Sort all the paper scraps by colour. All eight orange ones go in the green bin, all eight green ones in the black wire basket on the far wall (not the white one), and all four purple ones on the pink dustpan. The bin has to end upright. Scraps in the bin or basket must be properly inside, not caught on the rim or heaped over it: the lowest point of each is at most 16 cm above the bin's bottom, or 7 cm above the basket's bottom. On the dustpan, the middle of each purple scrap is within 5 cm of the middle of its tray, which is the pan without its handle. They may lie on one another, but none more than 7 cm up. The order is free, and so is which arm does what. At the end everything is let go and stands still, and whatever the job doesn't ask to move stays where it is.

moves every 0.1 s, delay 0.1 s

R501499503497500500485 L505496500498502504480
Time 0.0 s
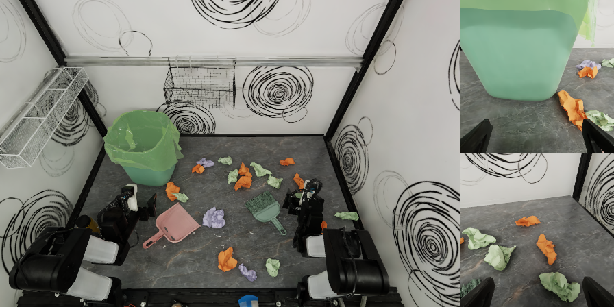C551 R570703368513530594599505484092 L417701364511524596599498489093

R502499507494500500485 L510492501496504508480
R502495510491500500492 L515487502495506514489
R503488515491500501500 L518485503493507518500
R504488515489500501500 L518494501489508522500
R504494512486500501500 L517501499486508524500
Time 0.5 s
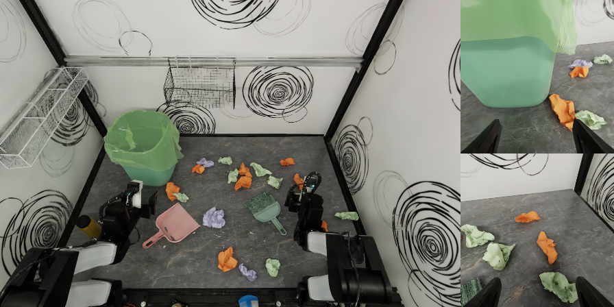C551 R571702371513539591599504484078 L424695365516528595598510481073

R504499510482500501500 L515506497485509525500
R504500509481500501500 L514507496485509526500
R505498510481500502500 L514506496486510526500
R505499509480500502500 L514503496487511525500
R505504508478500502500 L514501497487511525500
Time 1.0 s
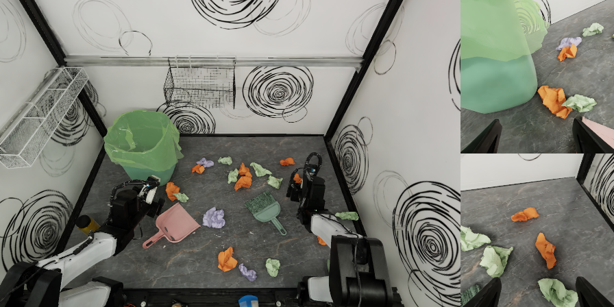C551 R572699377513556582598503483078 L432695365518548586588532464073

R505507506476500502500 L513501497487511524500
R505507505476499502500 L513503497486512524500
R505506504476499503500 L512507497485512524500
R504506504476499503500 L511508497485513524500
R504506503476499503500 L511507497485513523500
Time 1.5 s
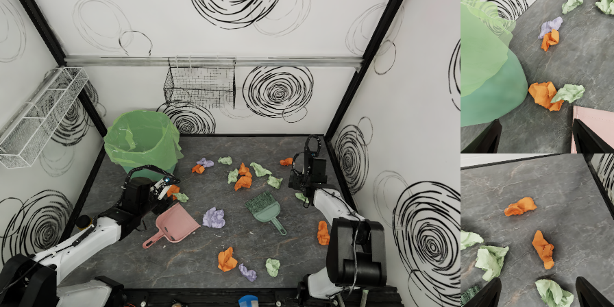C551 R574699382511575565598501482078 L440694365517564575570546445073

R503508502476499503500 L510506498485514522500
R504508500476499503500 L510505498484514522500
R504509499476500503500 L510505499483514521500
R504509498476500503500 L510505498483514521500
R503510496478499503500 L508507497482514520500
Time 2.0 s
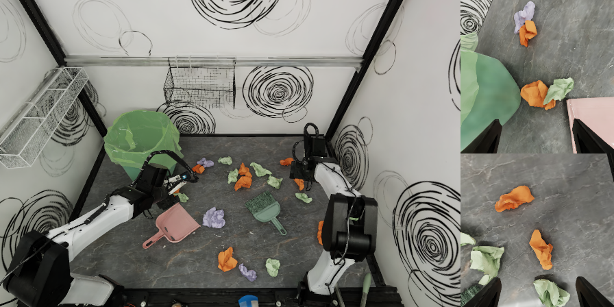C551 R576701388509589544598500481078 L447695367512579560547548426073

R503511494480499503500 L507508496481515520500
R502511492482499503500 L506509496480515520500
R502509492485499502500 L506509495480515520500
R501507492488499502500 L505510494479514519500
R501506493491499502500 L504512492478514519500
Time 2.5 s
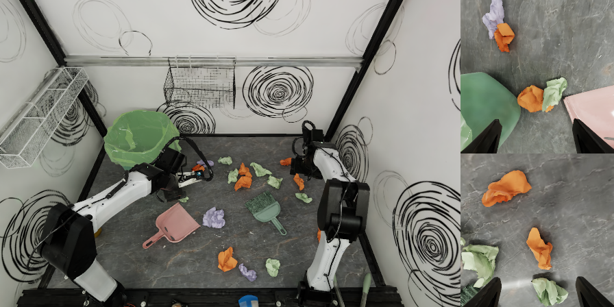C551 R577704389507596528598499482078 L453696371505591541524539411073

R501506494492500502500 L502514492478513518500
R502506496493500501500 L500516490479513518500
R501506497494500501500 L497516488481511515500
R501506497495499501500 L495514487484509513500
R501505497495499501500 L494512488487506511500
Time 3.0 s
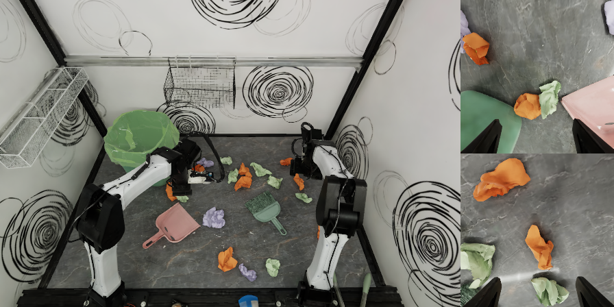C551 R577707389506597523598499482078 L456702372494597523507523403073

R502505498495499501500 L494510489490505509500
R502503498496500501500 L494510491492504507500
R502501497496500501500 L494510491493504507500
R501500496497500501500 L495509493494503506500
R501499497497500501500 L496509494494503506500
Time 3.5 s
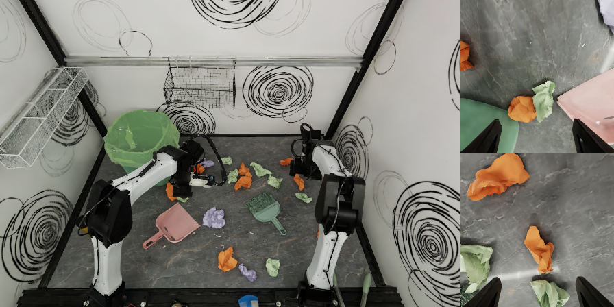C551 R577708389505598522598499482078 L456705371490598517502517402073

R501500497497500501500 L496507494494502505500
R501500497497500501500 L496504494495502504500
R501500497497500501500 L495503493496502504500
R501500497497500501500 L495502493496501504500
R501500497 L495502493496501504500
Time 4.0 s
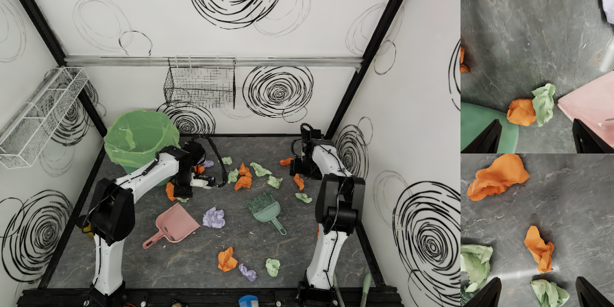C551 R577708389505598520598499482078 L456706372490598516501516401073

R500500496 L495502493496501504500
R500500497 L495502493496501504500
L495502493496501504500
L495502493496501504500
L496502494496501503500
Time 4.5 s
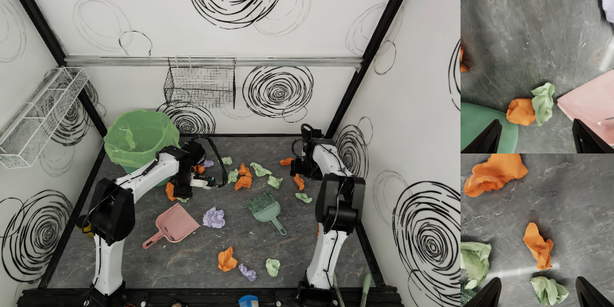C551 R577708388505598519598499482078 L455706371488598514500515401073

L497501495497501502500
L498501497
L499500498
hold
hold
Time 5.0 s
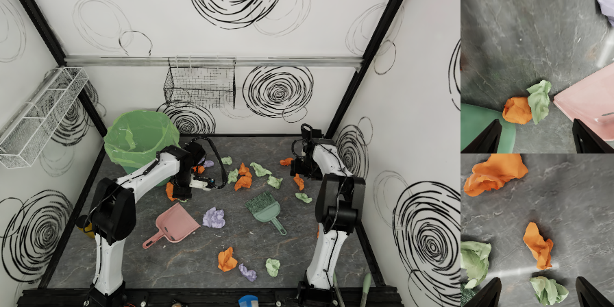C551 R577708388505598519598499482077 L455707370487598513500513401072

R500508501501500500495 L498508500500501501495
R501516502501500500495 L496517501500501501495
R501524503 L495525501
R501531501 L494531501
R500532501 L496530502
R500529501 L497527504
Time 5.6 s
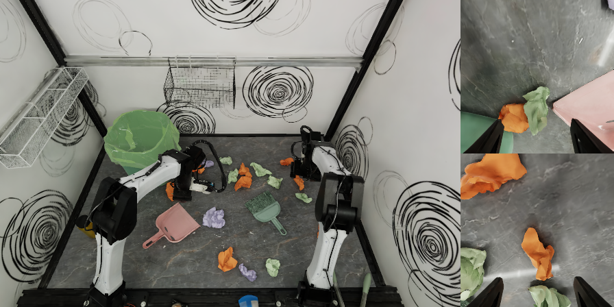C551 R578714389504598519598499482073 L454713370486598512498512401069

R500523502 L497522504
R500520502 L496520504
R500518501 L495518503
R500518500 L494517502
R500518498 L494516502
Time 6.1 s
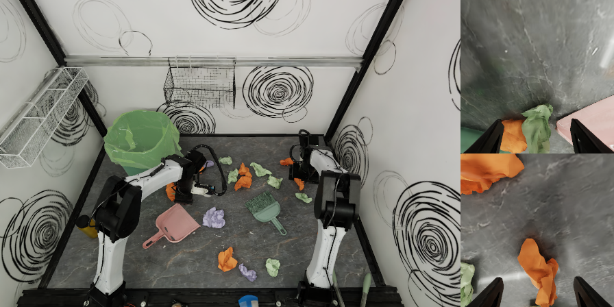C551 R578719391505598520598499482073 L455719371487598513497513401069

R500518498 L494515501
R500518497 L494515501
R499518497 L494516500
R499513497 L494511500
R499509496 L494507499
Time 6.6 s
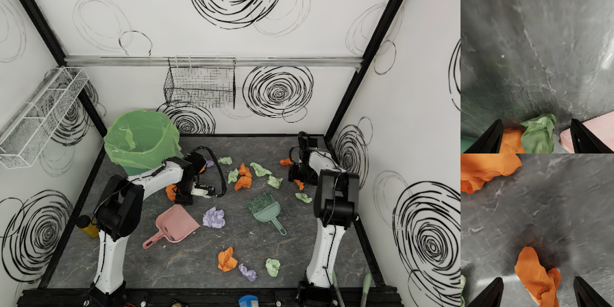C551 R578723391505598520598499482073 L455722371487598514497513401069

R499506497 L494504499
R499506496 L495504499
R499506496 L494504499
R499506497 L494504499
R499506496 L495504499
R499506497 L495504499
R499506497 L495504499
R499506497 L495504499
R499506496 L495505499
R499506496 L495504498
R499506496 L496504498
R499505496 L498503499
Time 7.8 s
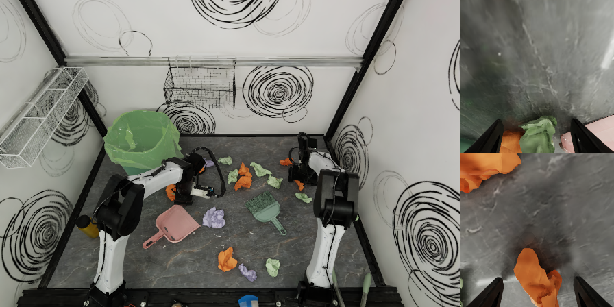C551 R578723391505598520598499482073 L454723371486598513498513401069

R499505497 L498502499
R499504497 L498502499
R499503498 L498502499
R499503498 L498502499
R499503498 L498501499
R499503498 L498501499
R499503498 L498502499
R499503498 L498502499
R500502498 L498501499
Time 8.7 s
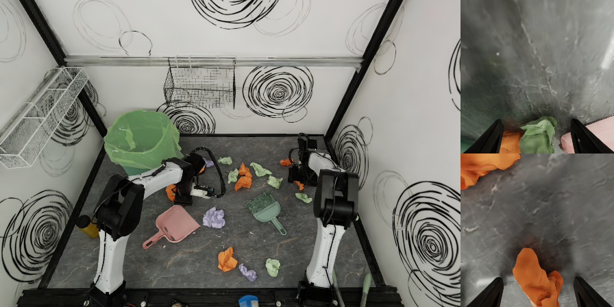C551 R578724391505598520598499482073 L454723371486598513498513401069

L498501499
L498501499
R499501499500500500495 L498502499499500500495
R499501499500500500495 L498502499499500500495
R500500499500500500494 L498502499499500500494
R500501499499500500494 L499501499499500500494
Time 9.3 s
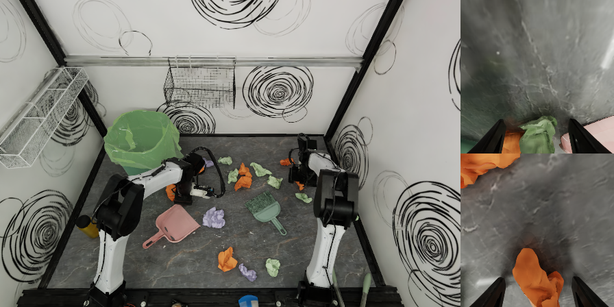C551 R578724391504598520598499482066 L453723371486598513498513401062

R500501499499500500494 L499501499499500500494
R500501498499500500494 L499501499499500500494
R500501498499500500494 L500502498499500500494
R500500498499500500494 L500501498499500500494
R500501498499500500494 L500501498499500500494
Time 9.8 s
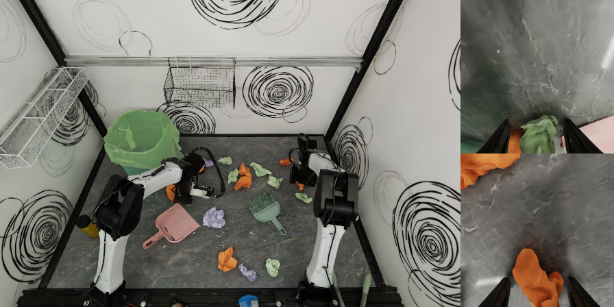C551 R578724391504598520598499482055 L453723372486598513498513401051

R500501498499500500494 L500501498499500500494
R500500498499500500494 L500501498499500500494
R500501498499500500494 L500501498499500500494
R500501498499500500494 L500501498499500500494
R500500498499500500494 L500501498499500500494
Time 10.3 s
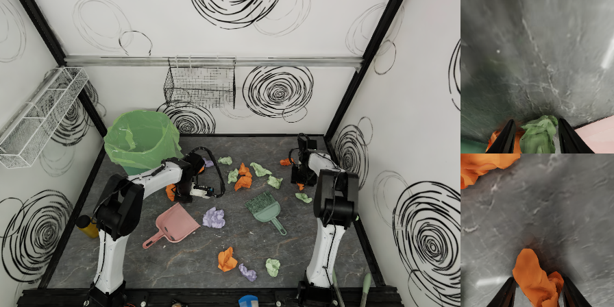C551 R578724391504598520598499482044 L453723371486598513498513401041

R500500498499500500494 L500501499500500500494
R500501498499500500494 L500501499500500500494
R500501498499500500494 L500501499500500500494
R500501498499500500494 L500501499500500500494
R500501498499500500494 L500501499500500500494
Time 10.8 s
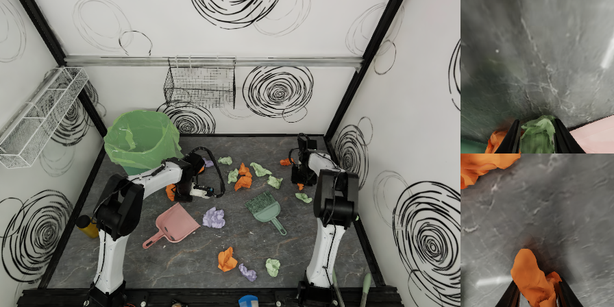C551 R578724391504598520598499482034 L453723371486598513498512401031

R500501498499500500494 L500501500500500500494
R500500498499500500494 L501500500500500500494
R500500498499500500494 L501500501500500500494
R500501498499500500494 L501500501500500500494
R500500498499500499495 L501500501500500500494
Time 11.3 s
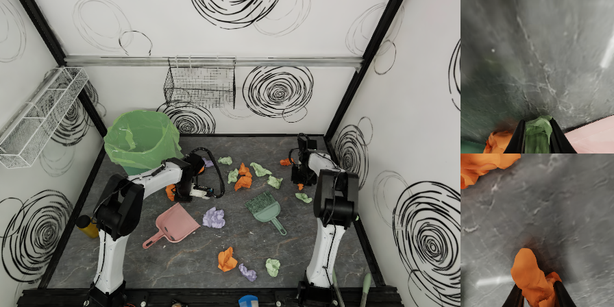C551 R578724391504598520598499482028 L453724371486598512498512401022

R500500498499500500495 L501500501500500500494
R500501498499500500507 L501499501500500500494
L501499501501500500495
L501498501501500499495
L501499501501500500507
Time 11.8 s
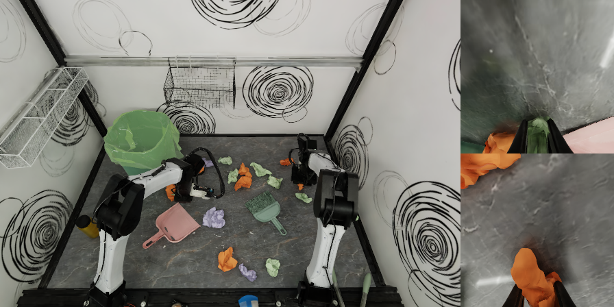C551 R578724391504598520598499482028 L453724371486598512498512401019

hold
L501498501
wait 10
R499490497 L501487500
R499480496 L502476499
R499462493 L503454497
R499444493 L506434497
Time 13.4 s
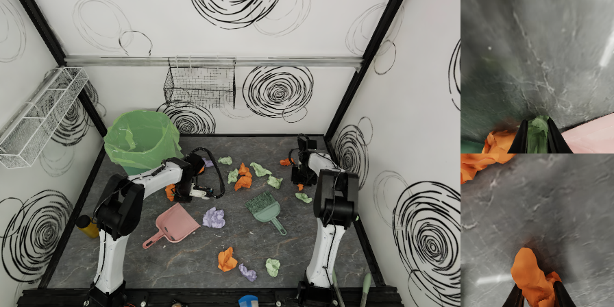C551 R577723387504599514598499482028 L453720371484598511497511401019

R493433498504500499500 L509418501507499494500
R487427503508499499500 L509412501511498491500
R480438503508499499500 L505422501513497490500
R474452502506498499500 L506433503513496489500
R473463502505499499500 L507446505513496488500
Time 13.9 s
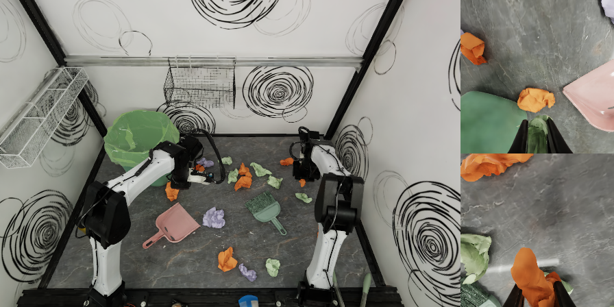C551 R573708385503599514599499485028 L455694373492597524500524403018

R473468502505500498500 L508449509514496487500
R474466504507501498500 L508446512516495485500
R477465506508501498500 L510447514517496485500
R475464508509501499500 L511442518519496483500
R473465508509501499500 L510440522521495482500
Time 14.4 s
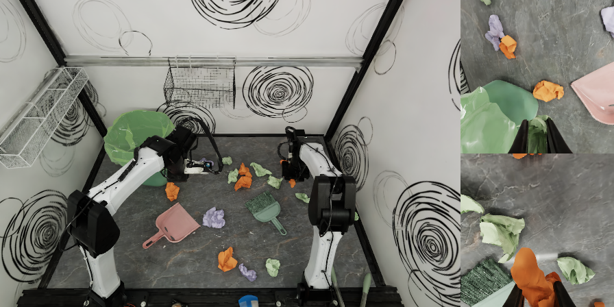C551 R562706383503599510599498489028 L456681375500593537505537407018

R476467507509502499500 L509445521519495483500
R473469506509501499500 L507442523520495481500
R472469506509501499500 L507439525521495480500
R476469508510502499500 L507443523520495481500
R473469508510501500500 L507438525521495480500
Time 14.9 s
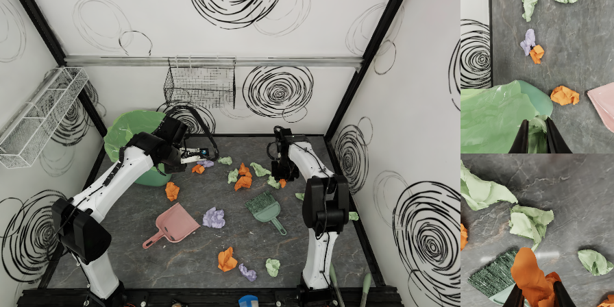C551 R550704381504600509600497493028 L456668382510584553518551416018

R472470508510501500500 L507435526522495479500
R476471508509502500500 L506438525521496481500
R472472508509501500500 L504434525522495480500
R471474507509501500500 L504430526523495479500
R475477507508501500500 L504434523522496480500
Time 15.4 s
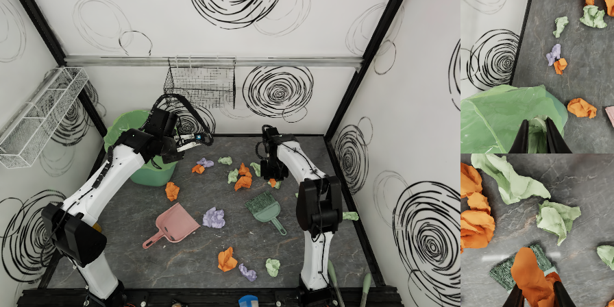C551 R539701380504599511600496496028 L456656389517573566531560426018

R472480506507501500500 L503430525523495478500
R470481506507502501500 L502426525524495477500
R474484507507502500500 L503430522523496479500
R471488505506501500500 L502426523524496478500
R470491505505501500500 L502423523524496477500
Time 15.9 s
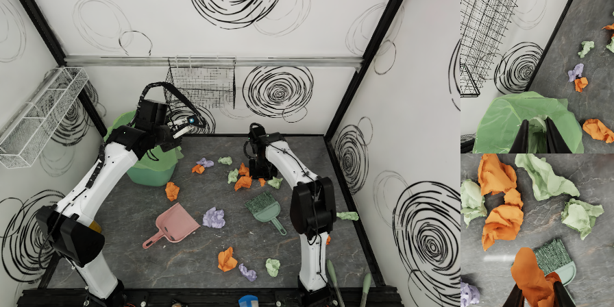C551 R529699379503599513600497498027 L455646396521561577545564437018

R474491507505502500500 L502427520523497478500
R471491506505501501500 L501425522523496477500
R469490506506501501500 L501428524523496477500
R474490506506501501500 L501434521521497479500
R469491505506501501500 L501434524521497478500
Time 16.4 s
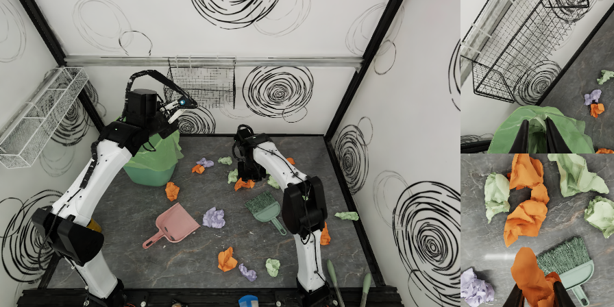C551 R518699377503599513600497501027 L453629403525541588561563453018

R467491505506501501500 L501438526520497477500
R473491507506502501500 L502445523518498480500
R469492505506501501500 L500442523519498478500
R467493504505501501500 L499438523521498476500
R474492506506502501500 L499442519519499479507
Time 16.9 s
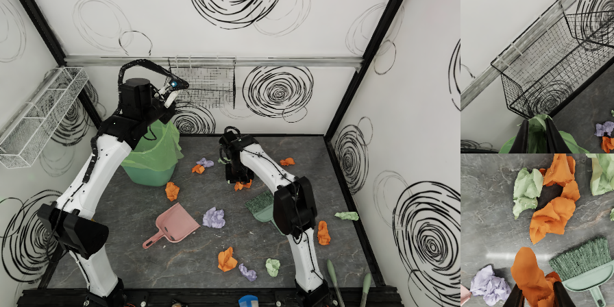C551 R506700376503599514600497504027 L452617413525524594577554466017

R469494504506501502500 L498441520520499477500
R467495503505501502500 L498439521521499476500
R461496505506500502500 L497437525522499472500
R456499504506500502500 L495439526522499471500
R458503501506500502500 L494448527521500469500
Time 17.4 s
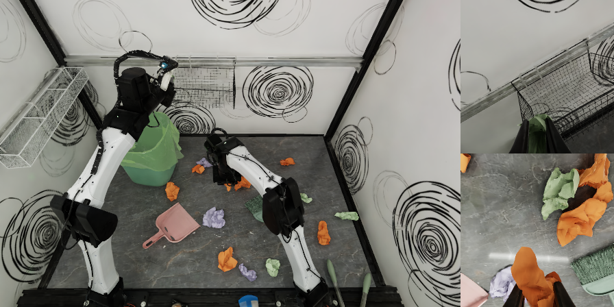C551 R494702375502599514600497508027 L451607422523506597589539476017

R461506502506500502500 L494454528520501469500
R469510505506501502500 L495469527515502470500
R473512510507502503500 L496479525512503471500
R481514514507503504500 L498490518507504476500
R486514517508503504500 L499493512505504481500
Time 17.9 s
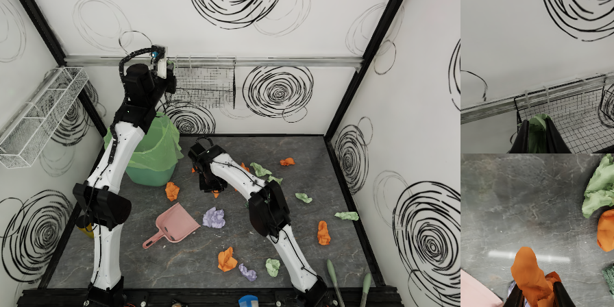C551 R484710372502599514599496511027 L449607435520494598597512481017

R489514516507503504500 L501492505504505486500
R492516514506503503500 L502490502504505489500
R492515514506502503500 L502492500503504493500
R492514513506502503500 L502497501502504495500
R492511513506502503500 L502502501500503497500
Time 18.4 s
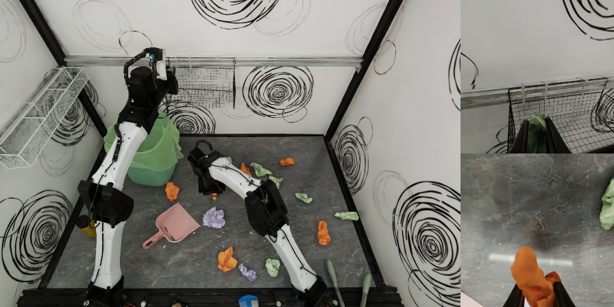C551 R483718373501599515599497510027 L450612438521497598598501479017

R492509513506502503500 L501504501499503499500
R492507513506502502500 L500501500499502499500
R493507512506502502500 L501499499500502499500
R494507511506502502500 L501498499500502499500
R494506511505502502500 L501498499500502499500
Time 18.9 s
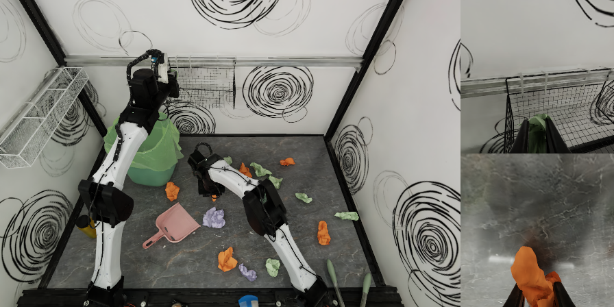C551 R483721374501599515599497510027 L450617438521503598598501479017

R494505511505502502500 L500498499500502499500
R493504512506502502500 L500497499500502499500
R494501511506502502500 L500494499502502499500
R494499510506502502500 L500491499503502498500
R495498510505502502500 L500488499504502498500
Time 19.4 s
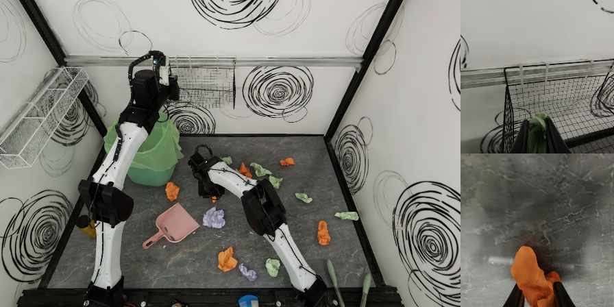C551 R482724374501599516599497510027 L450620438521508597598501479017

R495497510505502502500 L500487499504502498500
R495497510505502502500 L501487499505502498500
R495497509505502502500 L500487499505502498500
R495497509505502502500 L501487499505502498500
R495497509505502502500 L501487499505502498500
R495497509505502502500 L500487499505502498500
R495497509505502502500 L500487499505502498500
R496497508504502502500 L501486499505502498500
R496497507504501501500 L501487499505502498500
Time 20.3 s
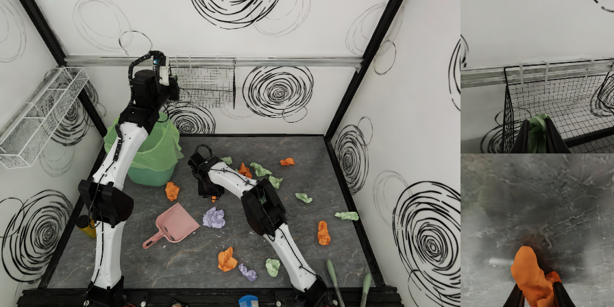C551 R482724375500599517599498510027 L450620438521508597598501479017

R497497506503501501500 L501487499505502498500
R497498506503501501500 L501487499505502498500
R497498506503501501500 L500487499505502498500
R497497506503501501500 L501487499505502498500
R497497506503501501500 L501487499505502498500
R497497506503501501500 L500487499505502498500
R497498506503501501500 L500487499505502498500
R497497506503501501500 L501487499505502498500
R497497506503501501500 L500487499504502498500
R497498506503501501500 L500487499504502498500
R497490505503501501540 L501482490503503500540
R497483504503501501540 L502476481502504502540
R497470501503501501540 L504472468499505505540
R497457500503501501520 L505466456498505508536
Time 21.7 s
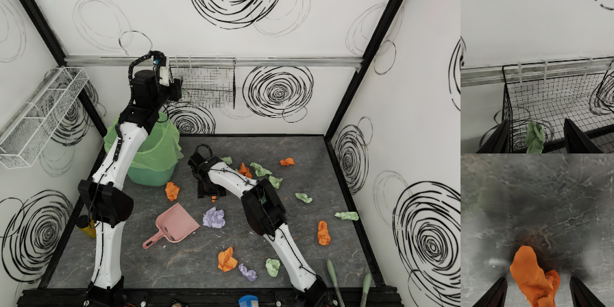C551 R482722375501599517599497510079 L450621436522514597597502477072

R498447500504501502511 L508464446498506510527
R500441499504501502500 L511466442498507512510
R508444499503499502500 L515477444497508513500
R515444500503496502500 L515489448496507514500
R522448503503493502500 L514503453494507515500
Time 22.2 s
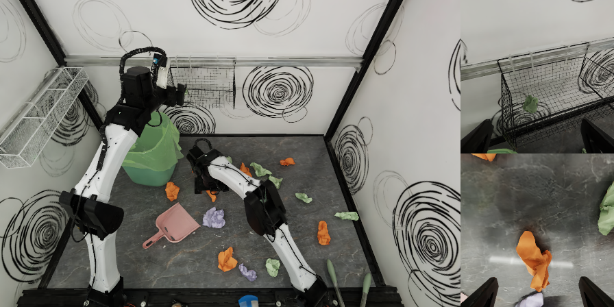C551 R484712374502599516599496511085 L454617417527526593594513469091

R526452506503491503500 L514508456494506514500
R529459508502489503500 L513507457495506514500
R530466507502488502500 L511506457496505513500
R529473504501486502500 L510504458497505512500
R528476503501486502500 L509504459497505511500
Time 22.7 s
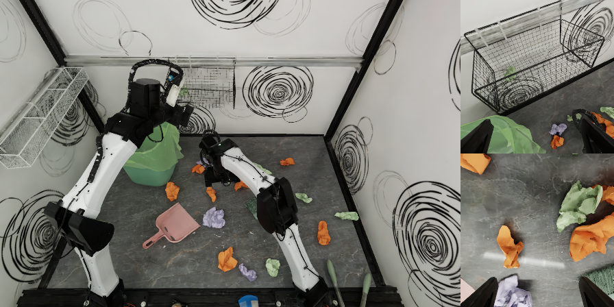C551 R497704378501599515598496521085 L461627401529543585588524458091

R527476505502485503500 L510505461497506511500
R526474507503485504500 L510508462496506510500
R526475509504485505500 L510510462496506510500
R525475510504485505500 L510512462495506510500
R524477510505485505500 L509512462496505509500
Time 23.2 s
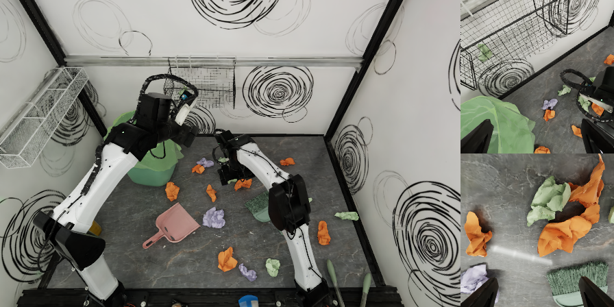C551 R509703380500599511595497532085 L466636389530556578581529448091

R524478510505485505500 L509512463496505509500
R524480508505484505500 L509512463495506509500
R524480509505484505500 L509512465495506508500
R524480510506484505500 L509514464495506508500
R524480510506485505500 L508516464494505508500
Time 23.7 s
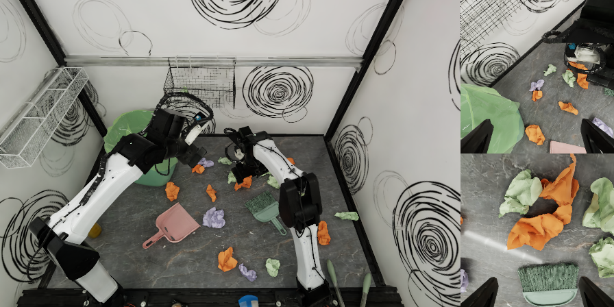C551 R522703383497599510589499545085 L472646375529568568572532438091

R524481509506485505500 L508515464494506508500
R524482509506485504500 L508515465494505507500
R524483509507485504500 L507516465494505507500
R523484509507485504500 L508517464494505506500
R521484508507485504500 L508517465493504506500
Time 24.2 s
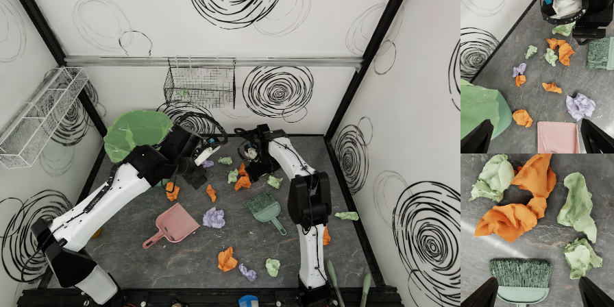C551 R534704386494599509582500557085 L478656361526578557561532427091

R519484509507486504500 L508517465493504506500
R516485508507487504500 L508517466492503505500
R514486507507488504500 L508520466492503506500
R512488506506489504500 L507522466491503506500
R510488507506490504500 L508524466491503506500
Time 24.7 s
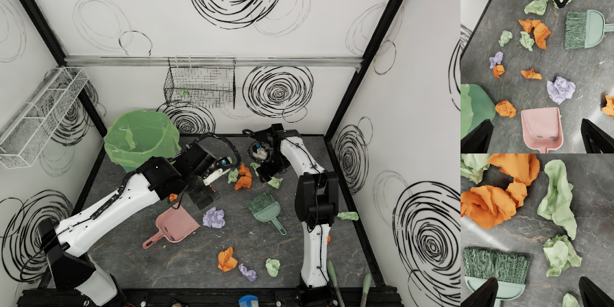C551 R544705388491599509575501566085 L483666346523587544551528419091

R508489507506490504500 L509526466490503506500
R508491507506491504500 L510528466489503507500
R506493506505492503500 L511530466488503507500
R505495505505493503500 L512534465487503507500
R503496505504494503500 L511535464486503507500
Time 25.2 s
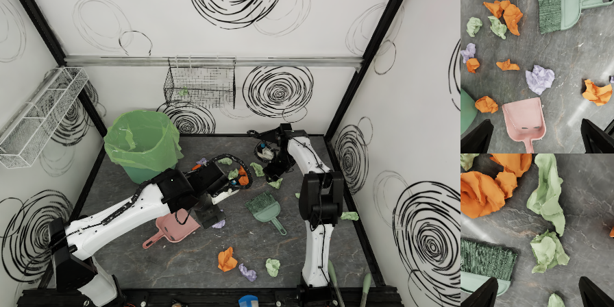C551 R549705390489599511570500571085 L487675335518592534544523413091

R502498504504495503500 L511534463486503507500
R501497505504495503500 L511533464487502507500
R500498504503496503500 L510534464487502507500
R500498504503496503500 L509534465487502506500
R499499504503497503500 L508534467487502506500
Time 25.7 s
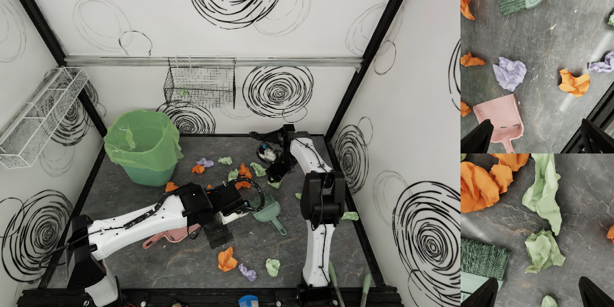C551 R550707390488599512567499574085 L492687322512597520538514408091

R499501504502497503500 L507531471488501505500
R499502503502497503500 L508528474490501505500
R499502504502497503500 L508526477491500504500
R499504503502497503500 L508524480492500503500
R499503503501498503500 L505523483493500502500
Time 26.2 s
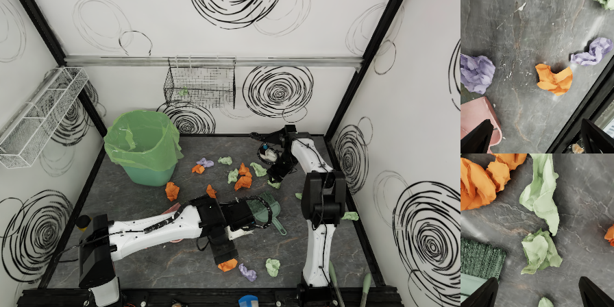C551 R552708391488598513566498575085 L495697313507599509535506406091

R498502502501498503500 L504521485494500502500
R497500502501498503500 L504518487495500502500
R496499503501498503500 L504517489496500502500
R496499502501499503500 L503516491496499502500
R497499502501499503500 L501515492496499502500
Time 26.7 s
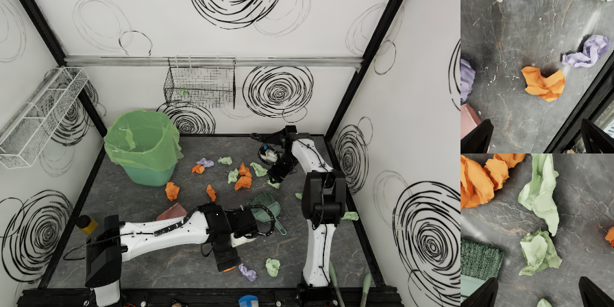C551 R552708391488598512566499576085 L497703310505600505534503406091

R497499502501499503500 L501514492496499502500
R497499502501499503500 L501514492497500502500
R496499502501499503500 L500514492497500502500
R497499502501499503500 L500514492497500502500
R497499502 L499511493497500502500
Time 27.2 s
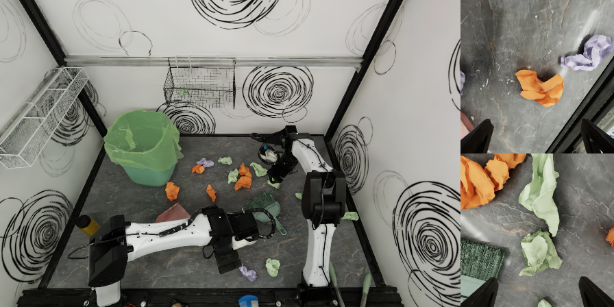C551 R551708391487598513566499576085 L497706309505600504534503406091

R498499502 L500508494497499502500
R498499502 L499506494497499501500
R498499502 L499505494497500502500
R498499502 L499505494
R498499502 L498505494
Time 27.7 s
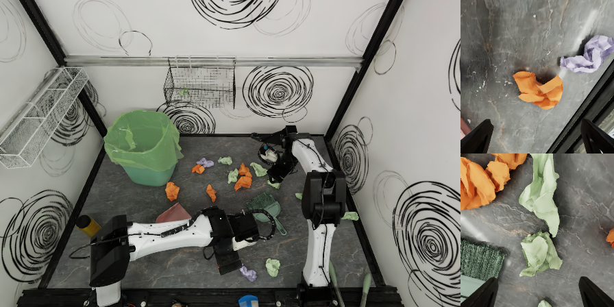C551 R551708391486598513565499576085 L497707309505600504534502406091

R498499502 L498505495
R499499502 L498504495
R499499502 L498504495
L498504495
L498504495
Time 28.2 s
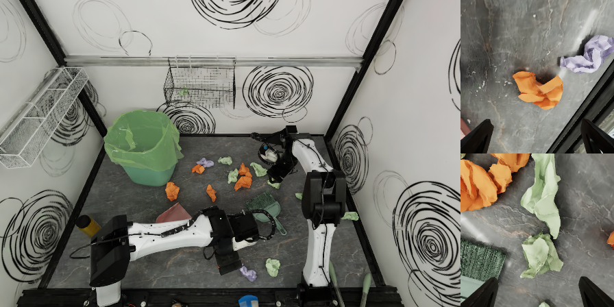C551 R551709391485598513565500576085 L497707309505600504534502406091

L498504495
L498504495
L498502496
L498500497
L498500498
L498500498
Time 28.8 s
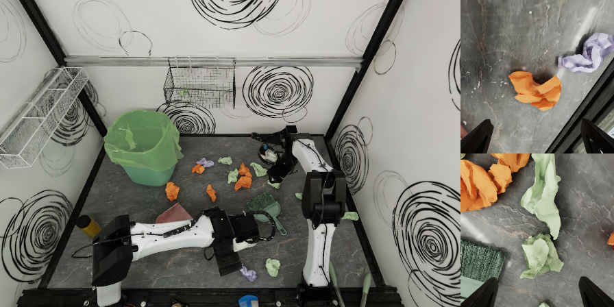C551 R551709391485598513565500576085 L497708308503600502534501406091

L498500498
L498500498
L498500498
L498500499
L499500499
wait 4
R502508501 L502508501
R505516502 L504516502
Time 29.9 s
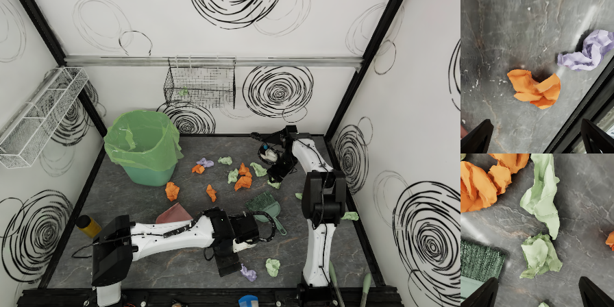C551 R551709392485598514565499576085 L497709308502600501534500406091

R505523502 L505523503
R504529499500500500500 L505526503
R500531496 L505524503
R498528496 L506521503501499497500
R497523499 L506517503501499496500
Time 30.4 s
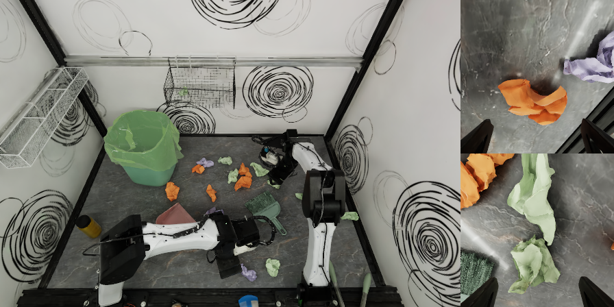C551 R553716393485598515565499576085 L497717308501600501534500406091

R497521499 L505516503501499497500
R496519497 L505513503501500497500
R496518495 L505512503
R496517494 L503511503
R497517494 L503511502
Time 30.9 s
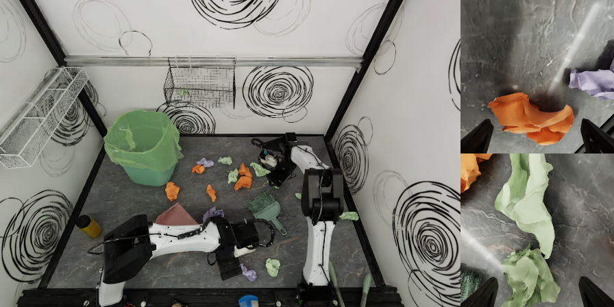C551 R553720395485597517565497576085 L498722308502600501534500406091

R497518493497500500500 L502511502
R497518492497500500500 L502511502
R497513492497500500500 L502507502
R497508492497500500500 L502502502
R497506492497500500500 L502500502
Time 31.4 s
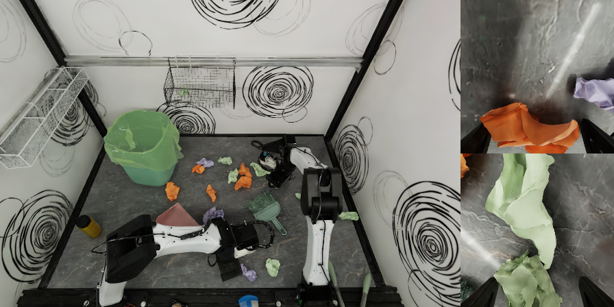C551 R553723395485597517565497576085 L498725308502600501534500406091

R498506492497500500500 L501500502
R498506492497500500500 L501500502
R497506492497500500500 L502500502
R497506492497500500500 L501500502
R497506492497500500500 L502500502
R498506492497500500500 L501500502
R498506492497500500500 L501500502
R498506492 L501500502
R498506492 L501500502
R498506492 L502500502
R498505493 L501500502
R498503496
R498501498
R498501498
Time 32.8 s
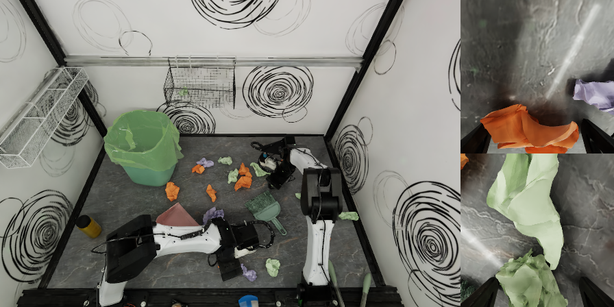C551 R552724394485598515565498576085 L499725308503600501534500406091

R498501498
R498501498
R498501498
R498501498
R498501498
R498501498
R498501498
R499501498
R499501498
R502501499
R504501499
R504501499
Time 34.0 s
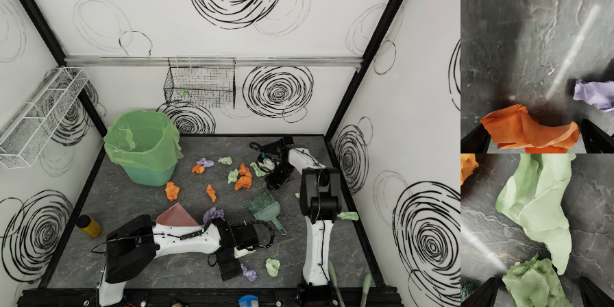C551 R551724393485598514565499576085 L499725308503600501534500406091

R504501500500501500495 L500500500500500500495
R504501500500501500495 L501500500500500500495
R504501500500501500494 L500500500500500500494
R505501500500501499494 L500500500500500500494
R505501500500501500494 L500500500500500501494
R505500500500501499494 L500500500500500501494
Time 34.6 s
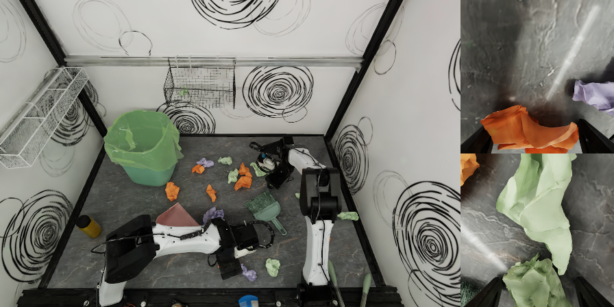C551 R551724393485598514565499576075 L499725308504600502534500406081

R504500500500501499494 L499500500500500501494
R505501500500501499494 L499500500500499501494
R505501500500501499494 L499500500500499501494
R505501500500501499494 L499500500500499501494
R505501500500501499494 L499500500500499501494
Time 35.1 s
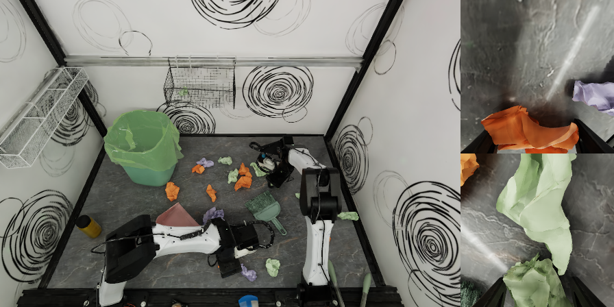C551 R551724393485598514565499576064 L499725308504600502534500406071

R505501500500501499494 L499500500500499501494
R505501500500500499494 L499500500500499501494
R504501500500500499494 L498500500500499501494
R504501500500500499494 L498500500500499501494
R503501500500500499494 L498500500500499501494
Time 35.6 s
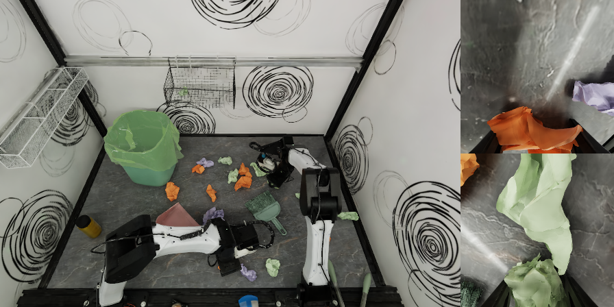C551 R551724393485598514565499576054 L499725308504600502534500406061

R504500500500500499494 L499500500500499501494
R504501500500500499494 L499500500500499501494
R504501500500500499494 L499500500500499501494
R503500500500500499494 L499500500499499501494
R503500500500500499495 L499500500499499501495
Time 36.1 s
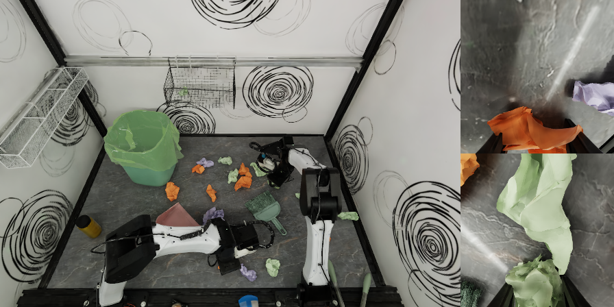C551 R551724393485598514565499576047 L499725308504600502534500406054

R504500500500500499495 L499500500500499501495
R504501500500500500507 L499500500500500501507
R504501500
R504493499 L498488500
R504486499 L498476499
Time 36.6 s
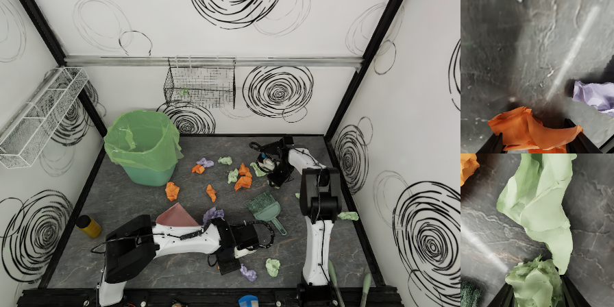C551 R551724393485598514565499576047 L499725308504600502534500406054

R505473497 L498455499
R506460496 L501435501
R507448498 L494423511503497496500
R507438502505500500500 L484422519504494496500
R504438501507499500500 L473436523504492498500
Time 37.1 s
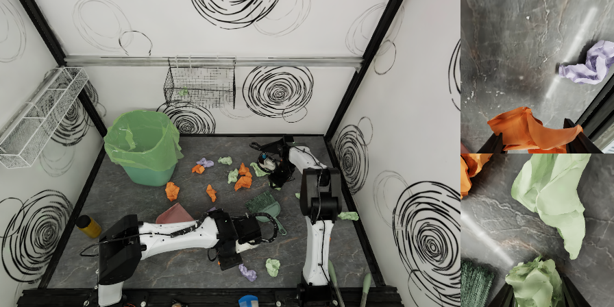C551 R552718390485599508565504576047 L498704311506600503536500407054

R501442497507498500500 L470450528505491500500
R499451494506498500500 L471460527505492500500
R494457490506497500500 L473463527506493499500
R491459487506497500500 L475461529508493498500
R487462482506496500500 L475459532509492497500
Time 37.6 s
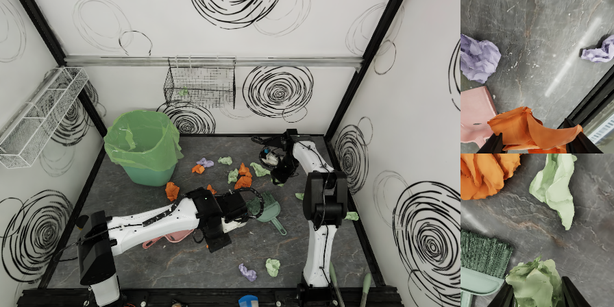C551 R551708386485598509565503576047 L488694320504600506547503412054

R485466477505495500500 L475458533509492496500
R485472476505496500500 L474460533509492496500
R485475476505496500500 L473462533509493496500
R485477478505497500500 L473462532510493496500
R485477480506497500500 L474462532510493496500
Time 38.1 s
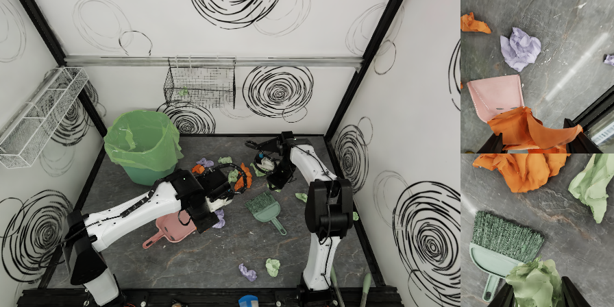C551 R544703373485599506559505580047 L477683333506599515560508420054

R485478481507497500500 L473461533510493496500
R485479481507498500500 L473462533510493496500
R484480482508498501500 L472463533510493496500
R484482484508498501500 L472463532510492496500
R484484484508498501500 L473462531510492495500
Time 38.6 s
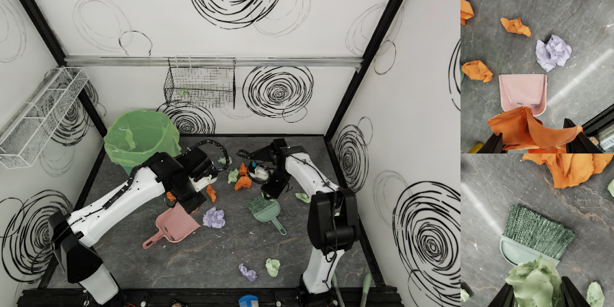C551 R537701361485599504555505583047 L467674346508597522570511429054

R484484484508498501500 L473462531511492495500
R483485484508498501500 L472462531511493496500
R483485484508498502500 L472463531511493496500
R483487484508498502500 L472463532511492496500
R483488484507498502500 L472466532510492496500
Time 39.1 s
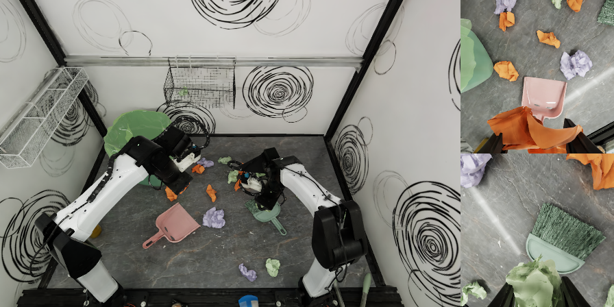C551 R531701351485599504551504586047 L457664357509594531578512439054

R483489484507498502500 L473469532509492496500
R482490485507498502500 L474473533508492496500
R482492485508498503500 L475476533507493496500
R482493485508498503500 L476476533508493495500
R481495486508498503500 L476476533508493495500
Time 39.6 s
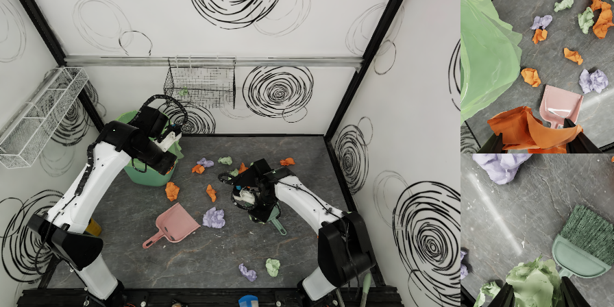C551 R524703339485599504546504589046 L444654370508591542588513454054

R481496487508499503500 L476475533508493494500
R481499489507499504500 L476476534508493494500
R482502492507500504500 L475479534508493494500
R484504497507500504500 L475483533508492494500
R485506502508500504500 L475484534508492493500
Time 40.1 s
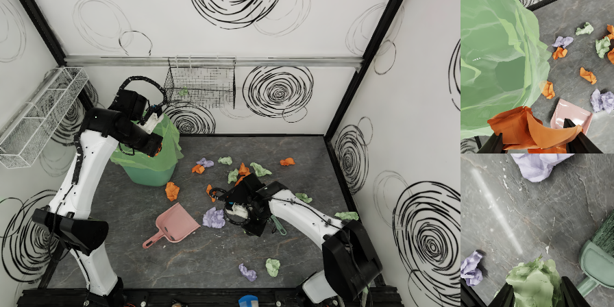C551 R519707331486599503542504590046 L433649382508587548593511466054

R487507508508501505500 L475489536508492493500
R489507512508501505500 L475493538507492492500
R490507515508502505500 L476502537506492492500
R490508515507501504500 L479507538505492492500
R490508514506501504500 L482513536504492493500
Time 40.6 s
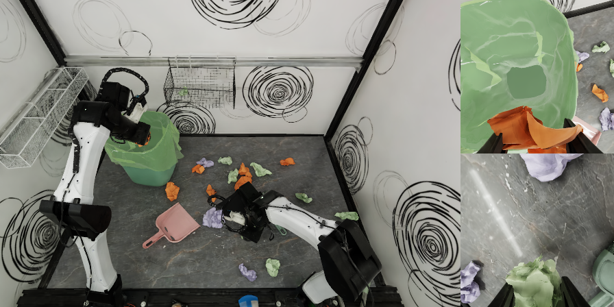C551 R518714330485599505543502590046 L421652393507586550597505478054

R491508513506500503500 L484516537504492493500
R491506513506500503500 L486519536503492494500
R491505512506500503500 L486521534502492495500
R491503512506500503500 L489526530500493496500
R492503512505500503500 L491528527499493497500
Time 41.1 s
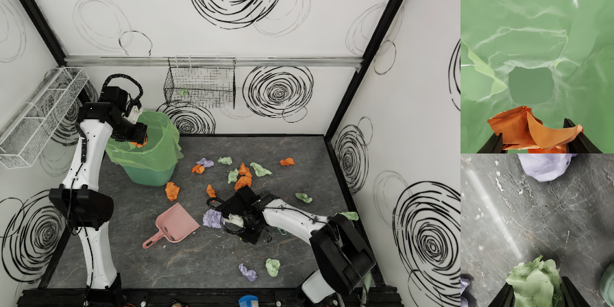C551 R517719331485599505543502590046 L415667402506590543599499489054

R492501512505500503500 L493528522498494498500
R492501511505500503500 L494530519497494500500
R493501510505500503500 L494532516496494501500
R493501510505500503500 L493533513496494501500
R493501510505500503500 L494534511496494502500
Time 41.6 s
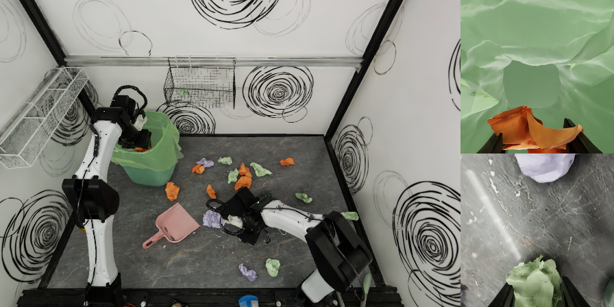C551 R516722331484599506543502590046 L414681405505594533600497494054

R493500511505500503500 L494537508495495502500
R493500511505500503500 L494537508496496503500
R493500511505500503500 L495536507496497503500
R493499510505500503500 L496530507498497502500
R493497510504500503500 L497525508500498502500
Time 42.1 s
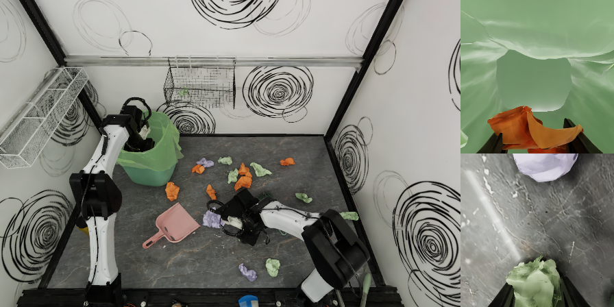C551 R516724331484599506543501590046 L413695404502597523600498498054

R493495510504500503500 L497522507
R494495510504500503500 L497520508501498502500
R494494510504500503500 L497515508502498502500
R494494510504500503500 L497509510504499501500
R493494510504500503500 L497511507503499501500
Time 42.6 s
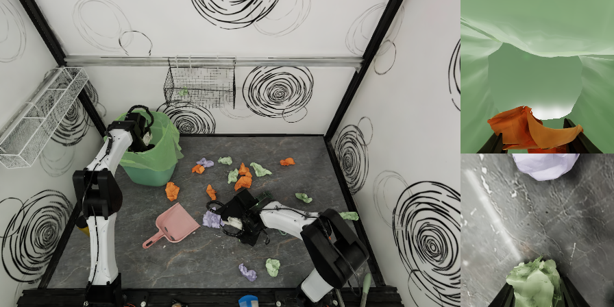C551 R516724331484599506543501590046 L413705403501598519600499499054

R494494510505500503500 L497509506503499501500
R494494510504500503500 L498505507504499501500
R494494510504500503500 L498502507504499501500
R494494509504500503500 L498501507504499501500
R494494509504500503500 L498500507504500501500
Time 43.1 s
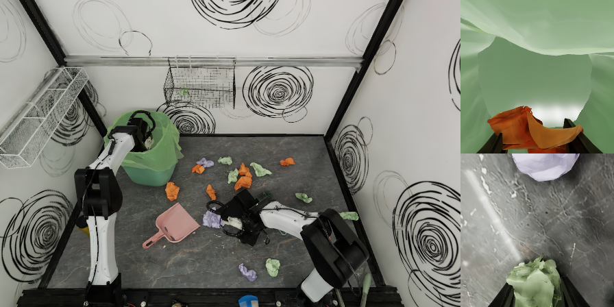C551 R516724331484599506543501590046 L413710403501598517600499499054

R494494509504500503500 L498498507504500501500
R494494509504500503500 L498496506504499501500
R494494509504500503500 L498493507504499501500
R494494509504500502500 L498493506504499501500
R495494507503500502500 L498492506504500501500
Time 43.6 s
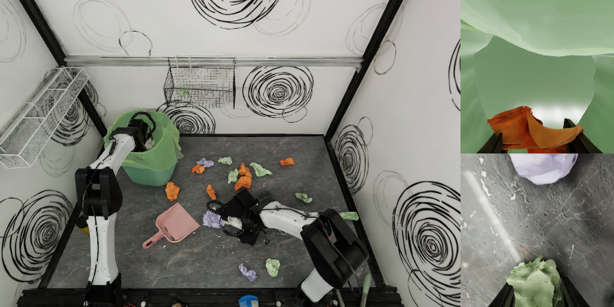C551 R515724332483598507543501590046 L413711403501598517600499499054

R496495506503500502500 L498492507504500501500
R496495506503500501500 L497492506504499501500
R497495505 L498492506504500501500
R497495505 L498492506504500501500
R497495505 L498492506504500501500
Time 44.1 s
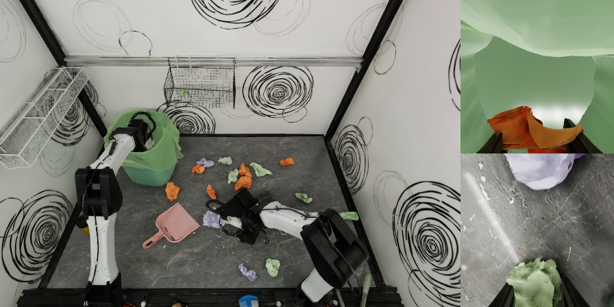C551 R515724332483598508543500590046 L413711403501598518600499499054

R497495504 L498492506504500501500
R497495504 L498492506504500501500
R497495504 L498493505503500501500
R497495505 L498493504
R497495504 L498493503
R497495504 L498493502
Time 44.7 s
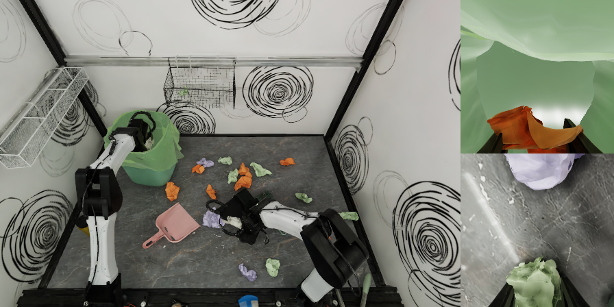C551 R515724332483598508543500590045 L413711404501598519600499499054

R497495504 L499493503
R497495504 L498494502
R497495504 L499493502
R497495504 L499493502
R497495504 L499493502
R497495504 L498493502
R498496504 L498494502
R498497503 L499493502
R499498502 L499494502
L499493502
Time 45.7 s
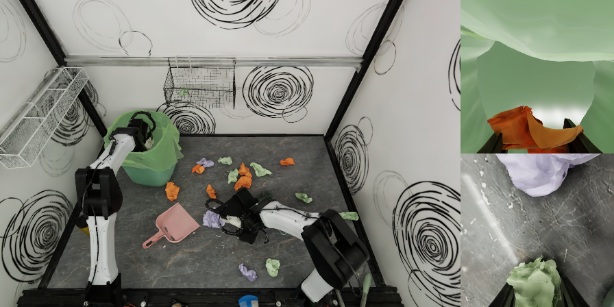C551 R514723334482598510543499590045 L413711404501598519600499499054

L499493502
L499494502
L499493502
R501492499500500500540 L500483503503500500530
R502485499500500500540 L501472504505500500530
R505473497499500500529 L502457505507501500517
R508465495498500499508 L503444505508502499500
R511462491497501498500 L503433505510503499500
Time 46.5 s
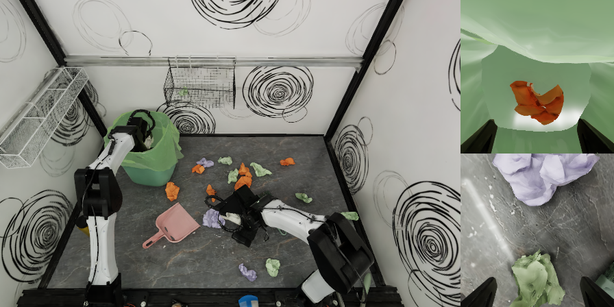C551 R513713335480597514543496590091 L413702406501597524600499499083

R515463489496501498500 L505429503511504498500
R521474487494503497500 L506433499511504497500
R525483487494505496500 L507439496510504496500
R525490487493506496500 L508444495510504496500
R524493489494507497500 L510445494510504495500
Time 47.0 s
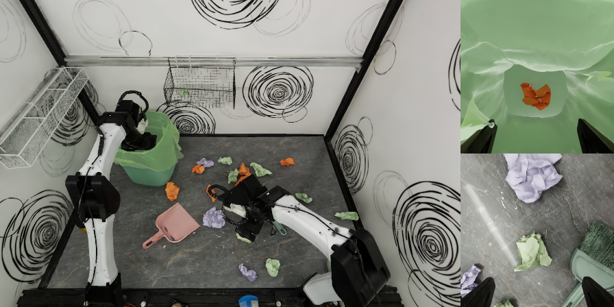C551 R519702334481597514548497588091 L413681408503593537600498497083

R524493492495509498500 L512445491511504494500
R524494493496510499500 L513442490512504494500
R518497494496508499500 L511454491510504495500
R518499493495508499500 L514455488509503495500
R520501493495509498500 L517457485508502494500
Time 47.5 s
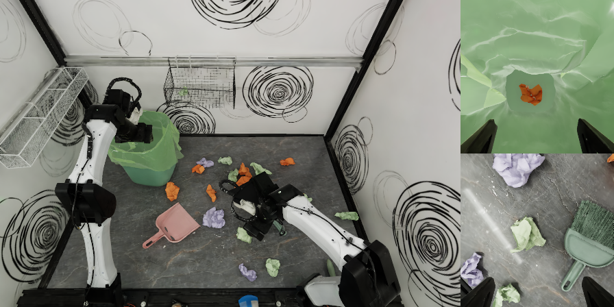C551 R525698334482597515556497583091 L415667405507588547600495495083

R523501493495510499500 L520453481509502494500
R519501493496508499500 L518459484508501494500
R522503492495509499500 L520460481507500494500
R526505490494511498500 L522465479505500494500
R525507490494511498500 L521474481503500495500
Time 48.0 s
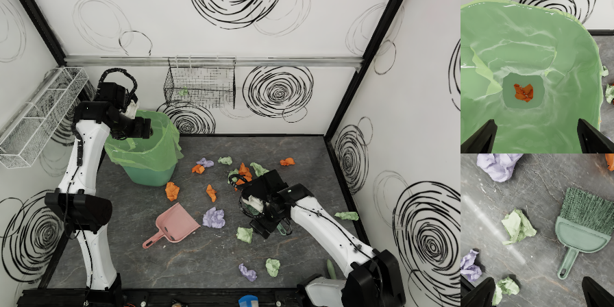C551 R532696335483597518566497575091 L420653399510584554599492494083

R528508488494513498500 L525475478503500496500
R531509487493514498500 L528475476503499497500
R536510488493517498500 L533479473501498499500
R537510488493517498500 L536484473
R537512487493517498500 L536494474498497501500
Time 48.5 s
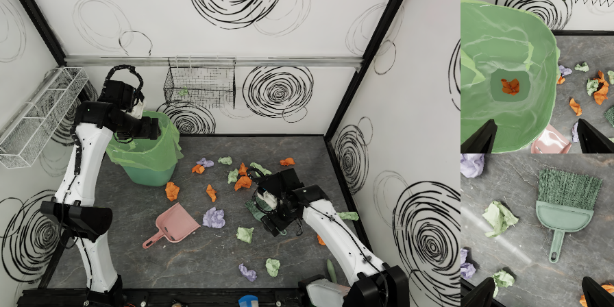C551 R543694335486597521579498561091 L433646390513583555599490491083

R536512487493517499500 L533500476497496502500
R536513487493517499500 L531508479496495503500
R535513487494517499500 L530514482495495503500
R534513487494517499500 L527521485494495503500
R533513487494517500500 L525524488494495502500
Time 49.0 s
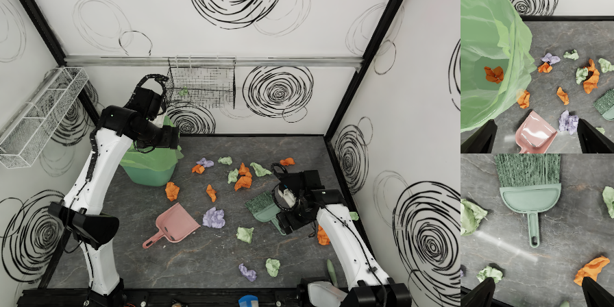C551 R557694334492597524592498540091 L449650382510586549599493492083

R533514488494517500500 L524528491494495502500
R532515488494517500500 L524529495495495502500
R530515488494516500500 L525530498496495501500
R530515490495516501500 L526533501496495501500
R528516491495515501500 L526539503495496502500
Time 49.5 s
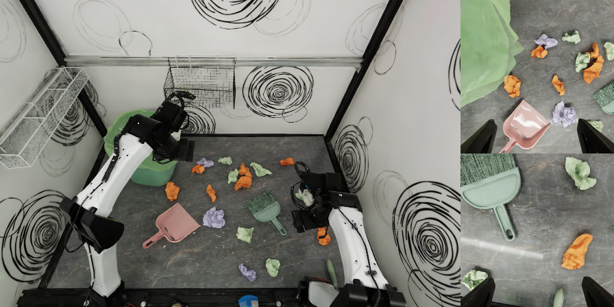C551 R570695333498597524598498518091 L459661376506591541600495495083

R526517492495514501500 L526542504494496502500
R522518494496512501500 L526547505493496502500
R521518495496512501500 L526547504493496502500
R519519495496511502500 L525547503494497502500
R517519495496510502500 L525547502494497502500
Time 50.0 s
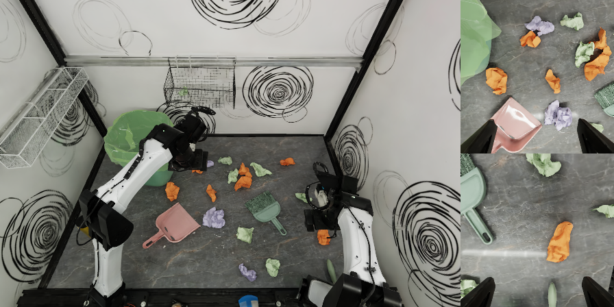C551 R580697332502597524600497500091 L468676375504594533600497497083

R515519495496509502500 L523547502494497502500
R513519495497508502500 L522547502494497501500
R511519496497507502500 L519545502495497501500
R509520495497507502500 L518542501495498501500
R507520496496506502500 L516537501496498501500
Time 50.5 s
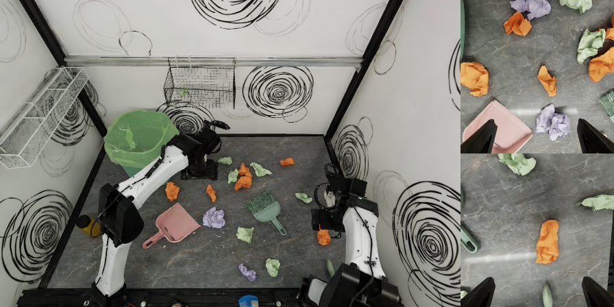C551 R586699332505597524599498490091 L475690375501596527600499499083

R506519496496505502500 L515535501496499501500
R505519496496504502500 L512534500496499501500
R505519495497504502500 L510533499496499501500
R504519494496503502500 L508530499496499500500
R503518494496503502500 L508528499496499500500
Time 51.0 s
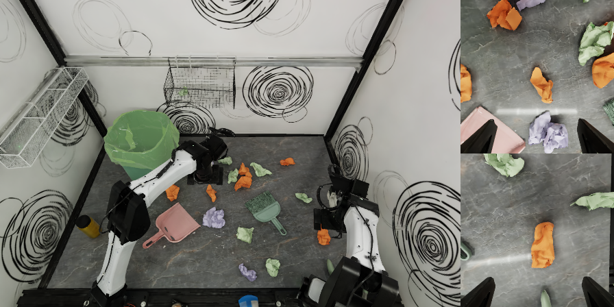C551 R588702333506597524599498486091 L478698375500597525600500499083

R502518495496503502500 L508525499496499500500
R502519494496503502500 L507524498496500500500
R502519494496503502500 L506524497496500501500
R502519494496503502500 L506524496496500501500
R501517494497502502500 L506524497496500501500
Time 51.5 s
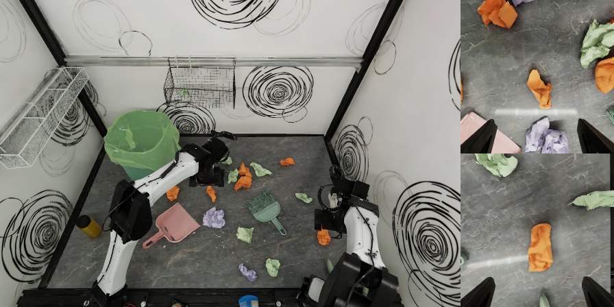C551 R590704333506597523599498484091 L480702376501597525600499500083

R500515493497502502500 L505524497496500501500
R499514493496502502500 L504522497496500501500
R499513493496501502500 L503519496496500501500
R499513493496501502500 L503516496496500501500
R498513493496501502500 L503516496496499501500
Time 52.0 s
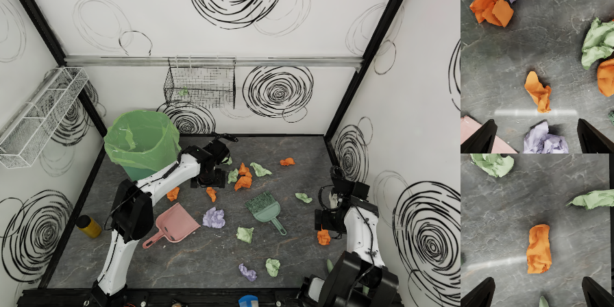C551 R590704333507597523598498483091 L480704376501597525600499500083

R498513493496501502500 L503516496496500501500
R498513493496501502500 L503515496496500501500
R498513493496501503500 L503515496496500501500
R498513493496501503500 L503515496496500501500
R498511494497501502500 L503515496496500501500
R498509495497500502500 L503515496496500501500
R498508495497500502500 L503515496496500501500
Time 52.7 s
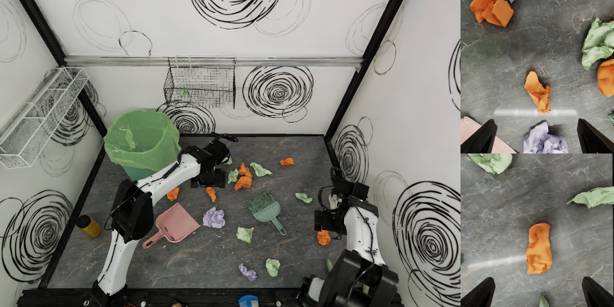C551 R590706333506597522598498482091 L480705376501597524600499500083

R498508495 L502512496496500501500
R498508495 L502506497
R498508495
R498508495 L500497499
R498508495 L500497500
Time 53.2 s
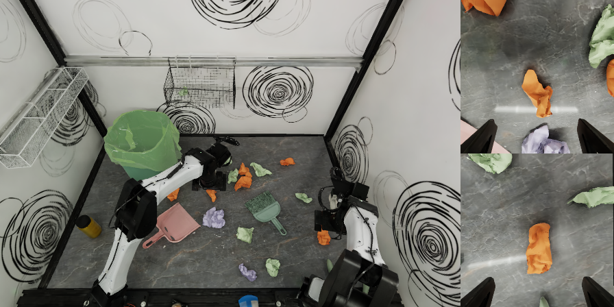C551 R590706333506597522598498482091 L481709375500598521600500500083

R499507495 L500497500
R499505496 L500497500
R499502498 L500497500
L500497500
L500497500
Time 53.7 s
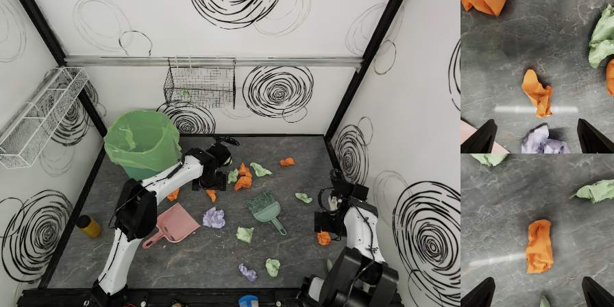C551 R590707332505598520598499482091 L481709375500598521600500500083

L500497500
L500498500
hold
hold
hold
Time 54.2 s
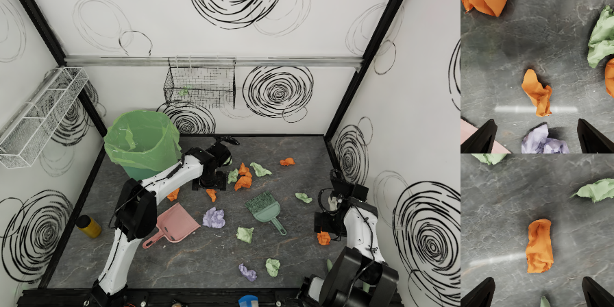C551 R590708331505598520598499482091 L481708375500598521600500500083

hold
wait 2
R501508502501500500495 L499508502500500500495
R502517503501500500495 L499516504500500500495
R503523504501500500494 L499523505500500500494
R504524507501500499494 L499528505500500500494
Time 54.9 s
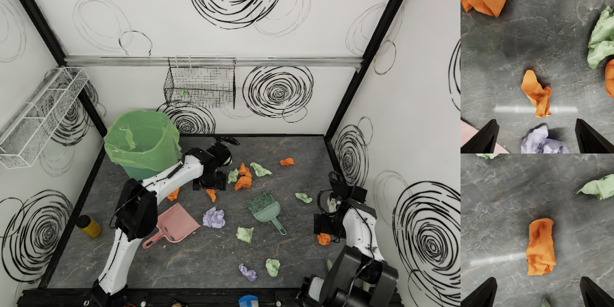C551 R589712330503598518598500482086 L481710376500598521600500500078

R505520510502500498494 L498529504500500500494
R505517511503500498494 L499526505501500500494
R505514510503500498494 L499521505501500499495
R505513509503500498500 L499518506
R504510508503500498500 L498516505
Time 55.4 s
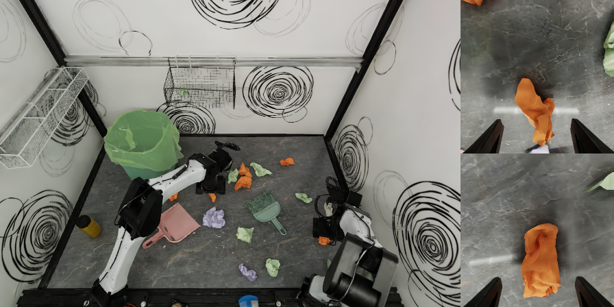C551 R590720332503598518598500482076 L482718376500598520600500500069

R503509508 L497516504
R503508507 L496516503
R502508507 L495516503
R502508505 L495515503
R502508505 L495515503
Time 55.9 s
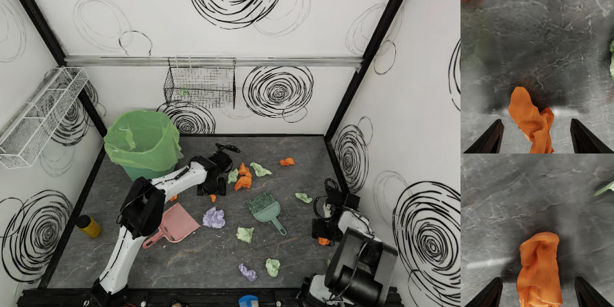C551 R591724333504598520598500482076 L483722377500598521600500500069

R502503505 L495510502
R501500504 L495506502
R501500504 L494504502
R501501503 L494504502
R501501503 L494504502
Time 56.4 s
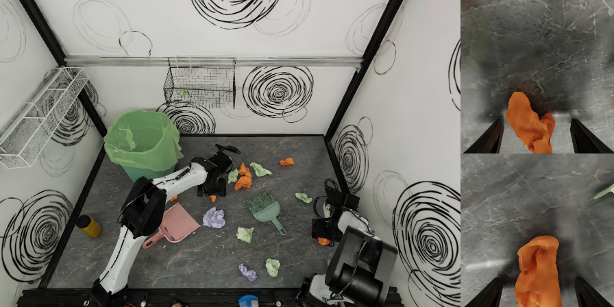C551 R591724333505598520598499482075 L482723377500598521600499500069

R501501502 L495504501
R500501502 L495504501
R500501502 L495504501
R500501503 L496504500
R501501502 L496504500
R501501502 L496504500
R501501502 L497504500
R500501503 L497504500
R500501503 L497502500
R501500502 L498502501
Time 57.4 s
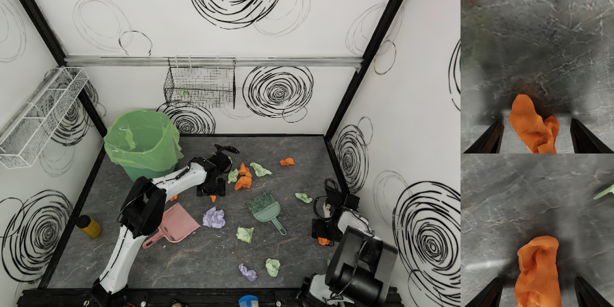C551 R591724333505598520598499482075 L482724378500598521600500501069

R501501502 L498502500
R501501502 L498502500
R500501502 L498502500
R500500502 L498501500
R501501502 L498501500
R501501502 L498501500
R501501502
R500501502
R500501502
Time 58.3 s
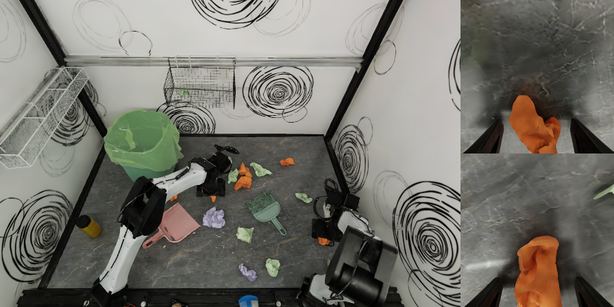C551 R591724333505598520598499482075 L482724377500598521600500501069

R501500502
R501501502
R501500502
R501501502
R501501502500501500495 L499500501501500500495
R501500502500501500495 L499500501501500500495
R500500502500501500494 L500500501500500500494
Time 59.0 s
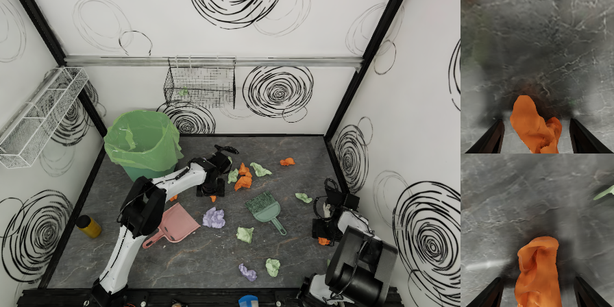C551 R591724333505598521598499482070 L481724377500598521600500500064

R500501501500500500494 L500500501500500500494
R500501501500500500494 L501500501500500500494
R500501501499500500494 L501500500500500500494
R500501500499501500494 L502500500500500500494
R500501500499501500494 L502500499500500500494
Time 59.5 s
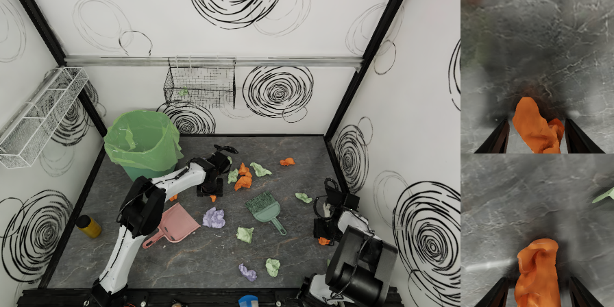C551 R591724334505598521598499482060 L481724378500598521600500500054

R500501500499501500494 L502500499500500500494
R500501499499500500494 L502499499500500500494
R500501499499501500494 L502500499500500500494
R499501499499500500494 L502500498500500500494
R499501499499501500494 L502500498499500500494
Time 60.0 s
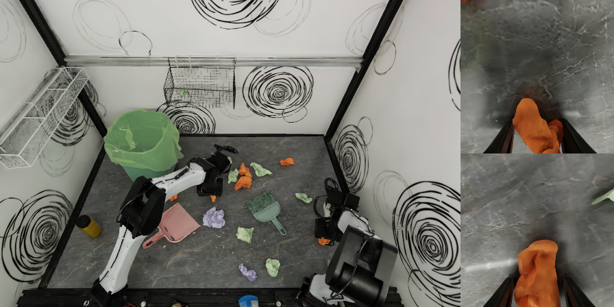C551 R591724334505598522598499482049 L481724378500598522600500500043

R500501499499501500494 L502500498499500500494
R499501498499501500494 L502500498499500500494
R499501498499501500494 L502500498499500500494
R500501498498501500494 L502500498499500500494
R500501498498501500494 L502500498499500500494
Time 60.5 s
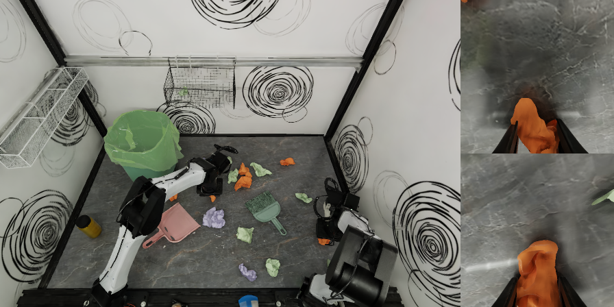C551 R591724334505598522598499482038 L481724378500598522600500500033

R499501498498501500494 L502500498499500500494
R499501498498501500494 L502500498499500500494
R500501498498501500494 L502500498499500500494
R500501498498501500494 L502499499499500500495
R500501498498501500494 L501499499500500500495
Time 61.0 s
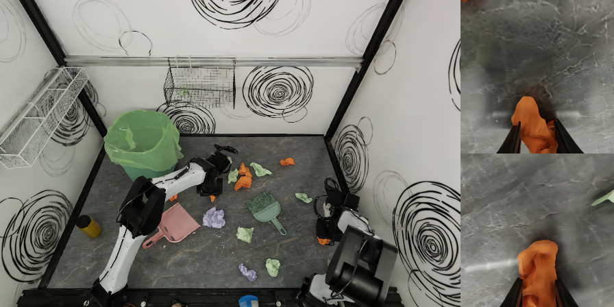C551 R591724334505597522598499482029 L481724378500598521600500500031

R500501498498501500494 L501500500500500500507
R499501498498501500494
R499501498498501500495
R500501498498501500495
R499501498499500500507
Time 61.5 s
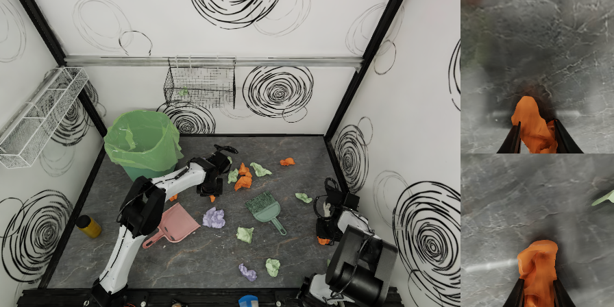C551 R591724334505597522598499482027 L481724378500598521600500500031

R499501498
R499490496 L500488499
R499479495 L500476497
R499461492 L499454495
R500443493 L499435494
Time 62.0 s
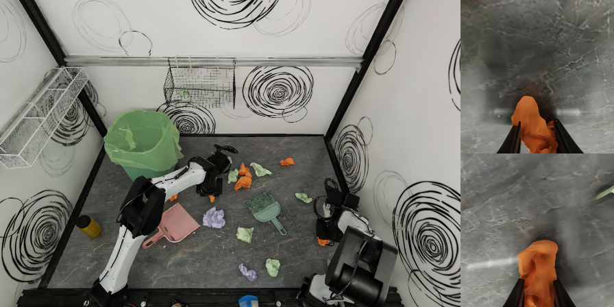C551 R590719333504598520598500482027 L480721377499598519600501500031

R493439494501498499500 L493419495505499498500
R484445490499494499500 L485409496507498498500
R483467487497495501500 L485427496507498498500
R480479487496493501500 L482437499507498498500
R480484489497493500500 L477448501507498500500
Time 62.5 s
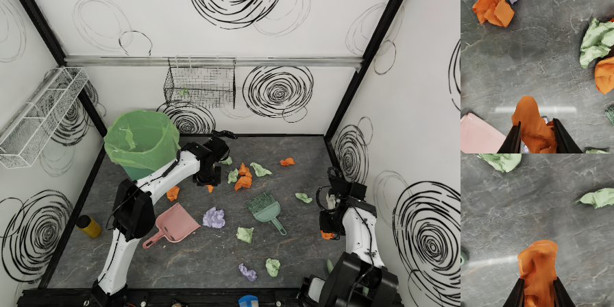C551 R586705331503598520599500487027 L479698376502597523600498500031

R477481493499491499500 L473447504508498500500
R484480497501493499500 L478450506509498499500
R485481498501494499500 L477444507511499499500
R482483498501493499500 L476441508512499499500
R477483497501491499500 L472439508513499499500
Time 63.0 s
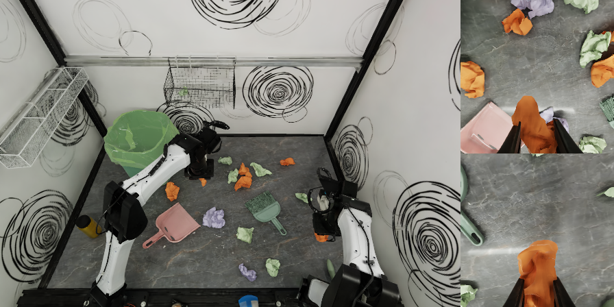C551 R578702329500598518600500498027 L473688377502597526600497502031

R483484498502494499500 L475447507511499499500
R484485498502495499500 L473446507512499499500
R482486498502494499500 L473445507513499499500
R477485498502492499500 L469442507514499499500
R483486499503495499500 L473448506513499499500
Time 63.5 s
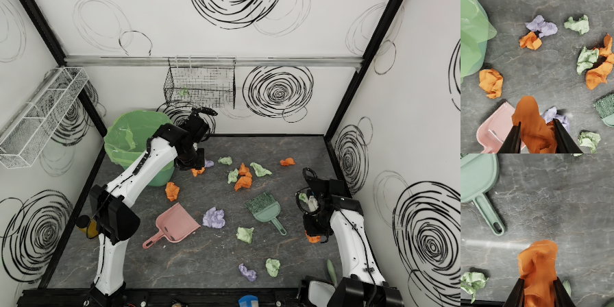C551 R569700328498599517599500512027 L464674380504594534600494504031

R484487499503495499500 L472446507514499498500
R482488499503495499500 L471446507514499498500
R477488498502492500500 L468444508514499498500
R483489499502495500500 L474450506513499498500
R482489498502495500500 L473449505513500498500
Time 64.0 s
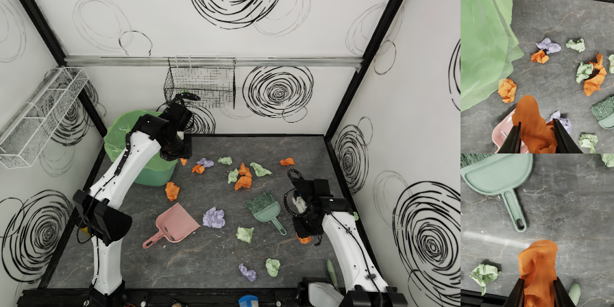C551 R561700327496599516597500522027 L456663384505590542600492506031

R479488499503494500500 L472450504513501498500
R475488499503492501500 L470449506514501497500
R471488498503490501500 L465450508515500496500
R467488498503489501500 L465450508515500495500
R462488498503487501500 L464453512515501495500
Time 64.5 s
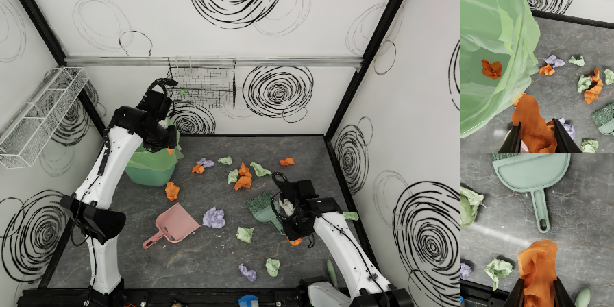C551 R550699325493599515593501537027 L444653388506587549599489507030

R461489498503488502500 L464456516516502494500
R461490498502488502500 L464467519513502495500
R460491499503488502500 L466475522512502495500
R459490501504488502500 L472485526511502496500
R457490503504488503500 L477499530508502496500
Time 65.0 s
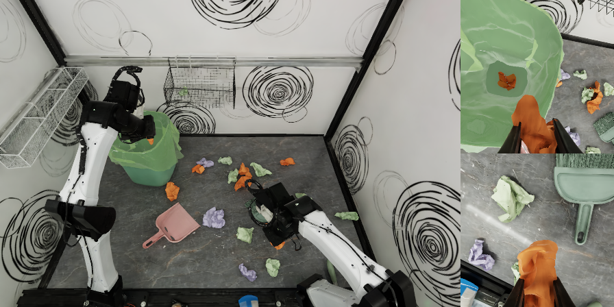C551 R534699321490599510582502558027 L428647393509583556598483509030

R457491504505489503500 L483513532504503497500
R456491504505488503500 L486524532501502498500
R456492503506488504500 L488529530499502499500
R455492504506488504500 L489528528499501499500
R455493504506488504500 L489528525499500500500
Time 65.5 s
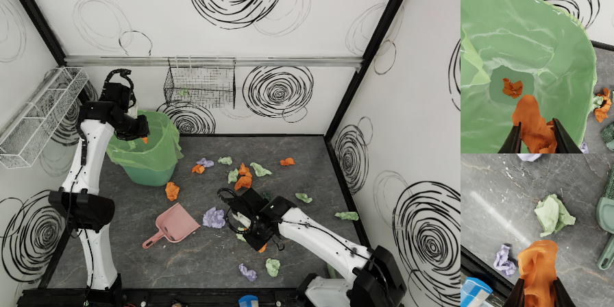C551 R518700319488599508568502573027 L422659402511586550598481511030

R453493504505488504500 L489528524499500500500
R453495504505488504500 L489528521499499500500
R453496503506488505500 L490530519498499501500
R454499503506488505500 L491533515496498501500
R455502503506488505500 L492537512495497502500
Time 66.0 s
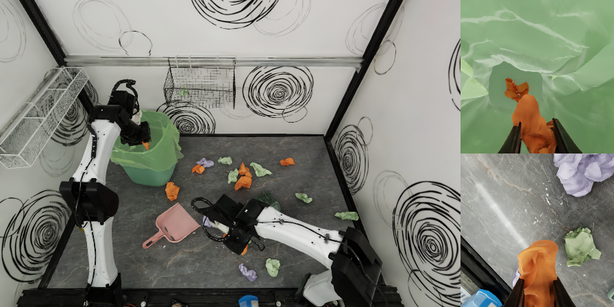C551 R502703316487599506554502584027 L418674407510591540597482515030

R459506506506489505500 L492538508494497502500
R463509507506490505500 L492538505494496503500
R472512508505493505500 L493533505495496504500
R478513509505496505500 L493531504496495504500
R484513510505498505500 L495527504497496504500
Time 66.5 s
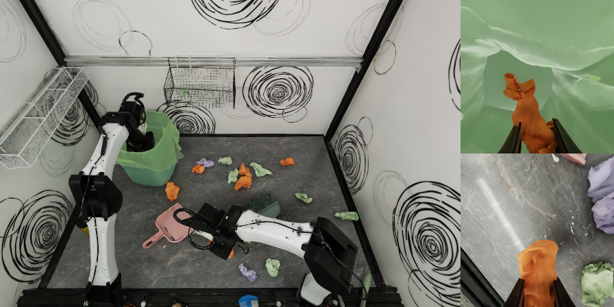C551 R492711316485599506545501589027 L417690406508596528597486519030

R489515507504498504500 L496525502498497504500
R493516505503498503500 L497521503499497504500
R493515505503498502500 L497519503500497504500
R492511505503499503500 L498514504501498504500
R493510505503499503500 L499513504501499504500
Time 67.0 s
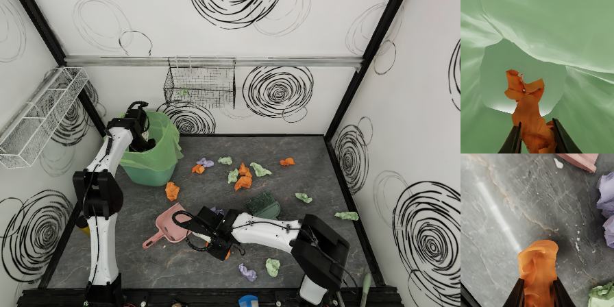C551 R490718318483598508545501590027 L416700404505598521597490522030

R494508504503499502500 L499510504502499504500
R494507503502499502500 L499510503502499504500
R495506503 L499510502501499503500
R496506503 L499506503502499503500
R496506503 L499504504502498503500
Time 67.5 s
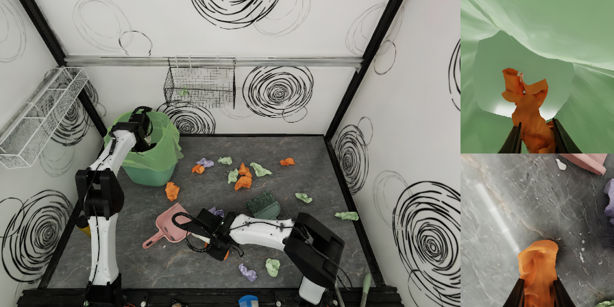C551 R489721318483598508544500590027 L417704403504598520597492522030

R496507503 L498506503502498503500
R497505502 L498504503502499503500
R497502502 L498503502502499503500
R497499502 L498500504503499503500
R497499502 L498499504503499502500
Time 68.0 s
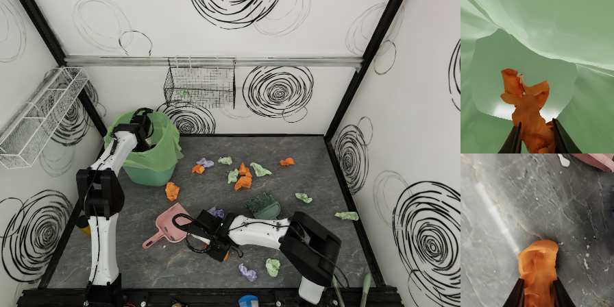C551 R489723318483598508544500590027 L417706403503598519597493522030

R498499502 L498498504503499502500
R498499502 L498497504503499502500
R498499501 L498497503502499502500
R498499501 L498497503502499502500
R498499501 L498497503502499502500
R498499501 L498497503502499502500
R498499501 L498497503502499502500
R499499501 L499497503502499502500
L499497503
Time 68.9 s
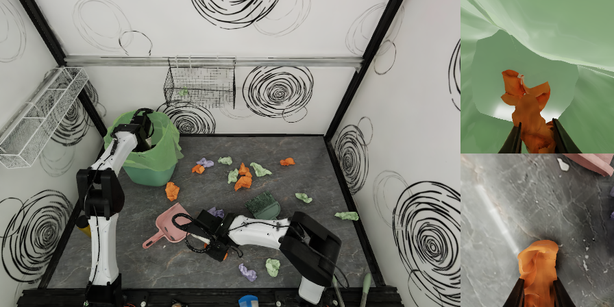C551 R488723319482598509544500590027 L417706403502598519597494522030

L500497503
L500497503
L500497503
R500492500501499500540 L498489504504502500540
R501484500501499500540 L497480506505504499540
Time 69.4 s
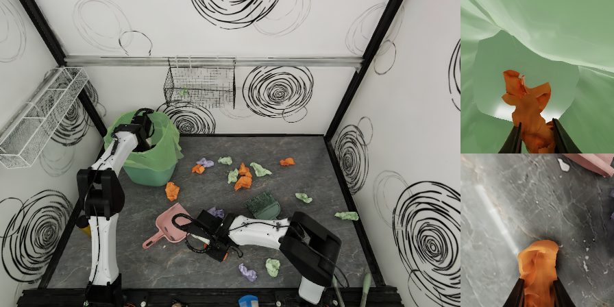C551 R489723318482598509544500590055 L417706404501598520597494522058

R503472499501500500524 L496469508507506498540
R504459499 L495458509509509497523
R503448499 L495449508511512496514
R502445499 L494444504511514496500
R510455495498502500500 L496439502513516496500
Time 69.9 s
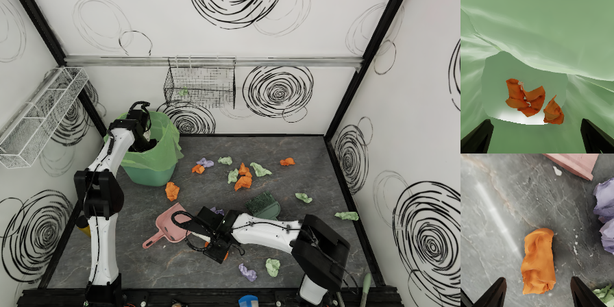C551 R489711318481598510544499590067 L415696408505596528599491513090

R516466491495505497500 L499433501515517496500
R518476490494506496500 L502438499514516497500
R520479488492508496500 L503436497515517497500
R520479487491510497500 L504435495516518498500
R518480488492510499500 L503441494515516498500
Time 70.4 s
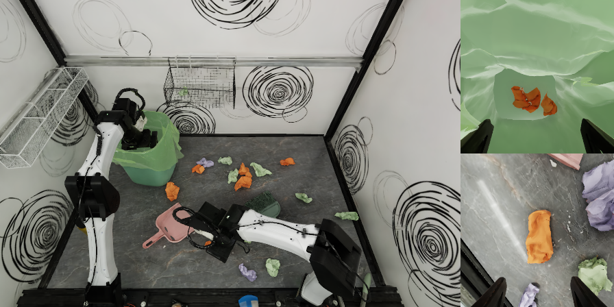C551 R495706315487599506547501588067 L415681409512592538599488496090

R518481488492512499500 L503437491517517499500
R520483487491513498500 L503434489518519500500
R517486488492511498500 L503442489516517501500
R519489487491512497500 L505441486517519503500
R520491486491512497500 L507441483517521504500
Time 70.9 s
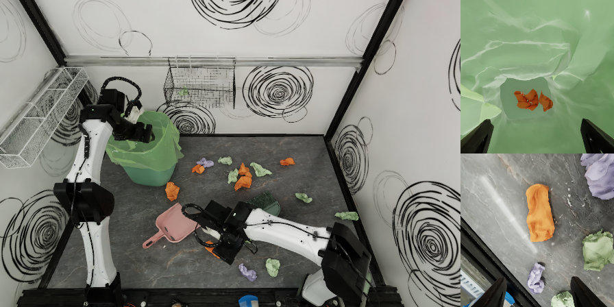C551 R501703311490600500555506583067 L416666407518586548597492478090

R517492488492511497500 L506450485515517503500
R518494487492511497500 L508450482515519505500
R520497485492511496500 L509449479516520507500
R522499484491511495500 L513451475515523510500
R522499485491511495500 L516453472515525512500
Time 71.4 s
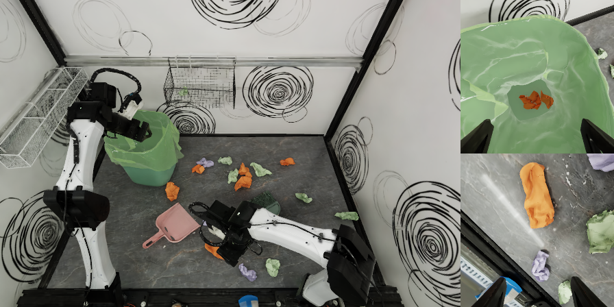C551 R506702308494600494564509576067 L418652401522580556590506456090

R520499486492511496500 L519461470512526514500
R519500486492510496500 L523467471511526515500
R517500486493510496500 L523475471509526516500
R515500488494509497500 L521480472508525517500
R514500489494508497500 L518485472507524518500
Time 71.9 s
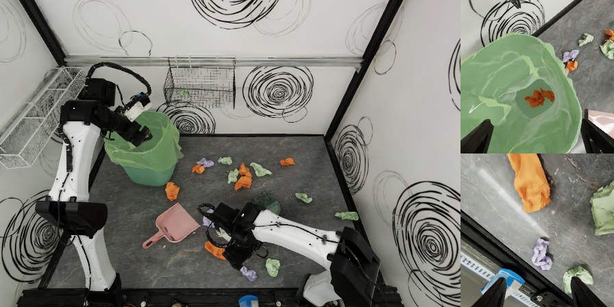C551 R511704305497599489571510570067 L426645392525580555570524433090

R513500490495507497500 L518490474506524518500
R511500491495507497500 L517494475505524519500
R510500491495506498500 L517496476505523519500
R510500491495506498500 L516499476504523519500
R509501492496506498500 L515500476504522519500
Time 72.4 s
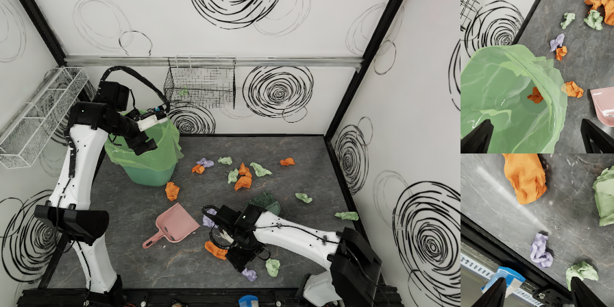C551 R513706303499599486573510567067 L435647385521585549542537417090

R508501493496506499500 L514502479504522519500
R507501493496505499500 L513505480503522519500
R506500494497505499500 L512509482502521519500
R505500494497505500500 L511513484500521519500
R505499495497505500500 L509518486499520519500
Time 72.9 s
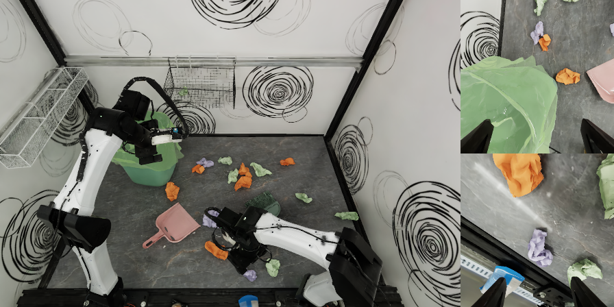C551 R515708302501599484575510565067 L442655378513590542509541409090

R504498496498504500500 L508520488499519519500
R503496497498504500500 L507527489498519520500
R503496497498504500500 L507527492498518520500
R503496496498504500500 L506527496498518519500
R503496496498503500500 L506529499498517519500
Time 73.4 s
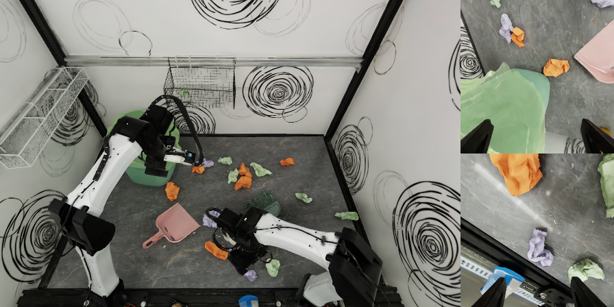C551 R515708302501599484576510565067 L446666373500594533481533407090

R503496496498503500500 L504537501496516520500
R503496496498503500500 L504544502495516522500
R503496496498503500500 L502547504494514522500
R503496496498503500500 L500545505494513522500
R503496496498503500500 L497542506495512521500
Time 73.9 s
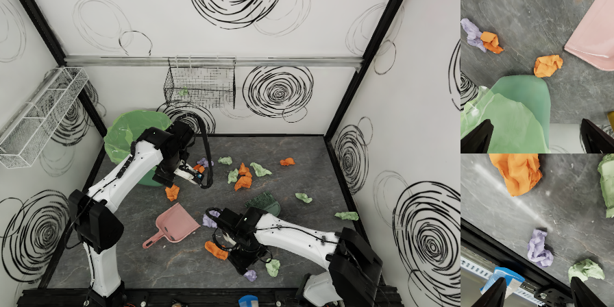C551 R515708302500599484576510565067 L449682373481594527457517411090

R503496496498503500500 L495540505495511520500
R503496497498503500500 L494536503495510518500
R503498497 L493533503496508516500
R503499498 L493529503496507513500
R503499498 L492526502496506512500
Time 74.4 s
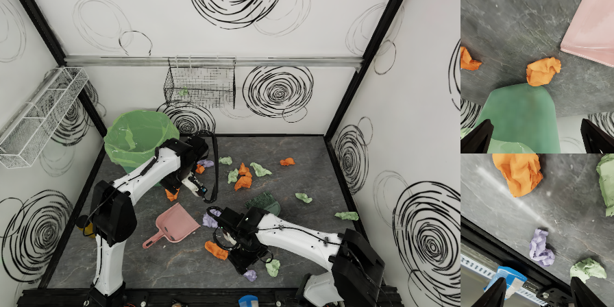C551 R515707302498599484577511563067 L448697374465590525446502416090

R503500498 L492523502497505510500
R503500498 L492522501497505510500
R503500498 L492519500497504508500
R503500498 L493517500497504507500
R503499498 L492515499497503506500
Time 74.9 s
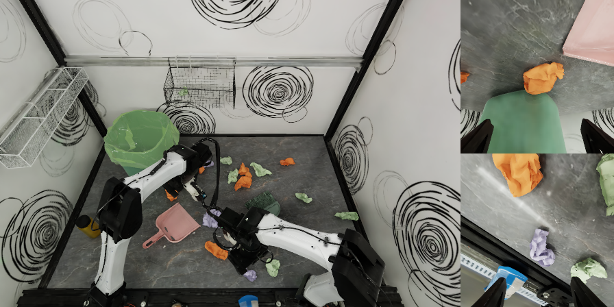C551 R515707301498599484577512563067 L447703376459588525443497418091

R503499499 L492514498497503506500
R502499499 L492514498496502505500
L492513498496502505500
L491513498496502505500
L491513497496502505500
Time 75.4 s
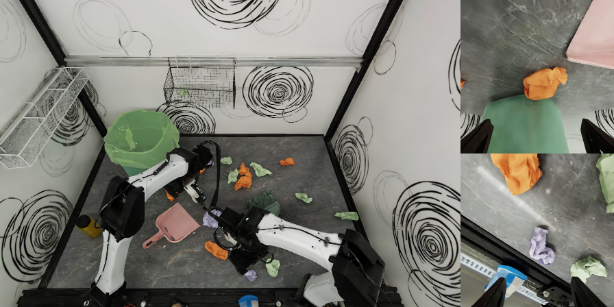C551 R515707301499599483577511562067 L447707377457587526442495419091

L491510496496502505500
L492508496496502504500
L493507495497501504500
L493506495497501504500
L492506495497501504500
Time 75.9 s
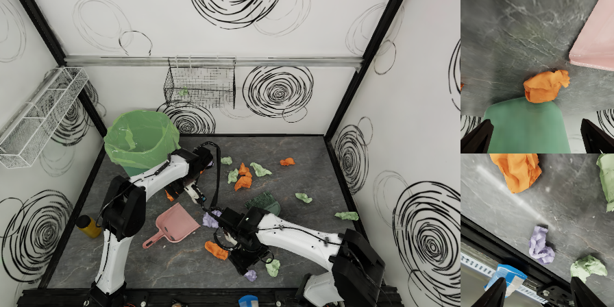C551 R515707301499599483577511562067 L447708377457586526441495419091

L492505495496501503500
L492505495496501503500
L493505495496501503500
L493505494496501503500
L493505494496501503500
L493505494496501503500
L493505495496501503500
L493505494496501503500
L494504495497501503500
L494504495497500503500
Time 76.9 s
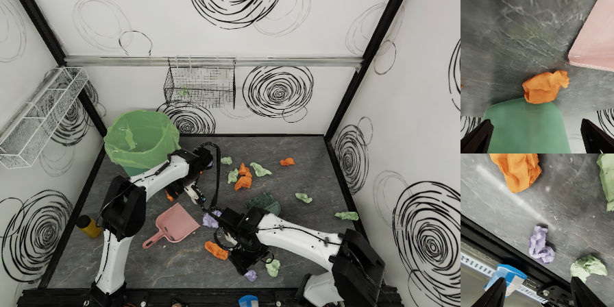C551 R515707301499599483577511562067 L446708377456586526441494420091

L494503496497500503500
L494503496497500503500
L494503497497500502500
L495502497498500502500
L495502497498500502500
L495502497498500502500
L494502496498500502500
L494502496498500502500
L494502496498500502500
L495501497498500502500
L495501497498500502500
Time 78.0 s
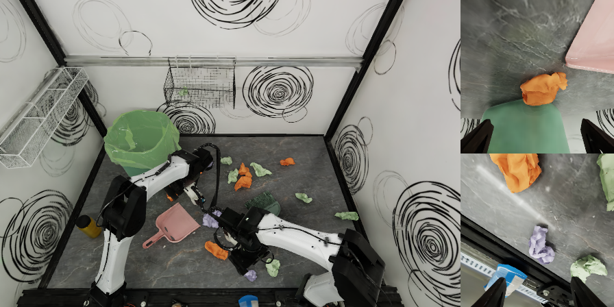C551 R515707301499599483577511562067 L446709376456586525441493420091

L495500498
L495500498
L495501498
L496500498
L496500498
L496500498
L496500498
L496500499
L496500499
L496501498
L496501498
R500506500504500503500 L491504500499506502500
R500511499508500506500 L487507502499511502500
R501519498510500509500 L483510504499514502500
R501524498512500509500 L485502511502516499500
R497526501510500507500 L491497516506513497500
R494525503508500505500 L495498516506509497500
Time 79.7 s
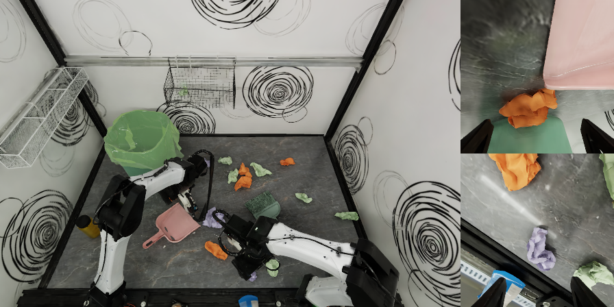C551 R517712299491599491577513563067 L439717375456586525431485429091

R493522505505500503500 L499500514506506497500
R495521504504500502500 L500502512505503498500
R497520503 L499503509503502498500
R499520501 L499503508503501499500
R499518501 L497505506
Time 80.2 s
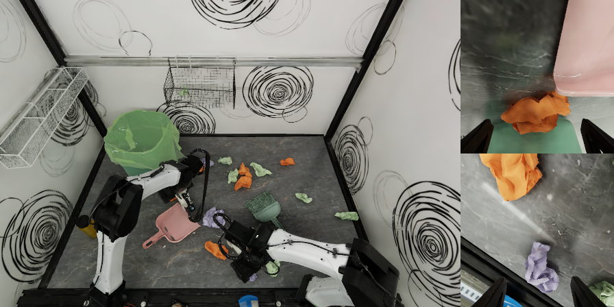C551 R515717300488599494577513562067 L439719378459586530428489431091

R500517500 L497507503
R500516500 L496509503
R501516499 L496510503
R501516500 L496511503
R502516499 L496511502
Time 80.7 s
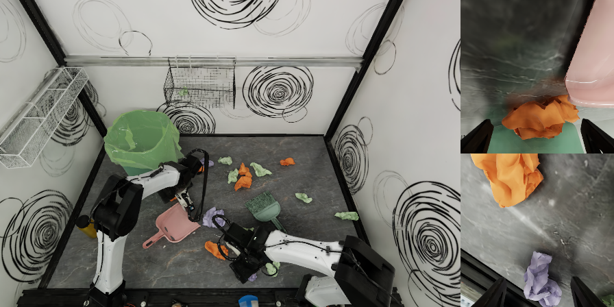C551 R514721300487599494577514563067 L438722379459586531428490431091

R503512499 L497506502
R503508499 L497502501
R503506499 L498500501
R503506499 L498500501
R503506499 L498500501
R503506499 L498500501
R503506499 L498500501
R503506499 L498500501
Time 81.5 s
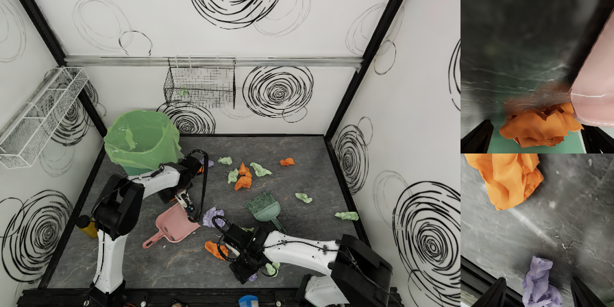C551 R514722300488599495577513563067 L438723379459586531428490432091

R503505499 L498500501
R501503500
hold
hold
hold
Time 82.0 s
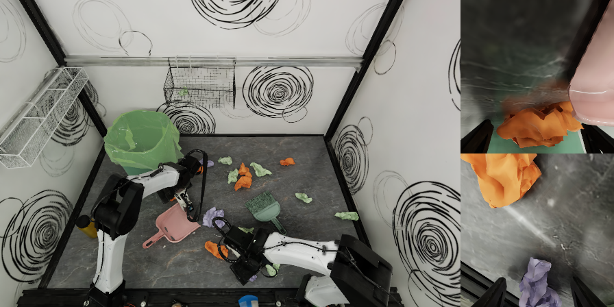C551 R515723300488599496577512563067 L437723380459586531428490432091

hold
R501501499499500499495 L501500500500500500495
R501501499499500499495 L501501500500500500495
R501500500500500500494 L501500500500500500494
R500499500500500500494 L501500500500500500494
R500499500500500500494 L501501500500500500494
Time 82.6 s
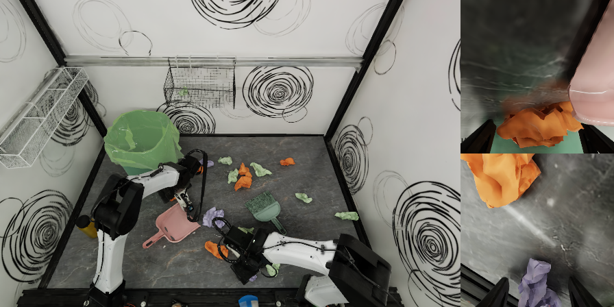C551 R515724300489599495577512563059 L437723380459586531428490432083

R500499500500500500494 L501501500500500500494
R500499500500500500494 L501500500500500500494
R500499500500500500494 L501501500500500500494
R500499500500500500494 L501501500500500500494
R500499500500500500494 L501500500500500500494
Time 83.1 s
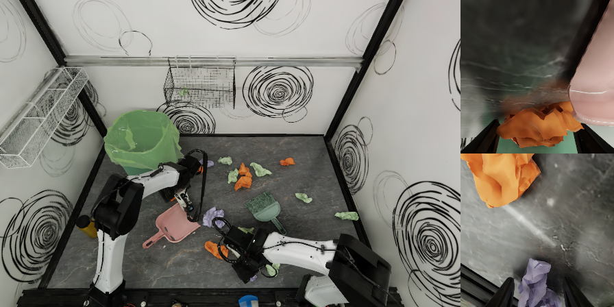C551 R515724300489599495577512563047 L437723380459586531428490432071

R500499500500500500494 L500500500500500500494
R500499500500500500494 L501500500500500500494
R500499500500500500494 L501500500500500500494
R500499500500500500494 L501501500500500500494
R500499500500500500494 L501500500500500499494
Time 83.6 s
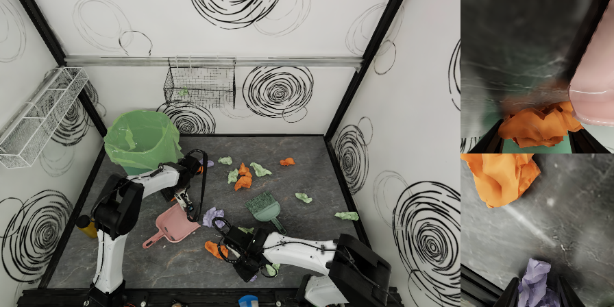C551 R515724300489599495577512563037 L437723380459586531428490432062

R500499500500500500494 L501500500500500500494
R500499500500500500494 L501500500500500500494
R500499500500500500494 L501501500500500500494
R500499500500500500494 L501501500500500500494
R500499500500500500494 L501500500500500500494
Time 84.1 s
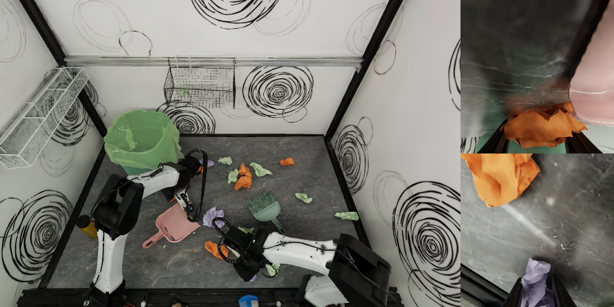C551 R515724300489599495577512563027 L437723380459586531428490432052

R499499500500500501494 L501500500500500499494
R499499501500500501494 L501500500500500500494
R499499501500500501495 L501501500500500500494
R499499501500500501495 L501500500500500500495
R499499500500499501507 L501500500500500499495
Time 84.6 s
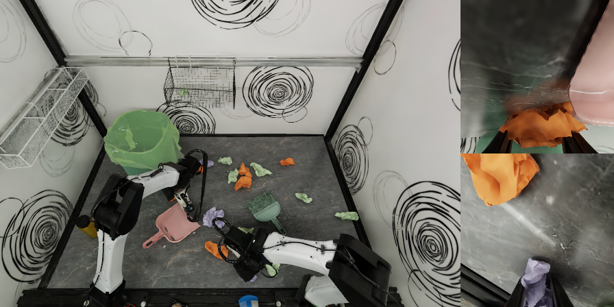C551 R515724300489599495577511563025 L437723380459586531428490432048

L501500500500500500507
hold
L504490497
L507479495
L510465492
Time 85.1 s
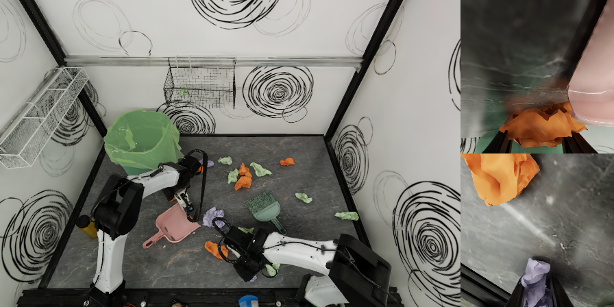C551 R515723300489599495577512563025 L437723379458586530428488432048

L513452492
L514449492503499498500
L515445487505496496500
L514445482506493495500
L515445478506491494500
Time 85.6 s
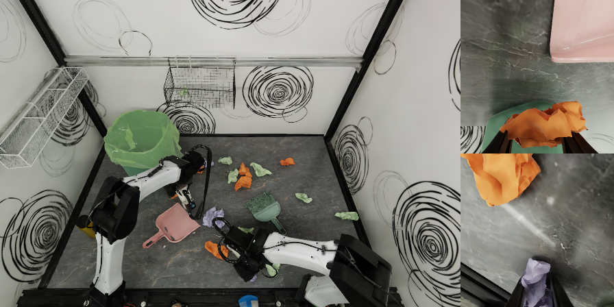C551 R515723300489599495576512564025 L441710376458586530428489431048

L512455482505492495500
L509454482507489492500
L506452482509485490500
L506453483510485489500
L506447485513484487500
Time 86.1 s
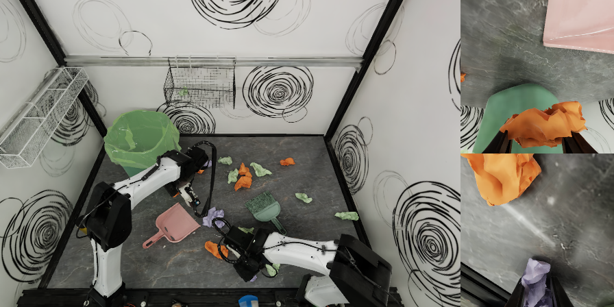C551 R515723300489599495576512564025 L445695371460586532437500422048

L505445485514482485500
L503457488511485487500
L502455491512484486500
L500454491512483484500
L499449493514481482500
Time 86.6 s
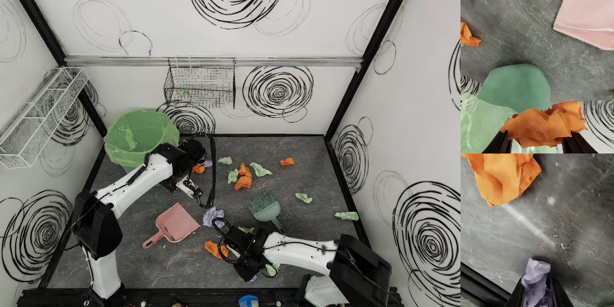C551 R515723300489599495576512564025 L445682369464585537453518413048

L497444494516480481500
L495444495517479480500
L491447497517478480500
R501489501 L488450500516478480500
R502477501 L488451502516478480500
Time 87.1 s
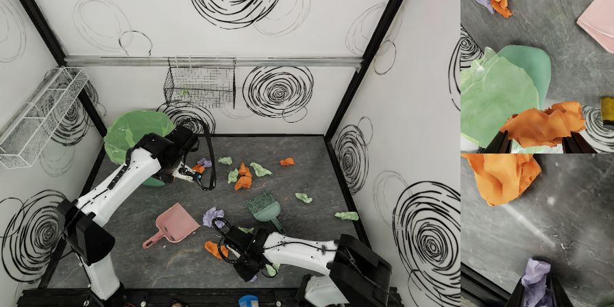C551 R515722300489599495576512564025 L442665370469584545479541411048

R503461501 L488452504517478479500
R503449502 L488453505517479479500
R500450505500501498500 L487456507516479478500
R498455507499502496500 L486457509517479478500
R491467512498502495500 L486462513516479477500
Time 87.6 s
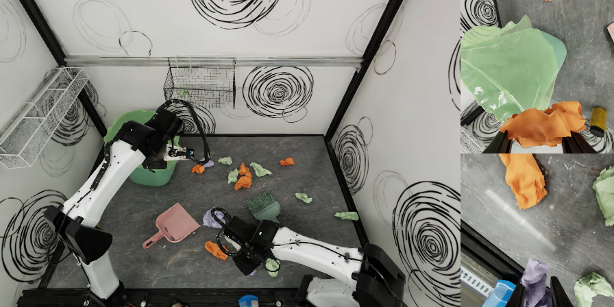C551 R512705302484599498575513564025 L436652375472580552508556418048

R486476517498503494500 L487469516514479478500
R480485521499504495500 L487476521513480477500
R476488523500504496500 L488484526512480477500
R473490526501504497500 L488493529510480476500
R470491528502505498500 L489494532511481475500
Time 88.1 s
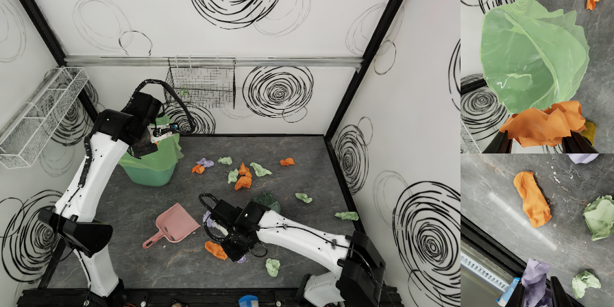C551 R500697311486599498577512563024 L426645383474579556544561434048

R470494529502506498500 L490496534511481475500
R470495529502506498500 L491498535512481474500
R470497529502507498500 L493500538513481473500
R469497530502507498500 L493503538512481473500
R469499530502507499500 L494504539512481473500
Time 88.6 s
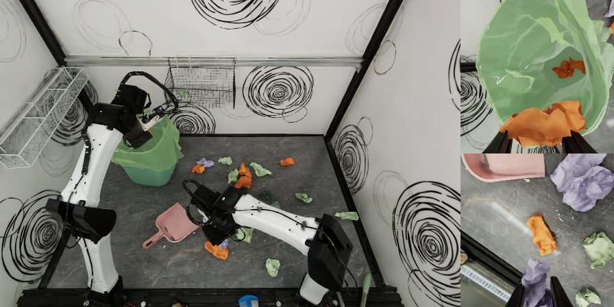C551 R488695321486599501579511560024 L419650393478582554569552450048

R469500530502507499500 L494505539512481473500
R470501530502507499500 L495509536511481473500
R470502530502507499500 L496511535510481473500
R470503530503507499500 L499515532508481473500
R470505530503507499500 L501519530506481474500
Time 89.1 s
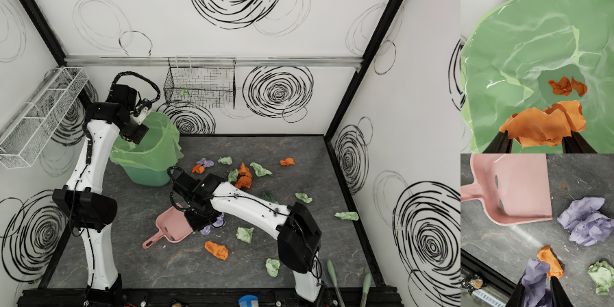C551 R473694332483598504581511557024 L412660404485585551590533472048

R470507530502507499500 L504524525503480475500
R470509530502507500500 L506526521502480477500
R471513529502506500500 L509528516500480479500
R472515529502507500500 L511531512499481481500
R475521527502506500500 L512535509497482483500
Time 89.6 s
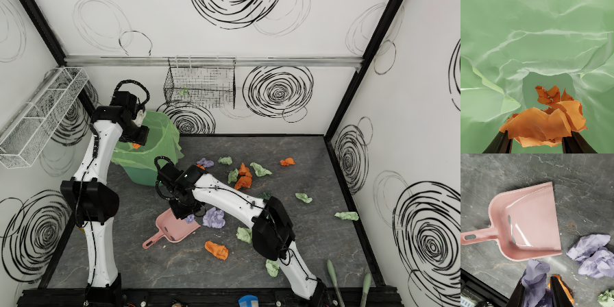C551 R459696342480598508583512554024 L411675408492590543599511494048

R477525525502506500500 L512538507496484485500
R486530518501506499500 L511534507497486487500
R490532516502505500500 L511531506497487489500
R495530512502504500500 L511525506499489490500
R497531510502504501500 L511523506500491491500
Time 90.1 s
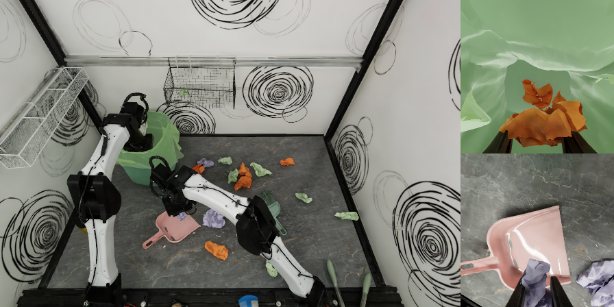C551 R453706347481598509584512552024 L413691406496595531599501511048

R498530509502504500500 L511520505500492492500
R498527509502504501500 L511516506501493493500
R496520510503503502500 L511512507502495494500
R496519510503503502500 L511513505501496494500
R497516509502503501500 L511511505501496494500
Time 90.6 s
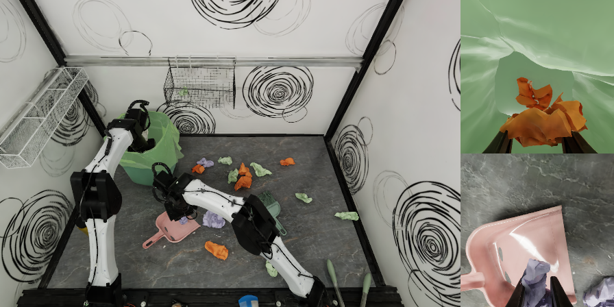C551 R453714347481598509585512552024 L414698406497596528598498518048

R497515509502503501500 L510510505502497495500
R499513508502503500500 L509507505502498495500
R500516507501503500500 L509506504502498495500
R501518506501503499500 L510503505503498495500
R502519506501503499500 L510505504502498495500
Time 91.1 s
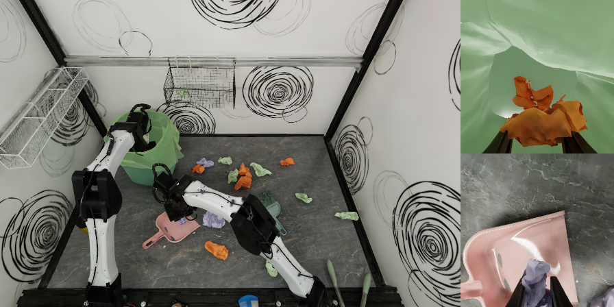C551 R452716347479597510585513552024 L414702405498596526598497520048

R502519506501503499500 L510505503502498495500
R501516506501503499500 L509501505503498496500
R501513507501503499500 L509499505503498496500
R500511507501503499500 L509496506503499496500
R501512506501503499500 L509495506503499496500
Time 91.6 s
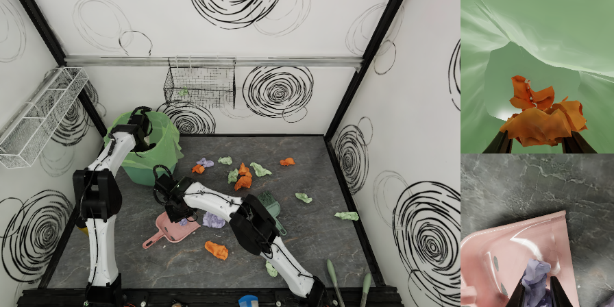C551 R452718347479597510585513552024 L414704405498597525597496522048

R501512506501503499500 L509495505503499496500
R501512506501503499500 L509495505503500496500
R502512506500503499500 L509495505503500497500
R502512505500503498500 L509495505503500497500
R503512505500503498500 L508495505503500497500
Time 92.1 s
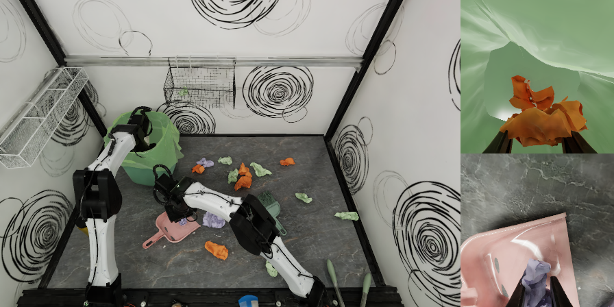C551 R452718348479597511585513552024 L414704405498597525597496522048

R502510504500503498500 L508495505503500497500
R502508504 L509495505503500497500
R502508504 L509495505503500497500
R501508504 L508495505503500497500
R501508503 L508495505503500497500
R501508503 L508495505503500497500
R501507503 L508495505503500497500
R501507504 L509495505503500497500
R501507504 L508495505503500497500
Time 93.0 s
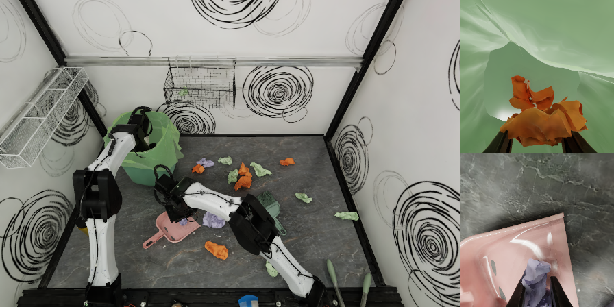C551 R452719348480597511585512551023 L415704405499597526597495522048

R501507503 L507496504503500497500
R501504503 L505496504502500498500
R500503503 L504496503
R500503503 L504496502
R500503503 L504496502
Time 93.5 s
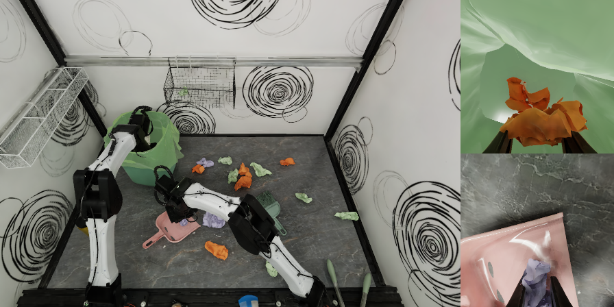C551 R452720348480597511586512550023 L416704406500596526597494522048

R500503503 L503496502
R500503503 L503496502
R500503503 L502496502
R500503503 L502496502
R500503503 L502496502
R500502503 L501497502
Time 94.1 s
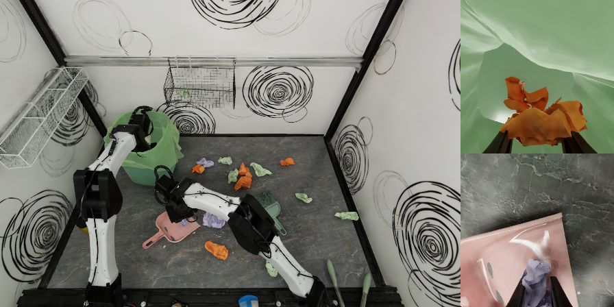C551 R453721348481598511586511550023 L416704406500596526597494522048

R499500502500500501507 L501496502
R499499501 L501496502
R498498501501500501507 L501496502
R499498500 L501496502
R499498499500499500507 L501496502
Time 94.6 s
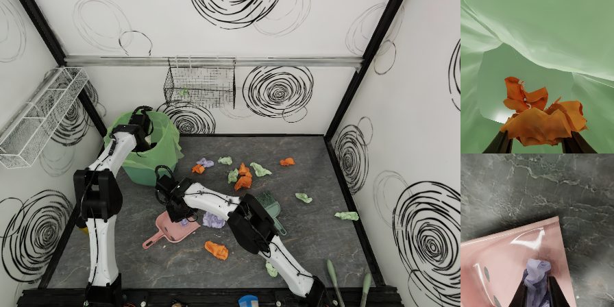C551 R452721349481597512586511549019 L416704406500596526597493522048

R500499499 L501496502
R500499498 L500497502
R500499499 L500498501
R500499498
R500499499
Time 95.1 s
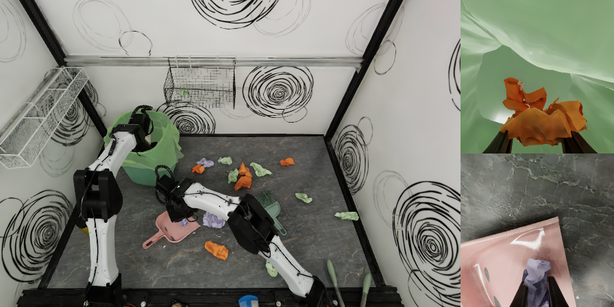C551 R452721349481597512586511549019 L417703406501596527597493522048

R500487498500499500518 L499489501502501499530
R500475498500499500518 L498479502503503498530
R500456498500499500511 L496466503506506497517
R500440498 L495456502507509497500
R512441497499498499500 L495448499508512497500
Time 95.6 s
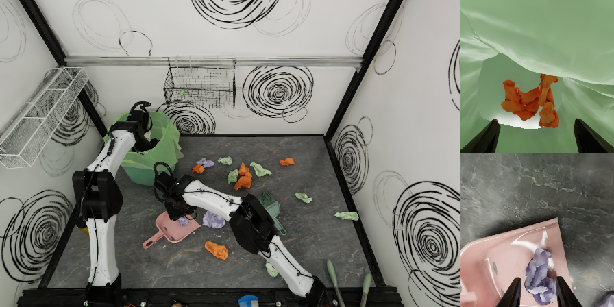C551 R450709351477596514586513549036 L417696409505594532598489517077

R526452494497497496500 L493438498510514497500
R540471491495496492500 L496435494511515497500
R542471492496494493500 L498437490511516497500
R536466493498493497500 L501443487510515497500
R534467491499492498500 L502446484510515497500
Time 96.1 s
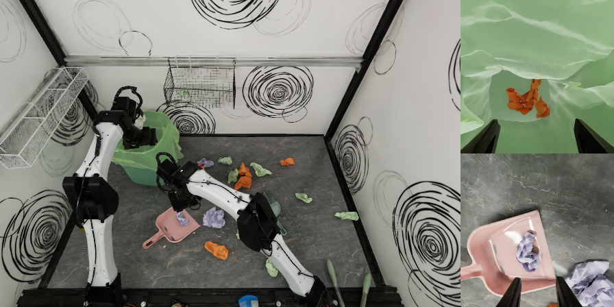C551 R462702352485598510586508550036 L417676410515589543599483501077

R533471491499491499500 L503447480510515498500
R533477490498491498500 L504447478510516498500
R534479491498491498500 L506445475511516499500
R535480492498491499500 L509446471511516500500
R533481491498491499500 L509453470509515500500
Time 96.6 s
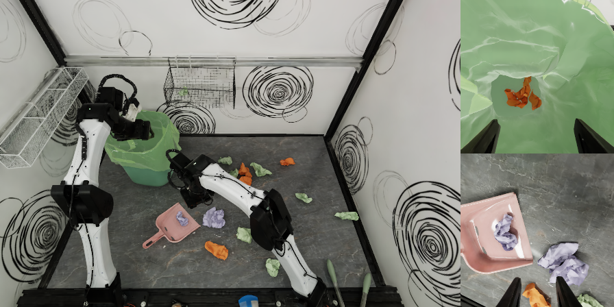C551 R473699352489599508584505554036 L419661404523584549597482485077

R537480492498490499500 L512459467508516502500
R540481492498490499500 L515466466506517503500
R545483491498489499500 L520473463505518506500
R547483491498489499500 L523479460503518507500
R546484491498488499500 L527487459502519509500
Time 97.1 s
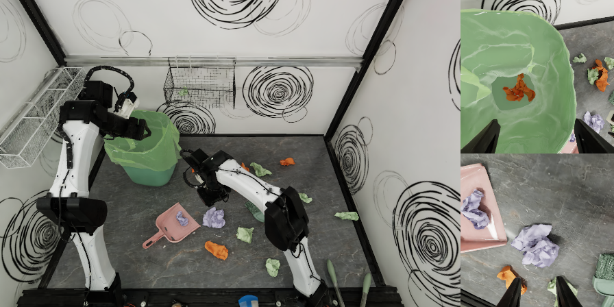C551 R491697353493600504581503559036 L425647391530581550593488465077

R544485492499488500500 L527492460502518510500
R544487491498488500500 L524500462501517512500
R545488490498488499500 L522503463501516513500
R544488491498488500500 L520506466501516513500
R544489490498487499500 L519508467501516513500
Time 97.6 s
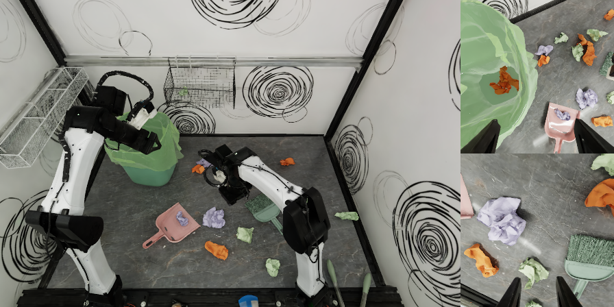C551 R509696354496600502576502565036 L438648377531585543583498445077

R544490489498487499500 L518511468501516513500
R544491488498487499500 L518514469501516512500
R545492487498488499500 L518516471501515512500
R546492487498488498500 L518516474501515511500
R546492488498488498500 L518517477502515511500
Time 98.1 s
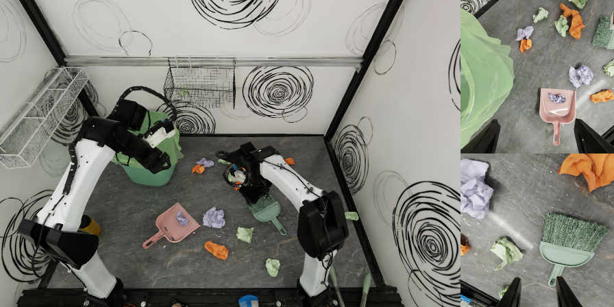C551 R527696354498600500571502570036 L448654364527590533570505429077

R545493488497487498500 L518518478502515510500
R545494487497487498500 L518519477502515510500
R545494486497487497500 L518519478502515509500
R545494485497487497500 L518520478502515508500
R544493485497487497500 L518521479501515508500
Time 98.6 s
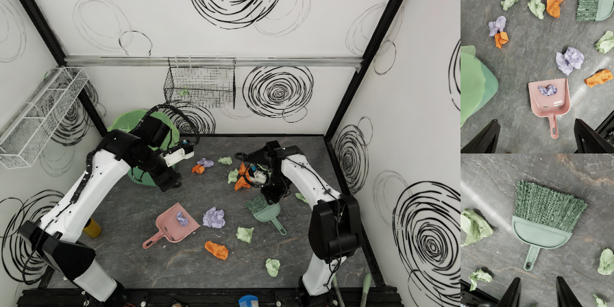C551 R544696355500600499566501575036 L457662354524594526555509417077

R544494485497487498500 L518521479501515508500
R543495484497487498500 L518522479501516508500
R543496484497487498500 L517523478500515508500
R542495485497487498500 L516523478500515507500
R541495486497487498500 L517523478500515507500
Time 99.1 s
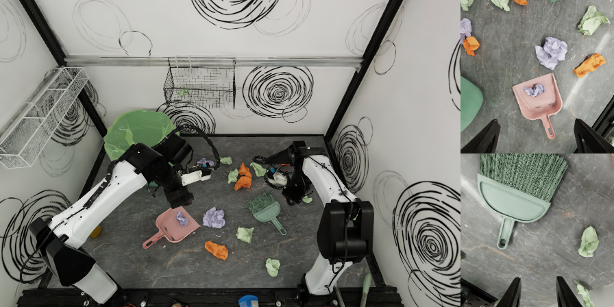C551 R563697355503600498561499580036 L467671344520596518536510407077

R541496486497487498500 L517526478500515507500
R540497487497487498500 L517527478499515507500
R540498487497487498500 L517529478498515508500
R540499488496486498500 L517531479498515508500
R540500489497486498500 L517535479497515509500
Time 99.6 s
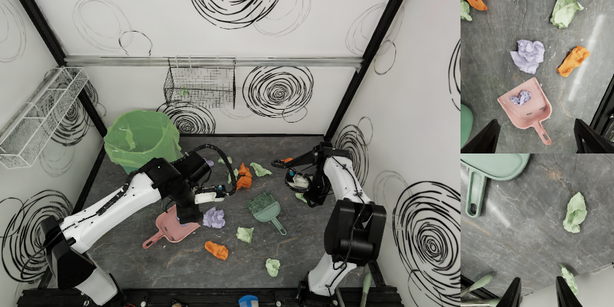C551 R581697353507600497555499584036 L476679334517598512516510402077

R539502491497487498500 L516538479497514509500
R539502493497487498500 L515538480497514509500
R538503495497487498500 L513536482497513508500
R538503497497487498500 L512535483497512507500
R534502498498488498500 L509533486497510507500
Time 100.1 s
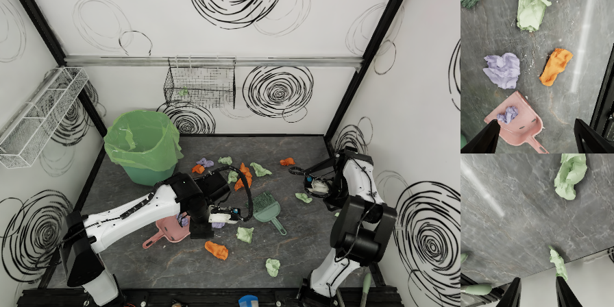C551 R599699351510599496548499588036 L484690325512599506499506400077

R530502498498489499500 L507531487498509507500
R525503498499489499500 L504529489498508506500
R522503498499490499500 L502528489498508506500
R517504498499491499500 L500527491498507506500
R515505498498492500500 L499526492498506505500
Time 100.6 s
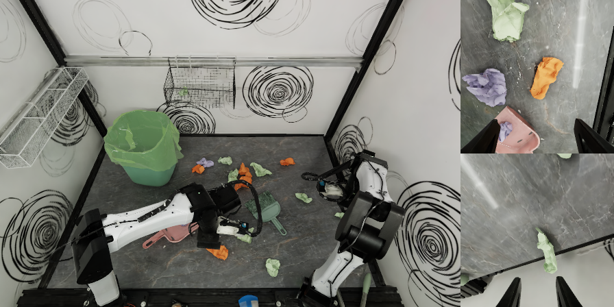C551 R611703351513599497541498591036 L489698320508600503489504401077

R511506498498493500500 L498525493498505505500
R509505498498494500500 L496523494498504505500
R507504498499494500500 L496521495499504505500
R504504497499495501500 L495520495498503505500
R503505496498496501500 L494520495498503505500
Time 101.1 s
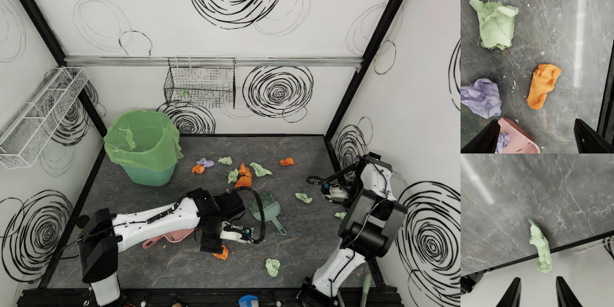C551 R616705351514599498538496592036 L491702319508600502486503401077

R501507495497496502500 L493520496498503505500
R499508494497496502500 L493520495498503505500
R499509493497496502500 L493520494498503505500
R497507493497496502500 L493517495498503505500
R495506492496497502500 L492515495498503505500
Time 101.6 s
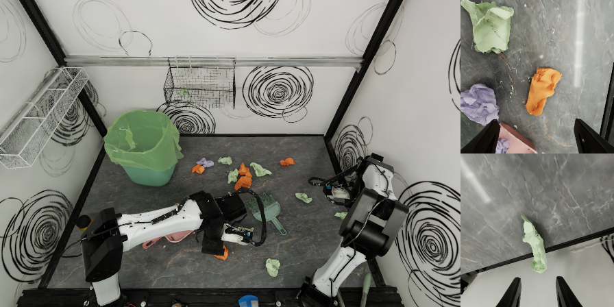C551 R618707352515599499537495593036 L491705319507600502485503401077

R494505491496497502500 L491513496499502505500
R493504491496497503500 L491512496499502504500
R493504491496497503500 L490512496499502505500
R493503491496497503500 L490511497498502505500
R493503491496497503500 L490510497498502505500
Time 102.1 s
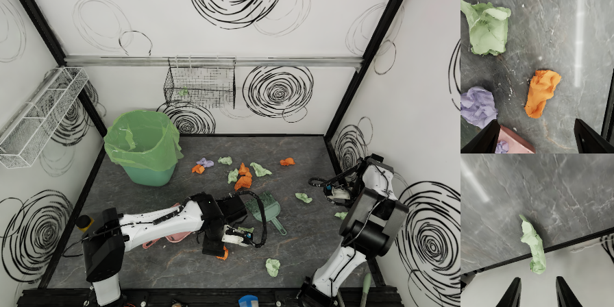C551 R618707352515599499537495593036 L492706318507600502485503401077

R493503491496497503500 L490510497499502505500
R493503491496497503500 L490510497499502505500
R493503491496498503500 L490510497498502505500
R493503491496498503500 L490510497499501505500
R494502493497499502500 L490510497499501505500
R495502494497499502500 L490510497499502505500
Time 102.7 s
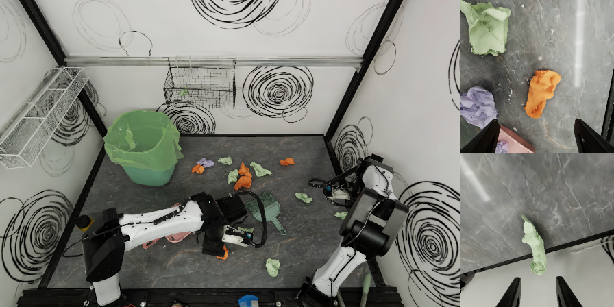C551 R618708352515599499535496594036 L492706318507600502484503401077

R495502494497499502500 L490510497498502505500
R495501494497499502500 L490510497498501505500
R495501494497499502500 L490510497499501505500
R495502494497499502500 L490510497499501505500
R495501494498499502500 L490510497498501505500
R495501494498499502500 L490510497498501505500
R495501494498499502500 L490510497499501505500
R496501495 L490510497499501505500
R496500495 L490510497498501505500
R496500496 L490510497499502505500
R497500496 L490510497499502505500
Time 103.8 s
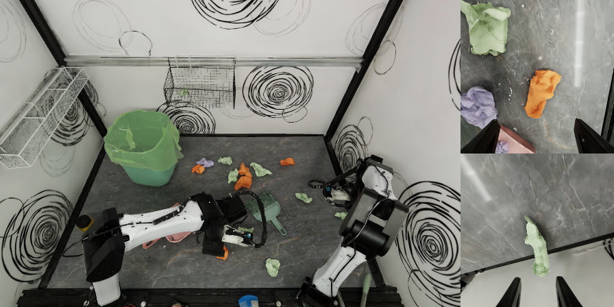C551 R617708351514599498535497594036 L492706318507600502484503401077

R497500496 L490510497498501505500
R497500496 L490510497498501505500
R496500496 L490510497499501505500
R496500496 L490510497499501505500
R497499497 L490510497498501505500
R497499497 L490510497499502505500
R498499498 L490510497499501505500
R498499498 L490510497498501505500
R498499498 L490510497498501505500
R498499498 L490510497499501505500
R498499498 L490510497499501505500
R498499498 L490510497498501505500
R498499498 L490510497499502505500
R498499499 L490510497499502505500
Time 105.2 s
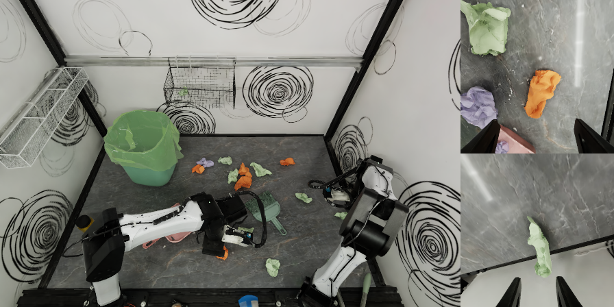C551 R617708351514599497534498594036 L492706318507600502484503401077

L490510497498501505500
L490510497498501505500
L490510497499501505500
R502507499500500500526 L489518496499501505500
R504515498500500499526 L487527495498501505500
R505521498500500499515 L487534495498501505500
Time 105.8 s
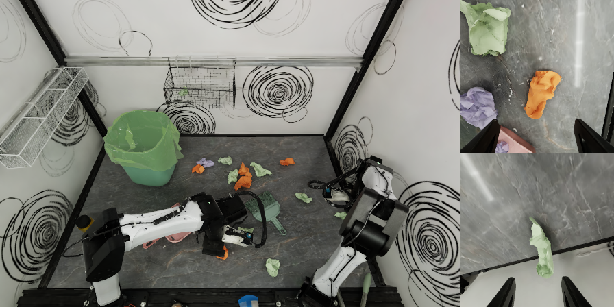C551 R616710349512599495534500594062 L491708318506600501484502401077

R508524500 L489535496499501504500
R509523504 L492532498499501503500
R509523505 L494530498500501503500
R508520506 L494527499499501503500
R507517506 L494525499499501503500
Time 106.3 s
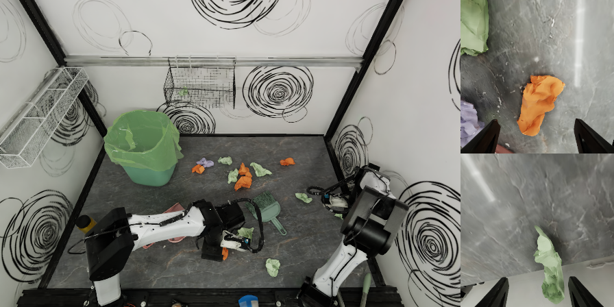C551 R618718348512599495535501594062 L490717318506600501484502401077

R506514506 L492523498499501504500
R506513504 L491522497499501504500
R505512503 L490521497499501504500
R505512503 L490520497499501504500
R505513503 L490520497499501504500
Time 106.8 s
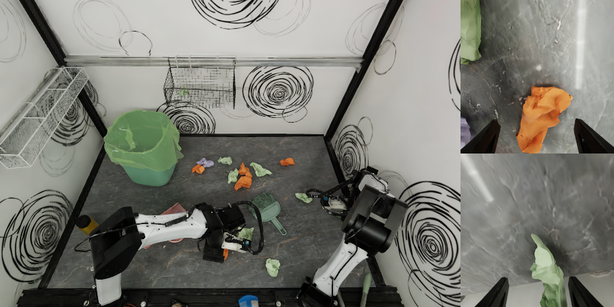C551 R618722348513599495534500594062 L491721318507600502484503401077

R505513503 L490520497499501504500
R504508503 L490516496499501505500
R504503502 L491511497498501505500
R503501503 L491509497499501505500
R503501503 L491508497499501505500
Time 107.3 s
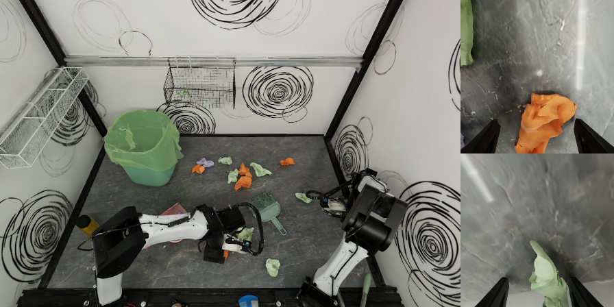C551 R618723348513599495534500594062 L491723318507600502484503401077

R503501503 L491508497499501504500
R503501503 L491508497499501504500
R504501503 L491508497499501504500
R503501503 L491508497499501504500
R503501503 L491508497499501504500
R503501503 L491507497499501504500
R503501503 L491507497499501504500
R503501503 L492505498499501503500
R503501503 L494503498499501503500
R502501502 L494503498499501503500
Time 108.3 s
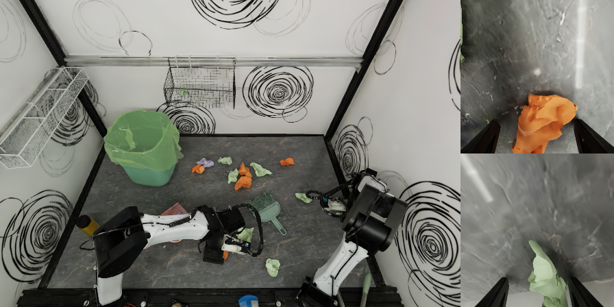C551 R619723349513599496534499594062 L491724318506600501484502401077

R502501501 L494503498
R501501501 L494503498
L494502499
L494502498
L494502498
L494502498
L494502498
L494502498
L495502499
L496502499
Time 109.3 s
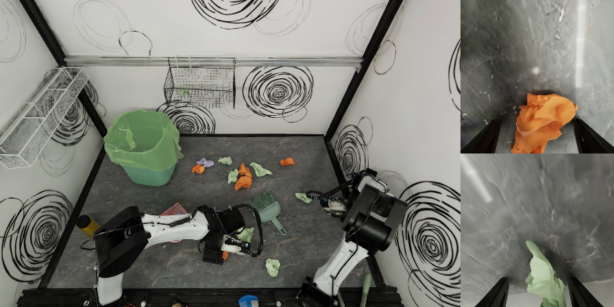C551 R619724349513599496534499594062 L490724317504600501483501401077

L497502499
L498501500
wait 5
R501500500500500500495 L499501500500500500495
R501500500500500500495 L499500500500500500495
R501499500500500500494 L499500499500500500494
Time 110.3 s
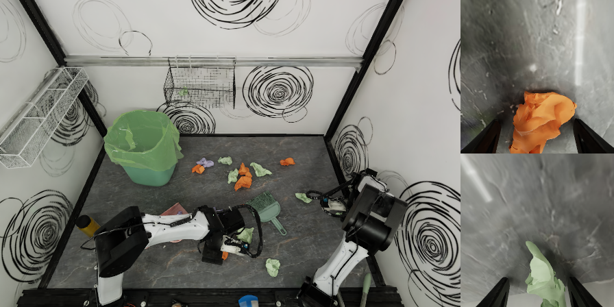C551 R619724349513599496534500594058 L489725317503600500483501401073

R501499501500500500494 L500500500500500500494
R501499501500500500494 L500500500500500500494
R501499501500500500494 L500500500500500500494
R501499501500500500494 L500500500500500500494
R501499501500500500494 L500500500500500500494
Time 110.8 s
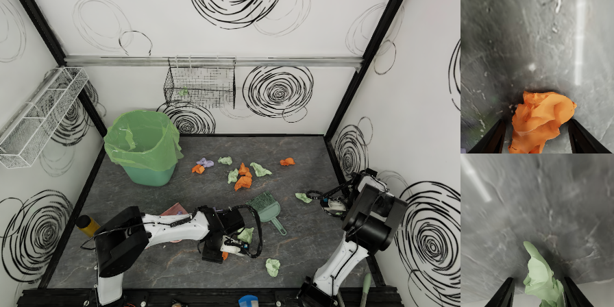C551 R619724349513599496534499594047 L489725317503600500483501401061

R501499500500500500494 L500500500500500500494
R501499500500500500494 L500500500500500500494
R501499500500500500494 L500500500500500500494
R501499500500500500494 L500500500500500500494
R501499500500500500494 L500500500500500500494
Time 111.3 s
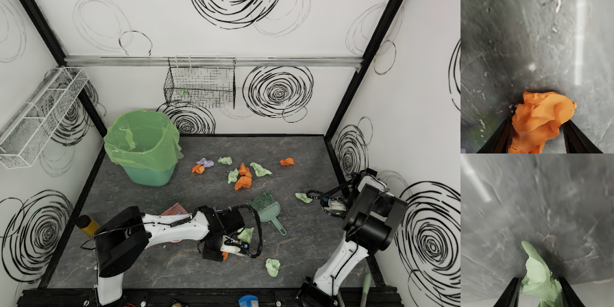C551 R619724349513599496534499594037 L489725317503600500483501401052

R500499500500500500494 L500500500500500500494
R500499500500500500494 L500500500500500500494
R500499500500500500494 L500500500500500500494
R500499499500500500494 L500500500500500500494
R500499500500500500494 L500500500500500500494
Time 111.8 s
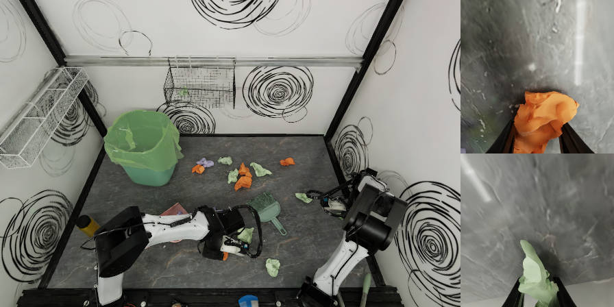C551 R619724349513599496534499594026 L489725317503600500483501401042

R500499500500500500494 L500500500500500500494
R500499500500500500494 L500500500500500500494
R500499500500500500494 L500500500500500500494
R500499500500500500494 L500500500500500500494
R500499500500500500494 L500500500500500500494
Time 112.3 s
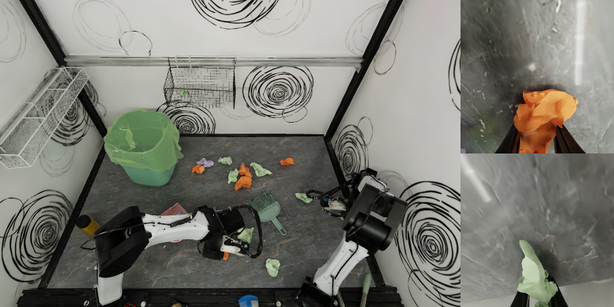C551 R619724349513599496534499594017 L489725317503600500483501401031

R500499499500500500494 L500500500500500500494
R500499499500500500495 L500500500500500500494
R500500499500500500507 L500500500500500500494
L500500500500500500495
L500500500500500500495
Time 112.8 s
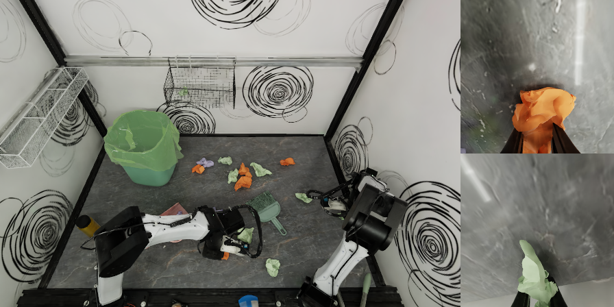C551 R619724349513599497534499594017 L489725317503600500483501401027

L500500500500500500507
hold
R498490500 L500488500
R497480500 L500476500
R495461501 L500455501
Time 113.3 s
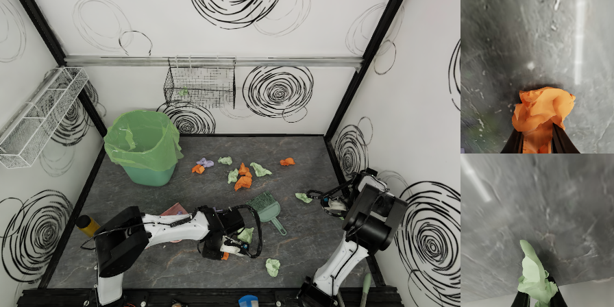C551 R619722349513599495534500594017 L488723316500600499483499402027

R492445502 L503435503502500497500
R484433505504500500500 L497423512504496495500
R476428507507500502500 L487419518506493495500
R463434510511500505500 L474426528507489496500
R456440513513500508500 L465433536508485496500
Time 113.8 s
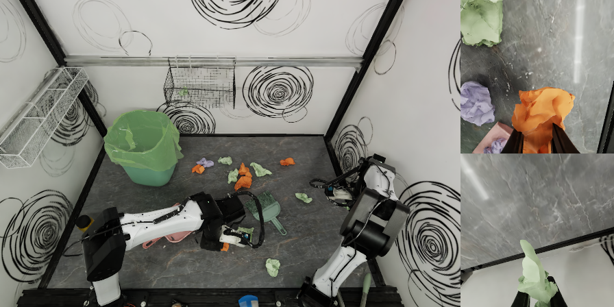C551 R616700354514599504533492594017 L486700323505600504489504401027

R450447517516501510500 L462440540509484496500
R449448522519502512500 L463442541510483495500
R452453523520502512500 L470449535510486495500
R456456522520503511500 L476457528509489495500
R460461521519503510500 L482464521508491495500
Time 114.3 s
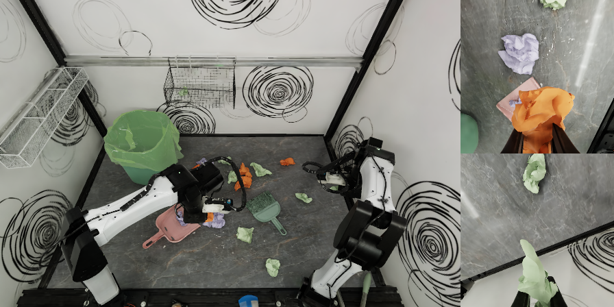C551 R600684361504597522533478592017 L473685337505599513509512401027

R461462522518503510500 L484466520508492495500
R462460524519503511500 L485465521509492495500
R464459525520503510500 L485464522510492494500
R463458526521504511500 L484463522510491494500
R463456527522504511500 L484463522510491494500
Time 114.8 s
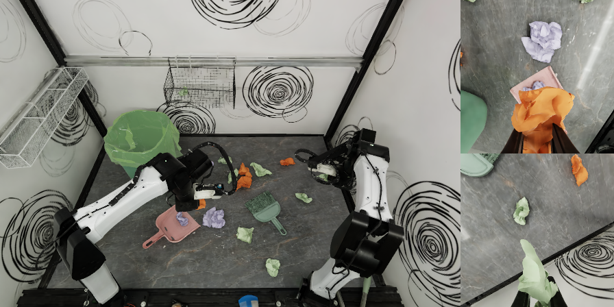C551 R589676366496593535538469587017 L467680344505598517518516403027

R464455528522504511500 L485463522510491494500
R464453529522504511500 L484464522510492494500
R464452530522504511500 L484465522510491494500
R464451529522503512500 L484466522510491494500
R464450529523503513500 L484466522510491494500
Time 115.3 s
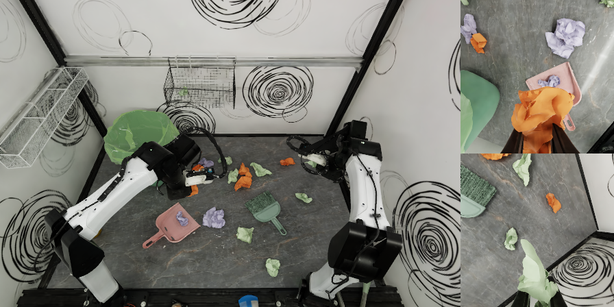C551 R576666374488586550544459580017 L461672352506597524528522407027

R464448528523504513500 L484467523510491494500
R464447528523504513500 L484469522510491495500
R464445528523503514500 L484470523510491495500
R464443528524503515500 L484472524509491495500
R465442527523503515500 L485473524509491495500
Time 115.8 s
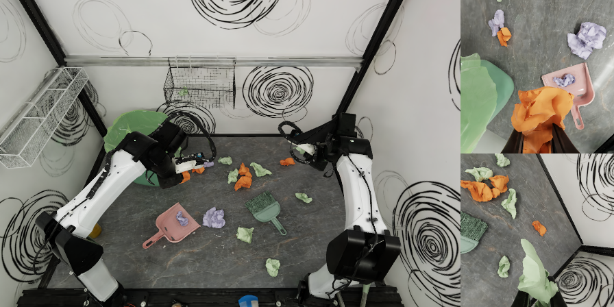C551 R565657382481575563552453571017 L454664359507595532538527412027

R464440527523503515500 L485474525509490495500
R463437527524503516500 L485475525509490495500
R464439526523503516500 L485475524509490495500
R464440526523503517500 L484474525509490495500
R465439527523504517500 L483474525509489495500
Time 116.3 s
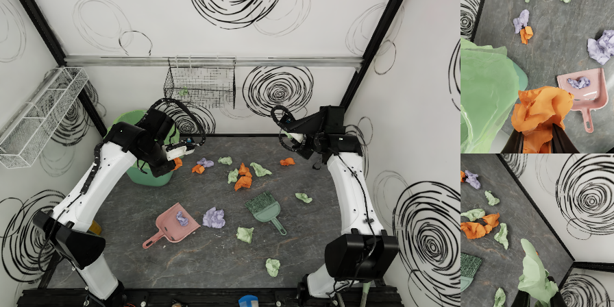C551 R551644390473560575562451561017 L447657368506592539549532419027

R467439527522504517500 L484475525509489495500
R468440528522504518500 L483476525509489494500
R468441529522504518500 L483476526510488494500
R469445527520504518500 L483476525510488494500
R468443527520503519500 L483476526510488494500
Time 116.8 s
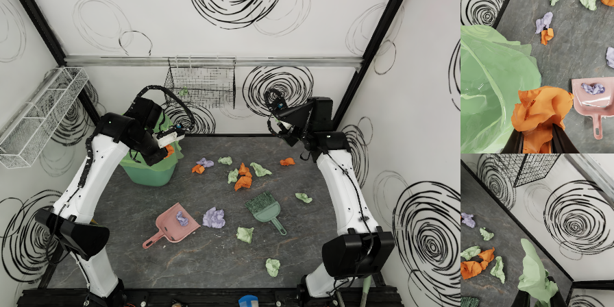C551 R540634397468546583570453553017 L441653376504589545558534426027

R467439526521503520500 L482476527510488493500
R470439523521503519500 L482477526510488493500
R469438522521503520500 L480480527509487492500
R468437522522502521500 L481482528509487491500
R471439520521502520500 L483483527509488491500
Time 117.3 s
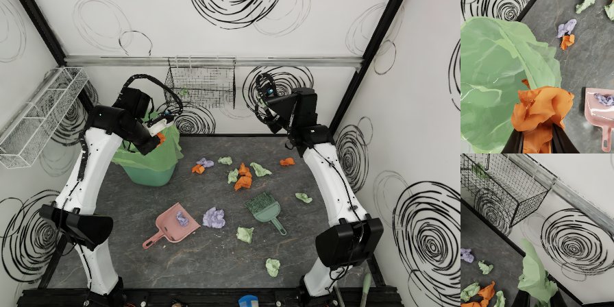C551 R529624406465530589579459545017 L433649385501586550569535437027

R470438519521502521500 L482489529509486490500
R470437518521501522500 L481492532509485487500
R469435518522501523500 L479497537508484485500
R470436516522500524500 L479500541509483483500
R471438515521500524500 L481505541508483483500
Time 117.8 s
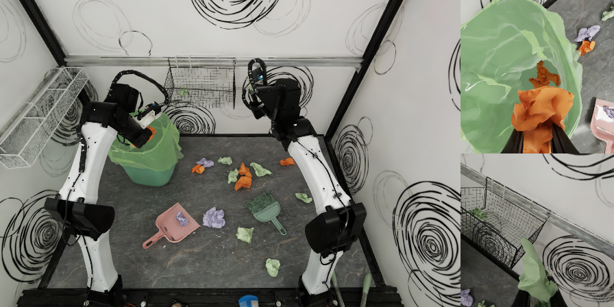C551 R515614416462511592587470539017 L421654395500587550584527453026

R471438514521500525500 L485508538507483483500
R471439514521499526500 L488513535505483483500
R471441513521499526500 L489516534504483484500
R473447515520498526500 L491518529502484486500
R474453516520498527500 L492520525501484487500
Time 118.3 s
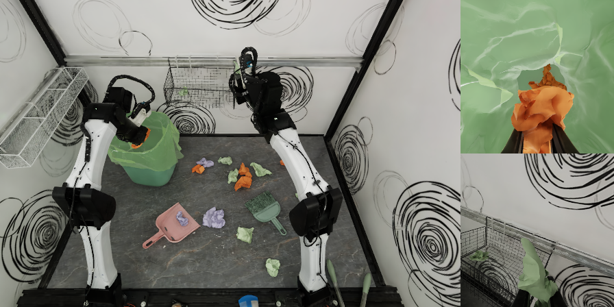C551 R504606425462492592592482536017 L415667403502590544594513469026

R480466517517498524500 L495522520499485489500
R485478516514498522500 L497524516498486491500
R493487512511498517500 L499526512497487493500
R499489509510498514500 L500528508496488495500
R502486504509499511500 L500527506496489496500
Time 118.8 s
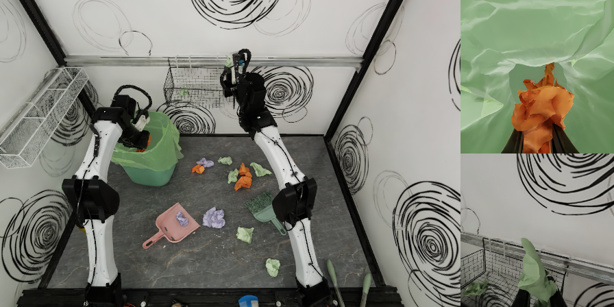C551 R497611436464483592593495536017 L413681404502594533598504483026

R503483501510499510500 L500526506497490497500
R504483499509499508500 L500523507498491498500
R505484499508499507500 L500520507499492498500
R504489499505499506500 L500517508500493499500
R501495499502499504500 L500515507501493499500
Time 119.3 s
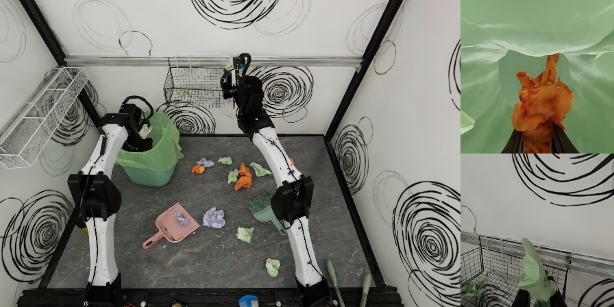C551 R498613439465482592593498536017 L413693403502597523600500491026

R498498499501499504500 L500512507502494500500
R497500499500499503500 L499510507502495500500
R497501499500498503500 L499506508503495500500
R497501499499499503500 L499504509504496500500
R497501499499499503500 L499505508503496500500
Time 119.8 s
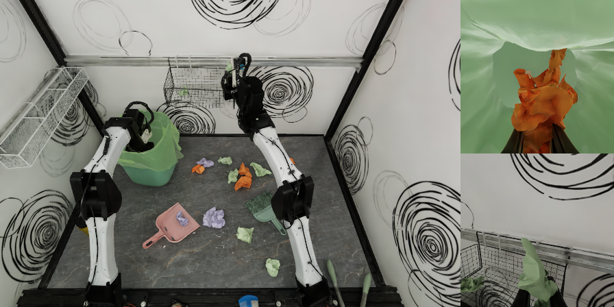C551 R498617439464487593593498536017 L413698402501598519600500494026

R497499499500499503500 L500505507503496500500
R497497498500499503500 L500504508503496500500
R497497498501499503500 L500506506502496500500
R498494498502499504500 L500502507503497500500
R498491498503499504500 L500501507503497500500
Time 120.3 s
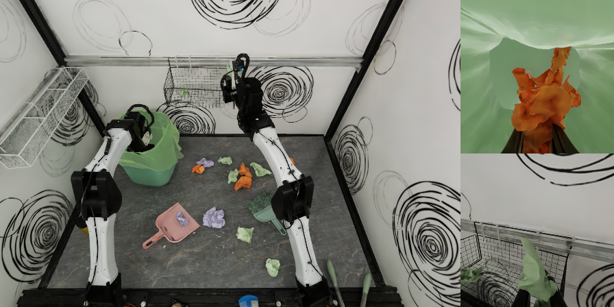C551 R498620439464492593593498536017 L413700401501598518600500496026

R498490498504499504500 L500499508504498500500
R498489497504499504500 L500498508504498500500
R498488497505499505500 L500498508504498500500
R498487497505499505500 L500497508504498500500
R498487497505499505500 L500497508504498500500
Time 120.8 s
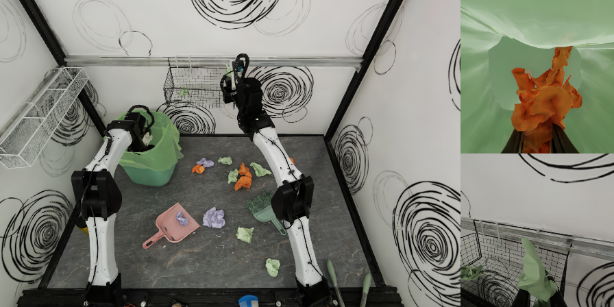C551 R498621440464493593593498536017 L413701401501598518600500496026

R498487497505499505500 L500497508504498500500
R498487497505499505500 L500497508504498500500
R498487497505499505500 L500497507504498500500
R498487497505499504500 L500497506503498500500
R498488497504499504500 L500497504
R498489497504499503500 L500496504
R499489497504499502500 L500496504
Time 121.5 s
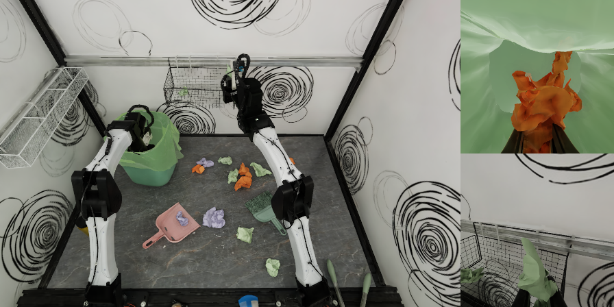C551 R498620440465491593593500535017 L413701402501598519600500498026

R499489497504499502500 L500496504
R499489497504499502500 L501496504
R499489497504499502500 L500496504
R499489497504499502500 L500496504
R498489497504499501500 L501496504
R498489497504499501500 L500496504
R499490497503499501500 L500496504
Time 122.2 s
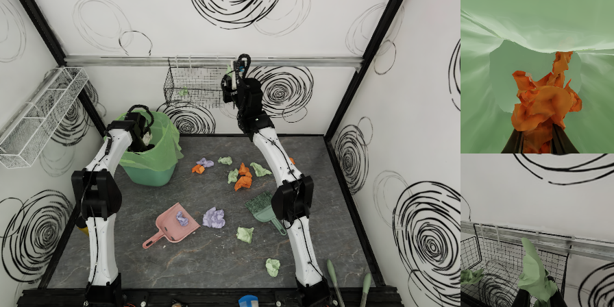C551 R498620440465491593593500535017 L413701402500598519600500498026

R500490497503499501500 L501496504
R499490497503499501500 L501496504
R499490497503499501500 L500496504
R499490497503499501500 L501496504
R502487493501498501540 L501486507504501499540
R505483488498497502540 L502475509507502497540
R509480481495495502540 L503461512510503495540
R514477475492494502525 L504453510511505492526
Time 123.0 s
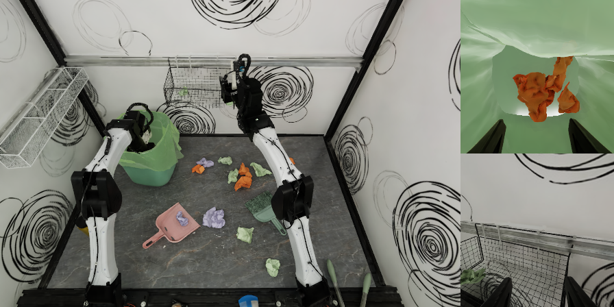C551 R498621439463493593593502538063 L413698404501597524600499498073

R516472473493495502517 L505455508510506492517
R518469470494495501500 L505453504511506491505
R516474469493495500500 L504450502512507491500
R514484470490494499500 L506445501513508490500
R514494473489495497500 L507431499517509489500
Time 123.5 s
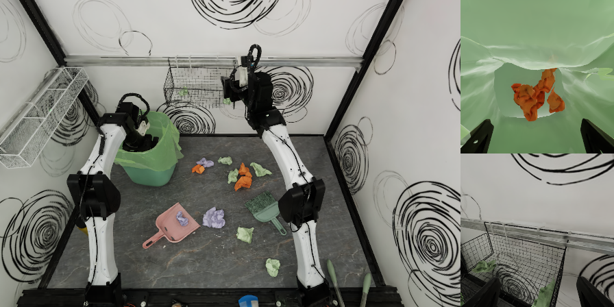C551 R504616431457503590590507542080 L415686408512593533599490492090

R514501475489495496500 L508424496519511489500
R515505475488495495500 L509422491519512489500
R511501479492496496500 L508436493516510492500
R511500480493496495500 L511439488515511493500
R510502479494496494500 L513441482514513493500
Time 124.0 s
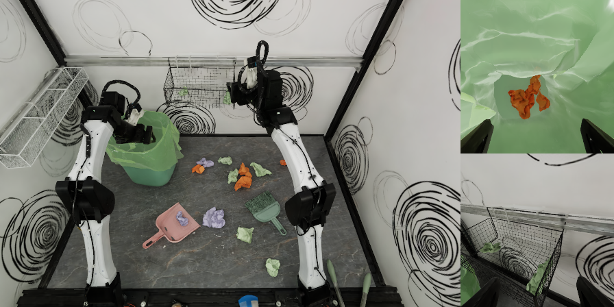C551 R508620427455515588589510544080 L416670408523587544597483483090

R512505478493496493500 L515436478515515493500
R510500481496497494500 L511443481514512494500
R512502480496496493500 L515445477514513497500
R513506479495496491500 L520447473513515498500
R511505481496496492500 L519456476511514499500
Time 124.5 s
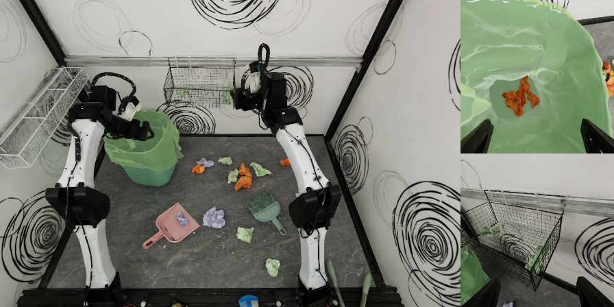C551 R511627424453528584588508546080 L420656401532581549593482469090

R512507481496496491500 L525461473510516501500
R513511480495495490500 L532465470509518503500
R514516478493494489500 L539469466509520505500
R516518478493494489500 L541471463508520507500
R515519478493494489500 L539476463508520508500
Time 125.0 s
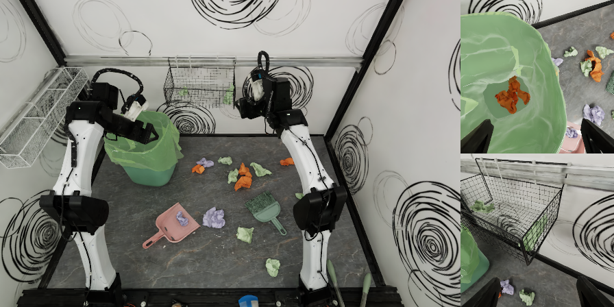C551 R516636421454539579587505549080 L431651393537581546587488452090

R514520478493493488500 L535481466508519510500
R513520479494493489500 L533489467506518510500
R513520479493493489500 L532492468506517510500
R513522479493493489500 L531495470506517510500
R513520479493492489500 L530497471506517509500
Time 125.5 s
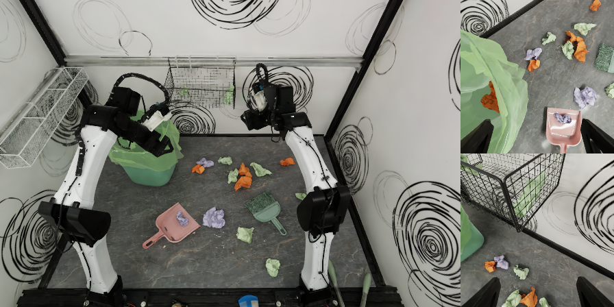C551 R521648417456553572585500553080 L446652381537585538574498433090

R513523479493492490500 L529498473506516508500
R513523479492492490500 L529500475506516507500
R513524479492492490500 L530501477506516506500
R512523480492492490500 L530501479506516505500
R512527480492492491500 L530502480506515504500
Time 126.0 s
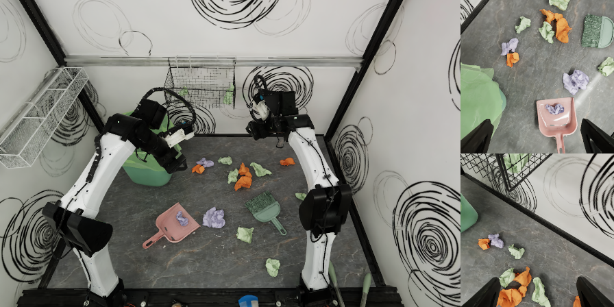C551 R526660413459566563581495558080 L461660369534590527557503418090

R512530481491492491500 L529503480506515503500
R512532481490492491500 L529504480505515503500
R511530482490492491500 L530504480505515502500
R511534483490492491500 L530505481505515502500
R511541482488492491500 L530508481504515502500
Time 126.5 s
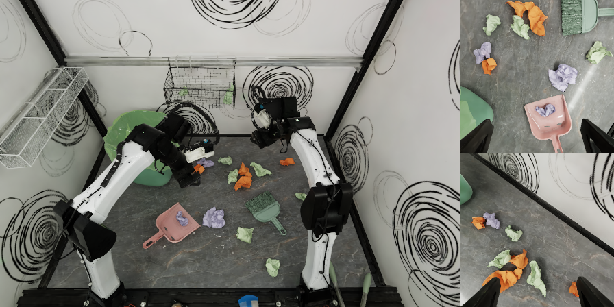C551 R530667410461573556577493563080 L472667361531593519542505409090

R513546483486492491500 L530510481503514502500
R513547484486493491500 L530512482503514502500
R513547484486493491500 L531517482502514502500
R513546483486493491500 L531521483501514503500
R512544484487493492500 L532524484500514503500
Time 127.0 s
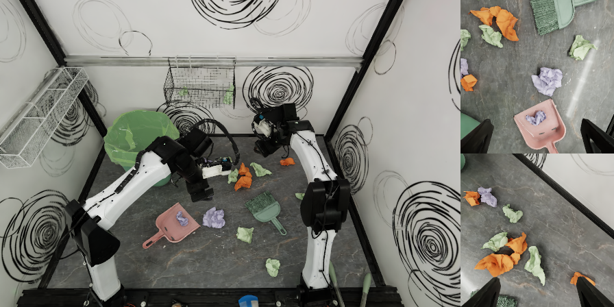C551 R534680407464582545573493568080 L484674351529595514525506403090

R512543484487494492500 L532524484499514503500
R511541484488495493500 L531524483499514503500
R510538484488495494500 L530524482500513502500
R508535485489495494500 L530524482500513502500
R508533486489495495500 L530525482500513502500
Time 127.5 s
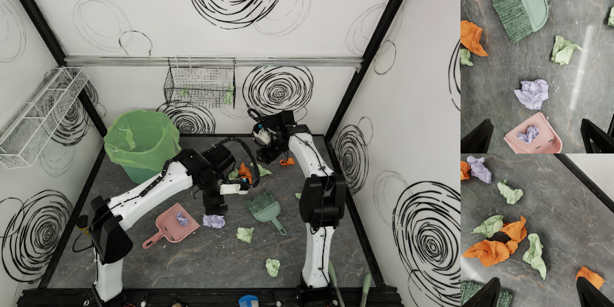C551 R537691405468587538569494572080 L496685343525597506508504400090

R507532485490496495500 L529526483499513502500
R507531485490496496500 L528525484499512501500
R506528485490496496500 L525522486500511500500
R506526488492497497500 L523519488500510499500
R505524489492497497500 L520517490500509499500
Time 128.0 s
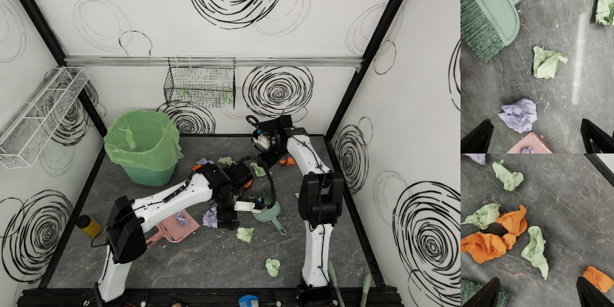C551 R538699404470590532567496574080 L506696336521598500493502400090

R505522489493497497500 L517518491500508500500
R504520491494497498500 L515517492500506500500
R503519491494497498500 L514515493500506499500
R503519491494498498500 L511512495500505499500
R503519491494498498500 L509512496500504499500
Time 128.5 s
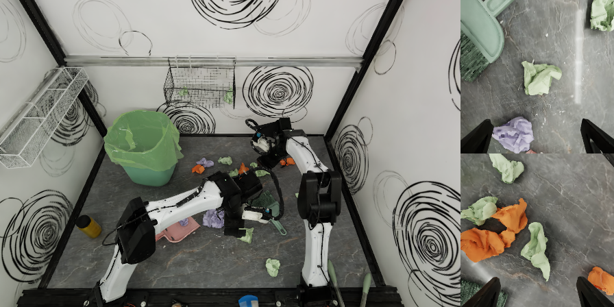C551 R538702404471591530567496574080 L511702333520598499487501401090

R503519491494498498500 L507511496499504500500
R502519491494497498500 L506511496499504500500
R502519491494497498500 L505510496499503499500
R502519490494497498500 L505508496500503499500
R502517490494497499500 L505507496500503499500
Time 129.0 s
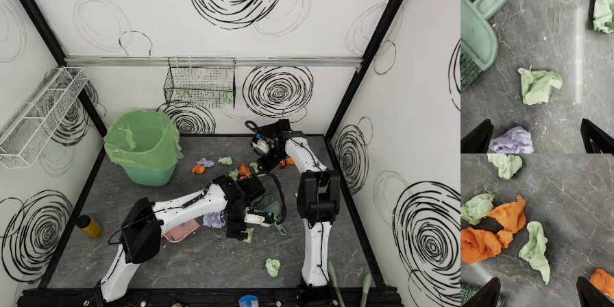C551 R539705404472591529567496575080 L512706332519598498486501401090

R502514490494498499500 L506507496500503499500
R502513490495498499500 L504507497500503499500
R502512490495498499500 L502506497
R502511490494498499500 L501504498
R502509491495498499500 L502502498
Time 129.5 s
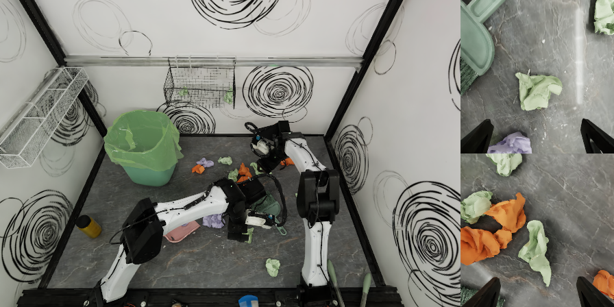C551 R539706404472592529566497575080 L513708332520598498485501401090

R502509491495498499500 L502501498
R502509491495498499500 L501501498
R502509491495498499500 L501501498
R502509491495498499500 L501501498
R502508491495498499500 L501501498
R501507492495498499500 L501501498
R501504493496499500500 L501501498
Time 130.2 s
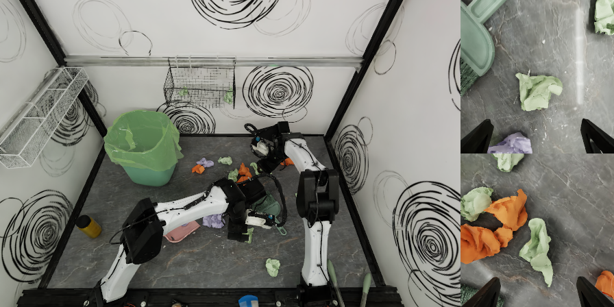C551 R539708402472593526565498576080 L513708332520598498484502401090

R501501495 L501501498
R501499497 L501501498
R501498498 L501501498
R500498498 L501501498
R499498498
R500498498
R499498498
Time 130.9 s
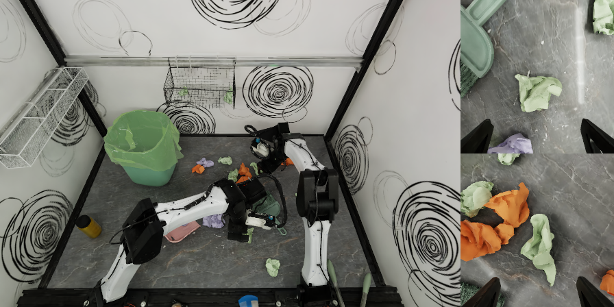C551 R539709402473593524565499576080 L514708332520598498483502401090

R499498499
R499498499
R499498499
R500498499
R500498499
R499498499
R498505503500500500495 L501508499
R497513507500500500495 L502516499
R496519509 L503522499
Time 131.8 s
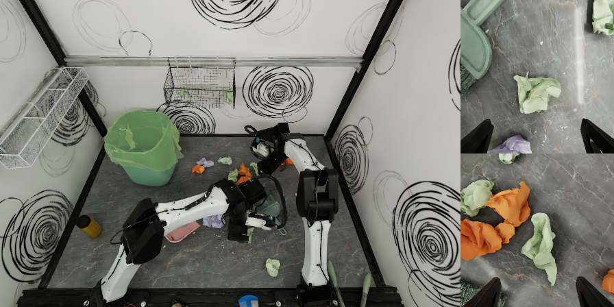C551 R539710402473593523565500576076 L513710331520598497483501402090

R494521511 L505523500
R494517511 L507520501
R494513510504500501500 L507517502
R495511508503500500500 L507513503
R494513505 L505512503
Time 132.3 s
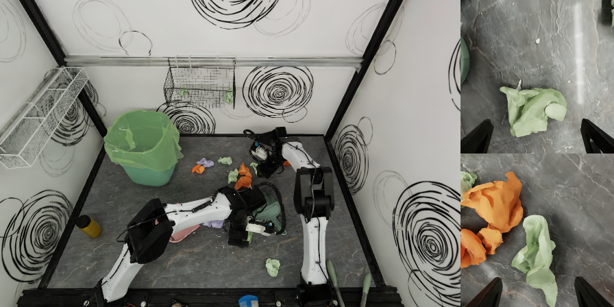C551 R539718404473593524565500576076 L514719330519598497482500402091

R494514503 L505510503
R494514502 L504508502
R494512502 L504507502
R494512501 L503507501
R494512501 L502507501
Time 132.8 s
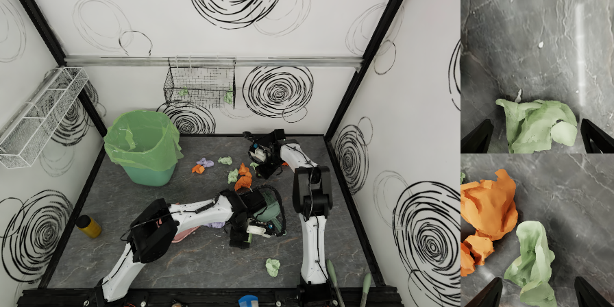C551 R538721406473593524565499576076 L516723331520598497482501402091

R494512500 L502508501
R495508500 L502504501
R496504499 L502500501
R496502499
R496501499
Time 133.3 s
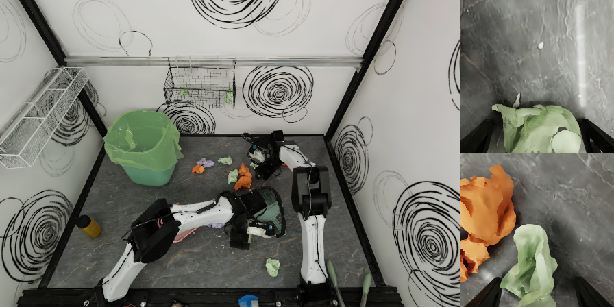C551 R538723406473593524565499576076 L516724331520598497482501402091

R496501499
R496501499
R496501499
R496501499
R496501499
R497501499
R498501499
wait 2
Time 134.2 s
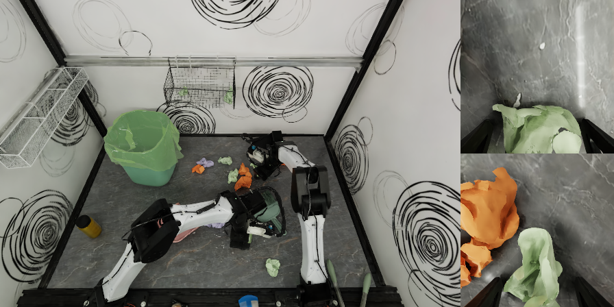C551 R537724406473593524565500576076 L516724331520598497483501401091

hold
hold
R500500500500500500495 L501500501500500500495
R500500500500500500495 L501500501500500500495
R500500500500500501494 L500500501500500500494
R500499499500500501494 L500499502500500500494
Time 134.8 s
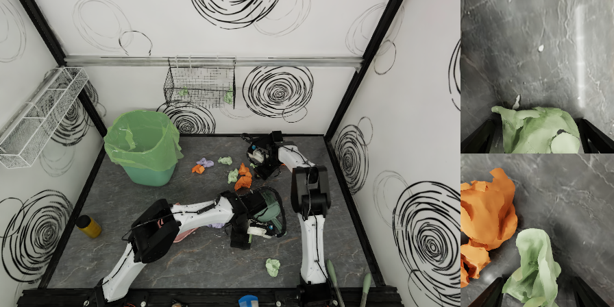C551 R537724406473593524565499576070 L516724330520598497483500402085

R500499499500500500494 L499500502500500500494
R500499499500500500494 L499499503501500500494
R501499499500500500494 L498499503501500500494
R501500499500500500494 L498499503501500501494
R501500498500500500494 L497500503501499501494
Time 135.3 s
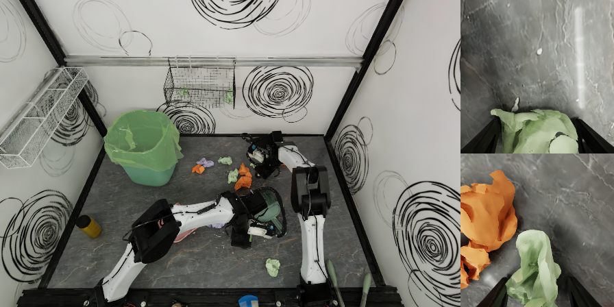C551 R537724406472593525565499576059 L517724330521598496482500402075

R501500498499500500494 L497500503501499501494
R501499498499500500494 L496500504501499501494
R501500498499500500494 L496500504501500501494
R501500498499500499494 L496500504501500501494
R502500498499500499494 L495500504501500502494
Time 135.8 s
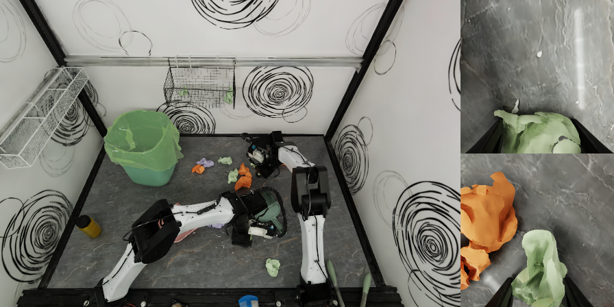C551 R536724406472593525565499576048 L517724330522598496483500402064

R501500498499500500494 L495500504501500502494
R501500498499500500494 L494500504501499502494
R501499498499499499494 L494500504501500502494
R502500498499499499494 L494500504501500502494
R502499498499500499494 L494500504501500502494
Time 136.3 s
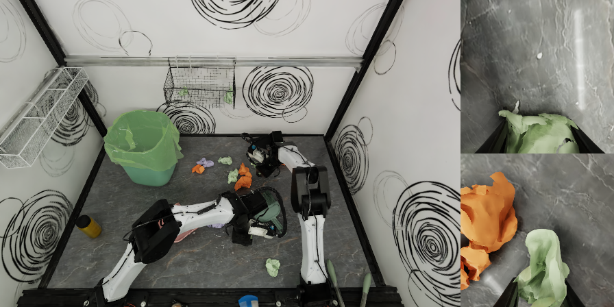C551 R536724406472593525566499576039 L517724330522597496483500402054

R501500498499500499494 L494500504501500502494
R502500498499500499495 L494500504501499502494
R502500498499499499495 L494500503501500502494
R502499498499499499507 L495500502501500502495
R501499498 L495500502501500502495
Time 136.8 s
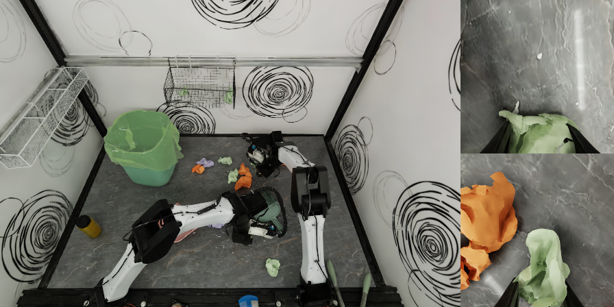C551 R536724406472593525566499576038 L518724330522597496483500402051

R502500498 L495500502501500502507
R501500498 L495499502
R503490496 L493488502
R505481495 L491477502
R508465492 L489456502
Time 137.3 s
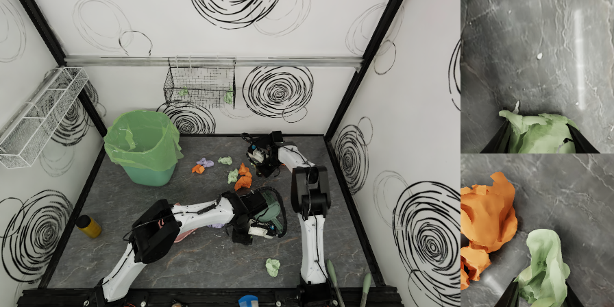C551 R536724406472593525566499576038 L517724330521598497483500402051

R511448489 L488435502
R509428490503499501500 L485419511504499496500
R507433497506499501500 L484430510504499496500
R506426499509499502500 L478428516507498494500
R500425501512499504500 L475429524510497492500
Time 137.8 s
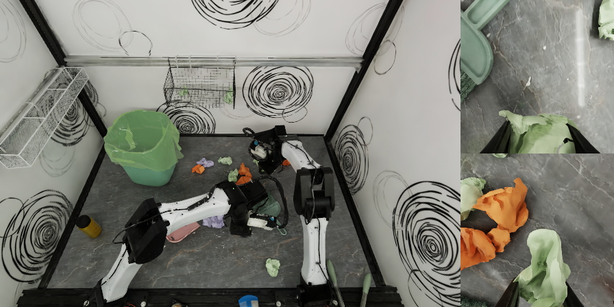C551 R538710403473593524566500575038 L515707333522598500485503401051

R495422501515499506500 L472426531514495489500
R495435502513499506500 L478438525512496490500
R491430505516499508500 L477438528514496489500
R487429507518500510500 L476442530516495488500
R483422510522500512500 L473439538518493486500
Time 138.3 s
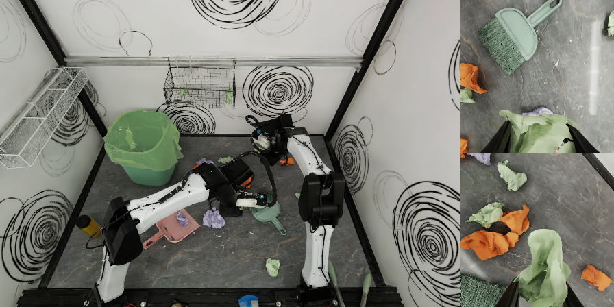C551 R537693403469588535567494574038 L507688344532594514492517402051

R480412512526501513500 L470430545521491483500
R484429509521500511500 L480441534518494485500
R482433509521500511500 L482442533518494485500
R480436509521501512500 L481443534518494484500
R479430511523502513500 L477437540520492482500
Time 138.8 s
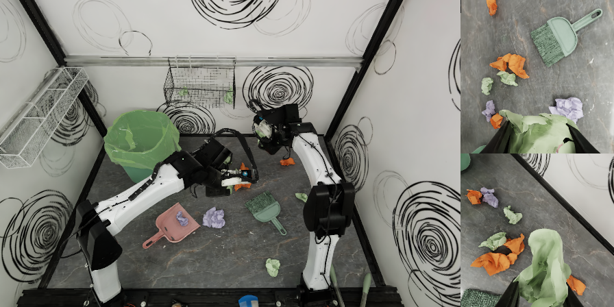C551 R532672407461574555570485570038 L498671360542583536509536407051

R477419511526502515500 L472428545522490480500
R483428509522501512500 L481438532519493483500
R484427508523501512500 L484437529519494483500
R483426509523502513500 L483437531520493482500
R480420510525503515500 L478431537521491480500
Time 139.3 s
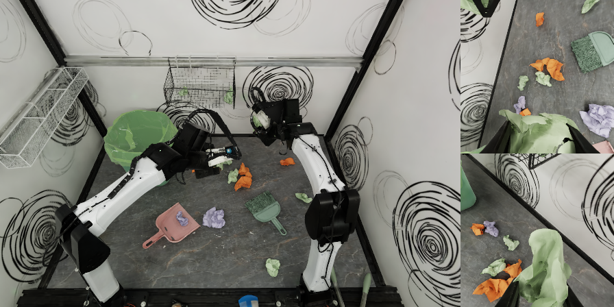C551 R525656411455557569575481564037 L489657375548568555526549417051

R484430506522502512500 L480438528518493482500
R486424506523502513500 L481432528519493481500
R488420506524504514500 L482427527520493478500
R486413508527505516500 L479420533521491475500
R489421504524504513500 L482428524519493479500
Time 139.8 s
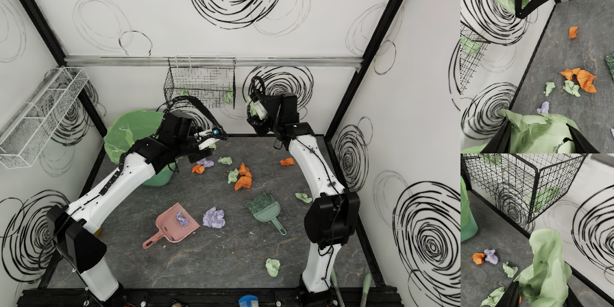C551 R519644414452541577579482559037 L482647387550554568542554427050

R489415503526504514500 L481423525520493478500
R496426501522503511500 L490433513517497483500
R494416501524504513500 L486425519519495480500
R496425499521503511500 L489437514516497483500
R492418501524503514500 L483434522517495481500
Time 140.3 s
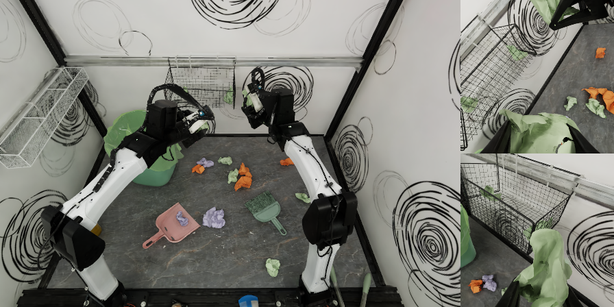C551 R515632417451525584583483554037 L476633397549536579558554439050

R489417503526504516500 L480432528518493478500
R492428502522503513500 L485441522516495482500
R490429505523504515500 L481437524517494480500
R489432509523504516500 L480431525519494478500
R487433513524505519500 L475424531521492474500
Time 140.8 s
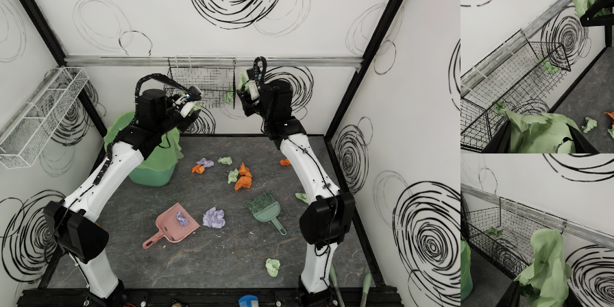C551 R509616419452504587586485548037 L470623408546520586572549450050

R485433513525504520500 L470423532521491472500
R485437513526505521500 L471427528520492473500
R487439513527505522500 L473431524519493474500
R490450514525505521500 L473435522518493474500
R492460514523505520500 L472439522518493473500
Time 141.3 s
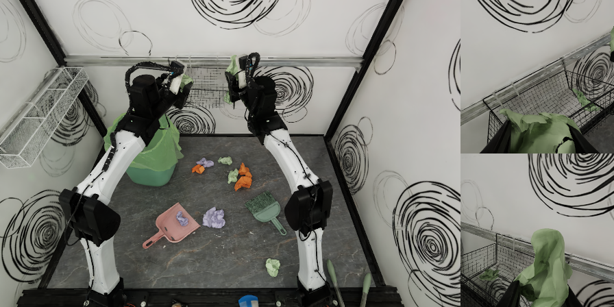C551 R499606429456477587590493543037 L462609424538496592588533465050

R498472512519505517500 L471449522516494473500
R501478508516504514500 L471457522515494473500
R504481503513504510500 L475469519511496476500
R506480500512503508500 L479477515509497478500
R506479497510503507500 L484482507507498483500
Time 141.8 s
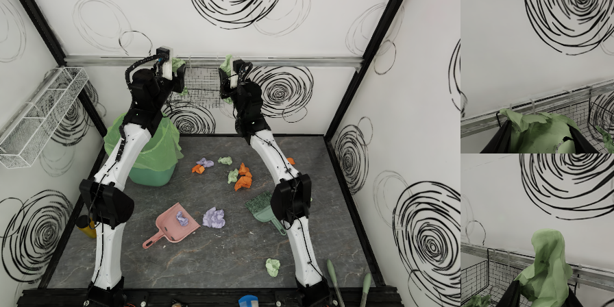C551 R495612438463466586592499539037 L455607438527481594596508474050

R505480496508502505500 L487484503507499486500
R505482495505502504500 L488482498506499490500
R504483495504502503500 L489483497504499493500
R503485496503501502500 L490487496502498496500
R503487497501501501500 L491491497501498498500
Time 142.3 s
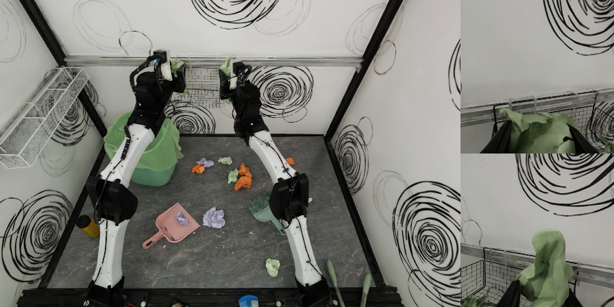C551 R495613439464467587592500538036 L454609440525481595597500474050

R502489497 L492493497500499500500
R502489497501501501500 L493495497499499500500
R502490497501501501507 L493495497499499500500
R502490498501501501500 L493495497499499500500
R502490498501501501500 L493495497499499500500
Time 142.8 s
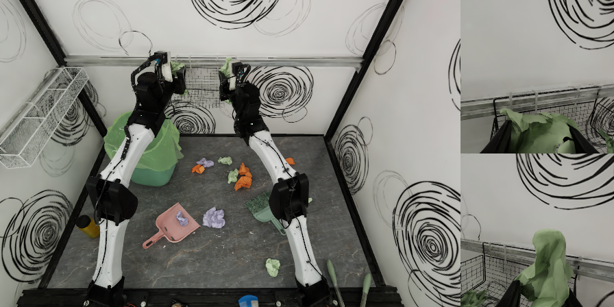C551 R495615440463470588592500538036 L454612441525485596597500474050

R502491498500501501500 L493495497499499500500
R502491498 L493492496
R502491498 L492489496
R502491498 L492486496503499499500
R502491498 L492485496503499499500
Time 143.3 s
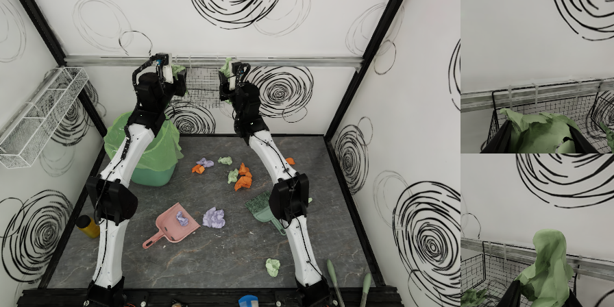C551 R495615440463472589592500538036 L455615441525489596597500474050

R502491498 L492485495504499499500
R501490497 L492484495504499499500
R501491497503500501500 L492483495504499499500
R501494498 L492482495504499498500
R501495499 L492482495504499498500
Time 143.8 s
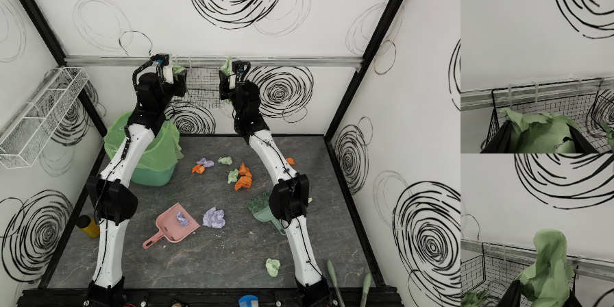C551 R495614440464472589593501538036 L455615441525490596597500474050

R501495499 L492482495505499498500
R501495499 L492482495505499499500
R501495499 L492482495504499499500
R501495499 L492482495505499498500
R501496499 L492482495505499499500
R501496499 L492482495504499499500
R501496499 L492482495505499499500
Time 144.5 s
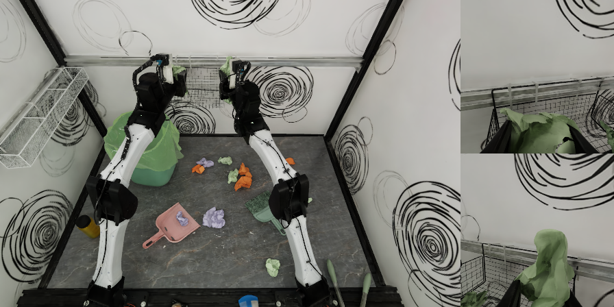C551 R495614439464471589593501538035 L455615441525490596597500474050

R501496499 L492482495505499498500
R501496499 L492482495505499499500
R501496499 L492482495505499499500
R500496499 L492482495505499498500
R500496499 L492482495505499499500
R500497499 L492482495505499499500
R501498499 L492482495505499499500
L492482495505499499500
L492482495505499499500
L493483495504499499500
L495483495504499499500
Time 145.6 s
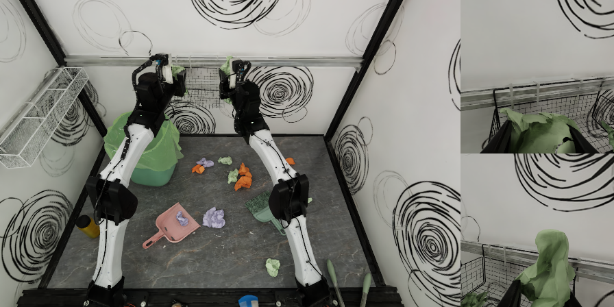C551 R495613439464471589593501538035 L453615442525490596597500475050

L497483494504500499500
L499484494504500499500
L499483494504500499500
L499483494504500499500
L499483494504500499500
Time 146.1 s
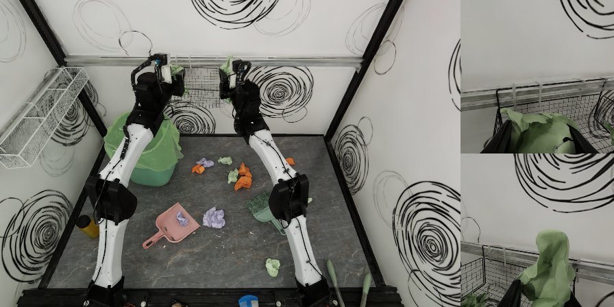C551 R495614439464470589593501538035 L453615442524490596597500475050

L499483494504500499500
R500498499 L499483494504500499500
R500497499500500500507 L499483494504500499500
R500497499 L499485494504500499500
R501497499 L499488495503500499500
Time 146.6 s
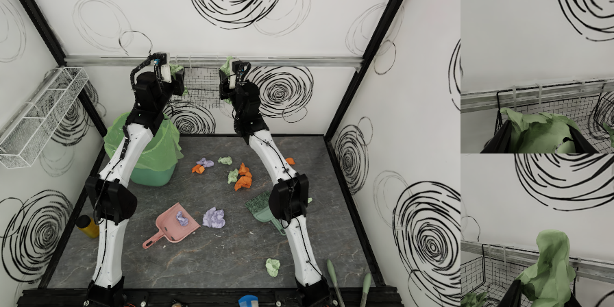C551 R495614440464471589593501538034 L453613442524488596597500475050

R501497499 L499491496
R501497499 L499492496
R500497499 L499493496
R506495492496500499538 L500490487499500502533
R511493485492499499538 L501487479497499505533
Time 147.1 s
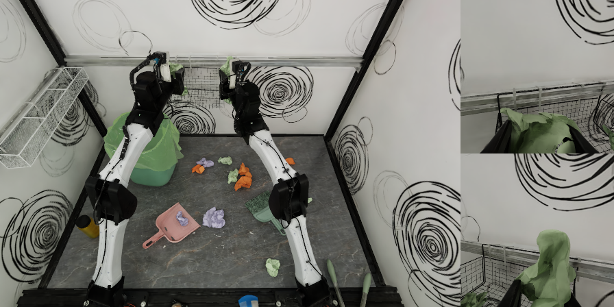C551 R495616440464473589593501538061 L453613441524488596597500476073

R519492475486498498522 L504486466493499509519
R526480463484498498500 L506487457491498512500
R534477458483498498500 L513496454488499513500
R537483459483499497500 L518507455486499513500
R535503465481500494500 L520524462484499512500
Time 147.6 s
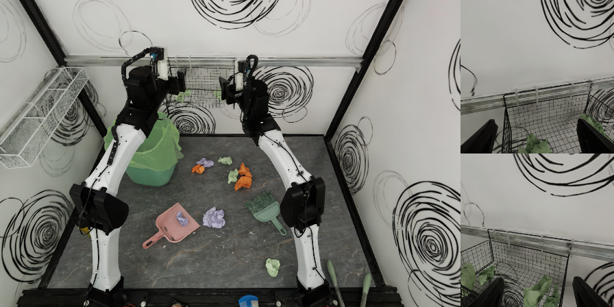C551 R505611427461491592592504539072 L456603425524496597597507477082

R531524471478500491500 L519537467482499512500
R527539476477500489500 L519545471482499511500
R527543477477500488500 L518545472483499509500
R528540475479499488500 L518543473484499508500
R529534473481499487500 L518540474485499506500
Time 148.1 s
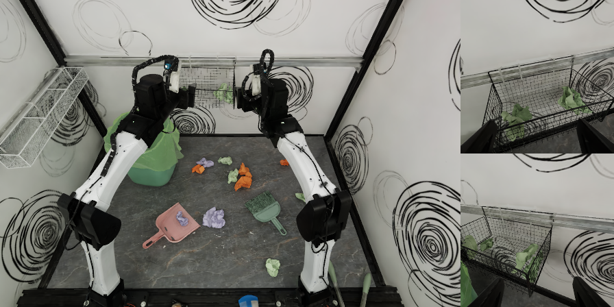C551 R515622420462516591593504537072 L464614415524513596596512474082

R529531471483499487500 L518540475486499504500
R528530471484498487500 L517542475486499503500
R527532471484498487500 L517544476486499503500
R527534472484498487500 L517543477486499502500
R527535471484497487500 L517543478487499501500
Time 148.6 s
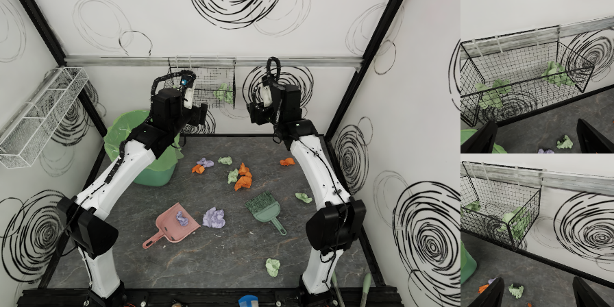C551 R527635411467540586593498537072 L473628407525528593595511471082

R527535471484497487500 L516543478487499501500
R527534470484496487500 L515543478487498501500
R526533470485496487500 L515541478487498501500
R526534469484496487500 L515541478487498500500
R525534469484495488500 L515543478487498501500
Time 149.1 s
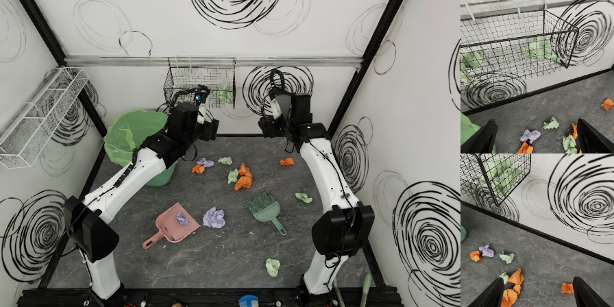C551 R537646405472556577592492539072 L481640402525537589595507470082

R526534469484495488500 L515547478487498501500
R526535468483495488500 L515549479487498502500
R526535467483495489500 L516551479487498502500
R525534467483494489500 L516551480487498502500
R525534467482494490500 L516555481486498502500
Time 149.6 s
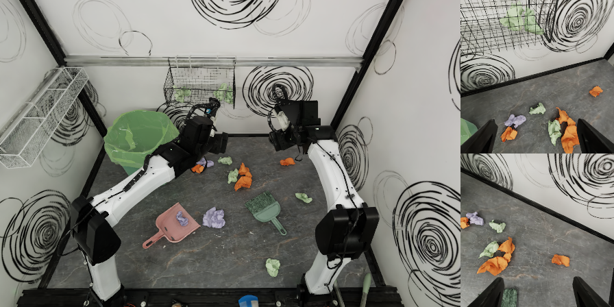C551 R547659398478572565589488544072 L489651395527545585595502469082

R525534467482494490500 L516559482486498503500
R525536467481494490500 L516565483485498504500
R525540466480494490500 L517569482484498505500
R526542466479494490500 L517568482485497505500
R527545467478494491500 L516566481485497505500
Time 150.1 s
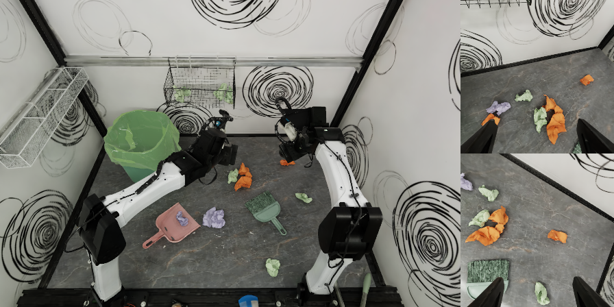C551 R558669389484584551585485550072 L498665389528554579595495469082

R527547467477494491500 L514566481485497505500
R526549468476494491500 L513566481485497505500
R525551467475494492500 L511567481486497506500
R525549466475494492500 L511568481486497506500
R524547466476495493500 L510565482487498506500
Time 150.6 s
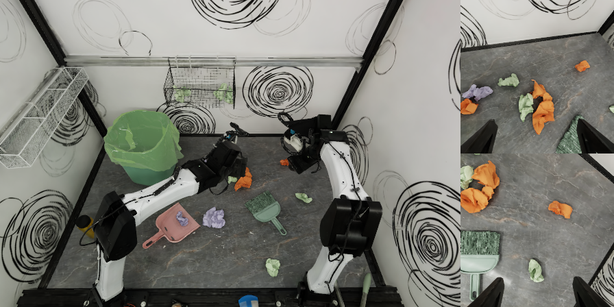C551 R567681384490593536582487556072 L506678385529561574595491471082

R522545466477495494500 L509562484488498506500
R519542467479495495500 L506557486489498506500
R517539469480495496500 L506554487490498505500
R514535471481496496500 L505550488491498505500
R511533473482496497500 L505546489492499504500
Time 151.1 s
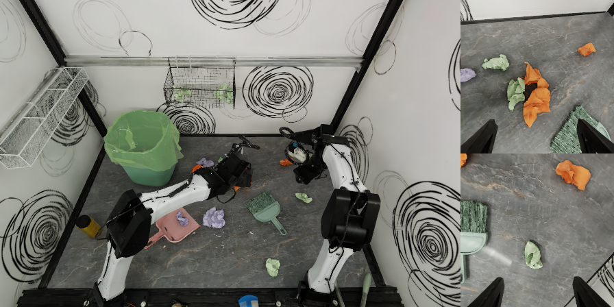C551 R575693378496598521579490560072 L510691382527567569596490473082

R509531474483497498500 L504542490493499504500
R508529475484497498500 L504540492493499504500
R507526477486498499500 L503538492493500504500
R505524478487498499500 L502536492494500504500
R504521480489498500500 L502530493495500504500
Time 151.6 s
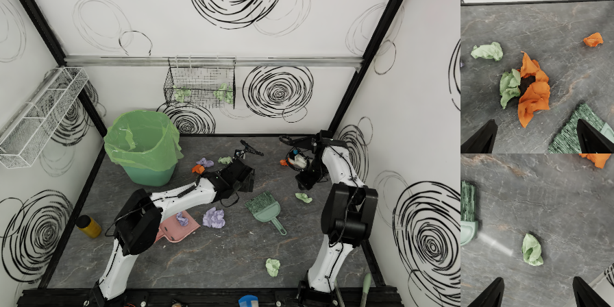C551 R578701375499599513578493562072 L512699382525570567596489475082

R503520482489498500500 L503527493495501503500
R503519482489498500500 L502528493495501504500
R502519483489498500500 L502529494495501504500
R502520482489499500500 L502528494495501504500
R502520481489499500500 L503527494495501503500
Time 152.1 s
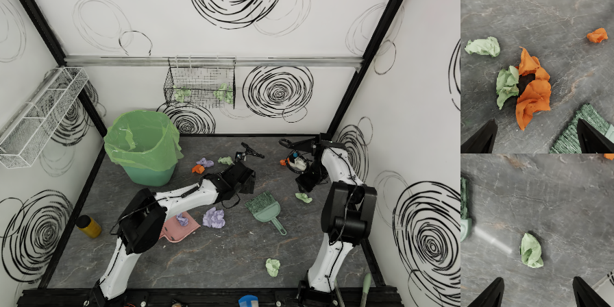C551 R579704375499599512578493563072 L513703382525571566596490475082

R501517481490499501500 L502523494496501503500
R501514482490499501500 L502520494496501503500
R501511483490499501500 L501518493496501503500
R500511483490499501500 L500518493496501503500
R500510483490499501500 L500519493496501503500
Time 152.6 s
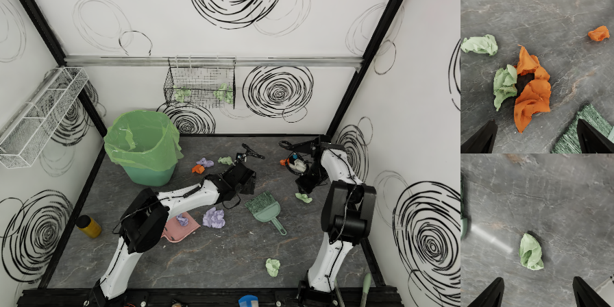C551 R579705375500599511578493563072 L513703382525571566596489475082

R500510483491499501500 L500519493496501504500
R500509483491499501500 L499520492495500504500
R500509483491499501500 L499520492495501504500
R500509482490499501500 L499520492495501504500
R500509482490499501500 L498521492495501504500
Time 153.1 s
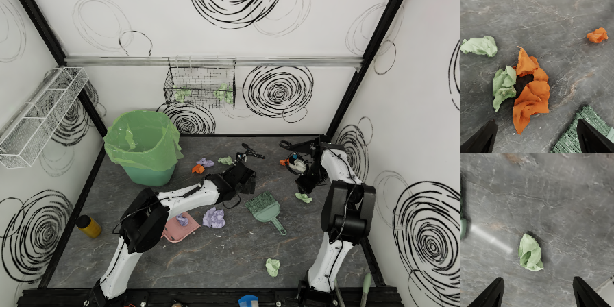C551 R579706375500599511578493563072 L514703382526570566596488475082

R500509482490499501500 L498521492495501504500
R500509481490499501500 L498521492495501505500
R500509481490499501500 L498521492495501505500
R499509482491499501500 L498521492495501505500
R499508482491499501500 L498521492495501505500
R500500500500500500500 L500500500500500500500
L500500500
L500497500
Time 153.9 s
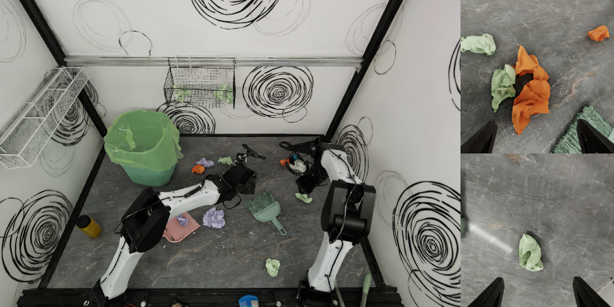C551 R580706376500599513578492563072 L514704382526571566596489475082

R499501494 L500497500
R499502492496500501500 L500497500
R499502491496500501500 L500497500
R499501492496500501500 L500497500
R498508486493500501500 L500506499499500501500
R498515480490499501500 L500515499498500502500
R498522475487499502500 L501523499497500503500
R498528471485499502500 L501532500496501503500
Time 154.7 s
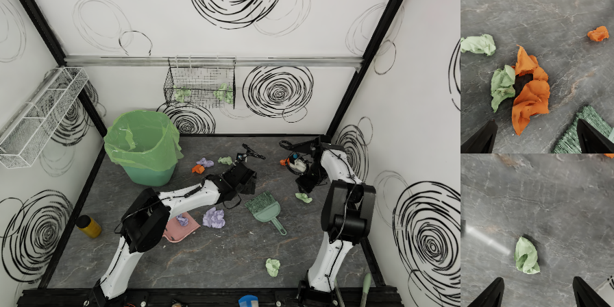C551 R579707376500599512578493563072 L514705383526571566596489475082

R498530473486499502500 L502535502496501503500
R499530476488499501500 L502532504497500502500
R499527483491499501500 L503526505
R500524489494499500500 L505520507
R500521491495499500500 L505516508
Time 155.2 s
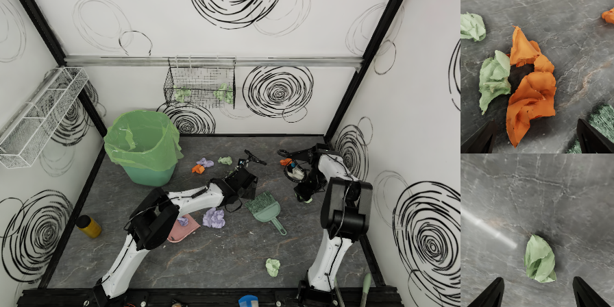C551 R579717371499600503578499563072 L516716383524573564596490475082

R500519491496499500500 L504514508
R499517491495499501500 L501515507
R499516491495499501500 L499515506
R499516490495499501500 L498515506
R499516489495499501500 L499515507
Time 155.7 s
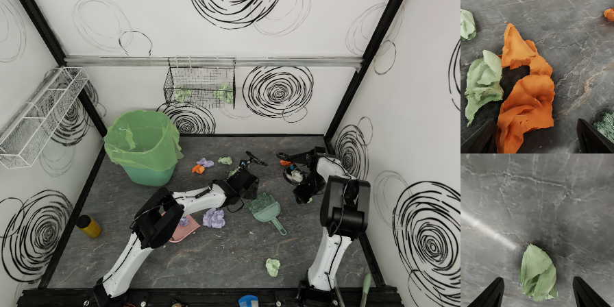C551 R579721371499600504578498563072 L517718384525573564596490475082

R499515488494499501500 L499515507
R499515489494499501500 L499515507
R499511489494499501500 L498511505
R499507488494499501500 L498507504
R499505488494499501500 L498505503
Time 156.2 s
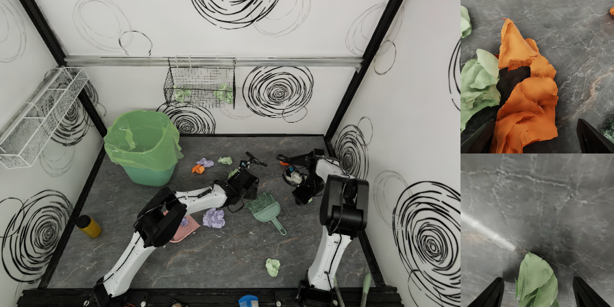C551 R579723372499600504578498563072 L517720386525573564596489475082

R499505488494499501500 L497505502
R499505488494499501500 L497507502
R499505488494499501500 L496507501
R499505488494499501500 L496507501
R498505488494499501500 L496507501
R498504490495499501500 L496507501
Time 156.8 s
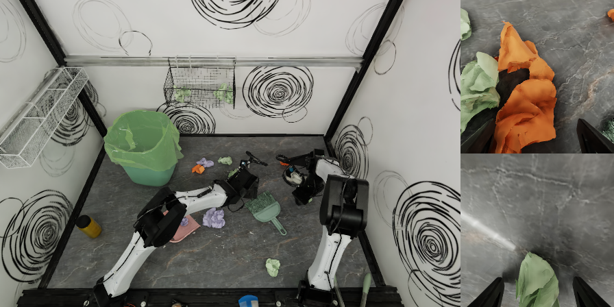C551 R579724370499600502577500564072 L518720386525573564596489475082

R499502493497500500500 L496507501
R499501495 L496507501
R499501495 L497507501
R499501495 L498507500
R499501495 L499505499
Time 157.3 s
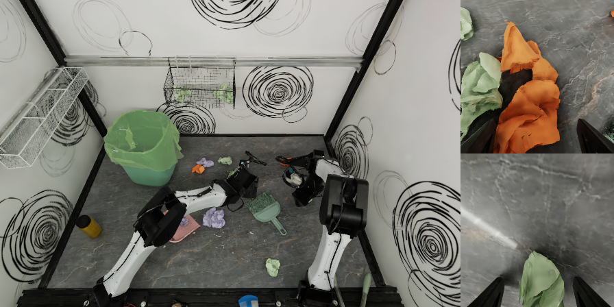C551 R579724370498600501577500564072 L517721387524573564596489475082

R499500496 L500502499
R499500496
R499500497
R500500497
R500500497
R500500497
R500500497
R500500497 L499502499
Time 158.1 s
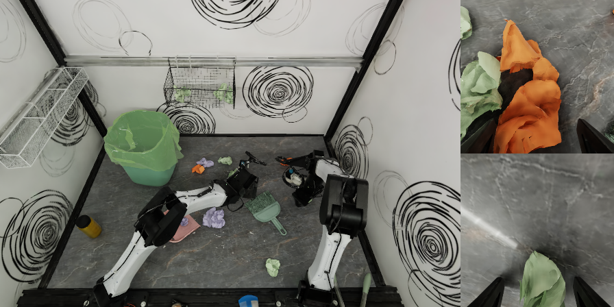C551 R579724370498600501577500564072 L517721387524573564596490475082

R500500497 L499503498
R500500497 L499502499
R500500497 L500502499
R500500497 L500502499
R500500497499500500495 L500502499500500501495
R500500497499500500495 L500501499500500501495
R499500497499500500494 L499500499500500501494
R498500497499500501494 L500500499500500500494
R498500497499500501494 L499500499500500500494
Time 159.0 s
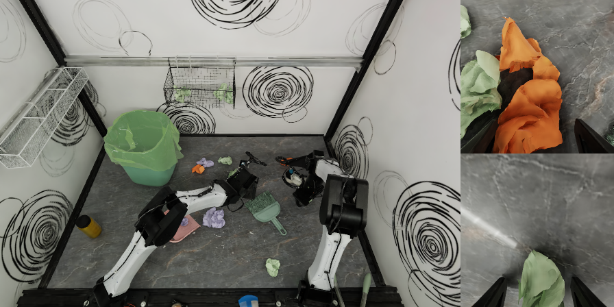C551 R580724370500600501577500564064 L517722387524573563596490475074

R498500497499500501494 L499500499500500500494
R497500497499500501494 L499500499500500500494
R497499497499500502494 L500500499500500500494
R497500497499500502494 L500500499500500500494
R497499497499500502494 L500500499500500500494
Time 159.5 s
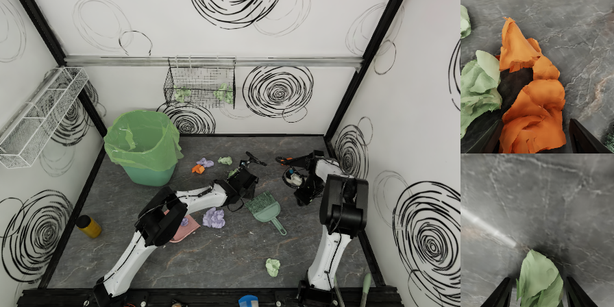C551 R580724370500600501577499564053 L517722387524573563596490475064

R496499497499500502494 L500500499500500500494
R496499497499500502494 L500500499500500500494
R496499498499500502494 L500500499500500500494
R496499498499500502494 L499500499500500500494
R496499498499500503494 L499500499500500500494
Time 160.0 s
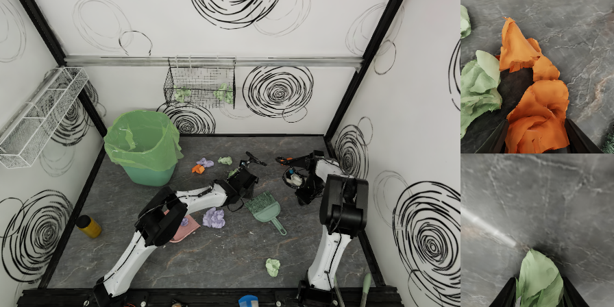C551 R580724369501600501577499564043 L517722387524573563596490475054

R496499499500500503494 L500500499500500500494
R496499499500500502494 L499500499500500500494
R496499500500500502494 L499500499500500500494
R495499499500500503494 L499500499500500500495
R495499499500500503494 L500500499500500500495
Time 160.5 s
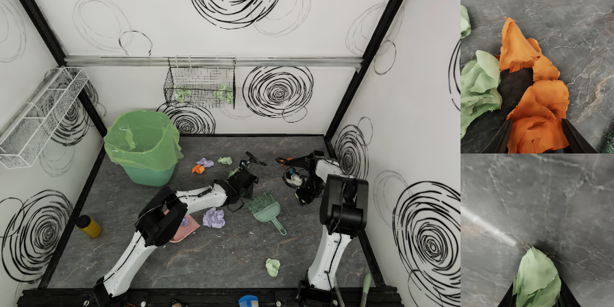C551 R580724369501600500577499564031 L517722387524573563596490475049

R495499499500500503494 L500500499500500500507
R495499499500500503494
R495499499500500503494
R495499499500500503494
R496499499500500502494
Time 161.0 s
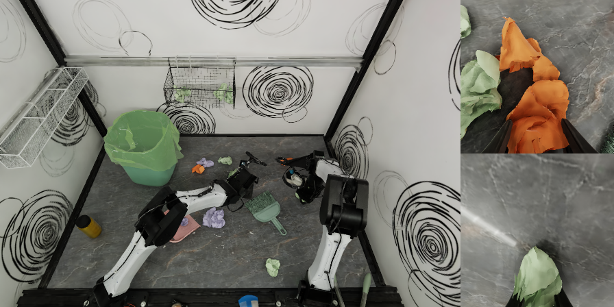C551 R580724369500600501577499564023 L517722387524573563596490475049

R496500499500500502495
R496499499500500502495
R496499499500500502507
R496499499
R496499499
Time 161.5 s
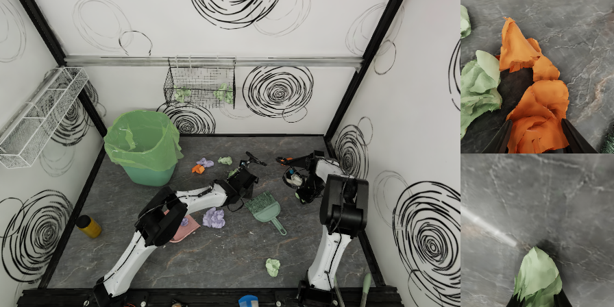C551 R580724369500600501577500564023 L517722387524573563596490475049

R496499499
R496499499
R497500499
hold
hold
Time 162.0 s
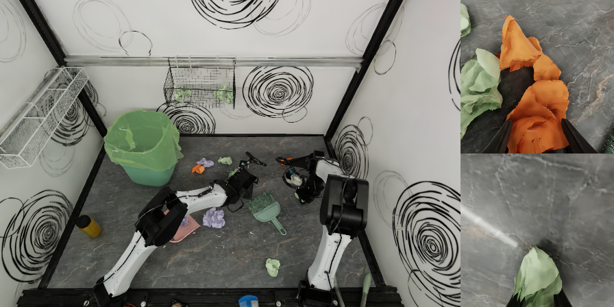C551 R579724369498600501577501564023 L517722387524574563596490475049

hold
hold
R500490500 L498489495
R501481500 L496479490
R502463501 L492459483
R505445506502500498500 L490440477
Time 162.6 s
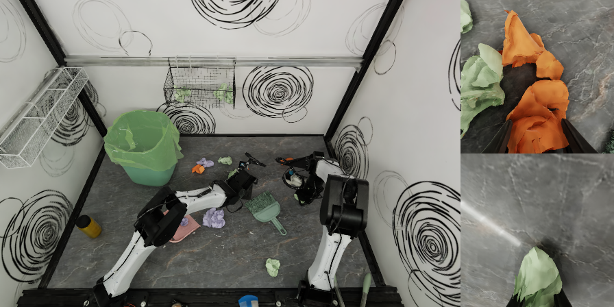C551 R578723366495600495577507563023 L515722385523575562596491475049

R503429516508500497500 L484424480
R499422518512500498500 L478418485502498499500
R490426518515500500500 L464425494501496501500
R483431520517500502500 L455435499499495503500
R476435525521500503500 L446443506498494505500
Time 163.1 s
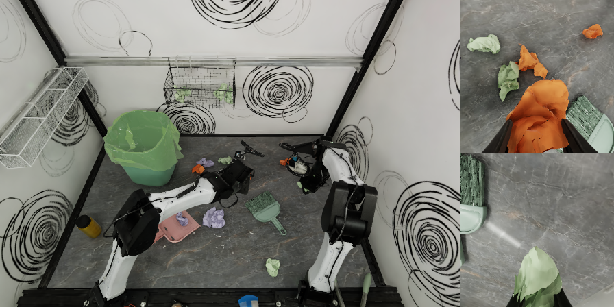C551 R576699370494600506577501564023 L508694379525573564596489474049

R473436530524501505500 L443443510498494505500
R472436534526502505500 L445439511498496504500
R472435538528503506500 L447436509499497503500
R472435541530504507500 L447436508499498502500
R472434543531504507500 L445440506499498502500
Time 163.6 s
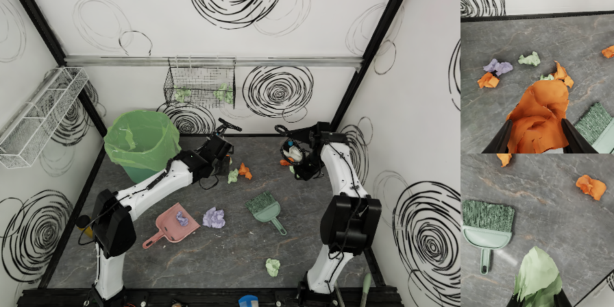C551 R563682376485595526577495564023 L487675386516575565598493484049

R472431545532505508500 L445444506498499502500
R481442539527505506500 L462461500
R481440540528505506500 L465462499499501502500
R481439539528505507500 L469468497
R478433541531505507500 L470466499499501501500
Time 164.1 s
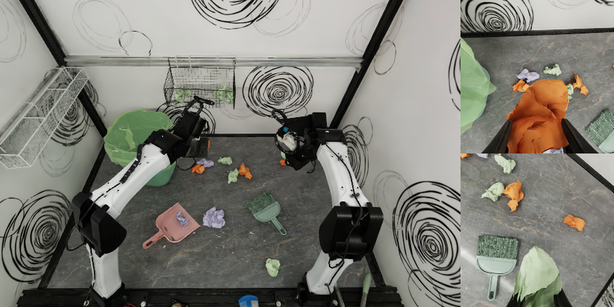C551 R554671384478587543580491560023 L471661390512576564599495487049

R484439536528504506500 L477472499
R488441532526504505500 L482478498
R487438534527505506500 L482482498
R482432537529505507500 L477478501500501500500
R484436533527504506500 L481480502
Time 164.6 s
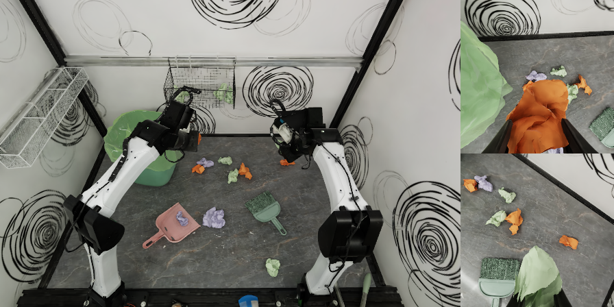C551 R547663390473579555582488556023 L463654391511576564599495488049

R487436531526504506500 L482484502
R487432532528505507500 L482486501499501500500
R482425534530505509500 L477482503
R485431531528504507500 L481483504
R488431529527505507500 L484491503499500500500
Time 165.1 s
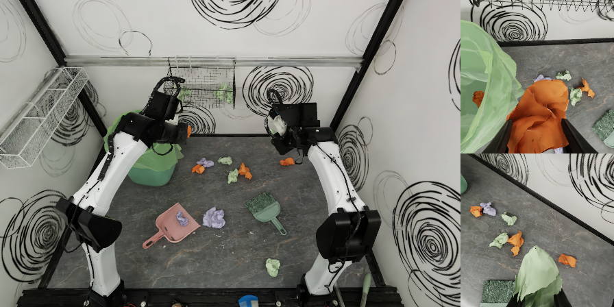C551 R539655396469569566583487554023 L453646393511574566599494491049

R487429530528505508500 L484499503497501501500
R482423533530506510500 L478499506496500500500
R486429529528505508500 L482498506
R490433528526506508500 L482497505
R490433530527507509500 L482500504
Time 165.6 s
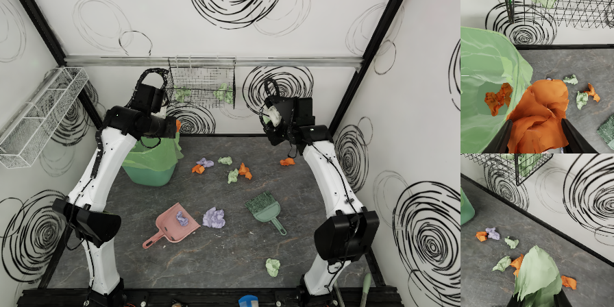C551 R533645400464557574585487551023 L445644395509575565600494494049

R485427534529507511500 L477500507497501500500
R487432531527506510500 L482501507
R490437529525506509500 L484501507
R490436529526506511500 L484506505497501499500
R484429532528506513500 L478507508496501499500
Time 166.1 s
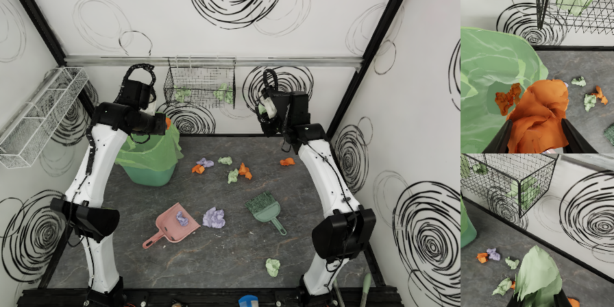C551 R527636406462543582587488547023 L437644398509577564600493494049

R486433528526506511500 L482506507497501499500
R490435524525506510500 L483506507
R491431523526506512500 L485511505496502499500
R486423527529507515500 L481515508495502499500
R489429524527506513500 L485514507495502499500
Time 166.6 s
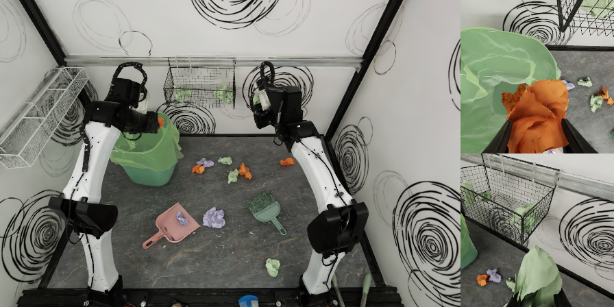C551 R519628413459529586589490545023 L429647401508578561600493496049

R492435519525506511500 L487513507496501499500
R492433519526506513500 L488515507496502499500
R487424523529506516500 L484518508495502499500
R489428519527506515500 L488518508496502500500
R494436513524506513500 L490517507496501500500
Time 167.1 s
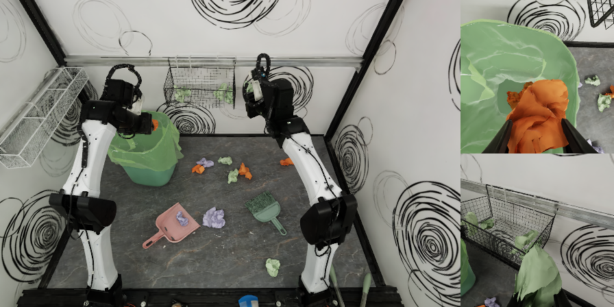C551 R512621420457515589589493544023 L422653403507582558600493498049

R495435512525506514500 L491521507495502500500
R491427517529506517500 L488529510493502500500
R483425521532505520500 L486541512490502501500
R481429521532505521500 L484548512489501502500
R483439520530505520500 L487547509489501502500
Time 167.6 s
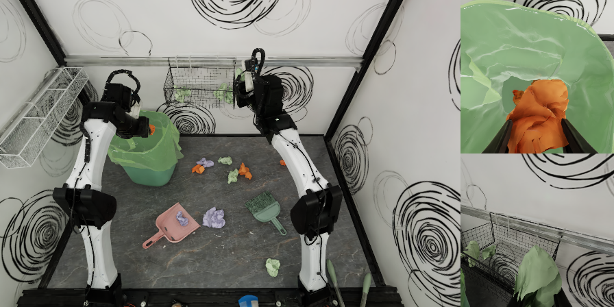C551 R503613429457495590590496543023 L417665407505587549600495499049

R488445518529506520500 L490544506489502502500
R495454514526506517500 L491543505490501503500
R500461510523507515500 L490545504490500503500
R504466505520507513500 L491541501491500503500
R506466502518506512500 L490537502493499503500
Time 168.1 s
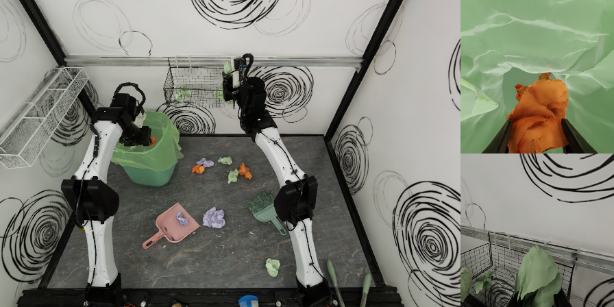C551 R496616438459483589591498542023 L415679407504592538600496498049

R507466499516506510500 L490533502494499503500
R508466498514506509500 L490531502495499503500
R509467496512505508500 L491528502495499502500
R508471496510505507500 L492527502495499502500
R507474497508505507500 L492523502496499502500
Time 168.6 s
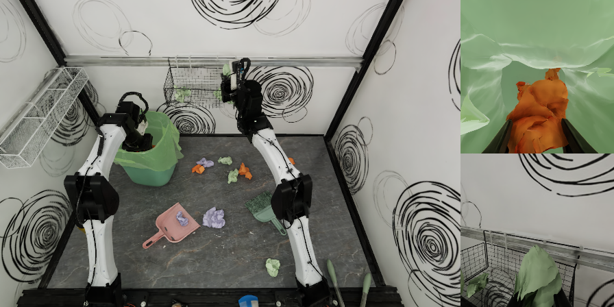C551 R496618439460482590591499541023 L413688407502594533600498499049

R507477498507505506500 L493522500496499502500
R507479498506505505500 L493520499496499502500
R507482499505505505500 L493518500496499502500
R506484499504505505500 L493517500497499502500
R506486500503505504500 L493518500496499502500
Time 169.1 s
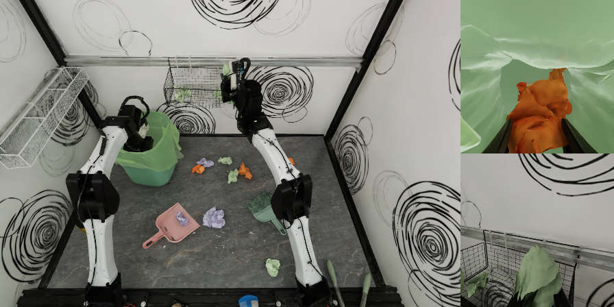C551 R496618439460482590591499541023 L412693407501595531600499500049

R506488501503505504500 L493519499496499501500
R506490501502505504500 L493517499496499501500
R505490501503505504500 L494515498497499501500
R506489501503505504500 L495512498497500501500
R506490501503505504500 L495511498497500501500
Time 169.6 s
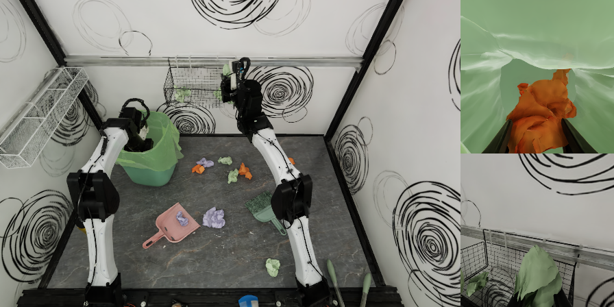C551 R496618439460483590591499540023 L412696406500596529600499500049

R505489501503504504500 L496507500
R505490501503504504500 L496506499
R505490501503504504500 L496507499
R505490501503504504500 L496506499
R505490501503504504500 L496506499
R505490501503504504500 L496506499
R505490501503504504500 L496506499
R505490501503504503500 L496506499
R504490500503503503500 L496506499
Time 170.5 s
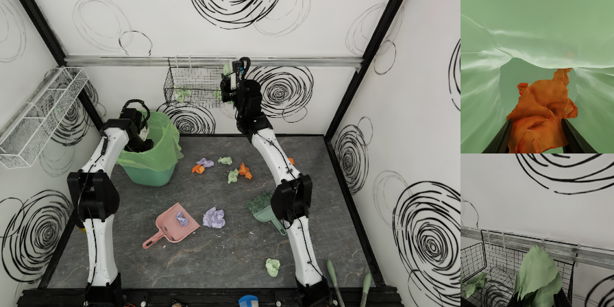C551 R496618440462484591592500538023 L411696406500596529600500500049

R503490500504502502500 L496505499
R503490500504501502500 L498501499
R502489500504501502500
R502489500504501502500
R503489500504501502500
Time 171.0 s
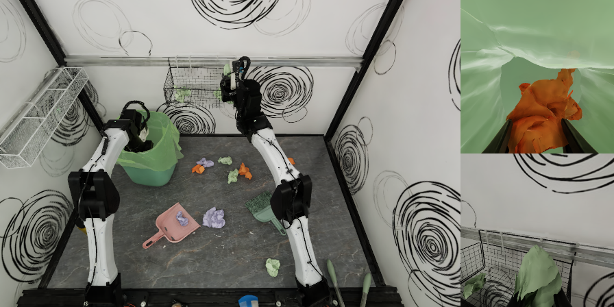C551 R496618440463484592593501537023 L411698406500596528600500500049

R502490499505501502500
R502489499505501502500
R508487494501501505540 L503488500501501499533
R513486489497501507540 L506478502503502498533
R520484482492502510538 L509465502506504497519
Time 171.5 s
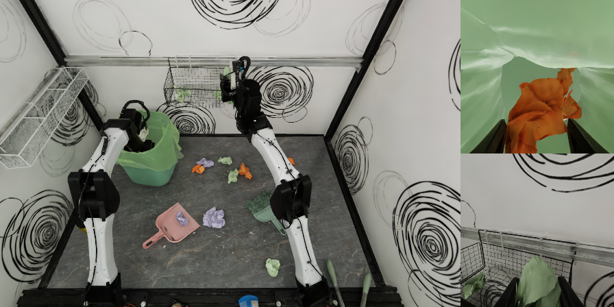C551 R497621440464487592593504537061 L410695407500596529600500500080

R526475473491503511516 L512459501507506495500
R525470473493503511508 L512464498506506495500
R527464472496504512500 L514458496508507493500
R530462473497505513500 L515453495509508492500
R531467473496505513500 L516442494511509491500
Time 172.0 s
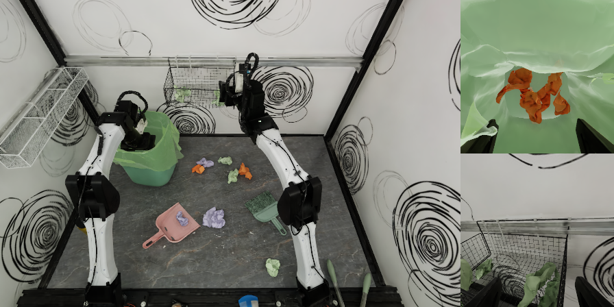C551 R503623433467503594593520532077 L413685408506594535600496494080

R526468478499504510500 L513443496512507492500
R525472479499505509500 L513442492513507492500
R525477479498506509500 L514444487512508491500
R526481477496506509500 L516440486513509490500
R523477481499505508500 L514448488512508492500
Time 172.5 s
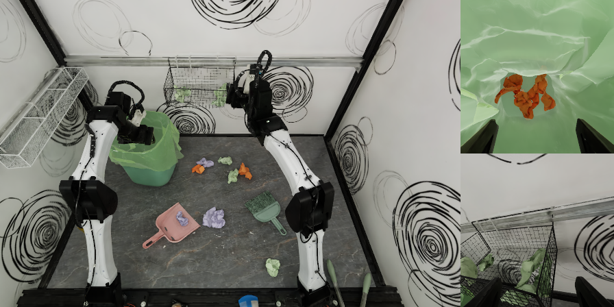C551 R509625427472514595592531523077 L416669407515588545598490486080

R525477482499507508500 L517446487513509492500
R526480483499508508500 L520445485514510493500
R527487482497508507500 L524441483515512493500
R530493482495510507500 L531441481515513494500
R533497483493512507500 L537444480514514496500
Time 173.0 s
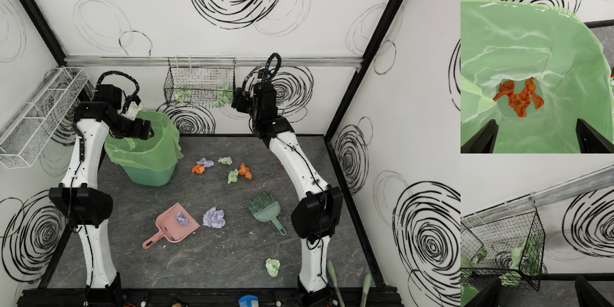C551 R516630423479525594592538510077 L421655403524582553596488476080

R527490487497510506500 L533457484511511497500
R527494489497510505500 L538463484510512499500
R527499489496511505500 L539468483510511500500
R530506489494513504500 L544471483510512502500
R531508490493514504500 L548473483510512504500
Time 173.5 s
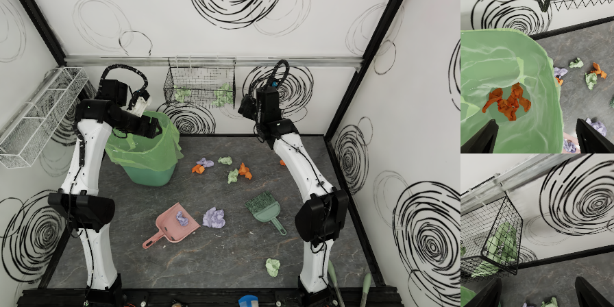C551 R522639420488539592591541494077 L434650399530579553592490463080

R532508491493514503500 L547478488511511506500
R532510492493514503500 L544485491510509506500
R531514494493514502500 L541491493509508506500
R530518496492514501500 L539494495509507505500
R529522497492514501500 L536498497509507504500
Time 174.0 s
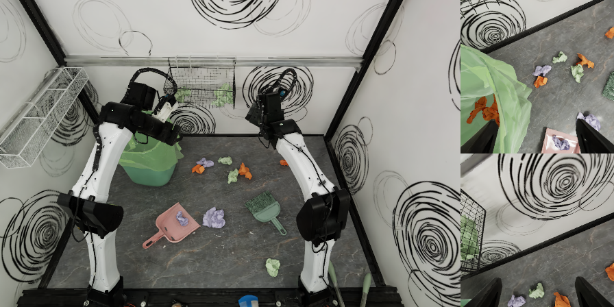C551 R532649417502553585588540474077 L452651394530581551587500450080

R528527500491514500500 L535502498508506503500
R527532502490513499500 L533504499508506502500
R527534503490513499500 L533504501508506501500
R527531503490513498500 L533507501508505500500
R527525503492513498500 L533508502507505500500
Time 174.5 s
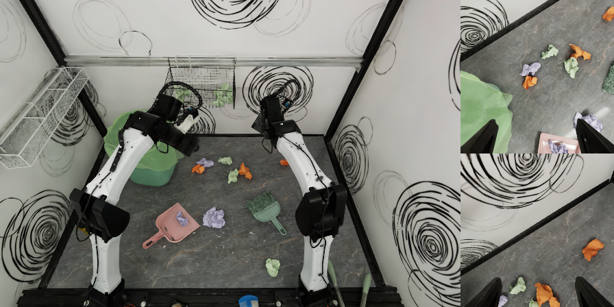C551 R540665415514568572584531455077 L466662392528584547581505442080

R526522504493512498500 L533512502507505500500
R526521503494512498500 L533513504506505499500
R526523504493512498500 L532521505505505499500
R526524504493512497500 L532525505504504499500
R526525505493511497500 L533532506503504499500
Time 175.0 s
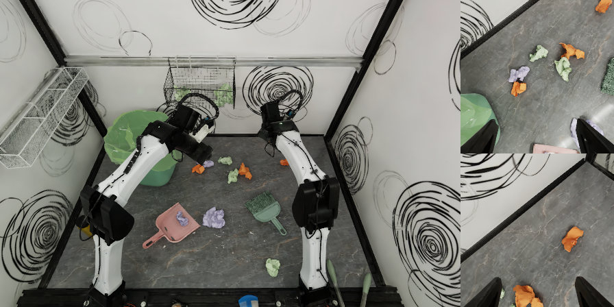C551 R549680414525578557577519439077 L477672391529584546577508436080

R526526503493511497500 L534535506502504499500
R526526503493510496500 L533535506502504499500
R525525504494510496500 L532534506503504499500
R523523504495509496500 L531533505503504498500
R522521504496508496500 L530532505503503498500
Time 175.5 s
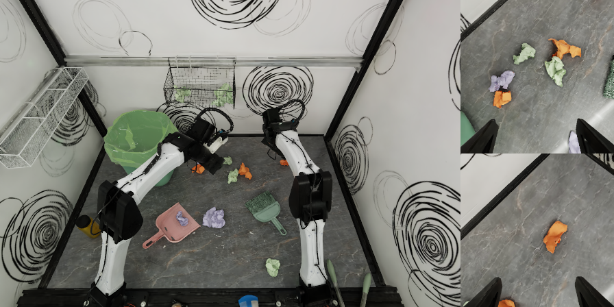C551 R556694414533584542570508429077 L487687391529586542572509432081

R520517505497507497500 L528530506503503498500
R519514506498506497500 L526527506503502498500
R518512507499505497500 L522524505503502498500
R517511506499504497500 L520522504503502498500
R515510506500504497500 L517520504503501498500
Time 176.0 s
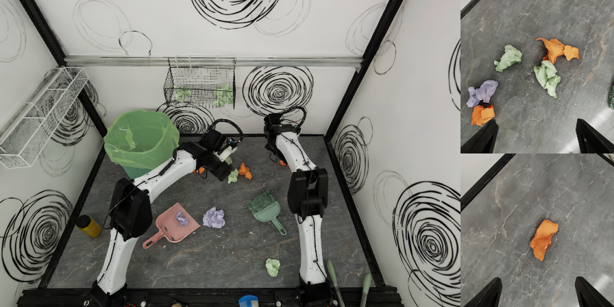C551 R560702414536587534567502425077 L494698392530586542570510429081

R514508507501503497500 L516519504502501497500
R512506507501503497500 L514517504502501497500
R512505508502503497500 L513515503502501498500
R511504508502503497500 L512513502502501498500
R511503508502502497500 L512512502
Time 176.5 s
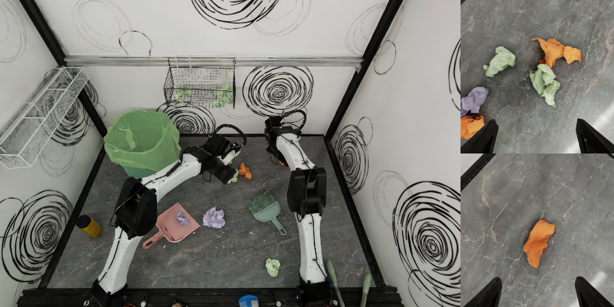C551 R562707413538587531565499424077 L497703393530586542569511429081

R511502509503502497500 L511511502
R511501509503502498500 L510511502
R511502509503502498500 L510511501
R511503510504502498500 L510511501
R510501510504502498500 L509509500
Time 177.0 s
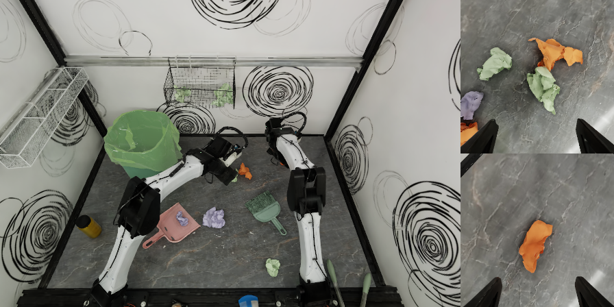C551 R563709413538588529565497424077 L498706394530586542569511429081

R508499510504501498500 L508507500
R508499509504501498500 L507505499
R507499509504501498500 L507504499
R507498509504501498500 L507504499
R507499508503501498500 L507504499
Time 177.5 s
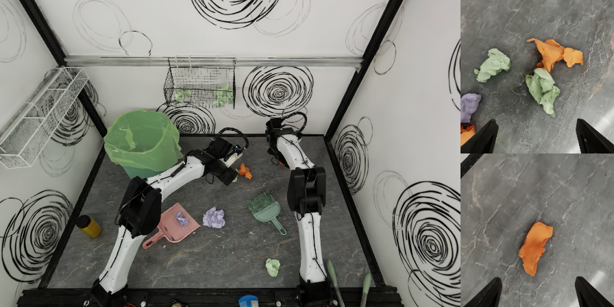C551 R563709414538587530564498424077 L498707394530585542569511429081

R507499507503501498500 L506504499
R507499507503501498500 L506504499
R507498508503501498500 L506504499
R508498508503501498500 L506504499
R507498508503501498500 L506504499
R507497508504501498500 L506503499
R507496508504501498500 L505501500
R507496508504501498500 L503500500
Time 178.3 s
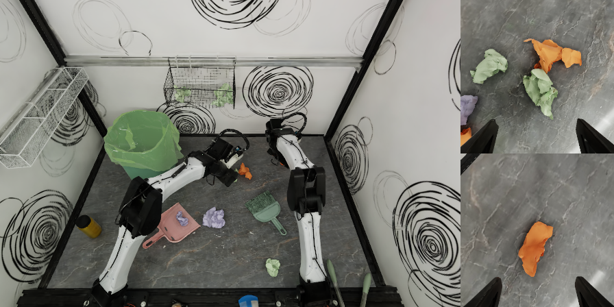C551 R563710414538588530564498424077 L500708393531585543569511428081

R507496508504501498500
R507496508504501498500
R507496508504501498500
R507497506503501498500
R505497505
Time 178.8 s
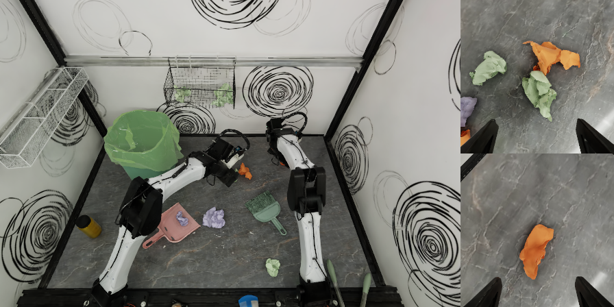C551 R564709415539587531564499423077 L500708393531585543569511428081

R503498503
R501499502
R500499502
R500499502
R503505506 L502503501498494498496
R506511509 L504507501497488496500
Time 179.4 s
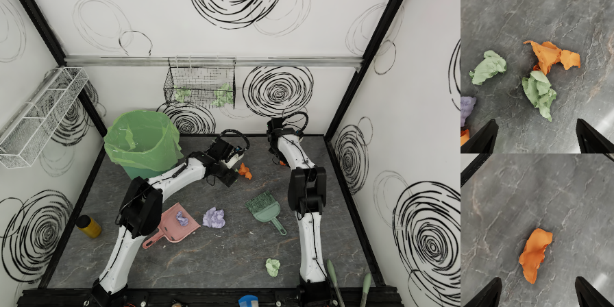C551 R565710416540586531563499423077 L500708393531585543571509430079

R508517511 L506512502495482494500
R508519512 L507515503495478493500
R506516511 L507516506496479494500
R504513511 L507514509498482494500
R502510510502498500500 L506510512500488496500
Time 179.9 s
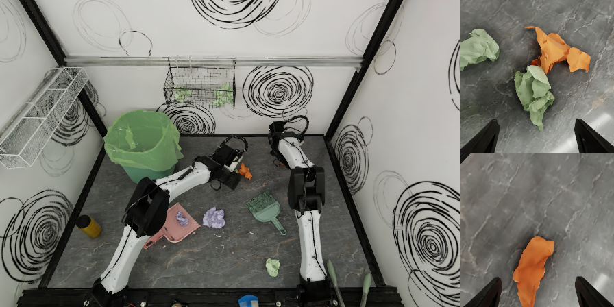C551 R568717418540586530562498422077 L502718392526587542584501447078

R502510509 L506506514502493497500
R502511507 L505502514503496498500
R502512505 L505500513504498498500
R502512504 L504499512504499498500
R501511503 L504499512504499499500
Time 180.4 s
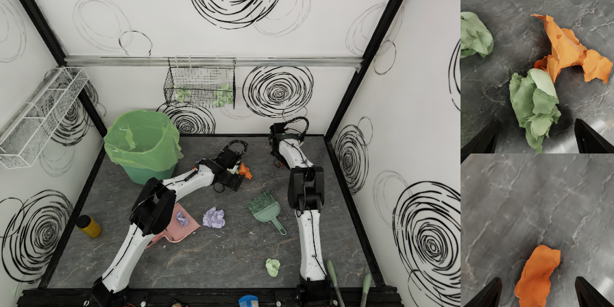C551 R569720420541586532562500422077 L503723394526586543586499450078

R501512502 L503500511503499499500
R501513501 L503501510
R501513501 L502501510
R501515500 L502504509
R499512498498498500500 L501502507
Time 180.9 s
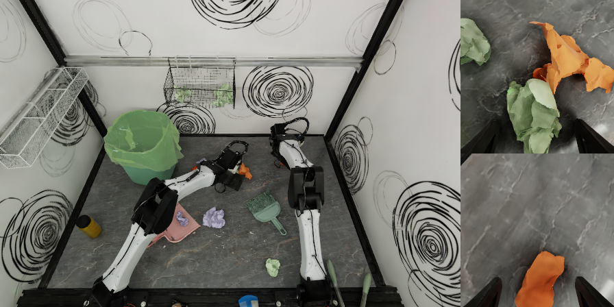C551 R570722422541585533562501422077 L505724396527585545587500450077

R498508496498498500500 L500500505
R497506495498498500500 L499500503
R497503496 L499500503
R497501498 L499500503
R497501498 L499500502
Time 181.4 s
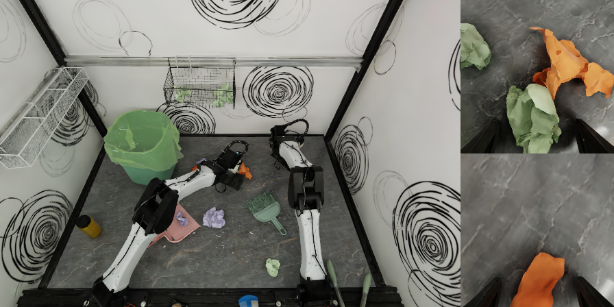C551 R570724421541585532562500422077 L505724397527585546587500450077

R497501498 L499500502
R497501498 L499500502
R497501498 L499500503
R497501498 L499500503
R497501498 L499500502
R497501498
R497501498
R497501498
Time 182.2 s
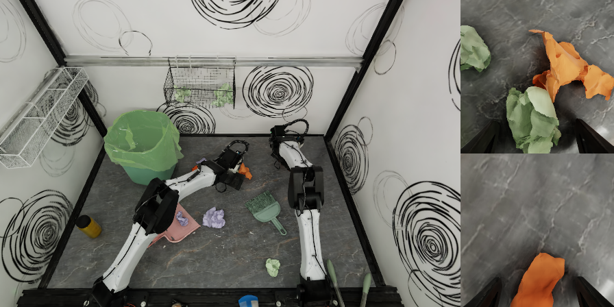C551 R571724421541585532562500422077 L505724397527585546587500450077

R497501497
R497501497
R497501497
R497501497
R497501497
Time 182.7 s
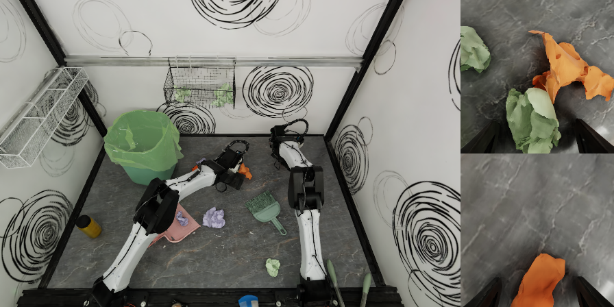C551 R571724421541585533563500422077 L505724397527585546587500450077

R497501497498499501495 L499500499500500501495
R498501497498499501495 L499500500500500500495
R498501497498499501494 L500500500500500500494
R498501497498499501494 L500500500500500500494
R498501497498499501494 L500500500500500500494
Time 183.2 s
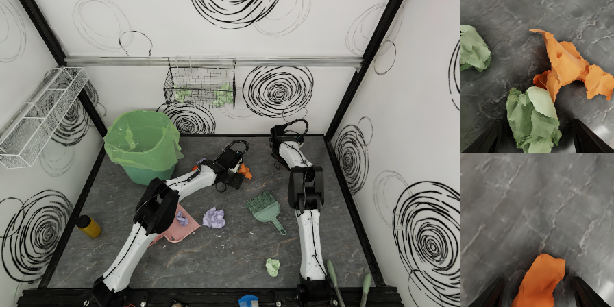C551 R570724421541585533563500422069 L505724397526585546587500450069

R498501497498499501494 L500500500500500500494
R498501497498499501494 L500500500500500500494
R498501496498500501494 L500500500500500500494
R499501497499500501494 L500500500500500500494
R499501497499500500494 L500500500500500500494
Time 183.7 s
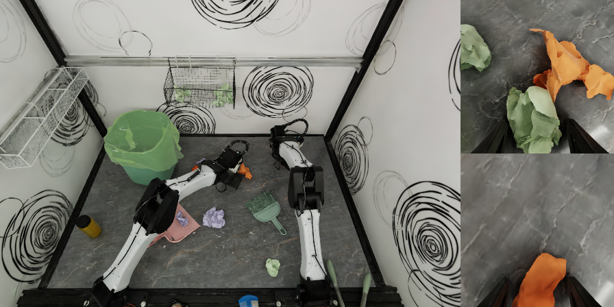C551 R570724421541585533563500423057 L505724397526585545587500450058

R499501497499500500494 L500500500500500500494
R499501497499500500494 L500500500500500500494
R500501497499500500494 L500500500500500500494
R500501497499500501494 L500500500500500500494
R500501497499500501494 L500500500500500500494
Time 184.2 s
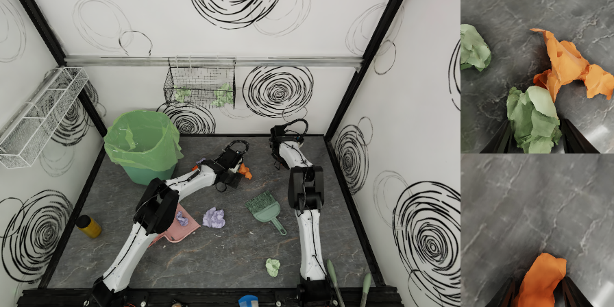C551 R570724421541585533563500423048 L505724397526585545587500450049

R500501497498500501494 L500500500500501500494
R499501497499500500494 L500500500500500500494
R499501497499500500494 L500500500500500500494
R499501497499500500494 L500500500500500500494
R500501497499500500494 L500500500500501500494
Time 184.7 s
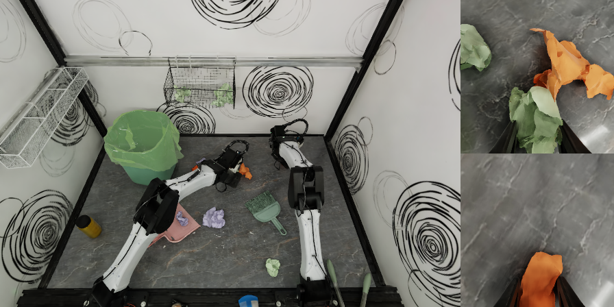C551 R570724421541585533563500423036 L505724397526585545587500450037

R500501497498500500494 L500500500500501500494
R500501497498500500494 L501500500500500500494
R500501497498500500494 L501500500500500500494
R500501497498500500494 L500500500500500500495
R500501497498500500494 L500500500500500500495
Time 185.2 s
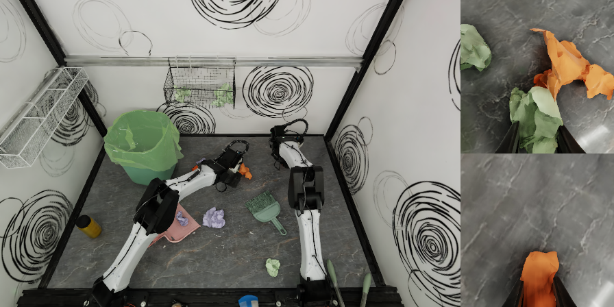C551 R570724421540585533564500423026 L505724397526585545587500450034

R500501497499500500494 L500500500500500500507
R500501497499500500494
R500501497498500500495
R500501497498500500495
R500501497499500500507
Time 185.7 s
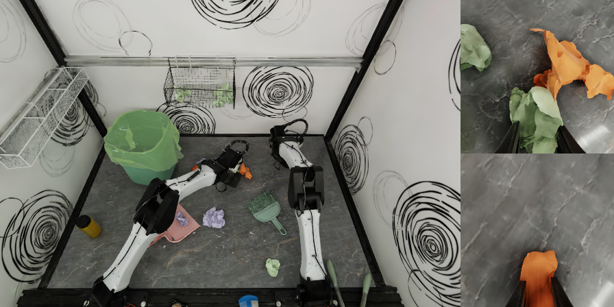C551 R570724421540585533564500423024 L505724397526585545587500450034

R500501497
R497490495 L498489497
R494478492 L496477493
R489458487 L492456487
R484438485 L487436481
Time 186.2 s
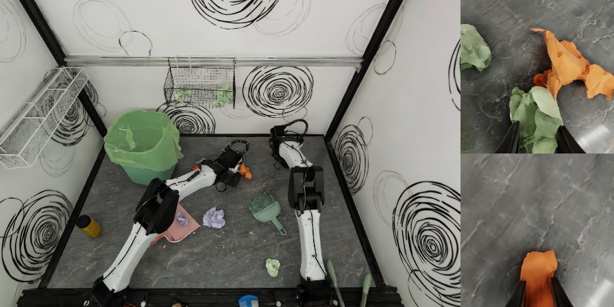C551 R570723418541587529564496423024 L504723396525586544587501450034

R479433490504499501500 L485423485504500498500
R478432496508499501500 L486418492508499496500
R479441497508498501500 L486425496510499496500
R486457499507499501500 L487448497508499498500
R485465499507499501500 L485455498508499499500
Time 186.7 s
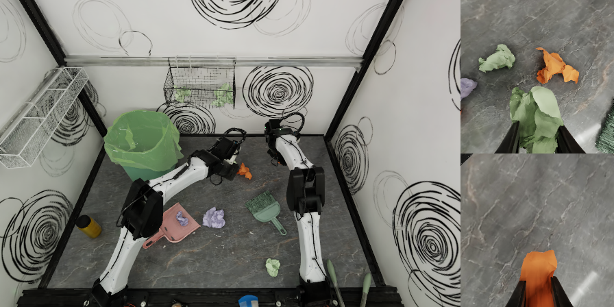C551 R562708412539588528568493427024 L501700393527583549587501451034

R482468498507498501500 L484453501510499499500
R477466497507496501500 L481444504512499498500
R480468498507497501500 L484444506512499497500
R479472497507496501500 L482439508514499496500
R480476495506496501500 L482439509515498496500
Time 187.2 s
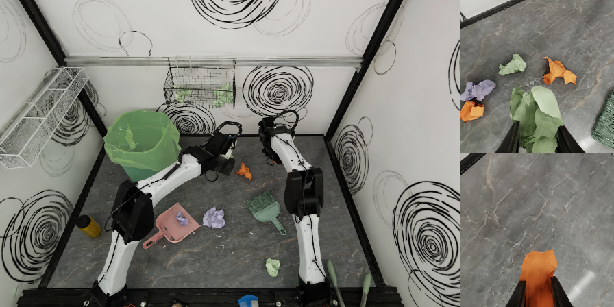C551 R555703409538588530572493431024 L497690394527579555588503452034

R478477493505495501500 L481436510517498496500
R480477499507496501500 L485443510515498496500
R479476498507495501500 L485440511517498495500
R478478497507494501500 L484438512518498495500
R475478496507493501500 L482432513519498494500
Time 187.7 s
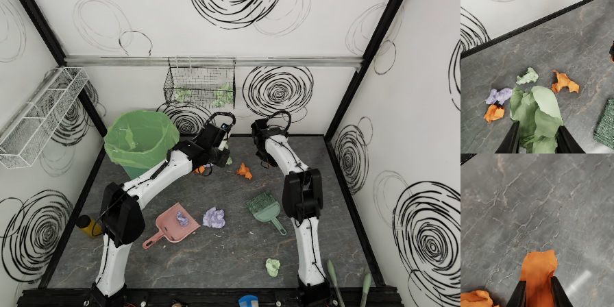C551 R548702404536588530576491436024 L492677397527572564589507454033

R479478500508495502500 L484437511518498495500
R477477502508494502500 L484435512518498494500
R477478501508494502500 L484433512519498494500
R474479498508493502500 L483427513521498493500
R478480500508494502500 L484430511520498493500
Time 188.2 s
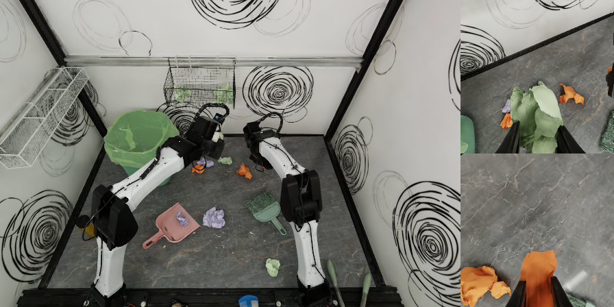C551 R540701399534588532581490442024 L487666401527564572590510457033

R476480501508494503500 L484423511522497492500
R476480501509494503500 L483419511523497491500
R482481503508495503500 L487429509520498492500
R479481501508494503500 L484424509521498492500
R482480505509495503500 L487431506519498492500
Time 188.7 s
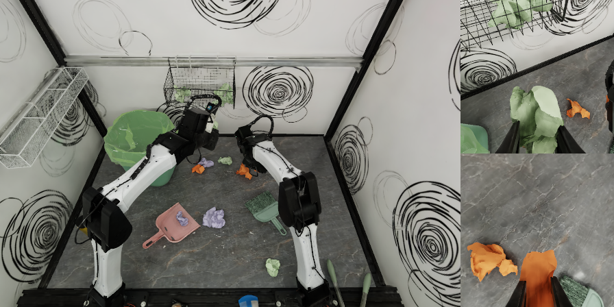C551 R533700396531589534585490449024 L483655405528554580591511461033

R479481501508495503500 L484424507521498492500
R475481500508493504500 L482417508523497491500
R479481502508495504500 L484423506521497491500
R478481501508494504500 L482419506522497491500
R483481504509496504500 L485428502520498492500
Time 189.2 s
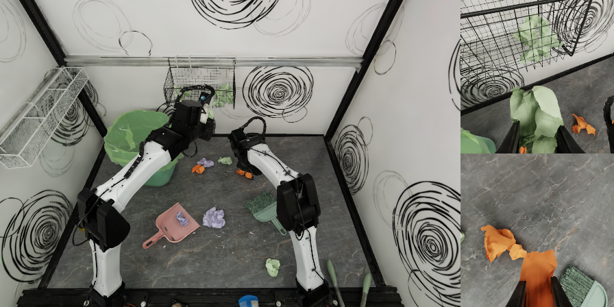C551 R526700393528589536589490455024 L480644409528543586593511464033

R479482501508494503500 L482423504522498491500
R474482499508493504500 L479419506523497490500
R478482502508495504500 L482424503521498491500
R476482501508494504500 L482419504523498491500
R482482504508496504500 L486432501520499492500
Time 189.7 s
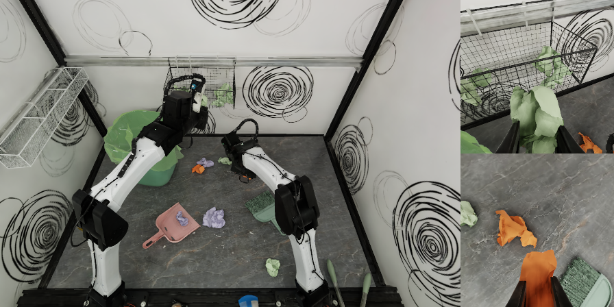C551 R519700389525589539592491463024 L475630414527529592595510469033

R478483500508494504500 L484430504521499492500
R472483497508492505500 L481429509522499491500
R469482496508491505500 L480426511524499490500
R462482494508490505500 L481431518525500489500
R459482493509489506500 L484442523523501490500
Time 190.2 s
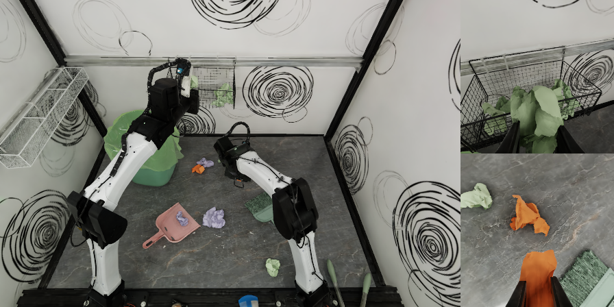C551 R512700384521589541595491471024 L468613418524511596597507475033

R468484496508491505500 L490455518519502493500
R466484495508490506500 L490460519518503492500
R463483495508489506500 L489460519519504492500
R457484491508488507500 L488461522520505491500
R452485489508486507500 L487469522518505491500
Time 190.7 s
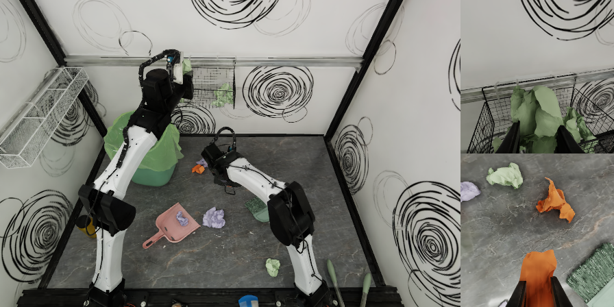C551 R498701377513589544599492487024 L462607432524493597597504476033

R450487488508486507500 L491480518514505492500
R451488489508486507500 L496485512511506493500
R452491491508486508500 L500487505508506495500
R452495492507486508500 L501487500506506496500
R454502495506487507500 L501485496505504498500
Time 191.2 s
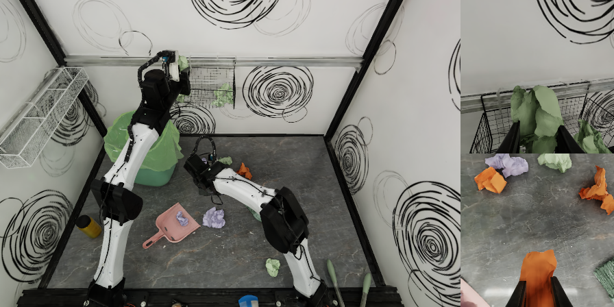C551 R484702370503588547600494505024 L461612439526492596596500474033

R455508499506488507500 L500486494503503499500
R463518505505491506500 L500488494502502499500
R471527510505494505500 L500491494501502500500
R480529514504497504500 L500492495500502500500
R484526517504498504500 L500492495
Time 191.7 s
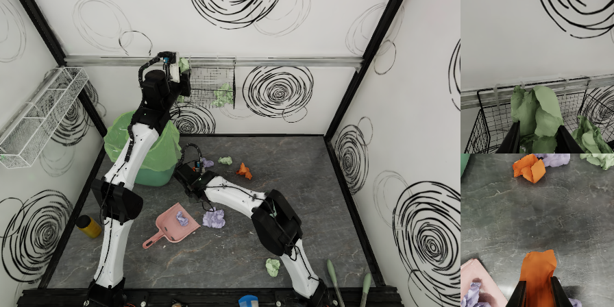C551 R474709368496588547599496516024 L461614439527495596596500473033

R485519518505499505500 L500492495501502499500
R486516518505499506500 L500494495500502499500
R487514516505500505500 L500493495
R488514516504500505500 L500491495
R490512515504500505500 L500487495503502499500
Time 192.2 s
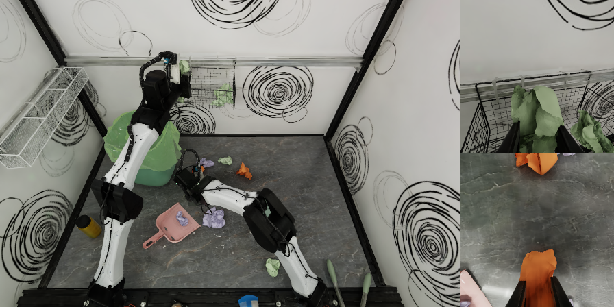C551 R472716369494588548598497517024 L461617439527499596596500473033

R491510515504500505500 L500485495504502499500
R491506514504501504500 L500484495505502499500
R491506513504501504500 L500483495505502499500
R491507513504501504500 L499483495505502498500
R490506514504501505500 L500483495505502498500
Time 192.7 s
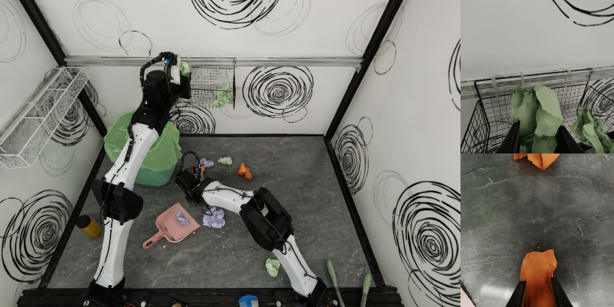C551 R472720370494588547598497518024 L461617439527500596596500473033

R490506515504501505500 L500483495505502498500
R491504514504501504500 L500483495505502499500
R492502513504500504500 L500483495505502499500
R491499512504500504500 L500483495505502498500
R491497512505500505500 L500482495505502498500
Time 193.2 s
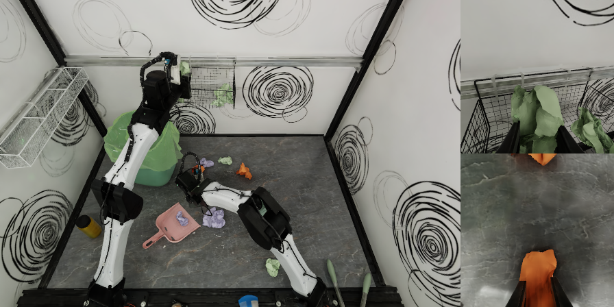C551 R472722371495588547598497518024 L461617439527501596596500473033

R491498512505501505500 L500482495505502498500
R491498512504501505500 L500482495505502498500
R492498511504501504500 L500482495506502498500
R492498510504501504500 L499482495506502498500
R493498511504501504500 L499483496505502499500
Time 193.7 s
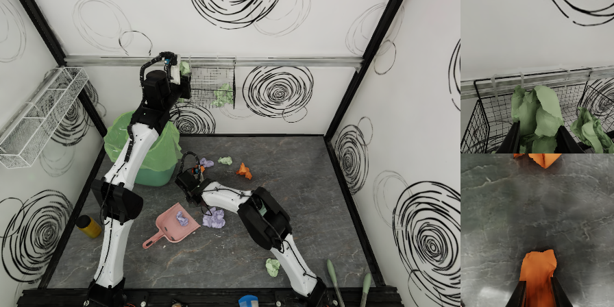C551 R471722371494588548598497518024 L461617439528501596596500472033

R492498510504501504500 L499483496505502499500
R493498510504501504500 L499483496505501499500
R492498510504501504500 L498486497505501499500
R493498510504501504500 L498489497504501499500
R493498511504501504500 L498490497504501499500
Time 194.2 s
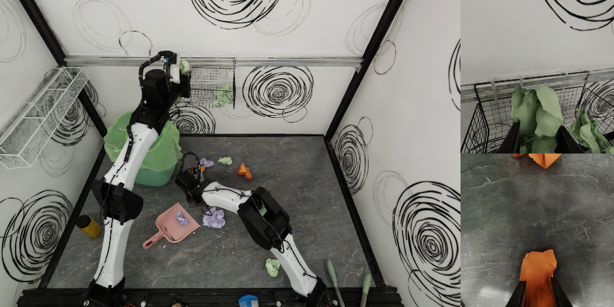C551 R471722371494588548598497518024 L461616438528499596596500472033

R493498511504501504500 L498490498504501499500
R492498510504501504500 L498486496505501499500
R492498510504501504500 L497481495506501498500
R493498511504501504500 L497481495506501498500
R493489507504501504540 L502476487505502502540
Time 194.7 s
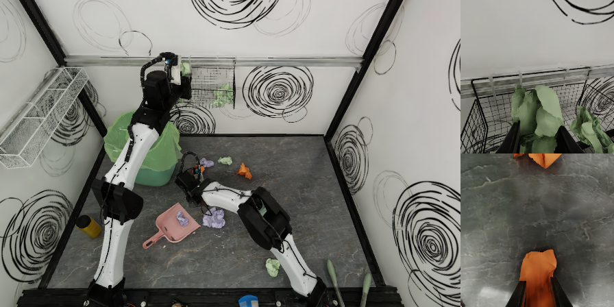C551 R471722371494588548598497518032 L461618439528501596596500472041

R494480504504501504540 L506472479505502506540
R495466499504501504540 L511470469503503510540
R496452495504501504522 L512468462502503513520
R496445496505501505514 L512464459503503512511
R497438492505501506500 L514467455502503513500
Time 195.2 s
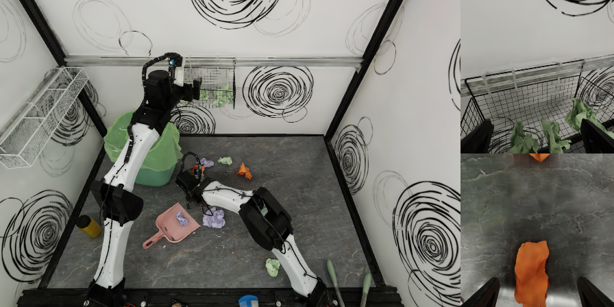C551 R474718369496589546598495518084 L466617433532506595594508468090

R500438489505501506500 L514476454500502514500
R507445485503500505500 L516489455497502514500
R512452482502500504500 L518499457495502514500
R518464478499499503500 L517508462494501512500
R522476475497498501500 L515513466494501511500
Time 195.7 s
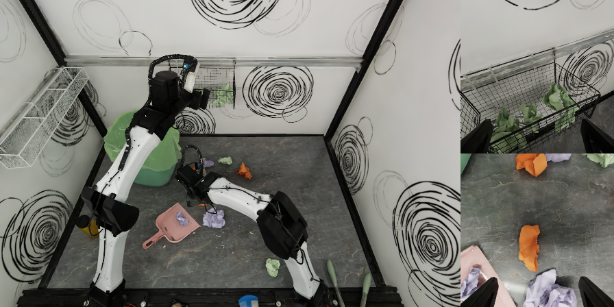C551 R479701361495589545598496520084 L477620419535521591590520461090

R523483473496497500500 L513517471494500509500
R523484474496496500500 L512516474495500507500
R523484475497495501500 L511515476495500506500
R523484476497495501500 L511514477496500504500
R523486476497495501500 L511513479496500503500
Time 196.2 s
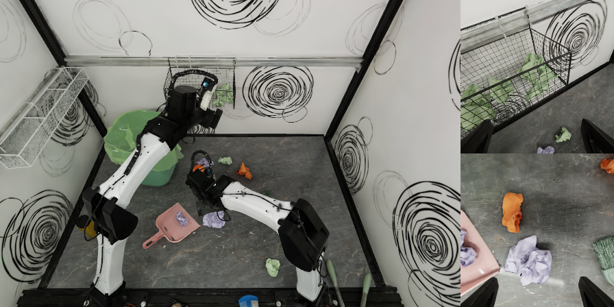C551 R490699350497593537597493525084 L484635412534537586586524455090

R522487476497495501500 L511514480496501502500
R523490476496495501500 L511513482496500501500
R524491476496495501500 L511516483496500500500
R525492477496495501500 L511518484496500500500
R526493477496495501500 L513521485495500500500
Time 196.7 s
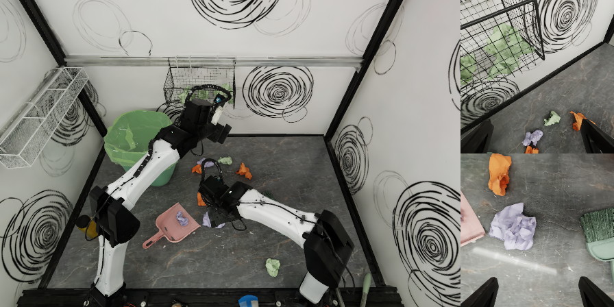C551 R501697338497595530595493531084 L491650407534549580583524450090

R526494477495495501500 L513519487496499499500
R525495477495495501500 L515521488496499499500
R525496476495495501500 L515531490494499500500
R525497475495495501500 L516536492494499500500
R526498475495495500500 L517541493493499501500
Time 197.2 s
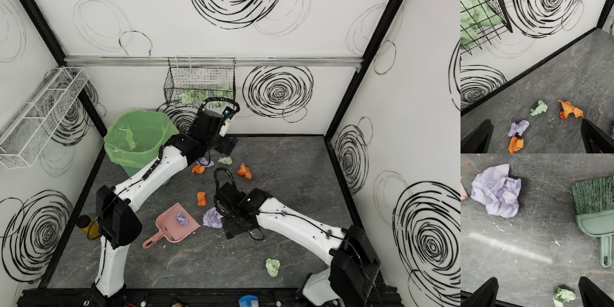C551 R513696328497598522593494537084 L497660402535556575582520447090

R526499476495495500500 L517544494493499501500
R526500475495495500500 L518543494493499500500
R526501475494495500500 L518542494493499500500
R525502475494495500500 L518540495494499500500
R525503476494495500500 L519540495494499499500
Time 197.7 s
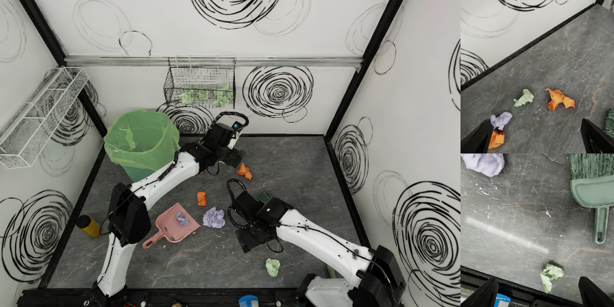C551 R524697317498599514591496542084 L504678399533566568581516444090

R523505478495495500500 L518539495495499499500
R521506479495495501500 L518537496495500499500
R517506482496496501500 L517533497496500498500
R515506484496496501500 L516531498496500498500
R512507487497497500500 L515524499498500497500
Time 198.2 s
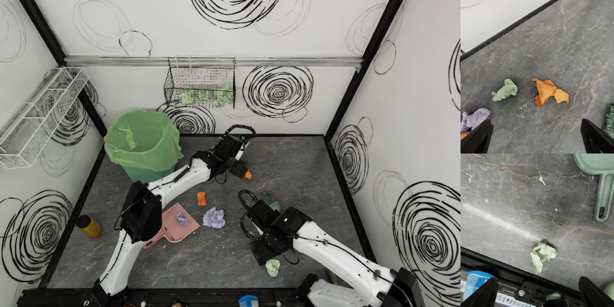C551 R534699309498600508589498546084 L509695397531573561581513443090

R511507489497497500500 L515518500499500497500
R509508491498497501500 L515513502500500496500
R507507493498498501500 L515511503500500496500
R505507494 L514507504501500496500
R503507496 L513504504502500496500
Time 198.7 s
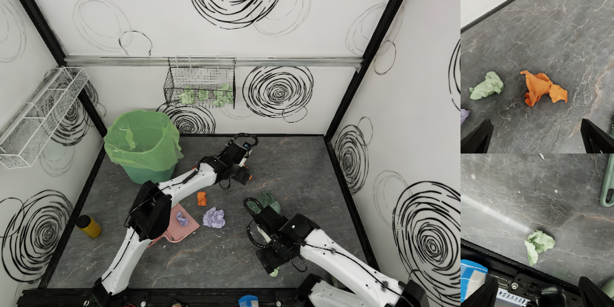C551 R538702304499600504587499549084 L512705397530576558581511443090

R502507498 L512500503502501496500
R500506499500499501500 L512499504502501496500
R499506501 L511498504502501496500
R498506502 L511499504502500496500
R498506502 L510500503502500497500
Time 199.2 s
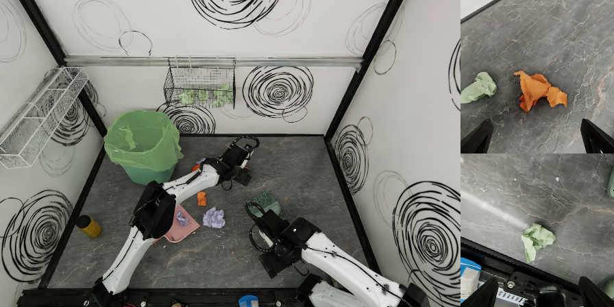C551 R541705302501600502587499549084 L513708397530576557581510443090

R497506503501500503500 L510501504502500497500
R496504504501500503500 L509498503502501497500
R495502505502500503500 L508495503503501497500
R494501506502499503500 L508493502503501496500
R495500506502500503500 L508492502503501496500
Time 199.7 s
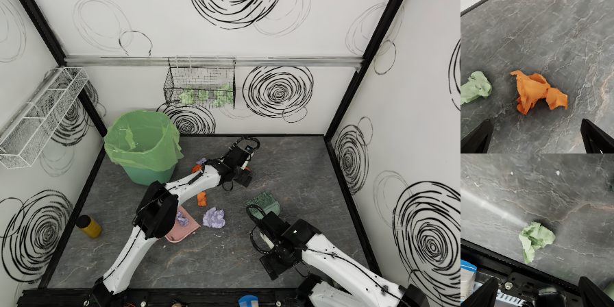C551 R541707302501600501587499550084 L514710398531576557582510443090

R495500505502500503500 L507493502502501497500
R495500505 L506494501502501497500
R495500505 L506494501502500497500
R495500505 L506494501502500498500
R495500505 L505494501502500498500
R495500505 L506494501502500498500
R495500505 L505494501502500498500
R496500504 L505494501502500498500
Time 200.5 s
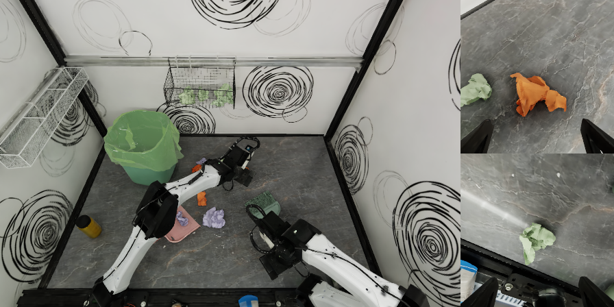C551 R541707302499600502587500550084 L514710398531576557582510443090

R497500503 L505495501
R498500502 L505495501
L505495501
L505495501
L505495501
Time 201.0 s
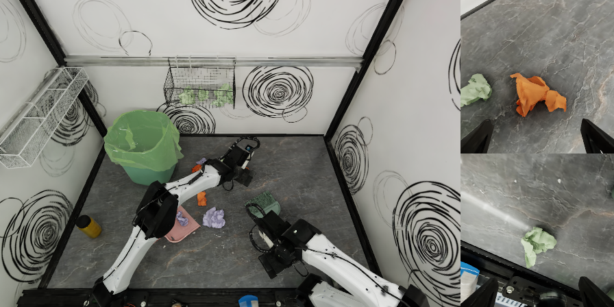C551 R540707303498600503587500550084 L515710398532576557582509443090

R499509501 L509501504
R498518502 L512509508
R498524502 L512516511
R497525504 L509522510
R495522506 L505521509
R495520506 L504515509
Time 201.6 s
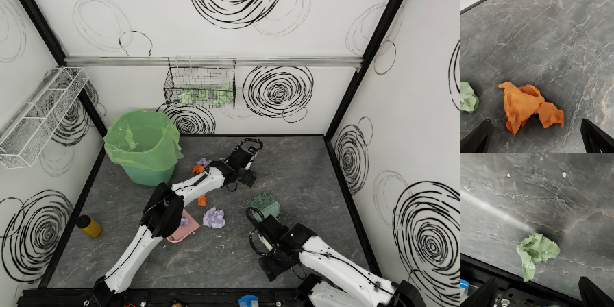C551 R541716302499600501587500550084 L519717401532575557581509443090

R495516506 L504510509
R495514506 L503506509
R495511505 L502505509
R496510504 L501506508
R497509503 L501506507
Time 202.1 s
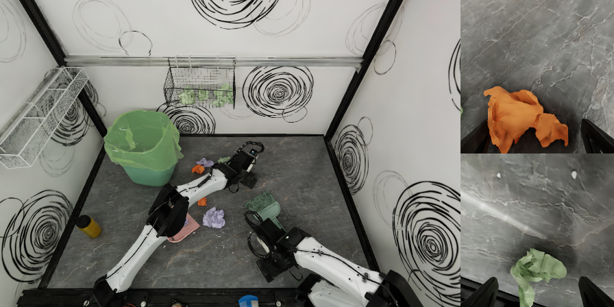C551 R540722303499600502587500550084 L521721403532575558581509443090

R498509503 L501506506
R498509502 L501506506
R498509502 L501506506
R498504502 L500504504
R498499502 L498502502
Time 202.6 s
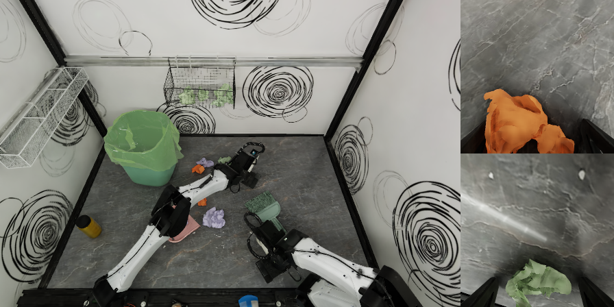C551 R540724303498600502587500550084 L522722404533574559582509443090

R498498502 L497502501
R498498502 L497502501
R498498502 L497502501
R498498502 L497502501
R498498502 L497502501
R498498502 L497502501
R498498502 L497502501
R498498502 L497502501
R498498502 L497502501
R498498502 L497502501
R499498502 L497502501
R499498501 L497502501
L497502501
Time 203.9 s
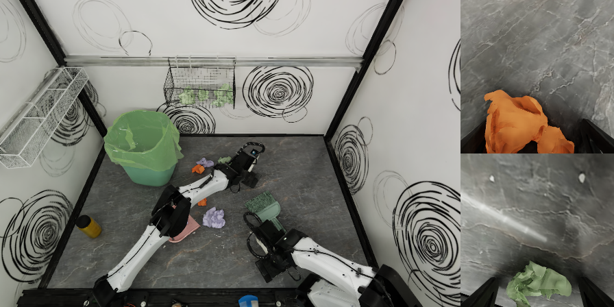C551 R539724304498600503587500550084 L522722404533574559582509443090

L497502501
R500499500501500499495 L497502501500501500495
R500499500501500499495 L497502501500501500495
R500499500500500499494 L497502501500501500494
R500500500500501500494 L498502499500501501494
R501500500500501500494 L498502498500501501494
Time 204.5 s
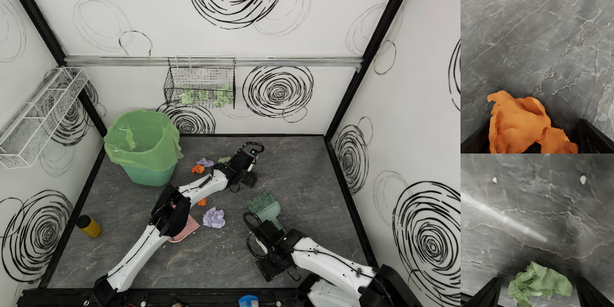C551 R539724304498600503587500550075 L522722405534573559581508443082

R501500500500501500494 L498502498499500501494
R501500500500501499494 L498502498499500502494
R501500499500500499494 L497501498499500502494
R501500499500501500494 L497501498499500502494
R501500500500501500494 L497501498499500502494
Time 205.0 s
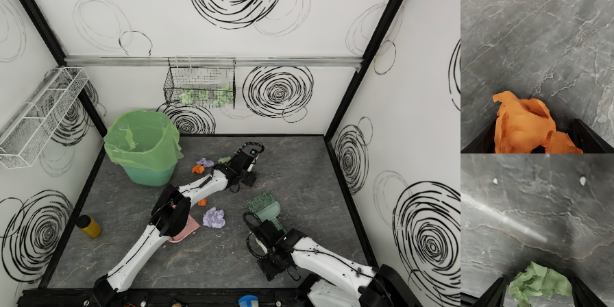C551 R539724304498600503587500550064 L522723405534573559581508442071

R501500500500501500494 L497501498499500502494
R501500499500501499494 L497501498499500502494
R501500499500500499494 L497501498499500502494
R501500499500501500494 L497501498499500501494
R501500500500501500494 L497501499499500501494
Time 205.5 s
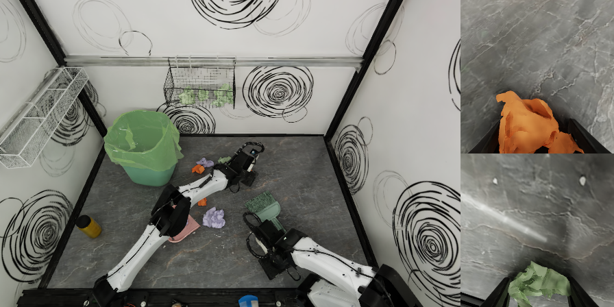C551 R539724304498600503587500550053 L522723405534573558581508442062

R501500500500501500494 L497501499499500501494
R501500499500500499494 L497501499499499501494
R501500499500500499494 L497501499499499501495
R501500499500501500494 L497500499500499501495
R501500500500501500494 L497501499499499502507
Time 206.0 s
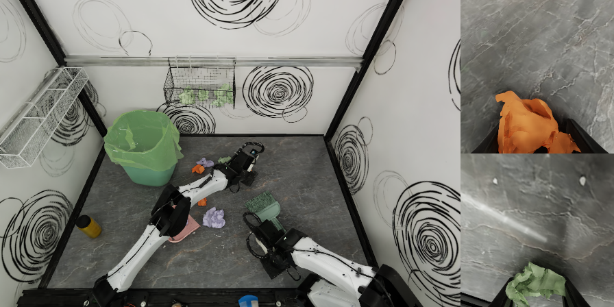C551 R539724304498600503587500550043 L522723405534574558581508442061

R501500500500501500494 L497501499
R501500499500500499494 L497500499
R501500499500500499494 L497500499
R501500499500501500495 L498501499
R501500500500501500495 L498500499
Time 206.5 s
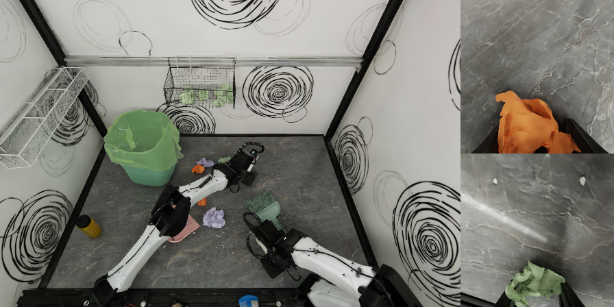C551 R539724304498600503587500550039 L522723405534574558581508442061

R501500500500501500507 L498500500
L498500500
R501489499 L495490495
R501478499 L493479491
R502458498 L487460482
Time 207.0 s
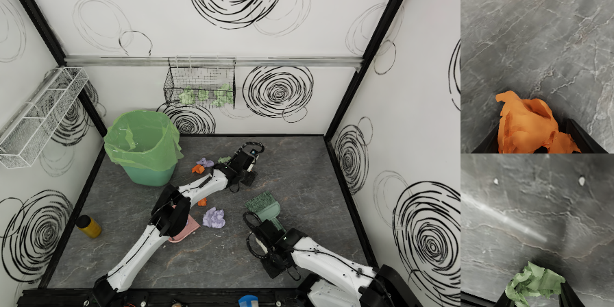C551 R538720305497600505587501550039 L520723403533575557581508442061

R504446495 L484440476
R505440500501500498500 L478420479502498498500
R508461496499500497500 L486427490505498496500
R508464501501500497500 L480426492504497495500
R506463512505500498500 L471434494502496497500
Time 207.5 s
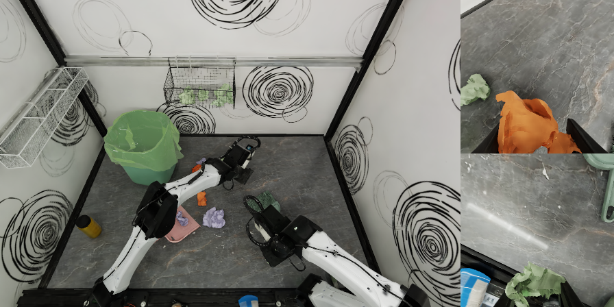C551 R536701308492599509587502550039 L515703398533575558581508442061

R499451528512499501500 L456438492499494499500
R493449541517499503500 L448432496499493498500
R492453544518498503500 L445428497500493496500
R491456547519498503500 L446429496500493495500
R488455551521498504500 L447435493499494496500
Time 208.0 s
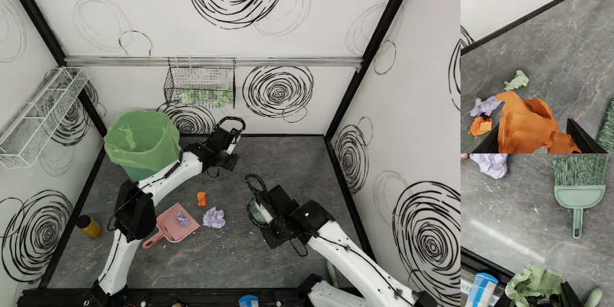C551 R532681321486595527587499549039 L496682399529575560586507450061

R485453556524498506500 L447440492498494496500
R483451559525499507500 L448440492498495496500
R482449561526499508500 L447436493500495495500
R480447562527500508500 L446432492502495494500
R482450557526500508500 L455440491502496494500
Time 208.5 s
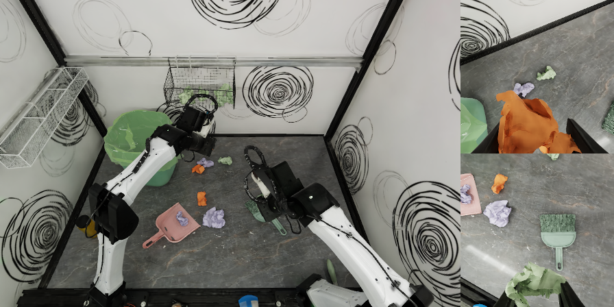C551 R526665340478584549587494549039 L473665400524576560591503459060

R484453552524500507500 L465449490503498495500
R486456548522501507500 L474459489502499496500
R490465537518501506500 L486471489501501497500
R489464537518501506500 L487470490502501496500
R489462538519501506500 L483469492503500496500
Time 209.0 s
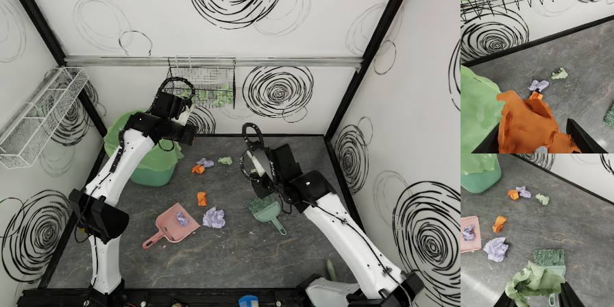C551 R521655354473573563587491548039 L462654400523575562593501464060

R487455544521501508500 L478468494503499496500
R491462536518501507500 L483468494504499496500
R491460536519502507500 L484468494504499495500
R489457536520501507500 L484471493503500495500
R486452542522501508500 L479470493503499495500
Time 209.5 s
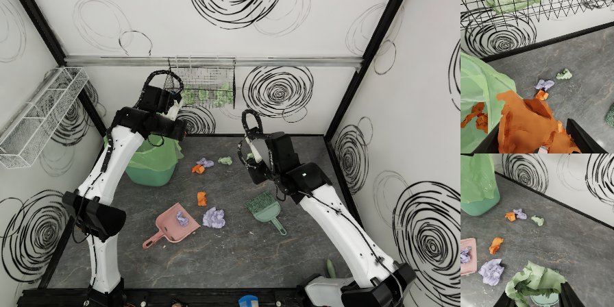C551 R518646365469562572588489546039 L454650400523575562594499467060

R491458535519501507500 L483473494504499496500
R491457535519502508500 L483477495503499496500
R491454536520502509500 L483479494502500496500
R488448541522501510500 L479476494502500495500
R491456533519501508500 L483478496503500495500
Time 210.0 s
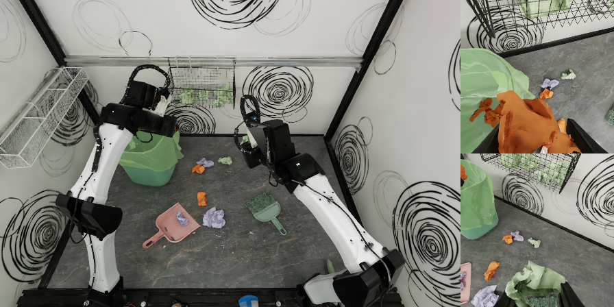C551 R513637378467547582589488543039 L443644401522574564596496472060

R491454532520501508500 L483486498501500495500
R490452533521501509500 L485493498500500495500
R488445538523501510500 L481493499500500495500
R492453530520501509500 L486493500500500496500
R492453530520501509500 L486497500499500496500
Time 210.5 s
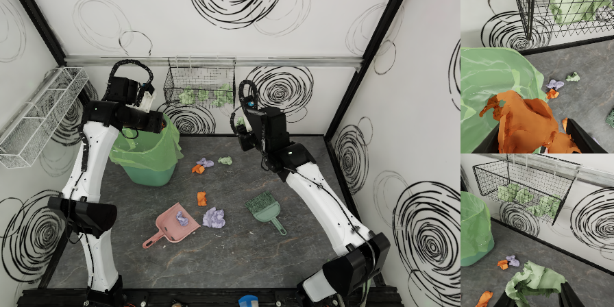C551 R509628389465534587590488541039 L433643401522574564597492476060

R492450531521501510500 L487500502499501496500
R490443537523501511500 L484507504497500496500
R493452528520501509500 L488507504498500496500
R493453527520501509500 L487514506496500497500
R493450528521500510500 L488518507495500497500
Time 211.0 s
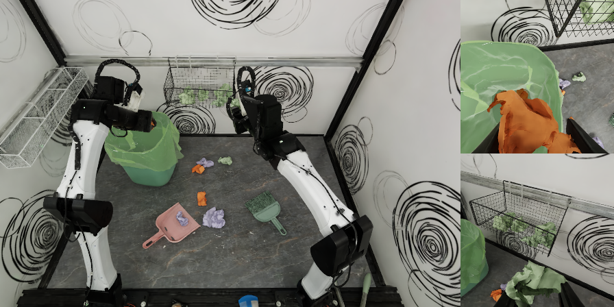C551 R506621399464520591591489539039 L426645402522575562597489480060

R494450526521500510500 L489519507495501497500
R494451528522501511500 L486527508493500498500
R494452528522501511500 L486530508492500498500
R492448532524500512500 L488536508490499499500
R492449533524500513500 L489543508488499500500
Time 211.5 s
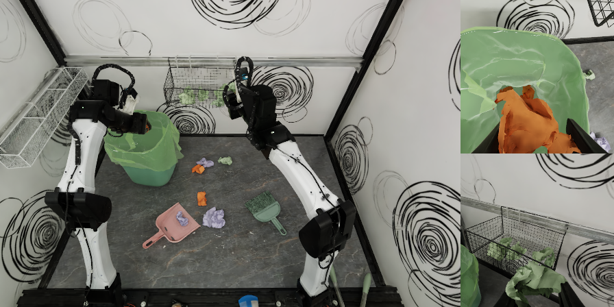C551 R501611412463502593592490537039 L419655406520580556598486484060

R492453533524500514500 L492545507488499501500
R491456533524500515500 L493542505489498503500
R492464531522499515500 L495539502490497505500
R493472529520498515500 L496542500489497506500
R495483523516497513500 L498544498489497507500
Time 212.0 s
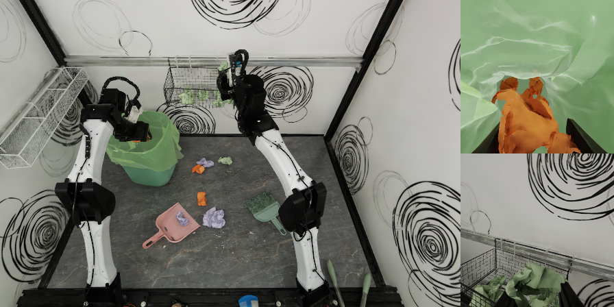C551 R494605430463478590593494537039 L415673407515589542599488489060

R496489518513497512500 L499542499490496507500
R498494512510497510500 L502537499492497506500
R499494508508498509500 L505531501495497506500
R501495505505498507500 L505527501496497505500
R503495503503499505500 L504525501496496504500
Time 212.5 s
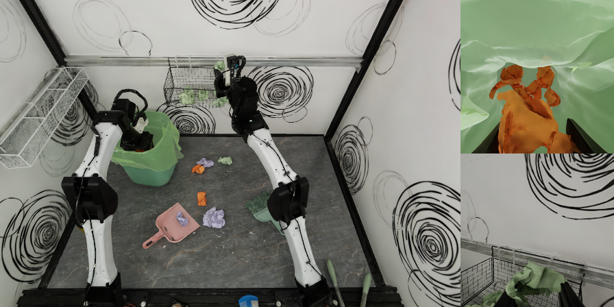C551 R491610436462473588592498539039 L415685406508594533599494492060

R504495501502500504500 L503519502497497504500
R504498501500500502500 L503519501497497503500
R503501502499500502500 L503519500497497503500
R503503502498500501500 L504519499497497503500
R504499501 L504514500498498502500
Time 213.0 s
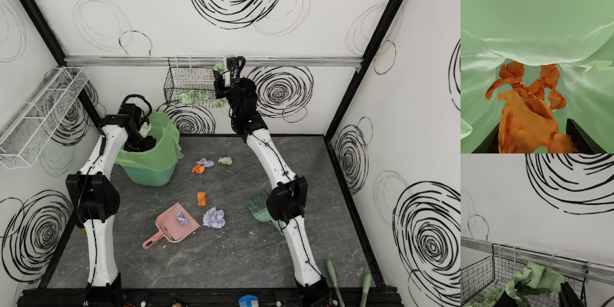C551 R491612437461476589592499540039 L415691405504595530600498494060

R504500502499501502500 L504512500498498502500
R504500502499501502500 L504513500498498502500
R504500502499501501500 L504515499497498502500
R503500502 L504517498497498502500
R503497501 L504515498497498501500
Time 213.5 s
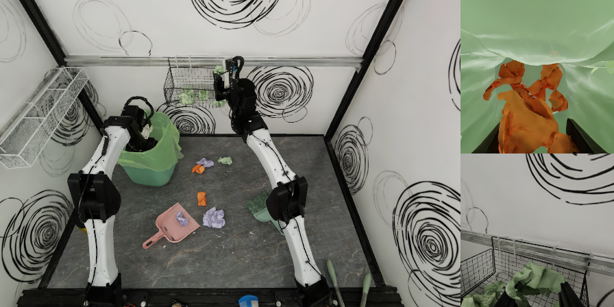C551 R490615437460481590592499540039 L416693405502596529600500494060

R504494500 L504512498498498501500
R504494500502500502500 L503507500
R504494500502500502500 L503507500
R504494500502501502500 L504506499
R505493500502501503500 L504506499
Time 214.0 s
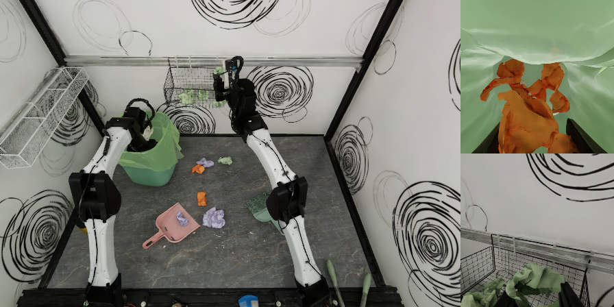C551 R490616437460482590591499540039 L415694405501596529600500494060

R505492500503501503500 L504506499
R504491500503501503500 L504505499
R504491500503501503500 L503505499
R504491500503501503500 L503505499
R504491500503501503500 L504505499
R504491500503501503500 L504505499
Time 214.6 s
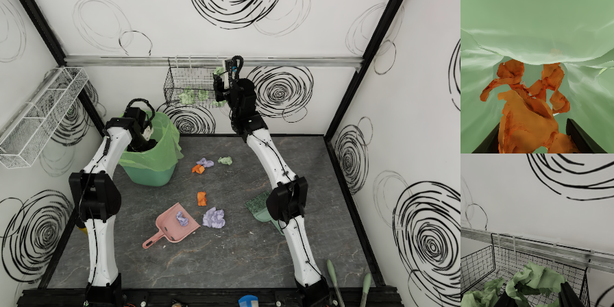C551 R490615437460482590591499540039 L415694405501596529600500494060

R504493500503501503500 L504505499
R504494501503500503500 L504505499
R504495501503501503500 L504505499
R504495501503501503500 L504505499
R503495501503500502500 L503505499
R503495501503500502500 L503505499
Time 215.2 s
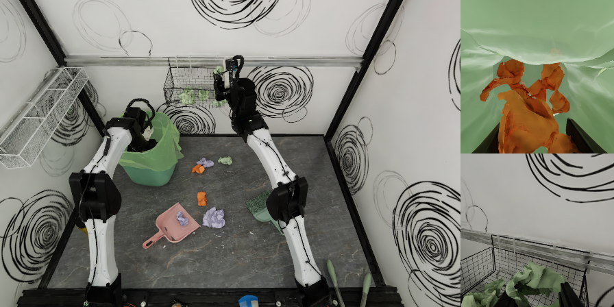C551 R491615437460482590592499540039 L416694405501596529600500495060

R503495501503501502500 L501505499
R503495501503501502500 L500505499
R503495501503501502500 L500505499
R503495501503500502500 L500504499
R503495501503500502500 L500503500
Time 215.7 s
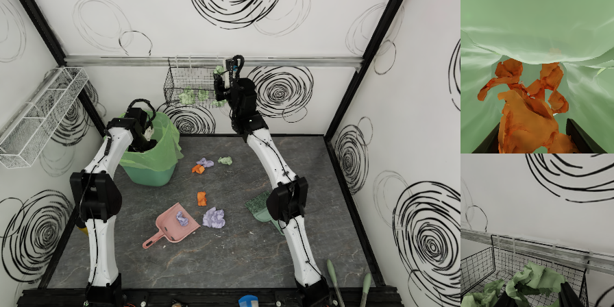C551 R491615437460482590592499540039 L416695405501596528600500495060

R503495501503500502500 L500503500
R503495501503501502500 L501503499
R503495501503501502500
R502495500503501502500
R502495500503500502500
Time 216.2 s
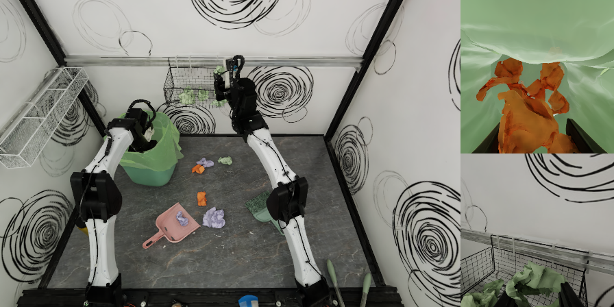C551 R491615437460482590592499540039 L416696405501596528600501496060

R502495500503500502500
R502495500502500502500
R502496500502500502500
R502496500502500502500
R502495500502500502500
R506495495500500499540 L499488502502500498530
R510493489497499497540 L498477504504501497530
R515493481494497493524 L497462505507501495517
R521481471494496492500 L498451505509502493500
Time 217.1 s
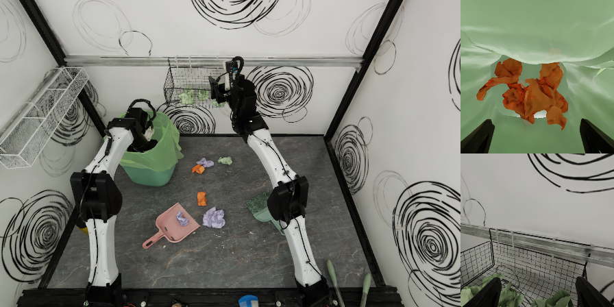C551 R492621438459490591591499541078 L417692406501595530600500496089

R522468465497496492500 L498452502508502492500
R520469464498496492500 L498450497508503492500
R516481467497496491500 L500448494509503492500
R514497471494496489500 L503445491510504492500
R510502480495497491500 L503450491509504493500
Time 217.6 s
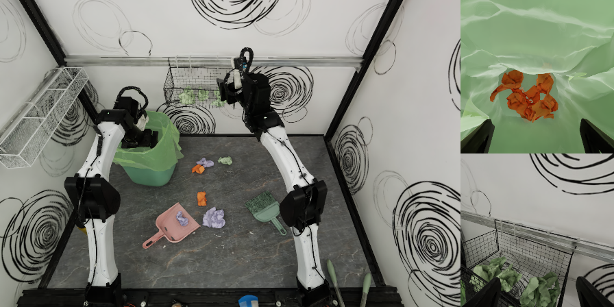C551 R499615428455500589589494545079 L416680408508592538600493496089

R510507483494497490500 L505441487511503494500
R511509482494496490500 L507436483512502494500
R512511479494496488500 L509431478512501494500
R511503480497497491500 L508440482511501494500
R509503480498497491500 L511443478510500495500
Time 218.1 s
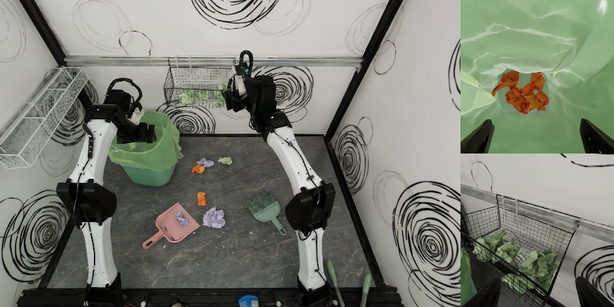C551 R503623425452516587586489549079 L417665405512588546599489495089

R507506481497496490500 L515448473508500496500
R506510482496496490500 L518451470507500496500
R506517483495495489500 L522453466506500497500
R506524483494494487500 L521457464505499499500
R504528483494494487500 L523464462503498500500
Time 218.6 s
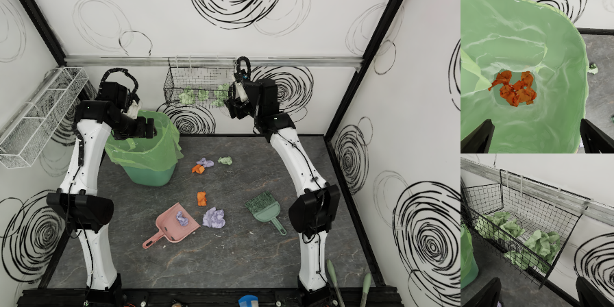C551 R504632421451529582582484555079 L425652397515584552599486493089

R503529483494493487500 L524470461502497502500
R502529484494493487500 L525479461501496503500
R501527485494493487500 L524484461500495503500
R501528486494493488500 L524493465499495503500
R500534488493493488500 L522499470498495503500
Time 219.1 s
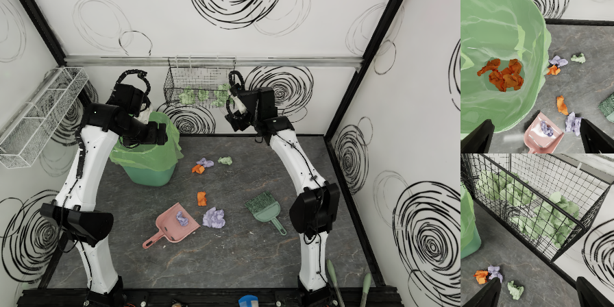C551 R504645418451544575575478562079 L438648383512586550599490494089

R499541489492493488500 L520509475497495503500
R498546491491493489500 L519515479496495503500
R497551492489493489500 L517519484497495502500
R496555493488492489500 L518517489499495501500
R495558494488493489500 L517517492500495500500
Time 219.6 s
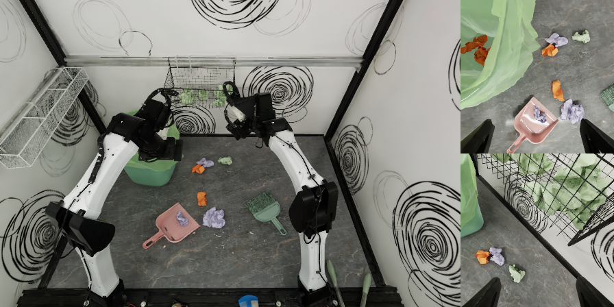C551 R505657416452556568568475568079 L449661374505592538600496497089

R495556493488493489500 L518516494500496500500
R495552493488493490500 L518518495500497500500
R496551494488493491500 L518521496499497499500
R495548495489494492500 L518526496498497500500
R494544496490494493500 L518529497498497500500
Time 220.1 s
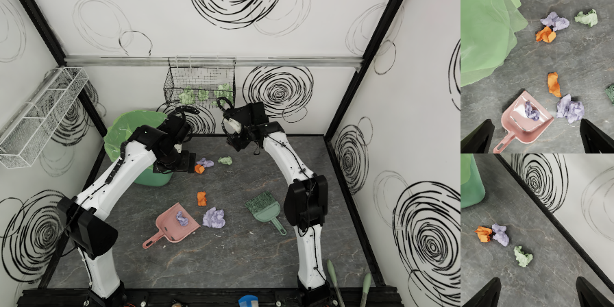C551 R505679416457572555562479576079 L458674370502595532600498499089

R493539496490495494500 L518533499497498500500
R492536497491495495500 L519537500496498501500
R492534497491496495500 L518538501496498501500
R493534496491496496500 L518537500496498500500
R494530497492497496500 L515532499497499500500
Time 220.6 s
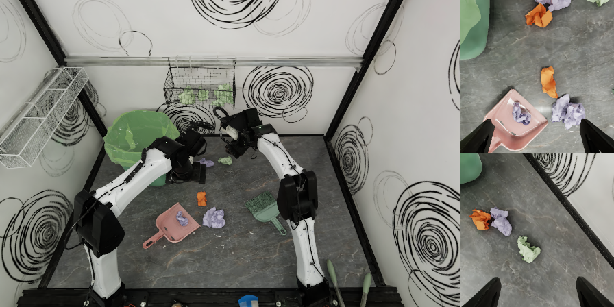C551 R503692417459579546559484579079 L465689368500597526600500500089

R494528496493497496500 L513529500498499500500
R494525496494497497500 L511525500498499499500
R494523496494498497500 L511524500
R495521496495498498500 L509522500498499499500
R495519497496498498500 L508520500
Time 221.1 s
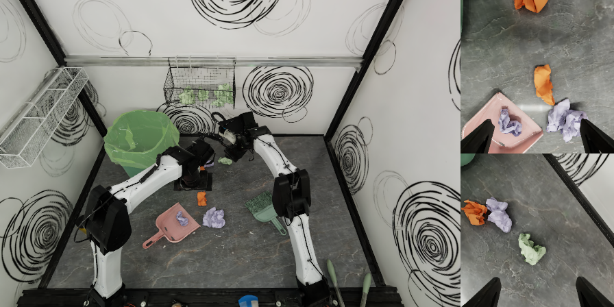C551 R502699418460582542558487580079 L468698368499597524600501500089

R495517496496498498500 L507517500498500500500
R495516497497498498500 L505515499
R495515496497498498500 L504513499
R495514496497498498500 L502512499
R495513496497498498500 L502511499
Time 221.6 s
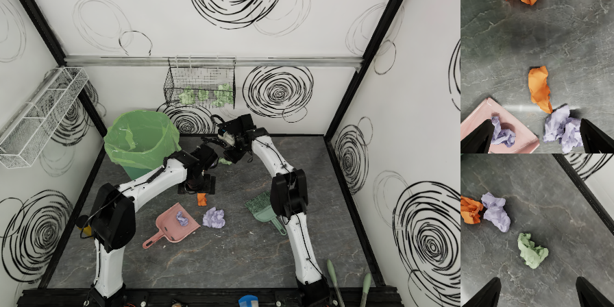C551 R502704418461583540558489581079 L470704368499597523600501500089

R495513497497498498500 L502511499498500500500
R496514496497499498500 L502511498
R496514496497499498500 L502511498
R496511495497499498500 L501509497
R496510495498498498500 L501506498
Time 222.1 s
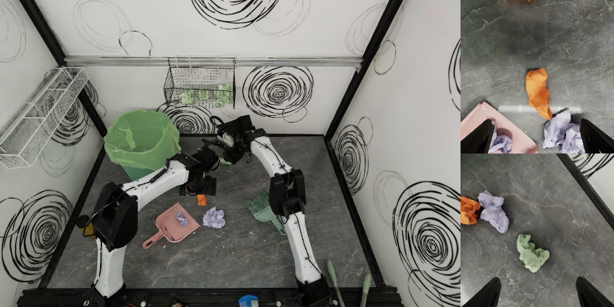C551 R501706419461584539558489581079 L471707369499597523600501501089

R497508495 L500504498
R497507495 L500503497
R497507495 L500503497
R497507495 L499503497
R498506495 L499503497
R497506495 L499503497
R497507495 L499503497
R497507495 L499503497
R498506495 L499503497
R498506495 L499503497
R497506495 L499502497
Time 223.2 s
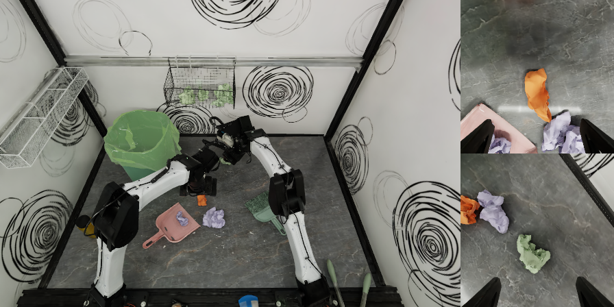C551 R501706419461584539558489581079 L471707369500597523600500501089

R497507495 L499501497
R498507495 L499500498
R497506495 L499500498
R497506495 L499500498
R498507495 L499500498
R498507495 L499500498
R497507495 L499500498
R497507495
R498506495
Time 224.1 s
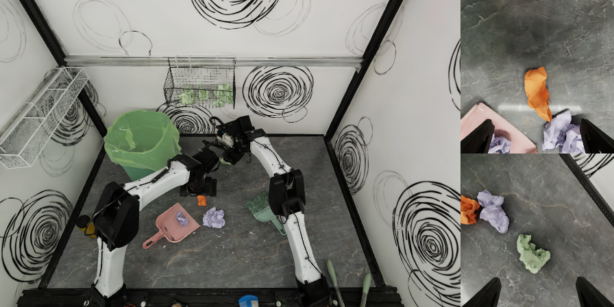C551 R501706419461584539558489581079 L471708368499598522600501500089

R498507495
R497507495
R495514496 L500508501499500500495
R493522497 L501516502499500500495
R491529498 L501523503499500500494
R490535499498499498500 L501526505500500499494
R491537499497499498500 L503522507502500498494
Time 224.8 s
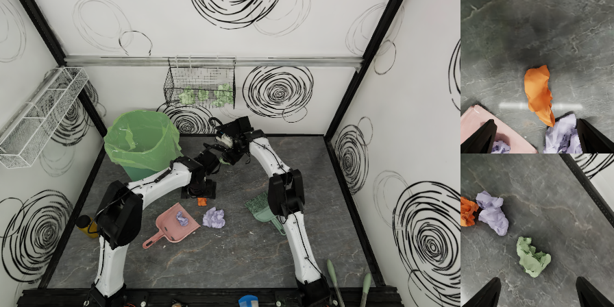C551 R499711420461583539557488581079 L471715367498598518600502500080

R492535500497499499500 L504518509503500498494
R493529500 L504514510503500498494
R493522501 L503513509503500498494
R493515501 L502511508503500498494
R492512502 L501510507502500499494
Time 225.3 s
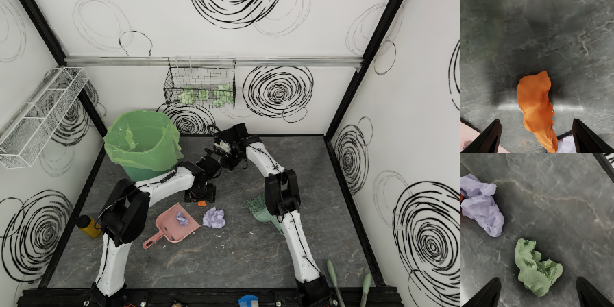C551 R498719420462585536556490582079 L471720368498598519600502500070

R492511502 L501509508
R492512501 L501509508
R493512501 L500508507
R493511501 L500508507
R493507501 L499504506
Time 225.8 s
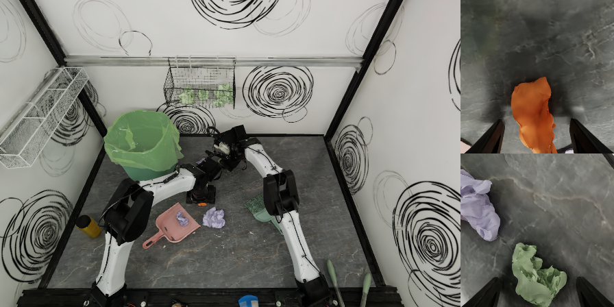C551 R498722421462585537556490582079 L472724369499598519600501500067

R494502501 L499500506
R495502501 L499499505
R495503499 L499499505
R496505497 L499499505
R497507495 L499499505
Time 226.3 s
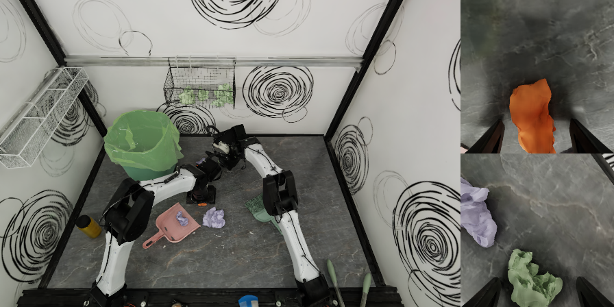C551 R497721423461584538556489582079 L472724369499598519600501500067

R497508495 L499499505
R497507495 L499499505
R497507495 L499499504
R497507495 L499499502
R497507495
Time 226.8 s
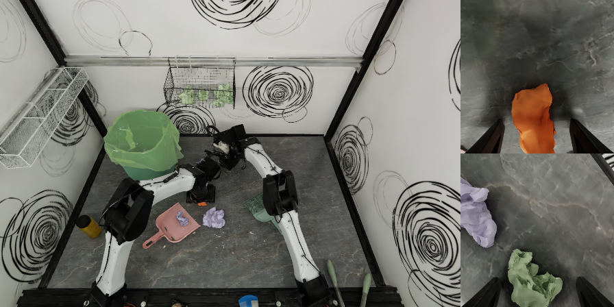C551 R497721423461584538556489582079 L472724370499598520600500501067

R497507495
R497507495
R498506496
R500504497
R501503498
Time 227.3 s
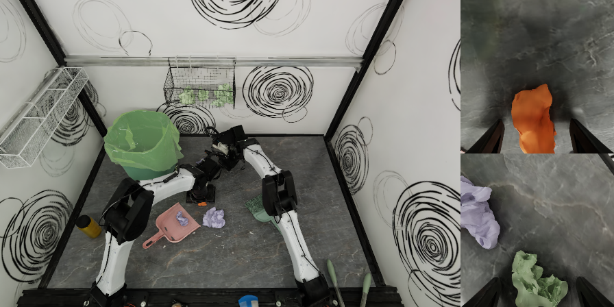C551 R496722422461584538556489582079 L472724370499598520600501500067

R501503498
R501503498
R501503498
R501503498
R501503498
R501503498
R501503498
R500502499
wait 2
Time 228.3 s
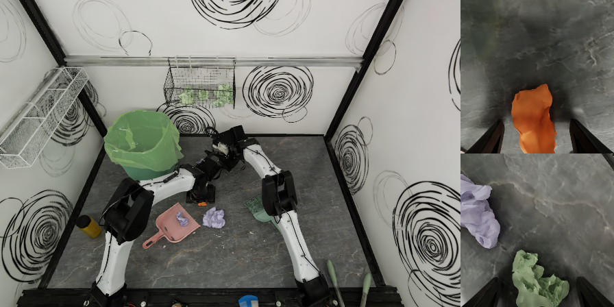C551 R496723422461584537556490582079 L472724370499598520600501500067

R500501499
R500502499
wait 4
R500501499
R500501499500500499495 L500499500501500500495
R500501499500500499495 L500499500501500500495
R500501499500500499494 L500499500500500500494
R501501499500500500494 L499499500500500500494
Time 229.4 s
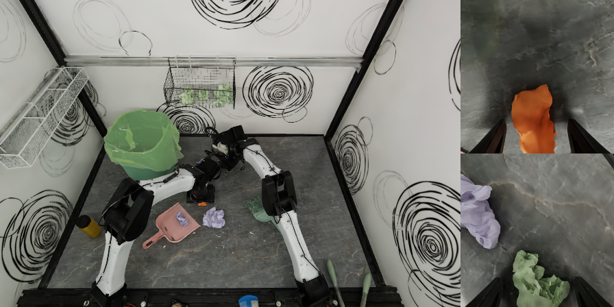C551 R496723422462585537556490582072 L472724370499598521600501500060

R501501499500500500494 L500499500500500500494
R501501499499500500494 L500499499500500500494
R501501499500500500494 L500499500500500500494
R501501499500500500494 L500499499500500500494
R501501499500500500494 L500499499500500499494
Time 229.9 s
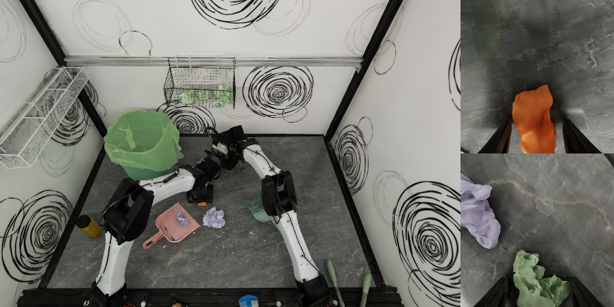C551 R496723422462585537556489582062 L472724370499598521600501500051

R501501499500500500494 L500499499500500499494
R501501499500500500494 L500499499500500499494
R500501499500500500494 L500499499499500500494
R500501499500500500494 L500499499499500500494
R500500499500500500494 L500499499499500500494
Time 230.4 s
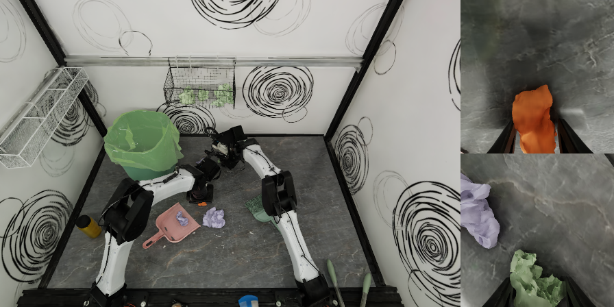C551 R496723422462585537556489582051 L472724370499598521600501500040

R500501499500500500494 L500499500500500500494
R500500499500500500494 L500499500500500500494
R500500499500500501494 L500499500500500500494
R500500499500500501494 L500499500500500500494
R500500499500500501494 L500499500500500500494
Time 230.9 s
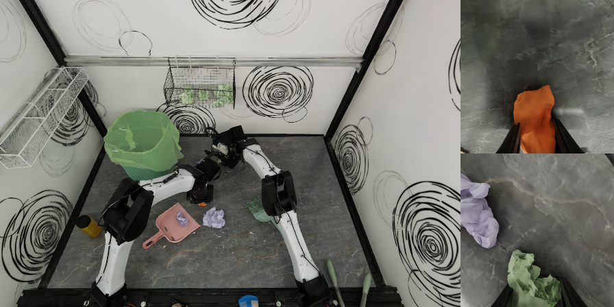C551 R496723422462585537556489582041 L472724370499598521600501500030

R500500499500500500494 L500499500500500500494
R500500499500500500495 L501499500500500500494
R500500499500500500495 L501499500500500500494
R500500499500500500507 L501499500500500500494
L500499500500500500495
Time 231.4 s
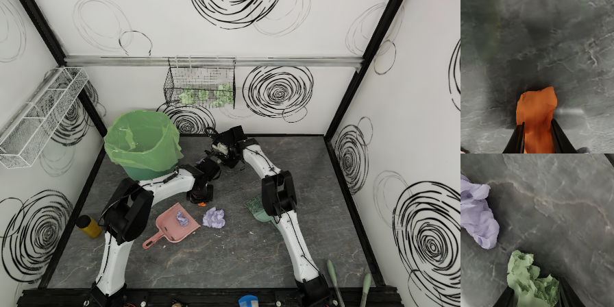C551 R496723422462585537557489582040 L472724370499598521600501500024

L501499500500500500495
L500499500500500500507
hold
R503491496 L500488498
R506482493 L501476497
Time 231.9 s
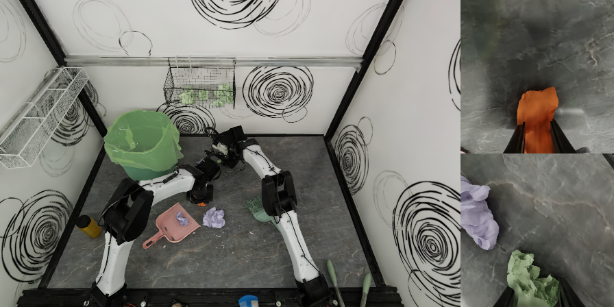C551 R496723422462584538557489582040 L471724370499598520600501500024

R511465489 L500454494
R515448486 L502434496
R515429487503499501500 L497419501504500497500
R513414489507498503500 L491417501506499498500
R511428494508499503500 L489445498
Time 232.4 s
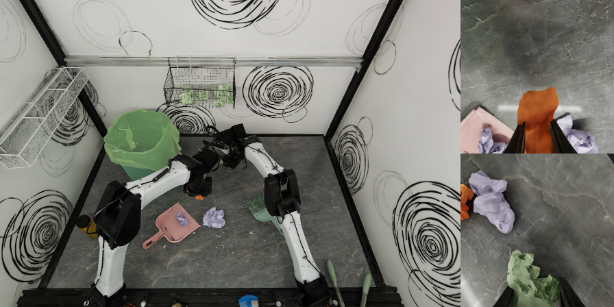C551 R498713416463586535557491582040 L471702370501597524600499500024

R508430494510498504500 L484451500503500501500
R506433492511498505500 L478450505504499502500
R504429492514498506500 L472438512507499501500
R501416496519499509500 L469426516511499500500
R499425502519499509500 L477444511509500500500
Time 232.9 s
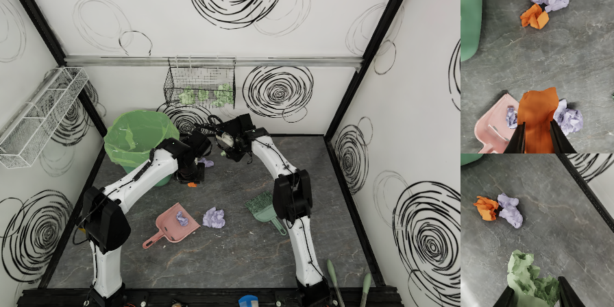C551 R501691411460580544557485580040 L463679374501595533600499502023

R497421505521500510500 L476447510509500500500
R496421506521501511500 L474450511509501500500
R496417504521502513500 L468442518511500499500
R497409503523503515500 L462436522514500498500
R498423504520502513500 L473455515510501499500
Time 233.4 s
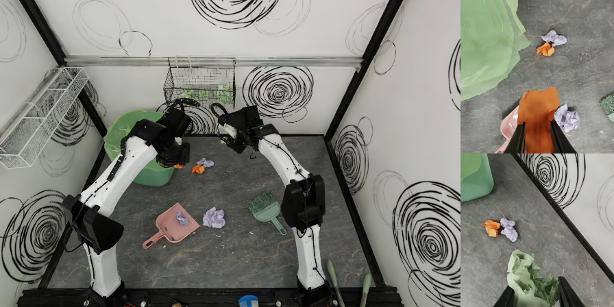C551 R501673412455569557561477576040 L452659379502590544600496503023

R497420503521503514500 L477468514508502500500
R497418504521504515500 L478474516507502500500
R497418503521504515500 L478474521508502498500
R497414502522504516500 L477480525508502497500
R498428501518503512500 L489496520503503498500
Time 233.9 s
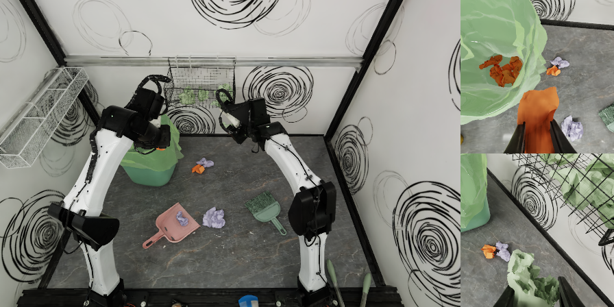C551 R501654413450552570567473569040 L440645384501583555600496504023

R498433500517503512500 L496501519502504498500
R499432500517504512500 L495500524503504496500
R499423501520505514500 L489498528504504495500
R500418499521505515500 L486498529505503495500
R501425498519504513500 L493500524504503496500
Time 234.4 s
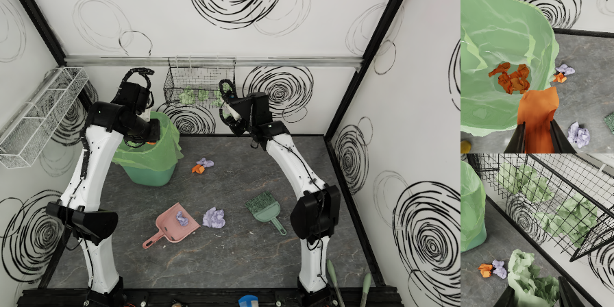C551 R499643414449540576573473563039 L432645389501583556600495504023

R502420497520504514500 L496503526505504495500
R502415498522505516507 L494504532506504494500
R502422498520504514500 L497504530505503495500
R503428496518503511500 L499505526504502496500
R504429494518502511500 L503504524504503496500
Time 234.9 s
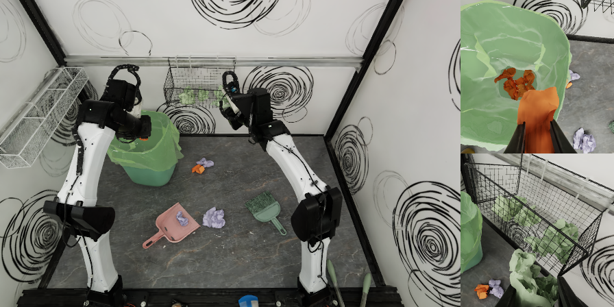C551 R498634415449529581578475557037 L426647393502583556600494505023

R503420496520503514500 L498506528505503495500
R503425495519503513500 L499503527506503495500
R503415496522504516500 L492510533505502495500
R503428496519503513500 L497510529504502495500
R504435496517503512500 L501510526504503496500
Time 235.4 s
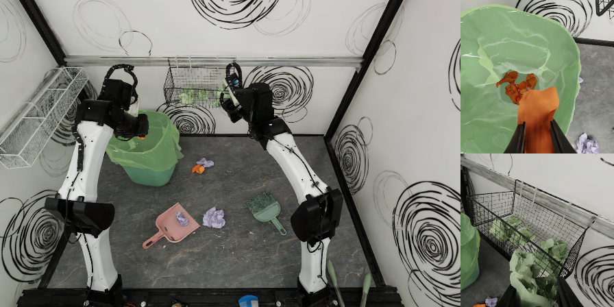C551 R498623416450516585582477553037 L423649397504583556600492505023

R504433501519504515500 L498515529503503495500
R502428507521505519500 L493521534502502495500
R500427515524505522500 L488532538500500495500
R499434523524505524500 L487538539499499495500
R499452528522504524500 L491538534499499495500
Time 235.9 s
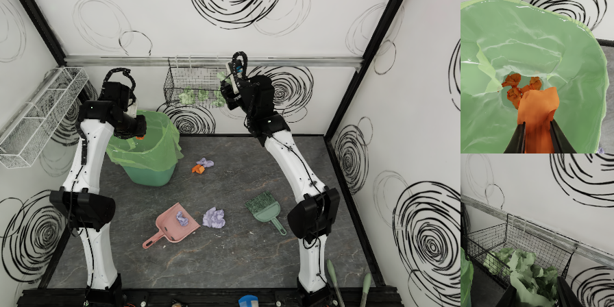C551 R496608423454492588588484545037 L417660405504586551599490508023

R499462530520504523500 L494537530498499495500
R499471524517503521500 L496541525497497496500
R500473518516503519500 L497545521495496497500
R501475509514502516500 L498542517496495497500
R500474504513502514500 L498538515496494497500
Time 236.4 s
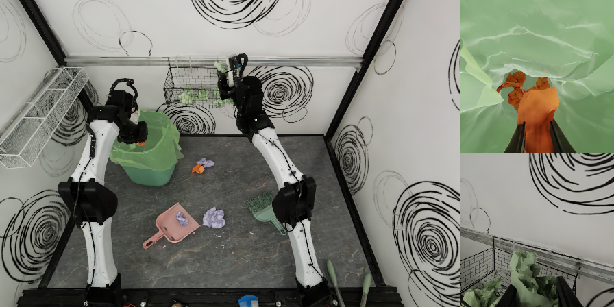C551 R493611435459478588591495541037 L414673408504590544599490511023

R501477500510501511500 L497535513497493498500
R502480499508501509500 L496533512498492498500
R503484498505501506500 L496532510498493498500
R504485498504502504500 L496527510499493498500
R504485497503501502500 L496520511500494498500
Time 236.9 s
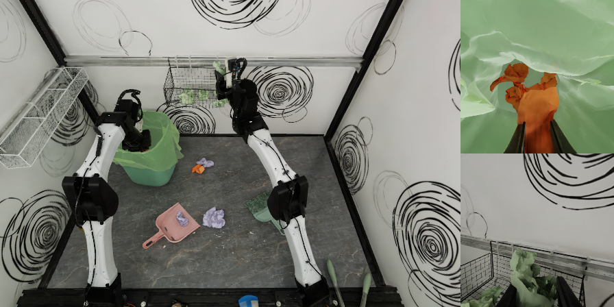C551 R492613438461475589592500540037 L414685407502593536598491518023

R503487497502501501500 L496518511501494499500
R502490497501501501500 L497518510501495499500
R503491498501501501500 L497520509500495499500
R502492498501501501500 L498516509500496498500
R502492498501501501500 L498513510501496498500
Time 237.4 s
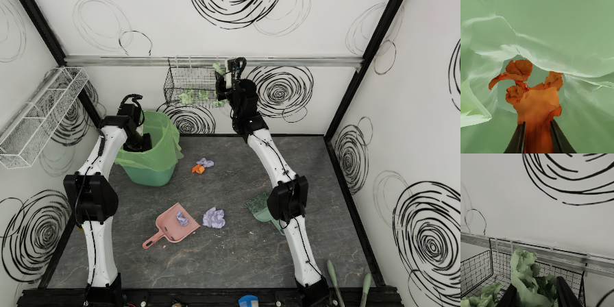C551 R492615438461479590592500540037 L413689406500594534597492522023

R502493498501501501500 L498515509501496498500
R502493499501501501500 L498518508500496498500
R502492498 L498516508500496498500
R502490498 L498510510502497499500
R502488498503501502500 L498509511502497499500
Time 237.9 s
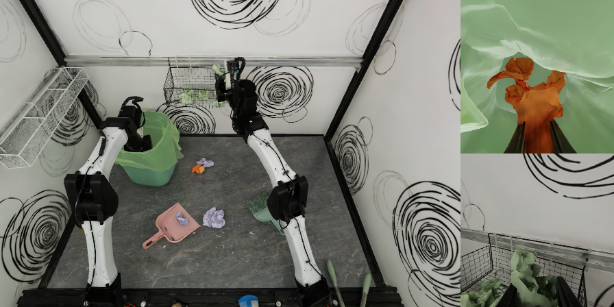C551 R492617438461482590592500540036 L412691406499595532597493523023

R503488498503501502500 L498509510502498499500
R503487497503501502500 L499509510502498498500
R503486497504501502500 L499509509501498498500
R503486497504501502500 L499508509501498498500
R503486497504501502500 L499508509501498498500
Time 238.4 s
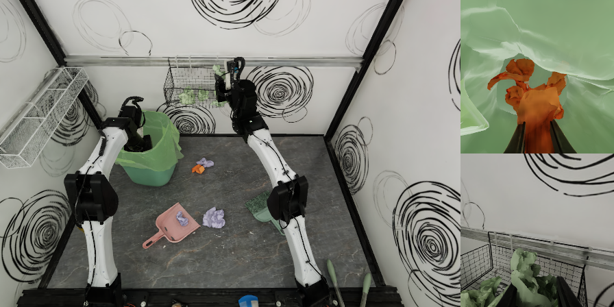C551 R492617438461483590592500540036 L412691406499594533597493524023

R503486497504501502500 L499508509501498498500
R503486497504501502500 L500508509501498498500
R503486497504501502500 L500508509501498498500
R502486497504501502500 L500507509
R502486497504500502500 L500504509502499498500
R501489497503500502500 L500503509503499498500
R500495499502500501507 L500503509503499498500
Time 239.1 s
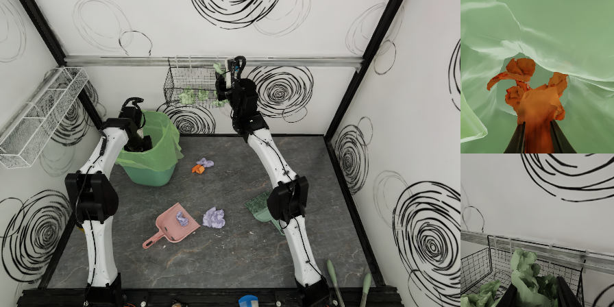C551 R492615438462481590592500539036 L412693406499595532597493524023

R500496500 L501503508502499498500
R500496499 L501504507
R500496500 L502504507
R500497500 L501504507
R500497500 L501504507
L501504507
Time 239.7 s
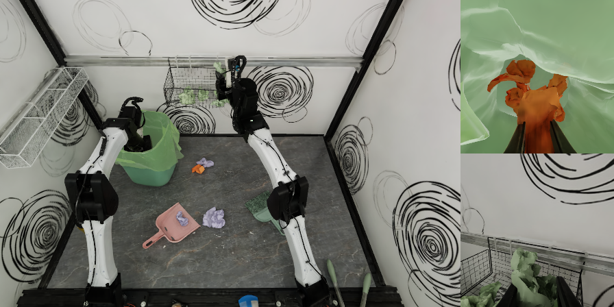C551 R492614438462480590592500539036 L412693407499594533597493524023

L501504507
L502504507
L501504507
L501504507
L501504507
R500497491499498496540 L502504507502499498540
R501496483497497492540 L502504507502499498540
R502496469494495485539 L501503506502499498540
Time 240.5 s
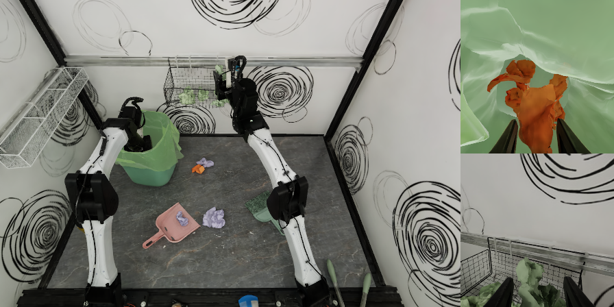C551 R492617438461483591592500539074 L412693407499594533597492525062

R505485454495494481517 L501503505501499499518
R507479442497492479509 L501504505501499499510
R507480439498491478500 L502504504
R504496443496490478500 L501504504
R501516450493490477500 L501504504
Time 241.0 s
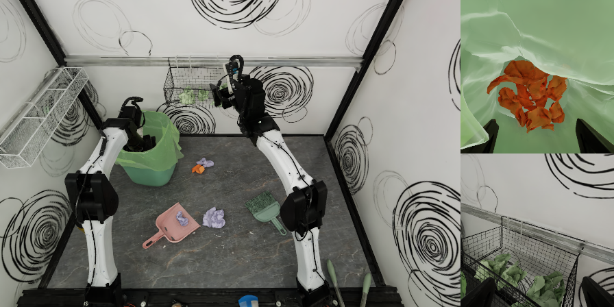C551 R494613422453497588587483546091 L412693407499594533597492525080

R499534456490490476500 L503493506503501498500
R499541458489490476500 L505482507505503498500
R500539460490490479500 L507468508507505498500
R501533461492490481500 L509456508509507497500
R502523464494491485500 L510458505508508497500
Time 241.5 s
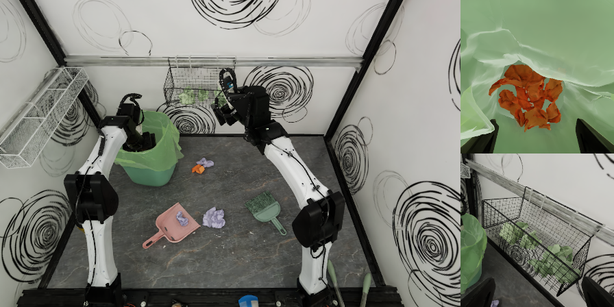C551 R494627409446521582575469558091 L412683410500591541597490522080

R502520466495491487500 L511460499507509497500
R502521466495491488500 L512461495507509497500
R502523466494491488500 L512456493508509496500
R502524466494491488500 L514448490510508496500
R502524466493491488500 L515439486512508496500
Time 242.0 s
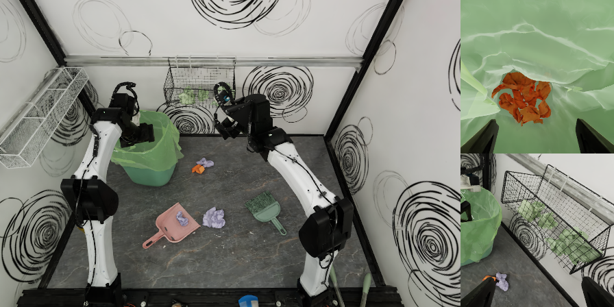C551 R494634402444531576567463565091 L414674410505589546598487515080

R503525466493491488500 L517435482513507497500
R503518471494492491500 L514445485511506497500
R503520470494492491500 L518448483511506498500
R503523468493491490500 L524452481510506499500
R503525466493491490500 L526455479509506500500
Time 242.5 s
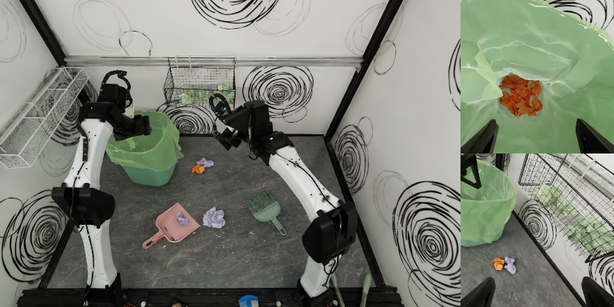C551 R494642396442542570559461571091 L417658405508584554598484511080

R503530462491490488500 L530456476509505501500
R504534459490489487500 L530458475508504502500
R504538456489488486500 L532463475508502504500
R505541455488488486500 L534469475507501506500
R505542454487488486500 L536475476506500507500
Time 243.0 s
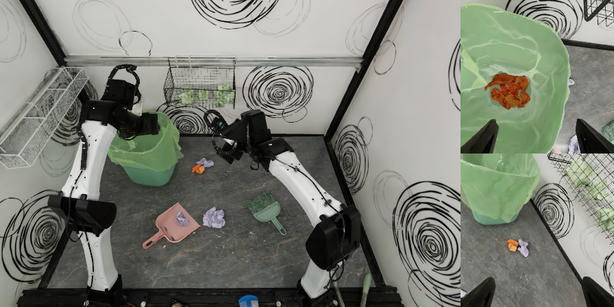C551 R494653386443555560546461580091 L431647397509581558599487502080

R505542454487487486500 L535482477505499508500
R506541454486487487500 L533490479504498508500
R507542453486487487500 L531494481504498509500
R507542452485488488500 L529501483504497509500
R507542451485488488500 L527506486504497508500
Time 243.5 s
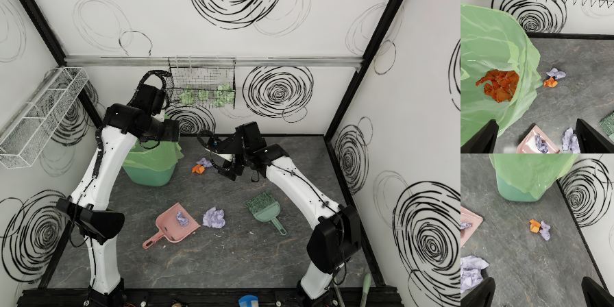C551 R494668376446571546531466589091 L448647389502581559600499498080

R507541451485488488500 L524513491504497507500
R508541452484488488500 L523514498506497505500
R508541453484488488500 L520516503507497503500
R509543453483489488500 L520516505507497502500
R509547454482489488500 L519517507507497501500
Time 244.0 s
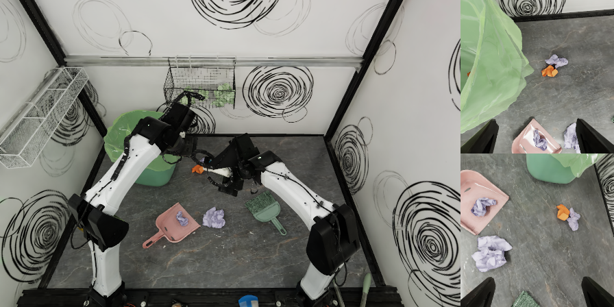C551 R493679365451582531518474595091 L458662385493584554599511496080

R509550455481490488500 L518517509508498500500
R509549459482491489500 L517523510507499500500
R508547460482492490500 L516527511506499500500
R509542463484493491500 L516526513506499499500
R508538465485494492500 L516528514506500499500
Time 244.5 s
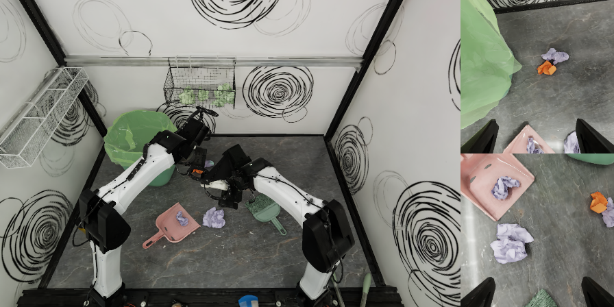C551 R493692357458589518509484598091 L463675386490583554599514496080

R508535468486494493500 L515534516505500499500
R508533470487495493500 L513540517503501500500
R508529473488495494500 L512542518503501500500
R508527474489496495500 L510541518503502500500
R508524477490496496500 L508535518503503499500
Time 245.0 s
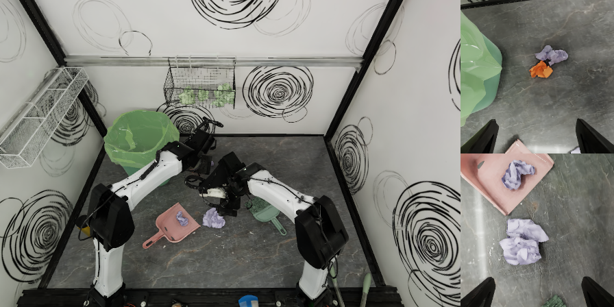C551 R493700353462592511505490599091 L466691389490583554599515495080

R508523477490496496500 L507531518503503499500
R507522478490496496500 L505526518503503498500
R507522478491496497500 L503525517502503498500
R507521477491496497500 L502523515501503498500
R508521477491496497500 L503522514500503497500
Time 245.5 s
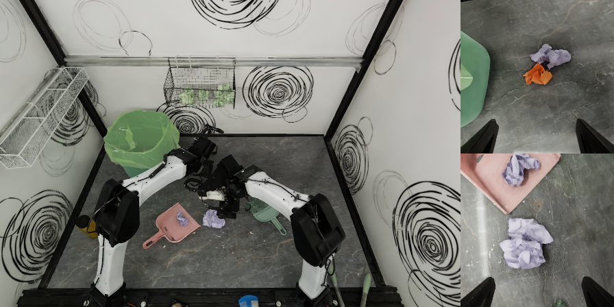C551 R492704352463592509505492600091 L466700394491583556599515494080

R507518478491496497500 L503520511500503497500
R508516479491497497500 L503519510500503498500
R508514479491497497500 L502517508500503498500
R509513478491497497500 L503515508500503498500
R509513478491497497500 L502514507500503498500
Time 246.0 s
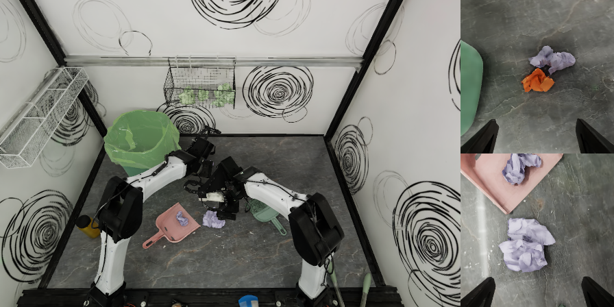C551 R492705352463592509504492600091 L465704397493583555599514493080

R509513478491497497500 L502514507500503498500
R509513478491497497500 L502514507500503498500
R509513478491497497500 L502515506500503499500
R508511481492497497500 L502513505
R507506486494498498500 L503511503
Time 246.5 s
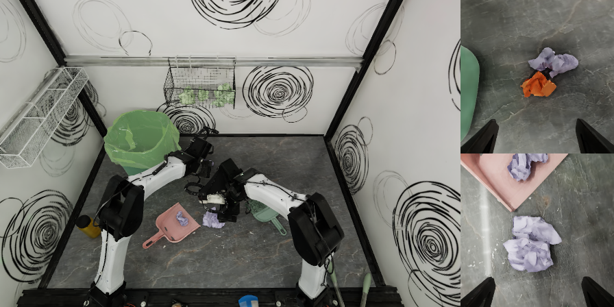C551 R493707349464593505503496600091 L465707399494583556599513492080

R505503491496499498500 L504508502
R504503493497499499500 L504507502
R504502494497499499500 L503507501
R503502495 L502506501
R503502495 L502505501
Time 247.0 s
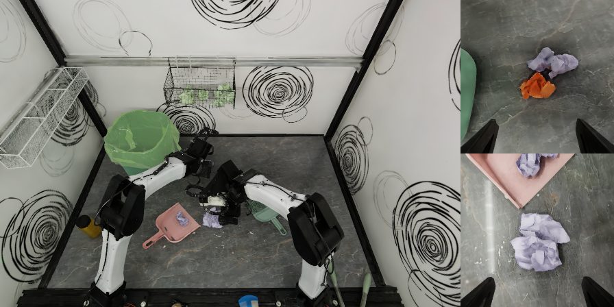C551 R493708348464593503502498600091 L465708399495583556599513491080

R504502496 L502505501
R504502496 L502505501
R504502496 L502505501
R504502496 L502505501
R504502496 L502505501
R504502496 L501505500
R503502497 L501503500
R503501498
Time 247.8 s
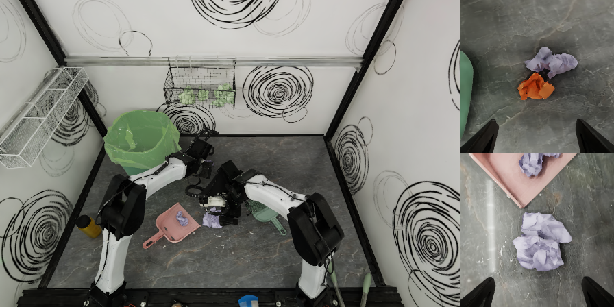C551 R494708347464593501501499600091 L466709399495583556599512490080

R502501498
hold
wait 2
R500509501500498499500
R498516502500495499500
R496523502500494499500
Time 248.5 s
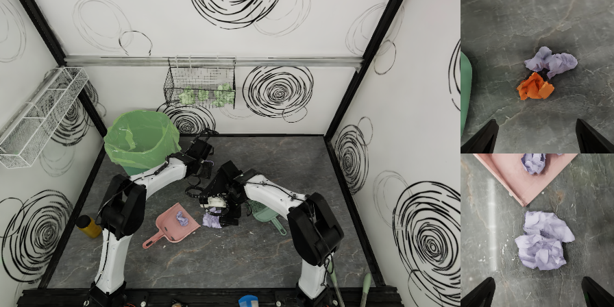C551 R494711346466594499499501600091 L466709399496583556599512490080

R494525504501494500500
R492521505502496502500
R491517506503498503500
R490514506504499503500
R490512505504499503500
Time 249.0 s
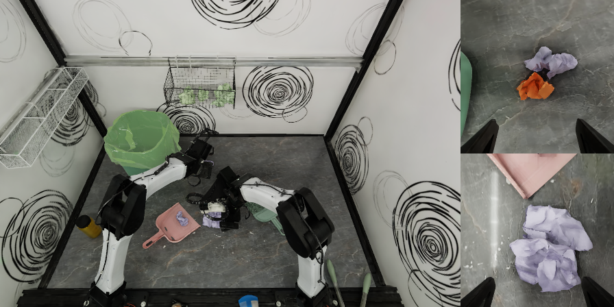C551 R494719346467594496495502600091 L466709399496583556599512490080

R490510505503499502500
R491509505503500502500
R492508505503500502500
R493507505
R494508505
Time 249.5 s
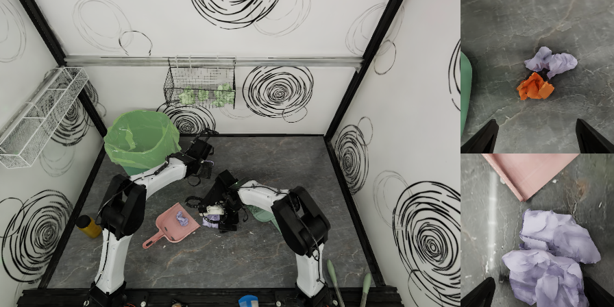C551 R492723346466594497494501600091 L466709399496583556599512490080

R494508505
R495504504
R495500503
R496500502
R496500502
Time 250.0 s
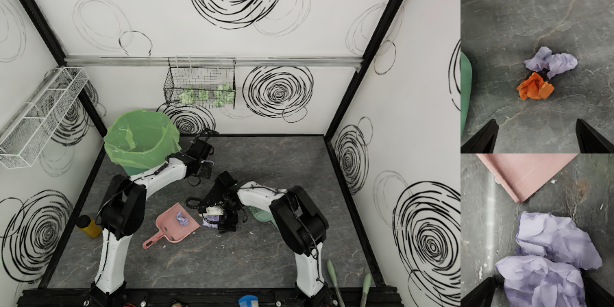C551 R491724347465594498493500600091 L466709399496583556599512490080

R496500503
R497500503
R497500503
R497500503
R497500503
R498500503
R498500503
R498500502
R498500502
R498500502
R499500502
R499500502
R499500502
R499500502
R499500502
R499500502
hold
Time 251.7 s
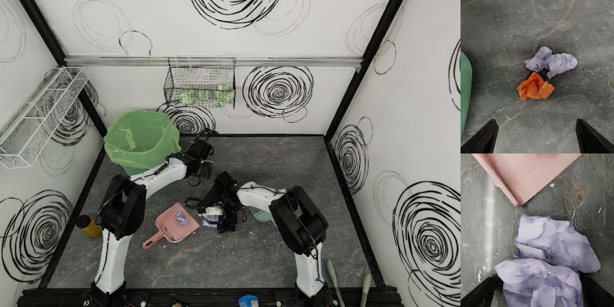C551 R491724347465593498494499600091 L466709399496583556599512490080

hold
hold
L500505503503495499500
L501509505506491499500
L500516509508489499500
L498520511509487499500
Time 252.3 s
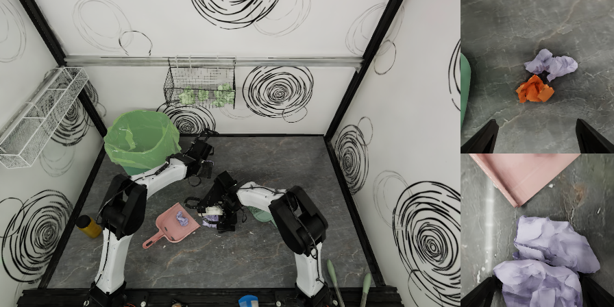C551 R490724347464593498494499600091 L465712401493581558599511496080

L497519513508489499500
L498515514507492499500
L498509514506494500500
L498507513505496500500
L499505512504497500500
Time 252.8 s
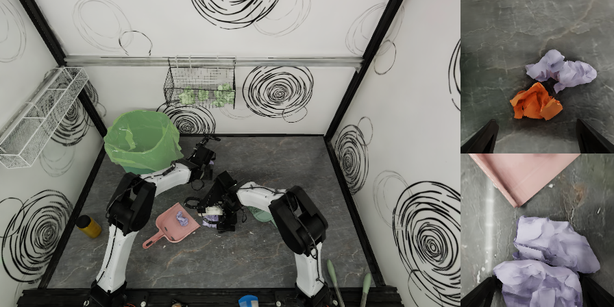C551 R490724347465593499494499600091 L465721404491579560599511501080

L498501513504497500500
L498499513504497500500
L498496514504498500500
L498498512503498500500
L498500511503498501500
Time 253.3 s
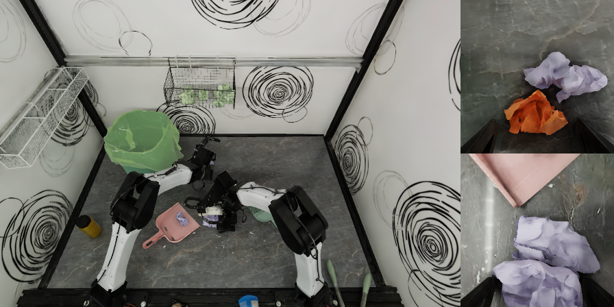C551 R490724347465594499494499600091 L465722407491578561599510503080

L498502509502498501500
L498503508
L497501506
L497500504
L497500502
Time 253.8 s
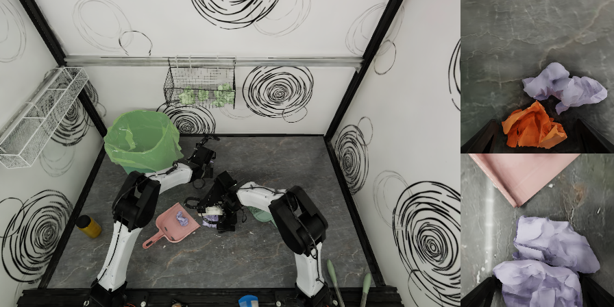C551 R490724347465594499494499600091 L465722409491577563600509503080

L497500502
L497500502
L497500501
L497500501
L497500501
L497500501
L497500501
L497500501
L496500500
L496500499
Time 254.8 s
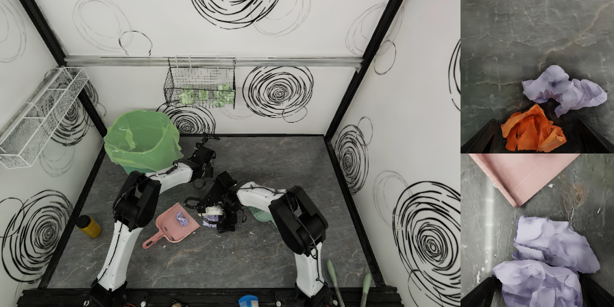C551 R490724347465594499494499600091 L465722410491577563600509504080

L497500499
L497500499
R500499500500500500495 L497500499500499502495
R500499500500500500495 L497500499500499502495
R500499500500500500494 L497500499500500502494
R499499500500500500494 L498500499500500501494
R499499500500500500494 L498500499500500501494
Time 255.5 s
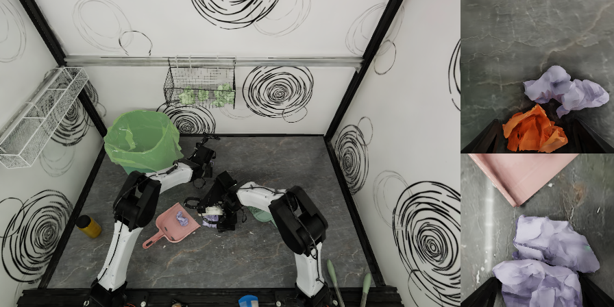C551 R491724347465594499494499600083 L465722410490577563599510504072

R499499500500500500494 L498500499500499501494
R499499500500500500494 L498500499500499501494
R499499500500500500494 L498500499500500501494
R499499500499500501494 L498500499500500501494
R499499499499499501494 L498500499500500501494
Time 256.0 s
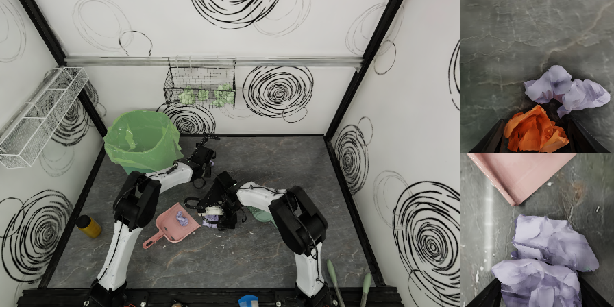C551 R491724347466594499495499600072 L465723410490577563599510504062

R499500499499499501494 L499500499500500501494
R499499499499499501494 L499500499500499501494
R499499499499500501494 L499500499500499501494
R499499499499499501494 L499499499500499500494
R499499499499499501494 L499499499500500500494
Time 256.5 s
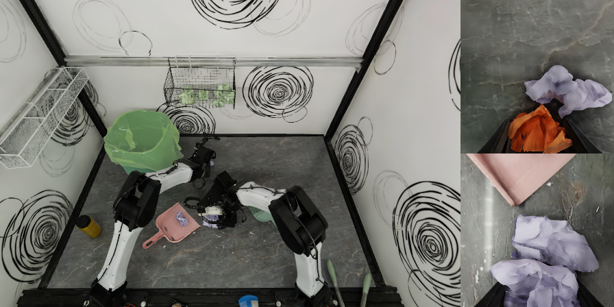C551 R491724347466594499495499600061 L465723410489577563599511504051

R499499499499499501494 L500499499500500500494
R499500499499499501494 L500499499500500500494
R499499499499499501494 L500499499500500500494
R499499499499500501495 L499499499500500500494
R499499498499500501495 L500499499500500500495
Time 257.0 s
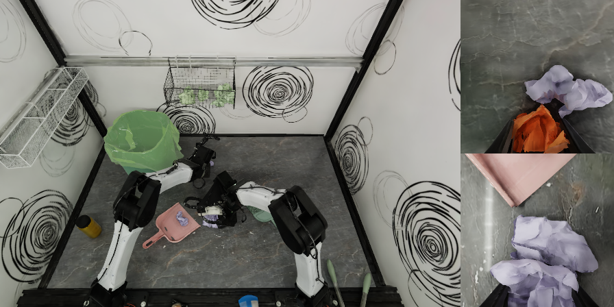C551 R491724348465594499495499600057 L464723410489577563599511504045

R500499498499500501507 L500499499500500500495
R500499499 L500499499500500500507
R500499498
R500500498 L501490492
L502481484
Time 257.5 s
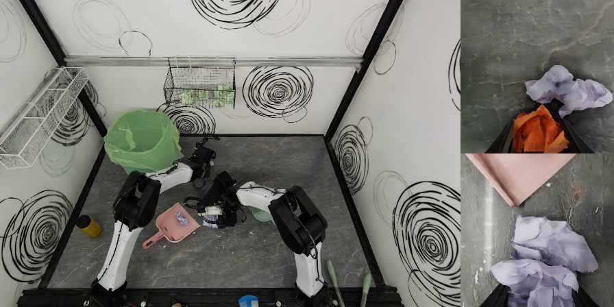C551 R491724348465594499495499600057 L464723410489577563599511504045

L504470475
L503459469
L508450469
L508442476504499497500
L505440480504498497500
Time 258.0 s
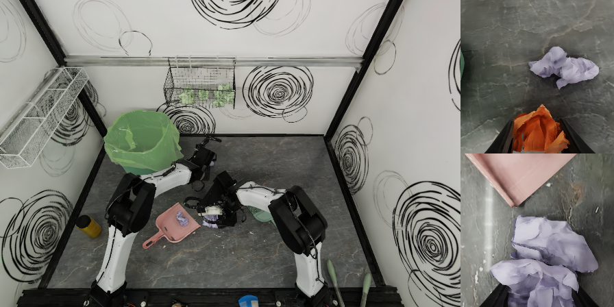C551 R491724348465594499495499600057 L466714401489578561599512502045

R499499498 L501442482503498497500
R499500498 L499455486502498498500
L501451489503498497500
L503444491504498496500
L503435491505499495500
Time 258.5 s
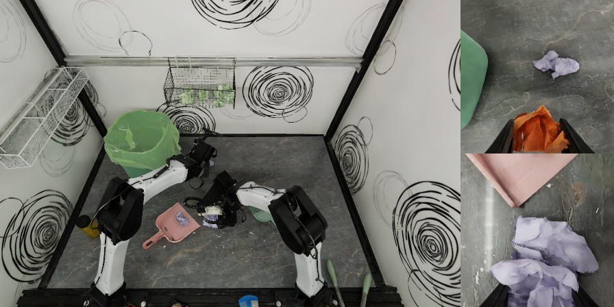C551 R490724347465594499495499600057 L465702396488579560599513503045

L503440492506499495500
L501440492506499495500
L499441492505500495500
L498438493504500495500
L499446493504500495500
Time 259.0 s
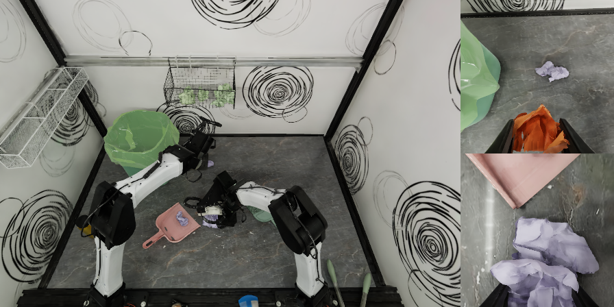C551 R490724347465594498495500600057 L465686395490577563599510503045

L496443494504500494500
L493444493503501495500
L491439494503502494500
L492449494503502494500
R502493500 L488452495502503494500
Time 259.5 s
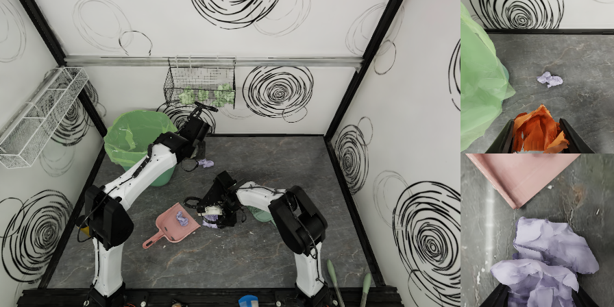C551 R490724347465594498495500600057 L463669397493575566600506504045

R504486500 L485453495501503495500
R505479499 L483446497502504494500
R504478499 L487456497503503495500
R507460502 L483465498500504495500
R510444505503499501500 L479470499499505495500
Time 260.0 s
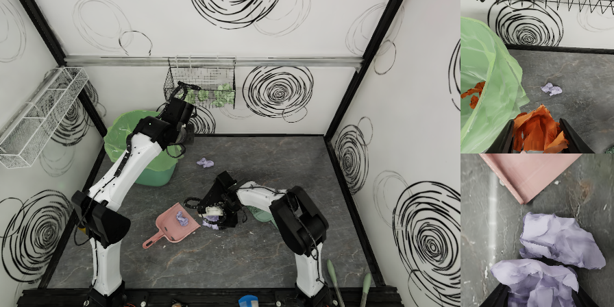C551 R492722345467594496495503600057 L456654398496573568600502504045

R502434504503504501500 L472467504500505493500
R493434500503509501500 L468474506499505492500
R494455496501509500500 L482489503498506494500
R488468491499514497500 L485500504496507494500
R482474490498520496500 L483503506496507493500
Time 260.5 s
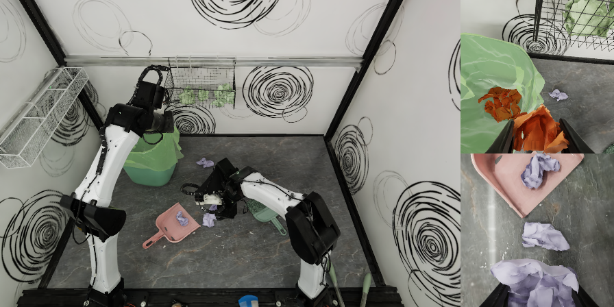C551 R490705346464593500502501600057 L441644401500573569600495505045

R472471492499525497500 L477505510496506492500
R467471495501529498500 L469504513497504491500
R468477497501531497500 L471507513498504491500
R469484498500533497500 L476509513498505490500
R469490498500534497500 L481515513497506491500
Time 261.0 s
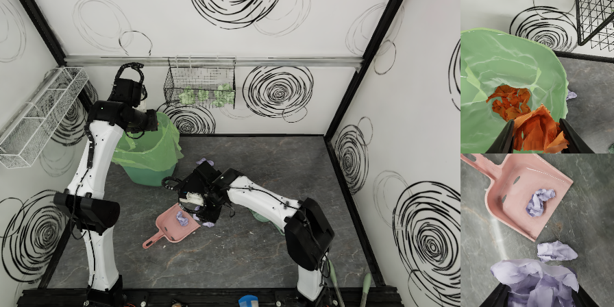C551 R475696341466594509529501596057 L426648405505577564599489506044

R470492498500534497500 L483522516496505492500
R470492499501534498500 L486527516495504493500
R469492500502534499500 L489527515496504494500
R469495500503534499500 L493527512496502495500
R470499499504534499500 L496529511495501497500
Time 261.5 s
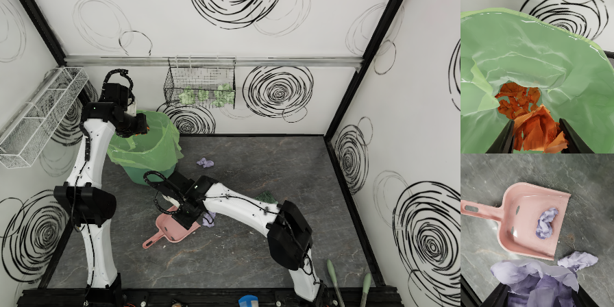C551 R459695336474595519563502577057 L415663410508583555598485509044

R473506500504532500500 L499534509494499498500
R477512500504530500500 L500539508492498499500
R486516505504523500500 L499536504493497499500
R492518508505517500500 L498531503494495500500
R497516510505510501500 L498527500495494500500
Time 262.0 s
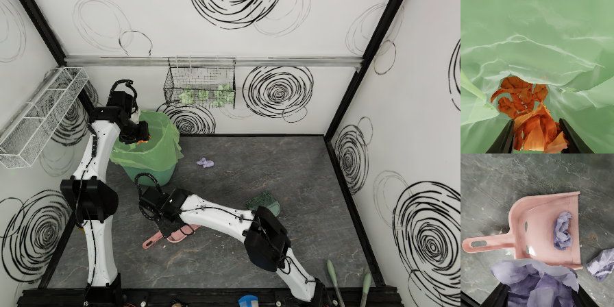C551 R451703333481595524580501560057 L414677411506590544598487513044

R498516511506506502500 L498523501496494500500
R499518510505504501500 L499521501497494500500
R497516510506503501500 L500519501497495500500
R495511511506503502500 L501517501498495499500
R495511510506502501500 L502515501498496499500
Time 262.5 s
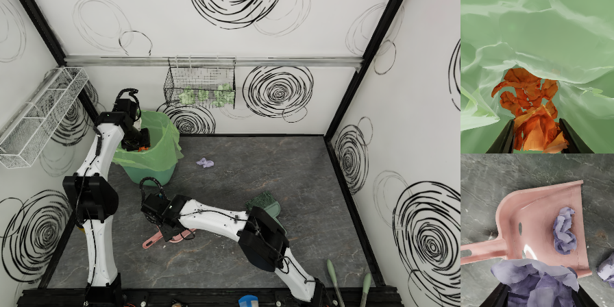C551 R451710333481595525583501556057 L412685409501593538598491520044

R497511510505502500500 L502513500498496499500
R498511509505502500500 L502511501499496499500
R499510509505502500500 L502511501499497499500
R499510508505502500500 L503512500499497499500
R498509509505502500500 L503510500499497499500
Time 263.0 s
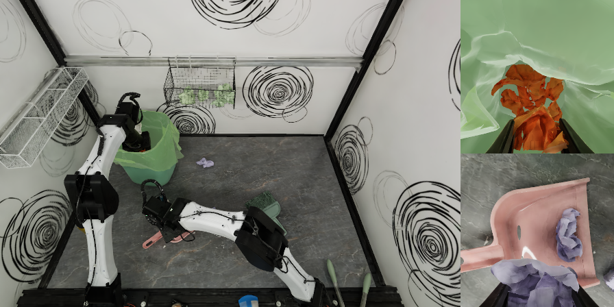C551 R451713333481595525583501556057 L411689408500594535597492523044

R498509509505502500500 L503511500499497499500
R499507509505502500500 L503506501500497498500
R500505508505502499500 L504504502
R499502508505502499500 L504502502
R499501508505502500500 L505502502
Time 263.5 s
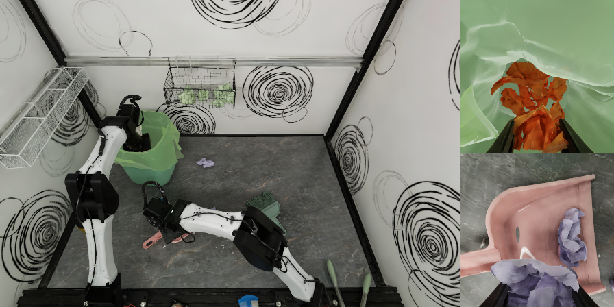C551 R451716334481595526583502556057 L411691408499594534597492525044

R499501508505502500500 L505502502
R499500508505502500500 L505502502
R500500508504502499500 L505502502
R500500508504502499500 L504502502
R500500508504501499500 L505502502
R500500507504501499500 L505502502
R500499507505501499500 L505502502
R500500507504501499500 L504502502
R500500508504502499500 L504502502
R500499508504502499500 L504502501
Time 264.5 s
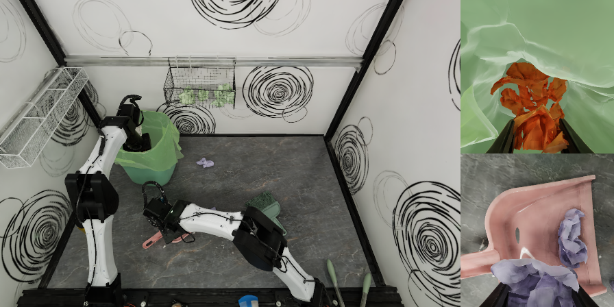C551 R451716334481595526583502556057 L411691408499594534596492525044

R500500507504501499500 L504502501
R500499507504501499500 L504503501
R500487507505501499518 L506492502502502499530
R500476507505501499518 L509481503504505498530
R500457508505501499511 L512461503508509498517
R499439508505501500500 L516444503511512497500
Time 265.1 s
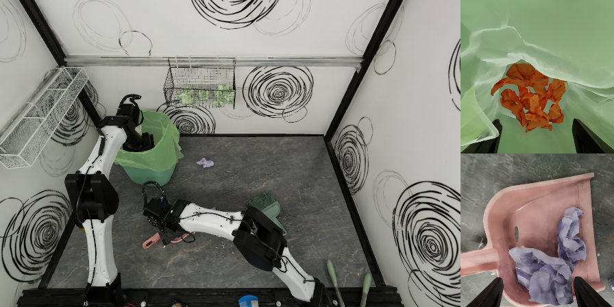C551 R451713334482595525583501556074 L411688409499593537597492524073

R502442513505500501500 L519439497511513497500
R510453517505499500500 L520440490510514496500
R516464519504498499500 L521444484509513496500
R517468525505496500500 L521442477508512496500
R514465530506495503500 L522434474510511496500
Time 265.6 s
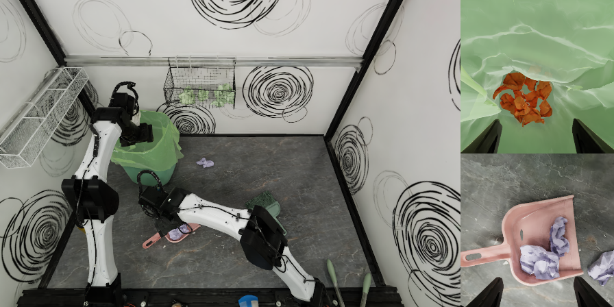C551 R452702338482595525583501556074 L414674409505590544599488512073

R511464531507493505500 L522430471512510496500
R507465523507494505500 L519443475510508496500
R506467526507492506500 L520449472508508496500
R507469530508491507500 L521456469506507497500
R506471529508491507500 L521463471504507497500
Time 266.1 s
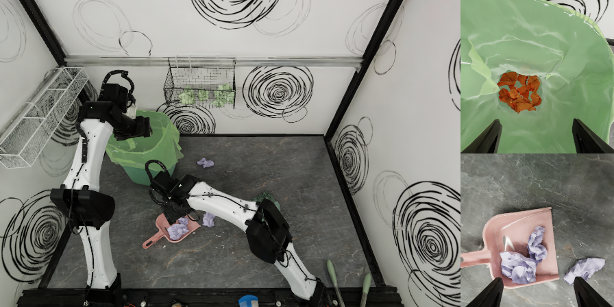C551 R457700346479595524579501561074 L419658402510585551599486505073

R509472537509491508500 L524462467504507498500
R510475540510490508500 L525462463504506499500
R511479543510488508500 L529466459503506500500
R513480546511488508500 L531470455502505501500
R512480546511487508500 L530480455500504502500
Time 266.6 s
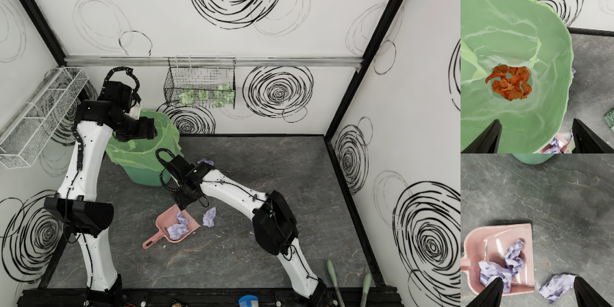C551 R464699363471592526573504568074 L431648389513585551599487495073

R511481546512487508500 L528489458499502503500
R509483545512486508500 L527499462497502504500
R509487545512486507500 L526504464496501503500
R508491546512486507500 L525509467495501503500
R507496548512486506500 L524512469495501502500
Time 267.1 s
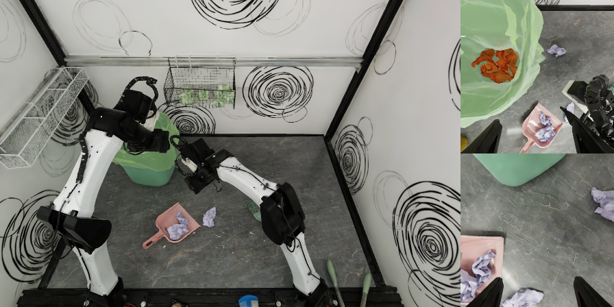C551 R471697377462588528565504576074 L442652377511589544599493490073

R506498549512486506500 L523514471495502501500
R505497550513487506500 L523515473495502501500
R504495549514487507500 L524515477496502500500
R503494548515487507500 L525515479496502499500
R502494544514488506500 L525517480496502498500
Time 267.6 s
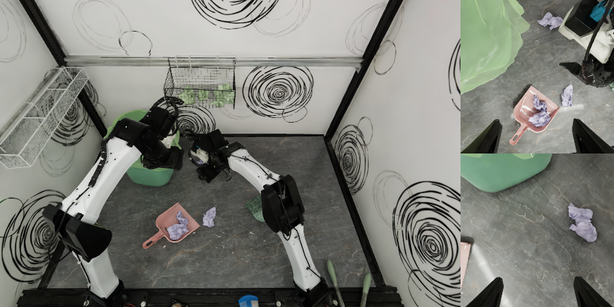C551 R477702393454584528556503583074 L452664367508595531599497485073

R501495541514489505500 L524518480496502498500
R499496536513490505500 L525520480495502498500
R498496533512491505500 L526520480495502497500
R498497530511493504500 L527521481495502497500
R498497528511494504500 L527525481493502497500
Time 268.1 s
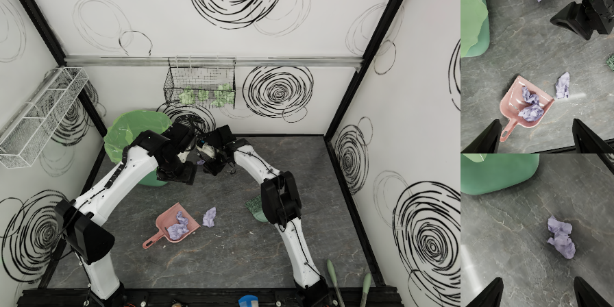C551 R479706404448580530548499588074 L461675360506597522598498481073

R497496524510495503500 L528528482492503496500
R496495522510496503500 L528533482491503497500
R495494521509496503500 L527537482490503497500
R495494519509497503500 L527536482491502497500
R496494519508498503500 L524532484492502497500
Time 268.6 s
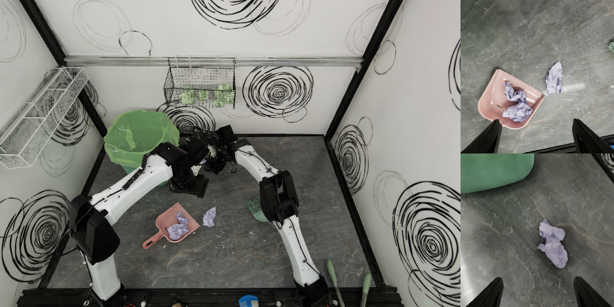C551 R478710408445578530544496590074 L471689354507599512597496476073

R497495518508498502500 L522528486493501497500
R496495518507498502500 L519525487494501497500
R497495517507498502500 L516524488494501497500
R497493515507499502500 L514522488494500497500
R499492512506499502500 L513520489494500498500
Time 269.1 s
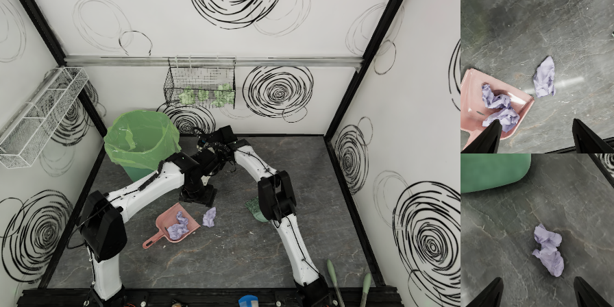C551 R478712410445578531543495590074 L475698351508599507596494474073

R498490512506499502500 L511517490495500498500
R498490511506499502500 L509516489495500498500
R499491511506499502500 L507514490496500498500
R499491511506499502500 L506513490496500499500
R499491511506499501500 L506512491496500499500
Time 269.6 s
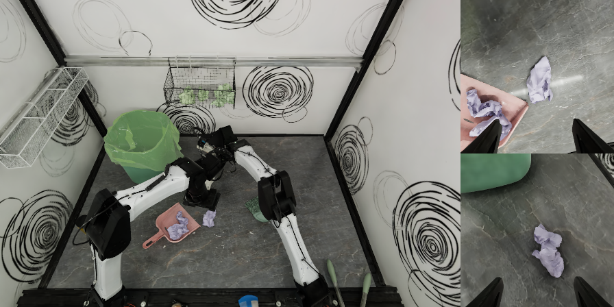C551 R478711411444577531543495590074 L478703350509599505596493474073

R499491511506500501500 L506512491496500499500
R499491511506500501500 L505512490495500499500
R499491511506500501500 L504511490495500499500
R499491511506500501500 L504509490496500499500
R499491511506500501500 L503506490496500499500
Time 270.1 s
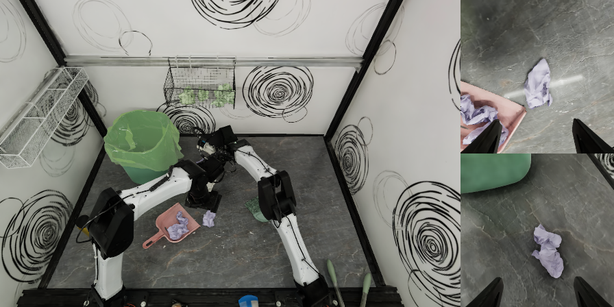C551 R477711411444577531543495590074 L479706350509600505596493474073

R500492510505500501500 L503504490496500499500
R500494509504500501500 L503503491496500499500
R501496506 L502503490496500499500
R501500503 L502503490496500499500
R500501502 L502503491496500499500
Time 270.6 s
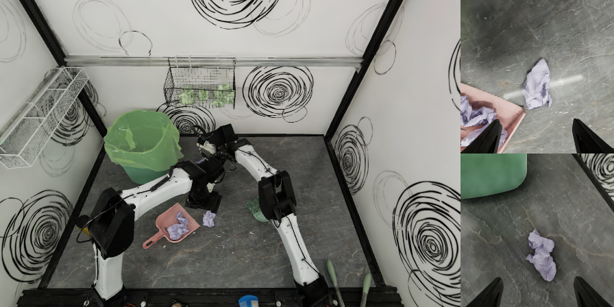C551 R477709413443575534543492590074 L479706350509599505596492474073

L502503490496500500500
L502503490496500500500
L501503490496500500500
L501503490496500499500
L501503491496500499500
L501503491496500499500
L501503491496500500500
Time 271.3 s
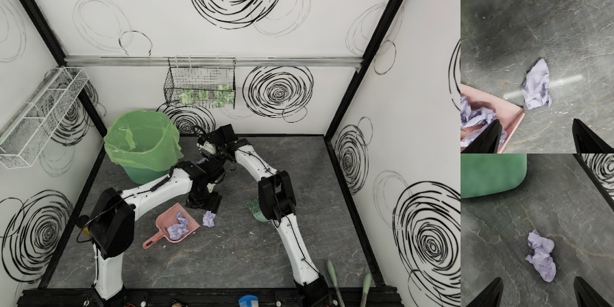C551 R477710413443575534543492590074 L479706350509599505596492474073

L501503491496500500500
L501502491496500499500
L501502491496500499500
L501502491496500499500
L501502491496500500500
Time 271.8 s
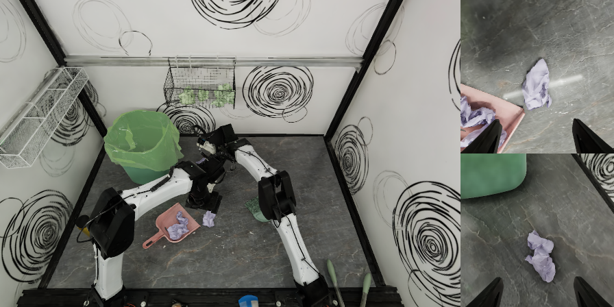C551 R477709413443575534543492590074 L479706350509599505596492474073

L501502491496500500500
L501502491496500500500
L501502491496500499500
L501502491496500499500
L501502491496500500500
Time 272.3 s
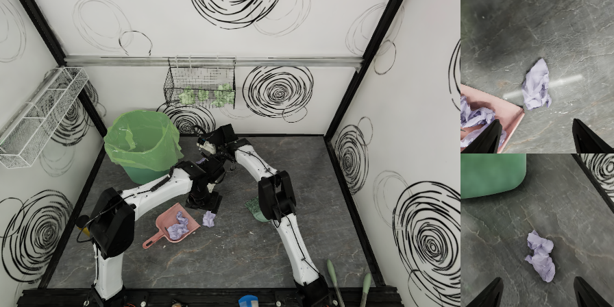C551 R477709413443575534543492590074 L479706350510599504596492474073

L500502492497500500500
L500502492497500500500
L500502492497500500500
L500502492497500500500
R498506503499504502500 L500511490497497500495
R495512506497509505500 L500519488497495500495
R493519507496511505500 L501525489497495500495
R492528506494511505500 L504523494499495499500
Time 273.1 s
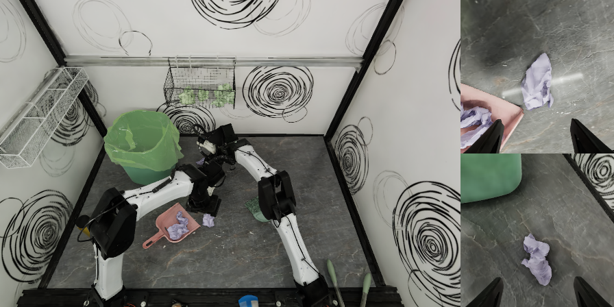C551 R476709416442572538547491588074 L478712347507600501597493477068

R492533503493508503500 L506521499500497498500
R492533501494505502500 L506521500500498498500
R491525500496503501500 L505519500
R489514501 L504516500
R487504502 L504513500
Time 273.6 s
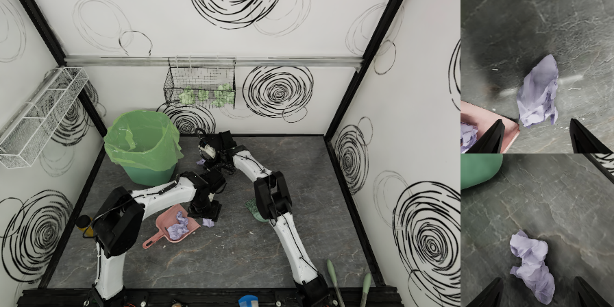C551 R476722418444574537553497585074 L479719347508600502597492479067

R487501502 L504512499
R489503501 L503511499
R491506500 L503511498
R492508499 L502511498
R491508498 L502511497
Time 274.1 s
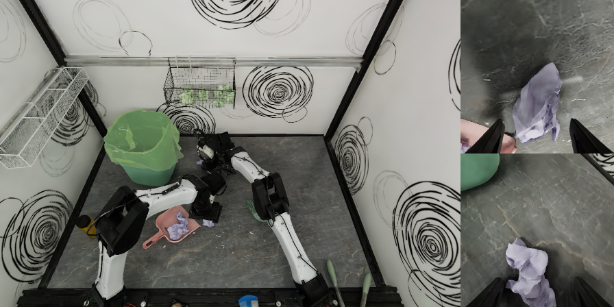C551 R474723420443573539553496584074 L480723347509600502597492479067

R492504497 L501507498
R493502496 L501504499
R493502495 L501502499
R494502495 L501502499
R494502495 L502502499
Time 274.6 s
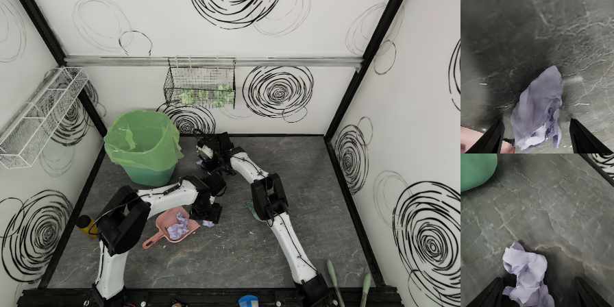C551 R473723420443572540553495584074 L480724347509600502597492479067

R495502495 L502502499
R495502494 L502502499
R496503494497500500500 L501502499
R496504493497500500500 L501502499
R495503493497500500500 L501502499
R495504493497500500500 L501502499
R495504493497500500500 L501502499
R496504493497500500500 L501502499
R496504493497500500500 L502502499
R495504493497500500500 L501502499
R495503493497500500500 L501502499499500499494
R495503493497500500500 L501502499499500499494
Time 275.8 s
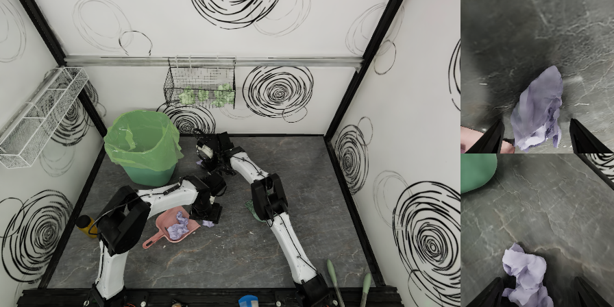C551 R473723421443572540553495584074 L480724347509600502597492479065

R496503493497500500500 L502502499499500499488
R496504493497500500500 L502502499500500499488
R495504493497500500500 L502502499500500499488
R495504493497500500500 L502501499500500499488
R495503493497500500500 L502501499500500499488
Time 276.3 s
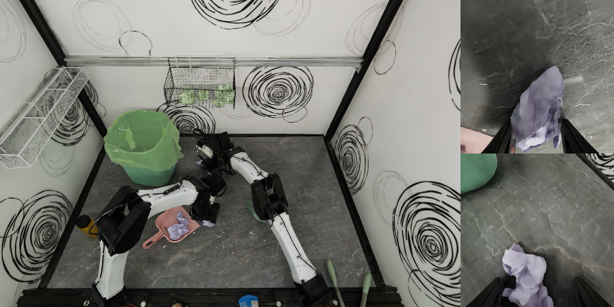C551 R473723421443572540553495584074 L480724347509600502597492479042

R496503493497500500500 L501501499500500499488
R496504493497500500500 L501501499500500499488
R496504493497500500500 L500501499500500500488
R496504493497500500500 L500501499500500500488
R495504493497500500500 L499501498500500500488
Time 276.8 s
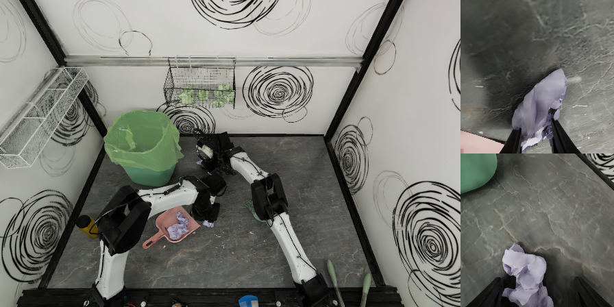C551 R473723421443572540553495584074 L480724348510599502597491479027

R496504493497500500500 L499501498500500500488
R496504493497500500500 L499501498500500501494
R497504494497500500500 L498501498500500501494
R497504494497500500500 L497489498500500501494
R497503494497500500500 L496478498500500501504
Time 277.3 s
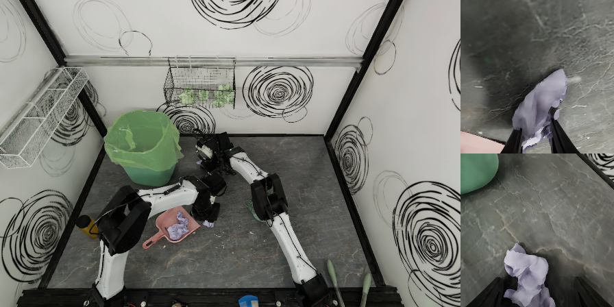C551 R472723420443572540553495584074 L480724348510599502597491479027

R497504494497500500500 L495459498
R497504494497500500500 L494441498
R497503494497500500500 L486433498502501499500
R497504494497500500500 L476432496502503499500
R497504494497500500500 L463443492501504500500
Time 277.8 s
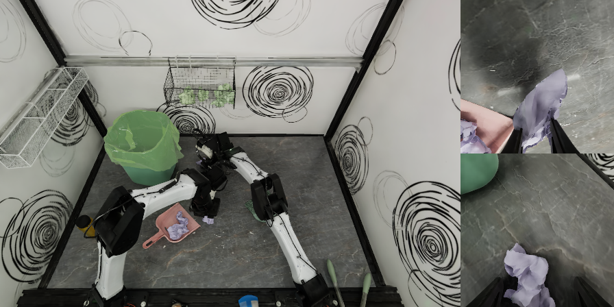C551 R472723420443572540553495584074 L479711347510599501597490479026

R497503495497500500500 L457453493501506501500
R497504494497500500500 L453463491501507501500
R497504494497500500500 L452469488501509501500
R497504494497500500500 L450475486500509502500
R497504494497500500500 L451478487501510501500
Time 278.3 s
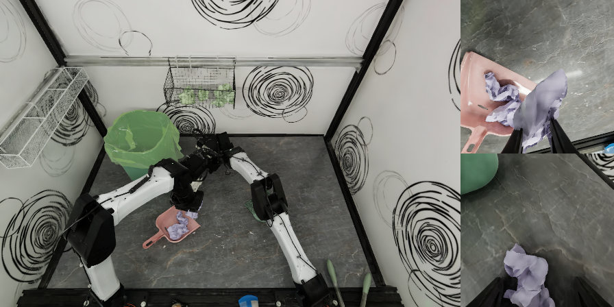C551 R472723420443572540553495584074 L463700346510599500596490475026

R497504494497500500500 L451482487501510501500
R497504494497500500500 L451485487501511501500
R497503494497500500500 L455492488502511501500
R498503494 L458498488502511500500
R499503495 L469507489502509500500
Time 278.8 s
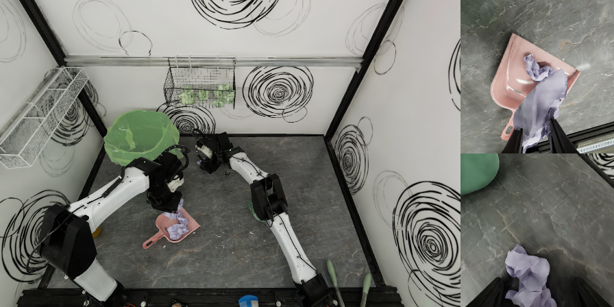C551 R472723420443572540553496584074 L445698343509600498595491469026

R500503496 L480513494503508499500
R500503497 L492515499504507499500
R500503497 L498515502505505499500
R500503497 L500512504505503499500
R500503497 L500512504505502499500
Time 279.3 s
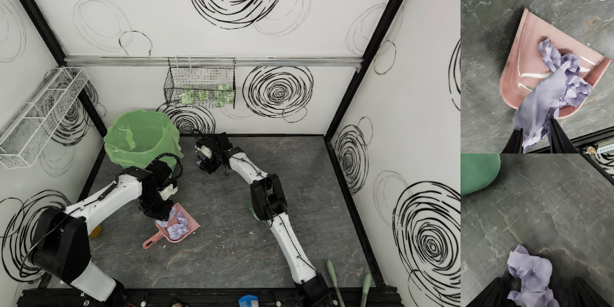C551 R472723420443572539553496584074 L441707341509600497593491464026

R500502497 L499511503504502499500
R500502498 L499511503503502499500
R500502498 L499509503503502500500
R500502498 L499508502
R500502498 L498507501
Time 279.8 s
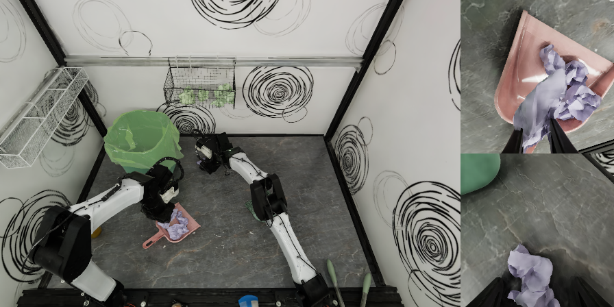C551 R472723420443572539553496584074 L441712341510600499593491464026

R500502498 L498507501
R500502498 L498507501
R500502498 L498507500
R500502498 L497504500
R500502498 L497501500
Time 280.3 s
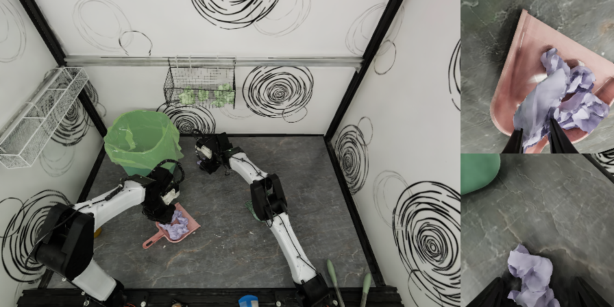C551 R472723420443572539554497584074 L441715342510600499593491464026

R500502498 L497499500
R500501498 L497499499
R500502498 L497499498
R500501498 L497499498501502501504
R500502498 L497498498
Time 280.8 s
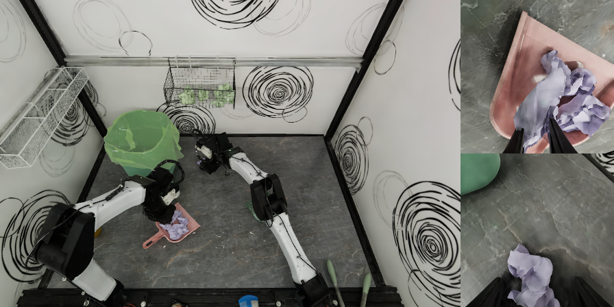C551 R472723420443572539554497584074 L441715342510599500593491464024

R500502498 L497498498
R500501498 L497498498
R500501498 L497498498
R500502498 L497498498
R500502498 L497498499
R500501498 L497497499
R500502498 L498497500
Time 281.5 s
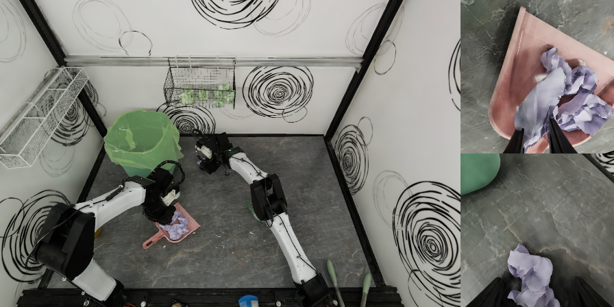C551 R472723420443572539554497584074 L441715341510600499592491462024

R500501498 L498497500
R500501498 L498497501
R500502498 L498496501
R500502498 L498496501
R500501498499500500495 L498496501501499500518
R500501498499500500495 L498496501501499500518
R500501498499500500494 L498496501501499500512
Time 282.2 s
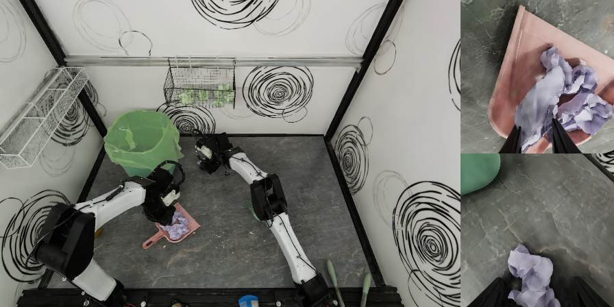C551 R472723419443572539554497584069 L441715341510600499592491462040

R500501498499500499494 L498496501
R500501499500500499494 L498496501
R500501499500500499494 L498496501
R501501500500500499494 L499496501
R501501501500500499494 L499497501
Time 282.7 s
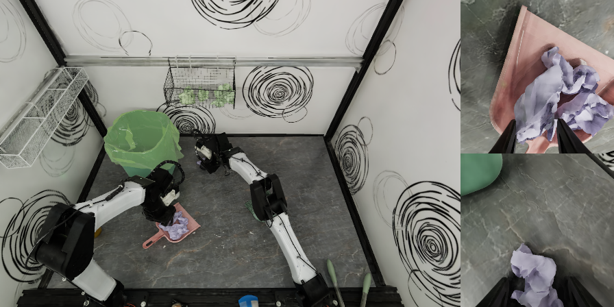C551 R471723419443573538553498585058 L441715341510600499592491463041

R502501501500500499494 L499498500
R502501502501501499494 L499498500
R502500501501501499494
R502500502501501499494
R502501502501501499494
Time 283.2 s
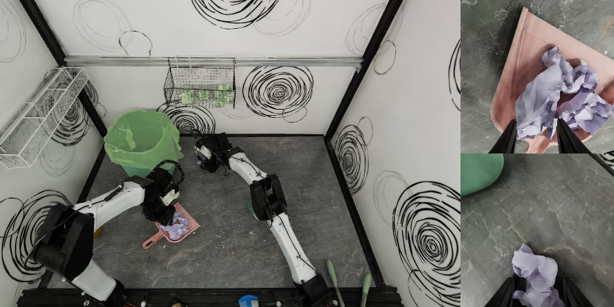C551 R471723419443573538553498585048 L441715341510599500592491463041

R502501502501501499494
R502501502501501499494
R502501501501501499494
R502501502501501499494
R502501501501500499494
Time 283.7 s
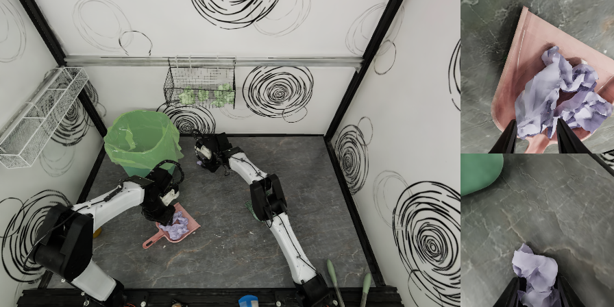C551 R471723419443573538553498585037 L441715341510600500592491463041

R502500501501500499494
R502501501501500499494
R502500501501500499495
R502501501501500499495
R502500501501500499507
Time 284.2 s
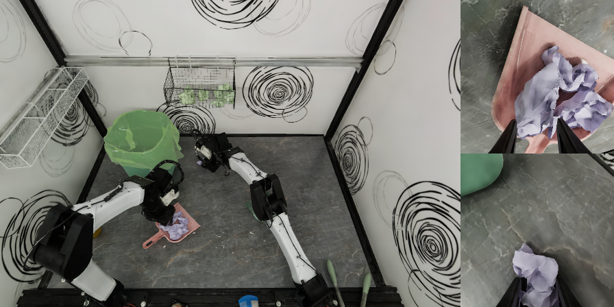C551 R471723419443573538553498585036 L441715341510600500592491463041

R502500501
R506491498 L501492501
R511481495 L501484502
R519463490 L501469503501501500500
R525446485 L502459503
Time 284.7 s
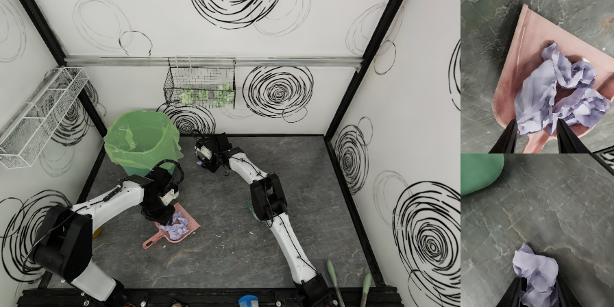C551 R472724417443574536553499585036 L441711342510600499592491463041

R519432480502498500500 L500450502503500500500
R513421478505495502500 L497448499502500500500
R503429474506492503500 L493451499505498501500
R496444469505490502500 L489454501507497501500
R496463472503491501500 L488466500506497501500
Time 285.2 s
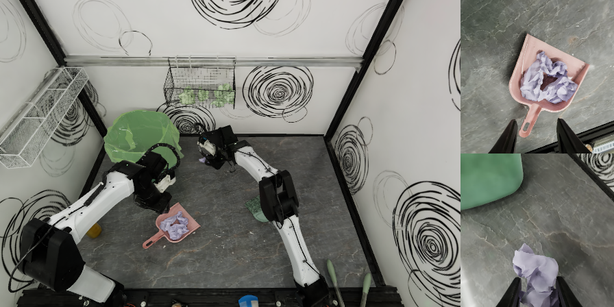C551 R477704408442574535550499586036 L440689344512599510593492463041

R491473468502490500500 L486466505510496501500
R488474463501488501500 L485465510513495501500
R490472469502490501500 L489473510511496500500
R488465468504489502500 L489469514514495500500
R487463466505489503500 L488468515515495499500
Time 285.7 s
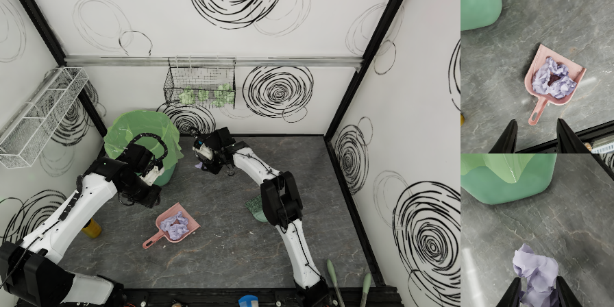C551 R473702398441576527542501591036 L435679346512597522594496467041

R485465459504487503500 L485463518518494499500
R482467456504486503500 L484459521521493498500
R481468455504485503500 L486460522521493498500
R482471455503485502500 L488462524521494498500
R483473455503486502500 L489464525520494498500
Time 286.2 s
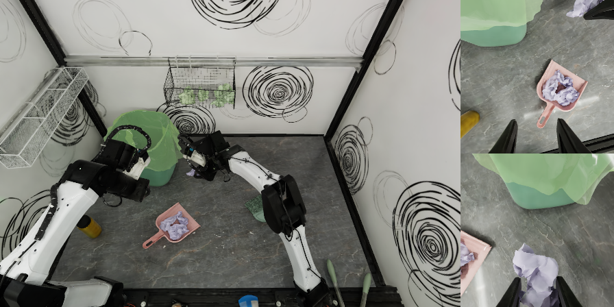C551 R465697383437575519529501596036 L428667348511591541597500475041

R484475455503486503500 L490465525520494498500
R485476454503486503500 L491465524520495498500
R484476455503486503500 L492465524519495497500
R483476456503486503500 L492466523518495497500
R484478455503486503500 L493467523518496497500
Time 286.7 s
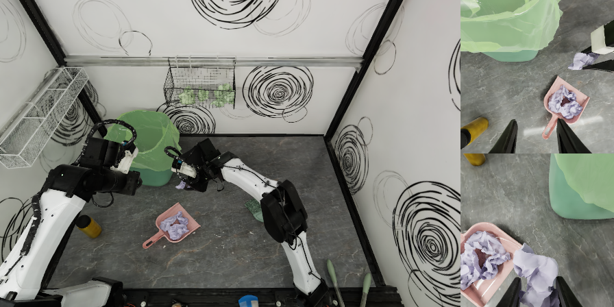C551 R456694366434575508512501599036 L423658352509583556598501482041

R485481454503486503500 L495469522517496497500
R486483454503486503500 L495469521517496498500
R485486456503486504500 L496470521516497498500
R484488457503486505500 L496470520516497498500
R485493462504487505500 L496471520515497497500
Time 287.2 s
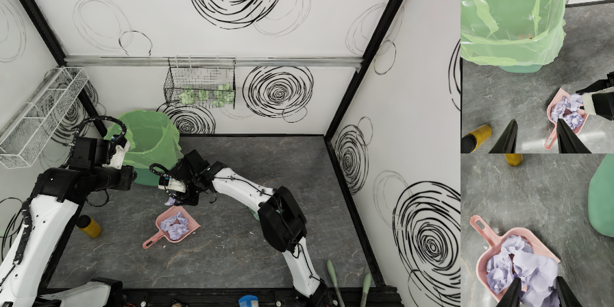C551 R450697349435576496496502600036 L421653354508577564599502486041

R486497467504488506500 L497471519515497497500
R490501478505491506500 L498473518514497498500
R493503488505494507500 L499473518513498498500
R496504497505496507500 L499473517513498498500
R497504501505497507500 L498473517513498497500
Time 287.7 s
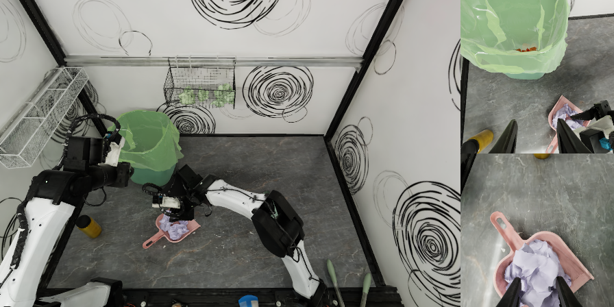C551 R447704341435576492490502599036 L419649356507573568599501488041

R496503501505497507500 L498474517513498497500
R496505501504497506500 L499473516513498497500
R497506500503497505500 L500473516513499497500
R497507500503497504500 L500472516514499497500
R498509499502497503500 L501474515513499498500
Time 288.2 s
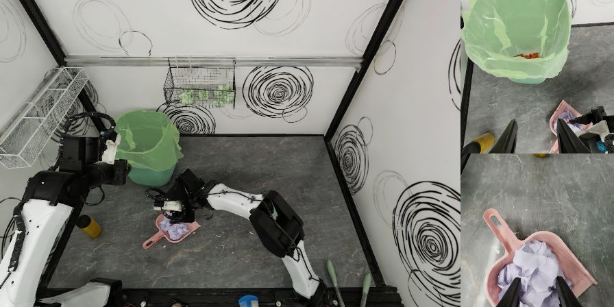C551 R446707342433574494489499599036 L418647357506570571600501491041

R499511499501498502500 L502476514512500498500
R500511498501498502500 L503478514511500498500
R500511498501498502500 L503479514510500498500
R500510498501498502500 L503480514510500498500
R500510499501498502500 L503479513510500498500
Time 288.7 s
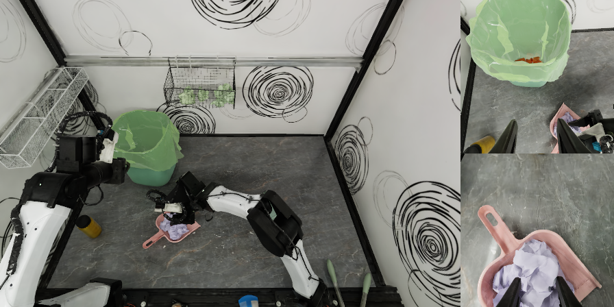C551 R446710342433574494489498599036 L418646357506568573600501491041

R500508498501498502500 L503483513508500498500
R500505498501498502500 L503487513507500498500
R500503498501498502500 L503490512506500498500
R500502498501498502500 L503493512504500498500
R501502498 L503496511503500499500
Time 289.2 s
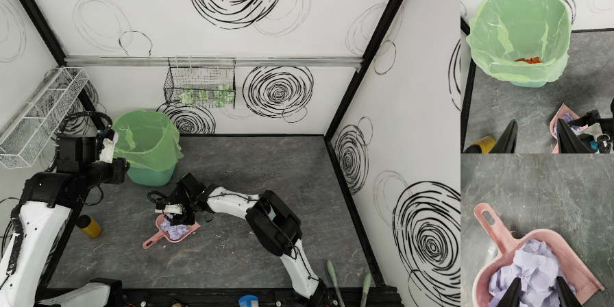C551 R446711342432573494489498599036 L418646357506568573600501491041

R501503497 L503499511502500499500
R501503497 L503499511
R501503497 L503499511
R501502497 L503498511
R501502497 L503498511
R501502497 L503497510
R501502497 L503495509503500499500
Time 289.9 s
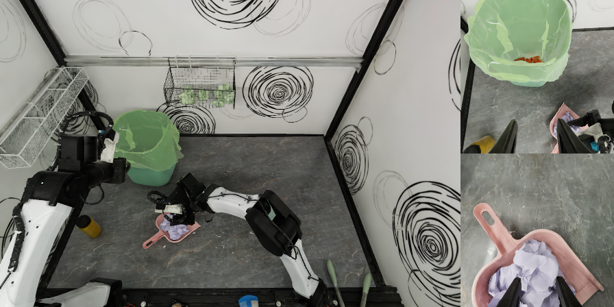C551 R446712342432573494489498599036 L418647358506569572600501491041

R501502497 L503495509503500499500
R501501498 L502495509503500499500
L501494508504500499500
R499498500 L502493507504500499500
R499498500 L502493507504501499500
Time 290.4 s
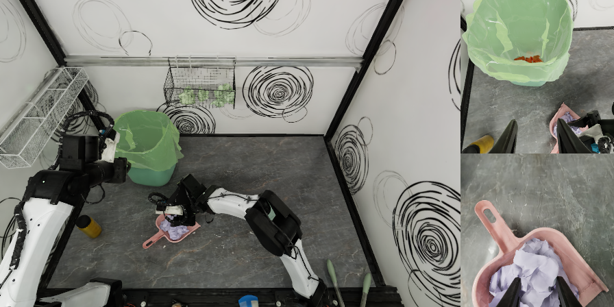C551 R446713342432573493488498599036 L418647358506570571600500492041

L502493507504500499500
L502493507504501499500
L502493507504501499500
R501488500500499500518 L502493507504501499500
R501478500500499500518 L502493507504500499500
R500464500500500500511 L502493507504500500500
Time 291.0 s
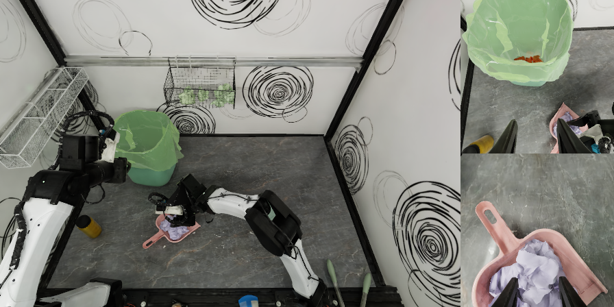C551 R447713341432573493487498599053 L418647358506569572600500492041

R498449502 L502493507504500500500
R498439503502500503500 L502494506503500499500
R502436502503500504500 L501494506503500499500
R509443501502500503500 L501495506503500499500
R515450501 L502494506503501500500
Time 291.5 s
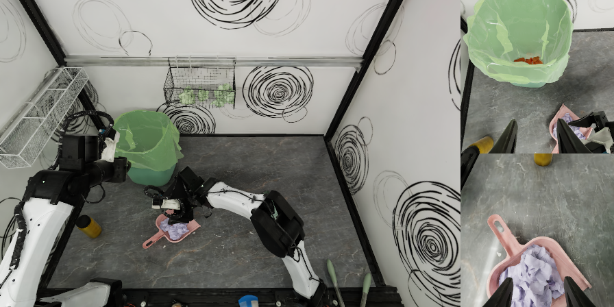C551 R446699341431572492486497599053 L418647358506569572600500492041

R518458502502500502500 L502495506503501500500
R520462504 L502495505503501500500
R519464504503501503500 L502495505503501499500
R518468502502500502500 L502495505503501499500
R516472501502500502500 L502495505503501500500
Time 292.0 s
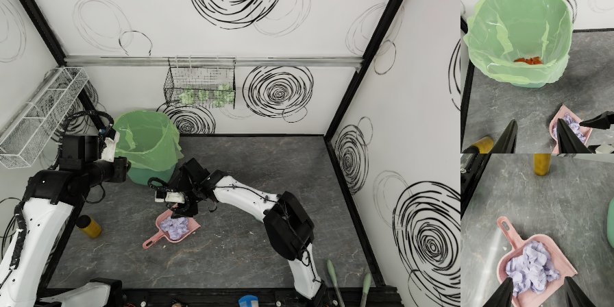C551 R451690343430571494486495599053 L418647359506569572600500492041

R516477500 L502495505
R515479500 L501495505
R514480499501500501500 L502495505
R514479499 L502495505
R514479499502500502500 L502495505
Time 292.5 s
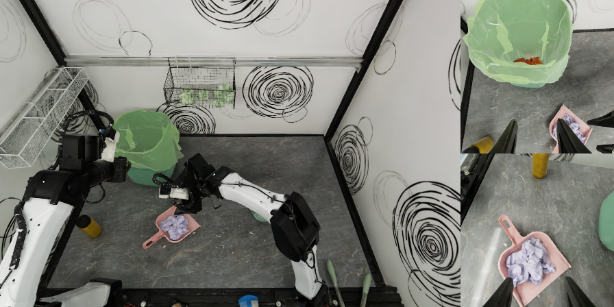C551 R454688344430571494486494599053 L418647359506569572600500492041

R514479499 L502495505
R514480499 L502495505
R512486497 L502495505
R511492495499501499500 L502496505
R510496494498501498500 L502497504
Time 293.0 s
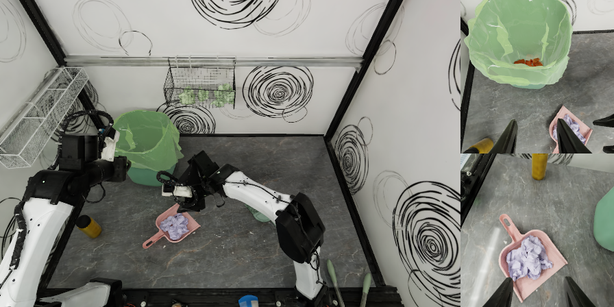C551 R456686344429570494486494599053 L418646359506568573600500492041

R509495495498501498500 L501498502
R509497495497501498500 L500499501
R510499495497501497500 L500499501
R510499495497501497500
R509498496498501498500
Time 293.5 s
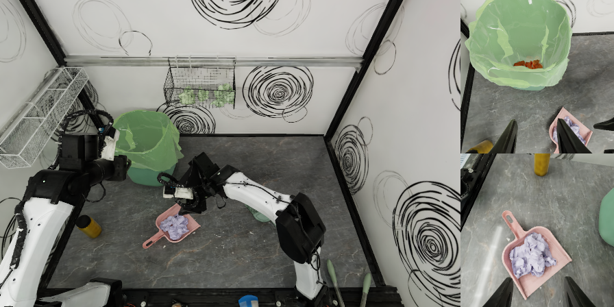C551 R457688343431572493486496599053 L418646360506567574600500492041

R508497497
R507495497
R506493498
R506493498
R506493498
R506493498
R506493498
R506493499
R506493499
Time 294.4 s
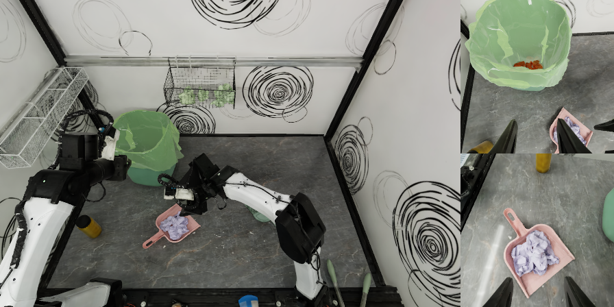C551 R458689343432572492486497599053 L418646360506567574600501491041

R505492499
R504492499
R503493499
R503493499
R503493499
R503493499
R503493499
R503493499
R502494500
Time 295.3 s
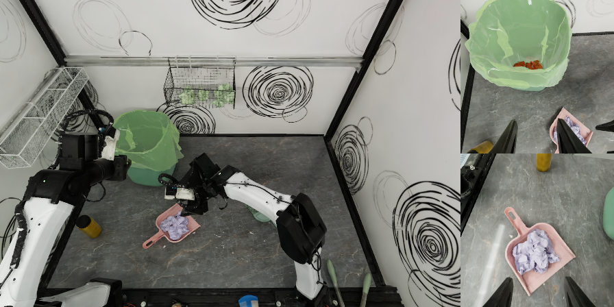C551 R459688343432573492486497599053 L418646360506567574600501491041

R502496500
hold
hold
hold
hold
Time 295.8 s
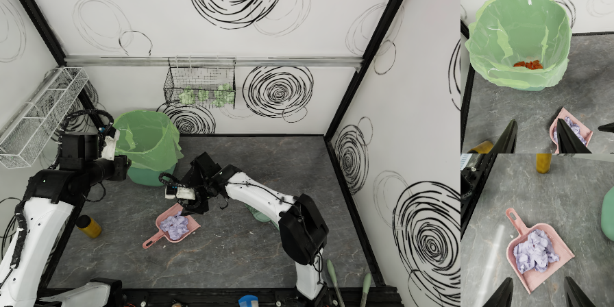C551 R459687343431572493486497599053 L418646360506567574600501491041

hold
hold
hold
hold
hold
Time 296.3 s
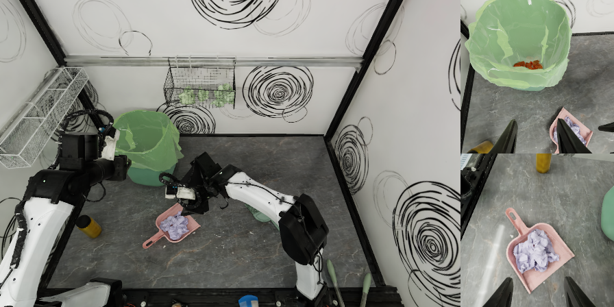C551 R459687343431572493486497599053 L418646360506567574600501491041

hold
hold
hold
hold
hold
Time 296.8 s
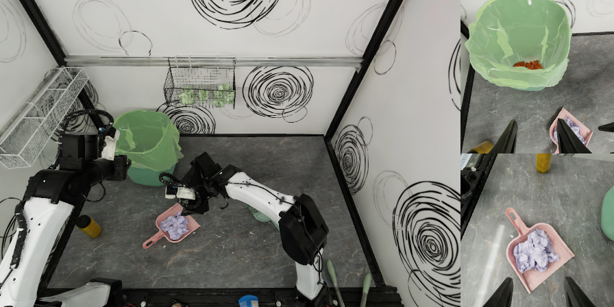C551 R459687343431572493486497599053 L418646360506567574600501491041

done
